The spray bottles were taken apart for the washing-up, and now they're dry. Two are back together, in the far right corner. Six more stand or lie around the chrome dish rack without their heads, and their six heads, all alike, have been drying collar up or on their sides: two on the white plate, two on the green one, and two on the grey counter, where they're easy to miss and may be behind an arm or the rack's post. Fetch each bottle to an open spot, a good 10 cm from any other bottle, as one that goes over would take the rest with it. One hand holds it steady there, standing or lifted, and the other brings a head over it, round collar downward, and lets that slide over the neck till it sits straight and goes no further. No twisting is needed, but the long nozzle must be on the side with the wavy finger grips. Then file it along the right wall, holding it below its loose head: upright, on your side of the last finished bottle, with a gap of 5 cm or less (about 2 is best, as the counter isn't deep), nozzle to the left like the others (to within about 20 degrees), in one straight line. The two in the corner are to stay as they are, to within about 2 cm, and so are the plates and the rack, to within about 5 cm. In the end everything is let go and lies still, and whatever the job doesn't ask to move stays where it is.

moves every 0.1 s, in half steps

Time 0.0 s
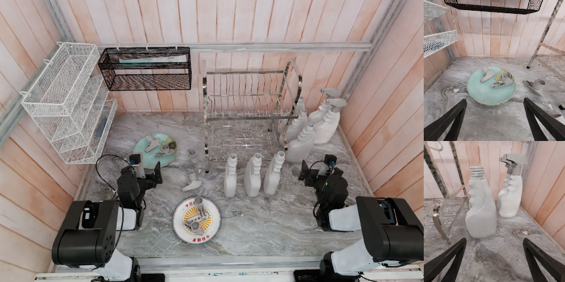C551 R601693377513518597599499487092 L440694378504523597600494497092

L522518489483510505495
L544534477468520509495
L571510473465530514492
L593480475469540515494
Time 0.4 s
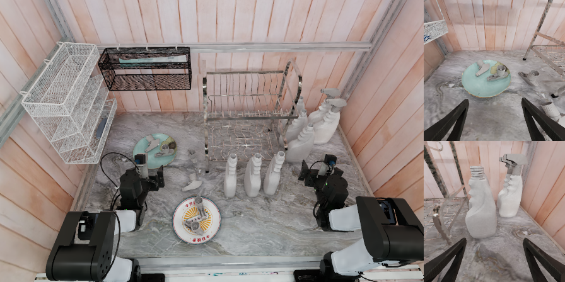C551 R601693377513518597599499487092 L446695375510533594599497490084

L606462475471546517491
L609462467466548519494
L612470458462552522492
L616470450458554523494
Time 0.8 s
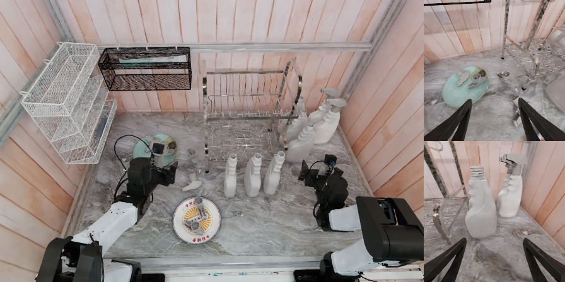C551 R601693377513518597599499487092 L464684373529543586594503467073

L617464442455558525492
L620456437455560527494
L621452431455562529500
L622460427452564531500
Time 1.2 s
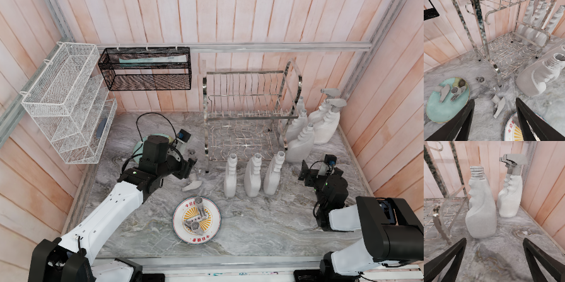C551 R601693377513518597599499487092 L485669369547558567580506440066

L613466428453562529500
L603464430457562527500
L588462448468552521500
L577460464477546516500
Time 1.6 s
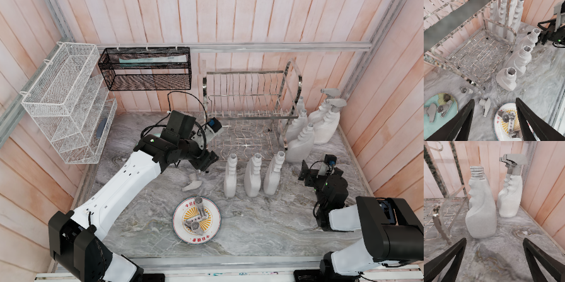C551 R601693377513518597599499487092 L503658365555571544559503420066

L557486475482534513500
L543508483484526512500
L524522480485518508500
L513518482489512504500
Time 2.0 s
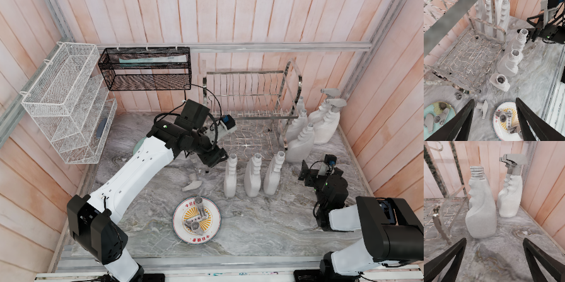C551 R601693377513518597599499487092 L509658364556576534551501414066

L507506483494508501500
L508498487496508499500
L508498487496508499500
L508496487496508499500
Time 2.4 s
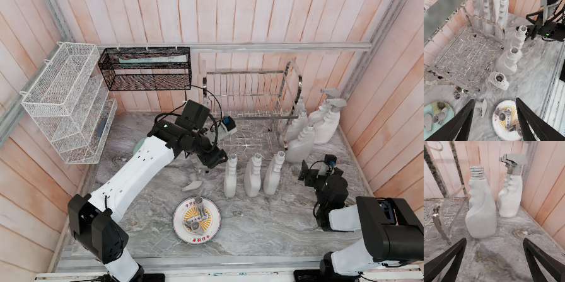C551 R601693377513518597599499487092 L509659363556577532550500413066

L508496491498506500500
L507498495
L503502496
hold
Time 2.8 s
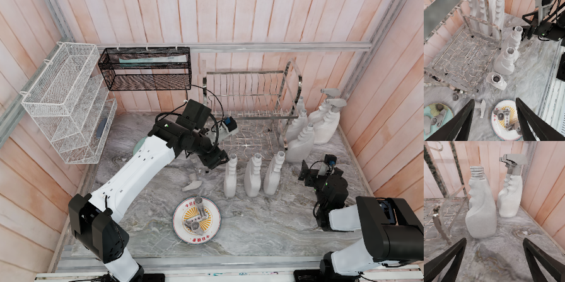C551 R601693377513518597599499487092 L510658362556577530548500412066

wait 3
L516510511502498498500
L533520522507496497500
L544534528505496497500
L546548530504494499500
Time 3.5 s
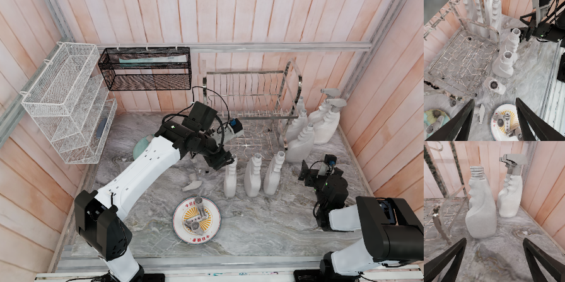C551 R601693377513518597599499487092 L515661363558576529545500411066

L537556531502492500500
L532558530502492500500
L524550526502492500500
L518544523500492502500
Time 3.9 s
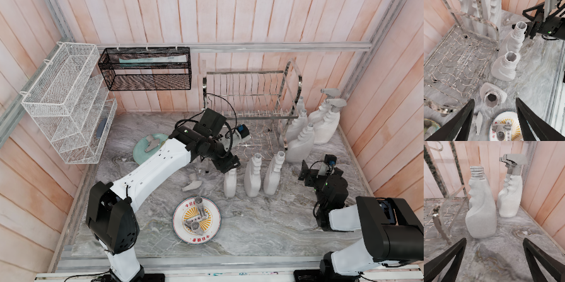C551 R601693377513518597599499487092 L520669365557577528545499411066

L511528518502492502500
L504516515502492500500
L498506512502492500500
L496506512502492500500
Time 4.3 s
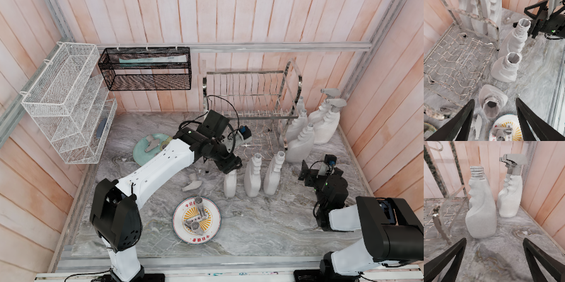C551 R601693377513518597599499487092 L522671366557577528545499411066

L496506512502492500500
L496506512502492500500
L496506510502494500460
L495506505500496500460
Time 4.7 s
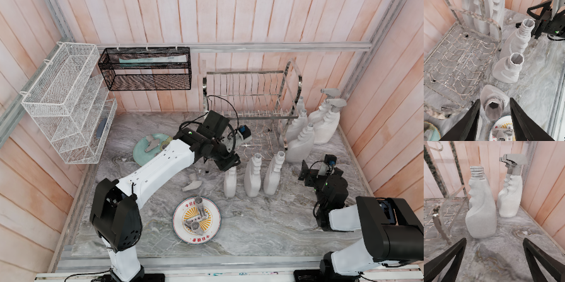C551 R601693377513518597599499487092 L522672367556577530547500412037

L497502504500496500460
L498500502500498500473
L498498500500500500479
L498498500500500500481
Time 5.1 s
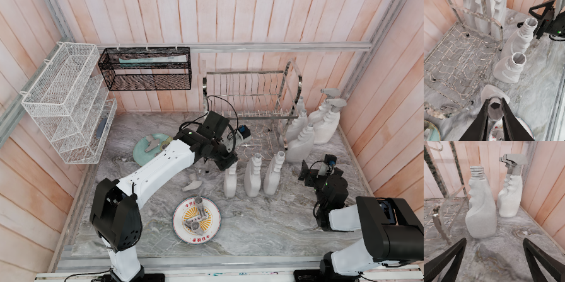C551 R601693377513518597599499487092 L522672367556577530548500412020

L495478495498500502481
L492456488495500503481
L495432479498502502490
L501420472502502498490
L505446432500506500490
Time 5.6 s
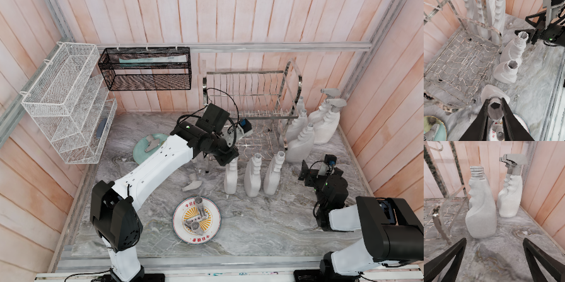C551 R601693377513518597599499487092 L522664366556577531548500412020

L508466394495510503490
L509474372498516500490
L509476372501516496490
L506488390505516495490
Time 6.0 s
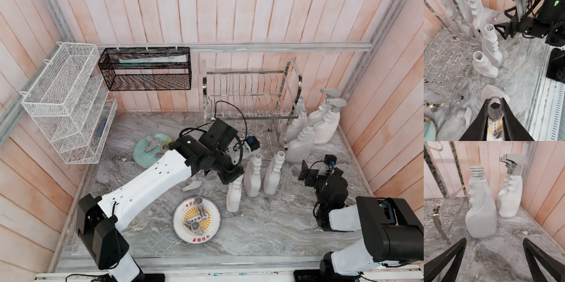C551 R601693377513518597599499487092 L525664347557579524540499408020

L509494406508514491490
L505510436505510493490
L497522457503506496490
L497510483503502496490
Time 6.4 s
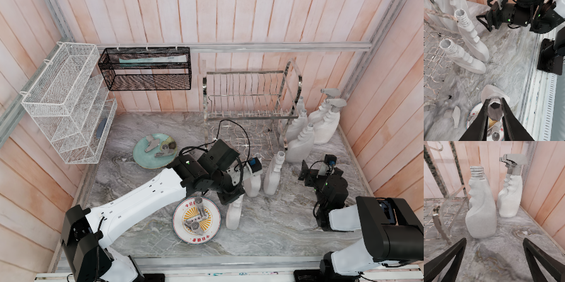C551 R601693377513518597599499487092 L524670335558579519534498406020

L499494494505502495490
L504478499506502491490
L504472499508502491490
L503476496505502493490
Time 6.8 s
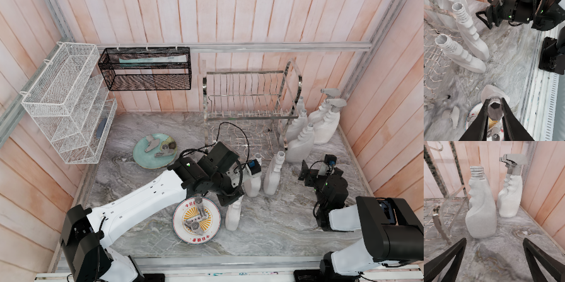C551 R601693377513518597599499487092 L524671335558579520534499406020

L501476496505502495490
L501480496505502495490
L503486496
L502492498
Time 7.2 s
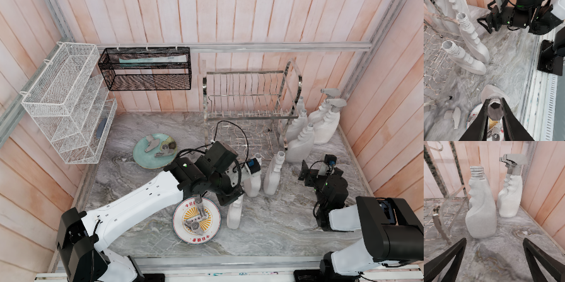C551 R601693377513518597599499487092 L524668335560577521534500406020

hold
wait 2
R456500485500468502500 L506510503500496498490
R410498469499436506500 L509520506503494496490
R384492444503414509500 L503532505500494500490
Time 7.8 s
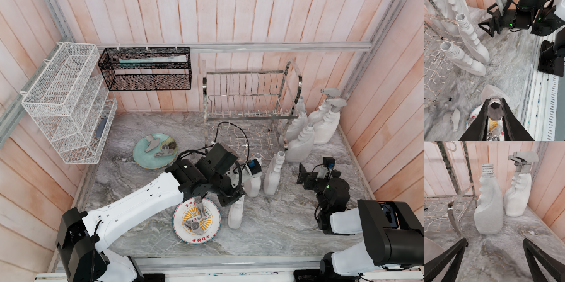C551 R595693374499518598600501501092 L525670335560577522534500406020

R372484428505406509500 L498538502498494502490
R372484416505402509500 L497522504
R373484408505402507500 L497512504
R378482405505402507500 L498508502500496502540
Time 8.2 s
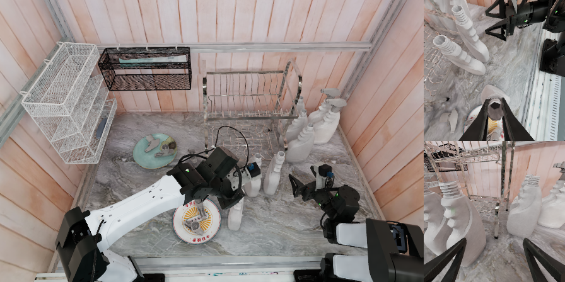C551 R580688363457512590590504543092 L525672335560577522534500406024

R381486399503404507500 L498508502500496502540
R385488398503406507500 L496510501498496502537
R389492396503410507500 L494510501498496502508
R389486398510414504500 L477486494
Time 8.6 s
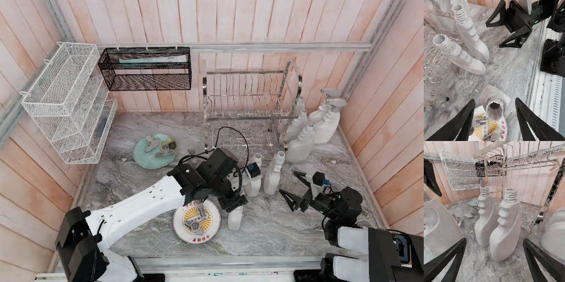C551 R564685350424506564564503576092 L525673335560577523535500406065

R383478399520416503500 L458458487
R387486402515424505500 L422454503500478498500
R394498407509432506500 L396462525501456496500
R410504432501452506500 L379490569503438492500
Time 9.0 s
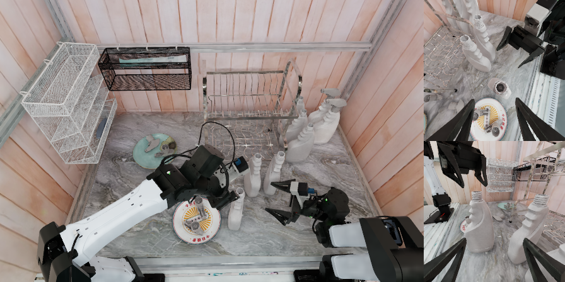C551 R546684336404502529529499596092 L515665336560573532546501411065

R424508459497468506500 L374522599505428493500
R456502485497486504500 L377544619507424493500
R480494501 L381548628510422491500
R496490512 L385542631514424488496
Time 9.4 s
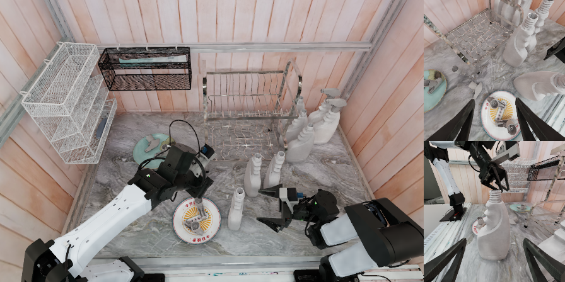C551 R539686331402501518518500598092 L494674352544572554577501436065

R496492510 L383534633518424487500
R497494508 L380534634520424487500
R497496508 L380540634520424487500
R497496508 L381552630520424489500
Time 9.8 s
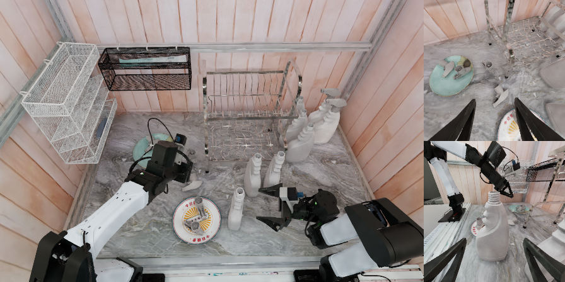C551 R538685332402500519519499598092 L477680368525567570594501466062

R497498506 L380558624518426489500
L394556612518434491500
L406556602518440491500
L433558586511454496500
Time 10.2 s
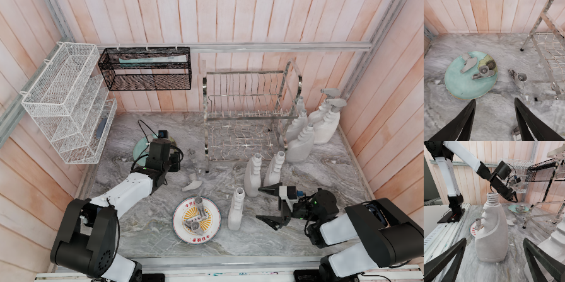C551 R538685332402500519519500598092 L460692384501563577600498499062

L449564573505466497500
L467538551504478499500
L479506539508486499500
L487482528510492500500
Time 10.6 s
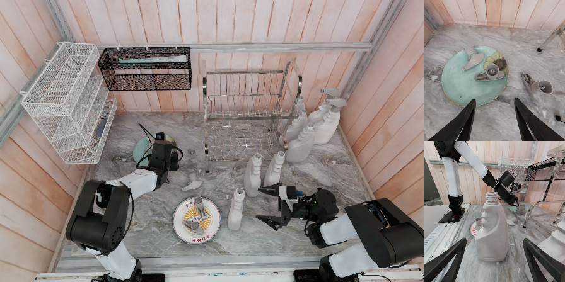C551 R538685332402500519519501598092 L455702391492564576599498512062

L490480525508494499500
L489488518506494501500
L489492516504494501500
L490496512
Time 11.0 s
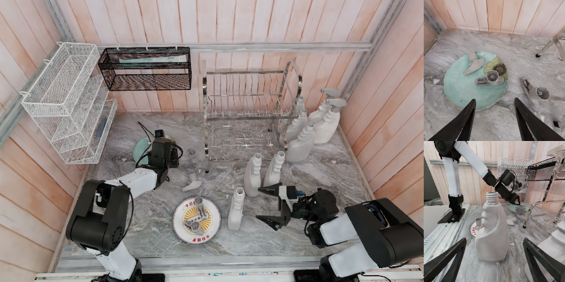C551 R538685332402500519519501598092 L455700393491561579599497514062

L493502507
L496506501
L498506500
hold
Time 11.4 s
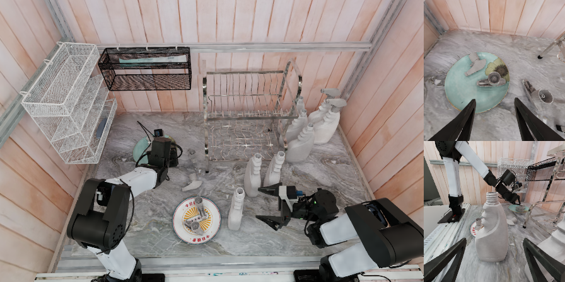C551 R538685332402500519519501598092 L454700393490561578599497515062

hold
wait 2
L501498516512498500500
L499494532526494502500
L495520540524494504500
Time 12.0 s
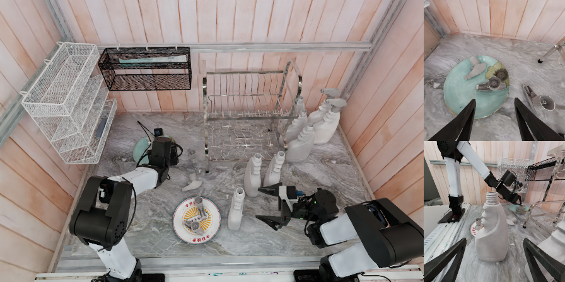C551 R538685332402500519519501598092 L454700397488557582599496516062

L494544536515494507500
L492554535505498505500
L491548541
L490528545
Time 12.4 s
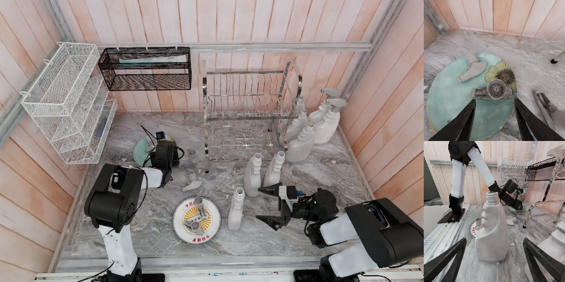C551 R538685332402500519519501598092 L452710402485556582598498520062

L494510548506502503500
L501500531504504503500
L506498515
L506500501
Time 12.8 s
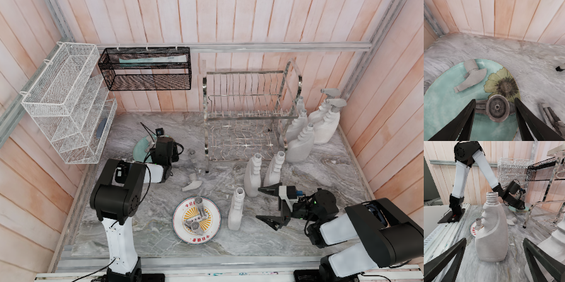C551 R538685332402500519519501598092 L451711407484554583598497521062

L504504499
L504504499
L504504499
L505504497500504500460
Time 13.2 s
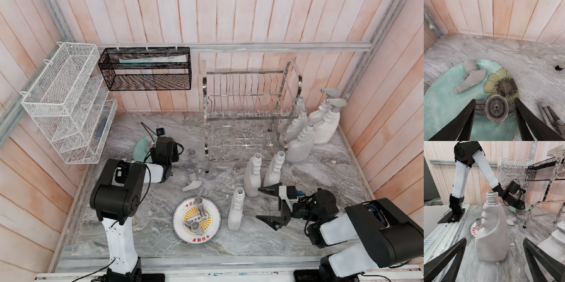C551 R538685332402500519519501598092 L451710408485553583598498519052

L503504496500502500460
L501506496500500500460
L499506496498500500470
L499506496498500500471
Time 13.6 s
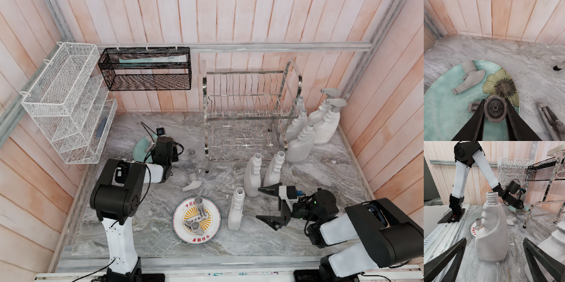C551 R538685332402500519519501598092 L451710408485553584598498518030

L499508496498500500471
L497494483489500502490
L494480473479500505490
L490478452467484489490
L485476435462470471490
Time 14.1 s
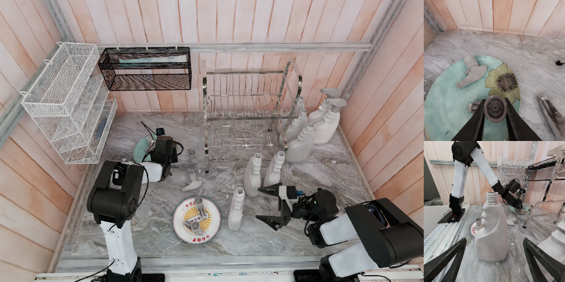C551 R538685332402500519519501598092 L451710404484560578598499521030

L480464416461456457490
L476458399458450450490
L477458383456446446490
L481462373455444442490
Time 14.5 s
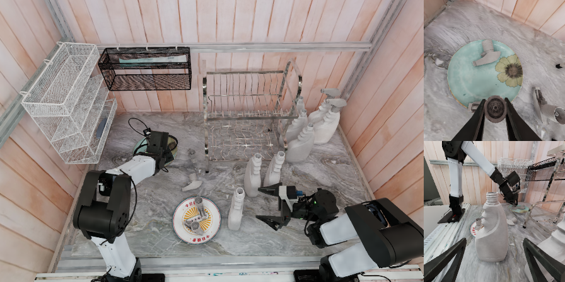C551 R538685332402500519519501598092 L447704392485576563589483542030

L481484359449444441490
L480500353447444442490
L480504355447442442490
L483504355448442445490
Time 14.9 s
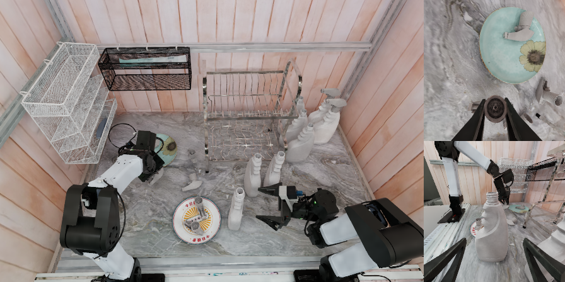C551 R538685332402500519519501598092 L443704374494591541568474569030

L485508356448442445490
L488512352446444446490
L488516354446444446490
L491514361448444449490
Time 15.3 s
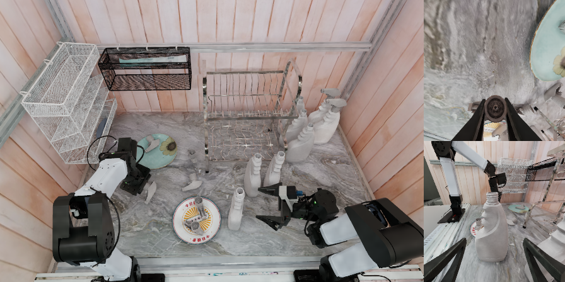C551 R538685332402500519519501598092 L437708357508598520538478590030

L495512373451446451490
L499510386455448454490
L502510405460454461490
L501510421463458465490
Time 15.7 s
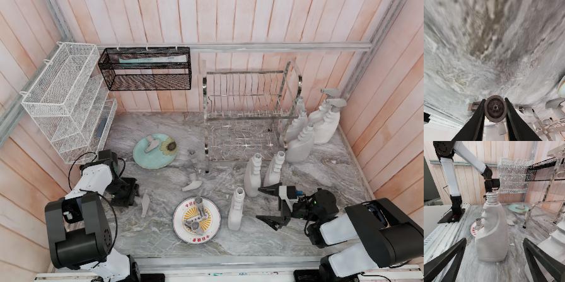C551 R538685332402500519519501598092 L432711345524597509510489599030

L508520439468470472490
L512530449471478479490
L519522459478488484490
L517506470484492489490
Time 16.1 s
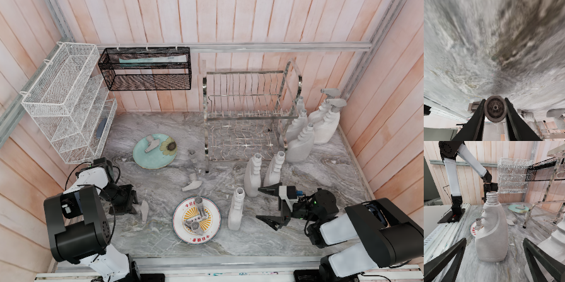C551 R538685332402500519519501598092 L432716340531595502501497600030

L513494480489494492490
L511492482491494494490
L511492480489494494490
L511492480489494494490
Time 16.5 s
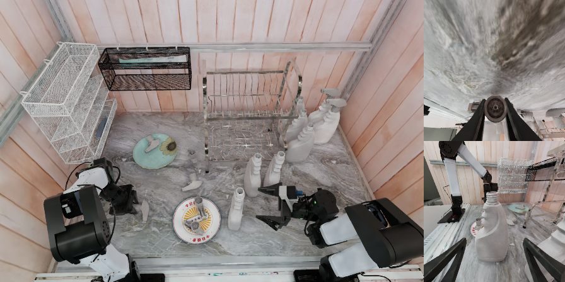C551 R538685332402500519519501598092 L432716340532595503500497600030

L511492480489494494490
L509494481491496494490
L507494485492498497490
L504496490
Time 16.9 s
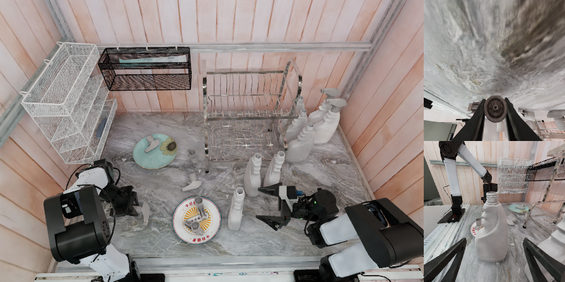C551 R538685332402500519519501598092 L433716338534594499498502600030

L501496496
hold
L497498504
L497498504
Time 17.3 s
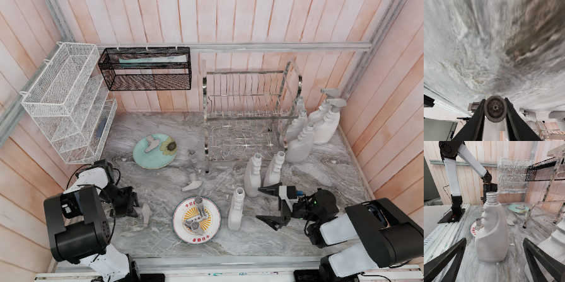C551 R538685332402500519519501598092 L433716337534594498498503600030

L497498506
L497498506
L497498506
L497498504
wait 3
L497510506504500503490
L494522511506500503490
L495530505504500501490
L499536496500500500490
L502532488
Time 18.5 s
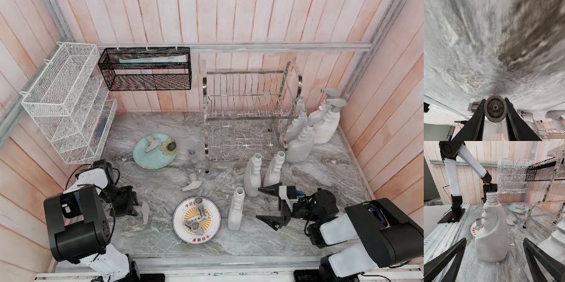C551 R538685332402500519519501598092 L432717338533594501497500600030

L504526490
L503518494496502499531
L503516492496502499531
L503516492496502499526
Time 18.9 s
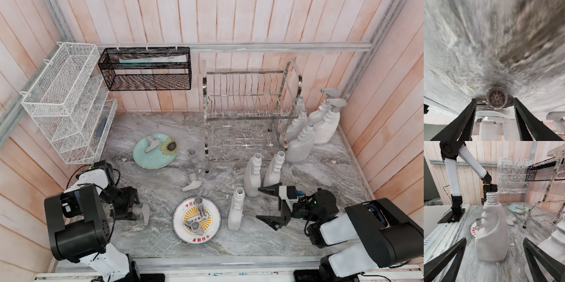C551 R538685332402500519519501598092 L432718338533594501497500600060

L503516492
L497484483492504497500
L488448476490508496500
L478436484498526500500
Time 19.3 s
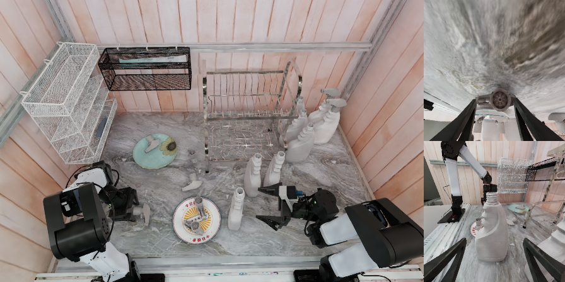C551 R538685332402500519519501598092 L431716337535594499499502600060

L475436494507544505500
L486454489511568508500
L495470483509584510500
L501478484509594510500
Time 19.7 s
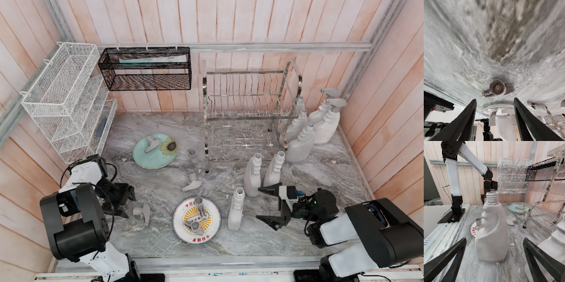C551 R538685332402500519519501598092 L429711338531595494527497596060

L502482486509600510500
L504484488509602510500
L502486490507602509500
L501488492507602509500
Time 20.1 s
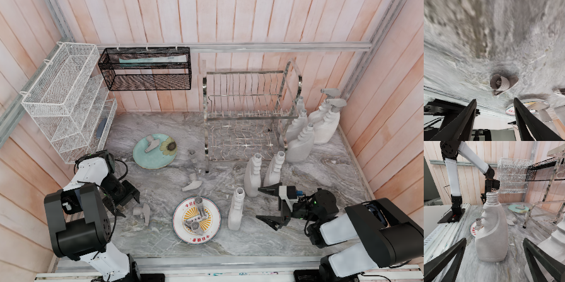C551 R538685332402500519519501598092 L430709337523596487569494572060

L499488494505604509500
L499488494505604509500
L499486496505604509500
L498486498503604507500
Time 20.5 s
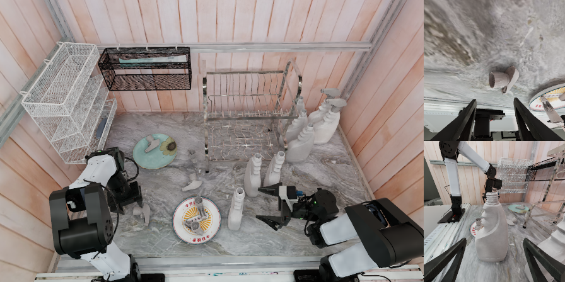C551 R538685332402500519519501598092 L432709336512598481595494531060

L498484500503604507500
L500482502503604507500
L500480502503604507500
L501478504503604507500
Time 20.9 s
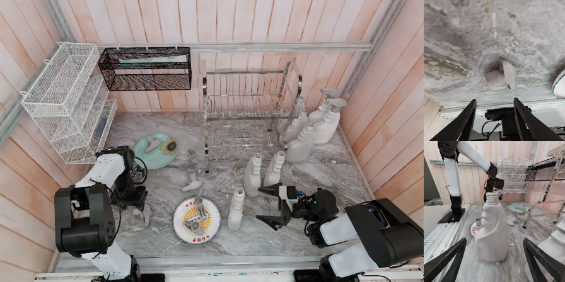C551 R538685332402500519519501598092 L433708336500598479598496481060

L499476506503604505500
L501476508503604505500
L501476508503604505500
L503478509503604507500
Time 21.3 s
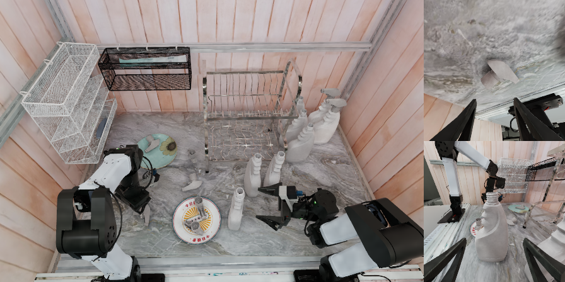C551 R538685332402500519519501598092 L434707337490598481578496437060

L503480509503604507500
L505482507503600507500
L505482509503598507500
L507482509503590505500
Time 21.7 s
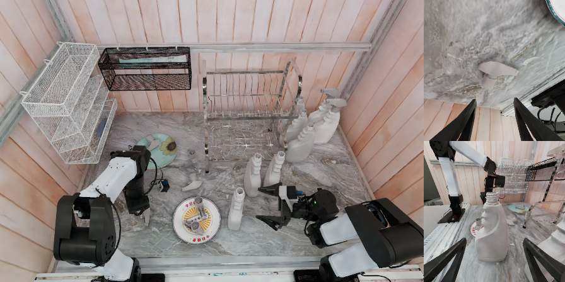C551 R538685332402500519519501598092 L435705337481597488540497408060

L507484509503582505500
L507486507503566505500
L507488505503552505500
L505488505504534503500
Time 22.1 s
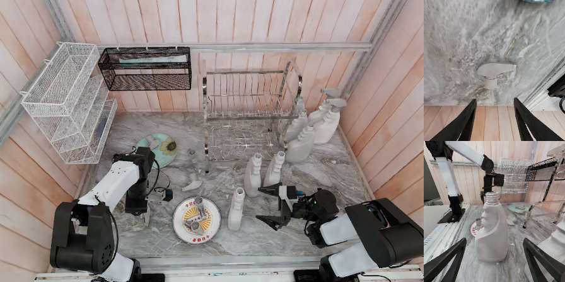C551 R538685332402500519519501598092 L436704337477597494510496401060

L501490504504522503500
L501490506506512503500
L501490504506508501500
L501490504506506501500
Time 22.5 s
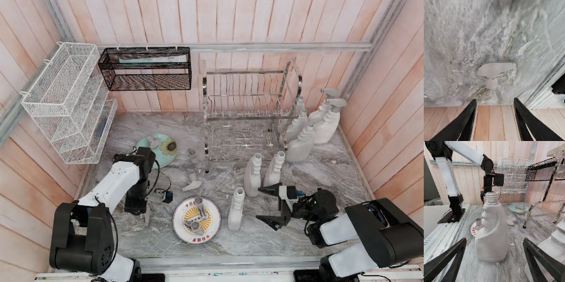C551 R538685332402500519519501598092 L436704337476597495505496400060

L502492502506504501500
L502492502504504501500
L502496502
hold
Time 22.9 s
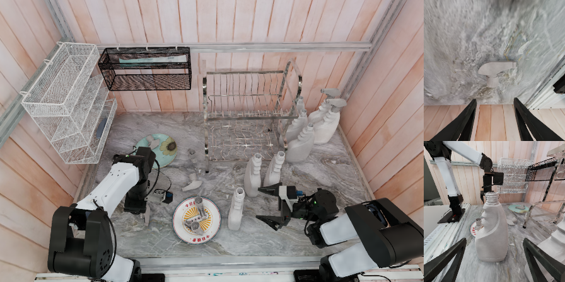C551 R538685332402500519519501598092 L436703337476597497503498400060

hold
hold
R482498511500508500500 L493518515500496500500
R464498524500516500500 L487538528498494500500
R447496528500514500500 L483558530498494502500
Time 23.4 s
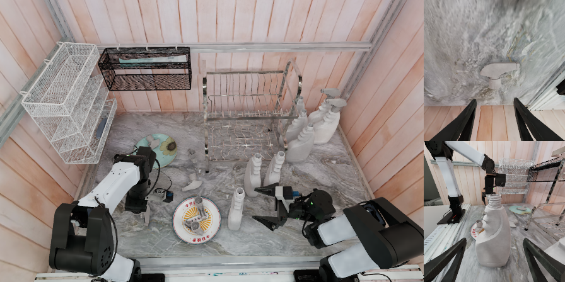C551 R534684332402499519519499598092 L436706339476597497503498400060

R444500531498514500500 L478570525496494501500
R444508531496512497500 L476570508
R445512527494510497500 L476568498498496500500
R452512522496506497500 L479558490496496501500
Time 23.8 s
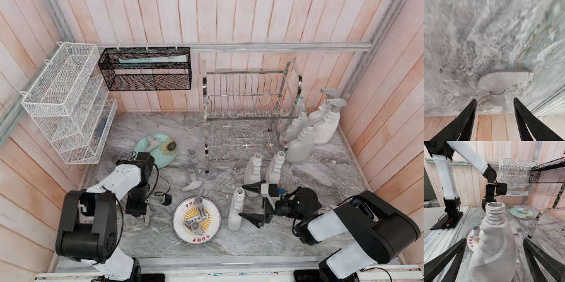C551 R524683334402499519519499598092 L433715339475597494505495400060

R461512518496504497500 L484550489494496501500
R479510515496506497500 L489534494494498501500
R492508511498506498500 L490520496
R498508510498506498500 L492512497
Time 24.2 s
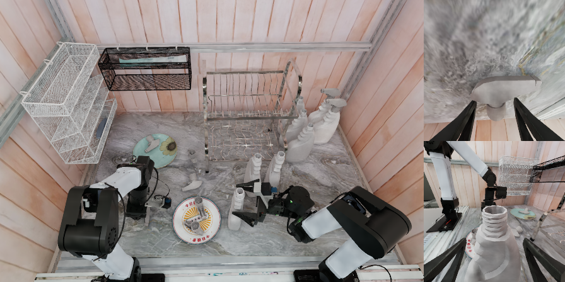C551 R520683335402499519519500598092 L432719339475597493505494400060

R501508508 L493510495
R499508508 L493510495
R499508506 L493510493
R499508506498502498460 L495510493496496499460
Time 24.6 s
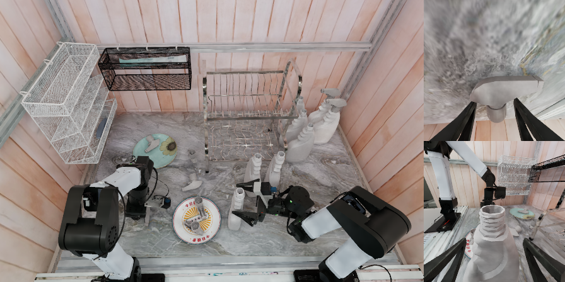C551 R520684335402500520520500598082 L432720339475597492506494400051

R499506504498502498460 L497506495498498500460
R500504502498502498460 L498504498498498500460
R500502500500500500460 L500502498498498500471
R502502500500500500460 L500502498498498500471
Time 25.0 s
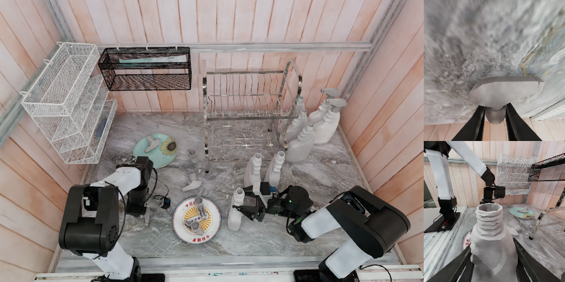C551 R520684336402500521521500598054 L431720338475596492506493400030

R502502500500500500460 L500502498498500500471
R502500500491500494460 L500470488496498499490
R502498500484500489490 L499440480492498499490
R502470498487500492490 L541414483499494467490
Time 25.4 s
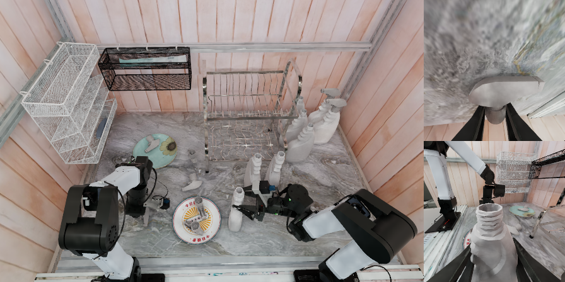C551 R520683336402503521521503598054 L431718337476596489507490401030

R502444498494500497490 L584396492512488437490
R478430488500476502490 L620380498526480419490
R455430476500450502490 L642372497529474412490
R433438477498438500490 L655368495527474409490
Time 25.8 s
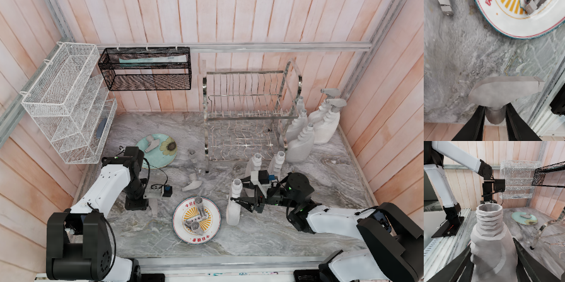C551 R515671337401501512512501599054 L444702338508600502514501401030

R427444474498436500490 L661364492524474407490
R433452477498446500490 L665358497524478407490
R444456483502456502490 L666352503526482405490
R468470483502470502490 L664340513528486403490
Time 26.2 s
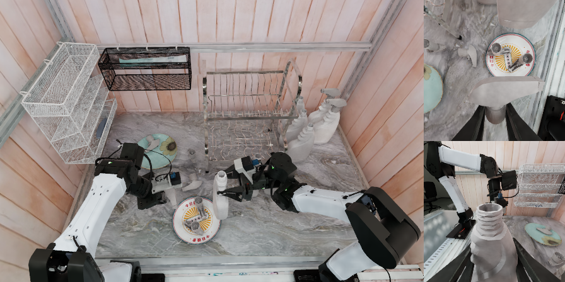C551 R504663337401500488488500599054 L465685337545588516526504404030

R487484484500480500490 L661328521533490400490
R499494482498488500490 L657318520535498398490
R500494486500490500490 L652310513535504398490
R500492488502492502490 L638318499530510404490
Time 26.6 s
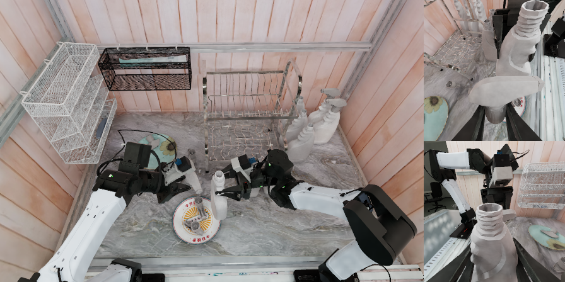C551 R503663336401501484484501599054 L487665340576558530532506406030

R500492488502492502490 L626322488525516409490
R499490492502494502490 L606332483522518416490
R499490494 L591336479523520421490
R500492498 L573348474522518429490
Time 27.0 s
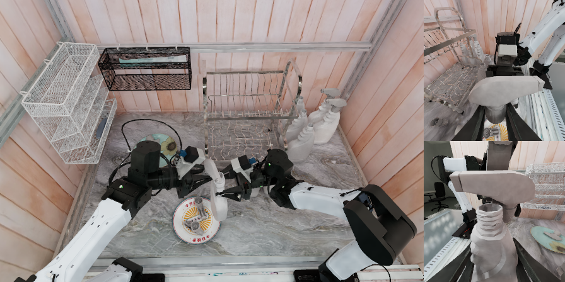C551 R503662335402500481481500598054 L502650339592528528530499404030

R500496498 L560356469521518435490
L546364467526520441490
L540372464529522448490
R499502504 L523430471520516463490
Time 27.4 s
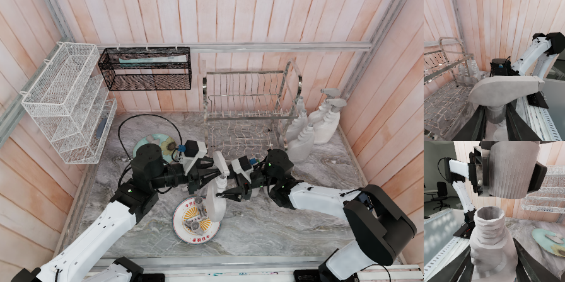C551 R503662334402500479479499598054 L509639338597506524524497403030

R501502506 L514484478512510478490
R501502506 L508494477509508485490
R501502506 L506478479512508488490
R501500504 L505456481516508487490
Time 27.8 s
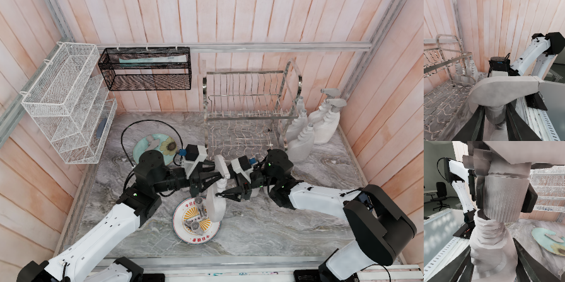C551 R503662334402500480480500598054 L510643338597503523523494403030

R501500504 L504454478516508488490
L503458480514506490490
L503460480514506490490
L503462482514506490490
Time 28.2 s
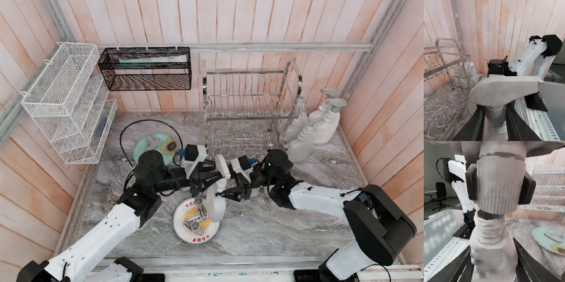C551 R503662335402500481481500598054 L510641337598501521521496402030

L500468486512504492490
L500476490509502495490
L499486494
L500494498
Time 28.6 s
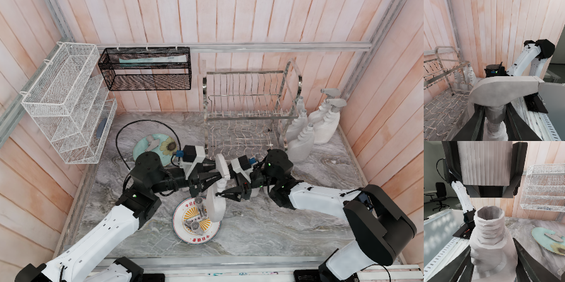C551 R503662335402500481481500598054 L510638335598497520520499402030

hold
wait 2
L500500500499500508490
L502502498495500517490
L503506496494500521490
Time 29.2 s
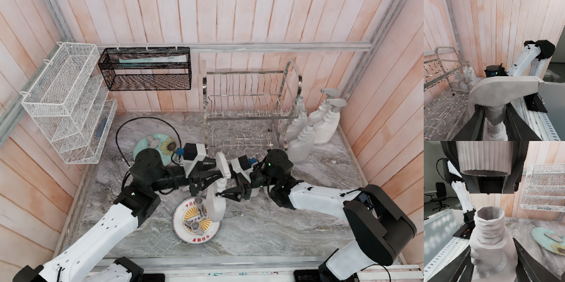C551 R503662335402500481481500598054 L511636335598499519519500402030

L501516494492500525490
L500534498490498521490
L500544502491498515490
L499544504494498511490
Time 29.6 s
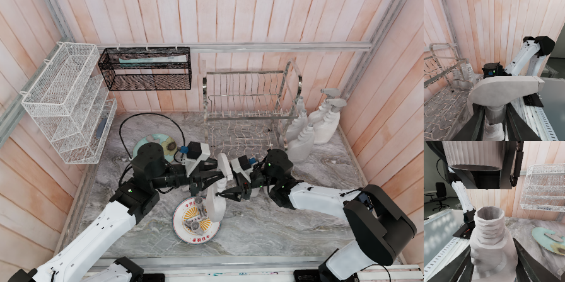C551 R503662335402500481481500598054 L511636334598506518518500402030

L501540506497496508490
L501544508495496507490
L503548509495496505490
L501540508495498505490
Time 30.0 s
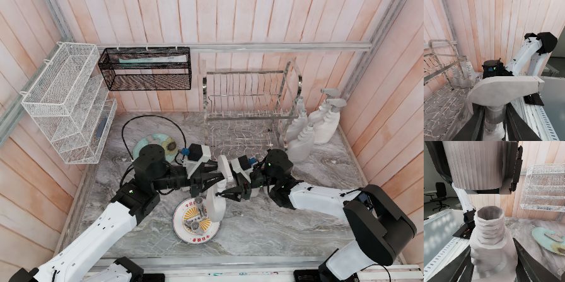C551 R503662335402500481481500598054 L511639334598508518519499402030

L501532508
L501524508
L501524508
L501524508
L501524508
L501522508
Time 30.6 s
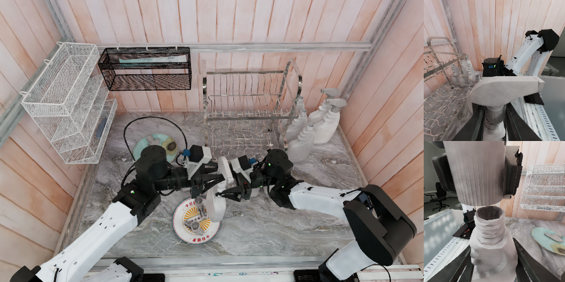C551 R503662335402500481481500598054 L511641334598509518519498402030

L499514506
L500512502
L498512500
L498514500
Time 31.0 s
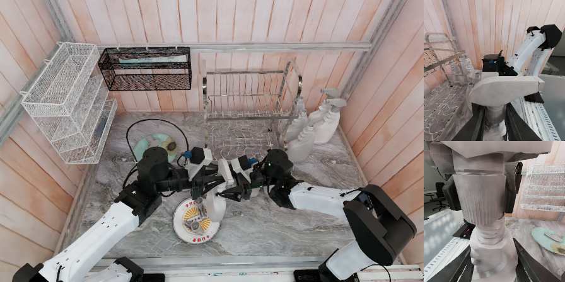C551 R503662335402500481481500598054 L512644334598510518518498402030

L498512502
L498510500
L498508500
L496512499
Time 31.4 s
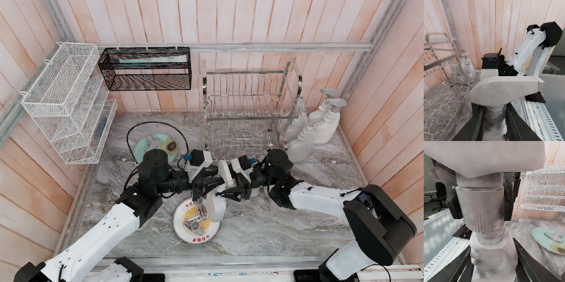C551 R503662335402500481481500598054 L512645334598509518518499402030

L496518499
L496520499
L496526497
L494530497493498503490
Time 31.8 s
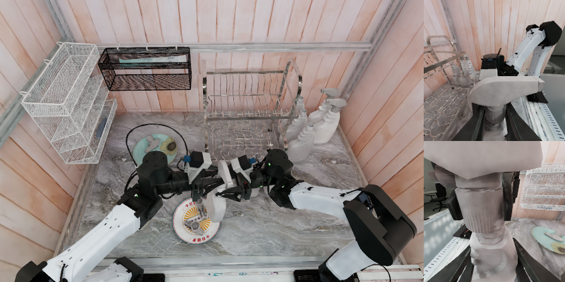C551 R503662335402500481481501598054 L511645335598507519519502402030

L494532497493498503490
L494536497491498505490
R500496500 L494540497489500506490
R500496500 L494544497485500508490
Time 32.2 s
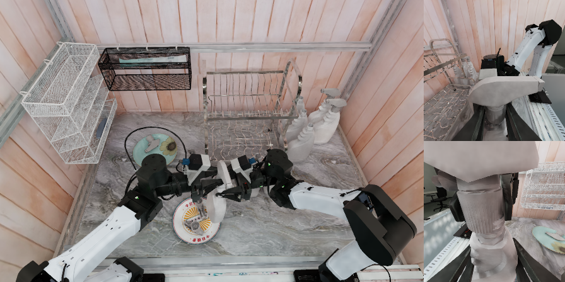C551 R503662335402501480480502598054 L511646335598505520519505402030

R500496500 L494542497485500508490
L497536495485500508490
R500496502 L497536495485500508490
L497536495483500507490
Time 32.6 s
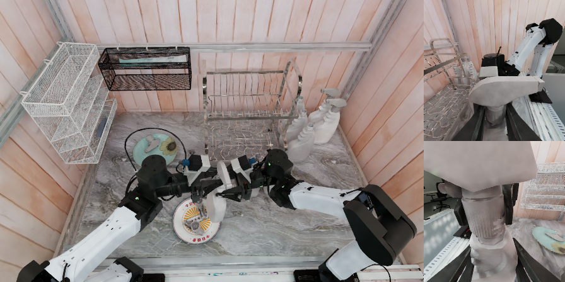C551 R503662334402500480480500598054 L511647335598505520520505402030

L497536495483500507490
L497524493487502506490
L499520496489502506490
L500500500500500500490
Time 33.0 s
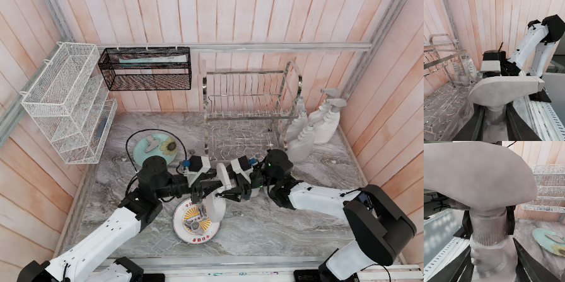C551 R503662334402500480480500598054 L511649335598507521520503402030

L500500500
hold
hold
L500500500500500500531
L500500500500500500531
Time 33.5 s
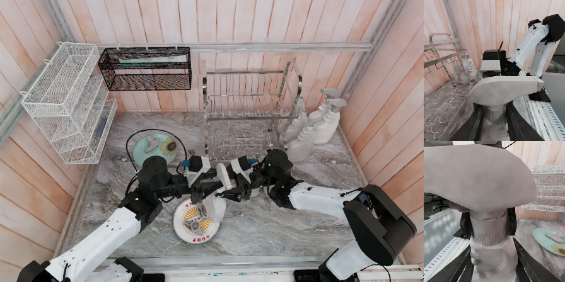C551 R503662334402500480480500598054 L511650335598508520520501402046

L500498500500500500526
R501502496 L502482502507500497500
R501504494 L470480497505500497500
R501504496 L441486488500500500500
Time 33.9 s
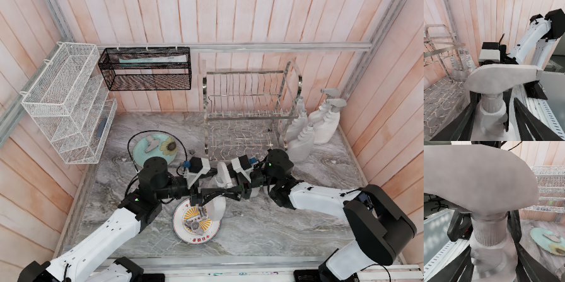C551 R503661335402499482482499598054 L508652335597510521521498402060

R536518504486510486490 L424490493492490501500
R571530512476522476490 L428500494488482502500
R616520519474538473490 L432522533477458506500
R638512521478546474490 L427542575466432511500
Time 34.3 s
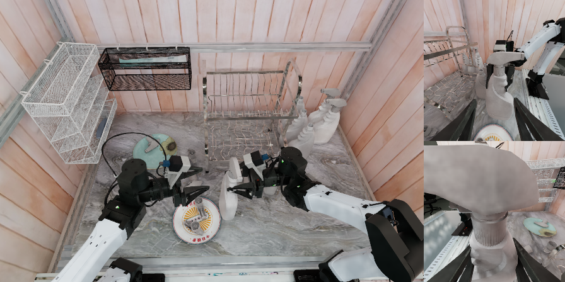C551 R515660339400506496496507600054 L496651336594512533534494406060

R648508523481550479490 L420554606458418511494
R648512525481552479490 L411562621455410513494
R647518529483554481490 L404562628457408513495
R645518532485554483490 L399556631459408514500
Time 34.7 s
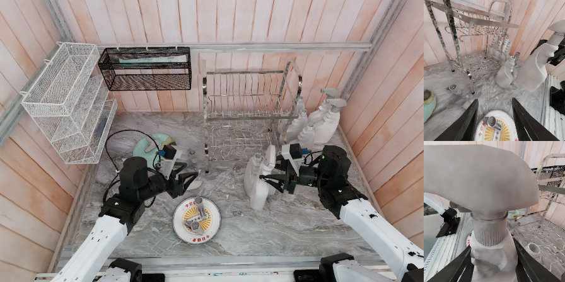C551 R538655346404511526526506596054 L486662350576529559565479427054

R641516544490554486490 L395546633463408514500
R639508552496552489490 L393542632465408514500
R635508565498550488490 L392544628465408516500
R634512573498550488490 L390548624467408517500
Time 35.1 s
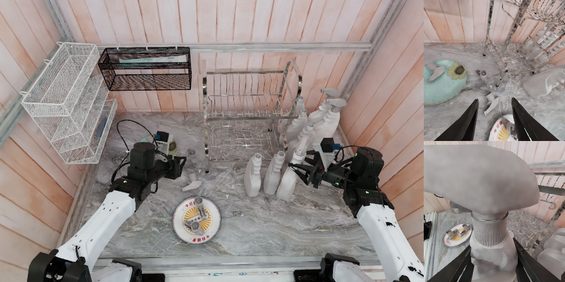C551 R567656357422518560562506578054 L472675371540553575592474470053

R632514587504548487490 L389552619466406519500
R632514595509546485490 L388554615468404519500
R633510601513546482490 L386556611470404519500
R633500603517544481490 L383558604472404522500
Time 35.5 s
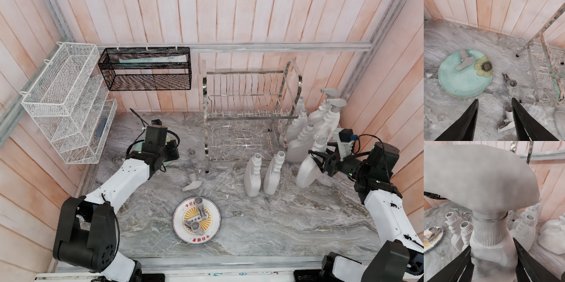C551 R589661372442523578581503559054 L459686390503571570597482515053

R633498605519546481490 L388560601476406522500
R635498605521546483490 L392560600478410525500
R634498609522548487490 L407554594486422522500
R638496610524552492490 L418548590492434521500
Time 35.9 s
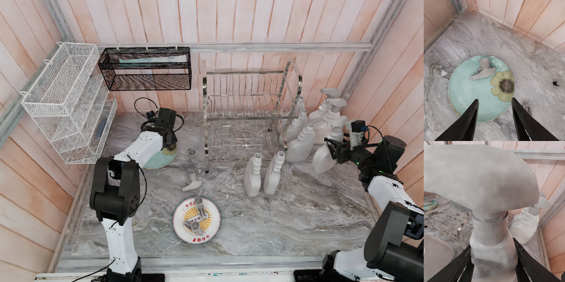C551 R610666388465523591593495537054 L448698409472578556585494552053

R627496612527554498490 L430544565495450517500
R619498611528554503490 L439542553497462516500
R589512602525548506490 L451526524498474512500
R562524593523540508490 L464510508500482510500
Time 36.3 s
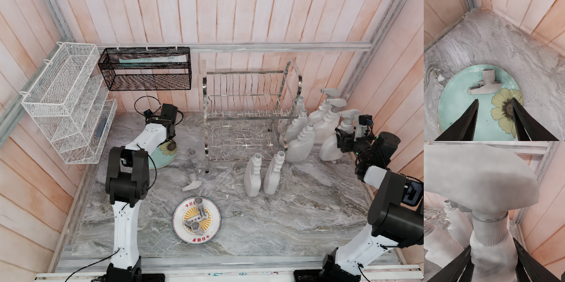C551 R628674405489518598599495512054 L442705417461578549577498564053

R526534575517526507490 L476496500500488510500
R506542562513516506490 L481490503503490509500
R502520537512508504490 L483490505503490509500
R503496521512504502490 L483490505503492509500
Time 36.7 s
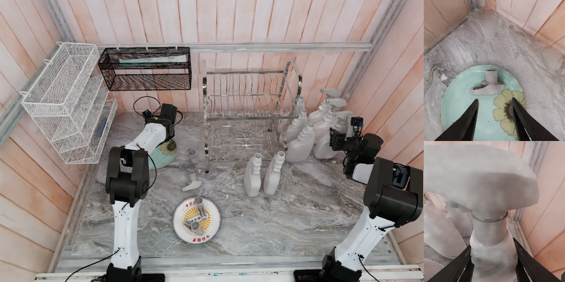C551 R629684412497517599600499504054 L440704417459577548575499566053

R502476512512502500490 L485494504503494507500
R498472510511500498490 L490504500499496506500
R498480510509500497490 L494508499
R497484508506500499490 L496506499
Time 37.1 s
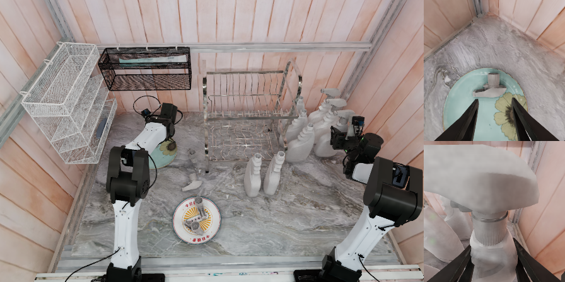C551 R630682413498514599600498502054 L439704417455576547574501568053

R495488505
R495494505 L500496502
R495500503 L500496502
L502496502
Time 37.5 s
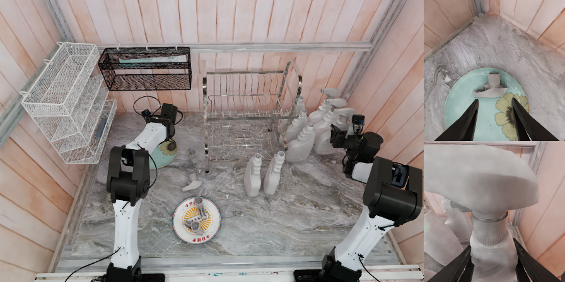C551 R629680414498511599600498503054 L439705417455576547574502568053

R500504500
R500506500
R500506500
R500506500
R500504500
hold
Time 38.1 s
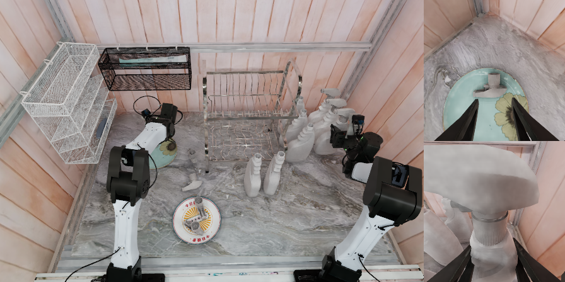C551 R629680414498512599600498503054 L439704417455576547573501568053

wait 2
R500506510504504501490 L490512509497502495500
R500508522508506501490 L481528517491502492500
R501522520504506503490 L473542528491502490500
R502530512 L471558530489504492500
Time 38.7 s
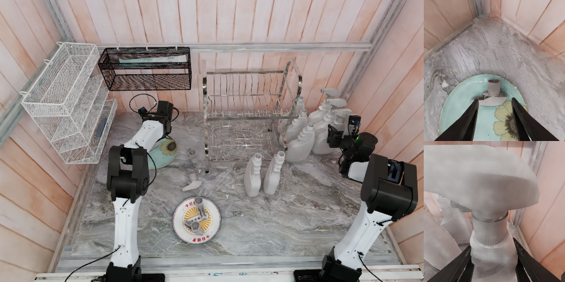C551 R629684417499511599600499501054 L434706421456577546572499570053

R506516503 L478566523491506494500
R506508501 L486564522492506497500
R504508499498502502537 L493552519496506497500
R502508498498502502537 L494540523498506498500
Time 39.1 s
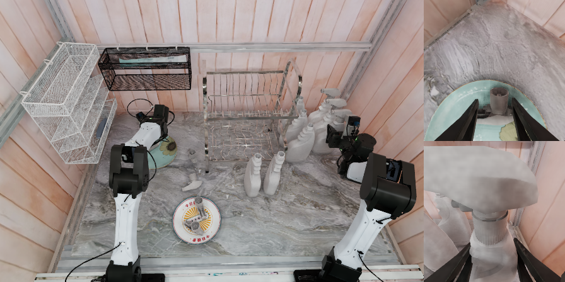C551 R629684417500509600600499500074 L430716423456580542571502570053

R502508498498500502531 L499522518500506498500
R502508498 L501510516502506498500
R499500471500498500500 L504506511502506498500
R495492442502496498500 L509504510502506498500
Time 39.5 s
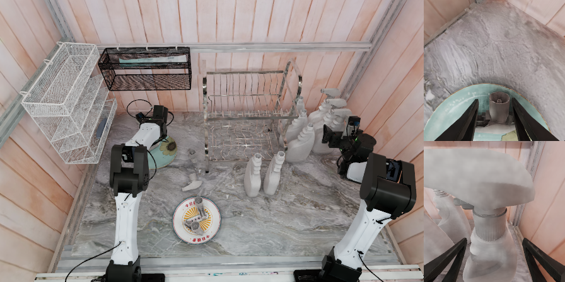C551 R629685416500510600600499500090 L429717424456580542572502570053

R490486413504498499500 L507506509
R488462399511498496500 L507506507
R461442394521496495500 L507506505500504498460
R433442394525494496500 L504508503500502498460
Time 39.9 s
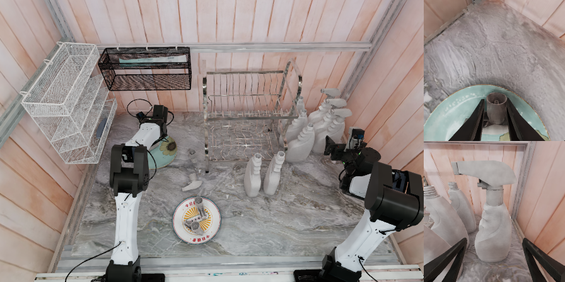C551 R626685401502509600600500498090 L430717425458579544573501569032

R408464406520500499500 L504508501498502500466
R393474421518506499500 L502508498498500500471
R386482443516504501500 L500508498498500500471
R391490449512504502500 L500508498498500500471
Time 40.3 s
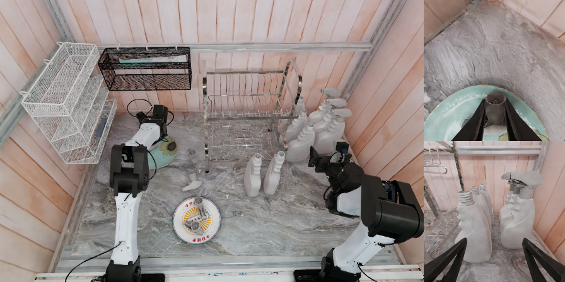C551 R606685389497505600600501503090 L430717425458579544573501568030

R419490472510504502500 L501482492496500499490
R443490489508502501500 L500456486492500501490
R480486497508506499500 L492448450495478495490
R499492494504506501500 L484444416501454492490
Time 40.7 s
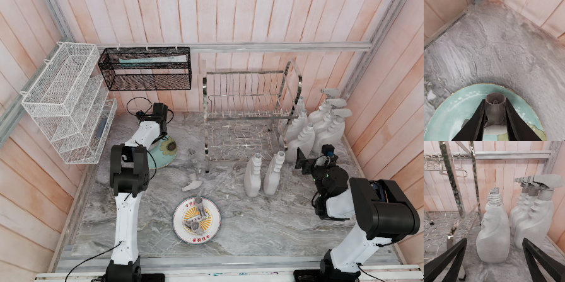C551 R595684388496501600600501504090 L430716423458581540571502570030

R507500493 L477450370499440492490
R505502493 L473434345501436494490
R503502494 L472422341506436499490
R503502494 L472422339510436502490
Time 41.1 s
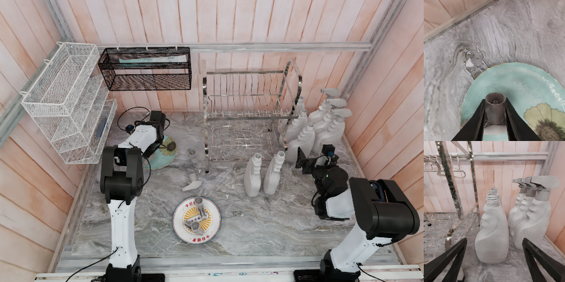C551 R596684388497501600600501503090 L427713402453585525549501587030

R501502494 L471444335508436503490
R501502494 L470470327503438505490
R501502494 L475484336503440505490
L475488344505442507490
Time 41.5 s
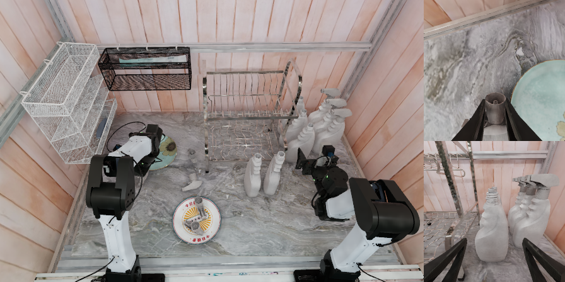C551 R596685387498501600600501502090 L424713377449586510523503597030

L478486367507448509490
R500496500 L479486381506454511490
R500494500 L482494414504466511490
R500494500 L484504437502476511490
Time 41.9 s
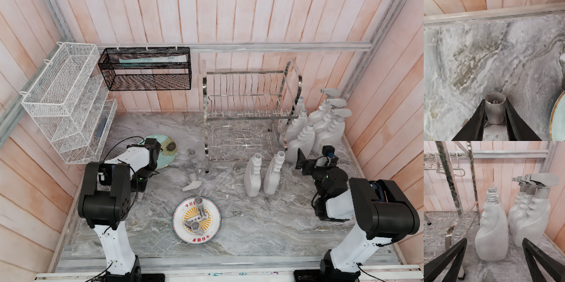C551 R596685387498502600600501502090 L422716361448585499504503600030

R500496500 L488498462503484509490
L490488476505490509490
L490480484505494509490
L492478485503496509490
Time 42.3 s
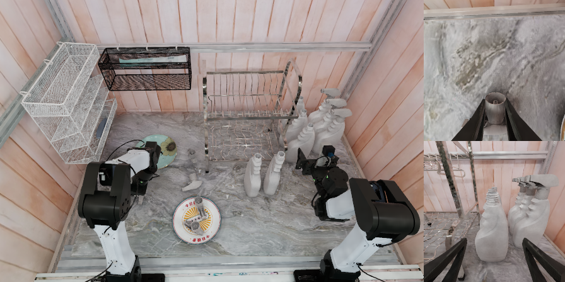C551 R596684387498501600600501502090 L422718359448585498500502600030

L491478482501496508490
L491478482501498508490
L491478482501498508490
L494480487499498506490
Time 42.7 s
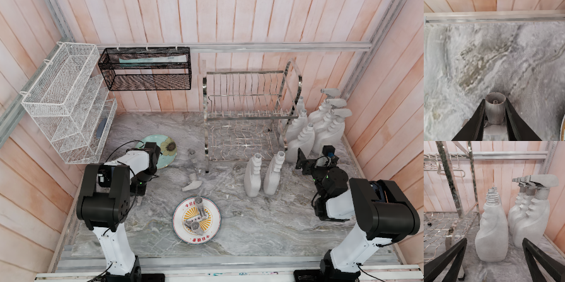C551 R596684387498501600600501502090 L421716358446584499498500600030

L495488491
L499496494
hold
hold
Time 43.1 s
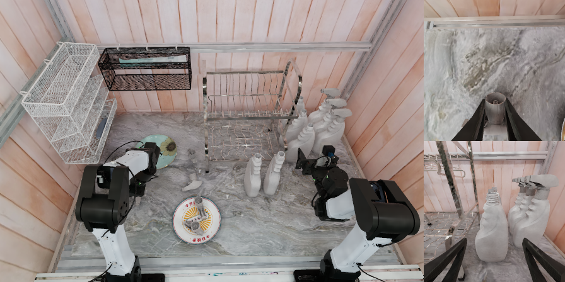C551 R596684387498501600600501502090 L421715357444583497497502600030

hold
L501500504
L501500504
L501500504
L501500504
L501500504
L501500504
hold
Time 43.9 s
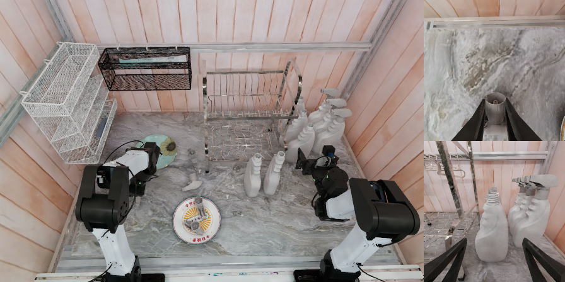C551 R596684387498501600600501502090 L421715357444583497497501600030

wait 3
L502514502502502500490
L499524504504500499490
L500532500502500500490
L497538491496500499490
L498534489
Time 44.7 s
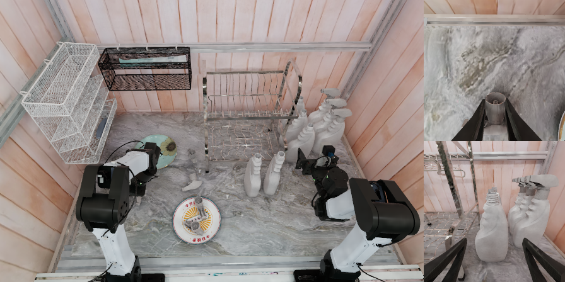C551 R596684387498501600600501502090 L421716358444583500497499600030

L498528488
L498524488494500501531
L498522488494500499531
L498520488494500499526
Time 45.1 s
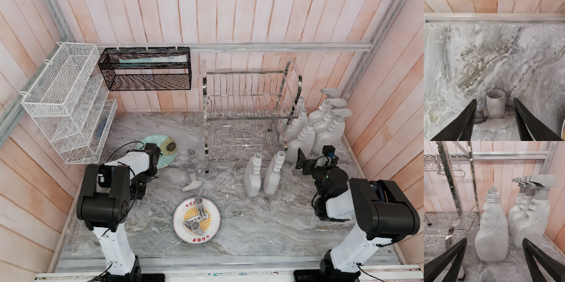C551 R596684387498501600600501502090 L421717358444583499497499600059

L498520488
L517492485492500501500
L535460484490500500500
L542444493484518497500
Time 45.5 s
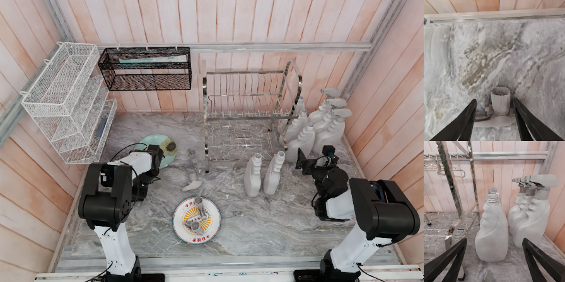C551 R596684387498501600600501502090 L422718356444583497499503600060

L538440504481534495500
L522452502467556492500
L512460500455578489500
L508464501451588488500
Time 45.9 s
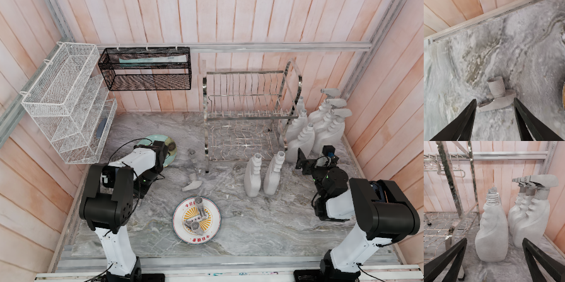C551 R596684387498501600600501502090 L427712358445584499526519595060

L505466505452590486500
L503470507454590486500
L501472506454590486500
L499472508456590487500
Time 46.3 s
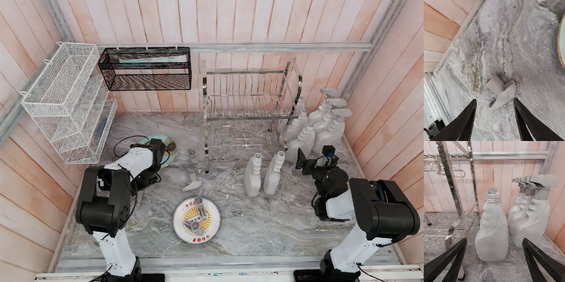C551 R596684387498501600600501502090 L427711358450586500564537567060

L500472510458592487500
L502472511460592485500
L502470511462592486500
L504470513464594486500
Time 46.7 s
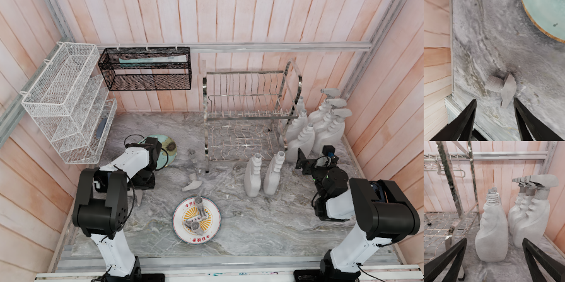C551 R596684387498501600600501502090 L427710357454589499586544524060

L504468513466594486500
L504468513466594484500
L504468511468594485500
L505468509468594485500
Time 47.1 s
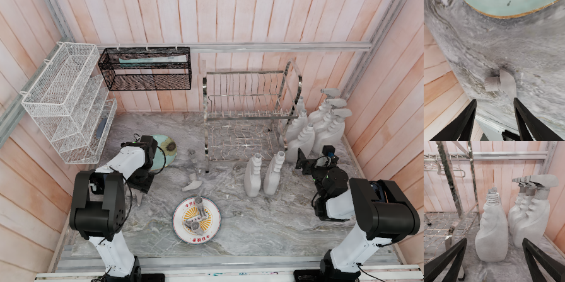C551 R596684387498501600600501502090 L427709357459591500588539475060

L505468507468596485500
L505470507470596483500
L505470507470596483500
L505468505470596483500
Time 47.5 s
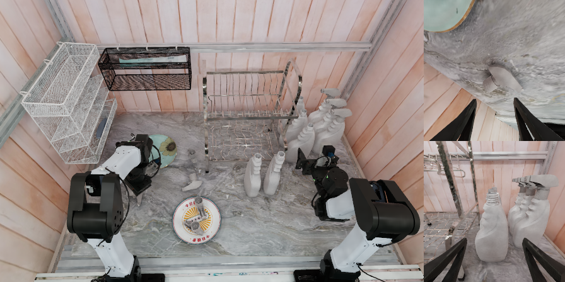C551 R596684387498501600600501502090 L426708357465594498569525432060

L507468507472596483500
L505468505474592484500
L505470505475588482500
L505470505479580482500
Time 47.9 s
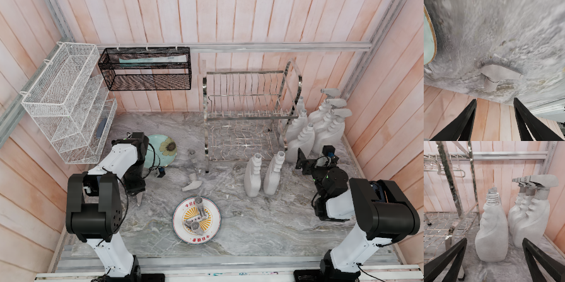C551 R596684387498501600600501502090 L426707356469595497534508406060

L505470505481572483500
L505476505486558486500
L505478505490544488500
L507482505496528489500
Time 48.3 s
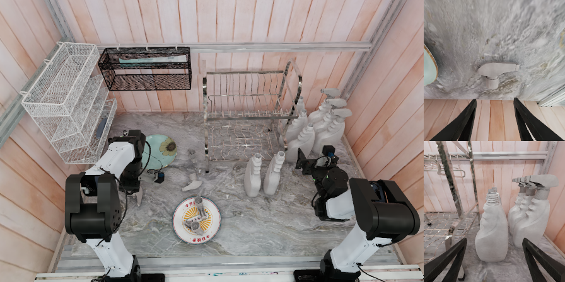C551 R596684387498501600600501502090 L425705357471596497507498400060

L507484505500516490500
L507486505502506490500
L507484505502502490500
L505484505504500490500
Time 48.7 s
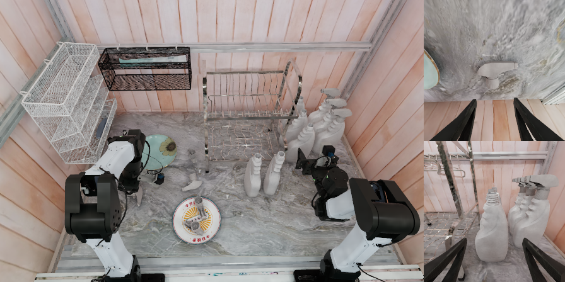C551 R596684387498501600600501502090 L425705357472596497502497400060

L505486505503500492500
L506490503503500492500
L506490501
L504492503
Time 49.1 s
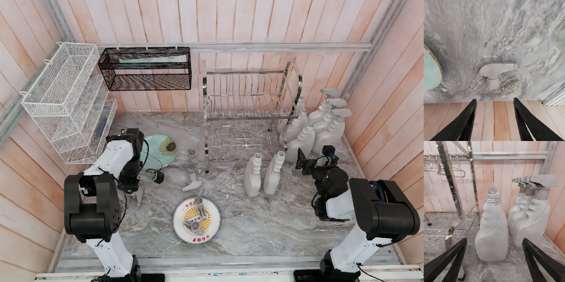C551 R596684387498501600600501502090 L426704357475597497502497400060

L502492502
L500492502
L500494502
hold
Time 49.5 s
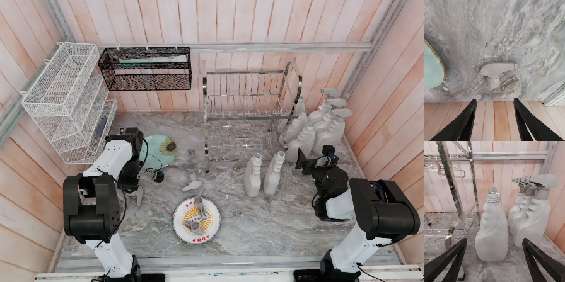C551 R596684387498501600600501502090 L426703357476597498502498400060

hold
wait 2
R499502520498498500500 L491518507494498501500
R499506540496498497500 L482536511490496500500
R498508560 L475558518492496501500
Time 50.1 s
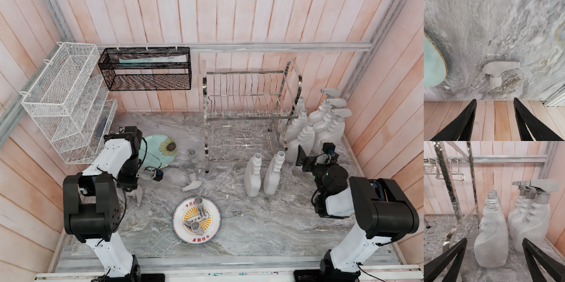C551 R596682391498498600600501502090 L425704359476597497503498400060

R497518566492498499500 L475580518492498501500
R495524564492498499500 L480584511
R494522562492498499500 L484586499494500499500
R491520553492498499500 L488578488492500499500
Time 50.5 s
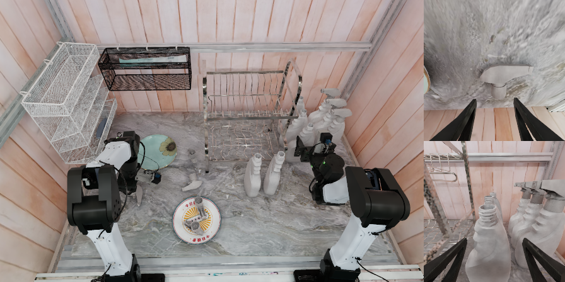C551 R597682401498498600600501502090 L421713360476597494505495400060

R489518545494496499500 L488570484490500500500
R489518527494498499500 L494552487492500501500
R491522515492498499500 L498538489494502499500
R491524507492498499500 L499530492
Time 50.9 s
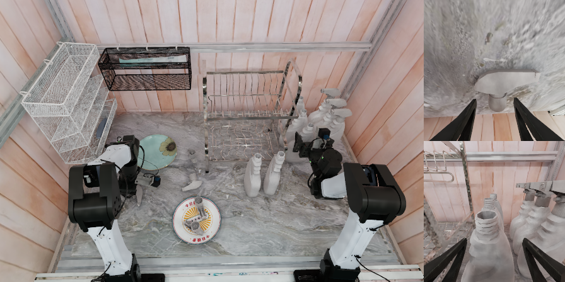C551 R597682405497498600600501503090 L420717359476597493505494400060

R493522507492498499500 L499528492
R493520505492498499500 L500526490494500499500
R493520505492498499500 L500526490494500499500
R493518505494498499460 L500524490494500499460
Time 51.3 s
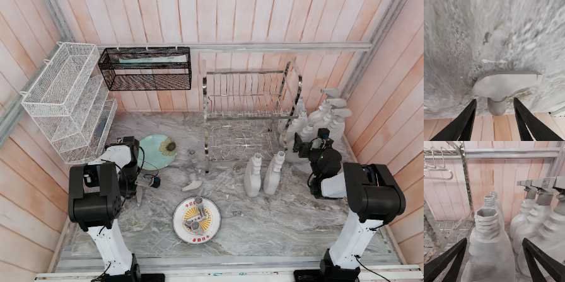C551 R596683405497499600600501503081 L420719358476597492505493400050

R493514503496498499460 L501518494494500499460
R496506501498500500460 L500508498498500500460
R498504500498500500460 L502506498498500500471
R500504500498500500460 L502506498498500500471
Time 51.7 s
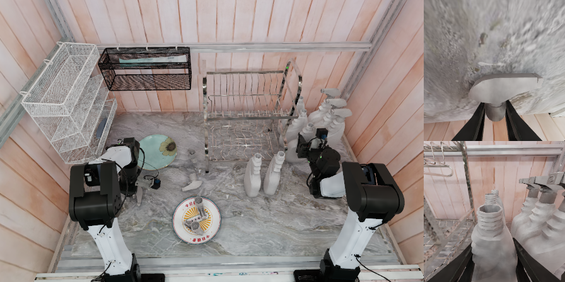C551 R596684406496500600600500504053 L420720358476597492505492400030

R500504500498500500460 L500506498498500500471
R500494498488500500460 L503474492496500499490
R500488498478500500490 L507442485494500497490
R485474481472482495490 L551414484504492464490
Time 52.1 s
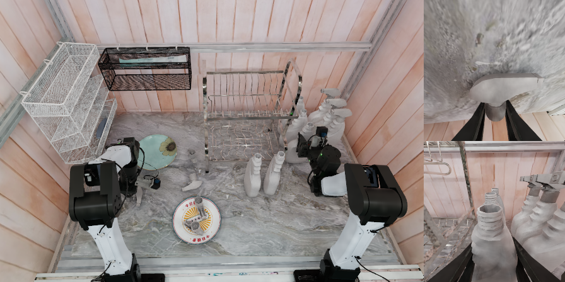C551 R595684406496507600600501504053 L421718357478597489505490401030

R471462465475462490490 L595394487519484434490
R468456426476444488490 L629368483532474418490
R469458393475434490490 L647352480536468415490
R448462360474430498490 L659354470530468416490
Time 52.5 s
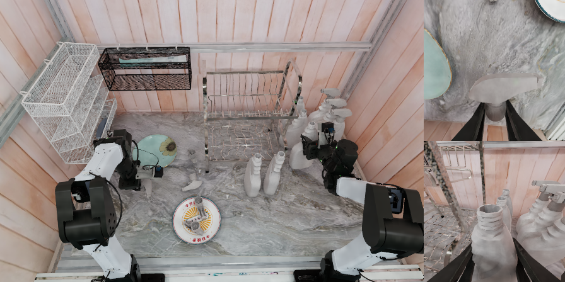C551 R594675396476518595597497525053 L436702356512599505513504401030

R422476335469426505490 L667364457522470415490
R396488331469428513490 L670370455518476414490
R387488337471432517490 L671366461521478412490
R381484350479436517490 L665356471523482411490
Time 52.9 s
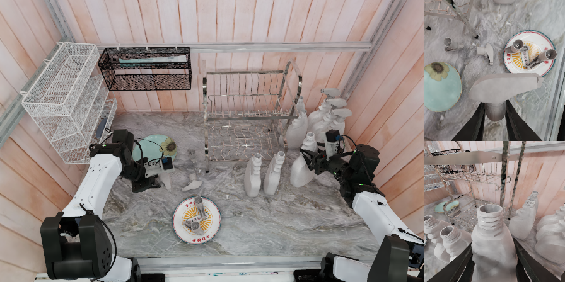C551 R581667374447525581584504554053 L459685350546587519526507404030

R377476362487438516490 L661348480527484411490
R363482372489436520490 L658334486529492410490
R360488379486434522490 L655324485532496408490
R350478400501430520490 L646320478529504410490
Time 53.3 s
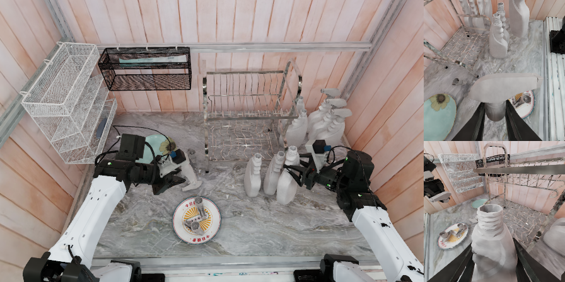C551 R559662356422522558561511578053 L482667346574560530533507406030

R345462418519428521490 L637320466527510411490
R342464427527426523490 L620324461522516416490
R344468436529426523490 L607330457521518420490
R352476441527430523490 L584340459518518428490
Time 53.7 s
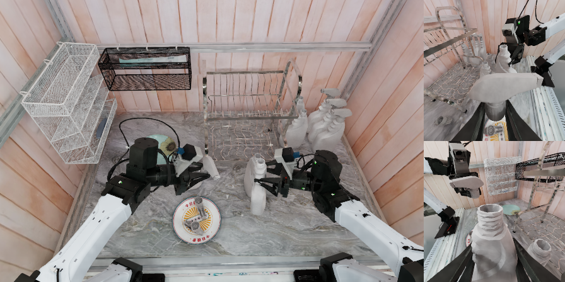C551 R532662345403513522524511596053 L501650341592529527528501404030

R359478444525434522490 L570350457519516432490
R378470453525444522490 L549366462520514440490
R391458462526452525490 L535380463523512449490
R414460471525462522490 L516426474518508463490
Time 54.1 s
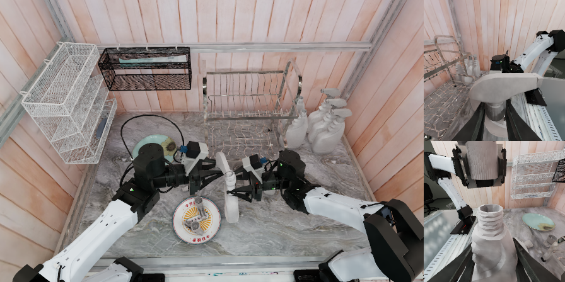C551 R510665338400507493493508599053 L510640337598507521521497402030

R427470476517468519490 L508472479510504475490
R460472485514480514490 L501486484507502483490
R483472491510488512490 L500476486508502487490
R501470494509494510490 L500454486514502486490
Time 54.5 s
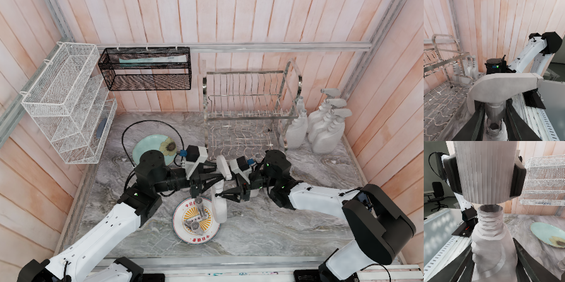C551 R503665336401503483483503599053 L510644337598503520521494402030

R503472494507496509490 L500450486516502488490
R503476496505496507490 L498454486514502488490
R503478496505498505490 L498456486514502490490
R502482498 L498460486512502490490
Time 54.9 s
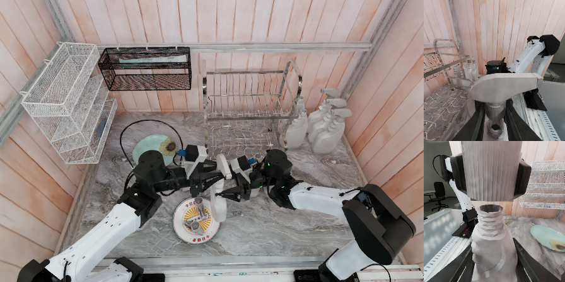C551 R503663335402501482482501598053 L510641337598500520520496402030

R502486498 L498466488509502493490
R502490498 L497476491507500495490
R502490498 L499486496
R502490498 L500492500
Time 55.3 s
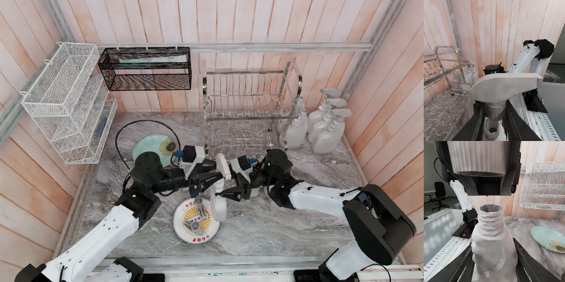C551 R503663335402501482482500598053 L510638335598497519519499402030

R502492500 L502496502
L499498504
hold
hold
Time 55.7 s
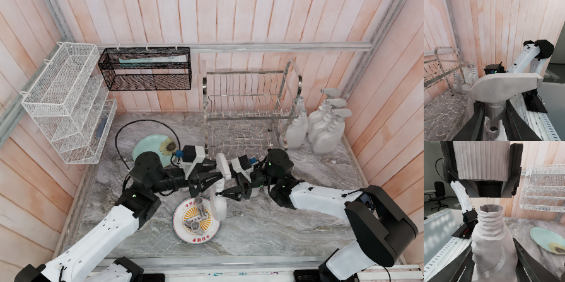C551 R503662335402500482482500598053 L510638335598497519519500402030

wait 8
L496504499
L490506500
L490506498
L488508500
L487510496
L488516496
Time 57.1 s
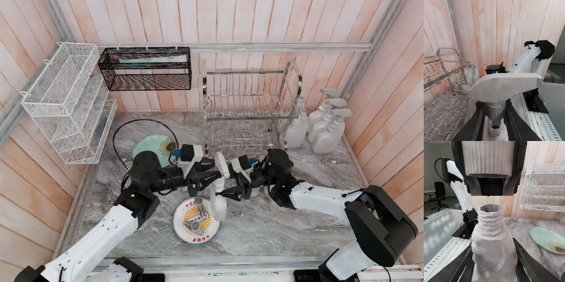C551 R503662335402500482482500598053 L509637335598496520520500402030

L493524495
L497530495
L498532498
L500530498
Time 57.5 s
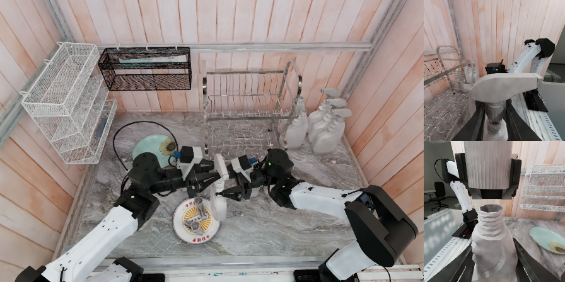C551 R503662335402500482482500598053 L509639335598497520520500402030

L500530500
L500526500
L500522500
L500518498
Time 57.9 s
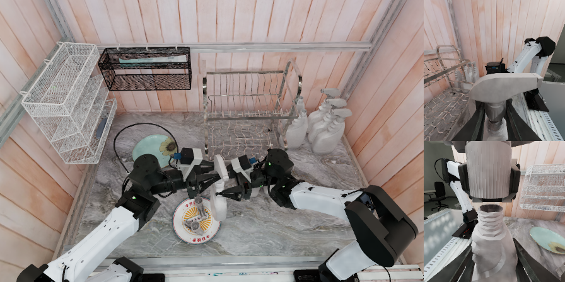C551 R503662335402500482482500598053 L509640335598497520520500402030

L500518498
L500520498
L500516498
L500510500
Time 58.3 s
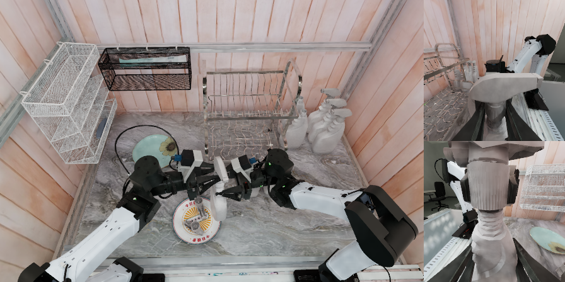C551 R503662335402500482482500598053 L509642335598497520520499402030

hold
L498506500
L498512500
L498514500
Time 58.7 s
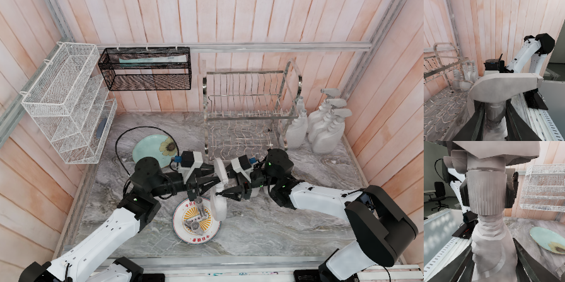C551 R503662335402500482482500598053 L509644335598497519519499402030

L500514502
L500514502
L500514502
L500514502
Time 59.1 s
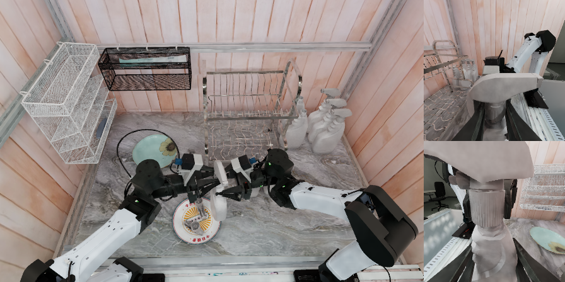C551 R503662335402500482482500598053 L509646335598497519519500402030

L500514502
L500514502
L500520502
L500524502
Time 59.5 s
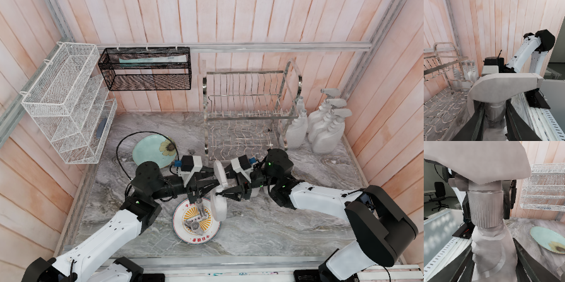C551 R503662335402501481481500598053 L509646335598495519519502402030

L500526502
L499530504493500503490
L499534504493500505490
L500536502491500505490
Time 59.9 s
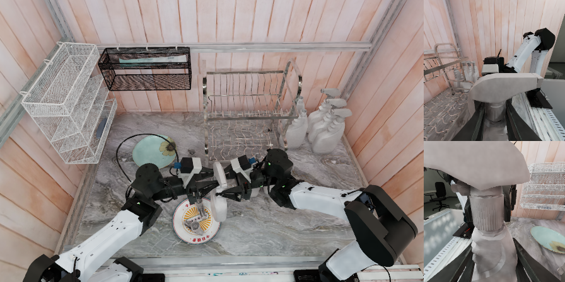C551 R503662335402501481481501598053 L509648335598494519519503402030

L502532500491500505490
L502518498493500503490
L502518500493500505490
L502518500491500505490
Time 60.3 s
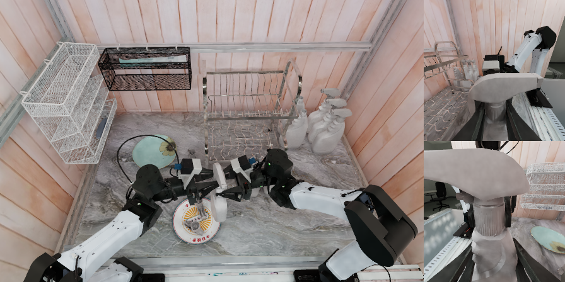C551 R503662335402501481481501598053 L508649335598495519519502402030

L502518500491500505490
L502518500491500505490
L502518500493500505490
L500516502493500505490
L500516502493500505490
L500516502493500505490
L500500500500500500490
L500500500
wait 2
L500502500498500500531
L500502500500500500531
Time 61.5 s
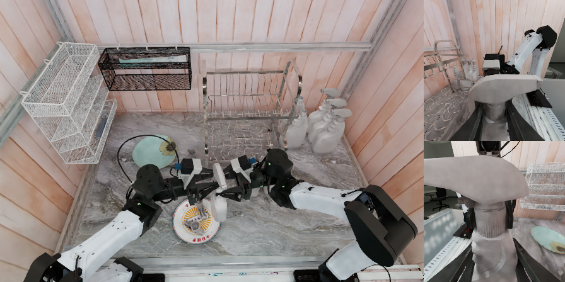C551 R503662335402500481481500598053 L508651335598496519520501402046

L500502500500500500526
R500504498 L500484500507500497500
R501508496494496497490 L470478485509506495500
R501508496494496497490 L442484470509510497500
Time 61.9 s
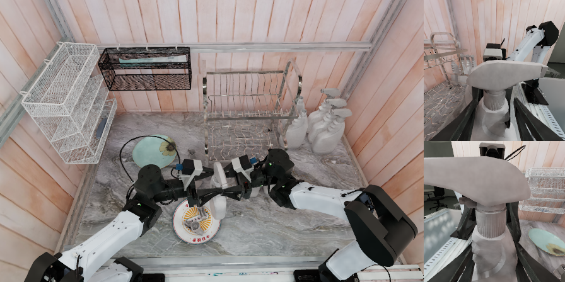C551 R503661335402499482482497598053 L507653335598498519519498402060

R532512503487506492490 L426502482503506505500
R563514510482516489490 L428522494498504512500
R607508518480530489490 L437554536496498524500
R631504516480536489490 L440578569501492533500
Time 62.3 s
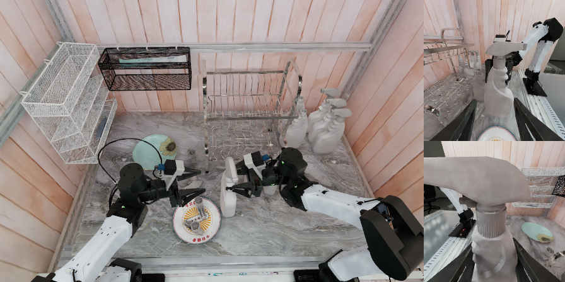C551 R514659339400501495495501600053 L494658338597505523523497403060

R639502515479540490490 L443582596500492535500
R639506515479540492490 L444582604500494535500
R637514517479540494490 L442584608498494534500
R634520520478542496490 L440586608500494536500
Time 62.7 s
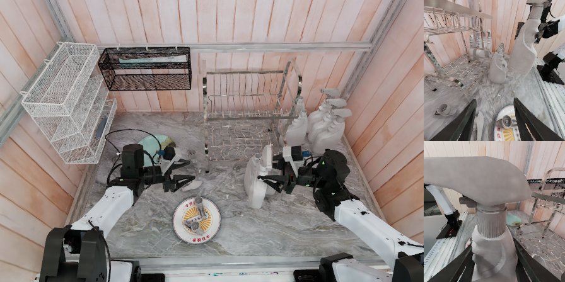C551 R539653345403501524524501597053 L485673357593524529531494405060

R635522529482546499490 L437590609498494538500
R633524532488548500490 L435594611495494540500
R631530542490548500490 L433594611493496541500
R628536550490546500490 L433592609491498541500
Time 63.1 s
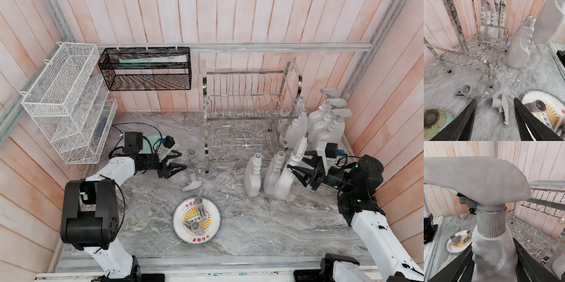C551 R564652354416502554554501584053 L475689377585543530536494407060

R628538562494548499490 L440580608494500537500
R628536574499552496490 L444570604496500536500
R627534580505554495490 L471554578497504528500
R630528584510556491490 L495544556499506520500
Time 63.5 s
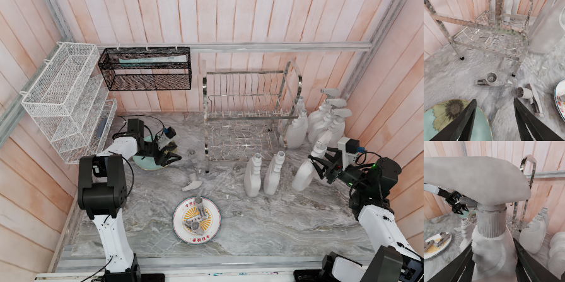C551 R585658365435504576576504565053 L468700393577557529537497407060

R634524587512556492490 L506528525498506512500
R637518588514558490490 L504514511499504506500
R640514586516558490490 L506504503
R638514586516560490490 L503498505
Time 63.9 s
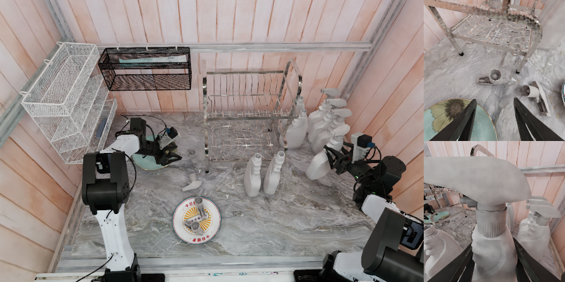C551 R604664377456505590590502544053 L468703395576560527536496407060

R634518583515560492490 L503496507
R629520580517560493490 L503496507
R606526570515552494490 L503498507
R587530561515544496490 L504502503
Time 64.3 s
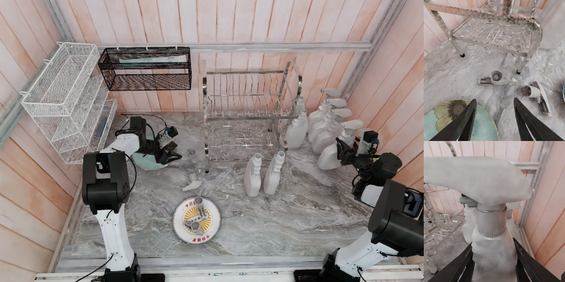C551 R625672391486503599599497514053 L468702396576560527535498406060

R553540549510530500490 L502504500
R525548543504518501490
R506532527504508503490
R500512514504504501490
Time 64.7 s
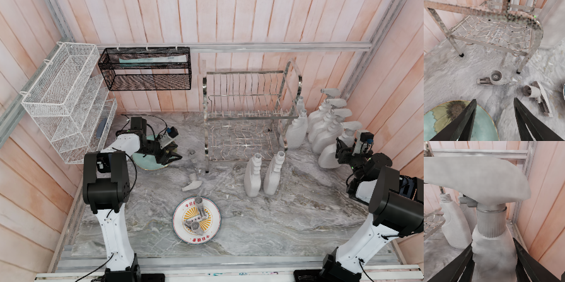C551 R630681397496503600600498504053 L468703396576560527535498406060

R501494506506504499490
R499492504506502499490
R495496503
R493500503
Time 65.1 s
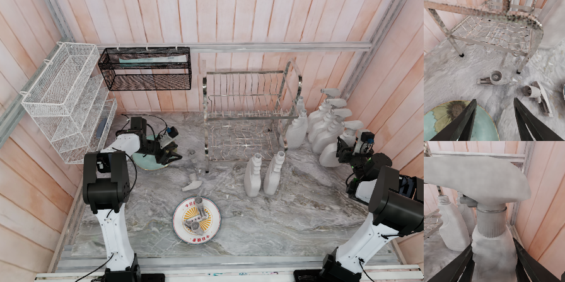C551 R630679397497501600600497503053 L468702396576560527535498406060

R495502503
R498506502
R500506502
R500504500
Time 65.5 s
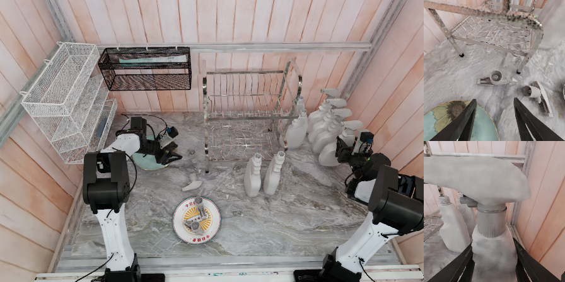C551 R630680398497500600600497503053 L468702396576560527535498406060

hold
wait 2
R498506510504498501490 L514510511504500501500
R497510520508498503490 L529522523508502499500
R497524518505498505490 L544534528508502499500
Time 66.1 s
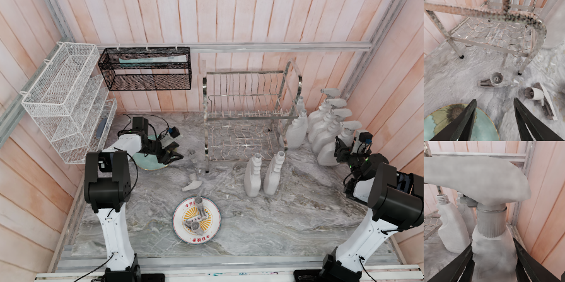C551 R629682400496499600600499504053 L471704397576559527533500406060

R498530510501500504490 L551544525
R502516502 L551542523502498500500
R502508500 L548540518
R502508500498500502538 L538538512498496502500
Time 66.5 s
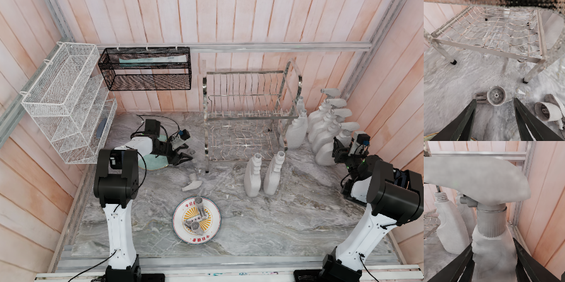C551 R629684400496497600600499504056 L480710400577559526531501405060

R500508500498500502538 L531536507496496501500
R500508500498500502531 L516528503
R500510500 L506516503
R495512469496496501500 L499508504
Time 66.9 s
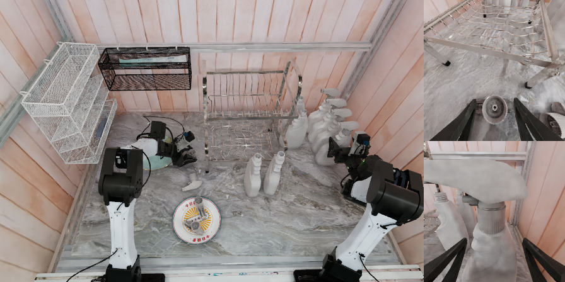C551 R629684400496497600600499504090 L483713400577559525531500405060

R490512440496492501500 L498508502
R479522417486480498500 L498508500
R470514412483470493500 L498508500
R457506420478458488494 L498508498498498500460
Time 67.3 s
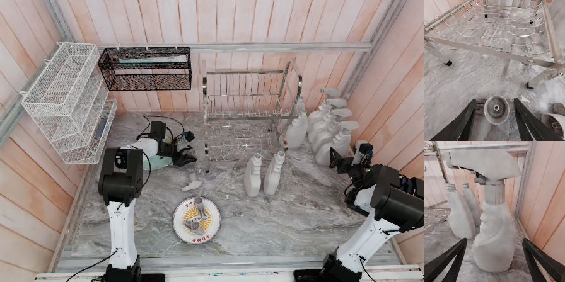C551 R628687390490504599600501510089 L483713400576559526532500405051

R441520425467450489494 L498506498498498500460
R430522434465444488493 L500504498500500500460
R421520436467442490500 L500504498500500500471
R416510443473442491495 L498504498498500502471
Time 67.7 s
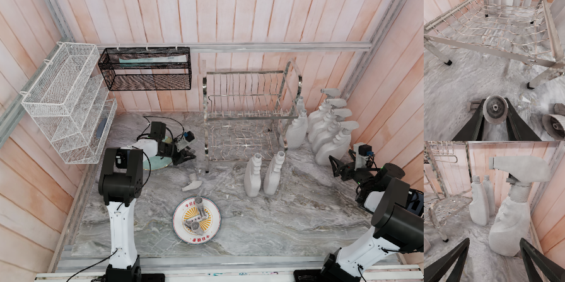C551 R621686382469518594595496532081 L483714401576559526533500405030

R417500448477442492500 L499504496498500502471
R415498447481444495494 L497480483489500502490
R415496447484444497500 L495456469481500503490
R410496444486446500500 L459458441476496537490
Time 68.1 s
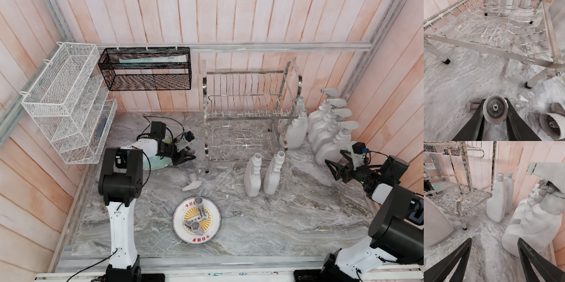C551 R613685378450527582584493553074 L482713399575561524533496406030

R406492446488444502500 L420460418477492567490
R404484443489446502500 L394450391480494586490
R406480442491446505500 L381444375483498590490
R407482440491448507500 L373462359479500590490
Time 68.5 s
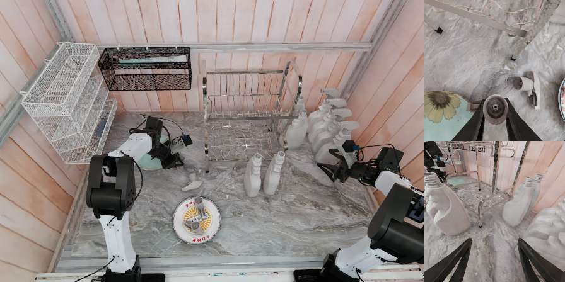C551 R602682375434533567569491572074 L469707385546587519539499408030

R407484438488448510500 L368482356475502589490
R407484438486448512500 L363500360471502588490
R409478438488446514500 L360506365469502586490
R413476441488446514500 L369504375472502581490
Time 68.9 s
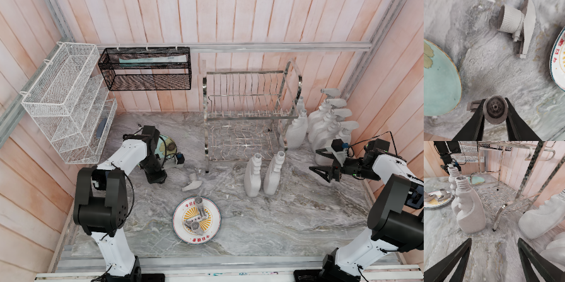C551 R591681372420538547547492588074 L450709364507600505540502408030

R416474443485448516500 L377500384475502577490
R426478457485454516500 L401500402477504565490
R436482473488462514500 L420502418478504557490
R443488476488474514500 L448510445485504540490
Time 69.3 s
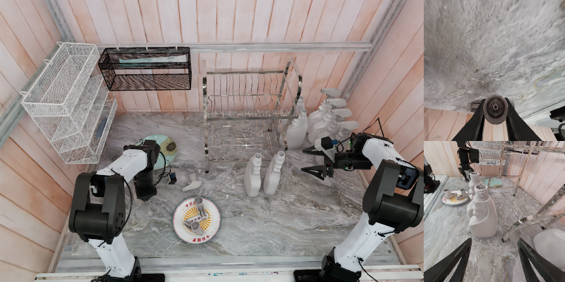C551 R581681371411538526525493597074 L437714349477597491537501407030

R447492477488482512500 L466518462489502529490
R462490473486490512500 L479508480495502517490
R477488478486496512500 L487500494500500512490
R489488480486500510500 L492494501501500508490
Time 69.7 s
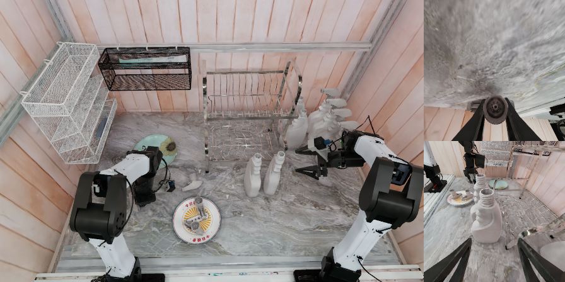C551 R576681370409537520519493598074 L435716346470595489537501407030

R493488481486502510500 L494492499
R493488481486502510500 L494494497
R493488481488500510500 L495494495
R493488481488500510500 L497494495
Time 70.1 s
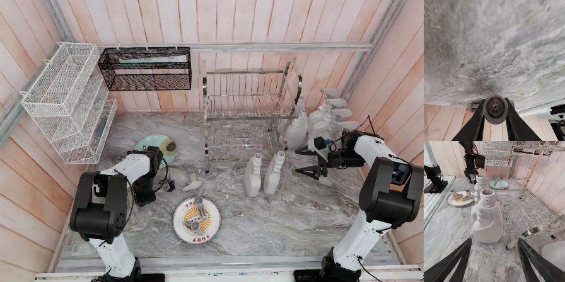C551 R576681369409537519519495598074 L434716346468594489537502407030

R493488483488502510500 L499494496
R496490489490502509500 L499494496
R497492493495502507500 L499496496
R499496496 L498496498
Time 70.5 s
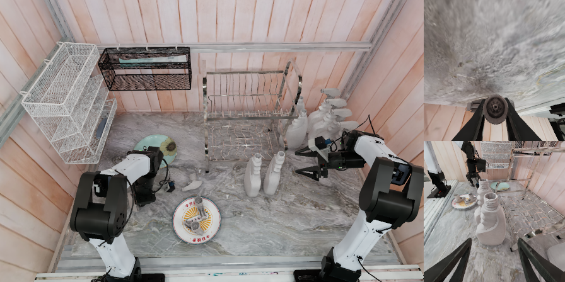C551 R575680368408535518519499598074 L434716346467594488537501407030

hold
hold
L500496502
L501496504
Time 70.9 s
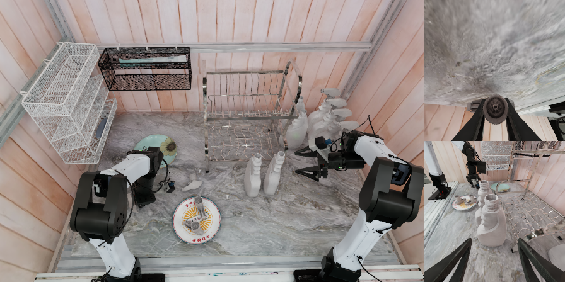C551 R575679368408534518519500598074 L434716345467594488537501407030

L501498504
L501498504
hold
hold
R492504511502504498500 L507510509504500499490
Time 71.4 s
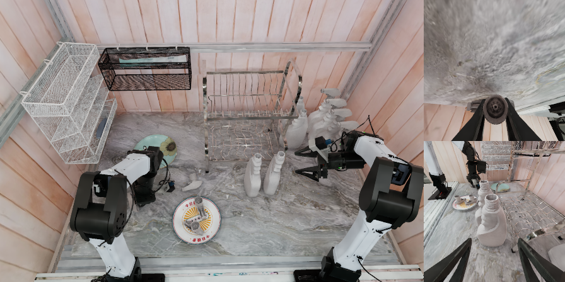C551 R575680368408534518520500598074 L434715346467594488537501407030

R482508521502508498500 L513520516
R474508524502508498500 L512528512
R465496525507506497500 L509534506500500498490
R464490524509506497500 L504526503
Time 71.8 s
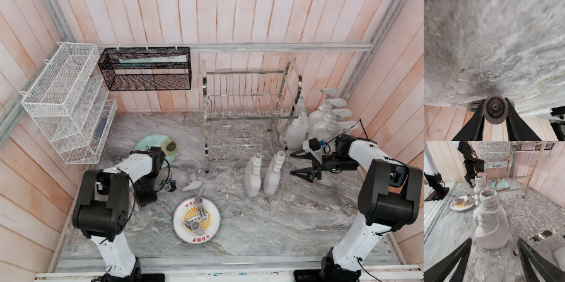C551 R571683369408535520522503598074 L435717347467594489536502407030

R464492524508506499500 L502522498
R462494524508504499500 L503518496498500500531
R461494526510504500500 L503518494498500500531
R460496524510502500500 L501518492498500500526
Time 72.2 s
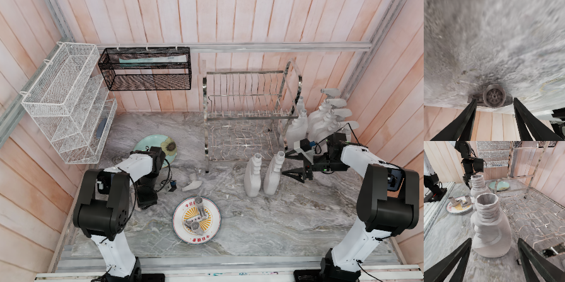C551 R565686369408535520522503597074 L435718348467594490536502407059

R460494520510502500500 L501516492
R465492516508500499500 L512482490494496499500
R470492511509500497500 L522446489494494499500
R482488513509502497500 L527434498502476498500
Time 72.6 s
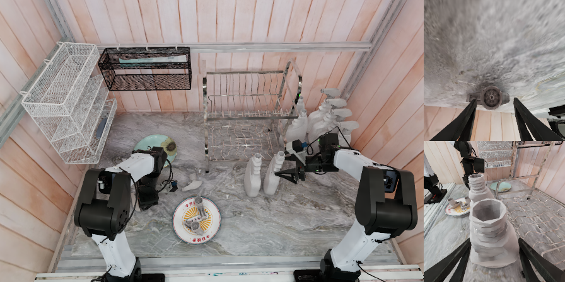C551 R559687369408534518521505598074 L437716347467594488538502407060

R490486512509502497500 L526436502511458498500
R496484513511502496500 L513454492513434494500
R498484512511502496500 L508466487515416492500
R498486510509502495500 L503474484515406492500
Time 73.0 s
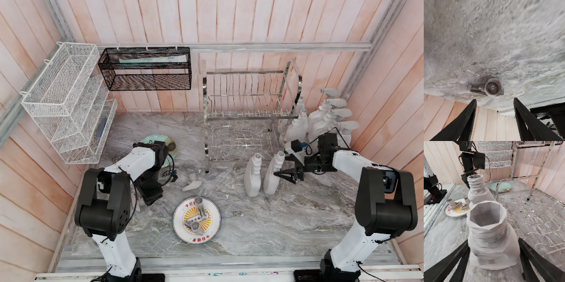C551 R558687370408533519522504598074 L440712348471595485562507422060

R498484510509502495500 L498476488517400493500
R499488508509502495460 L497476491517398493500
R499494506505500497460 L499476496515398492500
R501500504503500496460 L498474498515398492500
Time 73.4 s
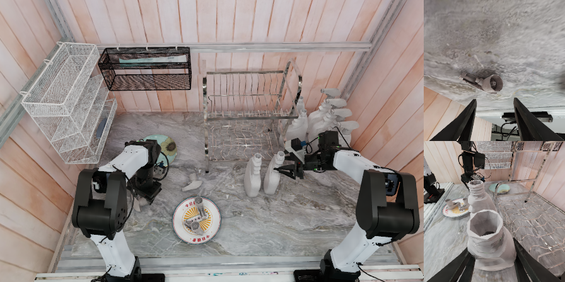C551 R558685371408534521522500598054 L438711346481596480591510460060

R502504502500500498460 L498474498515398492500
R500502502500500500460 L499476496513398494500
R500502502500500500460 L499474496513398494500
R499474494494500501490 L498470498513396492500
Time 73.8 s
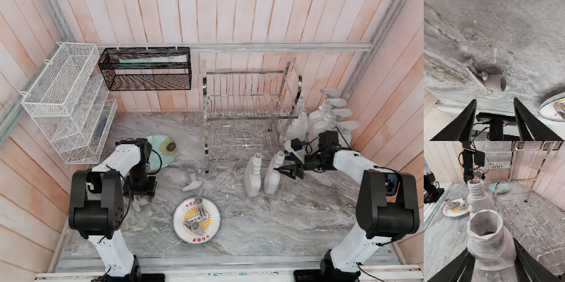C551 R558685371408534521522501597054 L437711346493598479599509509060

R498446486488500500490 L498470500512396492500
R498438473486504486490 L496472499512396492500
R500440462487510471490 L498474500510398491500
R479456419478510472490 L496476497508398491500
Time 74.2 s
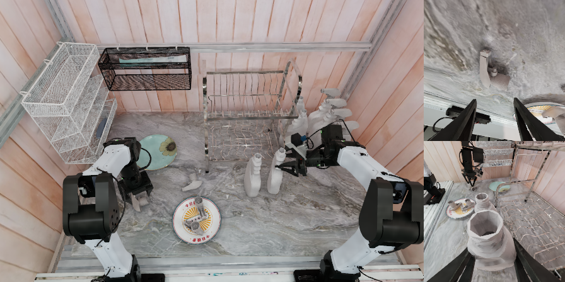C551 R557677367412542521524501597054 L436708346505598483583506555060

R462472388467512478490 L496476499508396491500
R432486375471504489490 L496478501507396493500
R414494380478500498490 L495478503509396493500
R394492405498488510490 L493478505510398491500
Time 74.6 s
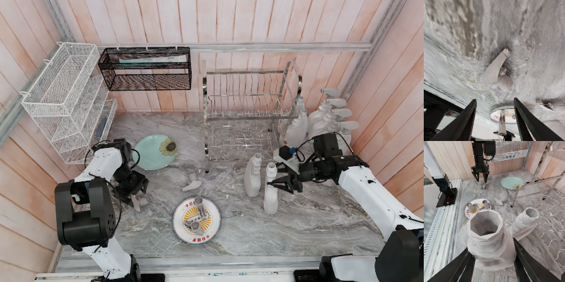C551 R545672346414549514521508598054 L435707345514598489547503588060

R380486429517482521490 L491478507510398491500
R383492446522480526490 L488478508508400491500
R394498456522480528490 L491480507508404491500
R418502470520484526490 L491480505508412491500
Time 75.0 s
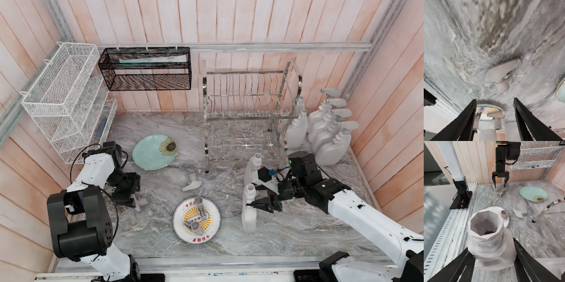C551 R527675331409541502504505600054 L433706345520598499501501600060

R435502479520488524490 L491480503508418491500
R459518491513494516490 L491480503507434493500
R476536496505498509490 L492484501507448493500
R489528506 L494486501505468495500
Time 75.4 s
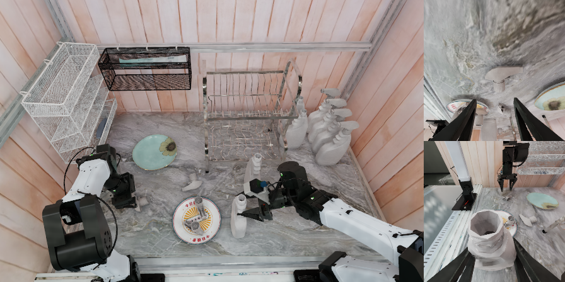C551 R521680327407536497498502600054 L432705345521598507470500595060

R494512509 L496488501505480497500
R494494511507500505490 L497488504506490499500
R494494509507500505490 L497488504506494499500
R497496508506500503490 L498488502506496499500
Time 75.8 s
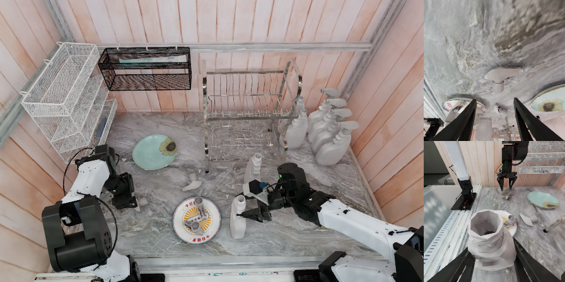C551 R520681327406535498499502600054 L432705345521597508465500594060

R497498508 L498488500506496499500
R497500506 L498490500
R499500504 L500494500
hold
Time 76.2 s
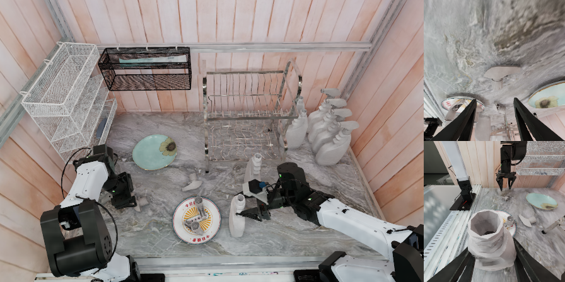C551 R520681328406535498499500600054 L431703345521597511464498593060

hold
hold
hold
R497496504503502507490
R492488509508504513490
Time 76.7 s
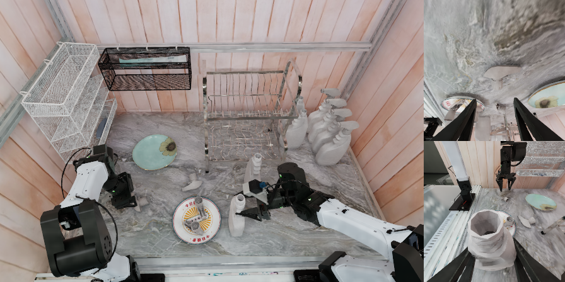C551 R520681328406533499499499600054 L431703345521597511464498593060

R490490509508504515490
R488488508506504515490
R487490506506504513490
R487492504504504513490
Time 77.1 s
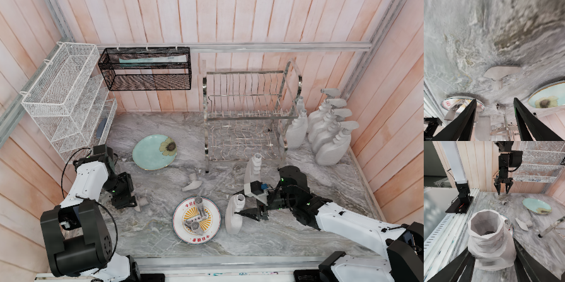C551 R519681329404527502501496600054 L431703345521597511464498593060

R488494502504504513490
R489496504504504511490
R489494504504504511490
R489494504504504511490
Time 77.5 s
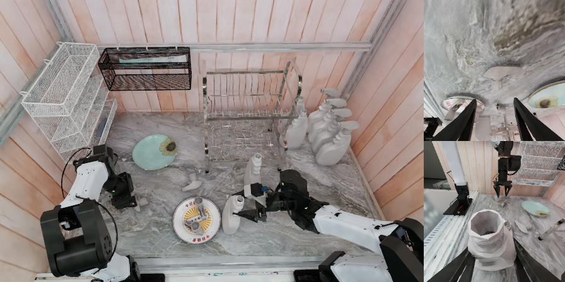C551 R518682329403523503502494600054 L431703345521597511464498593060

R489496504504504513490
R489498504504504511490
R491500503504504511490
R489496502506502511490
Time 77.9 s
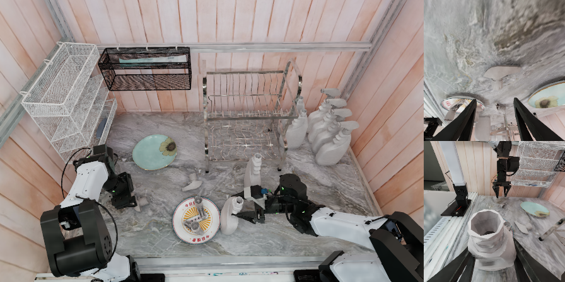C551 R517684329402520505504494600054 L431703345521597511464498593060

R492510501503502507490
R494524499500502502490
R496524497
R499522496
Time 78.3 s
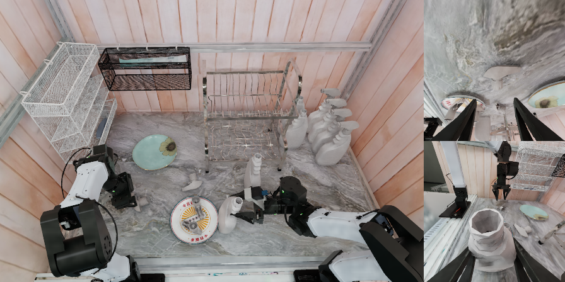C551 R516684329401515505504491600054 L431703345521597511464498593060

R501524496493502495537
R501524496493502495537
R501522496493502495531
R498514498497500495500
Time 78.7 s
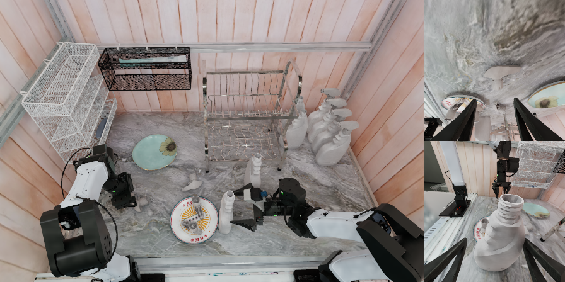C551 R516686328402517505504493600090 L431703345521597511464498593060

R526502488496494497500
R554496479494490499500
R570486479495488503500
R568478479499488508500
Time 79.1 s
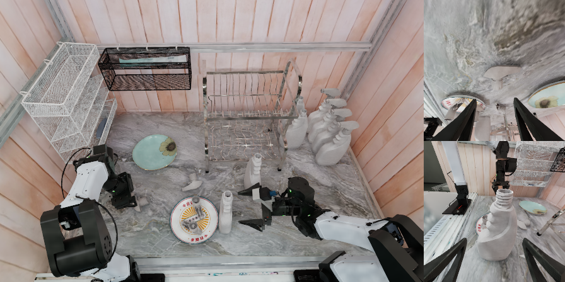C551 R524685329402517506505494600090 L431703345521597511464498593060

R552474480503484519500
R542468481508482528500
R537476484504482527500
R537480486502484523500
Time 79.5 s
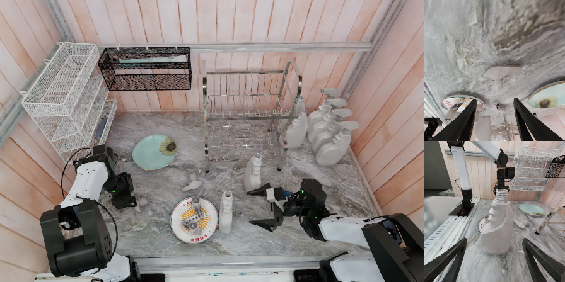C551 R531685328400508503503496600090 L431703345521597511464498593060

R536480488503486519500
R535486487502486514500
R530494491496490510500
R527500494495492505500
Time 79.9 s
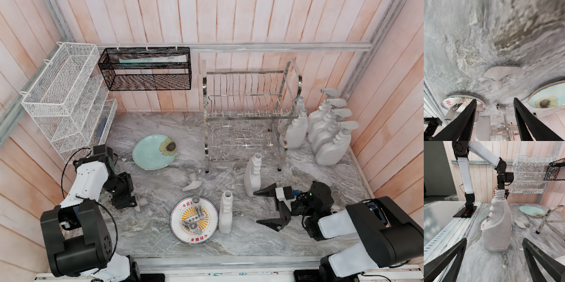C551 R536685328400502501501499600090 L431703345521597511464498593060

R517496493497494504500
R509496493500494502500
R505496493
R503498494
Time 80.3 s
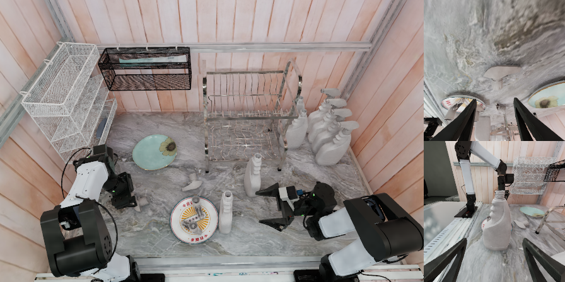C551 R538685328400501500500499600090 L431703345521597511464498593060

R503498496
R505500497
hold
hold
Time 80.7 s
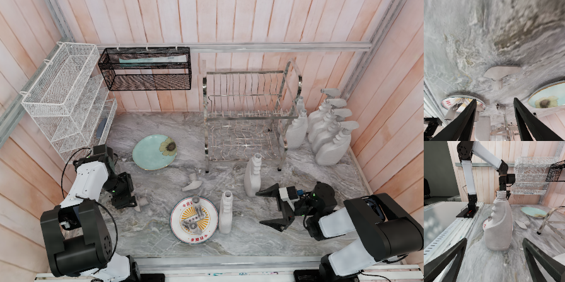C551 R538685328400500498498499600090 L431703345521597511464498593060

hold
hold
hold
hold
R478494521496514499500 L507510521511500494500
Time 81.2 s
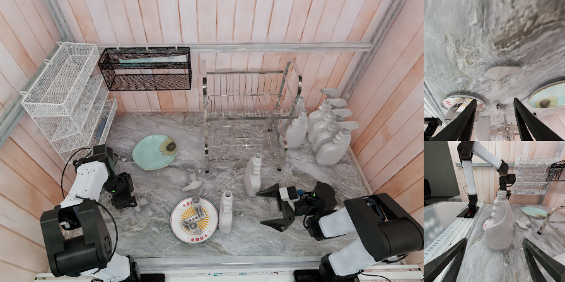C551 R538685328400500498498500600090 L431703345521597511464497593060

R459488540492526499500 L511520542523498486500
R438476544496526499500 L519540544523494484500
R431466547502524500500 L522554540519492483500
R427466547504520501500 L525564531510494488500
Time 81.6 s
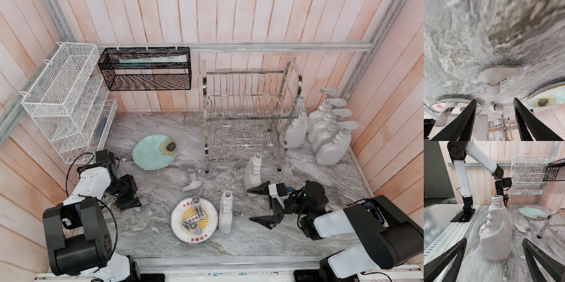C551 R529682330400501503503501600090 L434710348527595518461494592060

R426474540502518502500 L528566525506498491500
R424482530502514502500 L527556519503500494500
R423490524500510500500 L527548511499502494500
R432492519500508500500 L517528509
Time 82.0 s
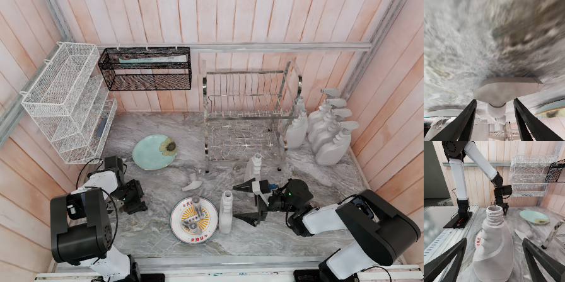C551 R517680331400501504504501600090 L437719348529594517461496592060

R440490516502504500500 L511514510
R463492516502506500500 L507504507
R479492515502506500500 L507502505
R490492512504506503500 L510502504
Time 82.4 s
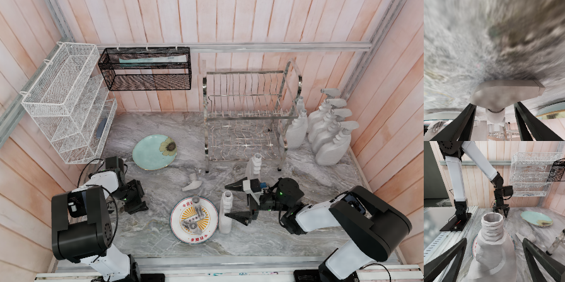C551 R512681332400501504504502600090 L437720349529594517461495592060

R492490511504506503500 L510502504
R492490509504504503500 L508502501500500498460
R493486507506504503500 L504502501500500498460
R493486507506502503460 L502502500500500498460
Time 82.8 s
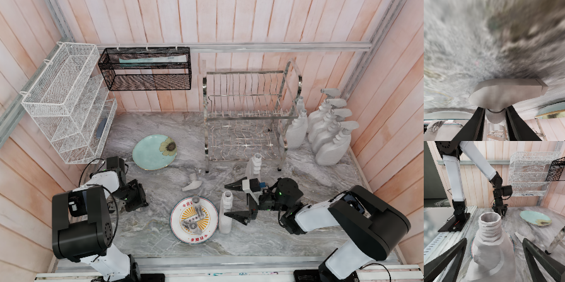C551 R511681333400501505505502600081 L438720350530594518461495592030

R495488505504502503460 L502500500500500500471
R497492504502502502460 L500502498500500500471
R500496500502500500460 L500502498500500500471
R500496500502500500460 L500472498
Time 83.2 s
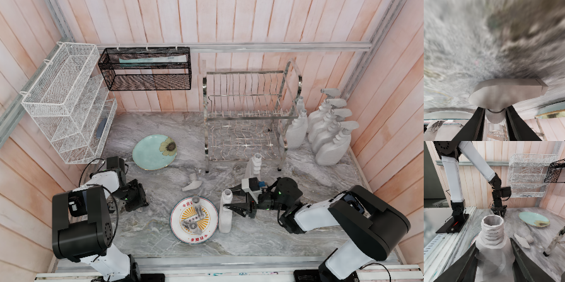C551 R511680333400501506506501600046 L438720350530594518461495592030

R500496498502500500460 L500440498
R500488498495500495460 L510422502519524505490
R500480498489500490490 L518408511541546511490
R499450494493494495490 L536408506556564515490
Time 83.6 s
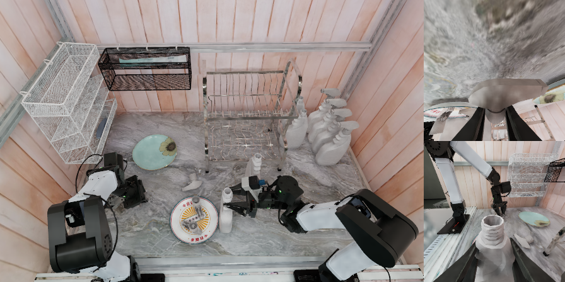C551 R511676333400502506506502600046 L440711351530592524471485594030

R497432491498488498490 L547414500560570518490
R481442491498470498490 L556418493562570518490
R469454489496454497490 L559416498564570519490
R464468500496456497490 L562412502568570519490
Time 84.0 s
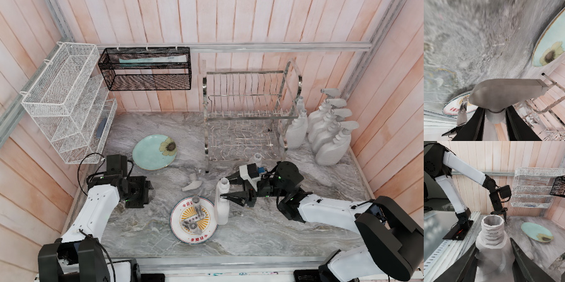C551 R506663334400498494494498600046 L449699348535586538504458591030

R466482507495462495490 L566410505572570520490
R482498501495474495490 L568410505574570520490
R494506497495484495490 L570408504576570521490
R503514492495490495490 L572404506580570519490
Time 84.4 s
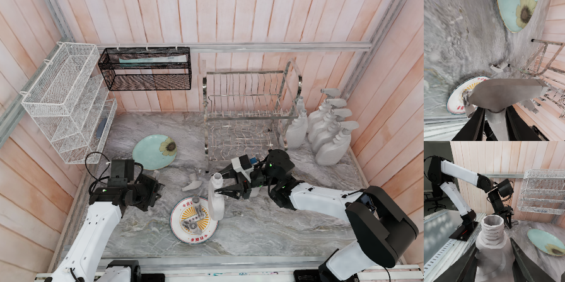C551 R503660335401498483483497599046 L461688346544574550536434566030

R505514497495494495490 L574400504582568520490
R504514499495496495490 L574398504584568520490
R504512501494496497490 L577394503586566518490
R504510501 L575392500588566517490
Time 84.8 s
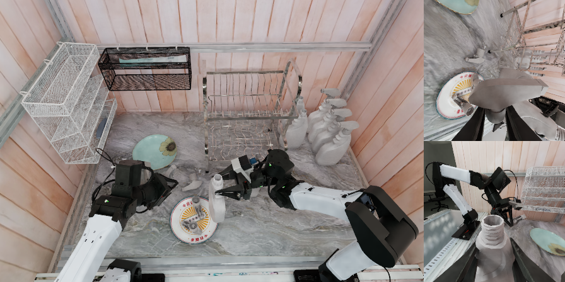C551 R503661335402499481481499598046 L473677344558561555557422525030

R502508502 L575390498590564517490
L576386494593564515490
L578382493595564514490
L579376491597562512490
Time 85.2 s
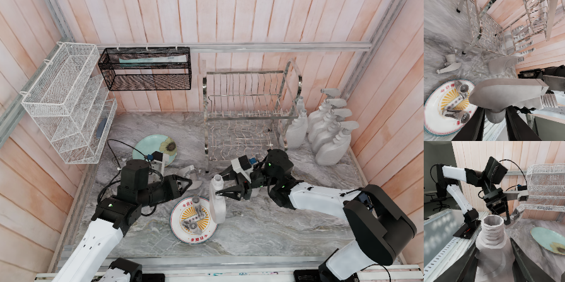C551 R503662335402500480480501598046 L485668341572548550564425480030

L579368491602562509490
L577362488604562507490
L575362488605562505490
L574364484605560503490
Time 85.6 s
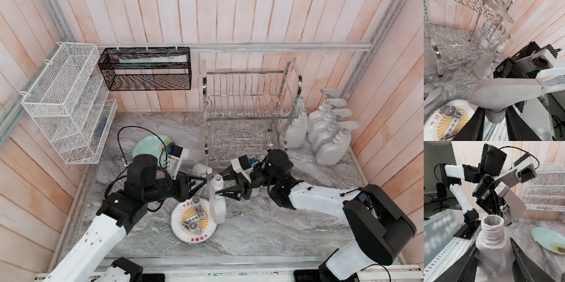C551 R503662335402500480480501598046 L497657338585535540553444437030

L572368480606560499490
L562372480600556496490
L554378481596552496490
L548376482587546490490
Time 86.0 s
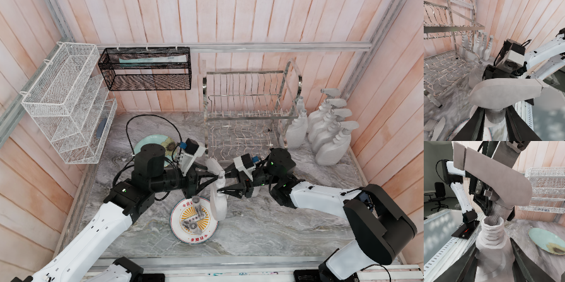C551 R504661336402499481481498598046 L505648338591528529537471412030

R493506493 L544372479581544487490
R493506493 L530412479563532486490
R496506497 L512460490547518487490
R500504502 L505480493534510491490
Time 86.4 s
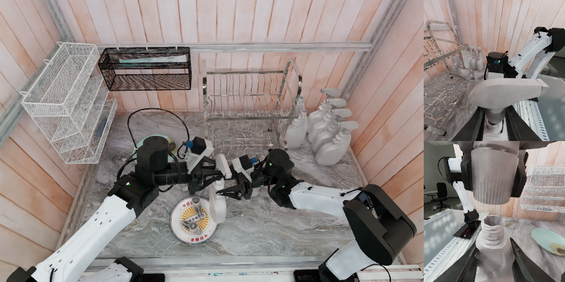C551 R503662335402499480480500598046 L510642336596520520522489403030

L501480494526506492490
L501462496526504492490
L500460498524504490490
L500462498522502491490
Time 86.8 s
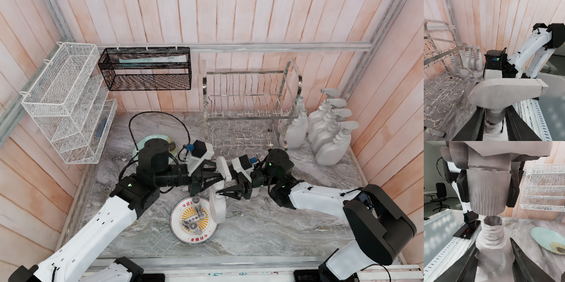C551 R503662335402500481481501598046 L510643336596520519521491403030

L500462498522502491490
L498468498517502493490
L498474498513502494490
L498480498509500497490
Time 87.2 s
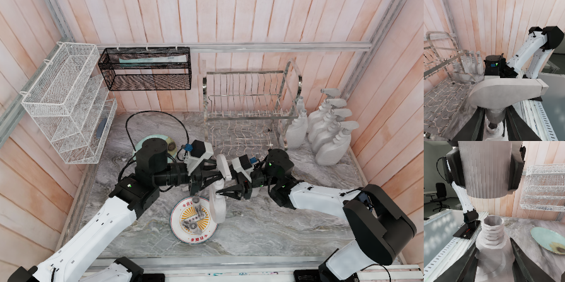C551 R503662335402500481481501598046 L511639335597516519519498402030

L498488498
L498494500
L498496502
L500498502
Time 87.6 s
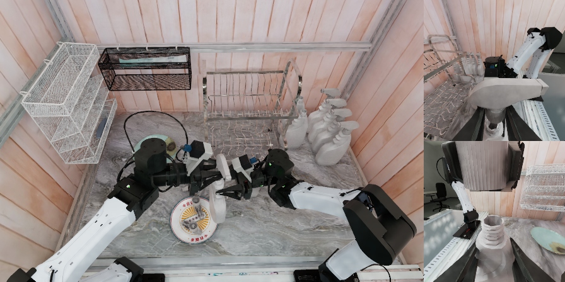C551 R503662335402500481481501598046 L510639335597515519519499402030

hold
hold
hold
hold
L500504502
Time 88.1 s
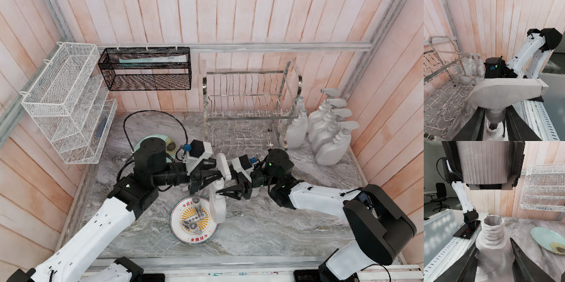C551 R503662335402500481481501598046 L510638335597515519520500402030

hold
hold
hold
hold
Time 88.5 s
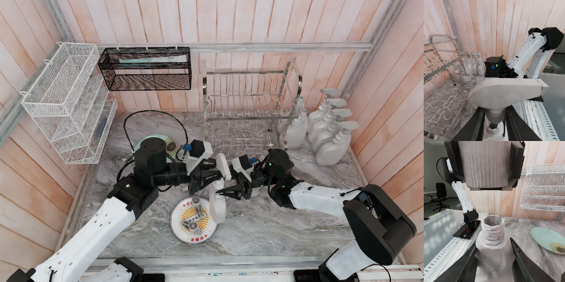C551 R503662335402500481481501598046 L510638335597515520520499402030

hold
R528506488502508498490
R557514477503518496490
R583514463506524499490
R591504462510528502490
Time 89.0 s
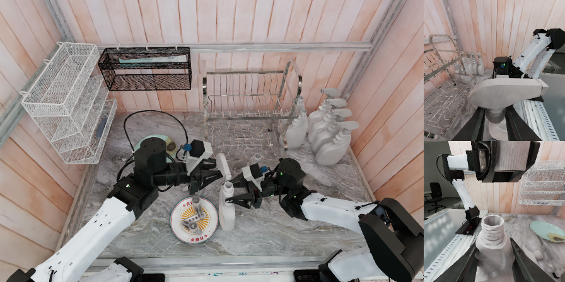C551 R513665330401501488488502599046 L510638335597515520520499402030

R565514472510520502490
R539530484506514499490
R514528500502508498490
R506516503502506500490
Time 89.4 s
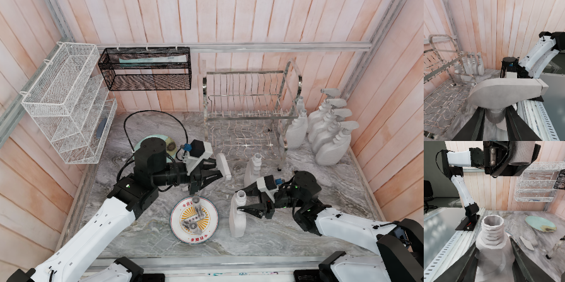C551 R520669326400502495495501600046 L510638335597515520520499402030

R501500506506504501490
R501496506506502501490
R501498506
R501498504
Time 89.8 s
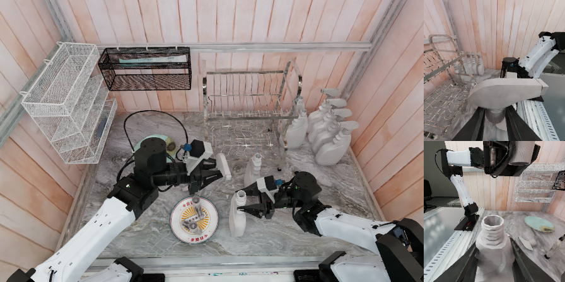C551 R520669326400501496496499600046 L510638335597515520520499402030

R499498504
hold
hold
hold
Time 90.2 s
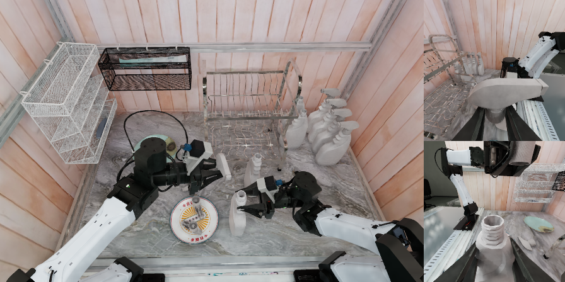C551 R520669326400502496496498600046 L510638335597515520520499402030

hold
hold
R500496502
R500496502
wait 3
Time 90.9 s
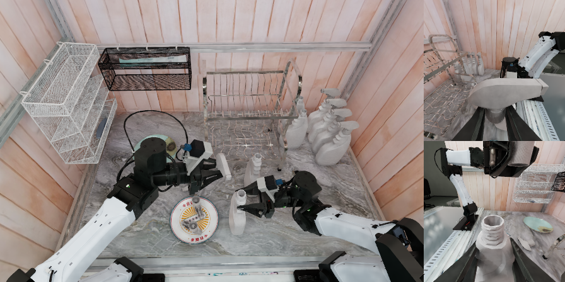C551 R520668327400501496496498600046 L510638335597515520520499402030

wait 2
R500506498
R500512498
R500518498
R502516498
R503518494
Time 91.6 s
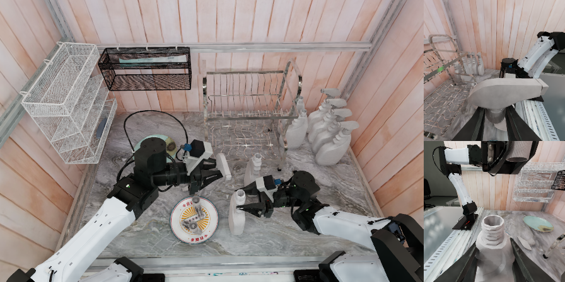C551 R519670328400502496496498600046 L510638335597515520520499402030

R505522493
R505526493
R506526491
R506522491
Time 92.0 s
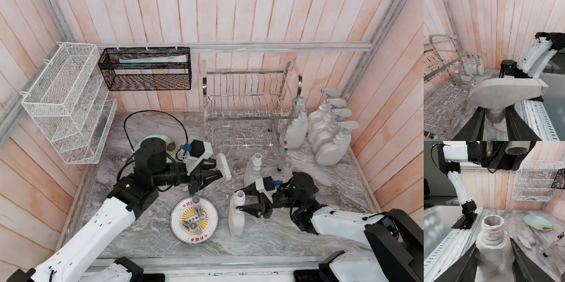C551 R519672328400502497497498600046 L510638335597515520520499402030

R506522491
R506526491
R506524491
R504522490
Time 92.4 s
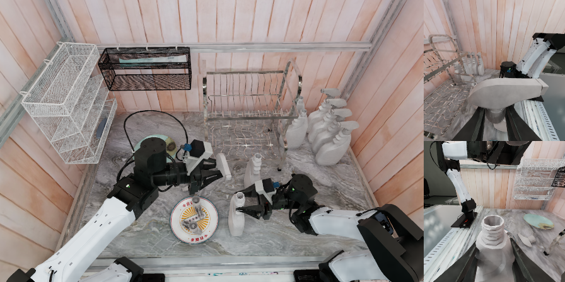C551 R519675328400502497497498600046 L510638335597515520520499402030

R504522490500500500490
R506524491
R506526489
R506524489
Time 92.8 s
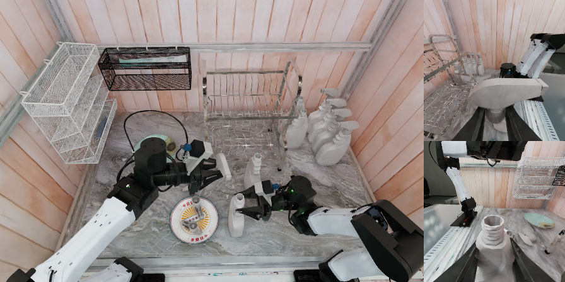C551 R519677328400502497497499600046 L510638335597515520520499402030

R504524488
R506524489
R506524489
R506522491
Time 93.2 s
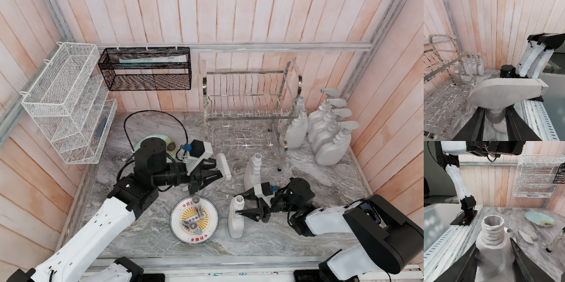C551 R519680328400502497497499600046 L510638335597515520520499402030

R504522488
R504524488
R500500500500500500490
R500500500500500500490
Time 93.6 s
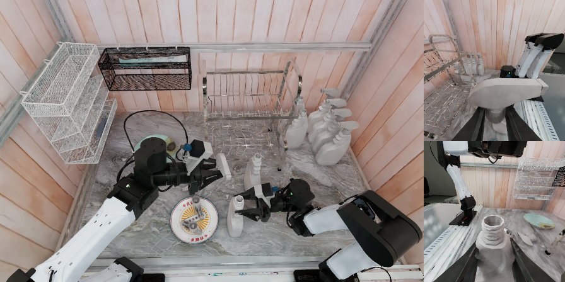C551 R519680328400500497497496600045 L510638335597515520520499402030

hold
hold
hold
R501502496500500500540
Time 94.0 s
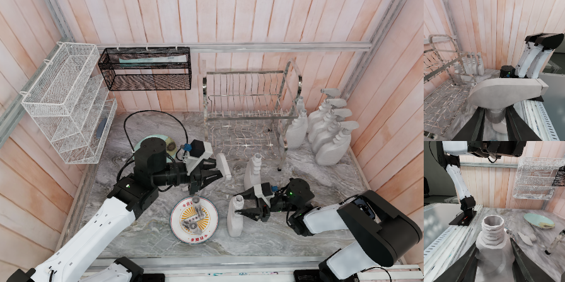C551 R519680328400500497497497600048 L510638335597515520520499402030

R501500496500500500540
R502502498500500500539
R502502498500500500507
R528502488500494500500
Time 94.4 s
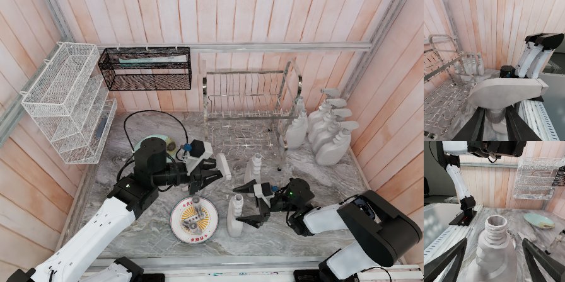C551 R519680329400500497497497600089 L510638335597515520520499402030

R555502477500486500500
R576504480502488500500
R580502481504488501500
R569522487496494499500
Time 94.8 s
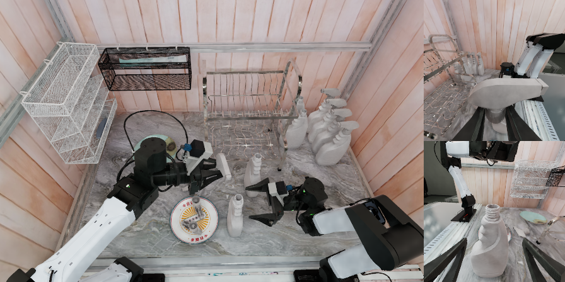C551 R531680331400500499499496600089 L510638335597515520520499402030

R560540494488498498500
R536538490488496498500
R516524487490494498500
R503504482496492501500
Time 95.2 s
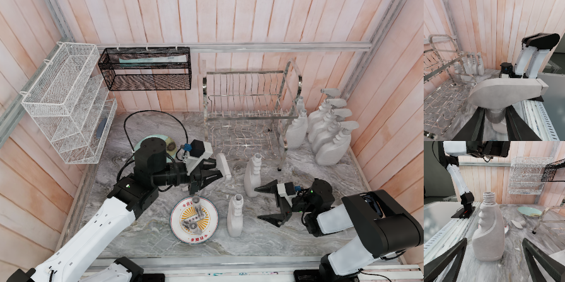C551 R537684332400501501501499600089 L510638335597515520520499402030

R501502484496494501500
R500504486496494501500
R500508486492494499500
R500508490492496499500
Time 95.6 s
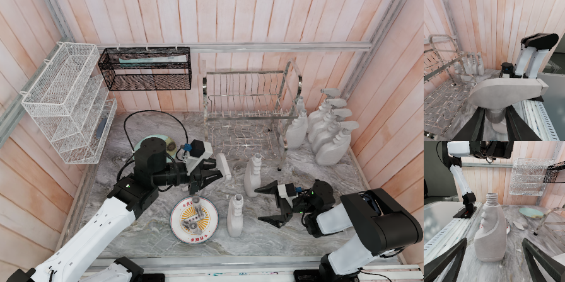C551 R537684330400500499499498600089 L510638335597515520520499402030

R499506492494498499500
R501502496
hold
hold
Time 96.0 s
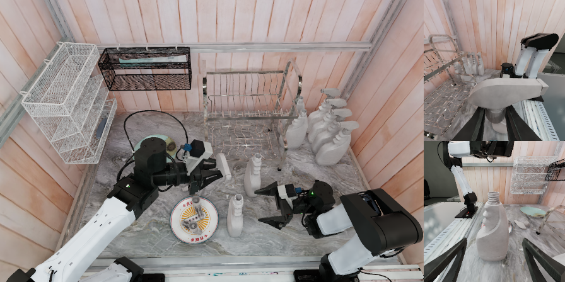C551 R537685330400500498498500600089 L510638335597515520520499402030

hold
R478498509500508500500 L500482500
R459498517500516498500 L500464500
R440496516502514498500 L500486500
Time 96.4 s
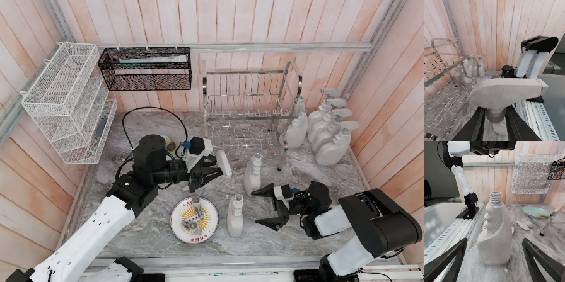C551 R533685328400501497497502600089 L510634336597514520520501402030

R436494522502514498500 L498522498
R435496524504512501500 L498544498493500503490
R436496522506510501500 L498538498493500503490
R444500519504508501500 L498518498
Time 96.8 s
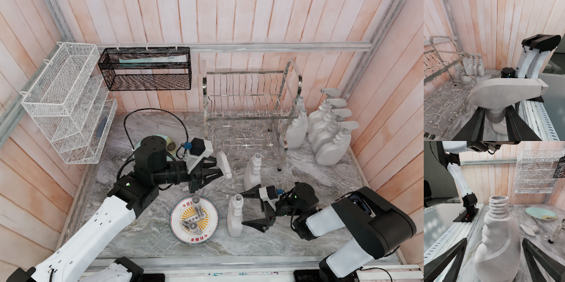C551 R524685327400502497497503600089 L511637336597515520520499402030

R453496516506506501500 L498508498
R471494517506508501500 L497510495
R485496518506508501500 L497512495
R493500519504508501500 L497510495
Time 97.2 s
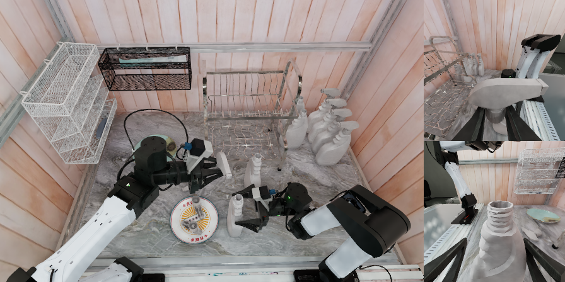C551 R519685327400502497497502600089 L510638336597515520520499402030

R495498517504506501500 L498506498
R495498515504506501500
R495496515506506501500
R496498513504504501460
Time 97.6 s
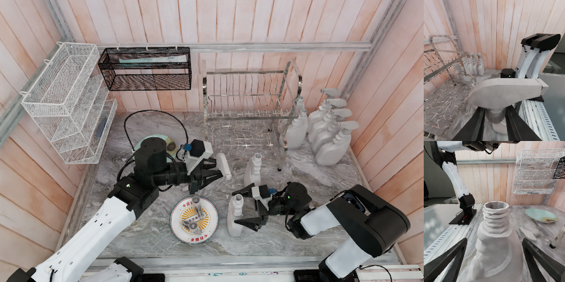C551 R518685328400501499499502600080 L510638336597515520520499402030

R497500508504502501460
R497500504502500500460
R500500500502500500460
R500500500502500500460
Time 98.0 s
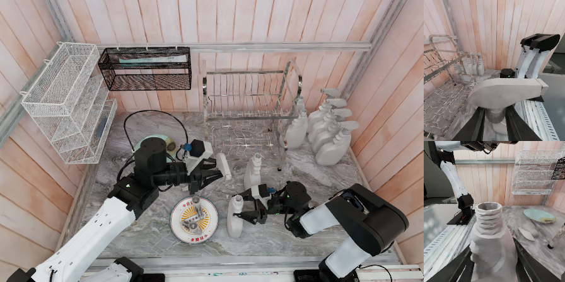C551 R518685329400501499499501600054 L510638335597515520520499402030

R500500500502500500460
R500494498494500497460
R500488498487500492490
R500466498489500492490
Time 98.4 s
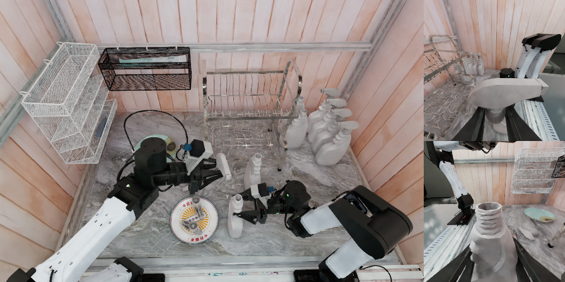C551 R518684329400503500500503600054 L510638335597515520520499402030

R501446496492500497490
R480432501498488500490
R459430505496478501490
R441432513496472499490
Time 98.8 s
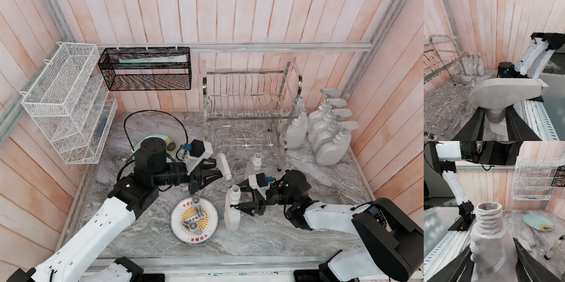C551 R514671332400501496496500600054 L510638335597515520520499402030

R437440512496470499490
R444454509494474499490
R452462508496478499490
R474476500496484499490
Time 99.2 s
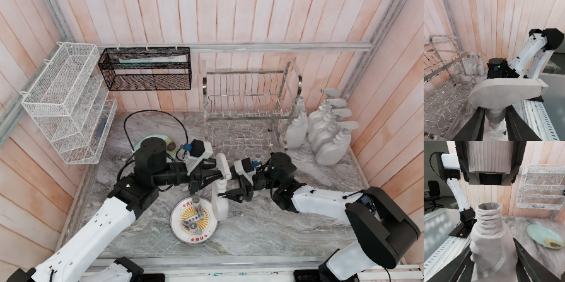C551 R504663336401500486486498599054 L510638335597515520520499402030

R489486494496488499490
R500494488496492499490
R502496488496492499490
R502496490496494499490
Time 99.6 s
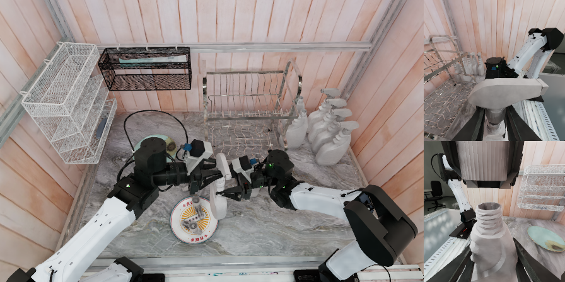C551 R503663336401500484484499599054 L510638335597515520520499402030

R502496490496494499490
R501494492496494499490
R501494494
R501494496
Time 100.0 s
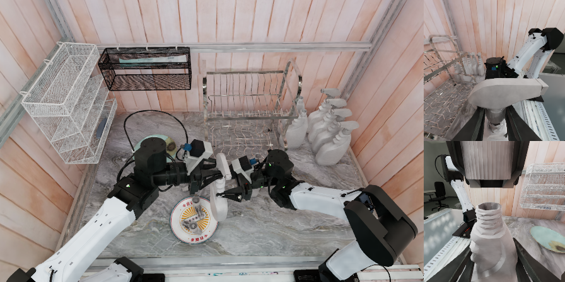C551 R503663335402501481481500598054 L510638335597515520520499402030

R500494498
R500496500
R500496500
R500496500
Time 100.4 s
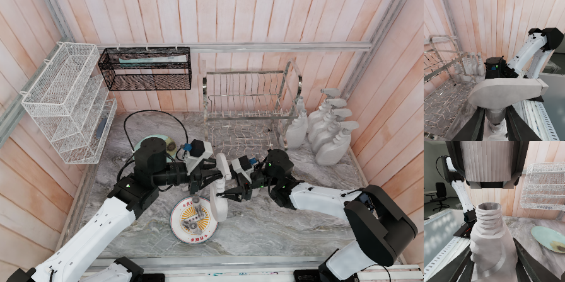C551 R503662335402500481481501598054 L510638335597515520520499402030

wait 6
L502478498508500477490
L507454497516502454490
L507476497510500455490
L509488497506500464490
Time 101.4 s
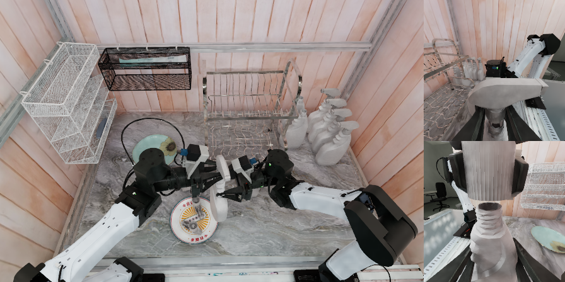C551 R503662335402500481481501598054 L511641336598502520520496402030

L507482497506500477490
L504480501505500485490
L501478504504498490490
L501484504503498494490
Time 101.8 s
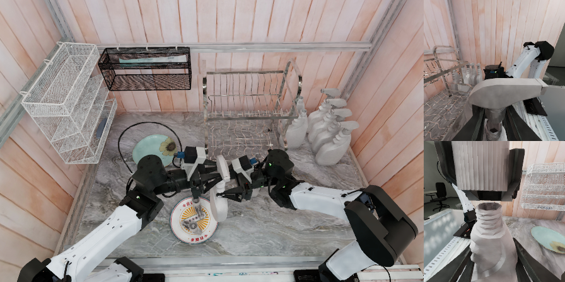C551 R503662335402500481481501598054 L512639335598494519519497402030

L501494504
L501498506
L501500504
L501500504
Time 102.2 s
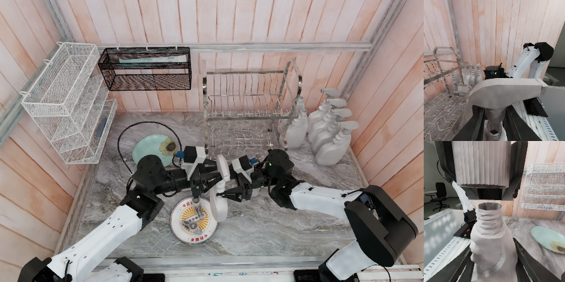C551 R503662335402500481481501598054 L512638335598493519519497402030

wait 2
L496498501500498498490
L490498498503500494490
L492504499
L494512499
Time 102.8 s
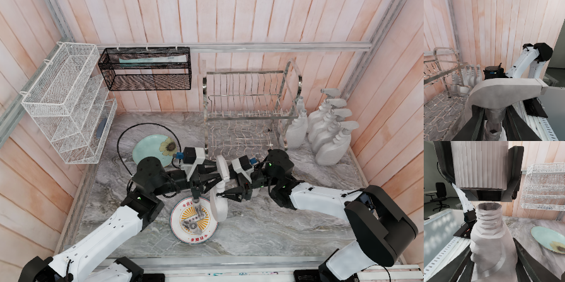C551 R503662335402500481481501598054 L512639335598492519518497402030

L496512501
L497514504
L497516504
L497516504
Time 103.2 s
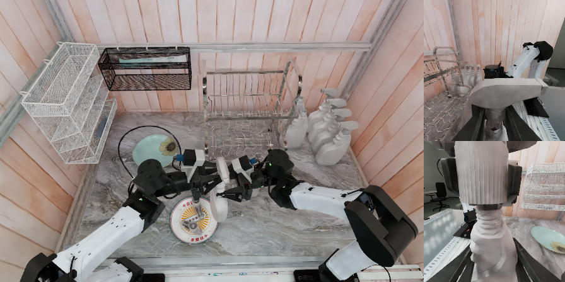C551 R503662335402500481481501598054 L512641335598491519518497402030

L498512502
L498508502
L498504502
L498504502
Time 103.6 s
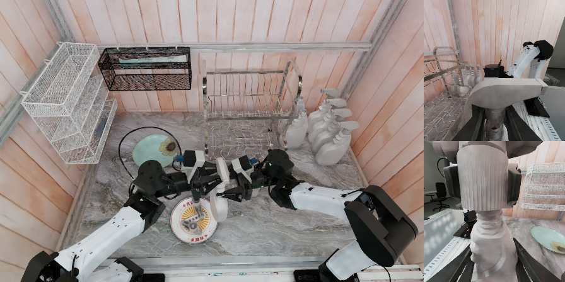C551 R503662335402500481481501598054 L512641335598490519518498402030

L498506500
L498506500
L498506500
L498502502
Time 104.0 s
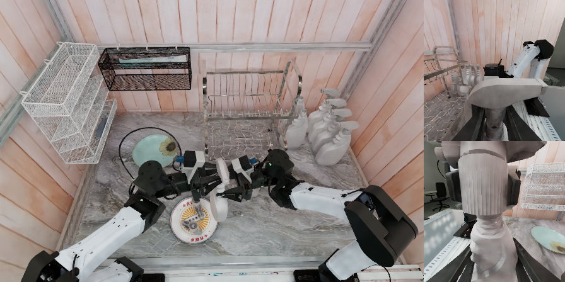C551 R503662335402500481481501598054 L512642335598491519518498402030

L498506502
L498512502
L498514502
L498516502
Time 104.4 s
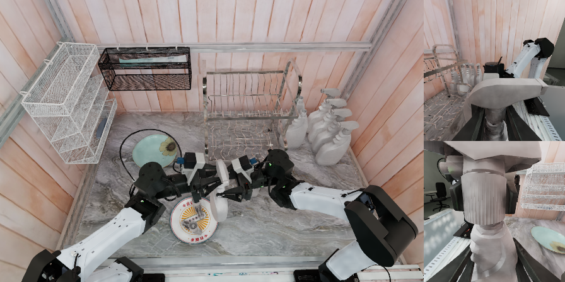C551 R503662335402500481481501598054 L512644335598491519518497402030

L498514502
L498512502
L498516502
L498522502
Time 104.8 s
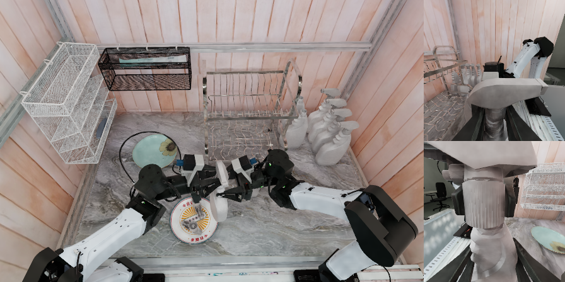C551 R503662334402500481481501598054 L511645335598489519519499402030

L500524502
L500528502495500503490
L499534504493500505490
L499536504491500505490
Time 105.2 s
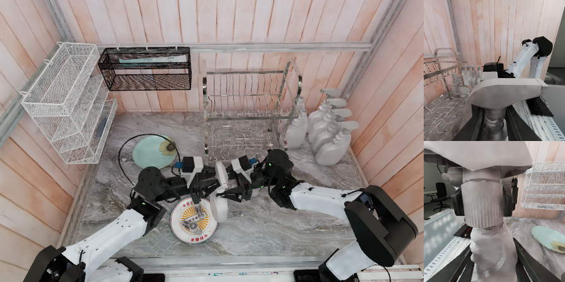C551 R503662334402501481481502598054 L511645334597487518519502402030

L501540504491500507490
L501546504489500506490
L501548504488500508490
L501546504487500508490
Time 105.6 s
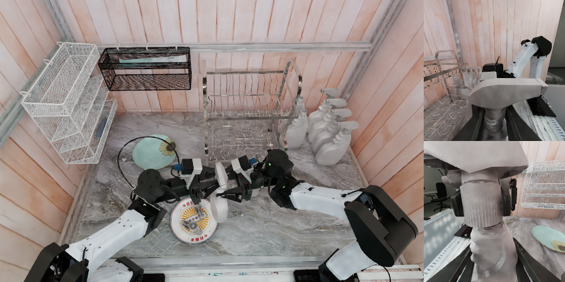C551 R503663334402501481481502598054 L511645334597485518519504402030

R500496502 L500500500500500500490
R500496502
R500496502
L502506500
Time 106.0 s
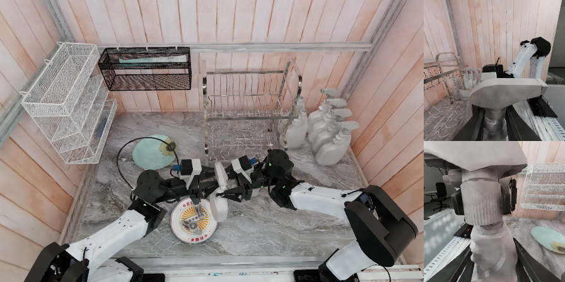C551 R503662334402500481481501598054 L511645334597484518519506402030

L502508502
L502508502
L503506507482500511490
L506504511466500519490
L506472511475500516490
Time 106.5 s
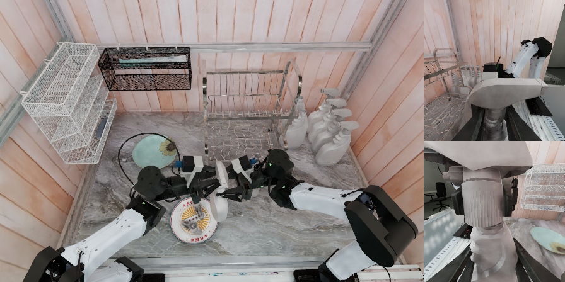C551 R503662335402500481481500598054 L511644334598489518518499402030

L503444507488500508490
R500506500 L500450502
R500510498 L498466498
R500510498 L496480497
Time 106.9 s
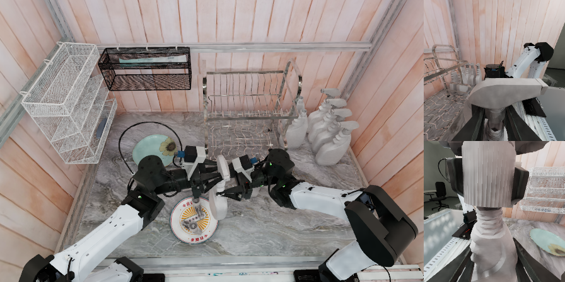C551 R503661335402499481481498598054 L512640335598493518518495402030

R500510498 L498482500
R500510498 L496476499507498495490
R500510498 L496474499509498495490
R500508498 L496474499509498495490
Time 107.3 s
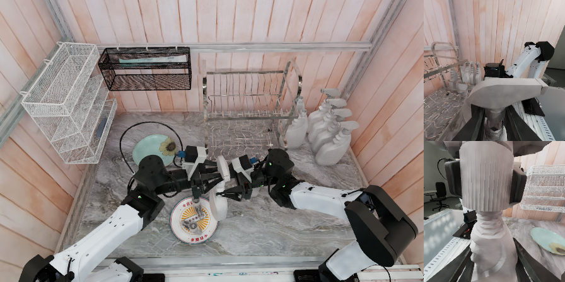C551 R503661335402500481481500598054 L512640335598494519518493402030

R500506498 L498476498509498495490
R500504498 L498482500507500495490
R500504498 L498490500
R500504498 L500494502
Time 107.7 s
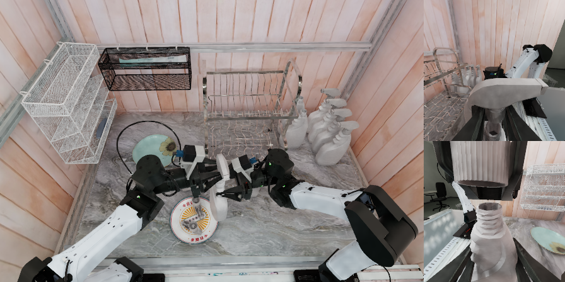C551 R503662335402500481481501598054 L512637335598492518518496402030

hold
hold
L502504502
L502506502
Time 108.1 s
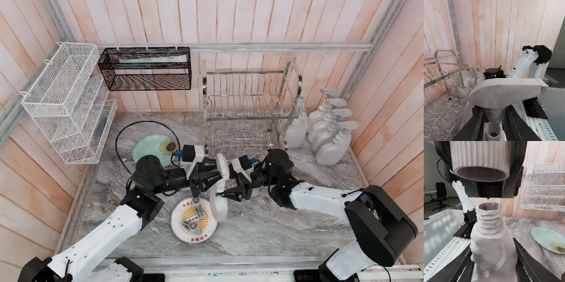C551 R503662335402500481481501598054 L511637335598491518518498402030

L502506502
L502506502
L500506500
L500504500
hold
L494506499495500503490
L490510500491500503490
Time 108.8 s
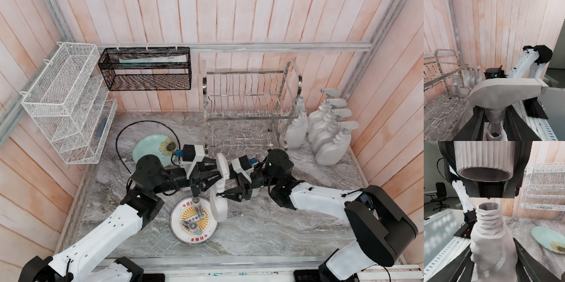C551 R503662335402500481481501598054 L511637336598491519519497402030

L490510498491500503490
L495514495493502503490
L499518492495502503490
L499522492
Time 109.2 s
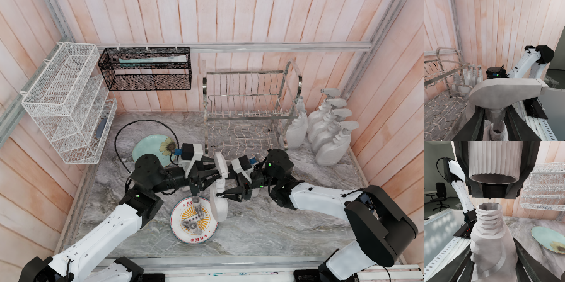C551 R503662334402500481481501598054 L511637336598492520519495402030

L501528494
L501532494
L503530494
L503524494
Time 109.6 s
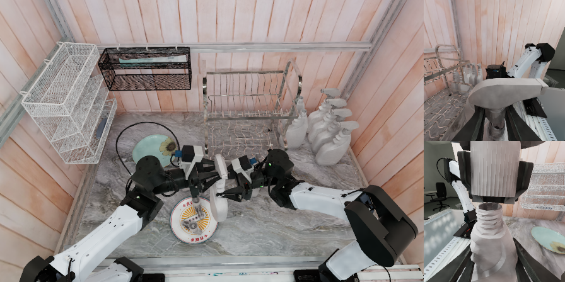C551 R503662334402500481481501598054 L510640336598493520519494402030

L503518496
L503516494
L503516494
L501516494
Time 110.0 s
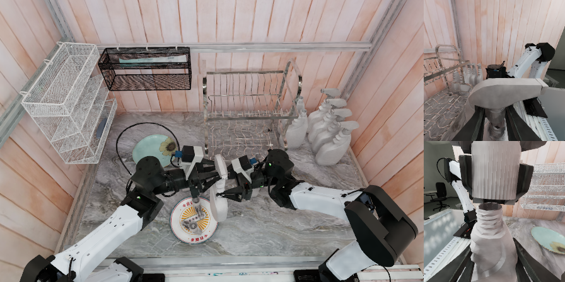C551 R503662334402500481481501598054 L510640336598492520519494402030

L501516494
L503514496
L503506496
L500508498
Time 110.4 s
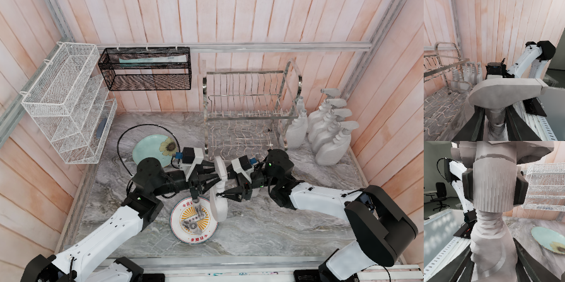C551 R503662334402500481481501598054 L510642336598493520519493402030

L500514498
L500514500
L500514500
L500512500
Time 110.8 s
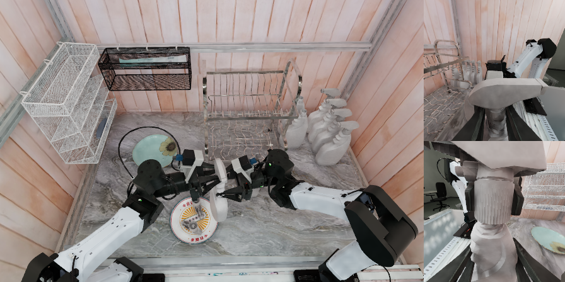C551 R503662334402500481481501598054 L510644336598494520520493402030

L500512500
L500516500
L500520500
L500522500
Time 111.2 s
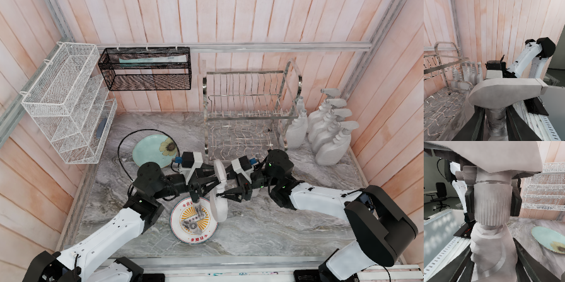C551 R503662334402500480481501598054 L510645336598491520519495402030

L502526500
L502532500493502503490
L502534502493502503490
R500496502 L502538502491502505490
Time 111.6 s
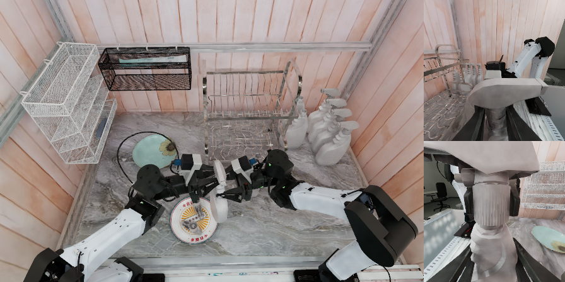C551 R503663334402501480480502598054 L510645335597489519519498402030

R500496502 L502542500489502506490
R500494502 L502544500487502506490
R500494502 L504544501487502508490
R500494502 L504544501485502508490
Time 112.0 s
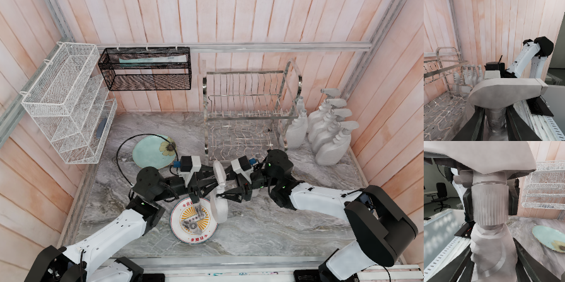C551 R503663334402501480480502598054 L510646335597487519519501402030

R500494502 L504542503482502509490
R500494502 L504544503482502509490
R500494502 L504544503482502509490
R500494502 L504544503482502509490
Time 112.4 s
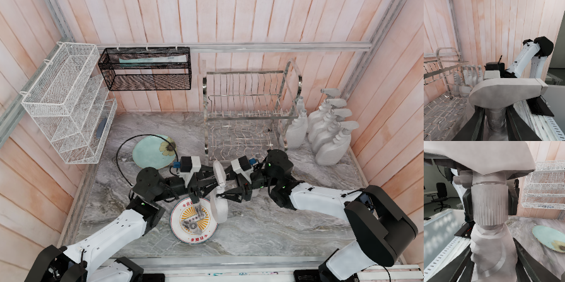C551 R503663334402501480480502598054 L510646335597487519519501402030

R500494502 L500500500500500500490
R500492502 L500500500
R500492502
R500494502 L500504500
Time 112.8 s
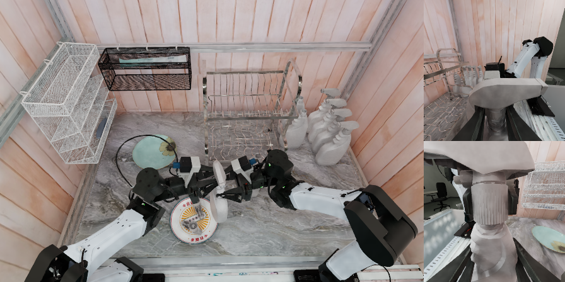C551 R503663334402501480480502598054 L510645335597486519520502402030

R500494502 L502506500
R500496502 L502506502
R500496502 L500506502
R500496502 L503500505482500509490
R500496502 L505494505469502515490
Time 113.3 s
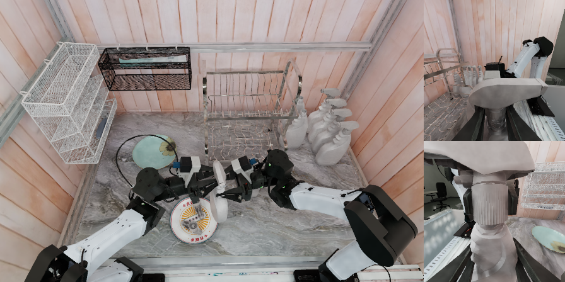C551 R503663334402501481481501598054 L510645335597488519519500402030

L505460505476502512490
L502434502489500504490
R500504498 L500440500
R501512496 L497450495
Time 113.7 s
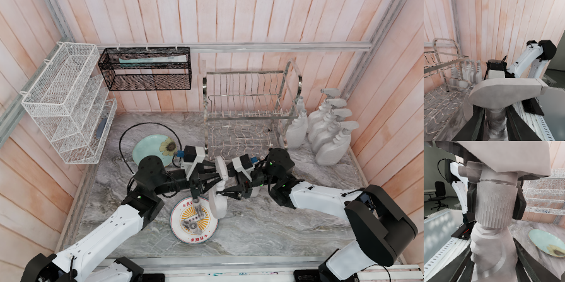C551 R503660335402499481481497598054 L511643337598496519519490402030

R501516494493500495490 L497454495507500495490
R501516494495500495490 L495454495509498493490
R501516494495500495490 L495452495512498492490
R503514494494500497490 L495450495513498492490
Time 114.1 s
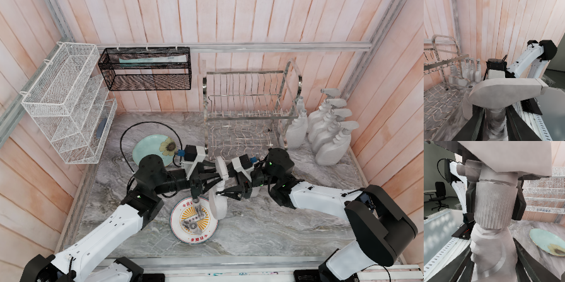C551 R503661335402499481481499598054 L511643337598497520519488403030

R503512496 L495452495513498492490
R503510496 L496460497512500492490
R500504498 L498478498507500495490
L500492500
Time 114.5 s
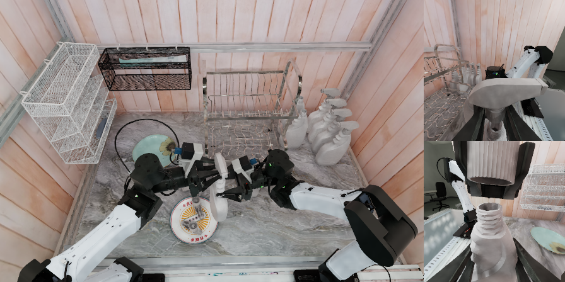C551 R503662334402500481481500598054 L510638336598493519519492402030

hold
hold
hold
hold
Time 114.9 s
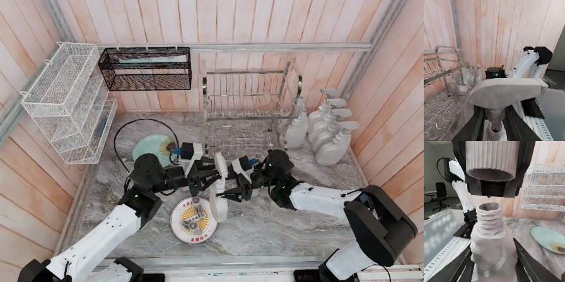C551 R503662334402500481481501598054 L510637336598492519519493402030

hold
hold
hold
L504504501505498497490
L506506501510496491490
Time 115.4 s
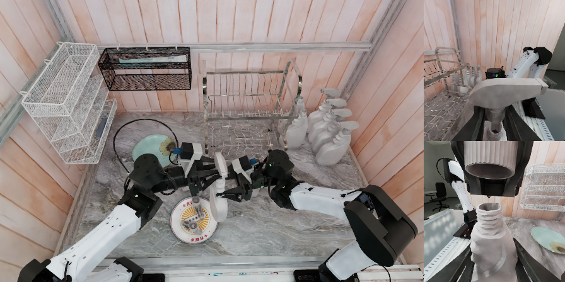C551 R503662334402500481481501598054 L510636336598491519519495402030

L506510501512496490490
L506518501510496489490
L503522505505494493490
L503522505503496496490
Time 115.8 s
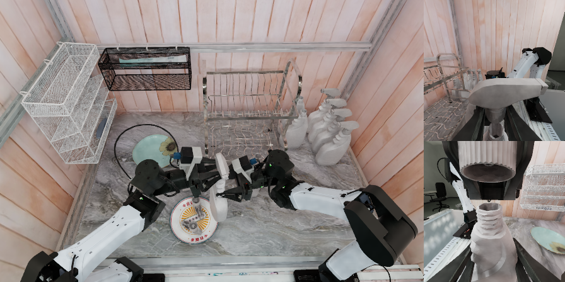C551 R503662334402500481481500598054 L511637335597485519519500402030

L501524504
L503530505
L503538505
L503538505494496501490
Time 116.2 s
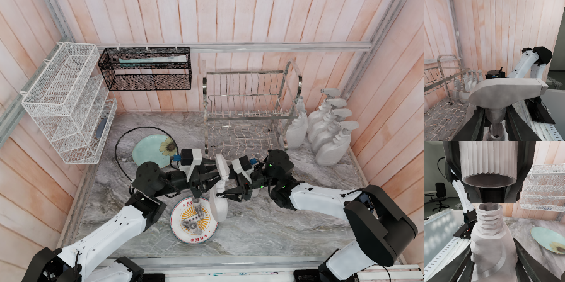C551 R503662334402500481481500598054 L512638336597484519519501402030

L503532505494496501490
L501524504
L501522504
L501522504495498503490
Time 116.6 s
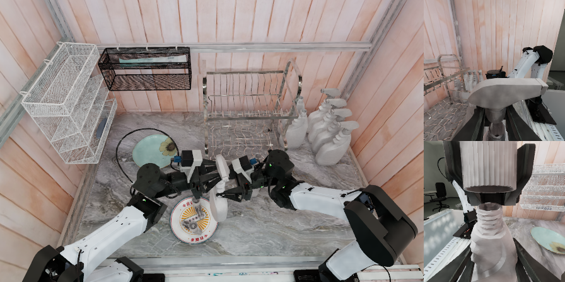C551 R503662334402500481481500598054 L512639336597483519520501402030

L501524504493498503490
L502522502493498503490
L502516502
L500506500
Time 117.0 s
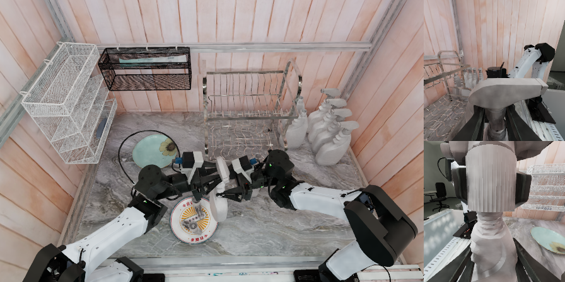C551 R503662334402500481481500598054 L512641336597484521521499402030

L500508502
L500514500
L500516500
L500514500
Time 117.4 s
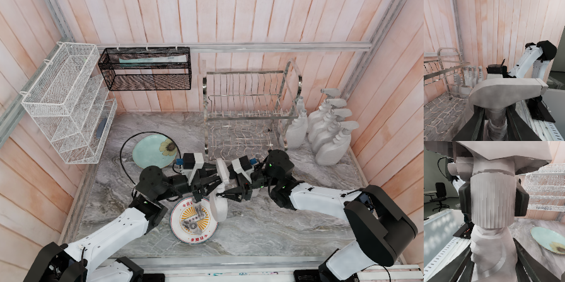C551 R503662334402500481481500598054 L512644336597486521521498402030

L500510500
L500508498
L500514498
L500518498
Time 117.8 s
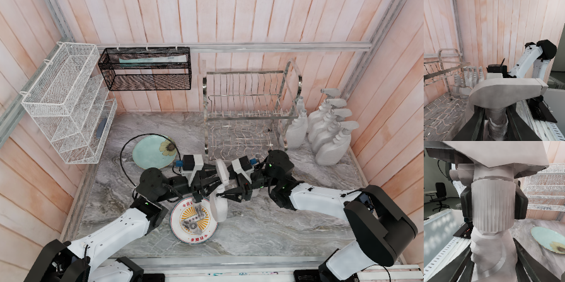C551 R503662334402500481481501598054 L512645336596484521521499402030

L500520500
L500524500
R500496502 L500530500
R500496502 L502532500495502503490
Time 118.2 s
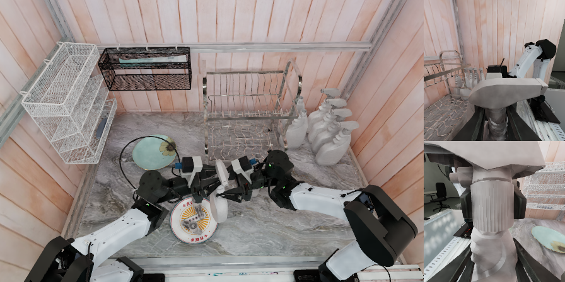C551 R503663334402500481481502598054 L512645336596482521522502402030

R500496502 L502536500493502505490
R500494502 L502540500493502507490
R500494502 L502542500491504507490
R500494502 L500500500500500500490
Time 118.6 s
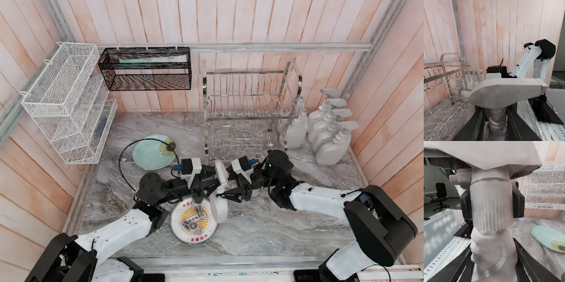C551 R503663334402501481481502598054 L511645336596479521522504403030

R500494502
R500494502
R500494502
R500494502 L500502502482502509490
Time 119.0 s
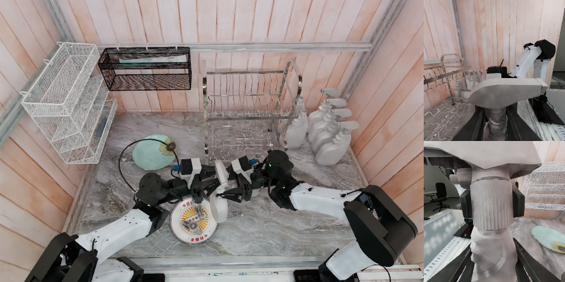C551 R503663334402500481481501598054 L511645336595479521522504403030

R500496502 L497502504469506517490
L497472504475506514490
L498444500489506506490
R500504500 L498452502
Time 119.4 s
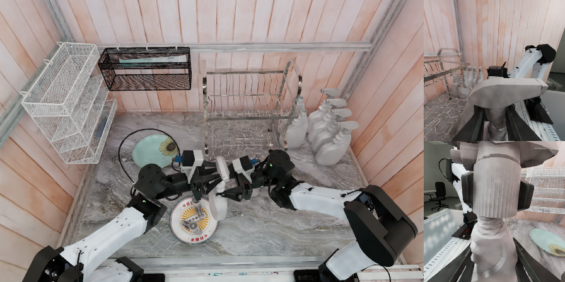C551 R503661334402499481481498598054 L512640336597485521521496402030

R500508500497500495490 L496468499
R500508500495500495490 L496486499
R500508500 L494488499
R502506500 L494482497
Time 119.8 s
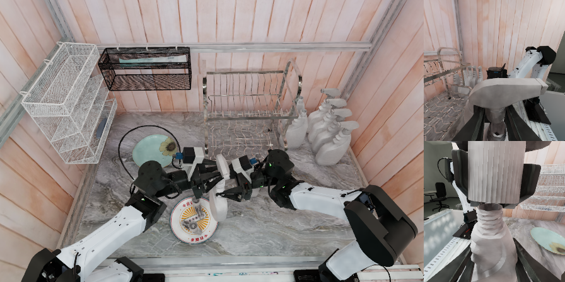C551 R503662335402500481481500598054 L512640337597487522521494402030

L494480497507502497490
L497480495507502497490
L497482495507502497490
L496486497
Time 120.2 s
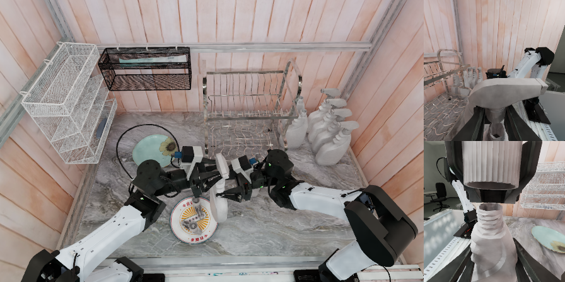C551 R503662334402500481481502598054 L511638336597486520520495402030

L498492498
L500494500
L500496500
hold
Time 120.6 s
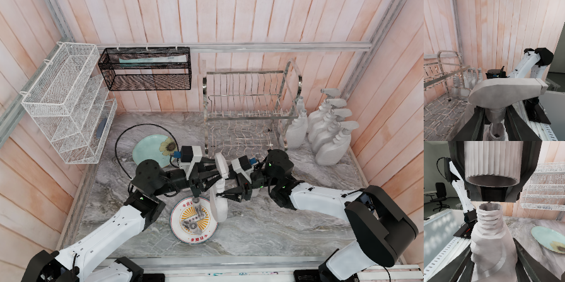C551 R503662334402500481481501598054 L511638336597486520520496402030

hold
hold
hold
hold
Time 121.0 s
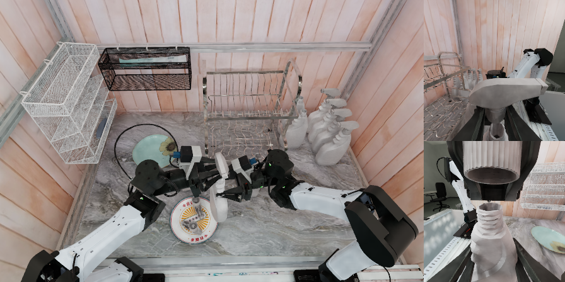C551 R503662334402500481481501598054 L511637336597485520520497402030

hold
L496528497490500525490
L493554493482502548490
L489532492488502547490
L489510492496502538490
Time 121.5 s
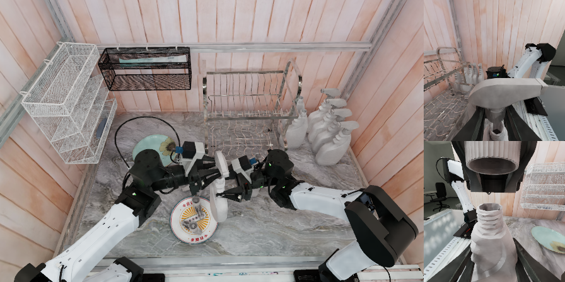C551 R503662334402500481481501598054 L510635336598498521520498402030

L493522493494502525490
L497532495493502519490
L497538495492502513490
L499528496494502509490
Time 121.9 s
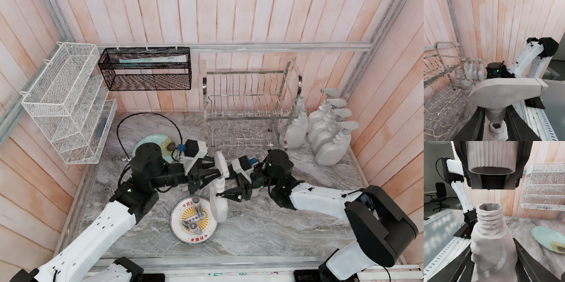C551 R503662334402500481481501598054 L510637336598505520521497402030

L499518496497502506490
L499516496497502506490
L499512496
L498508498
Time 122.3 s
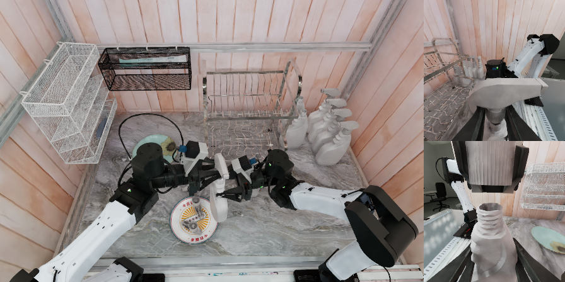C551 R503662334402500481481501598054 L510639335598508520520496402030

hold
hold
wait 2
L494498497502500498490
L488498496
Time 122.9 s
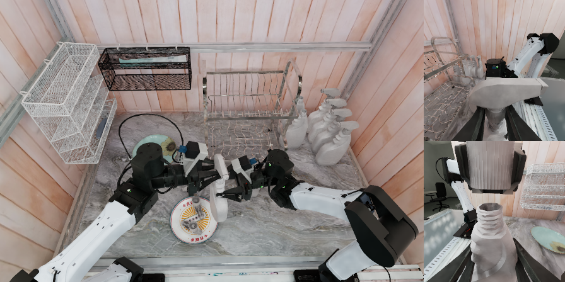C551 R503662334402500481481501598054 L509639335598508520520497402030

L487500494504500499490
L487504494
L489512494502502500490
L494522497
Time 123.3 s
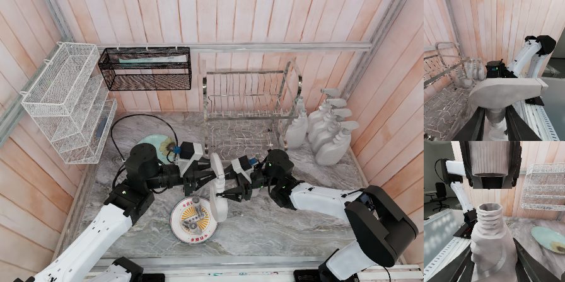C551 R503662334402500481481501598054 L507637335598506520520500402030

L500530500
L504530503
L506526503
L505524505
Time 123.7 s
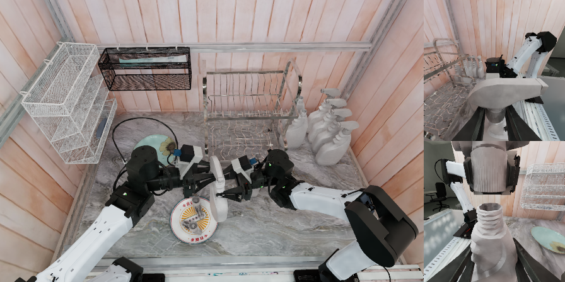C551 R503662334402500481481501598054 L507640334598507520520499402030

L507524505
L507520505
L505516505
L505514505
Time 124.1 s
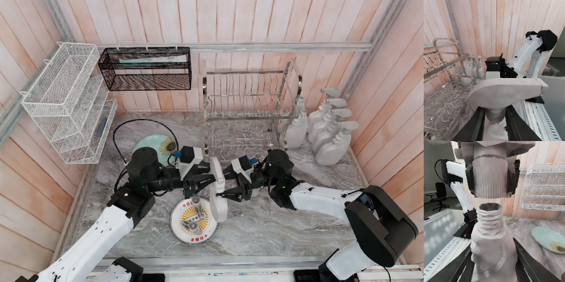C551 R503662334402500481481501598054 L507641335598507520520499402030

L505514505
L506516503
L506516503
L506514503
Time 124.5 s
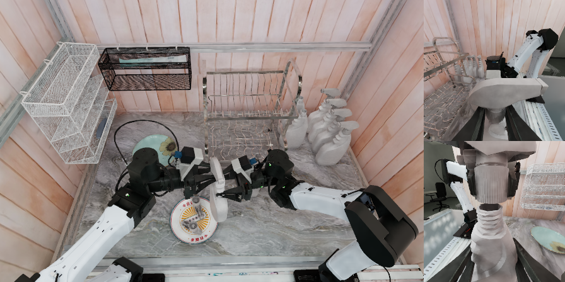C551 R503662334402500481481501598054 L507642335598507520520499402030

L504506503
L502506502
L500510500
L500514500
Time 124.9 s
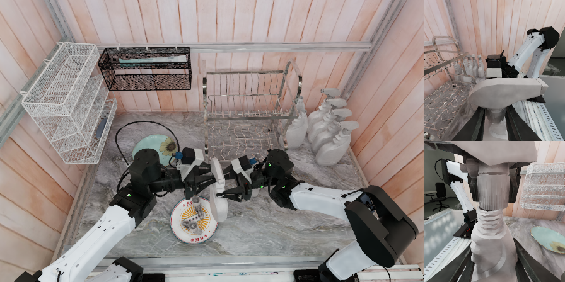C551 R503662334402500481481501598054 L507644335598507520520499402030

L500516500
L500514500
L500512500
L500512500
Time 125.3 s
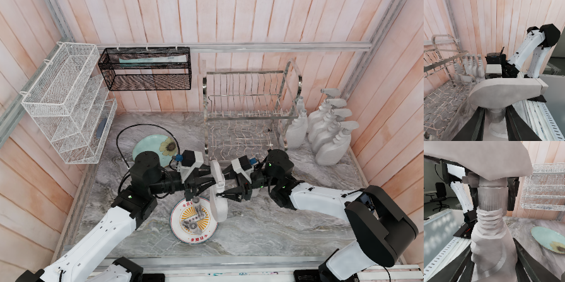C551 R503662334402500481481501598054 L507645335598506520520500402030

L500518500
L500520500
L500526500
L500530500493498503490
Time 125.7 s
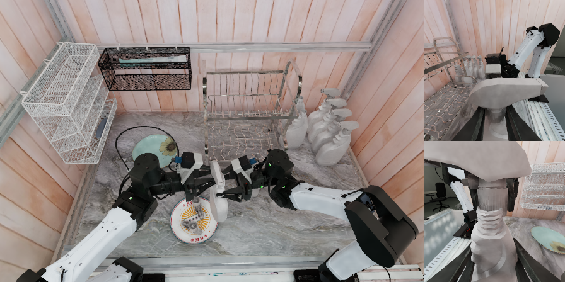C551 R503662334402500481481501598054 L507646335598504520520503402030

L500532500491498505490
L500536500491498505490
L500542500489498506490
L500544500489500506490
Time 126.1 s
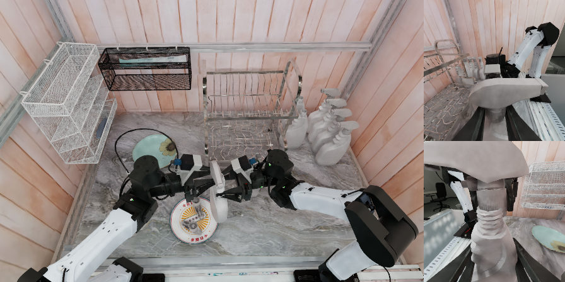C551 R503662334402501481481502598054 L507646335598502520520505402030

L500542500487500508490
L500542500485500508490
L500542500482500509490
L500542500482500509490
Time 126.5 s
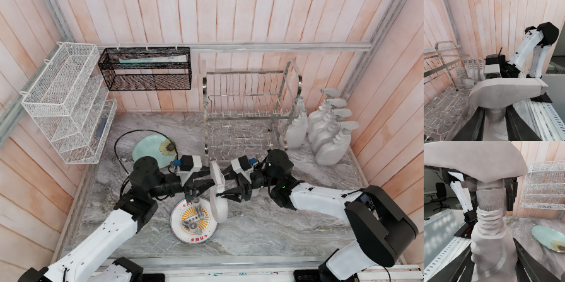C551 R503662334402501481481502598054 L507646335598502520520506402030

L500542500482500509490
L500540500482500509490
L500500500500500500490
L500500500
hold
L500506500
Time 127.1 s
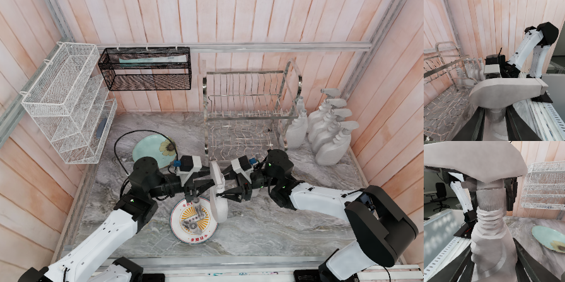C551 R503662334402501481481502598054 L507646335598501520520507402030

L500506500
L500506500
L504498503481500507490
L507492505467498513490
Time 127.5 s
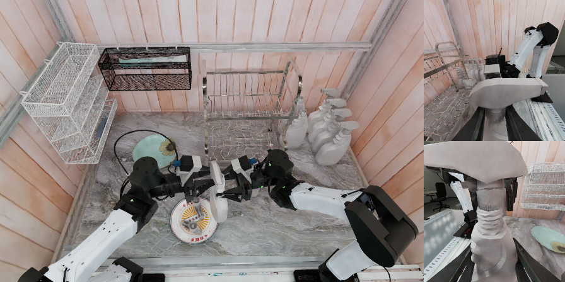C551 R503662335402500481481501598054 L507646335598503520520505402030

L507460505474498510490
L505434505487498504490
R498506498 L502440502
R498510498495498495490 L502448502
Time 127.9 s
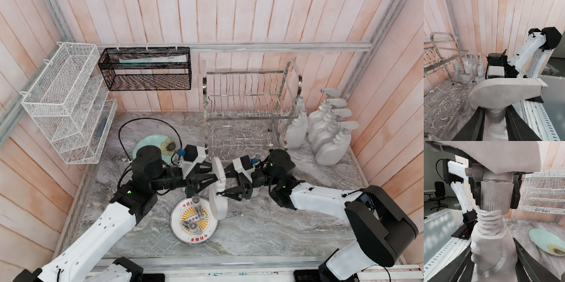C551 R504661335402499481481498598054 L508643336598510519520496402030

R498512498495498495490 L500456500505498495490
R498510498495498495490 L500456502507498493490
R498510500494500497490 L500450500512498492490
R498506500 L500448500512498492490
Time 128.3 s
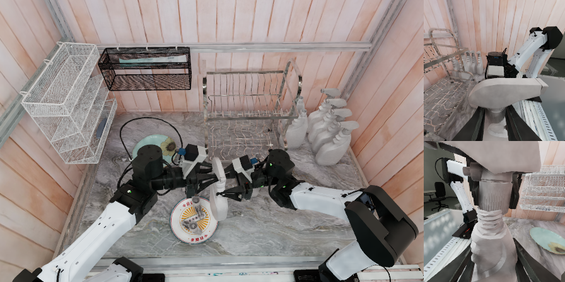C551 R504661335402500481481499598054 L508643336598511519520494402030

R498504500 L500452500512498492490
R498504498 L500464500509500493490
R498504498 L498478498507500495490
R498504500 L498486498507500497490
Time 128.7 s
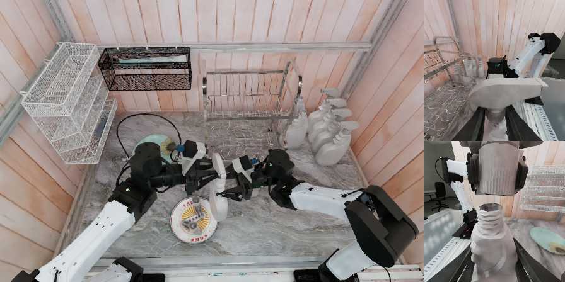C551 R503661335402500481481499598054 L508639336598508520520496402030

R500504500 L498488498
L500492498
hold
hold
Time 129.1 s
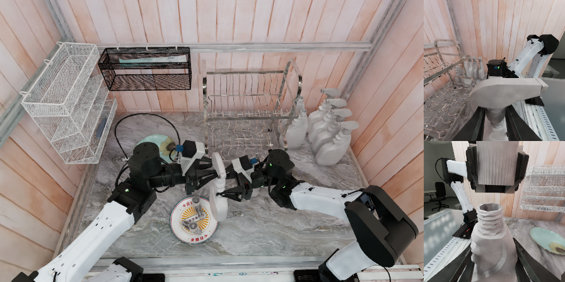C551 R503661335402500481481500598054 L508638336598507520520498402030

hold
hold
hold
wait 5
L500504500505496495490
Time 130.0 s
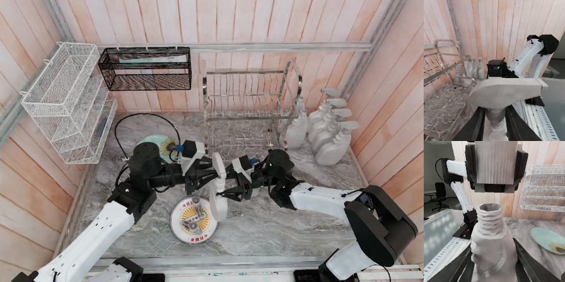C551 R503662335402500481481500598054 L508638336598507520520498402030

L500504498510492489490
L500508498511490486490
L498514500509490485490
L499516506506492489490
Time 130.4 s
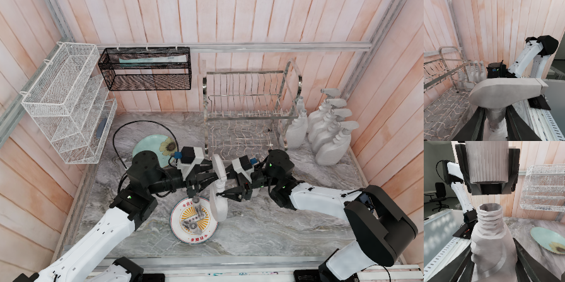C551 R503662335402500481481500598054 L508638335597500523523504403030

L499518508501494492490
L501520506
L501526504
L503536505
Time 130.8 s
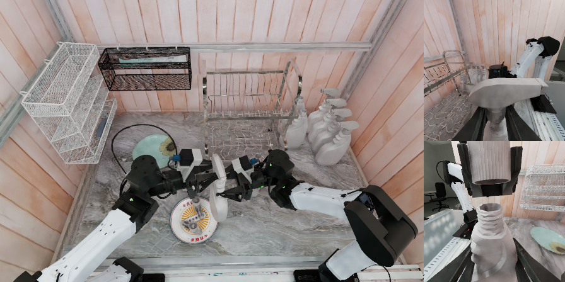C551 R503662335402500481481500598054 L508638335597496524525506403030

L503540507494498501490
L503536507491498503490
L501532506491500503490
L501528506491500503490
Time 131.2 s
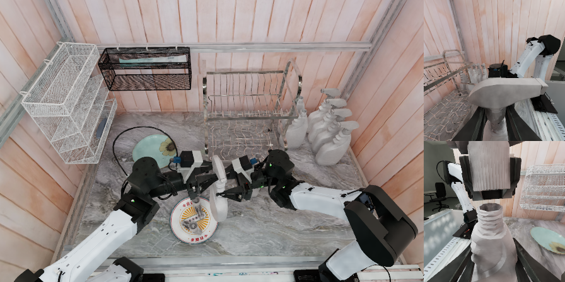C551 R503662335402500481481500598054 L509639335597495525525507403030

L501528504491500503490
L501528504491500503490
L499528504491500503490
L499526504491500503490
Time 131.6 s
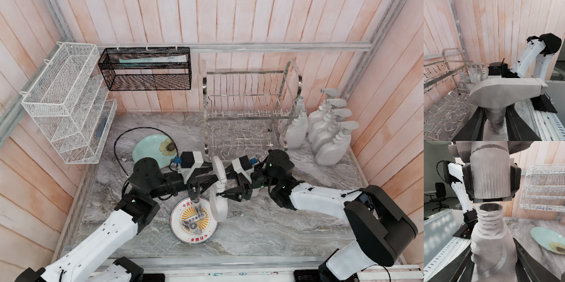C551 R503662335402500481481500598054 L509641335597496525525505403030

L500516502
L500512500
L500514500
L500514500
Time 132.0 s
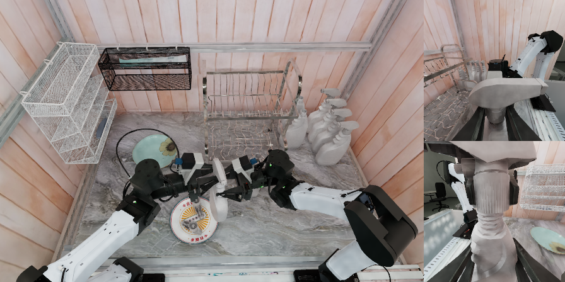C551 R503662335402500481481500598054 L509643336597497525525503403030

L500514502
L500512502
L500510500
L500514500
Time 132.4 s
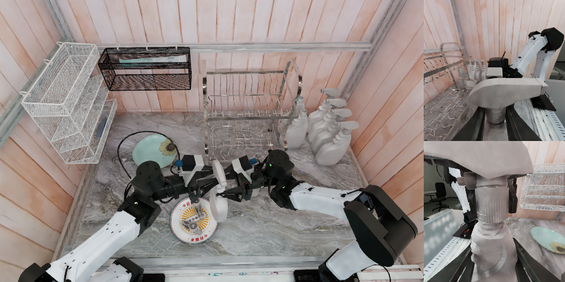C551 R503662335402500481481501598054 L509646336597497525525503403030

L500518500
L500518502
L500522502
L500524502
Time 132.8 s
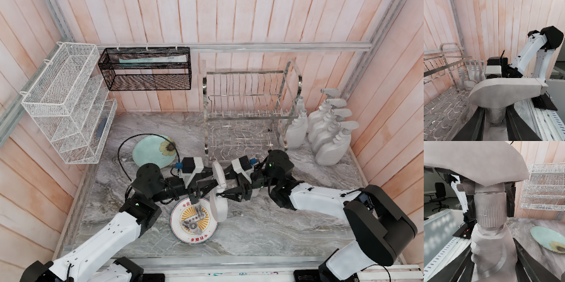C551 R503662335402500481481501598054 L509647335597496524524504403030

L500522502
L500522500
L500522500
L500522502
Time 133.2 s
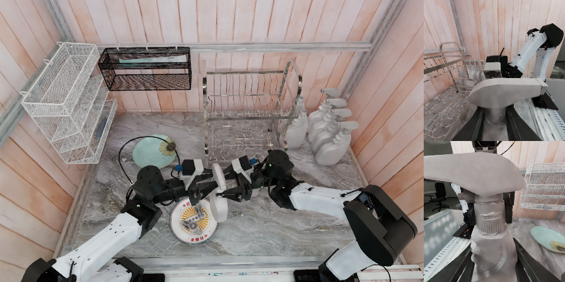C551 R503663335402500481481501598054 L509649335597495524524505403030

R500496500 L500522502
R500496500 L500520502
R500496500 L500520502495498503490
R500496500 L499520504495498505490
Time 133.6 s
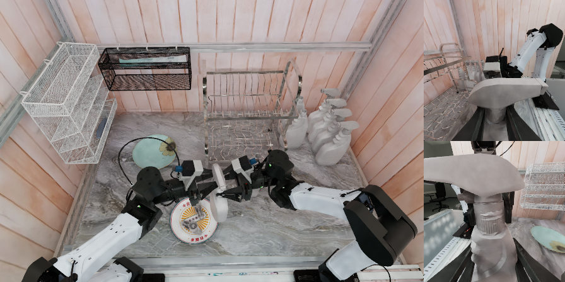C551 R503663335402500481481501598054 L509649335597495524524506403030

R500496500 L499520504493498505490
R500496500 L499520504493498505490
R500496500 L499520504493498505490
R500496500 L500518502493498505490
R500496500 L500518502493498503490
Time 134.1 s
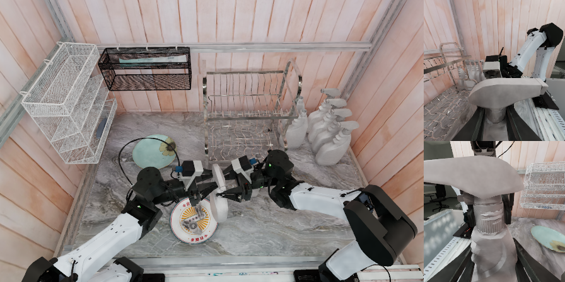C551 R503663335402500481481502598054 L509649335597495524524505403030

R500494500 L500516502495498503490
R500494500 L500500500500500500490
R500492500 L500500500
R500492500
R500492498
R500492500 L500500500500500500531
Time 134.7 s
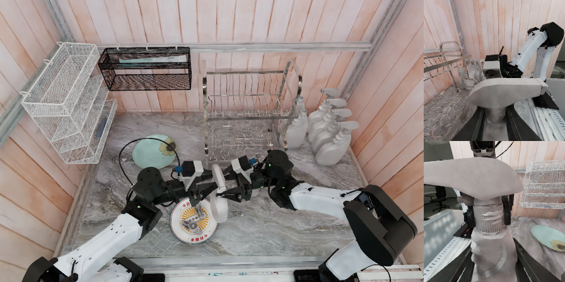C551 R503663335402501482482502598054 L509650335597495525525505403031

R500492500 L500498500500500500531
R500494500 L500498500500500500527
L500478498509502495500
R500508500495500495490 L479472480511508494500
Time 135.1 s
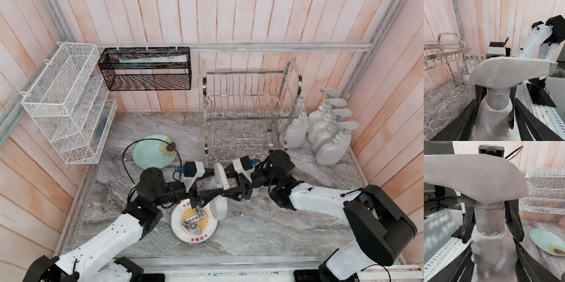C551 R503661335402498482482498598054 L509654336597500525525500403060

R500508500495500495490 L459476465509514495500
R533514508488512490490 L438478461509512495500
R566516515482524487490 L430482460507512495500
R612516521480540489490 L434490471505506497500
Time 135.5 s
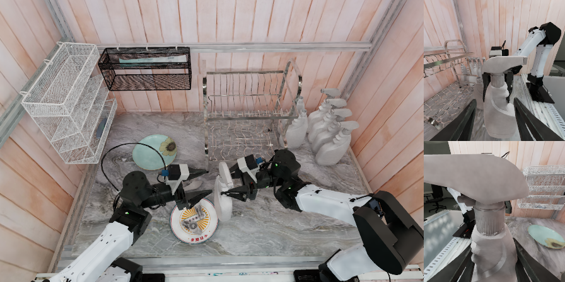C551 R510660335401500487487501599054 L498651333596496526526504404060

R636522525479548490490 L442496480502502498500
R645524530481554493490 L466496482
R644522536483558495490 L487494484500506500500
R645526544484560497490 L499496484498508500500
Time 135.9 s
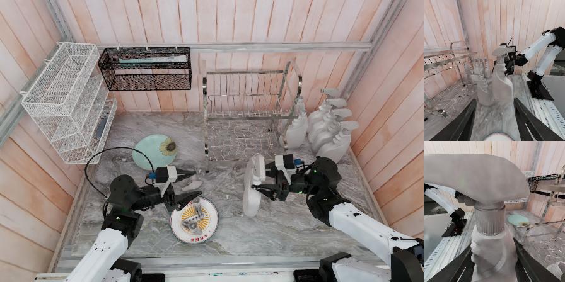C551 R534658341402501518518502598053 L493652332596496527528505404060

R642534550486562500490 L500496488498506500500
R640540558488562500490 L498492489
R638540559492560501490 L498492489
R639534564498562502490 L497492491
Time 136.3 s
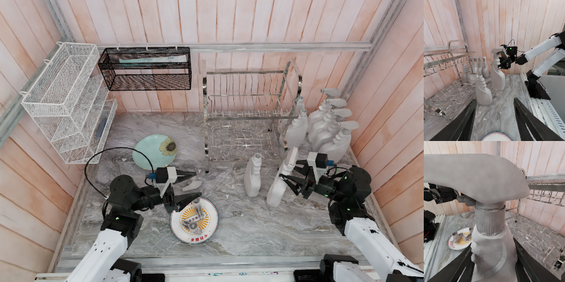C551 R559660351415501553553502585054 L493651331597496526526504403060

R641530566502564500490 L499494496
R645528567506564499490
R651526570506568499490
R655528568506568499490
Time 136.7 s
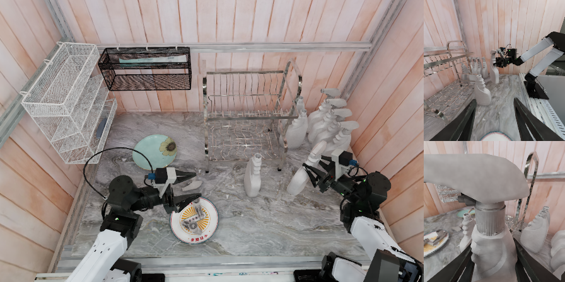C551 R583664361438500579579500562054 L493651331597496525525504403060

R658526565506568499490
R662524563506570499490
R666520562509572497490
R664512560511572496490
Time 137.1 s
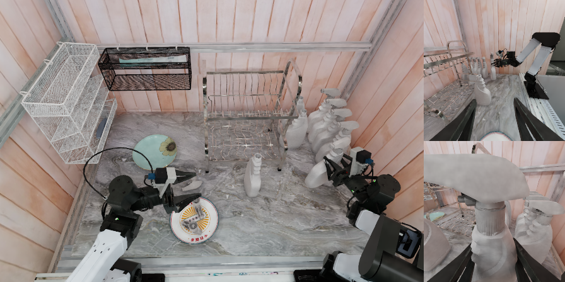C551 R607671371468501595595501532053 L493651331597496525525504403060

R665510558511572494490
R638508547513562492490
R613506539513554492490
R572522532507538493490
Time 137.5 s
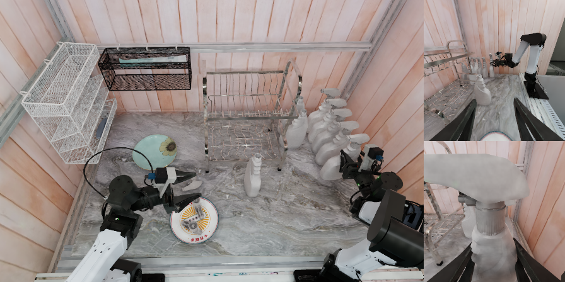C551 R626675379496500600600500504053 L493651331597496525525504403060

R543538532503526496490
R523530522500516498490
R512516514503510496490
R510496504505508495490
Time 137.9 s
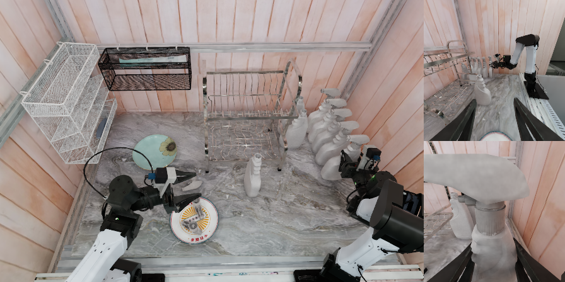C551 R629680381503501600600501497053 L493651331597496525525504403060

R510492504505506495490
R508498503503504496490
R506500503503504496490
R504500503
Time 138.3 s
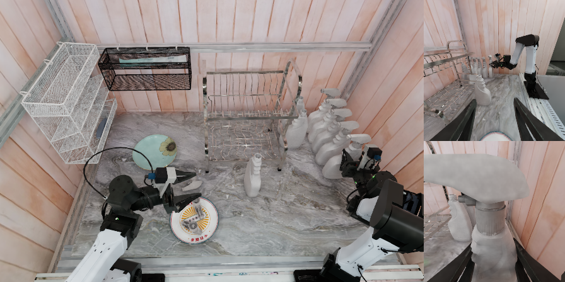C551 R630679382504500600600500496053 L493651331597496525525504403060

R502504502
hold
hold
hold
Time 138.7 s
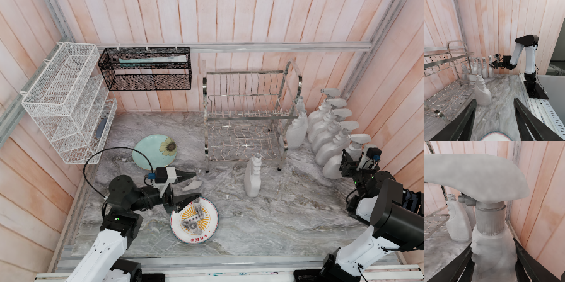C551 R630680382505499600600499495053 L493651331597496525525504403060

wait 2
R499508508500498500490 L501528506492498511500
R497514518502496500490 L504554513482494521500
R497526516500496502490 L503570517474488532500
R498530510498498502490 L505580519469486539500
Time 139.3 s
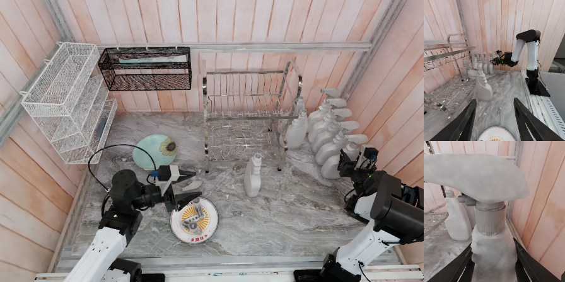C551 R630683384504500600600499496053 L493654333596505528528502404060

R498516502 L503586517467484549500
R498506500 L500592512466486557500
R498506500500500502537 L495596507463486567500
R500506500500500502537 L489600502459488574500
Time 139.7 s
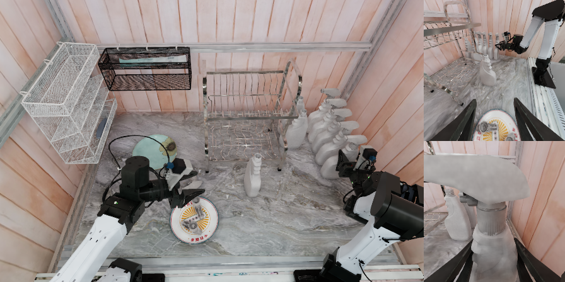C551 R630684384504499600600499496074 L494661338589531533536497407060

R500506500498500502531 L486598498458490582500
R500508498 L481598495457492588500
R497510467 L473596491457496590500
R496510437495498503500 L467592489456496592500
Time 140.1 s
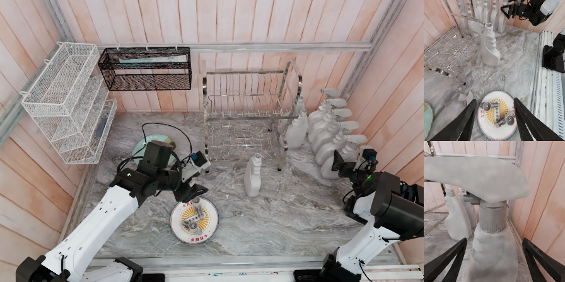C551 R630685383504500600600499496090 L495670342569567527541495409060

R492522424485500506495 L462586484458498594500
R493520430479500505495 L461580481458500594500
R487506455473502502493 L459574479458500594500
R483510469465506504495 L455568478458498594500
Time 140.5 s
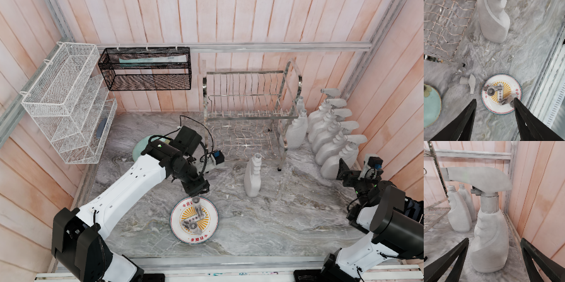C551 R630683374508506600600499492082 L495678345535593514542498409060

R480500476461508504492 L459562479459498590500
R477492480461510502495 L459554477461498589500
R478480484460510499493 L472550485469500576500
R480476485458510499495 L484548489475500567500
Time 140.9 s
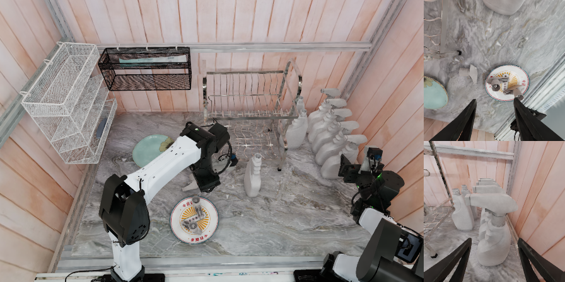C551 R626673372511515598599494490073 L497686350501600502542501409060

R474472486454510498492 L477548480477500553500
R470472487452510498494 L469548468477500543500
R456472499445504501500 L462532461480500533500
R448470510441502502500 L467516464484500524500
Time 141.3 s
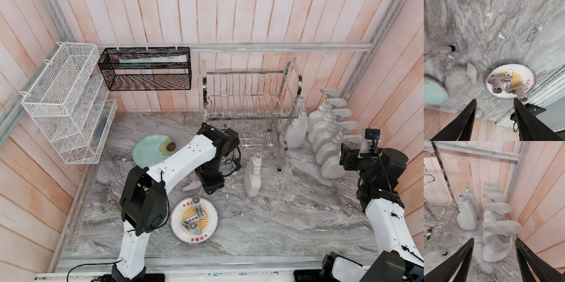C551 R621662374513527595599489490066 L497692350488599496542502409060

R436482532434494505500 L473510465487500520500
R429502549430490509500 L477510466487500518500
R429528561427488514500 L479510466487500516500
R431540563429488515500 L479510466485502516500
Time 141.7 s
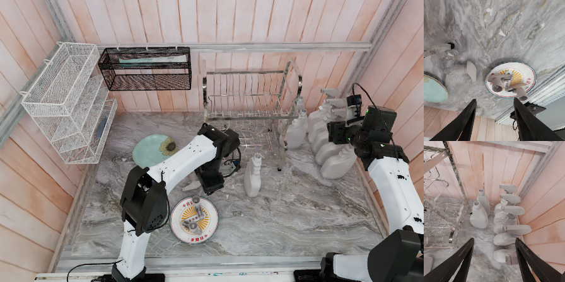C551 R607652390503553585599489503066 L496692349485599496542502409060

R435540560437490516500 L481510470488502514500
R440534557443490515500 L482510477488500512500
R451526553455492515500 L486506486493500507500
R461520552465494513500 L493502493
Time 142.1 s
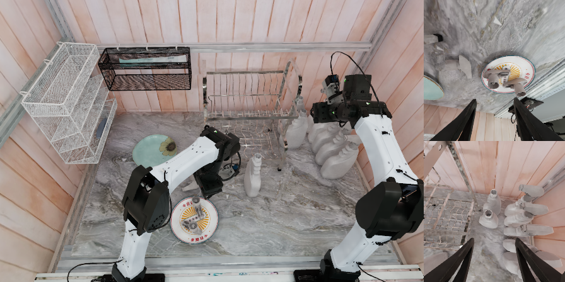C551 R598653407495570572599495512066 L494693346480597491541500409060

R472530536474496512500
R479540529478498509500
R485538506481500507500
R488524496487500508500
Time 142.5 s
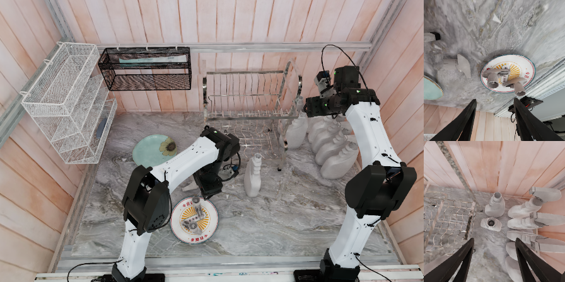C551 R596657413493575566599497513066 L494694346479597490541500409060

R492510487491500507500
R494502487495500505500
R494500489495500505500
R494500489495500505500
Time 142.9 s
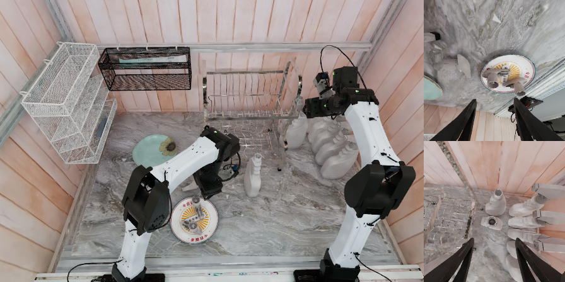C551 R595658413493576564599498513066 L494694346479597490541500409060

R495498491497500506500
R495498493
R497500495
R498498498
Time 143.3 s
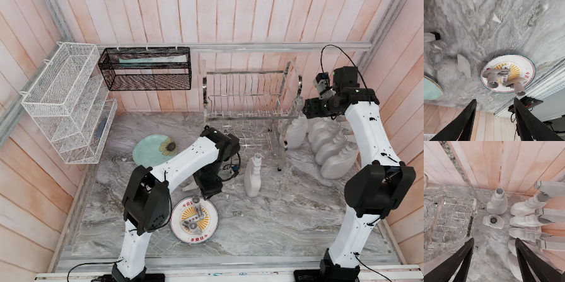C551 R595658412491577563599500513066 L494694346479597490541500409060

hold
hold
hold
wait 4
R499508516502502498500 L504516513508502487500
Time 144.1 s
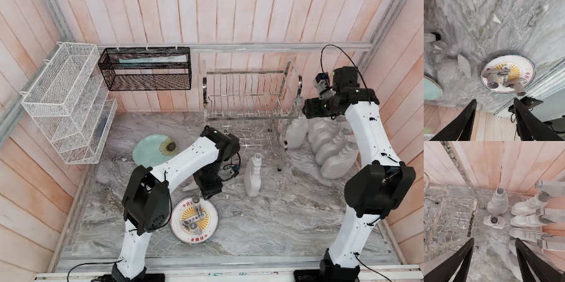C551 R594659412491577563599501513066 L494694346480597491541500409060

R495520532506502499500 L508534526514504476500
R495536544 L489548516514502474500
R491554553 L473548514514500474500
R489570553498502498500 L478554509511498482500
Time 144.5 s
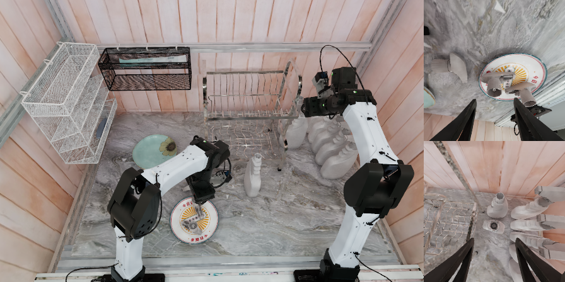C551 R594660416491574566599501513066 L488702344485599493542500409060

R489580553 L494558509508500487500
R493576543492502497500 L507556507504502490500
R496566536494502497500 L504552501499502494500
R498546526 L504532503
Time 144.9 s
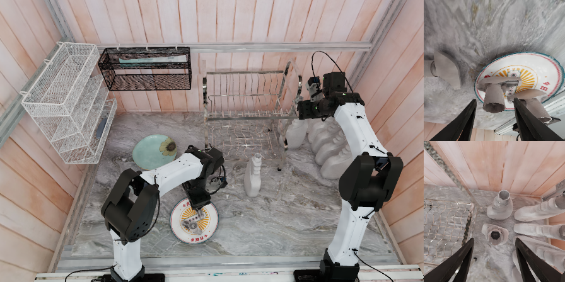C551 R593669421490576564599502513066 L486710343487599495541501409060

R499528520 L505518505
R499520516 L507510507
R498522514 L505510505
R498522512 L504510503
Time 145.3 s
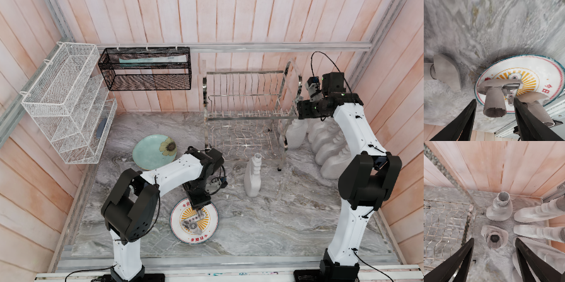C551 R593669422491576565599501513066 L486711344488599496541501409060

R498522510 L502508500
R501518506496500499460 L502508500496500499460
R502510502498500500460 L500508500496500499460
R502502500498500500460 L500508500498500500460
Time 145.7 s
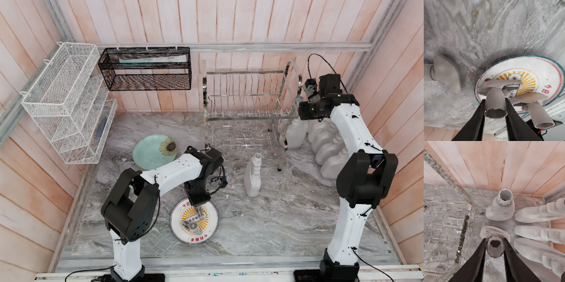C551 R592673423491577563599501513024 L487711344490599495541500409030

R502494500500500500473 L500506500498500502471
R502494500500500500480 L500506500498500502471
R502494500500500500481 L500506500500500502471
R500478488496500499481 L500476500
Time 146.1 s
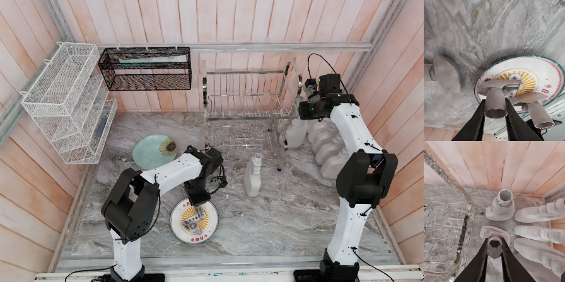C551 R592672423491577563599501513020 L487711344490599495541499409030

R500462478490500500481 L500446498
R499442482494494499490 L495442517520472499490
R498436486498490498490 L489444533541444497490
R496456439495462491490 L468450533554426495490
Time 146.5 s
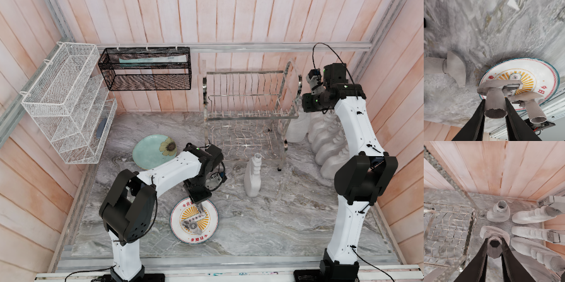C551 R592661423491576565599499515020 L486707346490600500552505415030

R495476394490436484490 L455448537562420492490
R492484343483426483490 L446446544568418491490
R494458317486428486490 L441446551571416489490
R470440313493430491490 L436448556573414488490
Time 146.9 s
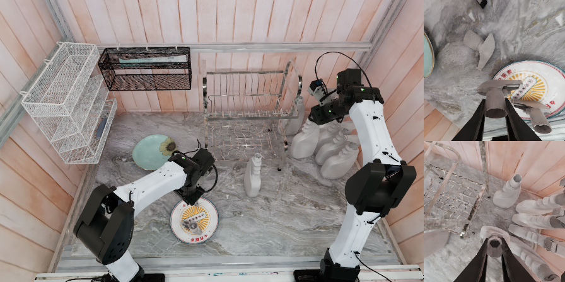C551 R594661403481583552591495541020 L478703348488597521579522442030

R452444316497432495490 L434450558575414488490
R419466328494432501490 L431454560579414489490
R401486338491434505490 L429458559581414489490
R381498350490434509490 L427466559581414489490
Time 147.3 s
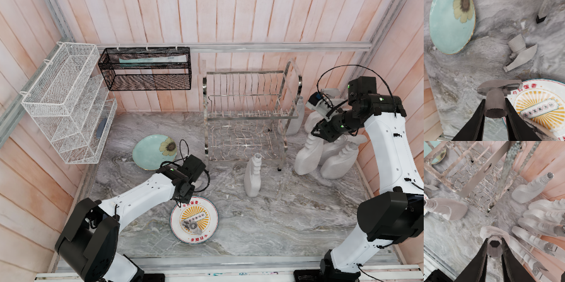C551 R585654379469585543575494566020 L468703352478588541593531483030

R370504357490434511490 L425468561583414487490
R364504364492434513490 L423472558585414488490
R364504368491436515490 L422472554587416488490
R363508370491436517490 L423474550589418488490
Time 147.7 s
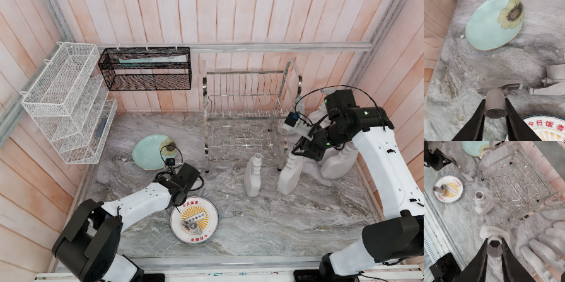C551 R563656361455585527550498587020 L457706356461574554592528527030

R363510370491436519490 L423480546587420490490
R362510376495434519490 L426490540582424493490
R361508384500432522490 L430494533578428495490
R368510391504430523490 L442494529572440496490
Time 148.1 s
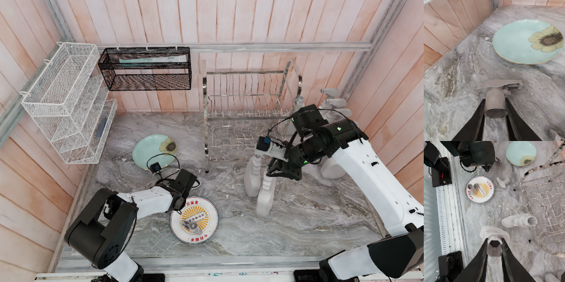C551 R541659343445583506517503599020 L447711360443559557577514562030

R375514396506428523490 L455492525565450497490
R395516414509434522490 L467500515551464500490
R411518428509438522490 L475508506536472504490
R444530448504456515490 L479498503525480506490
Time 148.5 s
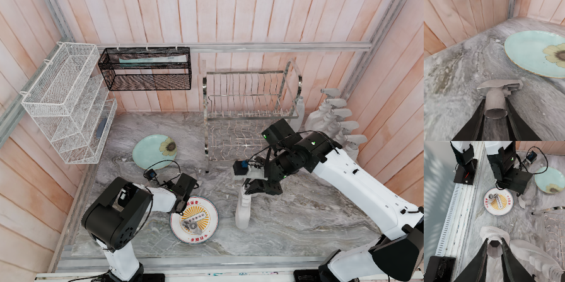C551 R524663330439579491484499599020 L443717361435552556567504574030

R468546460497468508490 L483484503521486506490
R489534470493480505490 L487472506521490506490
R494516477495486507490 L489472504517492505490
R495502479495490507490 L487472504517492507490
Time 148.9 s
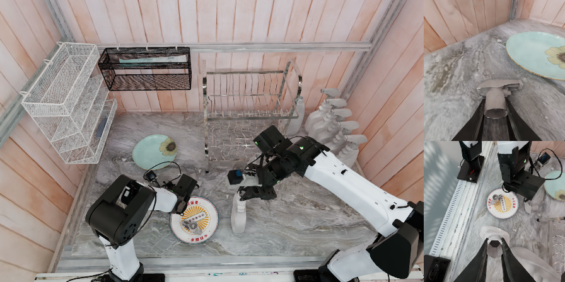C551 R522668329440579487477498597020 L442717361434550556566502575030

R497500479495492507490 L488472502515492507490
R498500477493492507490 L489476502513494506490
R498500477493492505490 L492480501510496504490
R499498480493494505490 L496484501508498501490
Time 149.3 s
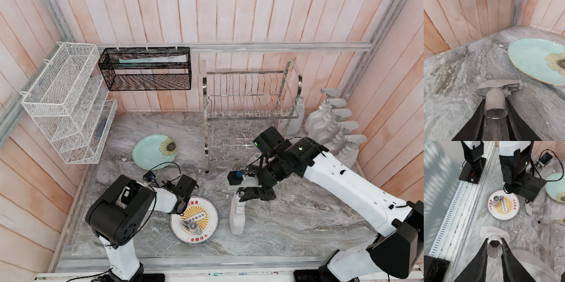C551 R522668328439578485475499597020 L441715361432546557564500577030

R501496484495496503490 L498488502
R502498488 L502492502
R503496492
R503496496
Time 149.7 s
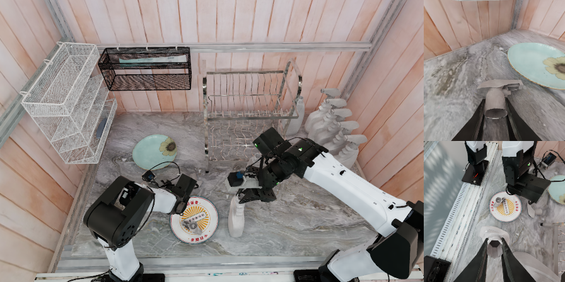C551 R521668326438577483473500596020 L441714362431544558563498577030

R503496496
hold
hold
hold
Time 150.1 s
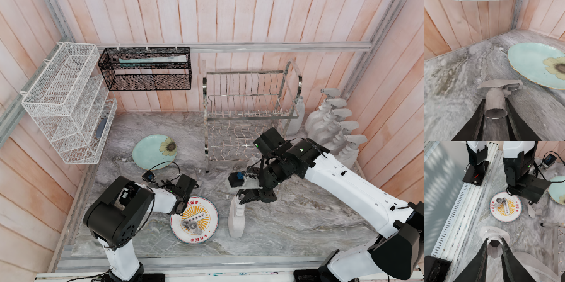C551 R522668326438577482473500596020 L441714362431544558563498577030

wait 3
R499504508502506500490 L506512503
R495508515502510502490 L510522504502500498490
R496518513500510502490 L508532501500500498490
R496526513500510500490 L503542496496500501490
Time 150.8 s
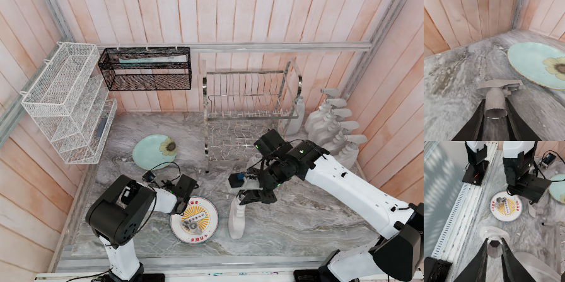C551 R522669326438576483475501597020 L441715362431544558563496578030

R498530510498510498490 L501534494
R501530508498508498490 L501524496
R500518510502506498490 L502516498498500502531
R500510510 L502514498498500502531
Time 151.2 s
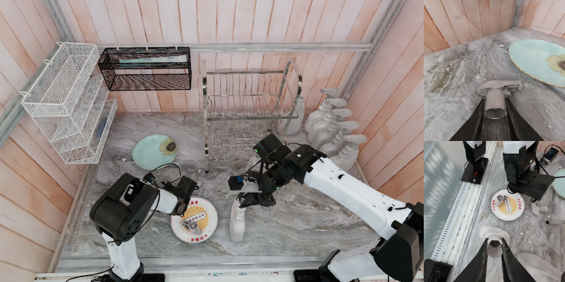C551 R522673325438576482476503597020 L441717362431544557563497578046

R498506512502504498540 L502514498498500502527
R500506510502504498540 L502516498
R500506510502504498537 L506506477493498503500
R500506510502504498508 L511494457493494505500
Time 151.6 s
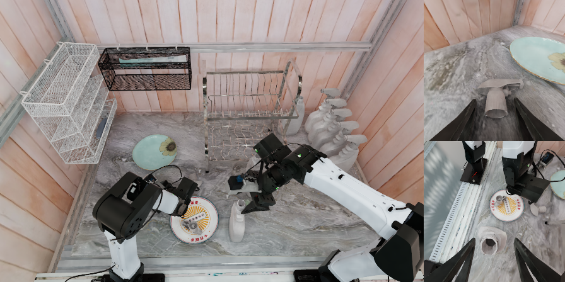C551 R522672326437576483477502597064 L442719360431545556562498578060

R518482513500504500500 L522480453491496507500
R538456512 L527470458491498507500
R521442522505504531500 L525472462482498497500
R493436527512506561500 L523480461472498485500
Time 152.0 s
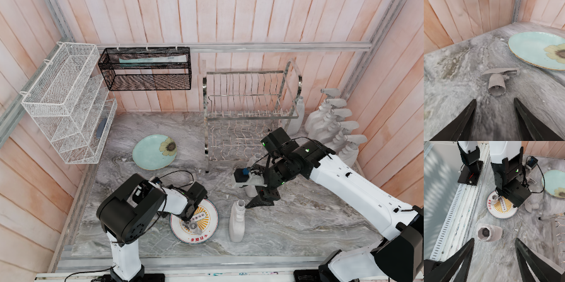C551 R525668329433573488482500598065 L447717355431547555563502578060

R490466511508506576500 L518484464447500463500
R493486505503508580500 L521490469424502445500
R499496504502506575500 L514482478418504432500
R503494507504506572500 L505478483415506427500
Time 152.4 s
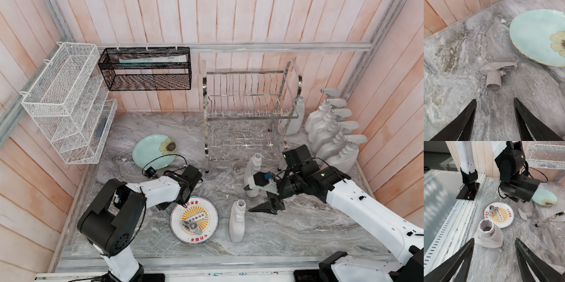C551 R528673328412548494491497600065 L449713356446575538561504579060

R503486507507502566505 L500478476417510423500
R507486507508500560505 L502474474422514420500
R507482507510496552508 L502468478431514418500
R511484506511496546506 L501466482437514417500
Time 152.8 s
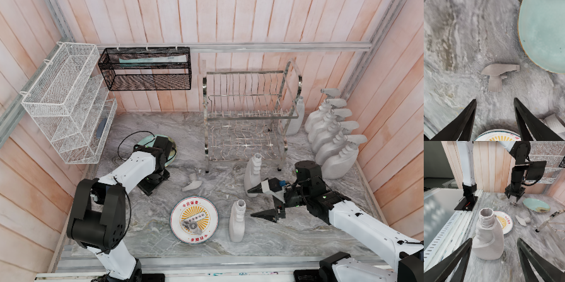C551 R531677328403524498497497600074 L444707360478597512561504579060

R512482504512494538508 L500474486442512421500
R516488503513494535505 L503476484449512427500
R516492501512494528508 L501480494461508439500
R518496499510496524505 L496480501474504449500
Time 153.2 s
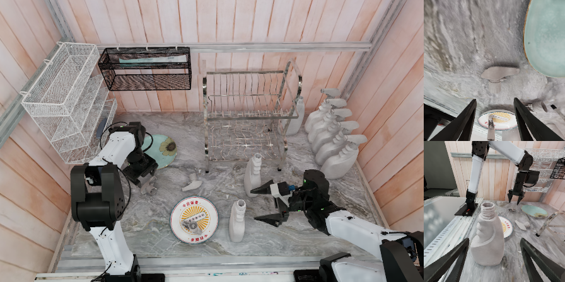C551 R533680328401510498498497600084 L439705364507600493561502579060

R519496497509496520508 L503484496482504463500
R521500497507496517505 L512486488488504474500
R519502497506498513500 L521486481491506480500
R519504497506498511500 L521486483492506485500
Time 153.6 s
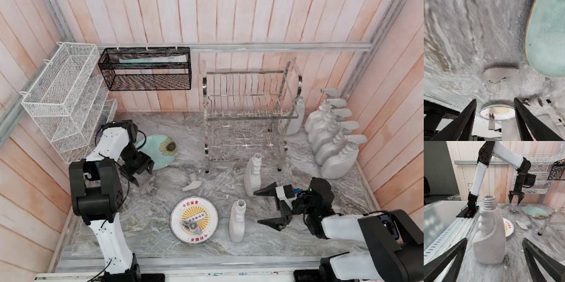C551 R536683327400503498498500600090 L437704364515598488562500579060

R514504498503500509500 L516488488496504487500
R514514500497502504500 L514488490496504489500
R510506502 L511492494497502491500
R506498501 L507494495
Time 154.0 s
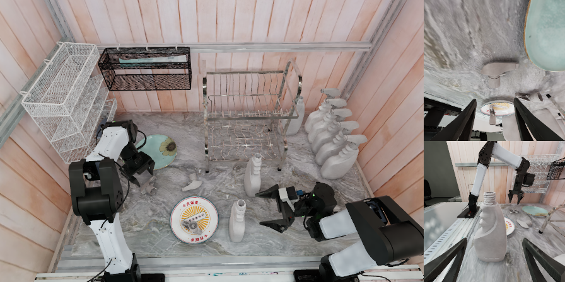C551 R538685327400501498498501600090 L439703363519597487563498578060

R504500503 L503498496
hold
R504502503
R504502503
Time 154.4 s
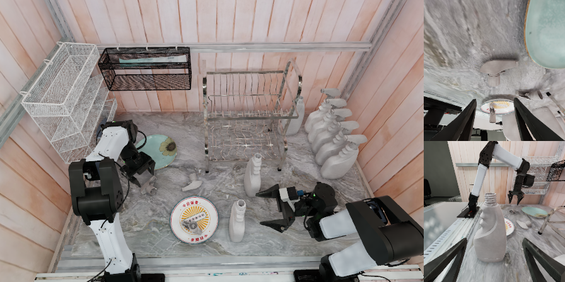C551 R538684327400501498498500600090 L440703363520597486563498577060

R502504502
hold
hold
hold
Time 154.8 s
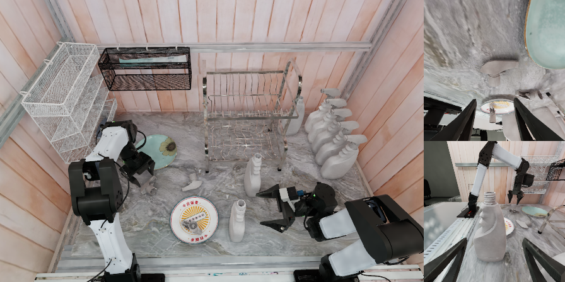C551 R538685327400501498498501600090 L440703363520597486563498578060

hold
hold
R485500508500512500500 L502528511504500503500
R467502513500524498500 L505556519506500503500
R448498508501524496500 L511580508502500502500
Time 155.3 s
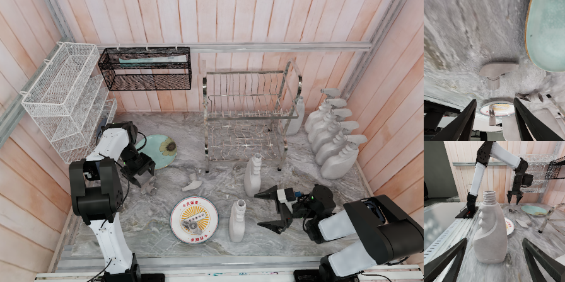C551 R535685326400501501501502600090 L439706363520597487563497578060

R439492504505520497500 L517592497
R434492507504514499500 L518582487496500501500
R433500513502510498500 L519566485496500501500
R439500516502508500500 L514540498
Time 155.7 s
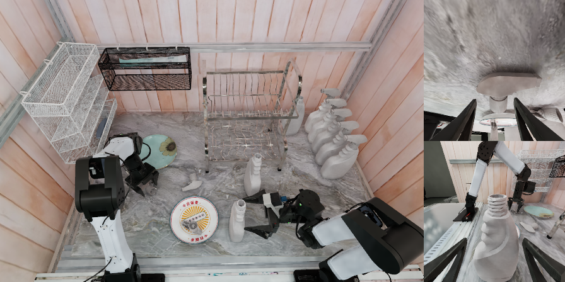C551 R525686323400503501501503600090 L441718360520596483563500577060

R445494515506504501500 L510524502
R465488514508506503500 L507514505
R481484515510506504500 L508512501
R491484517508506503500 L508510499
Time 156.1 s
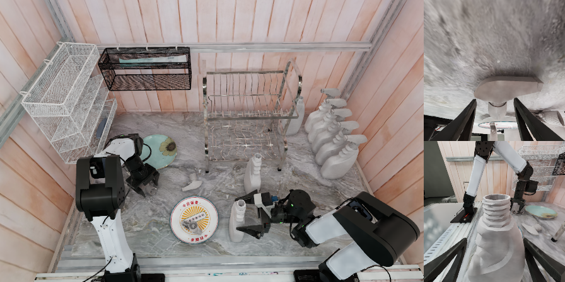C551 R520687323400504502502503600090 L441719360520597484563500578060

R492484513508504503500 L509510497
R492484511508504503500 L507508497500500502460
R492484511508504503500 L502508498500500502460
R495488507508502503460 L500504500500500502460
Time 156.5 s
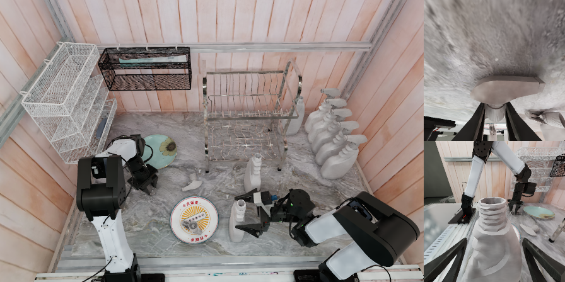C551 R520686325400503504504502600080 L442720360520597484563500578030

R495490503506500503460 L500502500500500500471
R498492502504500503460 L500502500500500500471
R498494500504500501460 L500502500500500500471
R500496500504500501460 L500472500
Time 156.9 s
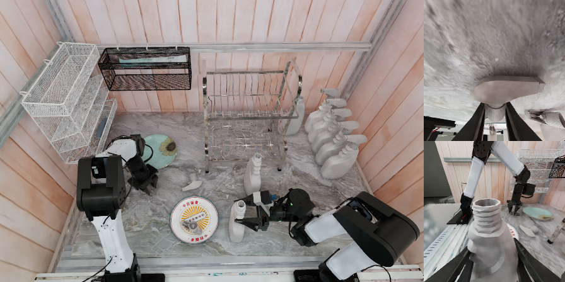C551 R519685325400503504504501600057 L442720360520597484563500578030

R500496500502500500460 L500442500
R500494498495500495490 L515422509523516494490
R500492498486500489490 L529406521547534487490
R500468498489500492490 L549388510566546483490
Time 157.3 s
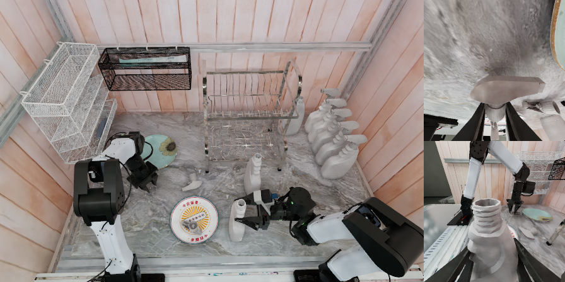C551 R519681325400503504504500600057 L444713360521597491568492573030

R500456500493500495490 L564380507576552480490
R479450507492486497490 L577380501579554479490
R457448513490472496490 L585382500581556479490
R437452526488464496490 L591382499583556479490
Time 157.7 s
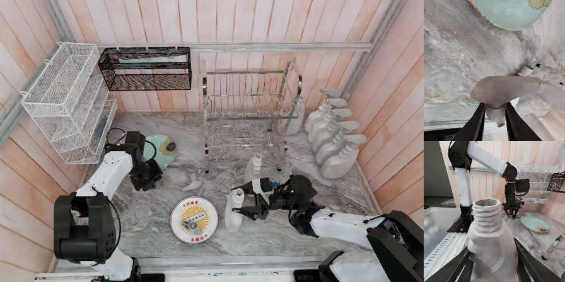C551 R515668329400500499499496600057 L455697356530594517581465547030

R430462529488462496490 L592382497584556480490
R437474528488468496490 L594376497587558478490
R445478525490474496490 L594372497587558478490
R470492511490482496490 L596370496589558478490
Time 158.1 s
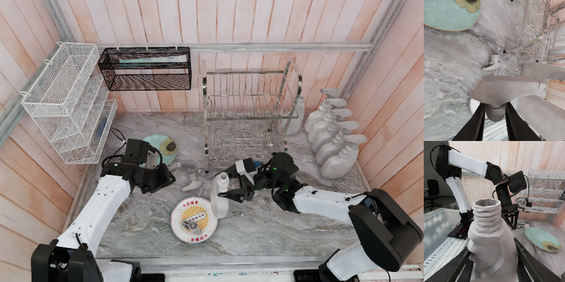C551 R504661335401498486486495599057 L469684352546580539584447510030

R488504500489488494490 L599366492591558477490
R499516492487492494490 L597364488593558477490
R499518492487494494490 L596356484595558475490
R499514494489494494490 L595352479597558476490
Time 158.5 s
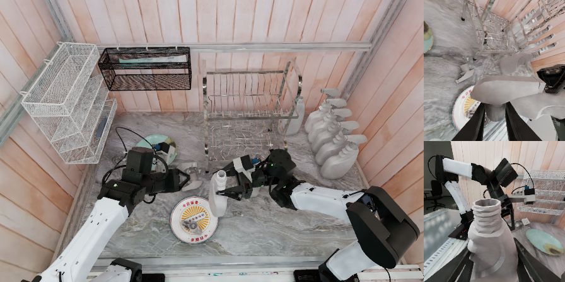C551 R503660335401499484484496599057 L483670347565559549576443468030

R499516494491494494490 L593348475600558474490
R499514496491496494490 L590346468600558474490
R498510498494498497490 L587344462602558472490
R500506500 L582344457602558472490
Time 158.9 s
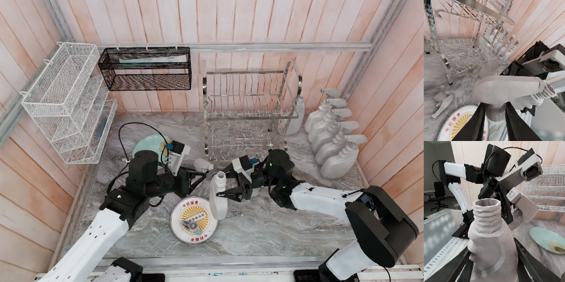C551 R503662335402500482482500598057 L497657343583534545556454431030

R500502500 L575346450602556470490
L565354450596554471490
L557368453592550473490
L543382461581542475490
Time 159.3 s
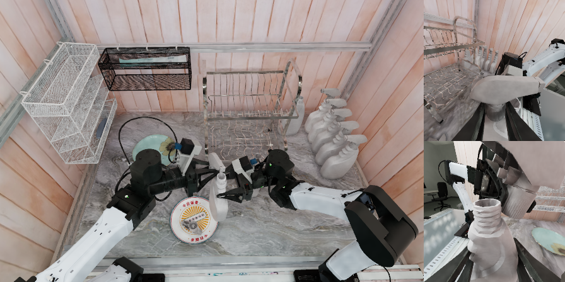C551 R504662334402500479479500598057 L506645340594513533535476410030

R499500506 L538382456577540474490
R499500506 L517424468558526479490
R499500504 L506466479541516486490
L501480480530510491490
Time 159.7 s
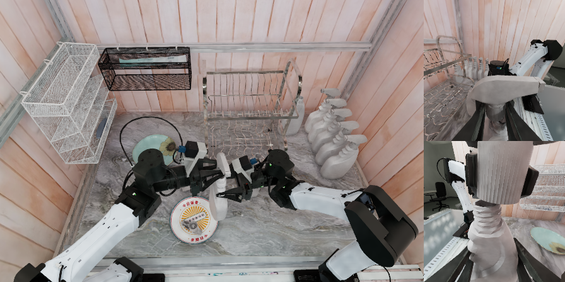C551 R503662335402500481481500598057 L510641337597503523523489403030

L499478484526508492490
L498462486526506492490
L496454485526506490490
L496458487524504492490
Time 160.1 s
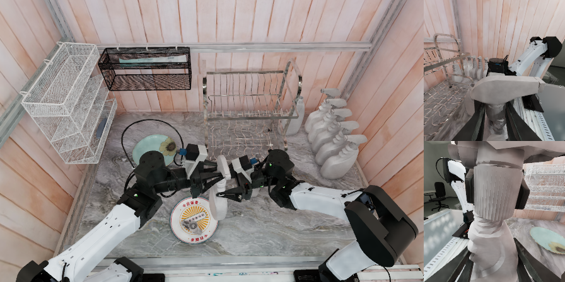C551 R503662335402500481481500598057 L511642337598502521521490403030

L496458487524504492490
L496464489521504493490
L495470491515502494490
L497476493511500496490
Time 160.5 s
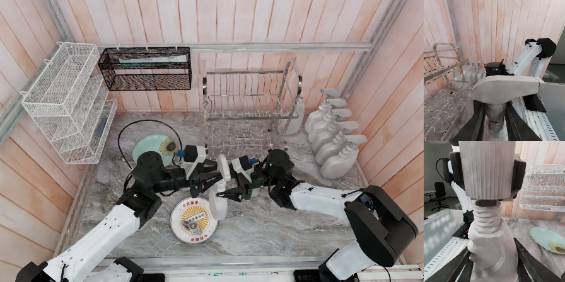C551 R503662335402500481481500598057 L511639335598498519519498402030

L499484496507500497490
L498492500
L499496504
hold
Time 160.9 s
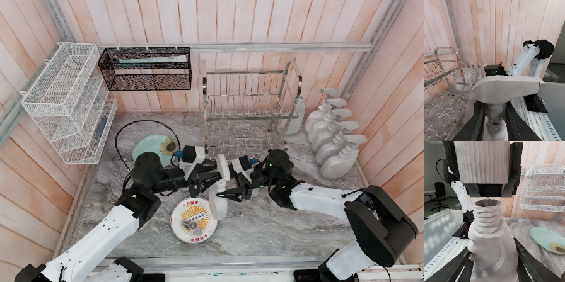C551 R503662335402500481481500598057 L510638335598497519519500402030

hold
L498498500497496506490
L494500497496494512490
L492502497495492515490
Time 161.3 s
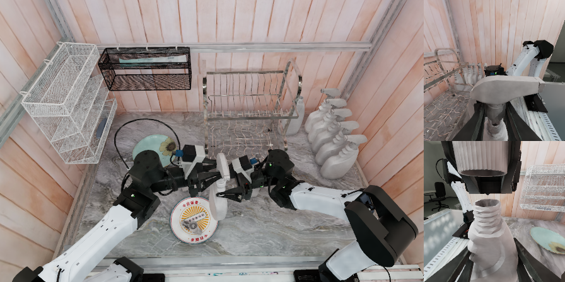C551 R503662335402500481481500598057 L510636334598498519519502402030

L492508497493490515490
L498524502492492513490
L501536506490494511490
L502538511490494509490
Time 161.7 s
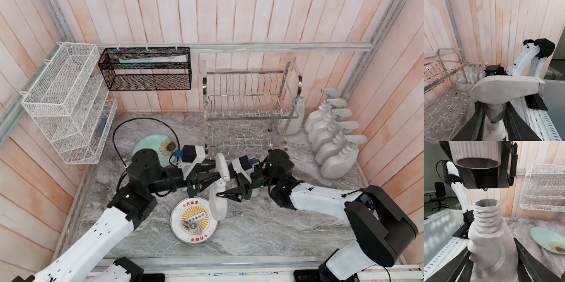C551 R503662335402500481481500598057 L509635333598501521521503402030

L504538511493496507490
L504542511493496507490
L506546511491496507490
L505544509491496505490
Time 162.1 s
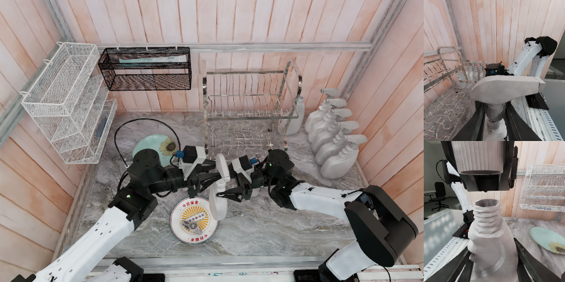C551 R503662335402500481481500598057 L510637334598502522522503402030

L505536509493498505490
L503528507493498503490
L503526507493498503490
L503524507495496503490
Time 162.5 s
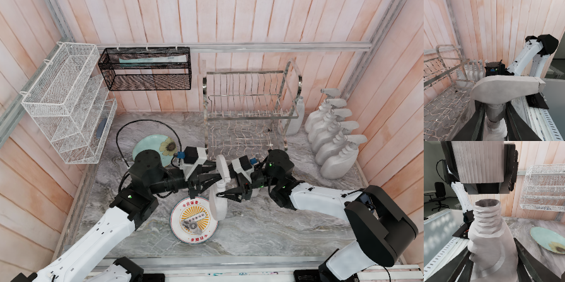C551 R503662335402500481481500598057 L510638334598503522522502402030

L503524507493496503490
L501522506493498503490
L501516506
L499514504
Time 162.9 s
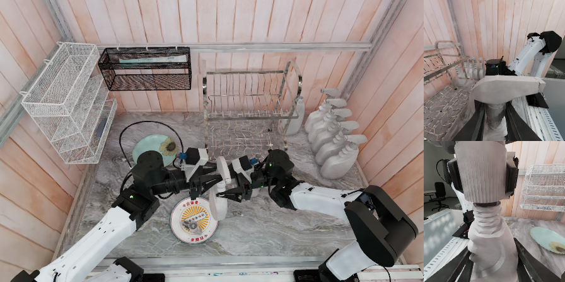C551 R503662335402500481481500598057 L510641334597505522522500403030

L498516502
L498514502
L498512500
L498510500
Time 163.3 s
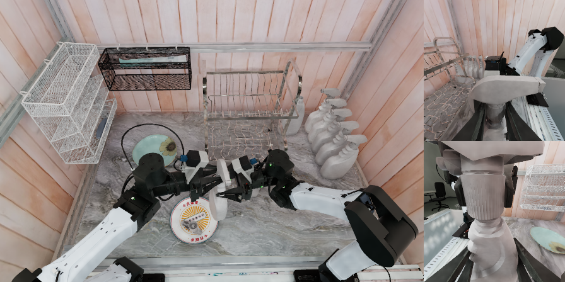C551 R503662335402500481481500598057 L510644334597505522523500403030

L498508500
L498510502
L498510500
L498510500
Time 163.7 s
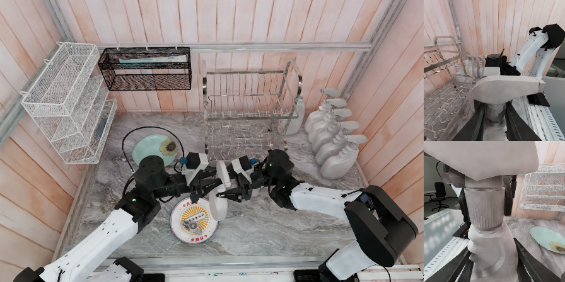C551 R503662335402500481481500598057 L510646334597505523523500403030

L498512500
L498514500
L500512500
L500514500
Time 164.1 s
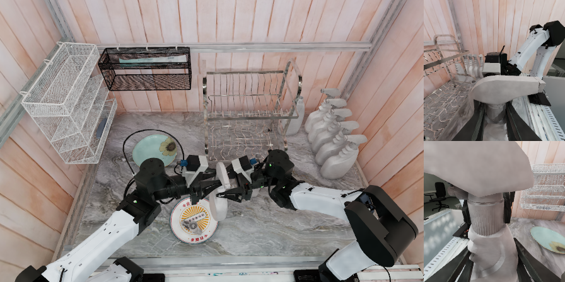C551 R503662335402500481481500598057 L510648334597505523523500403030

L498516500
L498516500
L498516500
L498514500
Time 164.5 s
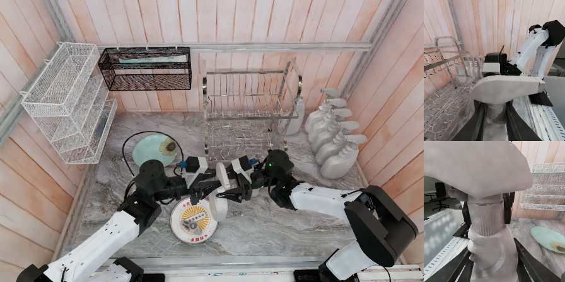C551 R503662334402500481481501598057 L510648334597503523523502403030

L498514500
L498514500495500503490
L498514500495500503490
L498514500495500503490
L500514500495502503490
L498514500495500503490
L500512500
L500512500
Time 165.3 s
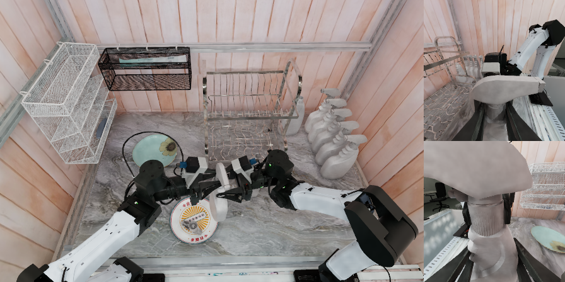C551 R503663334402501481481501598057 L510648334597503523523502403030

R500496502 L500512500
R500496502 L500510500
R500496500 L500510500
R500496500 L500510500
L500500500500500500490
R500496502
R500496502
R500496502
R500496502 L500500500500500500531
R500496502 L500500500500500500531
R500496502 L500500500500500500527
R500504502 L500478502507500495500
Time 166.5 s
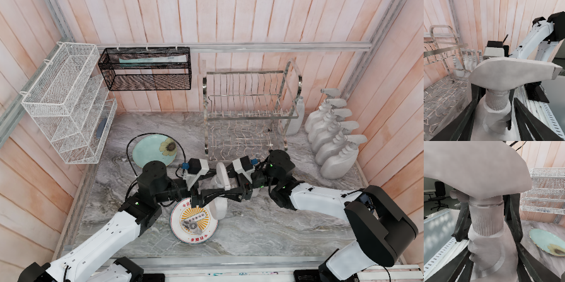C551 R503661334402499481481497598057 L510653334597508523523497403060

R500508502495500495490 L478470486509506493500
R500508502493500495490 L457474468507512495500
R533514508487510492490 L437474463507512495500
R567518513482522489490 L432478460507512495500
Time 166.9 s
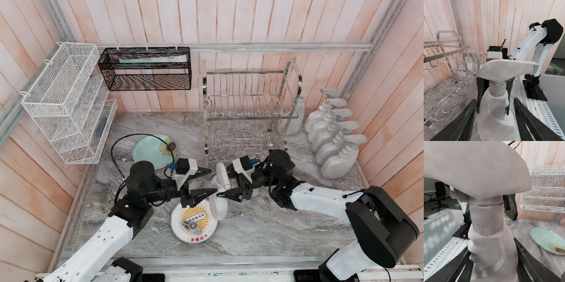C551 R504661334402500481481499598057 L503650333597506523523499403060

R611522516478536488490 L440486472507506497500
R635530518473546489490 L446490483506500499500
R643534520475550492490 L468492485
R644536522477552494490 L486494486
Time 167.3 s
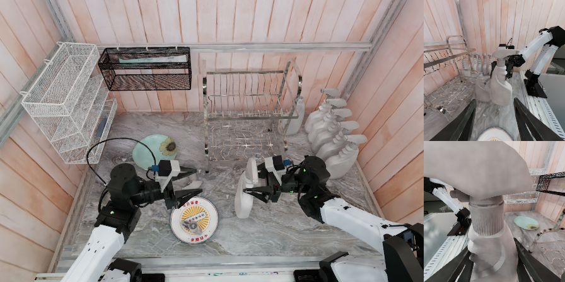C551 R528660338400501509509503600057 L493648332597504526526501403060

R644536526480552497490 L500496486502506500500
R641538528482552499490 L502498490
R639544529484554501490 L501496492
R639548531484554501490 L501494494
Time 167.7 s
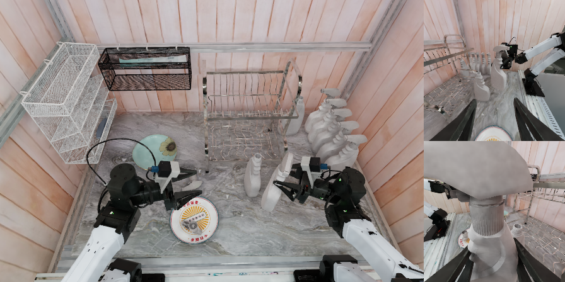C551 R550661344408501540540503592057 L493649331597505524524500403060

R638546533488556500490 L501492494
R638542535494556501490 L501494496
R640540535496556499490 L500494498
R642538536500558498490 L500496498
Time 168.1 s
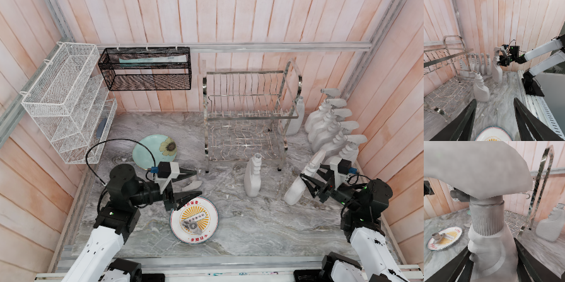C551 R579664352432501573573503568057 L493649331597504524524501403060

R648530537503562494490
R652532537503564494490
R660532537503570494490
R666532536503574492490
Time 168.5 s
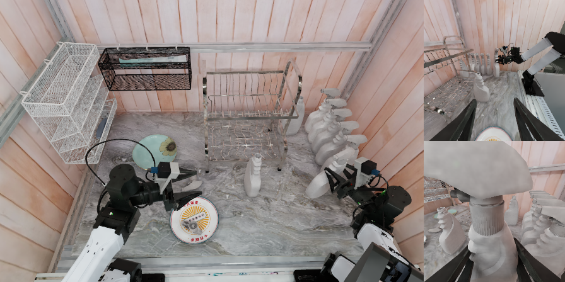C551 R604669358461503592592503539057 L493648331597504524524501403060

R663528531504574490490
R658526528504572490490
R626518525506560491490
R600508523508550487490
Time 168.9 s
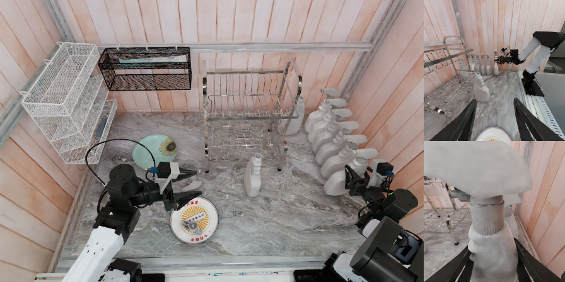C551 R625676363494505600600503506057 L493648331597504524524501403060

R559522522506532491490
R533540524498520498490
R513534518498510500490
R507516509500506498490
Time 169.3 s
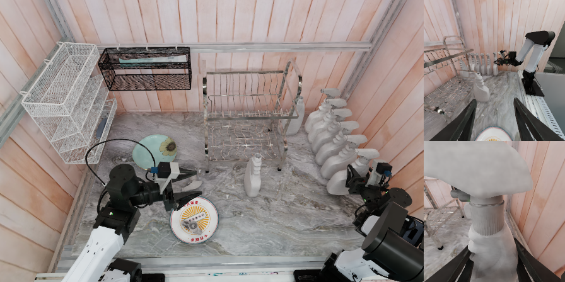C551 R630681366503507600600503496057 L493648331597504524524501403060

R506500501503504494490
R504500501503502494490
hold
R502504500
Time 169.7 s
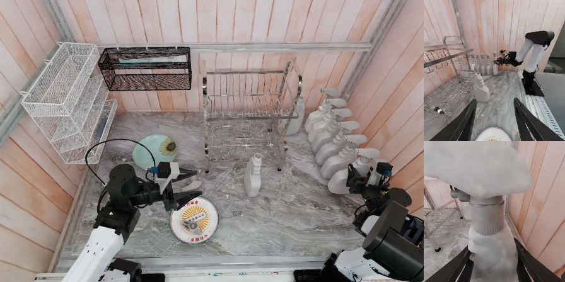C551 R631680366504505600600501496057 L493648331597504524524501403060

R500506500
R500506498
R498506498
R498506498
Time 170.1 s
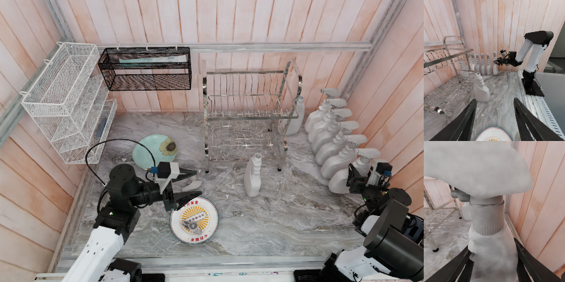C551 R631680366505505600600500495057 L493648331597504524524501403060

R498506498
R498506498
R498506498
R498504500
hold
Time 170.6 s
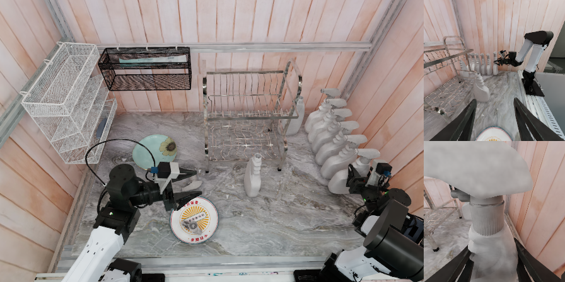C551 R631681366505505600600500495057 L493648331597504524524502403060

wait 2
R497498508504498501490 L492530533481474505500
R496494513509494497490 L483560564464448512500
R497504518509494497490 L474588581446428519500
R499506518508494499490 L470606584433420523500
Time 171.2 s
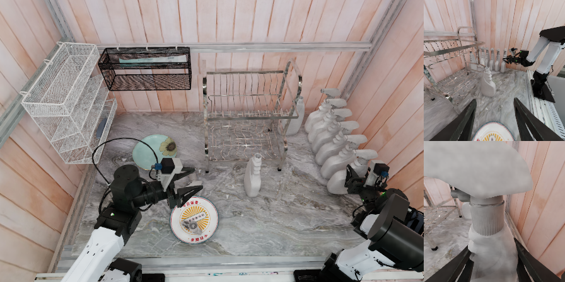C551 R631684367504505600600500496057 L492654337590512541542492410060

R498508514506494501490 L467614580429418525500
R498510510506496503490 L461612575431416527500
R497506508 L460606570432416529500
R497504506 L457604564434416530500
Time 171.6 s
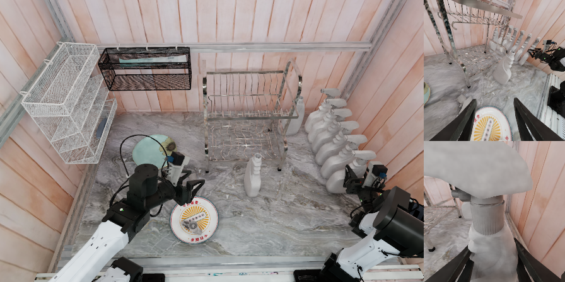C551 R631685368503502600600500497057 L491668347569539561572475435060

R495506505497496504534 L454604559438416532500
R495506503497496504534 L451604551440416533500
R495506503497496504529 L452598545443416535500
R495506503 L453598541445414536500
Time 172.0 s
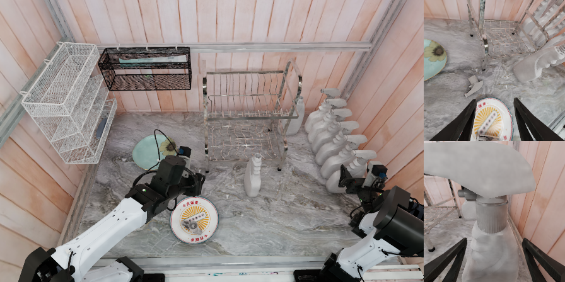C551 R631685368503502600600500497090 L489682355538567564592474472060

R494506475497496504500 L455598537449416536500
R491504444497494504500 L454596533453418539500
R488516427490498509500 L464586535462428534500
R486520425484502512500 L474574536470438532500
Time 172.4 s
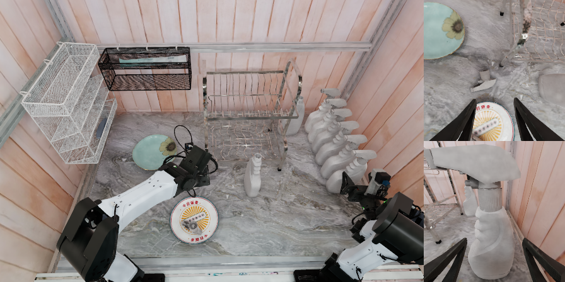C551 R631687361504505600600503496090 L488695364506584554599487509060

R475518445479508515500 L473572528477452527500
R466524458473514518500 L470570519482462525500
R456498474483520507500 L467554503487474520500
R452476484492522497500 L468532495489482516500
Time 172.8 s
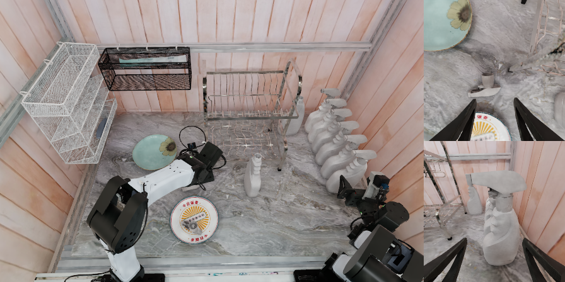C551 R623682355506508599600503493090 L488703368493588547597495524060

R430476509496516497500 L473514491494488513500
R416482529498510502500 L477510492496492512500
R416492569499502506500 L477512492496492512500
R433486598503502509500 L477514490494492511500
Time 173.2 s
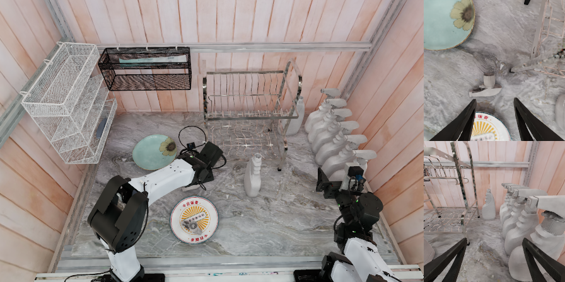C551 R603678362498508600600501502090 L487703368491588547596496526060

R465484628505506507500 L479514490494494511500
R480468643514508502500 L485512491494496509500
R501462650520508501500 L492506497
R509462656524506500500
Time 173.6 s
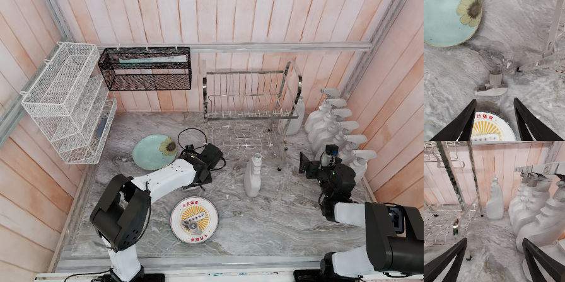C551 R596685382495516599600503505090 L485705367486589544596501529060

R514470658524504500500
R511480654523502498500
R503478640523500498500
R499476630523500498500
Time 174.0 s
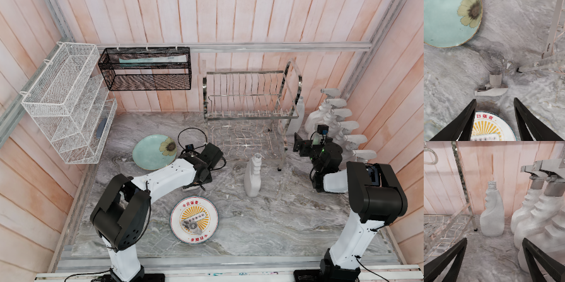C551 R597687411494510599600502505090 L485705367485588544596501529060

R494474609521500497500
R496476595519502497500
R501478557512502498500
R506482527508504499500
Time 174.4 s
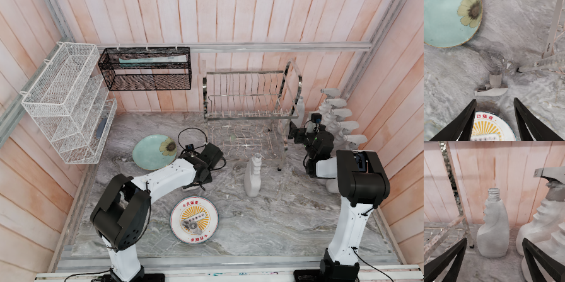C551 R596686425493504600600501507090 L485705367485588544596501529060

R507486507506504499500
R507488505504504499500
R507488505504504499500
R507488505
R505488505
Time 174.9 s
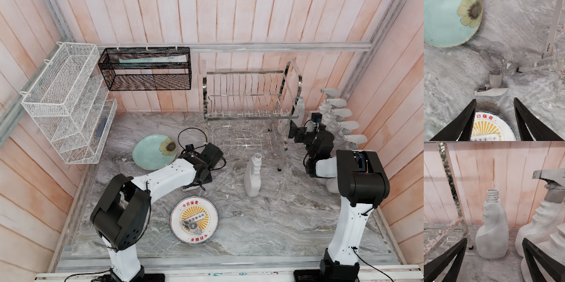C551 R596685425494503600600501506090 L485705367485588544596501529060

R504490503
R502494500
hold
hold
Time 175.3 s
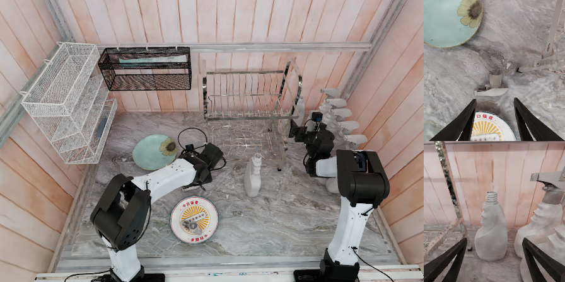C551 R597684426495502600600501505090 L485705367485588544596502529060

hold
hold
hold
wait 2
L505518521512500498500
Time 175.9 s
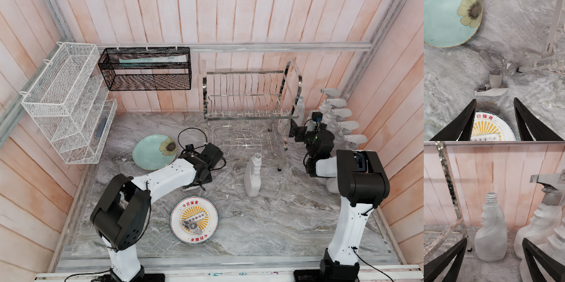C551 R597684426495501600600500505090 L485705368486588545596501529060

L509536542523500498500
L498562546520500501500
L485578542511502506500
L476570537505500507500
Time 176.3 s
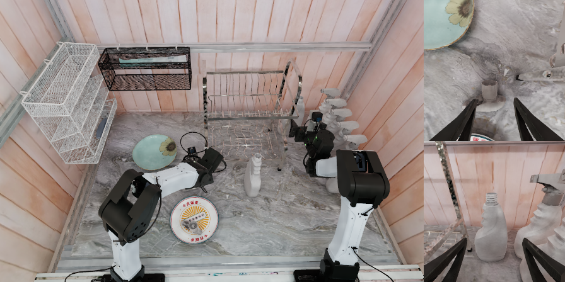C551 R597684426495501600600500505090 L486714373486586549596499528060

L470556532503498507500
L479530519
L485516508
L488508502
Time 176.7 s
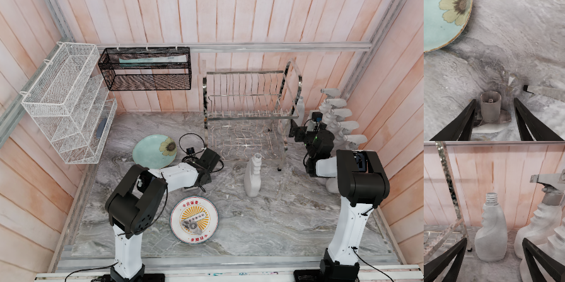C551 R597684426495501600600500505090 L484719376485585550596500529060

L486508498
L485508495
L485508495
L487506496499500504460
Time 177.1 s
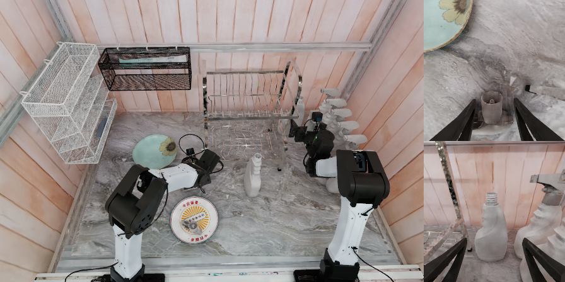C551 R597684426495501600600500505090 L483720376484585550596501529051

L490502500500498502460
L494500501500500500460
L498498500500500500470
L498498498500500500470
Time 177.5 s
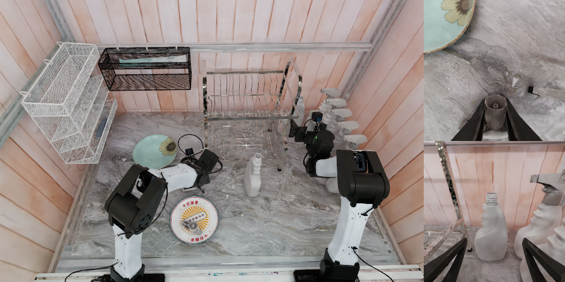C551 R597684426495501600600500505090 L483720376484585550596501529030

L498500498500500500470
L493474491495500503490
L489450482491500507490
L468440483499472504490
L453432488512446500490
L422442483517428497490
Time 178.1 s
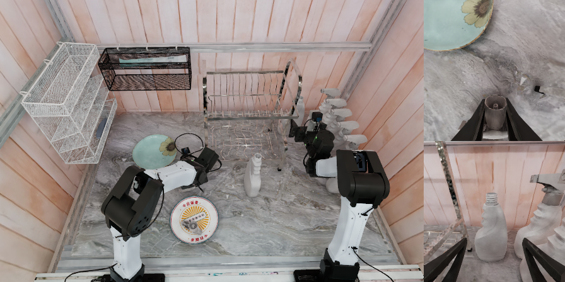C551 R597684426495501600600500505090 L478716373475585547591504540030

L396458468514420498490
L372468465508416499490
L362476463504416503490
L372484475502420502490
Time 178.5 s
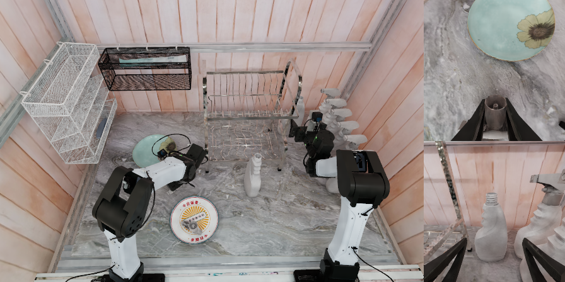C551 R597684426495501600600500505090 L459713371458583536568502573030

L387484483500424500490
L414486496502434498490
L431494503504444499490
L456516495500460500490
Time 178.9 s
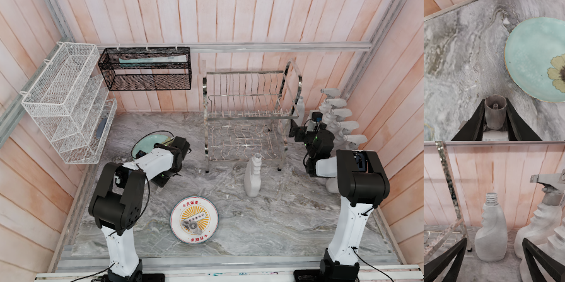C551 R597684426495501600600500505090 L444712371450583524541499591030

L473528489496474501490
L489520492496484501490
L497508495498490502490
L498500498500494502490
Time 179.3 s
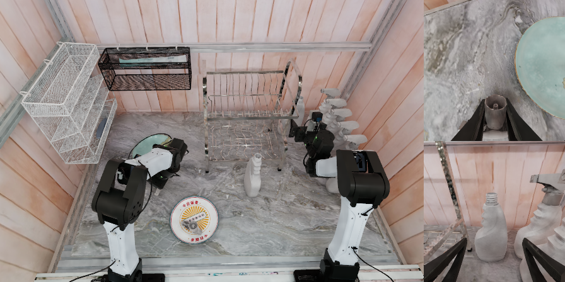C551 R597684426495501600600500505090 L442715370448583519535500594030

L498496498
L498496498
L498496498
L498496498
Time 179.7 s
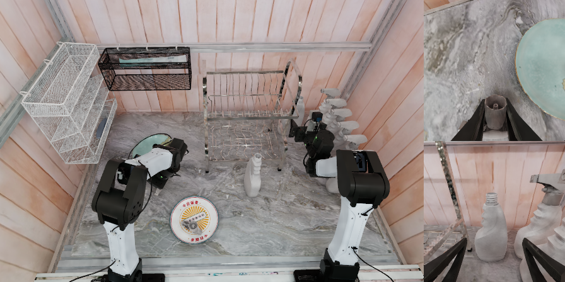C551 R597684426495501600600500505090 L442715370448583519534500594030

hold
hold
hold
hold
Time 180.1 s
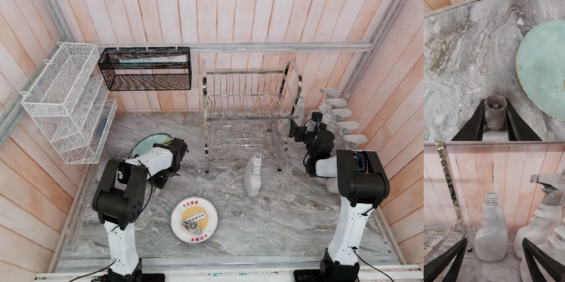C551 R597684426495501600600500505090 L442715370447583518533501594030

hold
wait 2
L501512506
L500526514502500498490
L498534510
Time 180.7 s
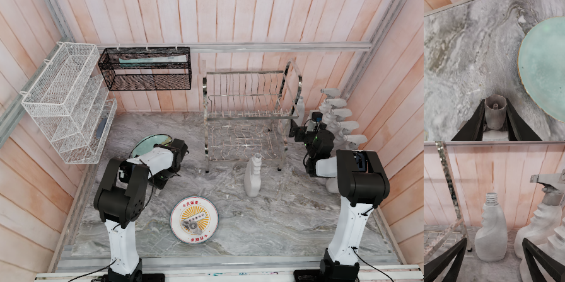C551 R597684426495501600600500505090 L442717370447583516533502594030

L497534506502500498490
L496522501
L494516499
L494512497500500500530
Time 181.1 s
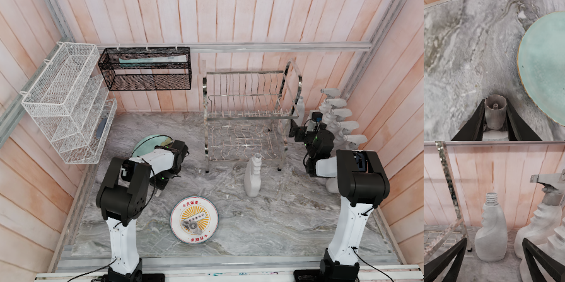C551 R597684426495501600600500505090 L442719371447583517533501595032

L494510497500500500530
L495510495498500500527
L495510495
L504480487496500499500
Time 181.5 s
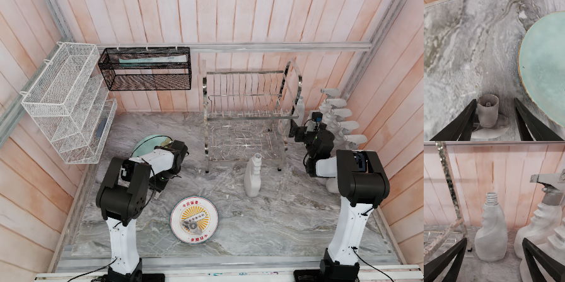C551 R597684426495501600600500505090 L441719371447583517532501595060

L514448478494500501500
L523432486488518502500
L529420499484534501500
L530428505473562502500
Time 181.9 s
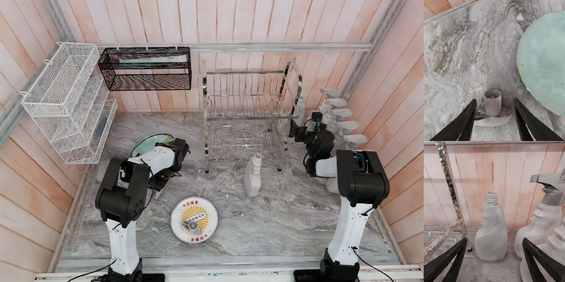C551 R597684426495501600600500505090 L443714370446583515539508592060

L524444504461582504500
L520460499453592504500
L520466499451596502500
L520470499451596502500
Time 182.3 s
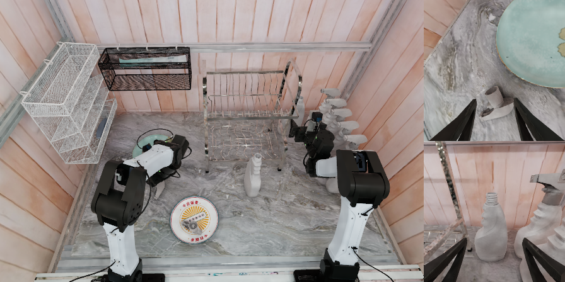C551 R597684426495501600600500505090 L444711370450584518571529565060

L520470501453596500500
L516472501455596501500
L514474500455596501500
L514474500458596499500
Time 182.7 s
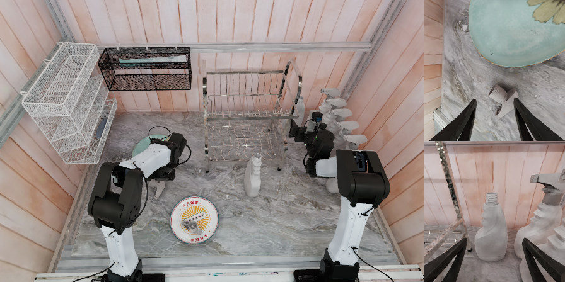C551 R597684426495501600600500505090 L445709370455587518589542520060

L514474500458596499500
L516474499460598499500
L516472499460598497500
L518470499462598498500
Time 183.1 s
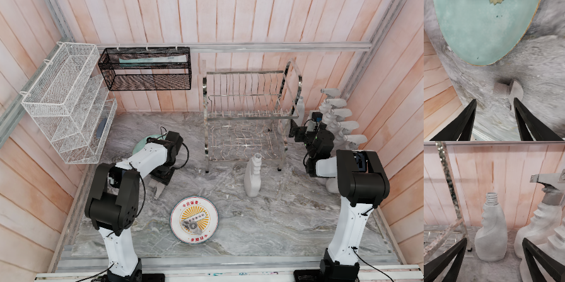C551 R597684426495501600600500505090 L445709369460590516585543470060

L518470499462598496500
L518468501464598496500
L520466503464598494500
L519464505467598492500
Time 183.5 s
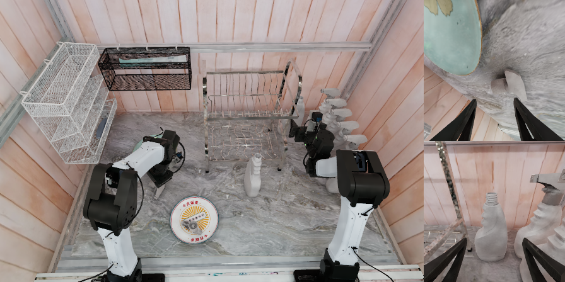C551 R597684426495501600600500505090 L445709368464593512561533428060

L520464503467600492500
L520468501467600492500
L520468499467600492500
L520470499469596493500
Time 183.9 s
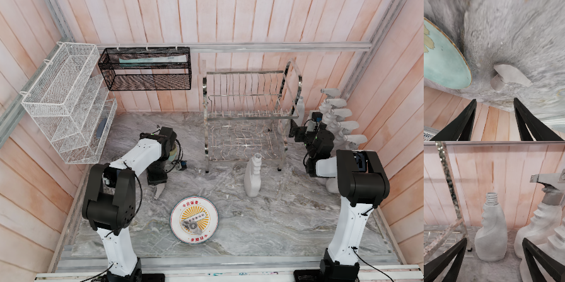C551 R597684426495501600600500505090 L444707368468594510522517404060

L518472499469592491500
L518476499471584491500
L518478499473576491500
L520482501479560490500
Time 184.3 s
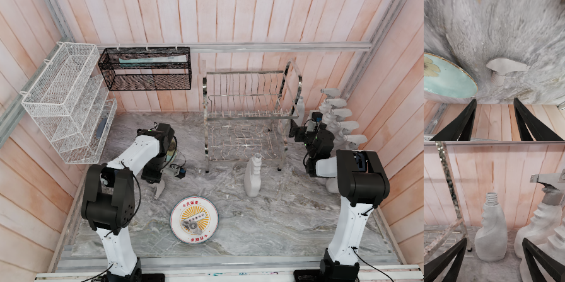C551 R597684426495501600600500505090 L444704368470595509484504401060

L520488501481548491500
L518494499488532490500
L516494499492520488500
L517494497494510489500
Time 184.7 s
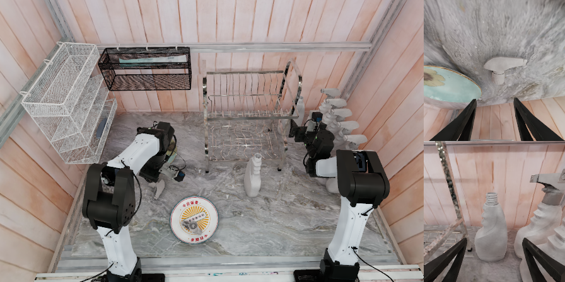C551 R597684426495501600600500505090 L444704369471595507470498405060

L517494497496506489500
L518494499498504489500
L518494499498504489500
L516494501498502489500
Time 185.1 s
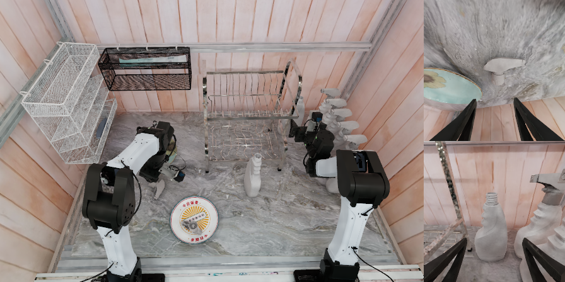C551 R597684426495501600600500505090 L445704369473596507469498405060

L512496500499502492500
L506498499
hold
hold
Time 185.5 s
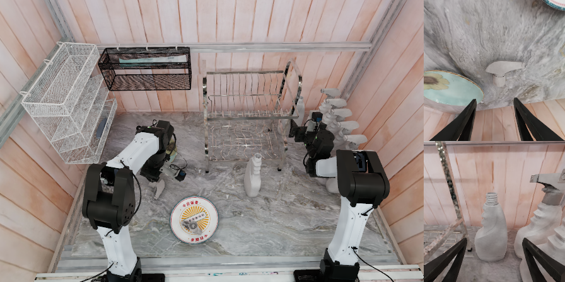C551 R597684426495501600600500505090 L447703369476597507467499405060

hold
hold
R498506522498498500500 L491518505505500505500
R497514542494496499500 L486538512511500508500
R496512562496496499500 L480556511509500508500
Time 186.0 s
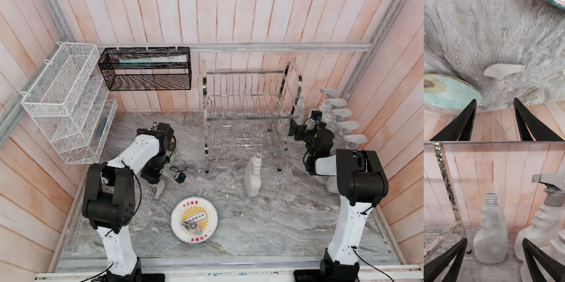C551 R597684429495501600600500505090 L446707368476597506467498406060

R492512572496496499500 L477560514509500508500
R491512569 L477560518509500506500
R491508567 L475566514505500505500
R492504558498498500500 L478560509501500506500
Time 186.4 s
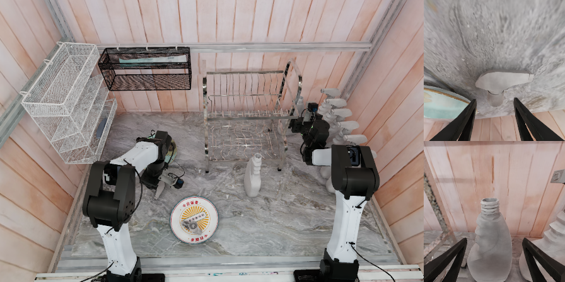C551 R596684439494501600600500506090 L443716367475597506468497405060

R494502550500498500500 L481552505
R497506532 L487532506
R497508520 L491518507
R498508510 L492510511
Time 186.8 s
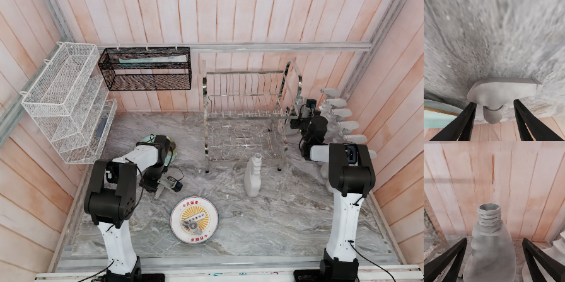C551 R596684443493501600600500507090 L442720367475597506468497405060

R498506510 L492508509
R498504510 L493508505
R498502510 L493508503
R499504508500498500460 L494508501499500504460
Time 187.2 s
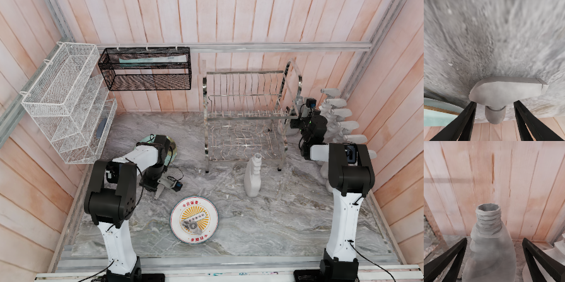C551 R596684444493501600600500507080 L441721368474596507468498405051

R497504504500498500460 L496506501499500504460
R498504502500500500460 L498502500500500502460
R500502500500500500460 L498500500500500502470
R500502500500500500460 L498502500500500502470
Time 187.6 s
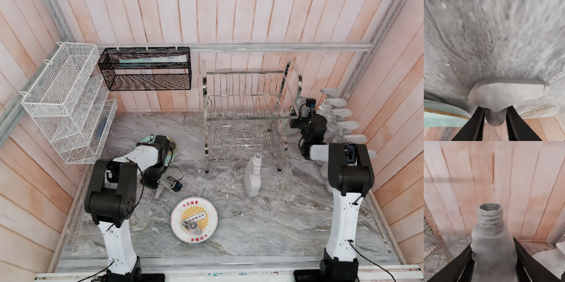C551 R595684444493501600600500507054 L441721368473596507468498405030

R500502500500500500460 L500502500500500500470
R500480500496500499460 L499472494496500499490
R500460498492500501490 L498440488494498501490
R497442471489498492490 L536418480497490469490
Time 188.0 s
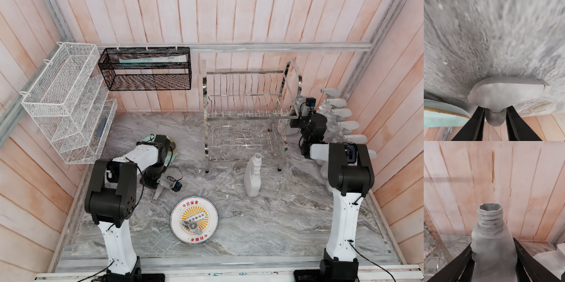C551 R595684445493504600600501507054 L441719367473596505468495405030

R496424440488496484490 L573402476503482436490
R490428391487490480490 L601380464510472413490
R485434356487484478490 L620362461514464403490
R481454331485476481490 L636352452512464401490
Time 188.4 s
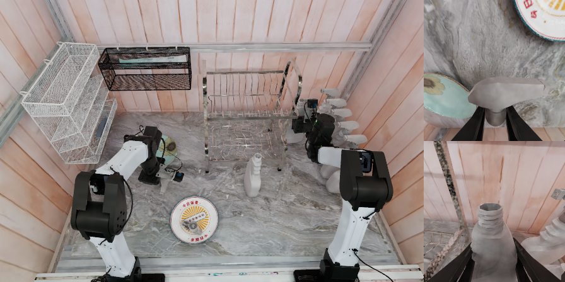C551 R592678429487515598599494514054 L451704364505599510480511403030

R479468324485470483490 L645354443507464400490
R476478318486462489490 L648356437503468397490
R472484313487454496490 L651356436501470395490
R462480315489450502490 L654348442504476393490
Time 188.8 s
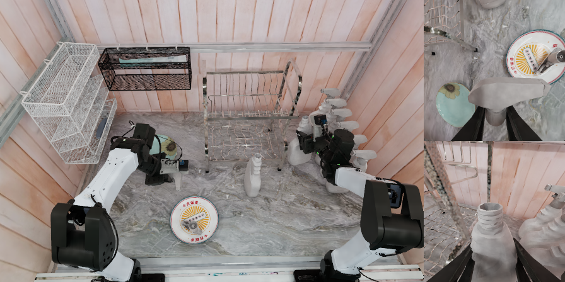C551 R590675400472524593595493531054 L468686356543588519504519402030

R453478320490446509490 L654336451506480391490
R426474334493444515490 L649322460510486392490
R405476342493440517490 L641314458512492392490
R382480357492438521490 L627314454509500396490
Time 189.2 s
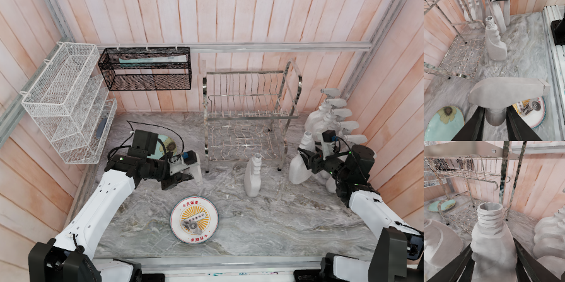C551 R581669377449523583585499553054 L488667349574560529523518404030

R370480365490436525490 L616314448506506402490
R359484375488434524490 L600320446505512408490
R358486381484434526490 L587328439504516414490
R356482389488432522490 L569344440505518422490
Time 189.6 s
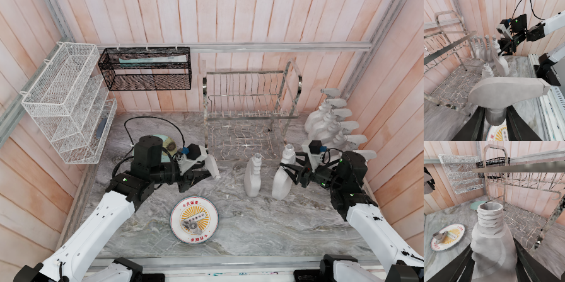C551 R558664359421518559561508579054 L503650343592528528527506404030

R358476393495432519490 L554352442506518428490
R356468403509430518490 L539368450510518439490
R352460413521428520490 L528382454515516448490
R358472428523432518490 L514430462512514463490
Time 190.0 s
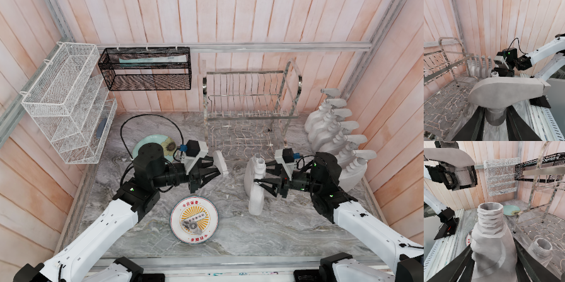C551 R532663344403511523524512596054 L510640339597506524524498403030

R362474439523436518490 L508476467508512477490
R380466452525444520490 L501486472507510485490
R393462462527452521490 L500472474510508488490
R416466470523462520490 L502454474514508486490
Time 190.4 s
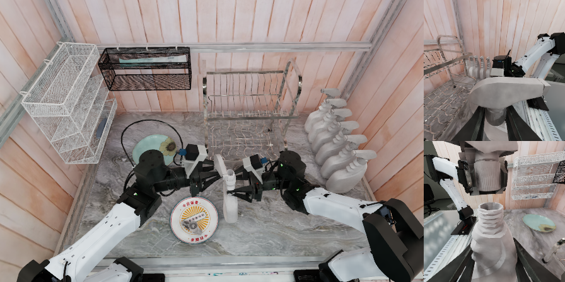C551 R510665337400505492492508599054 L510643338597503523524495403030

R429474474518470515490 L502452474514508488490
R460474483512482512490 L502456474514508488490
R486474489511490510490 L502460476514508490490
R501474494507496507490 L500464478512508492490
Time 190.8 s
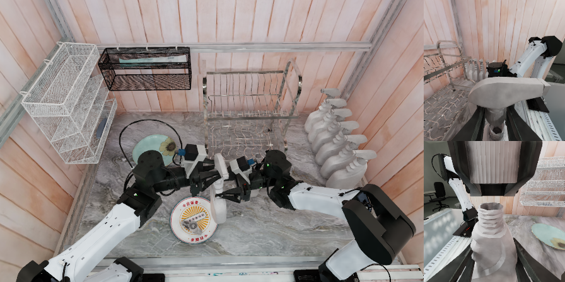C551 R503665335402502482482503598054 L510640337598500522522497402030

R505476497505498507490 L499474484509506493490
R504480499503500505490 L500484490505504497490
R504482499 L501494496
R504486499
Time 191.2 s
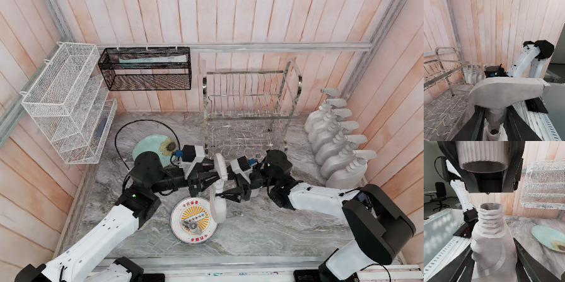C551 R503664335402501481481502598054 L510638335598497519519500402030

R504486499
R504486501
R504488501
R502490500
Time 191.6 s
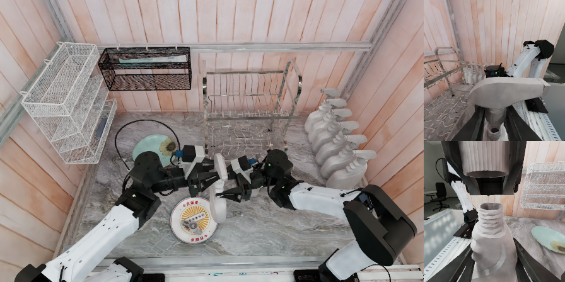C551 R503662334402500481481501598054 L510638335598497519519500402030

R502494500
hold
hold
hold
L500502502495500505490
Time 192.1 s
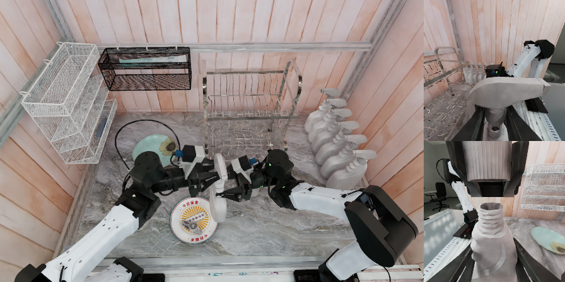C551 R503662334402500481481501598054 L510638335598497519519500402030

L498504502492500509490
L498502500490500511490
L496506499492500511490
L496514499494500509490
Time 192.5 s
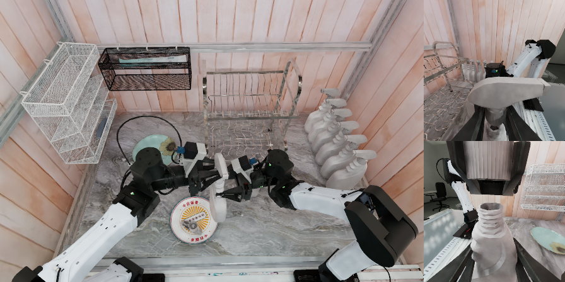C551 R503662334402500481481501598054 L510638335598502519519495402030

L498518500
L500518500
L502520502
L501524504
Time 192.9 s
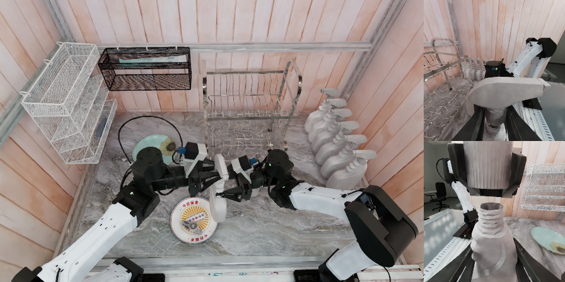C551 R503662334402500481481501598054 L510639335598504519519494402030

L501528504
L501526504
L501520504
L503514505
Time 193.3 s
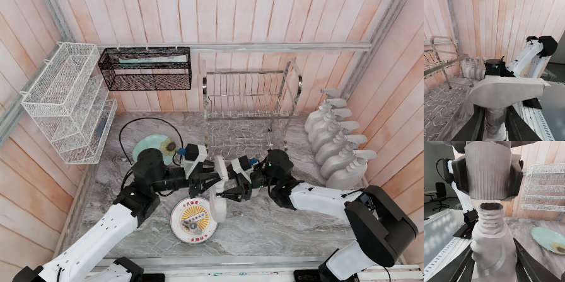C551 R503662334402500481481501598054 L510640335598504519519493402030

L503514505
L501516504
L501514504
L502508502
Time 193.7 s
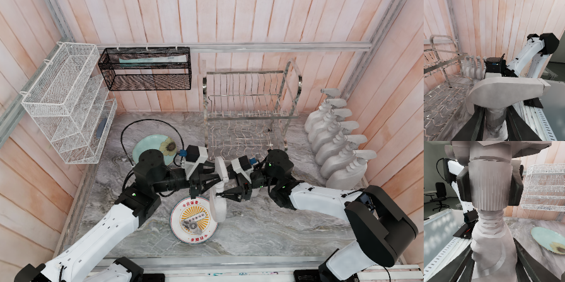C551 R503662334402500481481501598054 L510642335598505519519494402030

hold
L500506500
L500512500
L500516500
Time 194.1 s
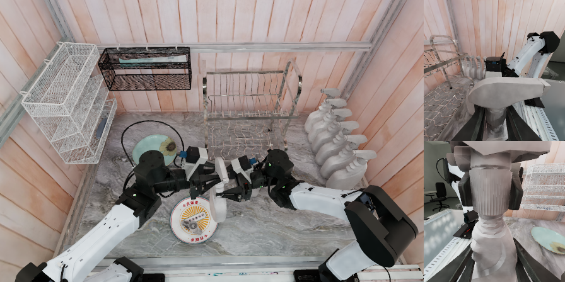C551 R503662334402500481481501598054 L510643335598504519519495402030

L500514500
L500514500
L500512500
L500514500
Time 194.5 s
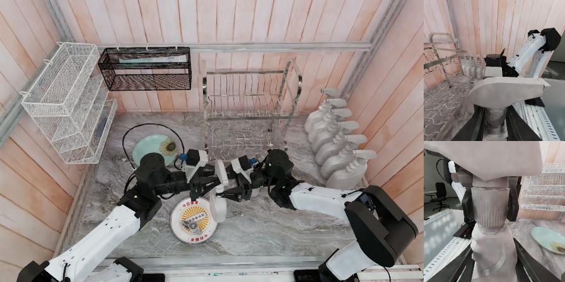C551 R503662334402500481481501598054 L510646335598504519519495402030

L500514502
L500514502
L500520502
L500524500
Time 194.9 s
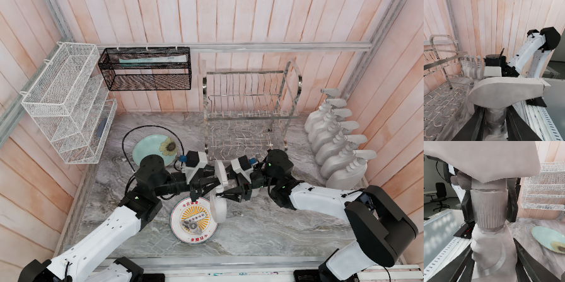C551 R503662334402501481481502598054 L510646335598502519519497402030

L500526500
L500530502493500503490
L500532502493500503490
L500526500
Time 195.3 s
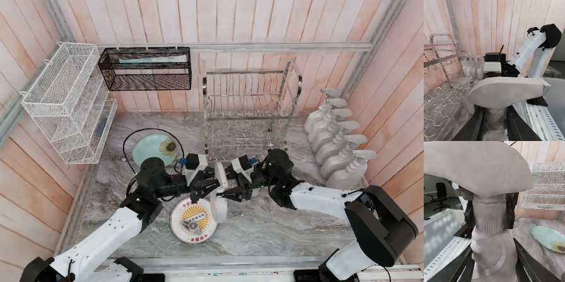C551 R503662335402501481481502598054 L510648335598502519519498402030

L500522500493500503490
L500522500491500503490
L500522500491500505490
L500522500489500504490
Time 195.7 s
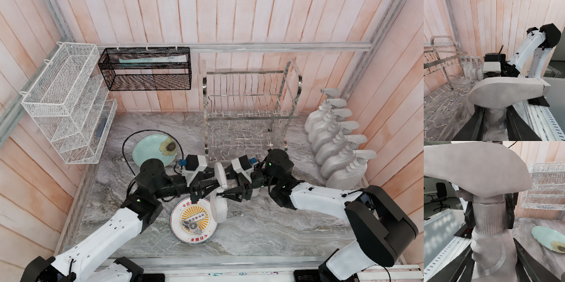C551 R503662334402501481481502598054 L510649335598501520520499402030

L500522500489500504490
L500522500489500504490
L500520500489500504490
L500520500489500504490
L500520500491500505490
L500520500491500505490
L500500500500500500490
L500500500
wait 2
L500502500498500500530
L500502500498500500530
L500502500498500502527
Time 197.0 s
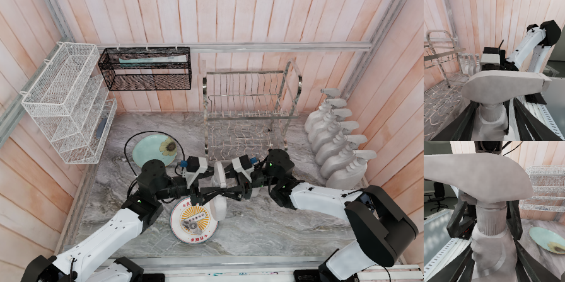C551 R503661335402499482482499598054 L510653335598504518519495402059

R499504494 L499484504
R501510494494496497490 L478464488511506494500
R501508494496496497490 L454468472509512495500
R533512499494508497490 L434468469509510495500
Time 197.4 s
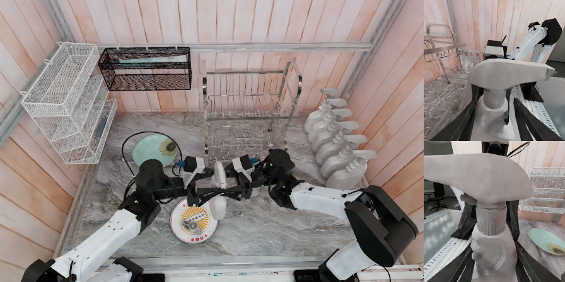C551 R503661335402499482482498598054 L506652334598505518519493402060

R566516505491518494490 L426474467511508496500
R610522510487532494490 L433482477511504496500
R637528519485542495490 L439486488511500498500
R645536516483546495490 L463488490509502497500
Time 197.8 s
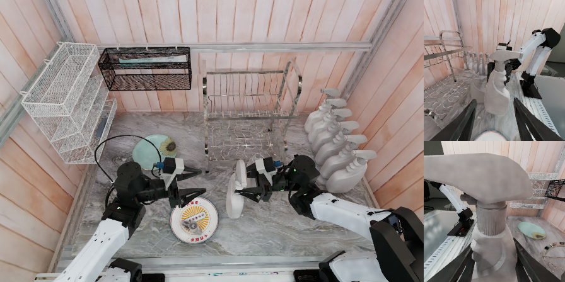C551 R521660337400498500500497600054 L495651333598503522522495403060

R646542512480544497490 L482486487509506497500
R644542510480544499490 L496488485509508497500
R642542509482544499490 L498486488511506498500
R642546511482548499490 L497486491511502498500
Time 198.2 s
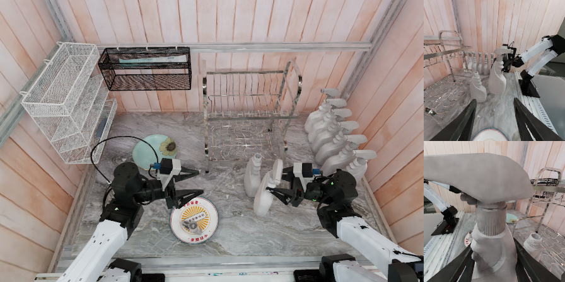C551 R547661340405497530530496595054 L494651332598503520520494402060

R642546513484550501490 L497484493511502498500
R641548515484554501490 L497486495511502498500
R643546518485556504490 L496488497508502499500
R643538516488558502490 L498492498506500499500
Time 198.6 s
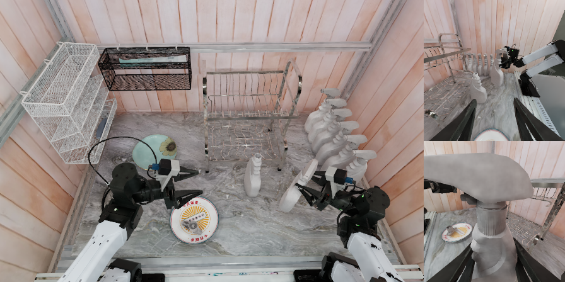C551 R572664344421498562562495578054 L494650332598502519519497402060

R646538514489560502490 L500494498
R646536512493560503490 L500494500
R646540510493562503490
R653538509496566501490
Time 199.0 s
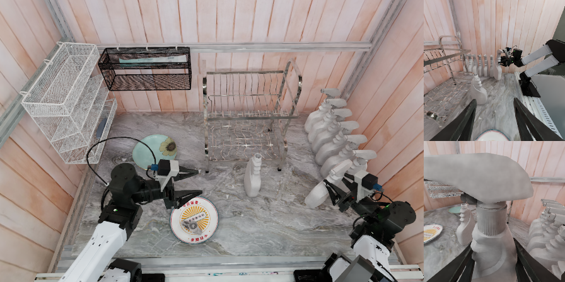C551 R598667347449499586586494551054 L494649331598501519519498402060

R661534508498570500490
R661534508498574500490
R661534508498574500490
R629530507500564498490
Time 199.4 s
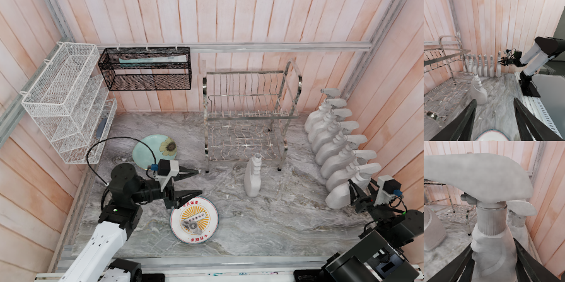C551 R621673348482500598598497518054 L494649331598501519519498402060

R601520505503552492490
R559532510501532496490
R532550513495518503490
R517546509495510507490
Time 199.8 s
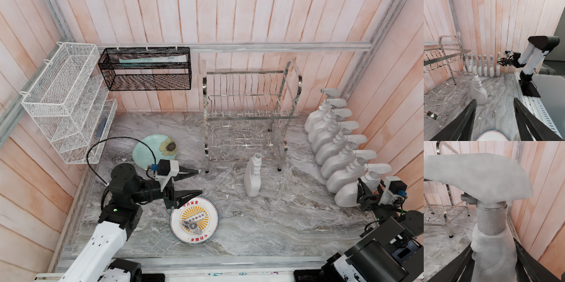C551 R630677350496501600600497504054 L494649331598501519519498402060

R506532503495506505490
R503518496498506502490
R501518496497506504490
R501520496497504504490
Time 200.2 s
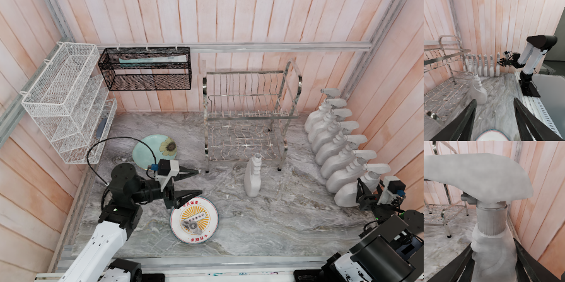C551 R631677351498500600600496502054 L494649332598501519519498402060

R499520496495504505490
R500518498495504505490
R502514498497502504490
R500510498
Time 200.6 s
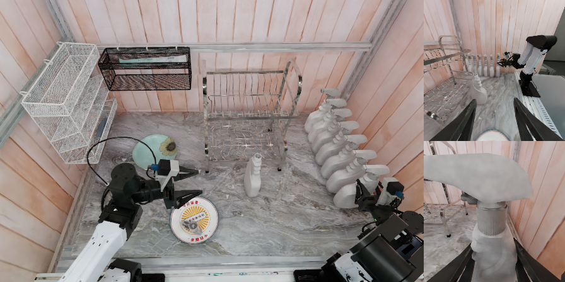C551 R631679350499502600600497501054 L494649332598501519519498402060

R500508500
hold
hold
hold
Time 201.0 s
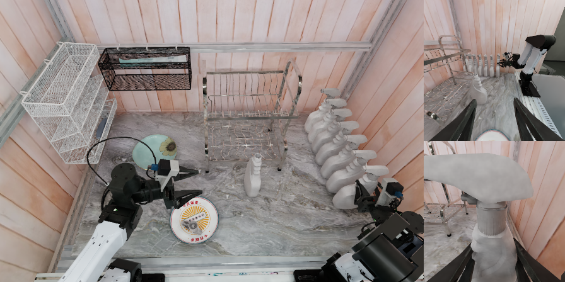C551 R631680350499502600600498501054 L494649332598501519519498402060

hold
hold
R499496506502500498490 L499530504484492512500
R500496512505500495490 L497562506468484523500
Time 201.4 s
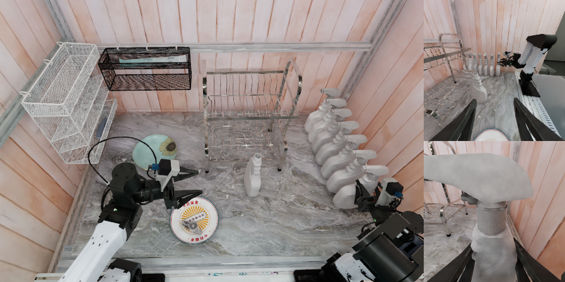C551 R630680351499501600600497501054 L494651332598504521521495402060

R499506516505498497490 L491578505458474534500
R500514514 L488584500455470541500
R501518508502500502490 L483584493453468551500
R499520504499500504490 L480584489450468559500
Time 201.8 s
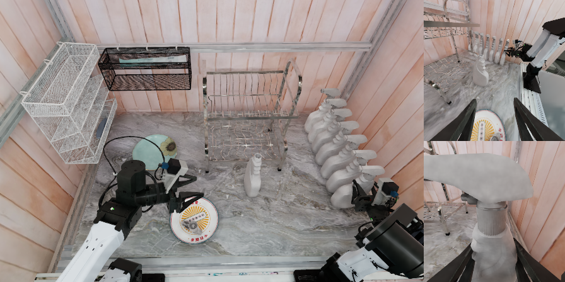C551 R630684352498502600600498502054 L493659333591527530536481409060

R500510502 L475588482448470566500
R500504500 L467592478447472574500
R498504500499500504537 L463594476443472576500
R498504500499500504537 L460590473441470577500
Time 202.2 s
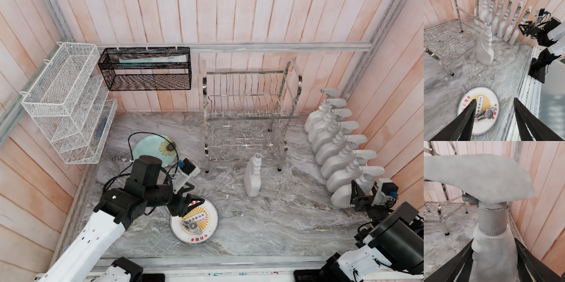C551 R630684353498501600600497502059 L492666331577557530550476417060

R498504500499500504530 L456586470441470577500
R498506500 L455578468443468578500
R490508474497494506500 L455568468447468576500
R482506448497488506500 L455566468448470579500
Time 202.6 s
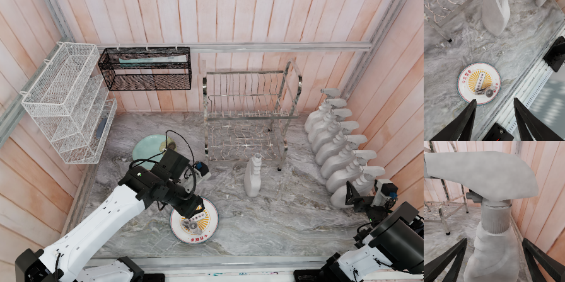C551 R630685351498502600600498502089 L490678328543589513569478431060

R493502434497494504500 L459564469451470577500
R498496437500500500500 L461560469453472575500
R494498463 L471554477461476566500
R489502482499494504500 L482548487468478558500
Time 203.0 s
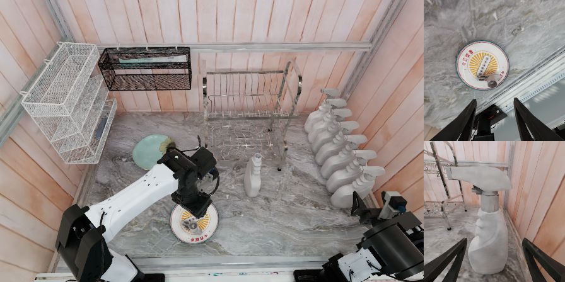C551 R632685342502501600600498498089 L490687327510599495580489441060

R488500496500492502500 L481548483474484546500
R490500496500494502500 L478548476477488539500
R494498497 L474532475483490528500
R494500497 L477516478489492518500
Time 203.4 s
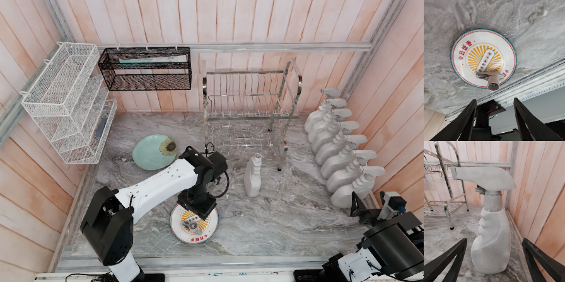C551 R631685342499501600600499501089 L490694326496599487583496445060

R494500499 L479506482494494513500
L481504483494494511500
L481504483494496511500
L481504481492496511500
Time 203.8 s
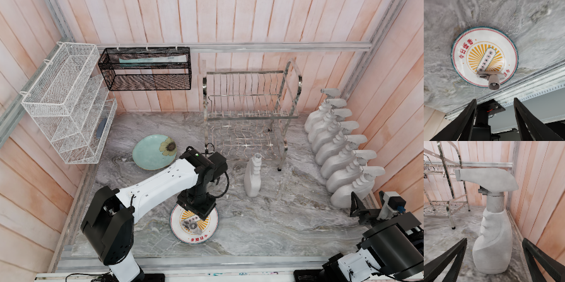C551 R630684342498501600600499502089 L489694326495599486584497446060

L483504483492496509500
L486504488495498507500
L491504490497498506500
L495504495
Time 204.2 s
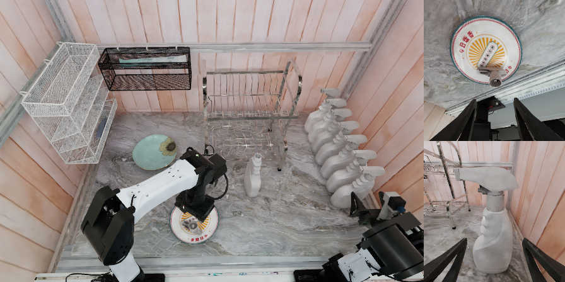C551 R630685342498502600600500502089 L487694324492598484585499447060

hold
hold
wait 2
L508520503509500495500
L513542506517500493500
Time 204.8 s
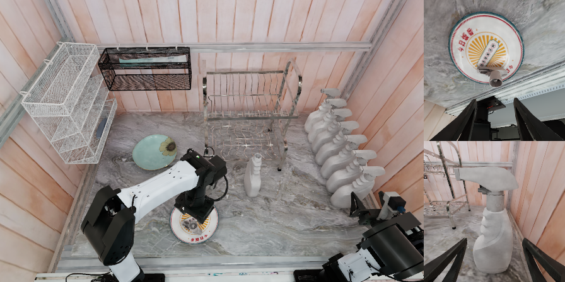C551 R630685342498502600600500502089 L486697323490598483585500447060

L514556502520502491500
L517552507520502487500
L516546513518500487500
L512546514514500488500
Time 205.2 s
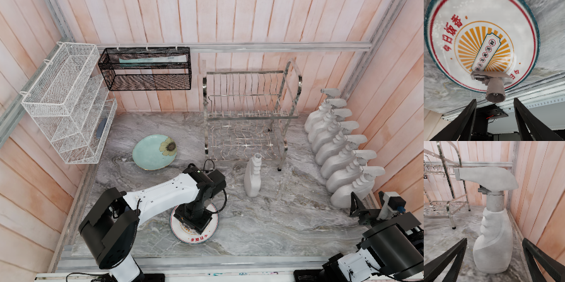C551 R630685342498502600600500502089 L485707320488598486584503446060

L508538512510500491500
L507532507507500493500
L511516510507500493500
L512508512507500493500
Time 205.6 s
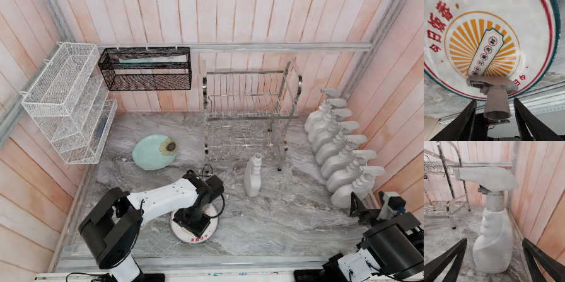C551 R630685342498502600600500502089 L484712319488598487584503446060

L514500514507500493500
L512500512505500495500
L511500510505500495500
L511498510505500495500
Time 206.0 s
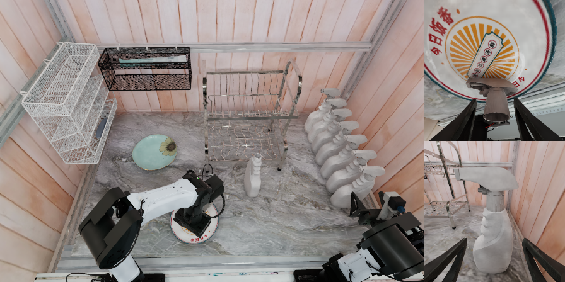C551 R630685342498502600600500502089 L484712319489599488584502446060

L509498510505500497460
L507498507503500496460
L505498505502500498460
L504498503500500498471
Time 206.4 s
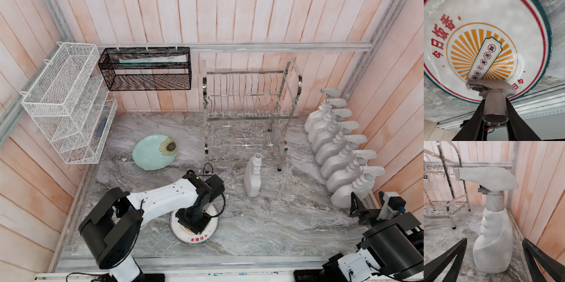C551 R630685342498502600600500502089 L485713320490599489584502446030

L502498502500500498471
L502498502500500498471
L502468502
L502440502
L549432524523502482490
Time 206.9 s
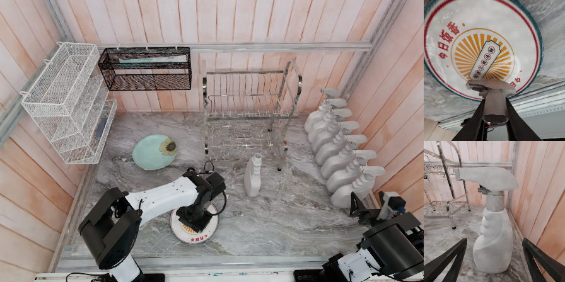C551 R630685342498502600600500502089 L487709322492599491584502447030

L590436541544504465490
L633448542556510455490
L664454548559512447490
L681462548556512444490
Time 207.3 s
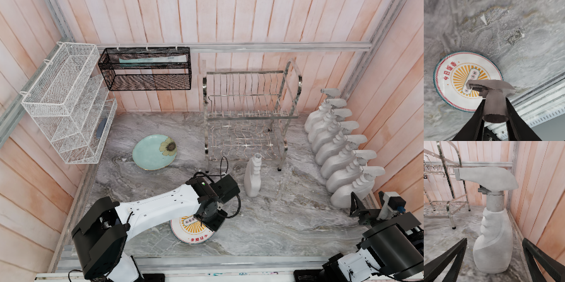C551 R630685342498502600600500502089 L504702324511598514580499439030

L686464549554512442490
L690474550552510442490
L691484548550510441490
L688486550550510441490
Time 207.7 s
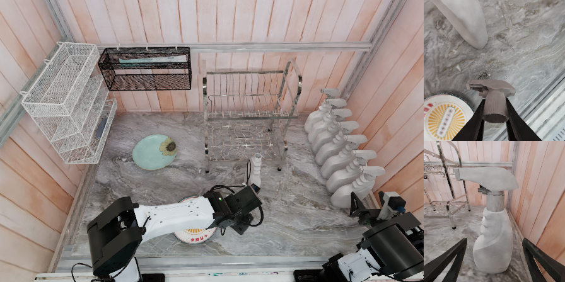C551 R630685342498502600600500502089 L530702328536588532573495432030

L684486551552512442490
L671484559554510442490
L659480567556510442490
L632480571555508448490
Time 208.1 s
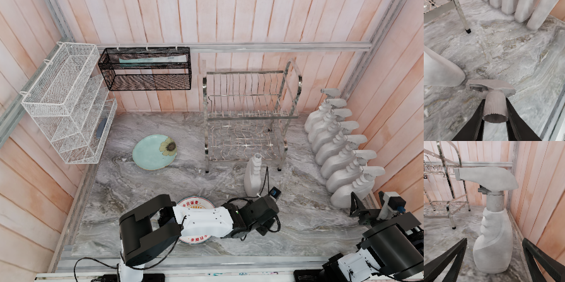C551 R630685342498502600600500502089 L553708334555570546568495427030

L612480571553506452490
L587482561547504459490
L570482554540502464490
L548494538531500475490
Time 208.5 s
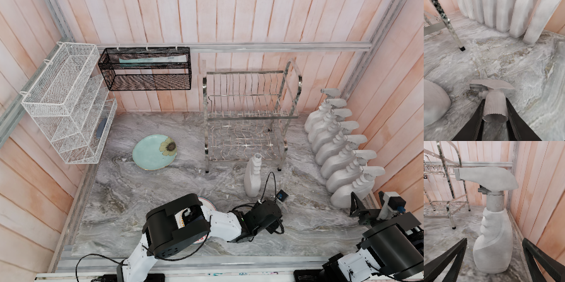C551 R630685342498502600600500502089 L563714340564555554565499424030

L534508528523500482490
L523498520516500487490
L519488517514500488490
L516476515512500488490
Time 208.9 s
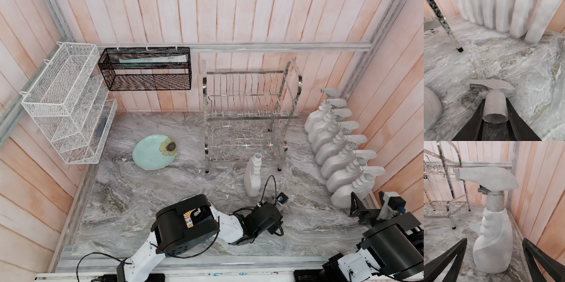C551 R630685342498502600600500502089 L565717342565551557565501424030

L516474513510500488490
L514480512510500491490
L512482512507500493490
L511486510507500493490
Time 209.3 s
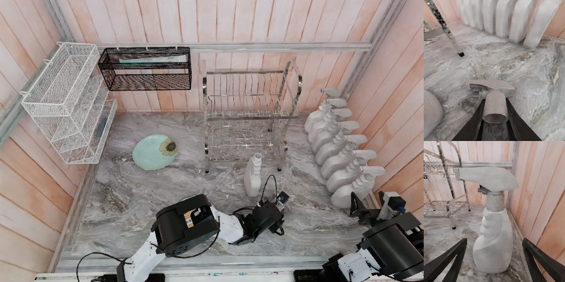C551 R630685342498502600600500502089 L566716342566547558565501424030

L507490507505500495490
L503494507
L501498504
hold
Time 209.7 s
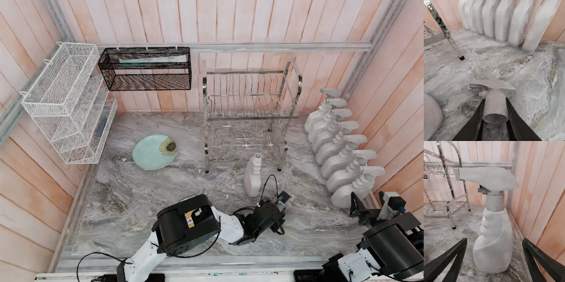C551 R630685342498502600600500502089 L567714343567545559565501424030

hold
hold
hold
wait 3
R498518498491502515495 L502514500
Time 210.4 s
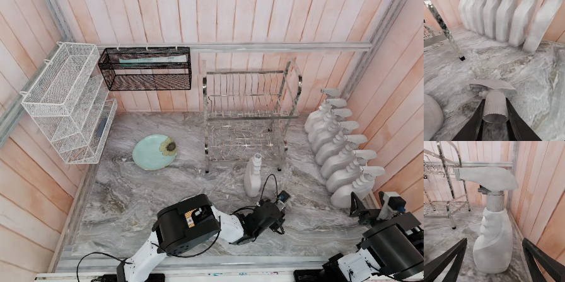C551 R630685342498502600600500502089 L567714343567545559565501424030

R497538495483504530495 L504524503501500496490
R491540492478508533491 L502540502500500498490
R491542490476510533493 L498544500500500500490
R488540490474514532490 L496526499
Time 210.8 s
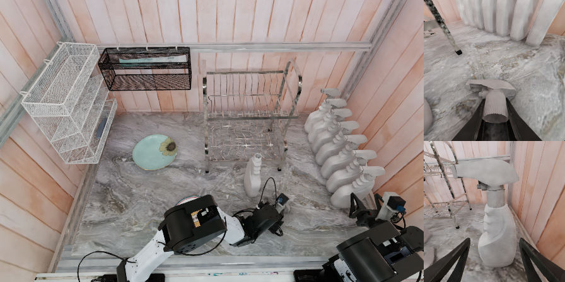C551 R628686340500508600600509499077 L567720344567545559566501425030

R486542489472514532493 L498508498
R484540489470514534491 L496508497498502502531
R479540490468514533494 L496508497498502502531
R475540490464516533491 L496508497498502502526
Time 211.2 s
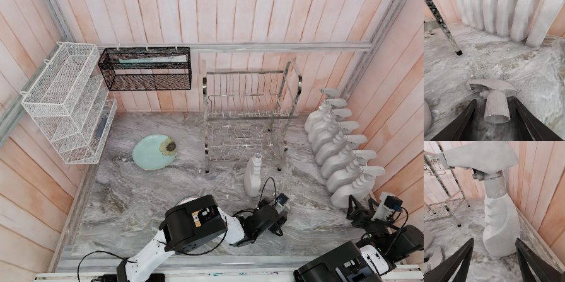C551 R626689339506517598598518491067 L567720344567544559566501425059

R469540489461516530493 L497508495
R464538486455518529500 L478492476
R463534482451520526500 L458476459500502500500
R451532478444526533500 L442448444502510490500
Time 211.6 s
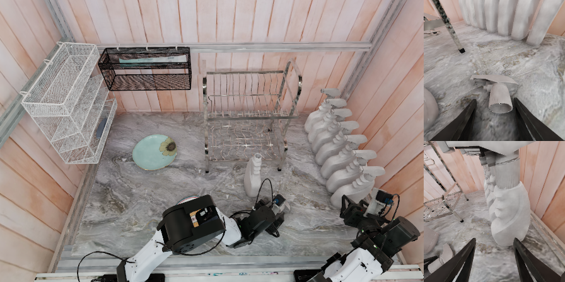C551 R619690339509536593595524482061 L562721342567545559566501425060

R441532474441532539500 L437422441505516483500
R431528474438530542500 L433396442507536471506
R432528472439530540500 L426380447508552463506
R427528474433528539500 L415374484511558459506
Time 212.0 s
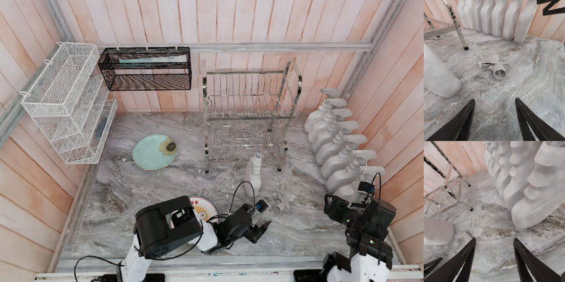C551 R603692338501560580590534473061 L547712335577540549555496416066

R420526479429524537500 L412376520513554456500
R421524487419526533500 L428382543515554456505
R424520491416530529500 L444394543517558458500
R431516499413534522500 L458400548521560461505
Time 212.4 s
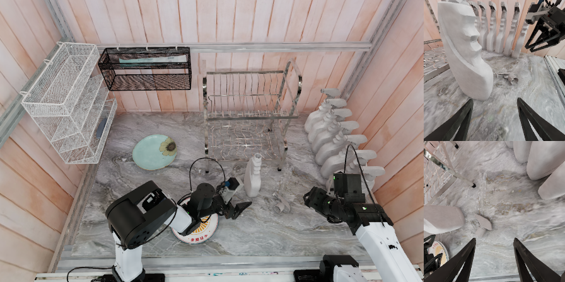C551 R586696339488587548583535457061 L531699349590523538540490409071

R433512501416536518500 L463402553524560463500
R433506503418534515500 L470418560524552467500
R429506502420532515500 L466440559518544475500
R436502510433528515500 L488462535513538484500
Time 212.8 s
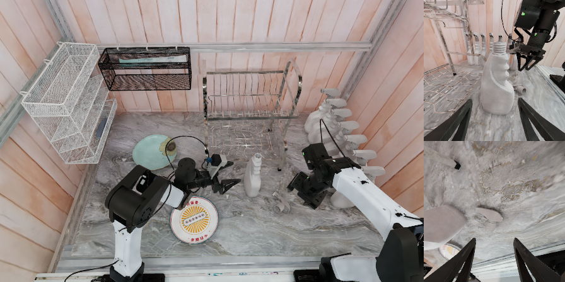C551 R575699344485598511573519435061 L524688366597504524524496403074

R445504515441526514500 L508472515508532489500
R462516500452520508500 L517482493503524492500
R472524485459512505500 L515490480501518496500
R484518473469506503500 L510496479498512498500
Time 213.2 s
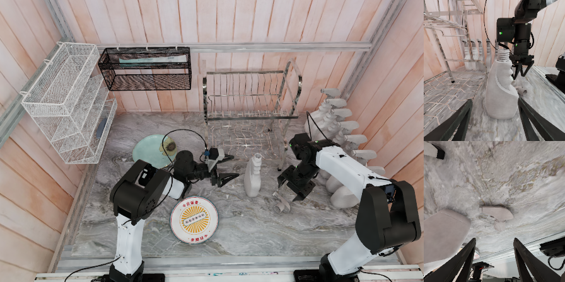C551 R569703348481598493566507425061 L524686368599500516516499401074

R490506474478504500500 L507496483498510498500
R493494481488502500500 L506496487496508499500
R494492485490500500500 L506498489496506499500
R494492485490498500500 L506498491496504499500
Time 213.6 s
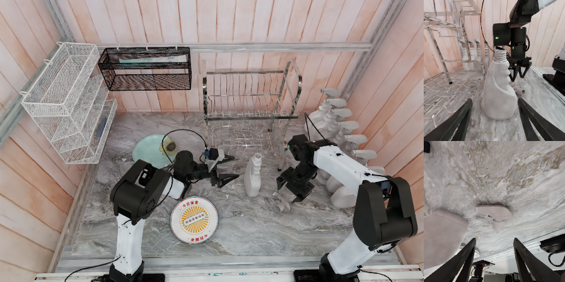C551 R569704347480597489565505424061 L524686367599499514514499401074

R496492485490498500500 L505498493
R496496487492498499500 L505498495
R498500488492498499500 L503498496
R499502492
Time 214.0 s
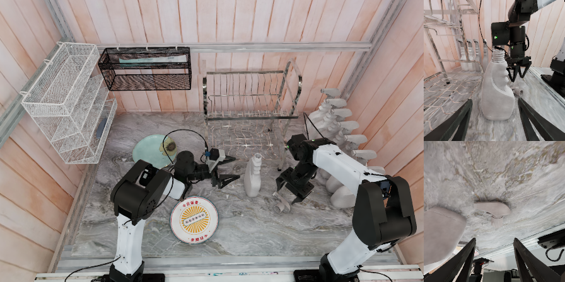C551 R568703345481597486566502424061 L525686366599499512512498401074

hold
hold
hold
hold
R497520508505502505500 L519500505500496502500
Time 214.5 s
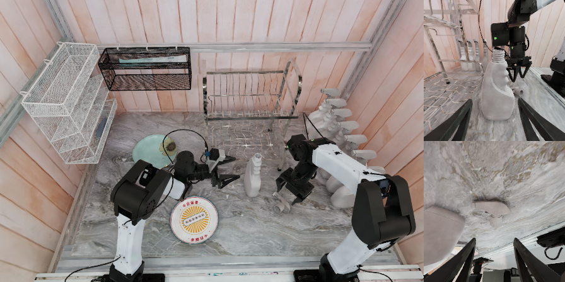C551 R568703345481597485566501424061 L525686366599499512512498401074

R492538511509504508500 L539502511499492506500
R489560504507504507500 L559500512499492504500
R488568498505504505500 L564500515501492504500
R487568496504504503500 L561506520501492504500
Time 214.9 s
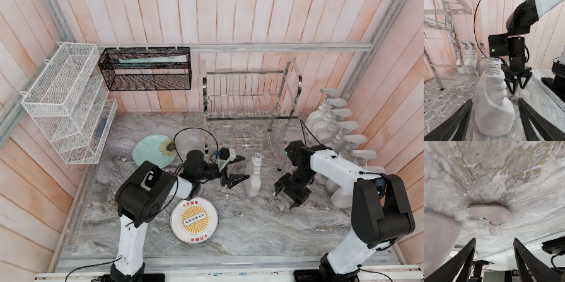C551 R567710344478597485565503424061 L535683365599499511511499401074

R485566495 L557516522499494506500
R487558492502502502500 L549522520497494506500
R492550488500500500500 L542520517499496504500
R495532495 L524518514499494504500
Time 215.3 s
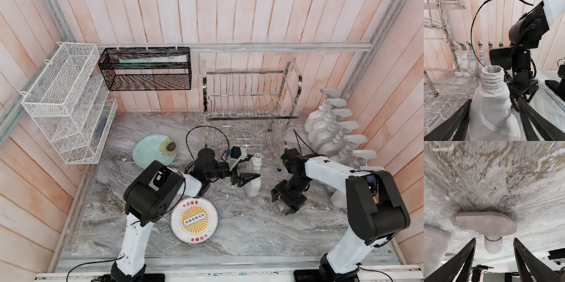C551 R565718341478596484565502424061 L543683366599499510510499401074

R496520497 L510516514499494504500
R498512500 L502516514499494504500
R500512498 L500514512499494504500
R501512496 L500514512
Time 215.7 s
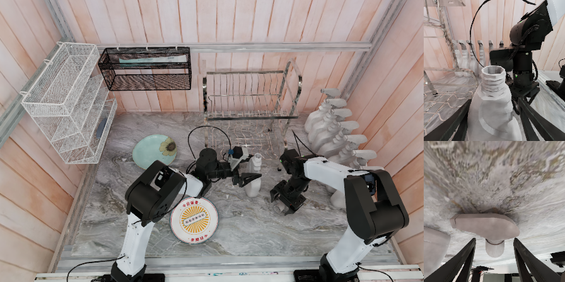C551 R565719342478596485565502424061 L544683366599499511511498401074

R501510494 L500512512
R501508496500500500460 L500512510502496502460
R500504500500500500460 L501510508500498502460
R500502500500500500460 L499508504500500502460
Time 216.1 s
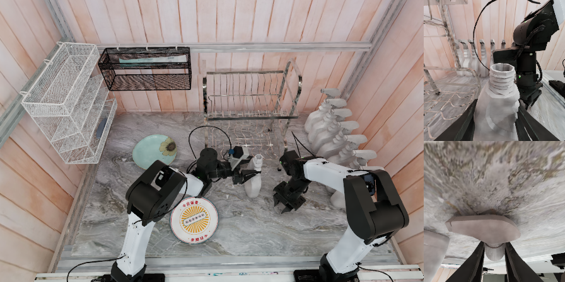C551 R565720341478596484565502424030 L544684368599500513513499401054

R500502500500500500471 L498506502500500502460
R500502500500500500471 L498508500500500502460
R500502500500500500471 L498508500500500502460
R500472500 L500480498498500502490
R500442500 L500454498495500503490
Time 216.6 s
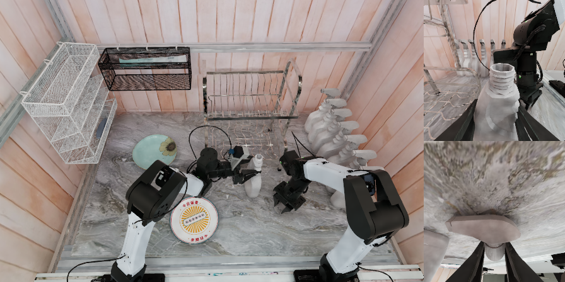C551 R565720341478596484565502424030 L544684368599501513513499401054

R494422511521484508490 L489436468498520502490
R484406522544466517490 L474418437500538498490
R476396522563454523490 L460428414507546493490
R469396517569448526490 L445448406512546492490
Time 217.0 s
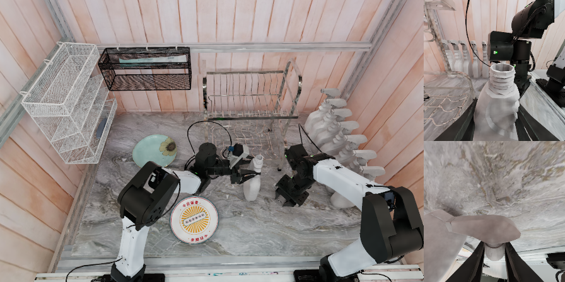C551 R563707344472596501572521434030 L542679362600503500500496400054

R463400516573446526490 L443480416507538495490
R458398521575446527490 L449492427505530497490
R453394525579446525490 L466476450507520493490
R451390526583446526490 L477460466512514492490
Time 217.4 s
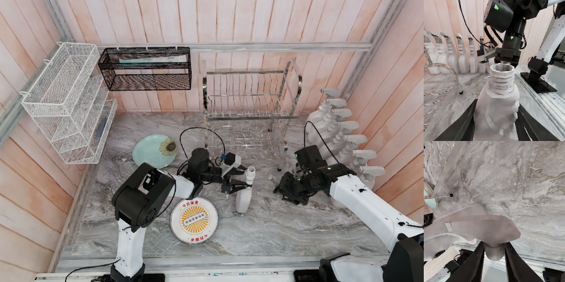C551 R558693345458587524580548465030 L536684353599504488488492401054

R449384526587444527490 L487454480514510490490
R449380526589444527490 L488454486512506490490
R447374526591444525490 L488456488512506490490
R447370524593446526490 L490456488512504492490
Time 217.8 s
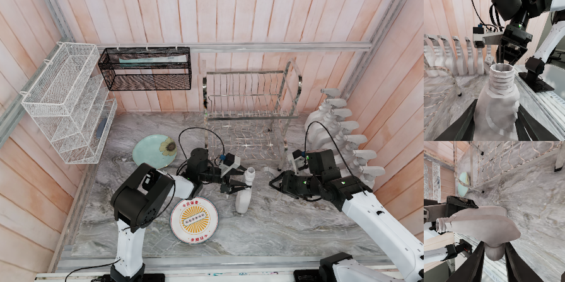C551 R551679346440569541577564505030 L535682352599503486486495401054

R450366522597448524490 L491462490509504493490
R450362518599448525490 L495474493505502495490
R451360514602448523490 L496492497
R453356513606448524490 L498506500
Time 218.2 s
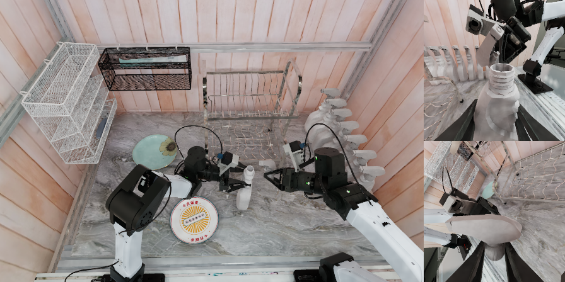C551 R544666348423544546563562546030 L534677351599500484484501401054

R452360508608450522490 L500508502
R451362502610450522490 L502508502
R447378499606450520490 L502506502
R446396497605450517490 L502506502
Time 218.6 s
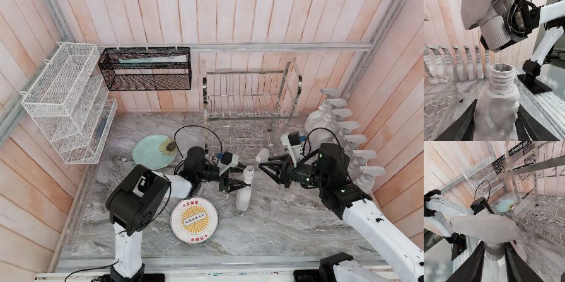C551 R537653351410518540544542580030 L534677351599500484484500401054

R444420493597452516490 L502506502
R445434487591452515490 L502506502
R459444491581462513490 L502506502
R470450495573470512490 L502506502
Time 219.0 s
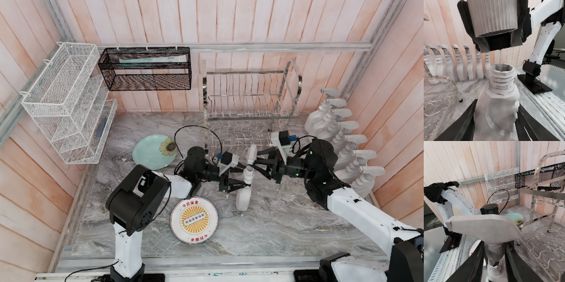C551 R529651352403503523523517596030 L534677351599500484484499401054

R485480493553480509490 L502506502
R491510492534488506490 L502506502
R498508489524492504490 L502506502
R500494490520496503490 L502506502
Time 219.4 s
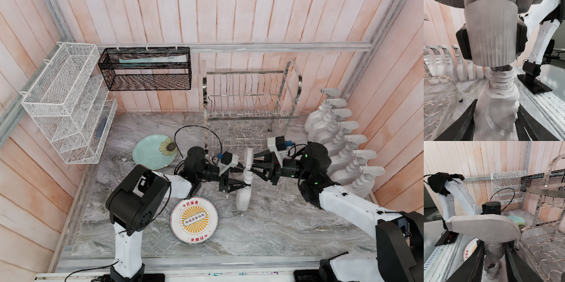C551 R527656352402500517517509598030 L534677351599500484484499401054

R499474492521498506490 L500506502
R501470494521498506490 L500504500
R501474494517498505490
R501476496516498503490
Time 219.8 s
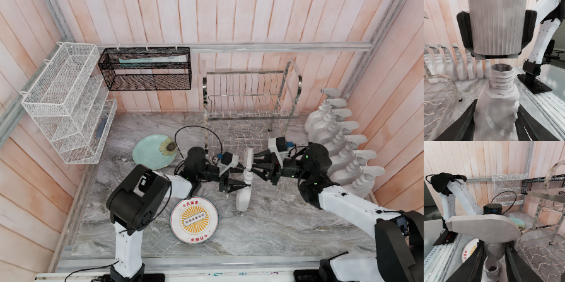C551 R527654352401498516516505599030 L534678351599500484484499401054

R501480496512500502490
R500484498510500502490
R502486498508500501490
R500486498
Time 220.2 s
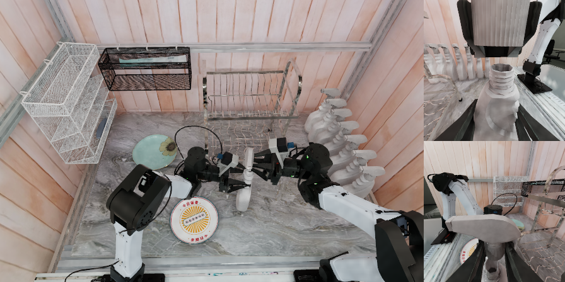C551 R527654351401497516516502599030 L534678351599500484484499401054

R500488498
R500492500
R500494502
R499498504
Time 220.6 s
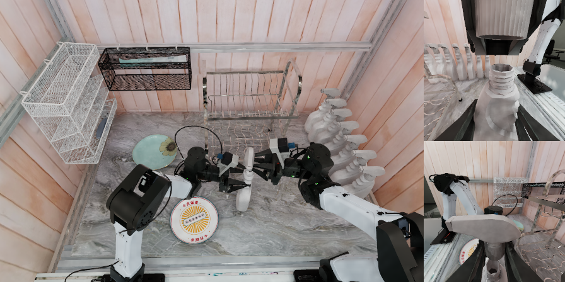C551 R527652351401497516516500599030 L534678351599500484484499401054

hold
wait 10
R505506497
R509508493496500499490
R514510490494500497490
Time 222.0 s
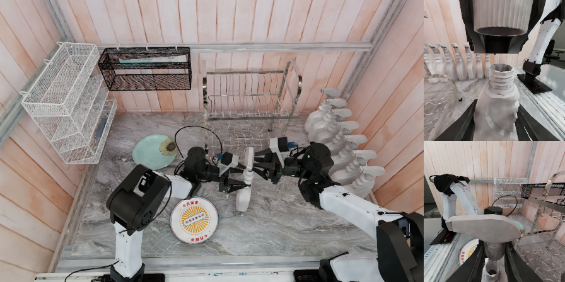C551 R527652351401497515515500599030 L534678351599500484484498401054

R512510490494500497490
R514512486494500497490
R515512482
R515514484
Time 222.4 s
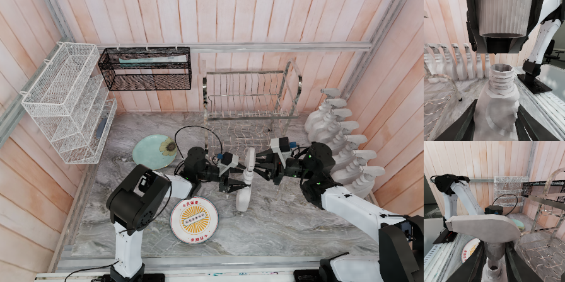C551 R528652350401498516516502599030 L534678351599500484484498401054

R511520486
R506524491
R505526493
R503526494
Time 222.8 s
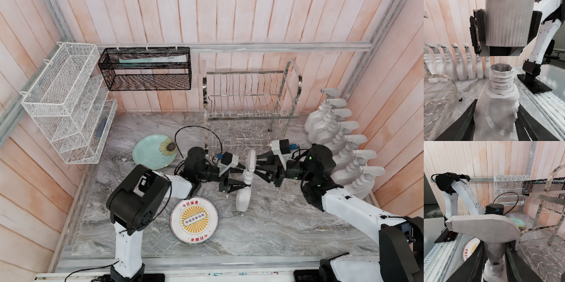C551 R529654349401498515515503599030 L534678351599500484484498401054

R503528496
R502530498
R504524499
R505516497
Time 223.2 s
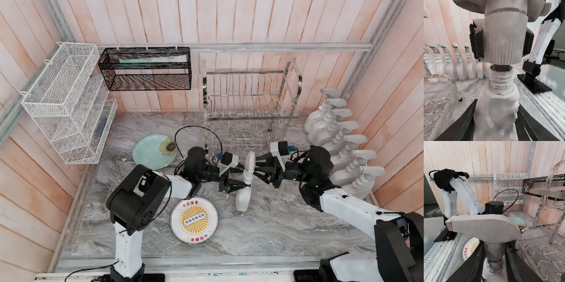C551 R529657350401499515515503599030 L534678351599500484484498401054

R505512495
R505512495
R505512495
R505514495
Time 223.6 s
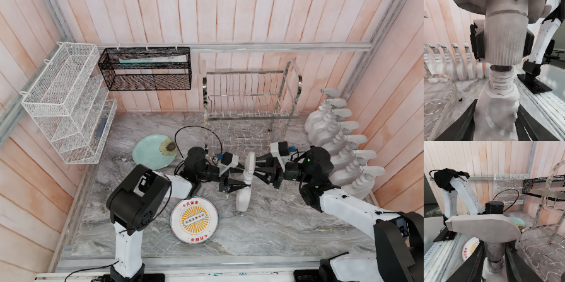C551 R529657350401498515515503599030 L534678351599500484484498401054

R505510495
R503504496
R502506498
R500510500500500500490
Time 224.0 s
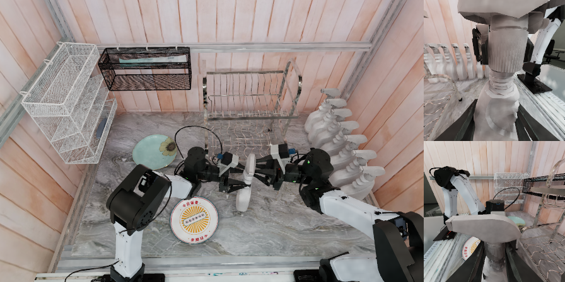C551 R529658349401498516515503599030 L534678351599500484484498401054

R500512500
R500516502
R500518500
R500518500
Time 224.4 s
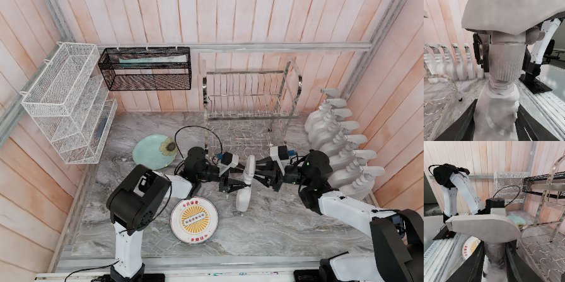C551 R529661349401499516515503599030 L534678351599500484484498401054

R500518500
R500516502
R500516502
R500520502
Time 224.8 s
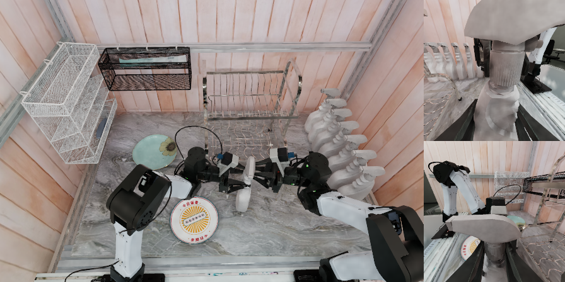C551 R529662349401498515515501599030 L534678351599501484484498401054

R500524502
R500526500494500499490 L502496502
R500530500492500499490 L502496502
R498528500492500499490 L502496502
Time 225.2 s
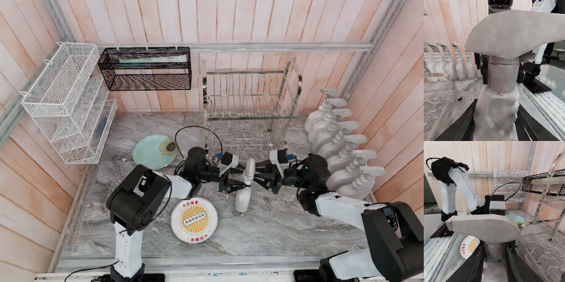C551 R530665349401498516516501599030 L534678351599501484484497401054

R498522500 L502496502
R498516500 L502496502
R498516500492500499490 L502496502
R498516500492500499490 L500496502
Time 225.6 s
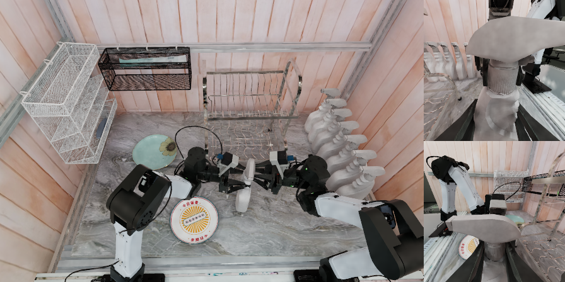C551 R530665349401497516516500599030 L534678351599501484484497401054

R498516500492500499490 L502496502
R498516500490500498490 L502496502
R498514500490500498490 L500496502
R498514500490500496490 L502496502
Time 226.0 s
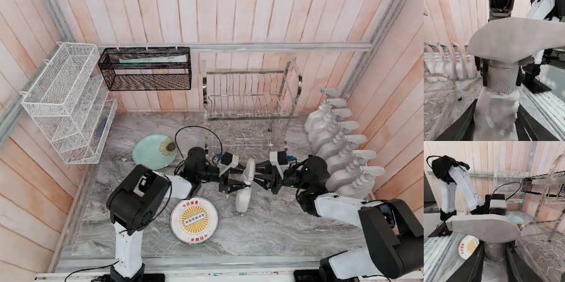C551 R530665349401497516516499599030 L534678351599501484484497401054

R498514500490500496490 L502496502
R498512498492498499490 L502496502
R500500500500500500490 L500494500
R500500500 L500494500
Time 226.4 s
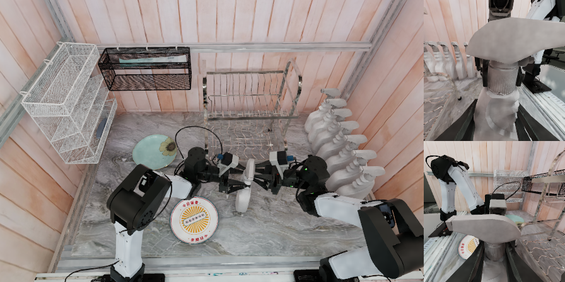C551 R530666350401497516516500599030 L534679351599501484484497401054

L500494500
L500494500
R500500500500500500531 L500494500
R500500500500500500531 L500494500
R500500500500500500526 L500494500
R500486502506500501500 L498506498
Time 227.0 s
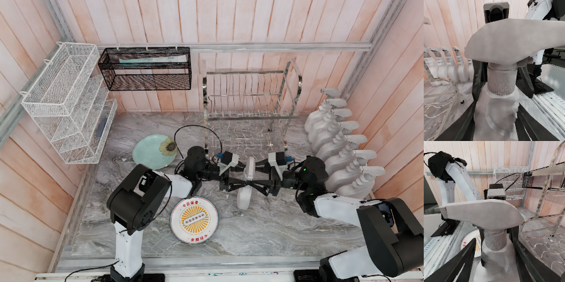C551 R530668349401499516516504599060 L535676351599499484484502401054

R522480487510494504500 L499512496493500505490
R545482475510488502500 L499512496493500505490
R567482475510490502500 L499512496493500505490
R577478476512494502500 L499510496493500505490
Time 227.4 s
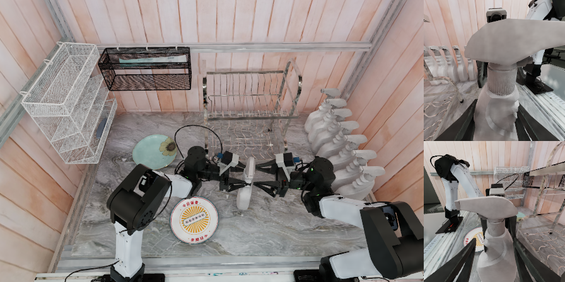C551 R537668348401499515515504599060 L535677351599500484484500401054

R568482481510498502500 L499508496496500501490
R561488488508502501500 L497504495498500498490
R536510492503500496506 L496516497
R517530495500498490506 L496528501
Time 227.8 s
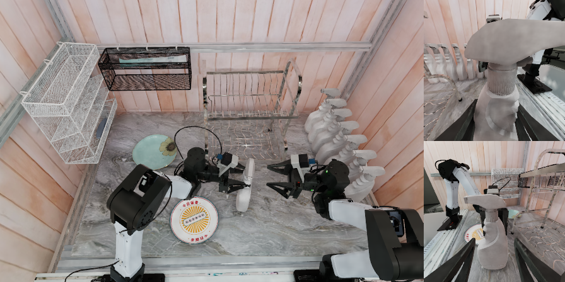C551 R546670348402500518518505598064 L534678350599500484484499401054

R503540494500496486509 L497544504498500500490
R500540498501498482506 L499560504493500503490
R501532504505500481509 L499550504493500503490
R501526506508500479506 L499532504
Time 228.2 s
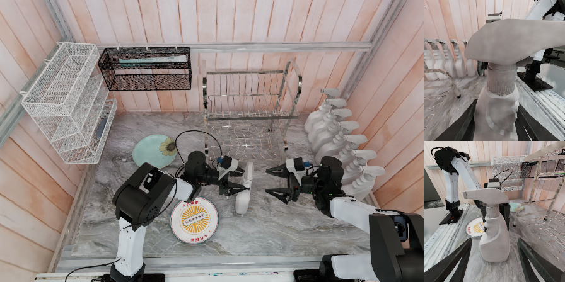C551 R546677348402508517517507598075 L534683350599500484484498401054

R499524506508500479509 L499518504498500500537
R499522506508500479506 L499514504498500500537
R499512508509498483509 L499516504498500500531
R500502512511498486506 L499518504
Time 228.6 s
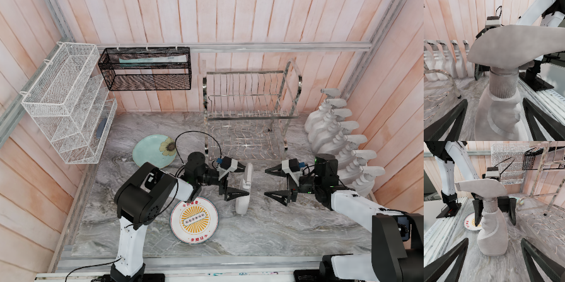C551 R546680348403517516517505598086 L534684351599499484484499401089

R500498512510498491500 L473514502498504502500
R501496508507500493500 L447504499500508500500
R499496506507500497500 L429500500500508500500
R499492506507500497500 L423496499500506500500
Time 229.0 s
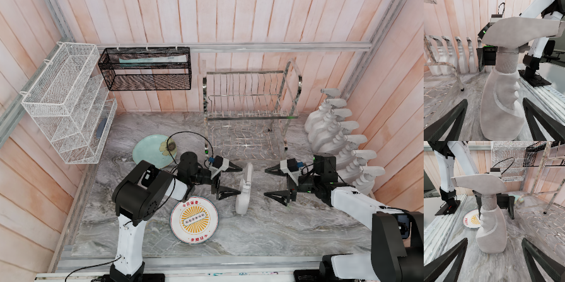C551 R546681349403520516517504598087 L526687353599500485485496401089

R499488508508500499500 L433492499502504500500
R501488508508500499500 L443486499504504499500
R501486508508500499500 L466478494507504497500
R499488506506500499500 L484474489507506497500
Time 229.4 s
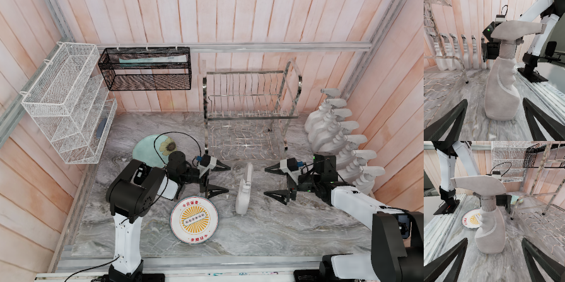C551 R546680350403520516517502599087 L517688356599500487487494401089

R500492502 L496474485507506497500
L500476486506506499500
L500476488506506499500
L500478488504506499500
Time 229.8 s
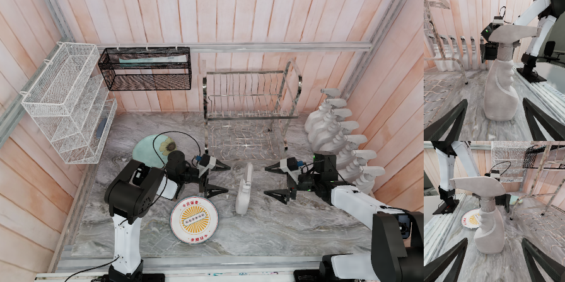C551 R546680350403520517517501598087 L517686355599500486486495401089

L500484490504504499500
L501496492
L501502496
hold
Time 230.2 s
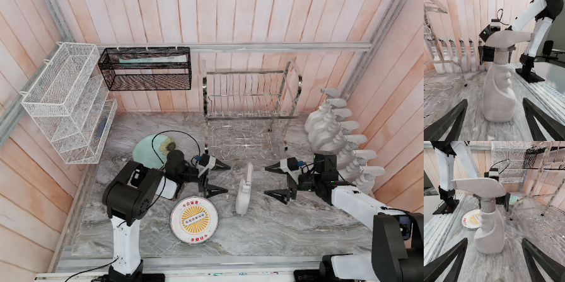C551 R546680350403520517517501598087 L517685354599500485485497401089

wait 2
R487496508504504501500
R473492516508508499500
R457496513508510501500
R450504508504510501500
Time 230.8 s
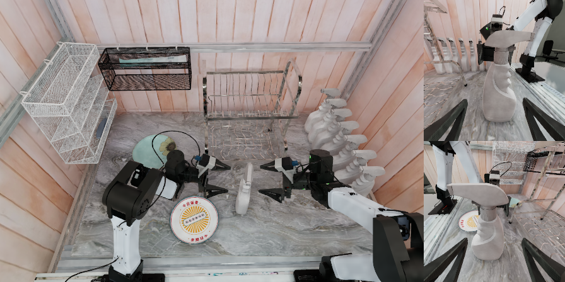C551 R540678350404520518517496598087 L517685354599500485485497401089

R444514507498508502500
R440518510496506501500
R448528510492504501500
R457534505490502500500
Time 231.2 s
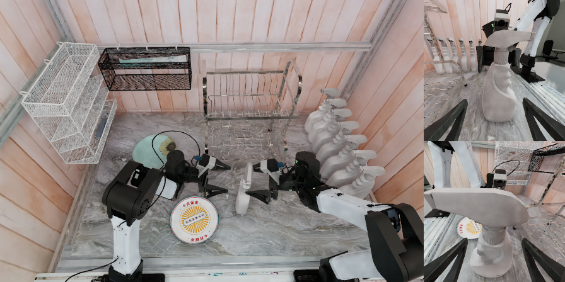C551 R530680349403520516515497599087 L517685354599500485485497401089

R477526506492504501500
R491518507496504501500
R501512506496506501500
R503514505
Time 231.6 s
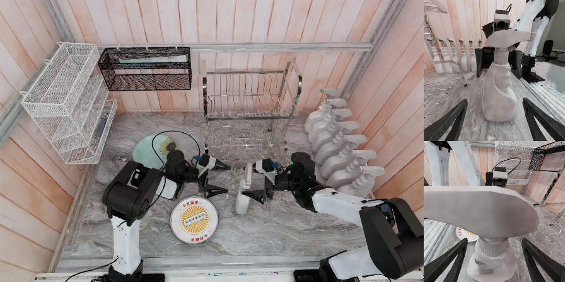C551 R527681350403519516516497599087 L517685354599500485485497401089

R504516503494504499500
R502516500
R502516498494502499460
R502514498496502499460
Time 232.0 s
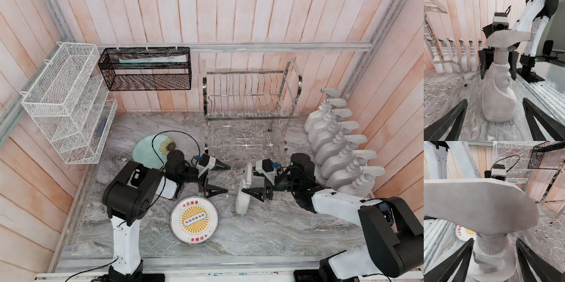C551 R528682350403520517517499599060 L517685354599500485485497401089

R502506500498500500460
R502504500500500500460
R502504500500500500460
R502504500500500500460
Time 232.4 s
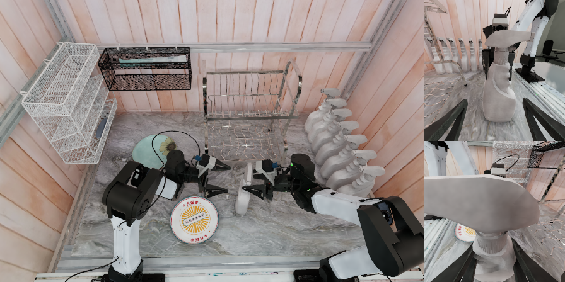C551 R528682350403520517517499599049 L517685354599500485485497401089

R503482496494500497460
R504462490487500496490
R522450491483512493490
R537440496485522491490
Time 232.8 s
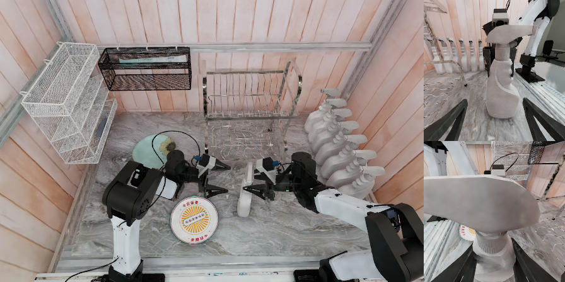C551 R529679349404523518519505598049 L517685354599500485485497401089

R578450493487536494490
R611464488487548494490
R635482480485554495490
R639498468482554499490
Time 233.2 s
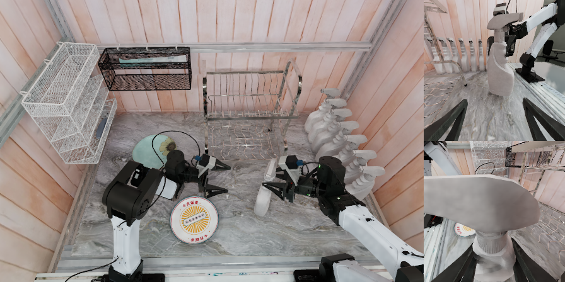C551 R547672348413526542545505589049 L517685354599500485485497401089

R637504466484554501490
R634504463487552504490
R626500460491550503490
R618498459497548504490
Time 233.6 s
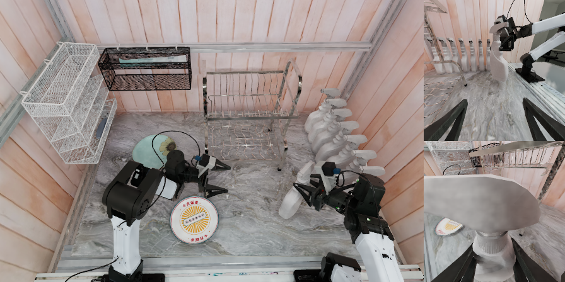C551 R574671346435527571575507565049 L517685354599500485485497401089

R612496460500546502490
R610496461502548500490
R609490463506548499490
R611478466511548494490
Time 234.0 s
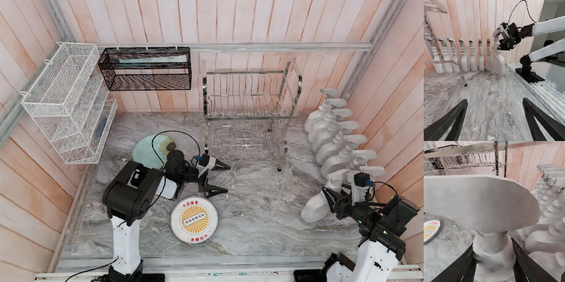C551 R598673341467529590594508533049 L517685354599500485485497401089

R615474466515546492490
R621472467516544490490
R627474470520536479490
R630474475522530465490
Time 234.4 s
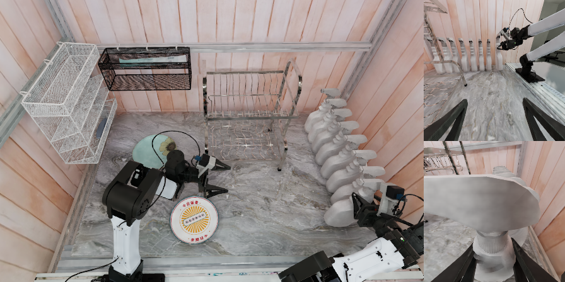C551 R622675335498527596600507500049 L517685354599500485485497401089

R596480485521518469490
R560488496520508479490
R517500507514498488490
R496506512509494495490
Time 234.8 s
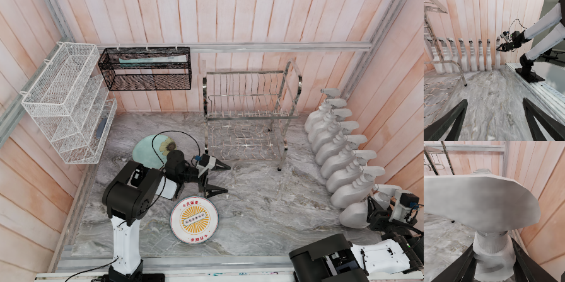C551 R632678333508522597600500491049 L517685354599500485485497401089

R490498511507492495490
R490490509507494497490
R495484505505496495490
R493484505505496497490
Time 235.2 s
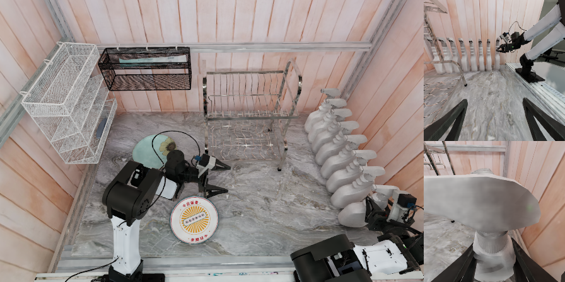C551 R632679334508521597600500492049 L517685354599500485485497401089

R493486505505494497490
R493486505505496497490
R493488503505496497490
R493490503
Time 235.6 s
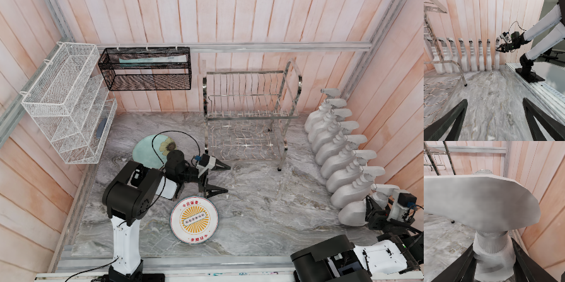C551 R632679335507520598600500493049 L517685354599500485485497401089

R494494501
R494496501
R496498499
hold
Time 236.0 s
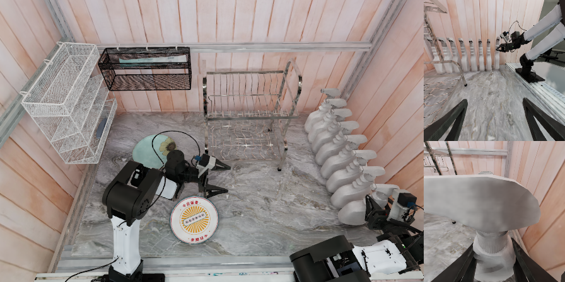C551 R631678335506519598600499494049 L517685354599500485485497401089

hold
hold
hold
R507504507498502498490
R512504514497504493490
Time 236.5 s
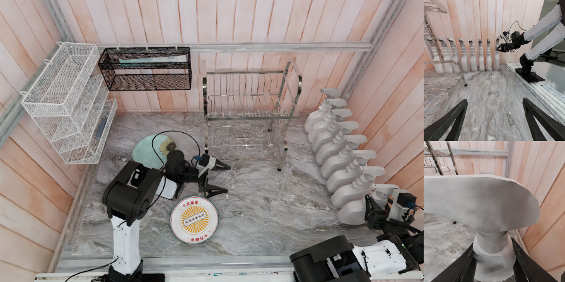C551 R630678335505519598600499495049 L517685354599500485485497401089

R509510520497502493490
R509514520497504493490
R510526512496506499490
R512532504495508503490
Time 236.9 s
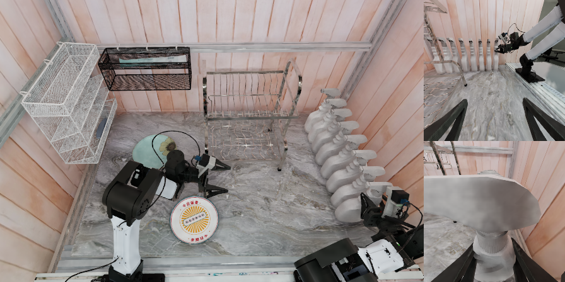C551 R629681338502519598600498498049 L517685354599500485485497401089

R514520500496508501490
R512510500496506499490
R512502500498506498540
R512502500498506498540
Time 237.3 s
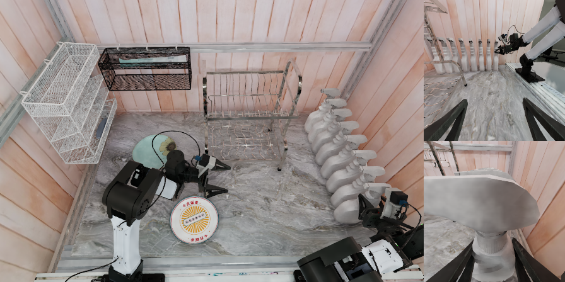C551 R629682338503519598600499497070 L517685354599500485485497401089

R512502500498506498533
R510504500496506499500
R498510486496502501500
R485512471495496505500
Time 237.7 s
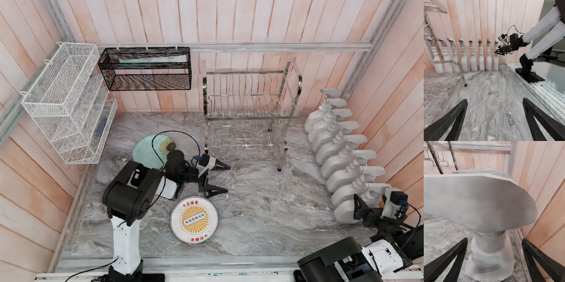C551 R630683337504521598600499496088 L517685354599500485485497401089

R484508465497496504500
R484494465500494502500
R483482471503492496500
R482478475505492495500
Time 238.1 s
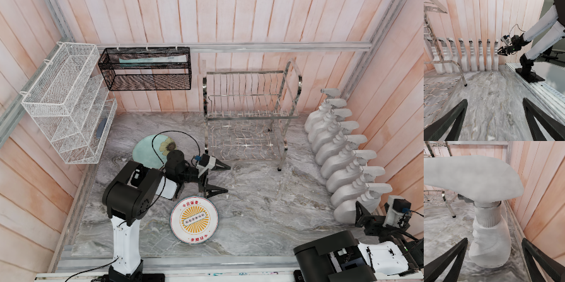C551 R630684331506524597600500494088 L517685354599500485485497401089

R482482477504492499500
R481482481506492503500
R481474481507498509500
R477470480508502513500
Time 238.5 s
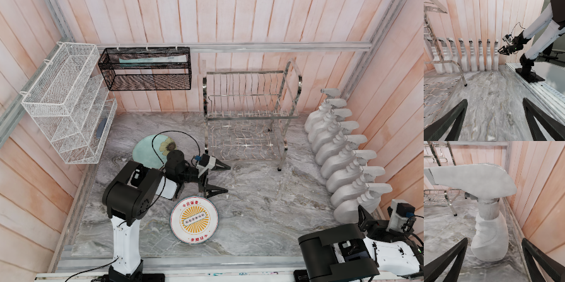C551 R630683328507524597600502493088 L517685354599500485485497401089

R454438482510510514500
R433404487512514512500
R407374501516508503500
R391364510515502505500
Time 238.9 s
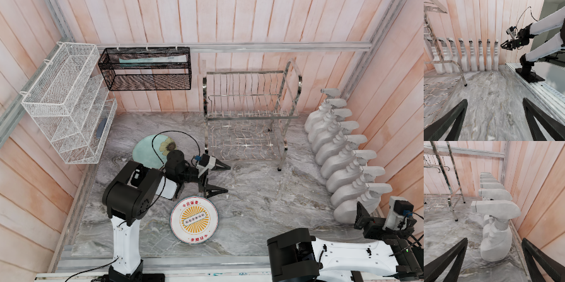C551 R621669326516521597599492485088 L517685354599500485485497401089

R385374521513484506500
R384384529507472507500
R386402530505460509500
R392412527503456507500
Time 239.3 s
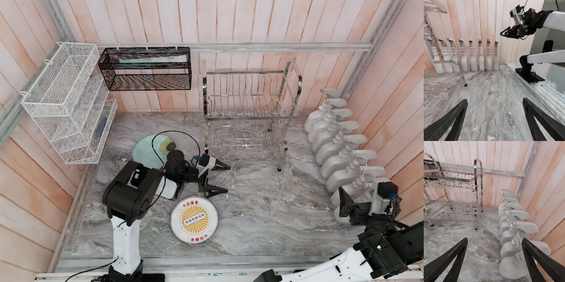C551 R600651331494516598599491508088 L517685354599500485485497401089

R410424519505460507500
R422430515505464507500
R437442512505468507500
R442450509505470505500
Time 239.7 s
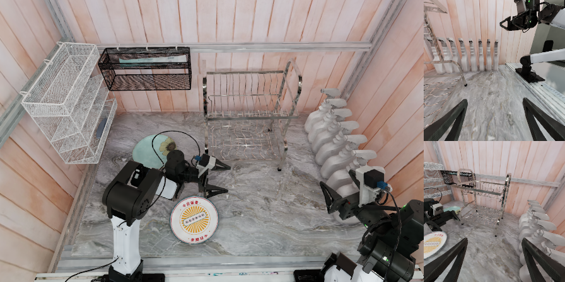C551 R583643332465514593593494536088 L517685354599500485485497401089

R470466507503484505500
R493474505
R510478504504508499500
R510480504504506499500
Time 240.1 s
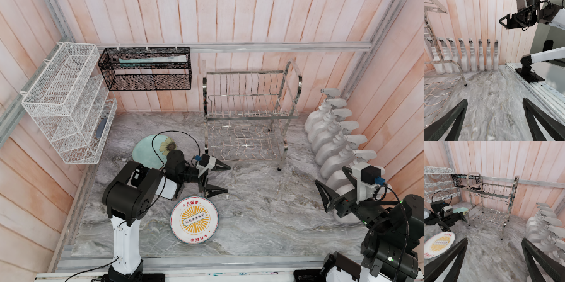C551 R580641333459513590591496542088 L517685354599500485485497401089

R506482503505504497500
R506482501505504497500
R504486501
R504492501
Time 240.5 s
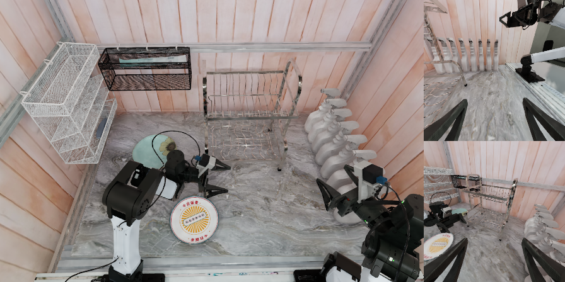C551 R581639333460512591591494541088 L517685354599500485485497401089

hold
hold
hold
hold
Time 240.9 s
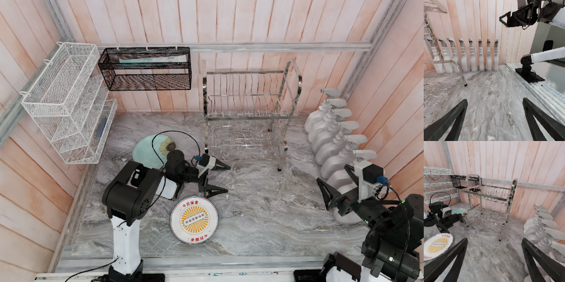C551 R581639333460512591591494541088 L517685354599500485485497401089

hold
hold
hold
hold
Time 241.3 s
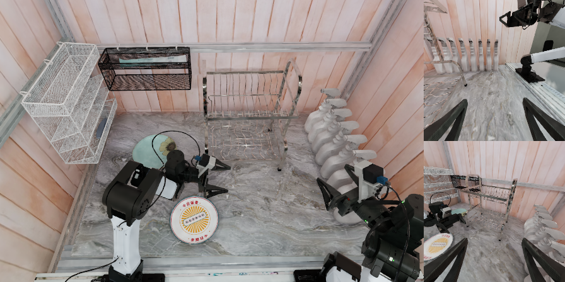C551 R581639333460512591591494541088 L517685354599500485485497401089

hold
hold
hold
hold
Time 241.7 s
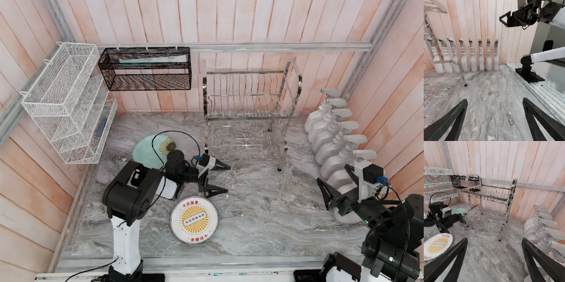C551 R581639333460512591591494541088 L517685354599500485485497401089

done
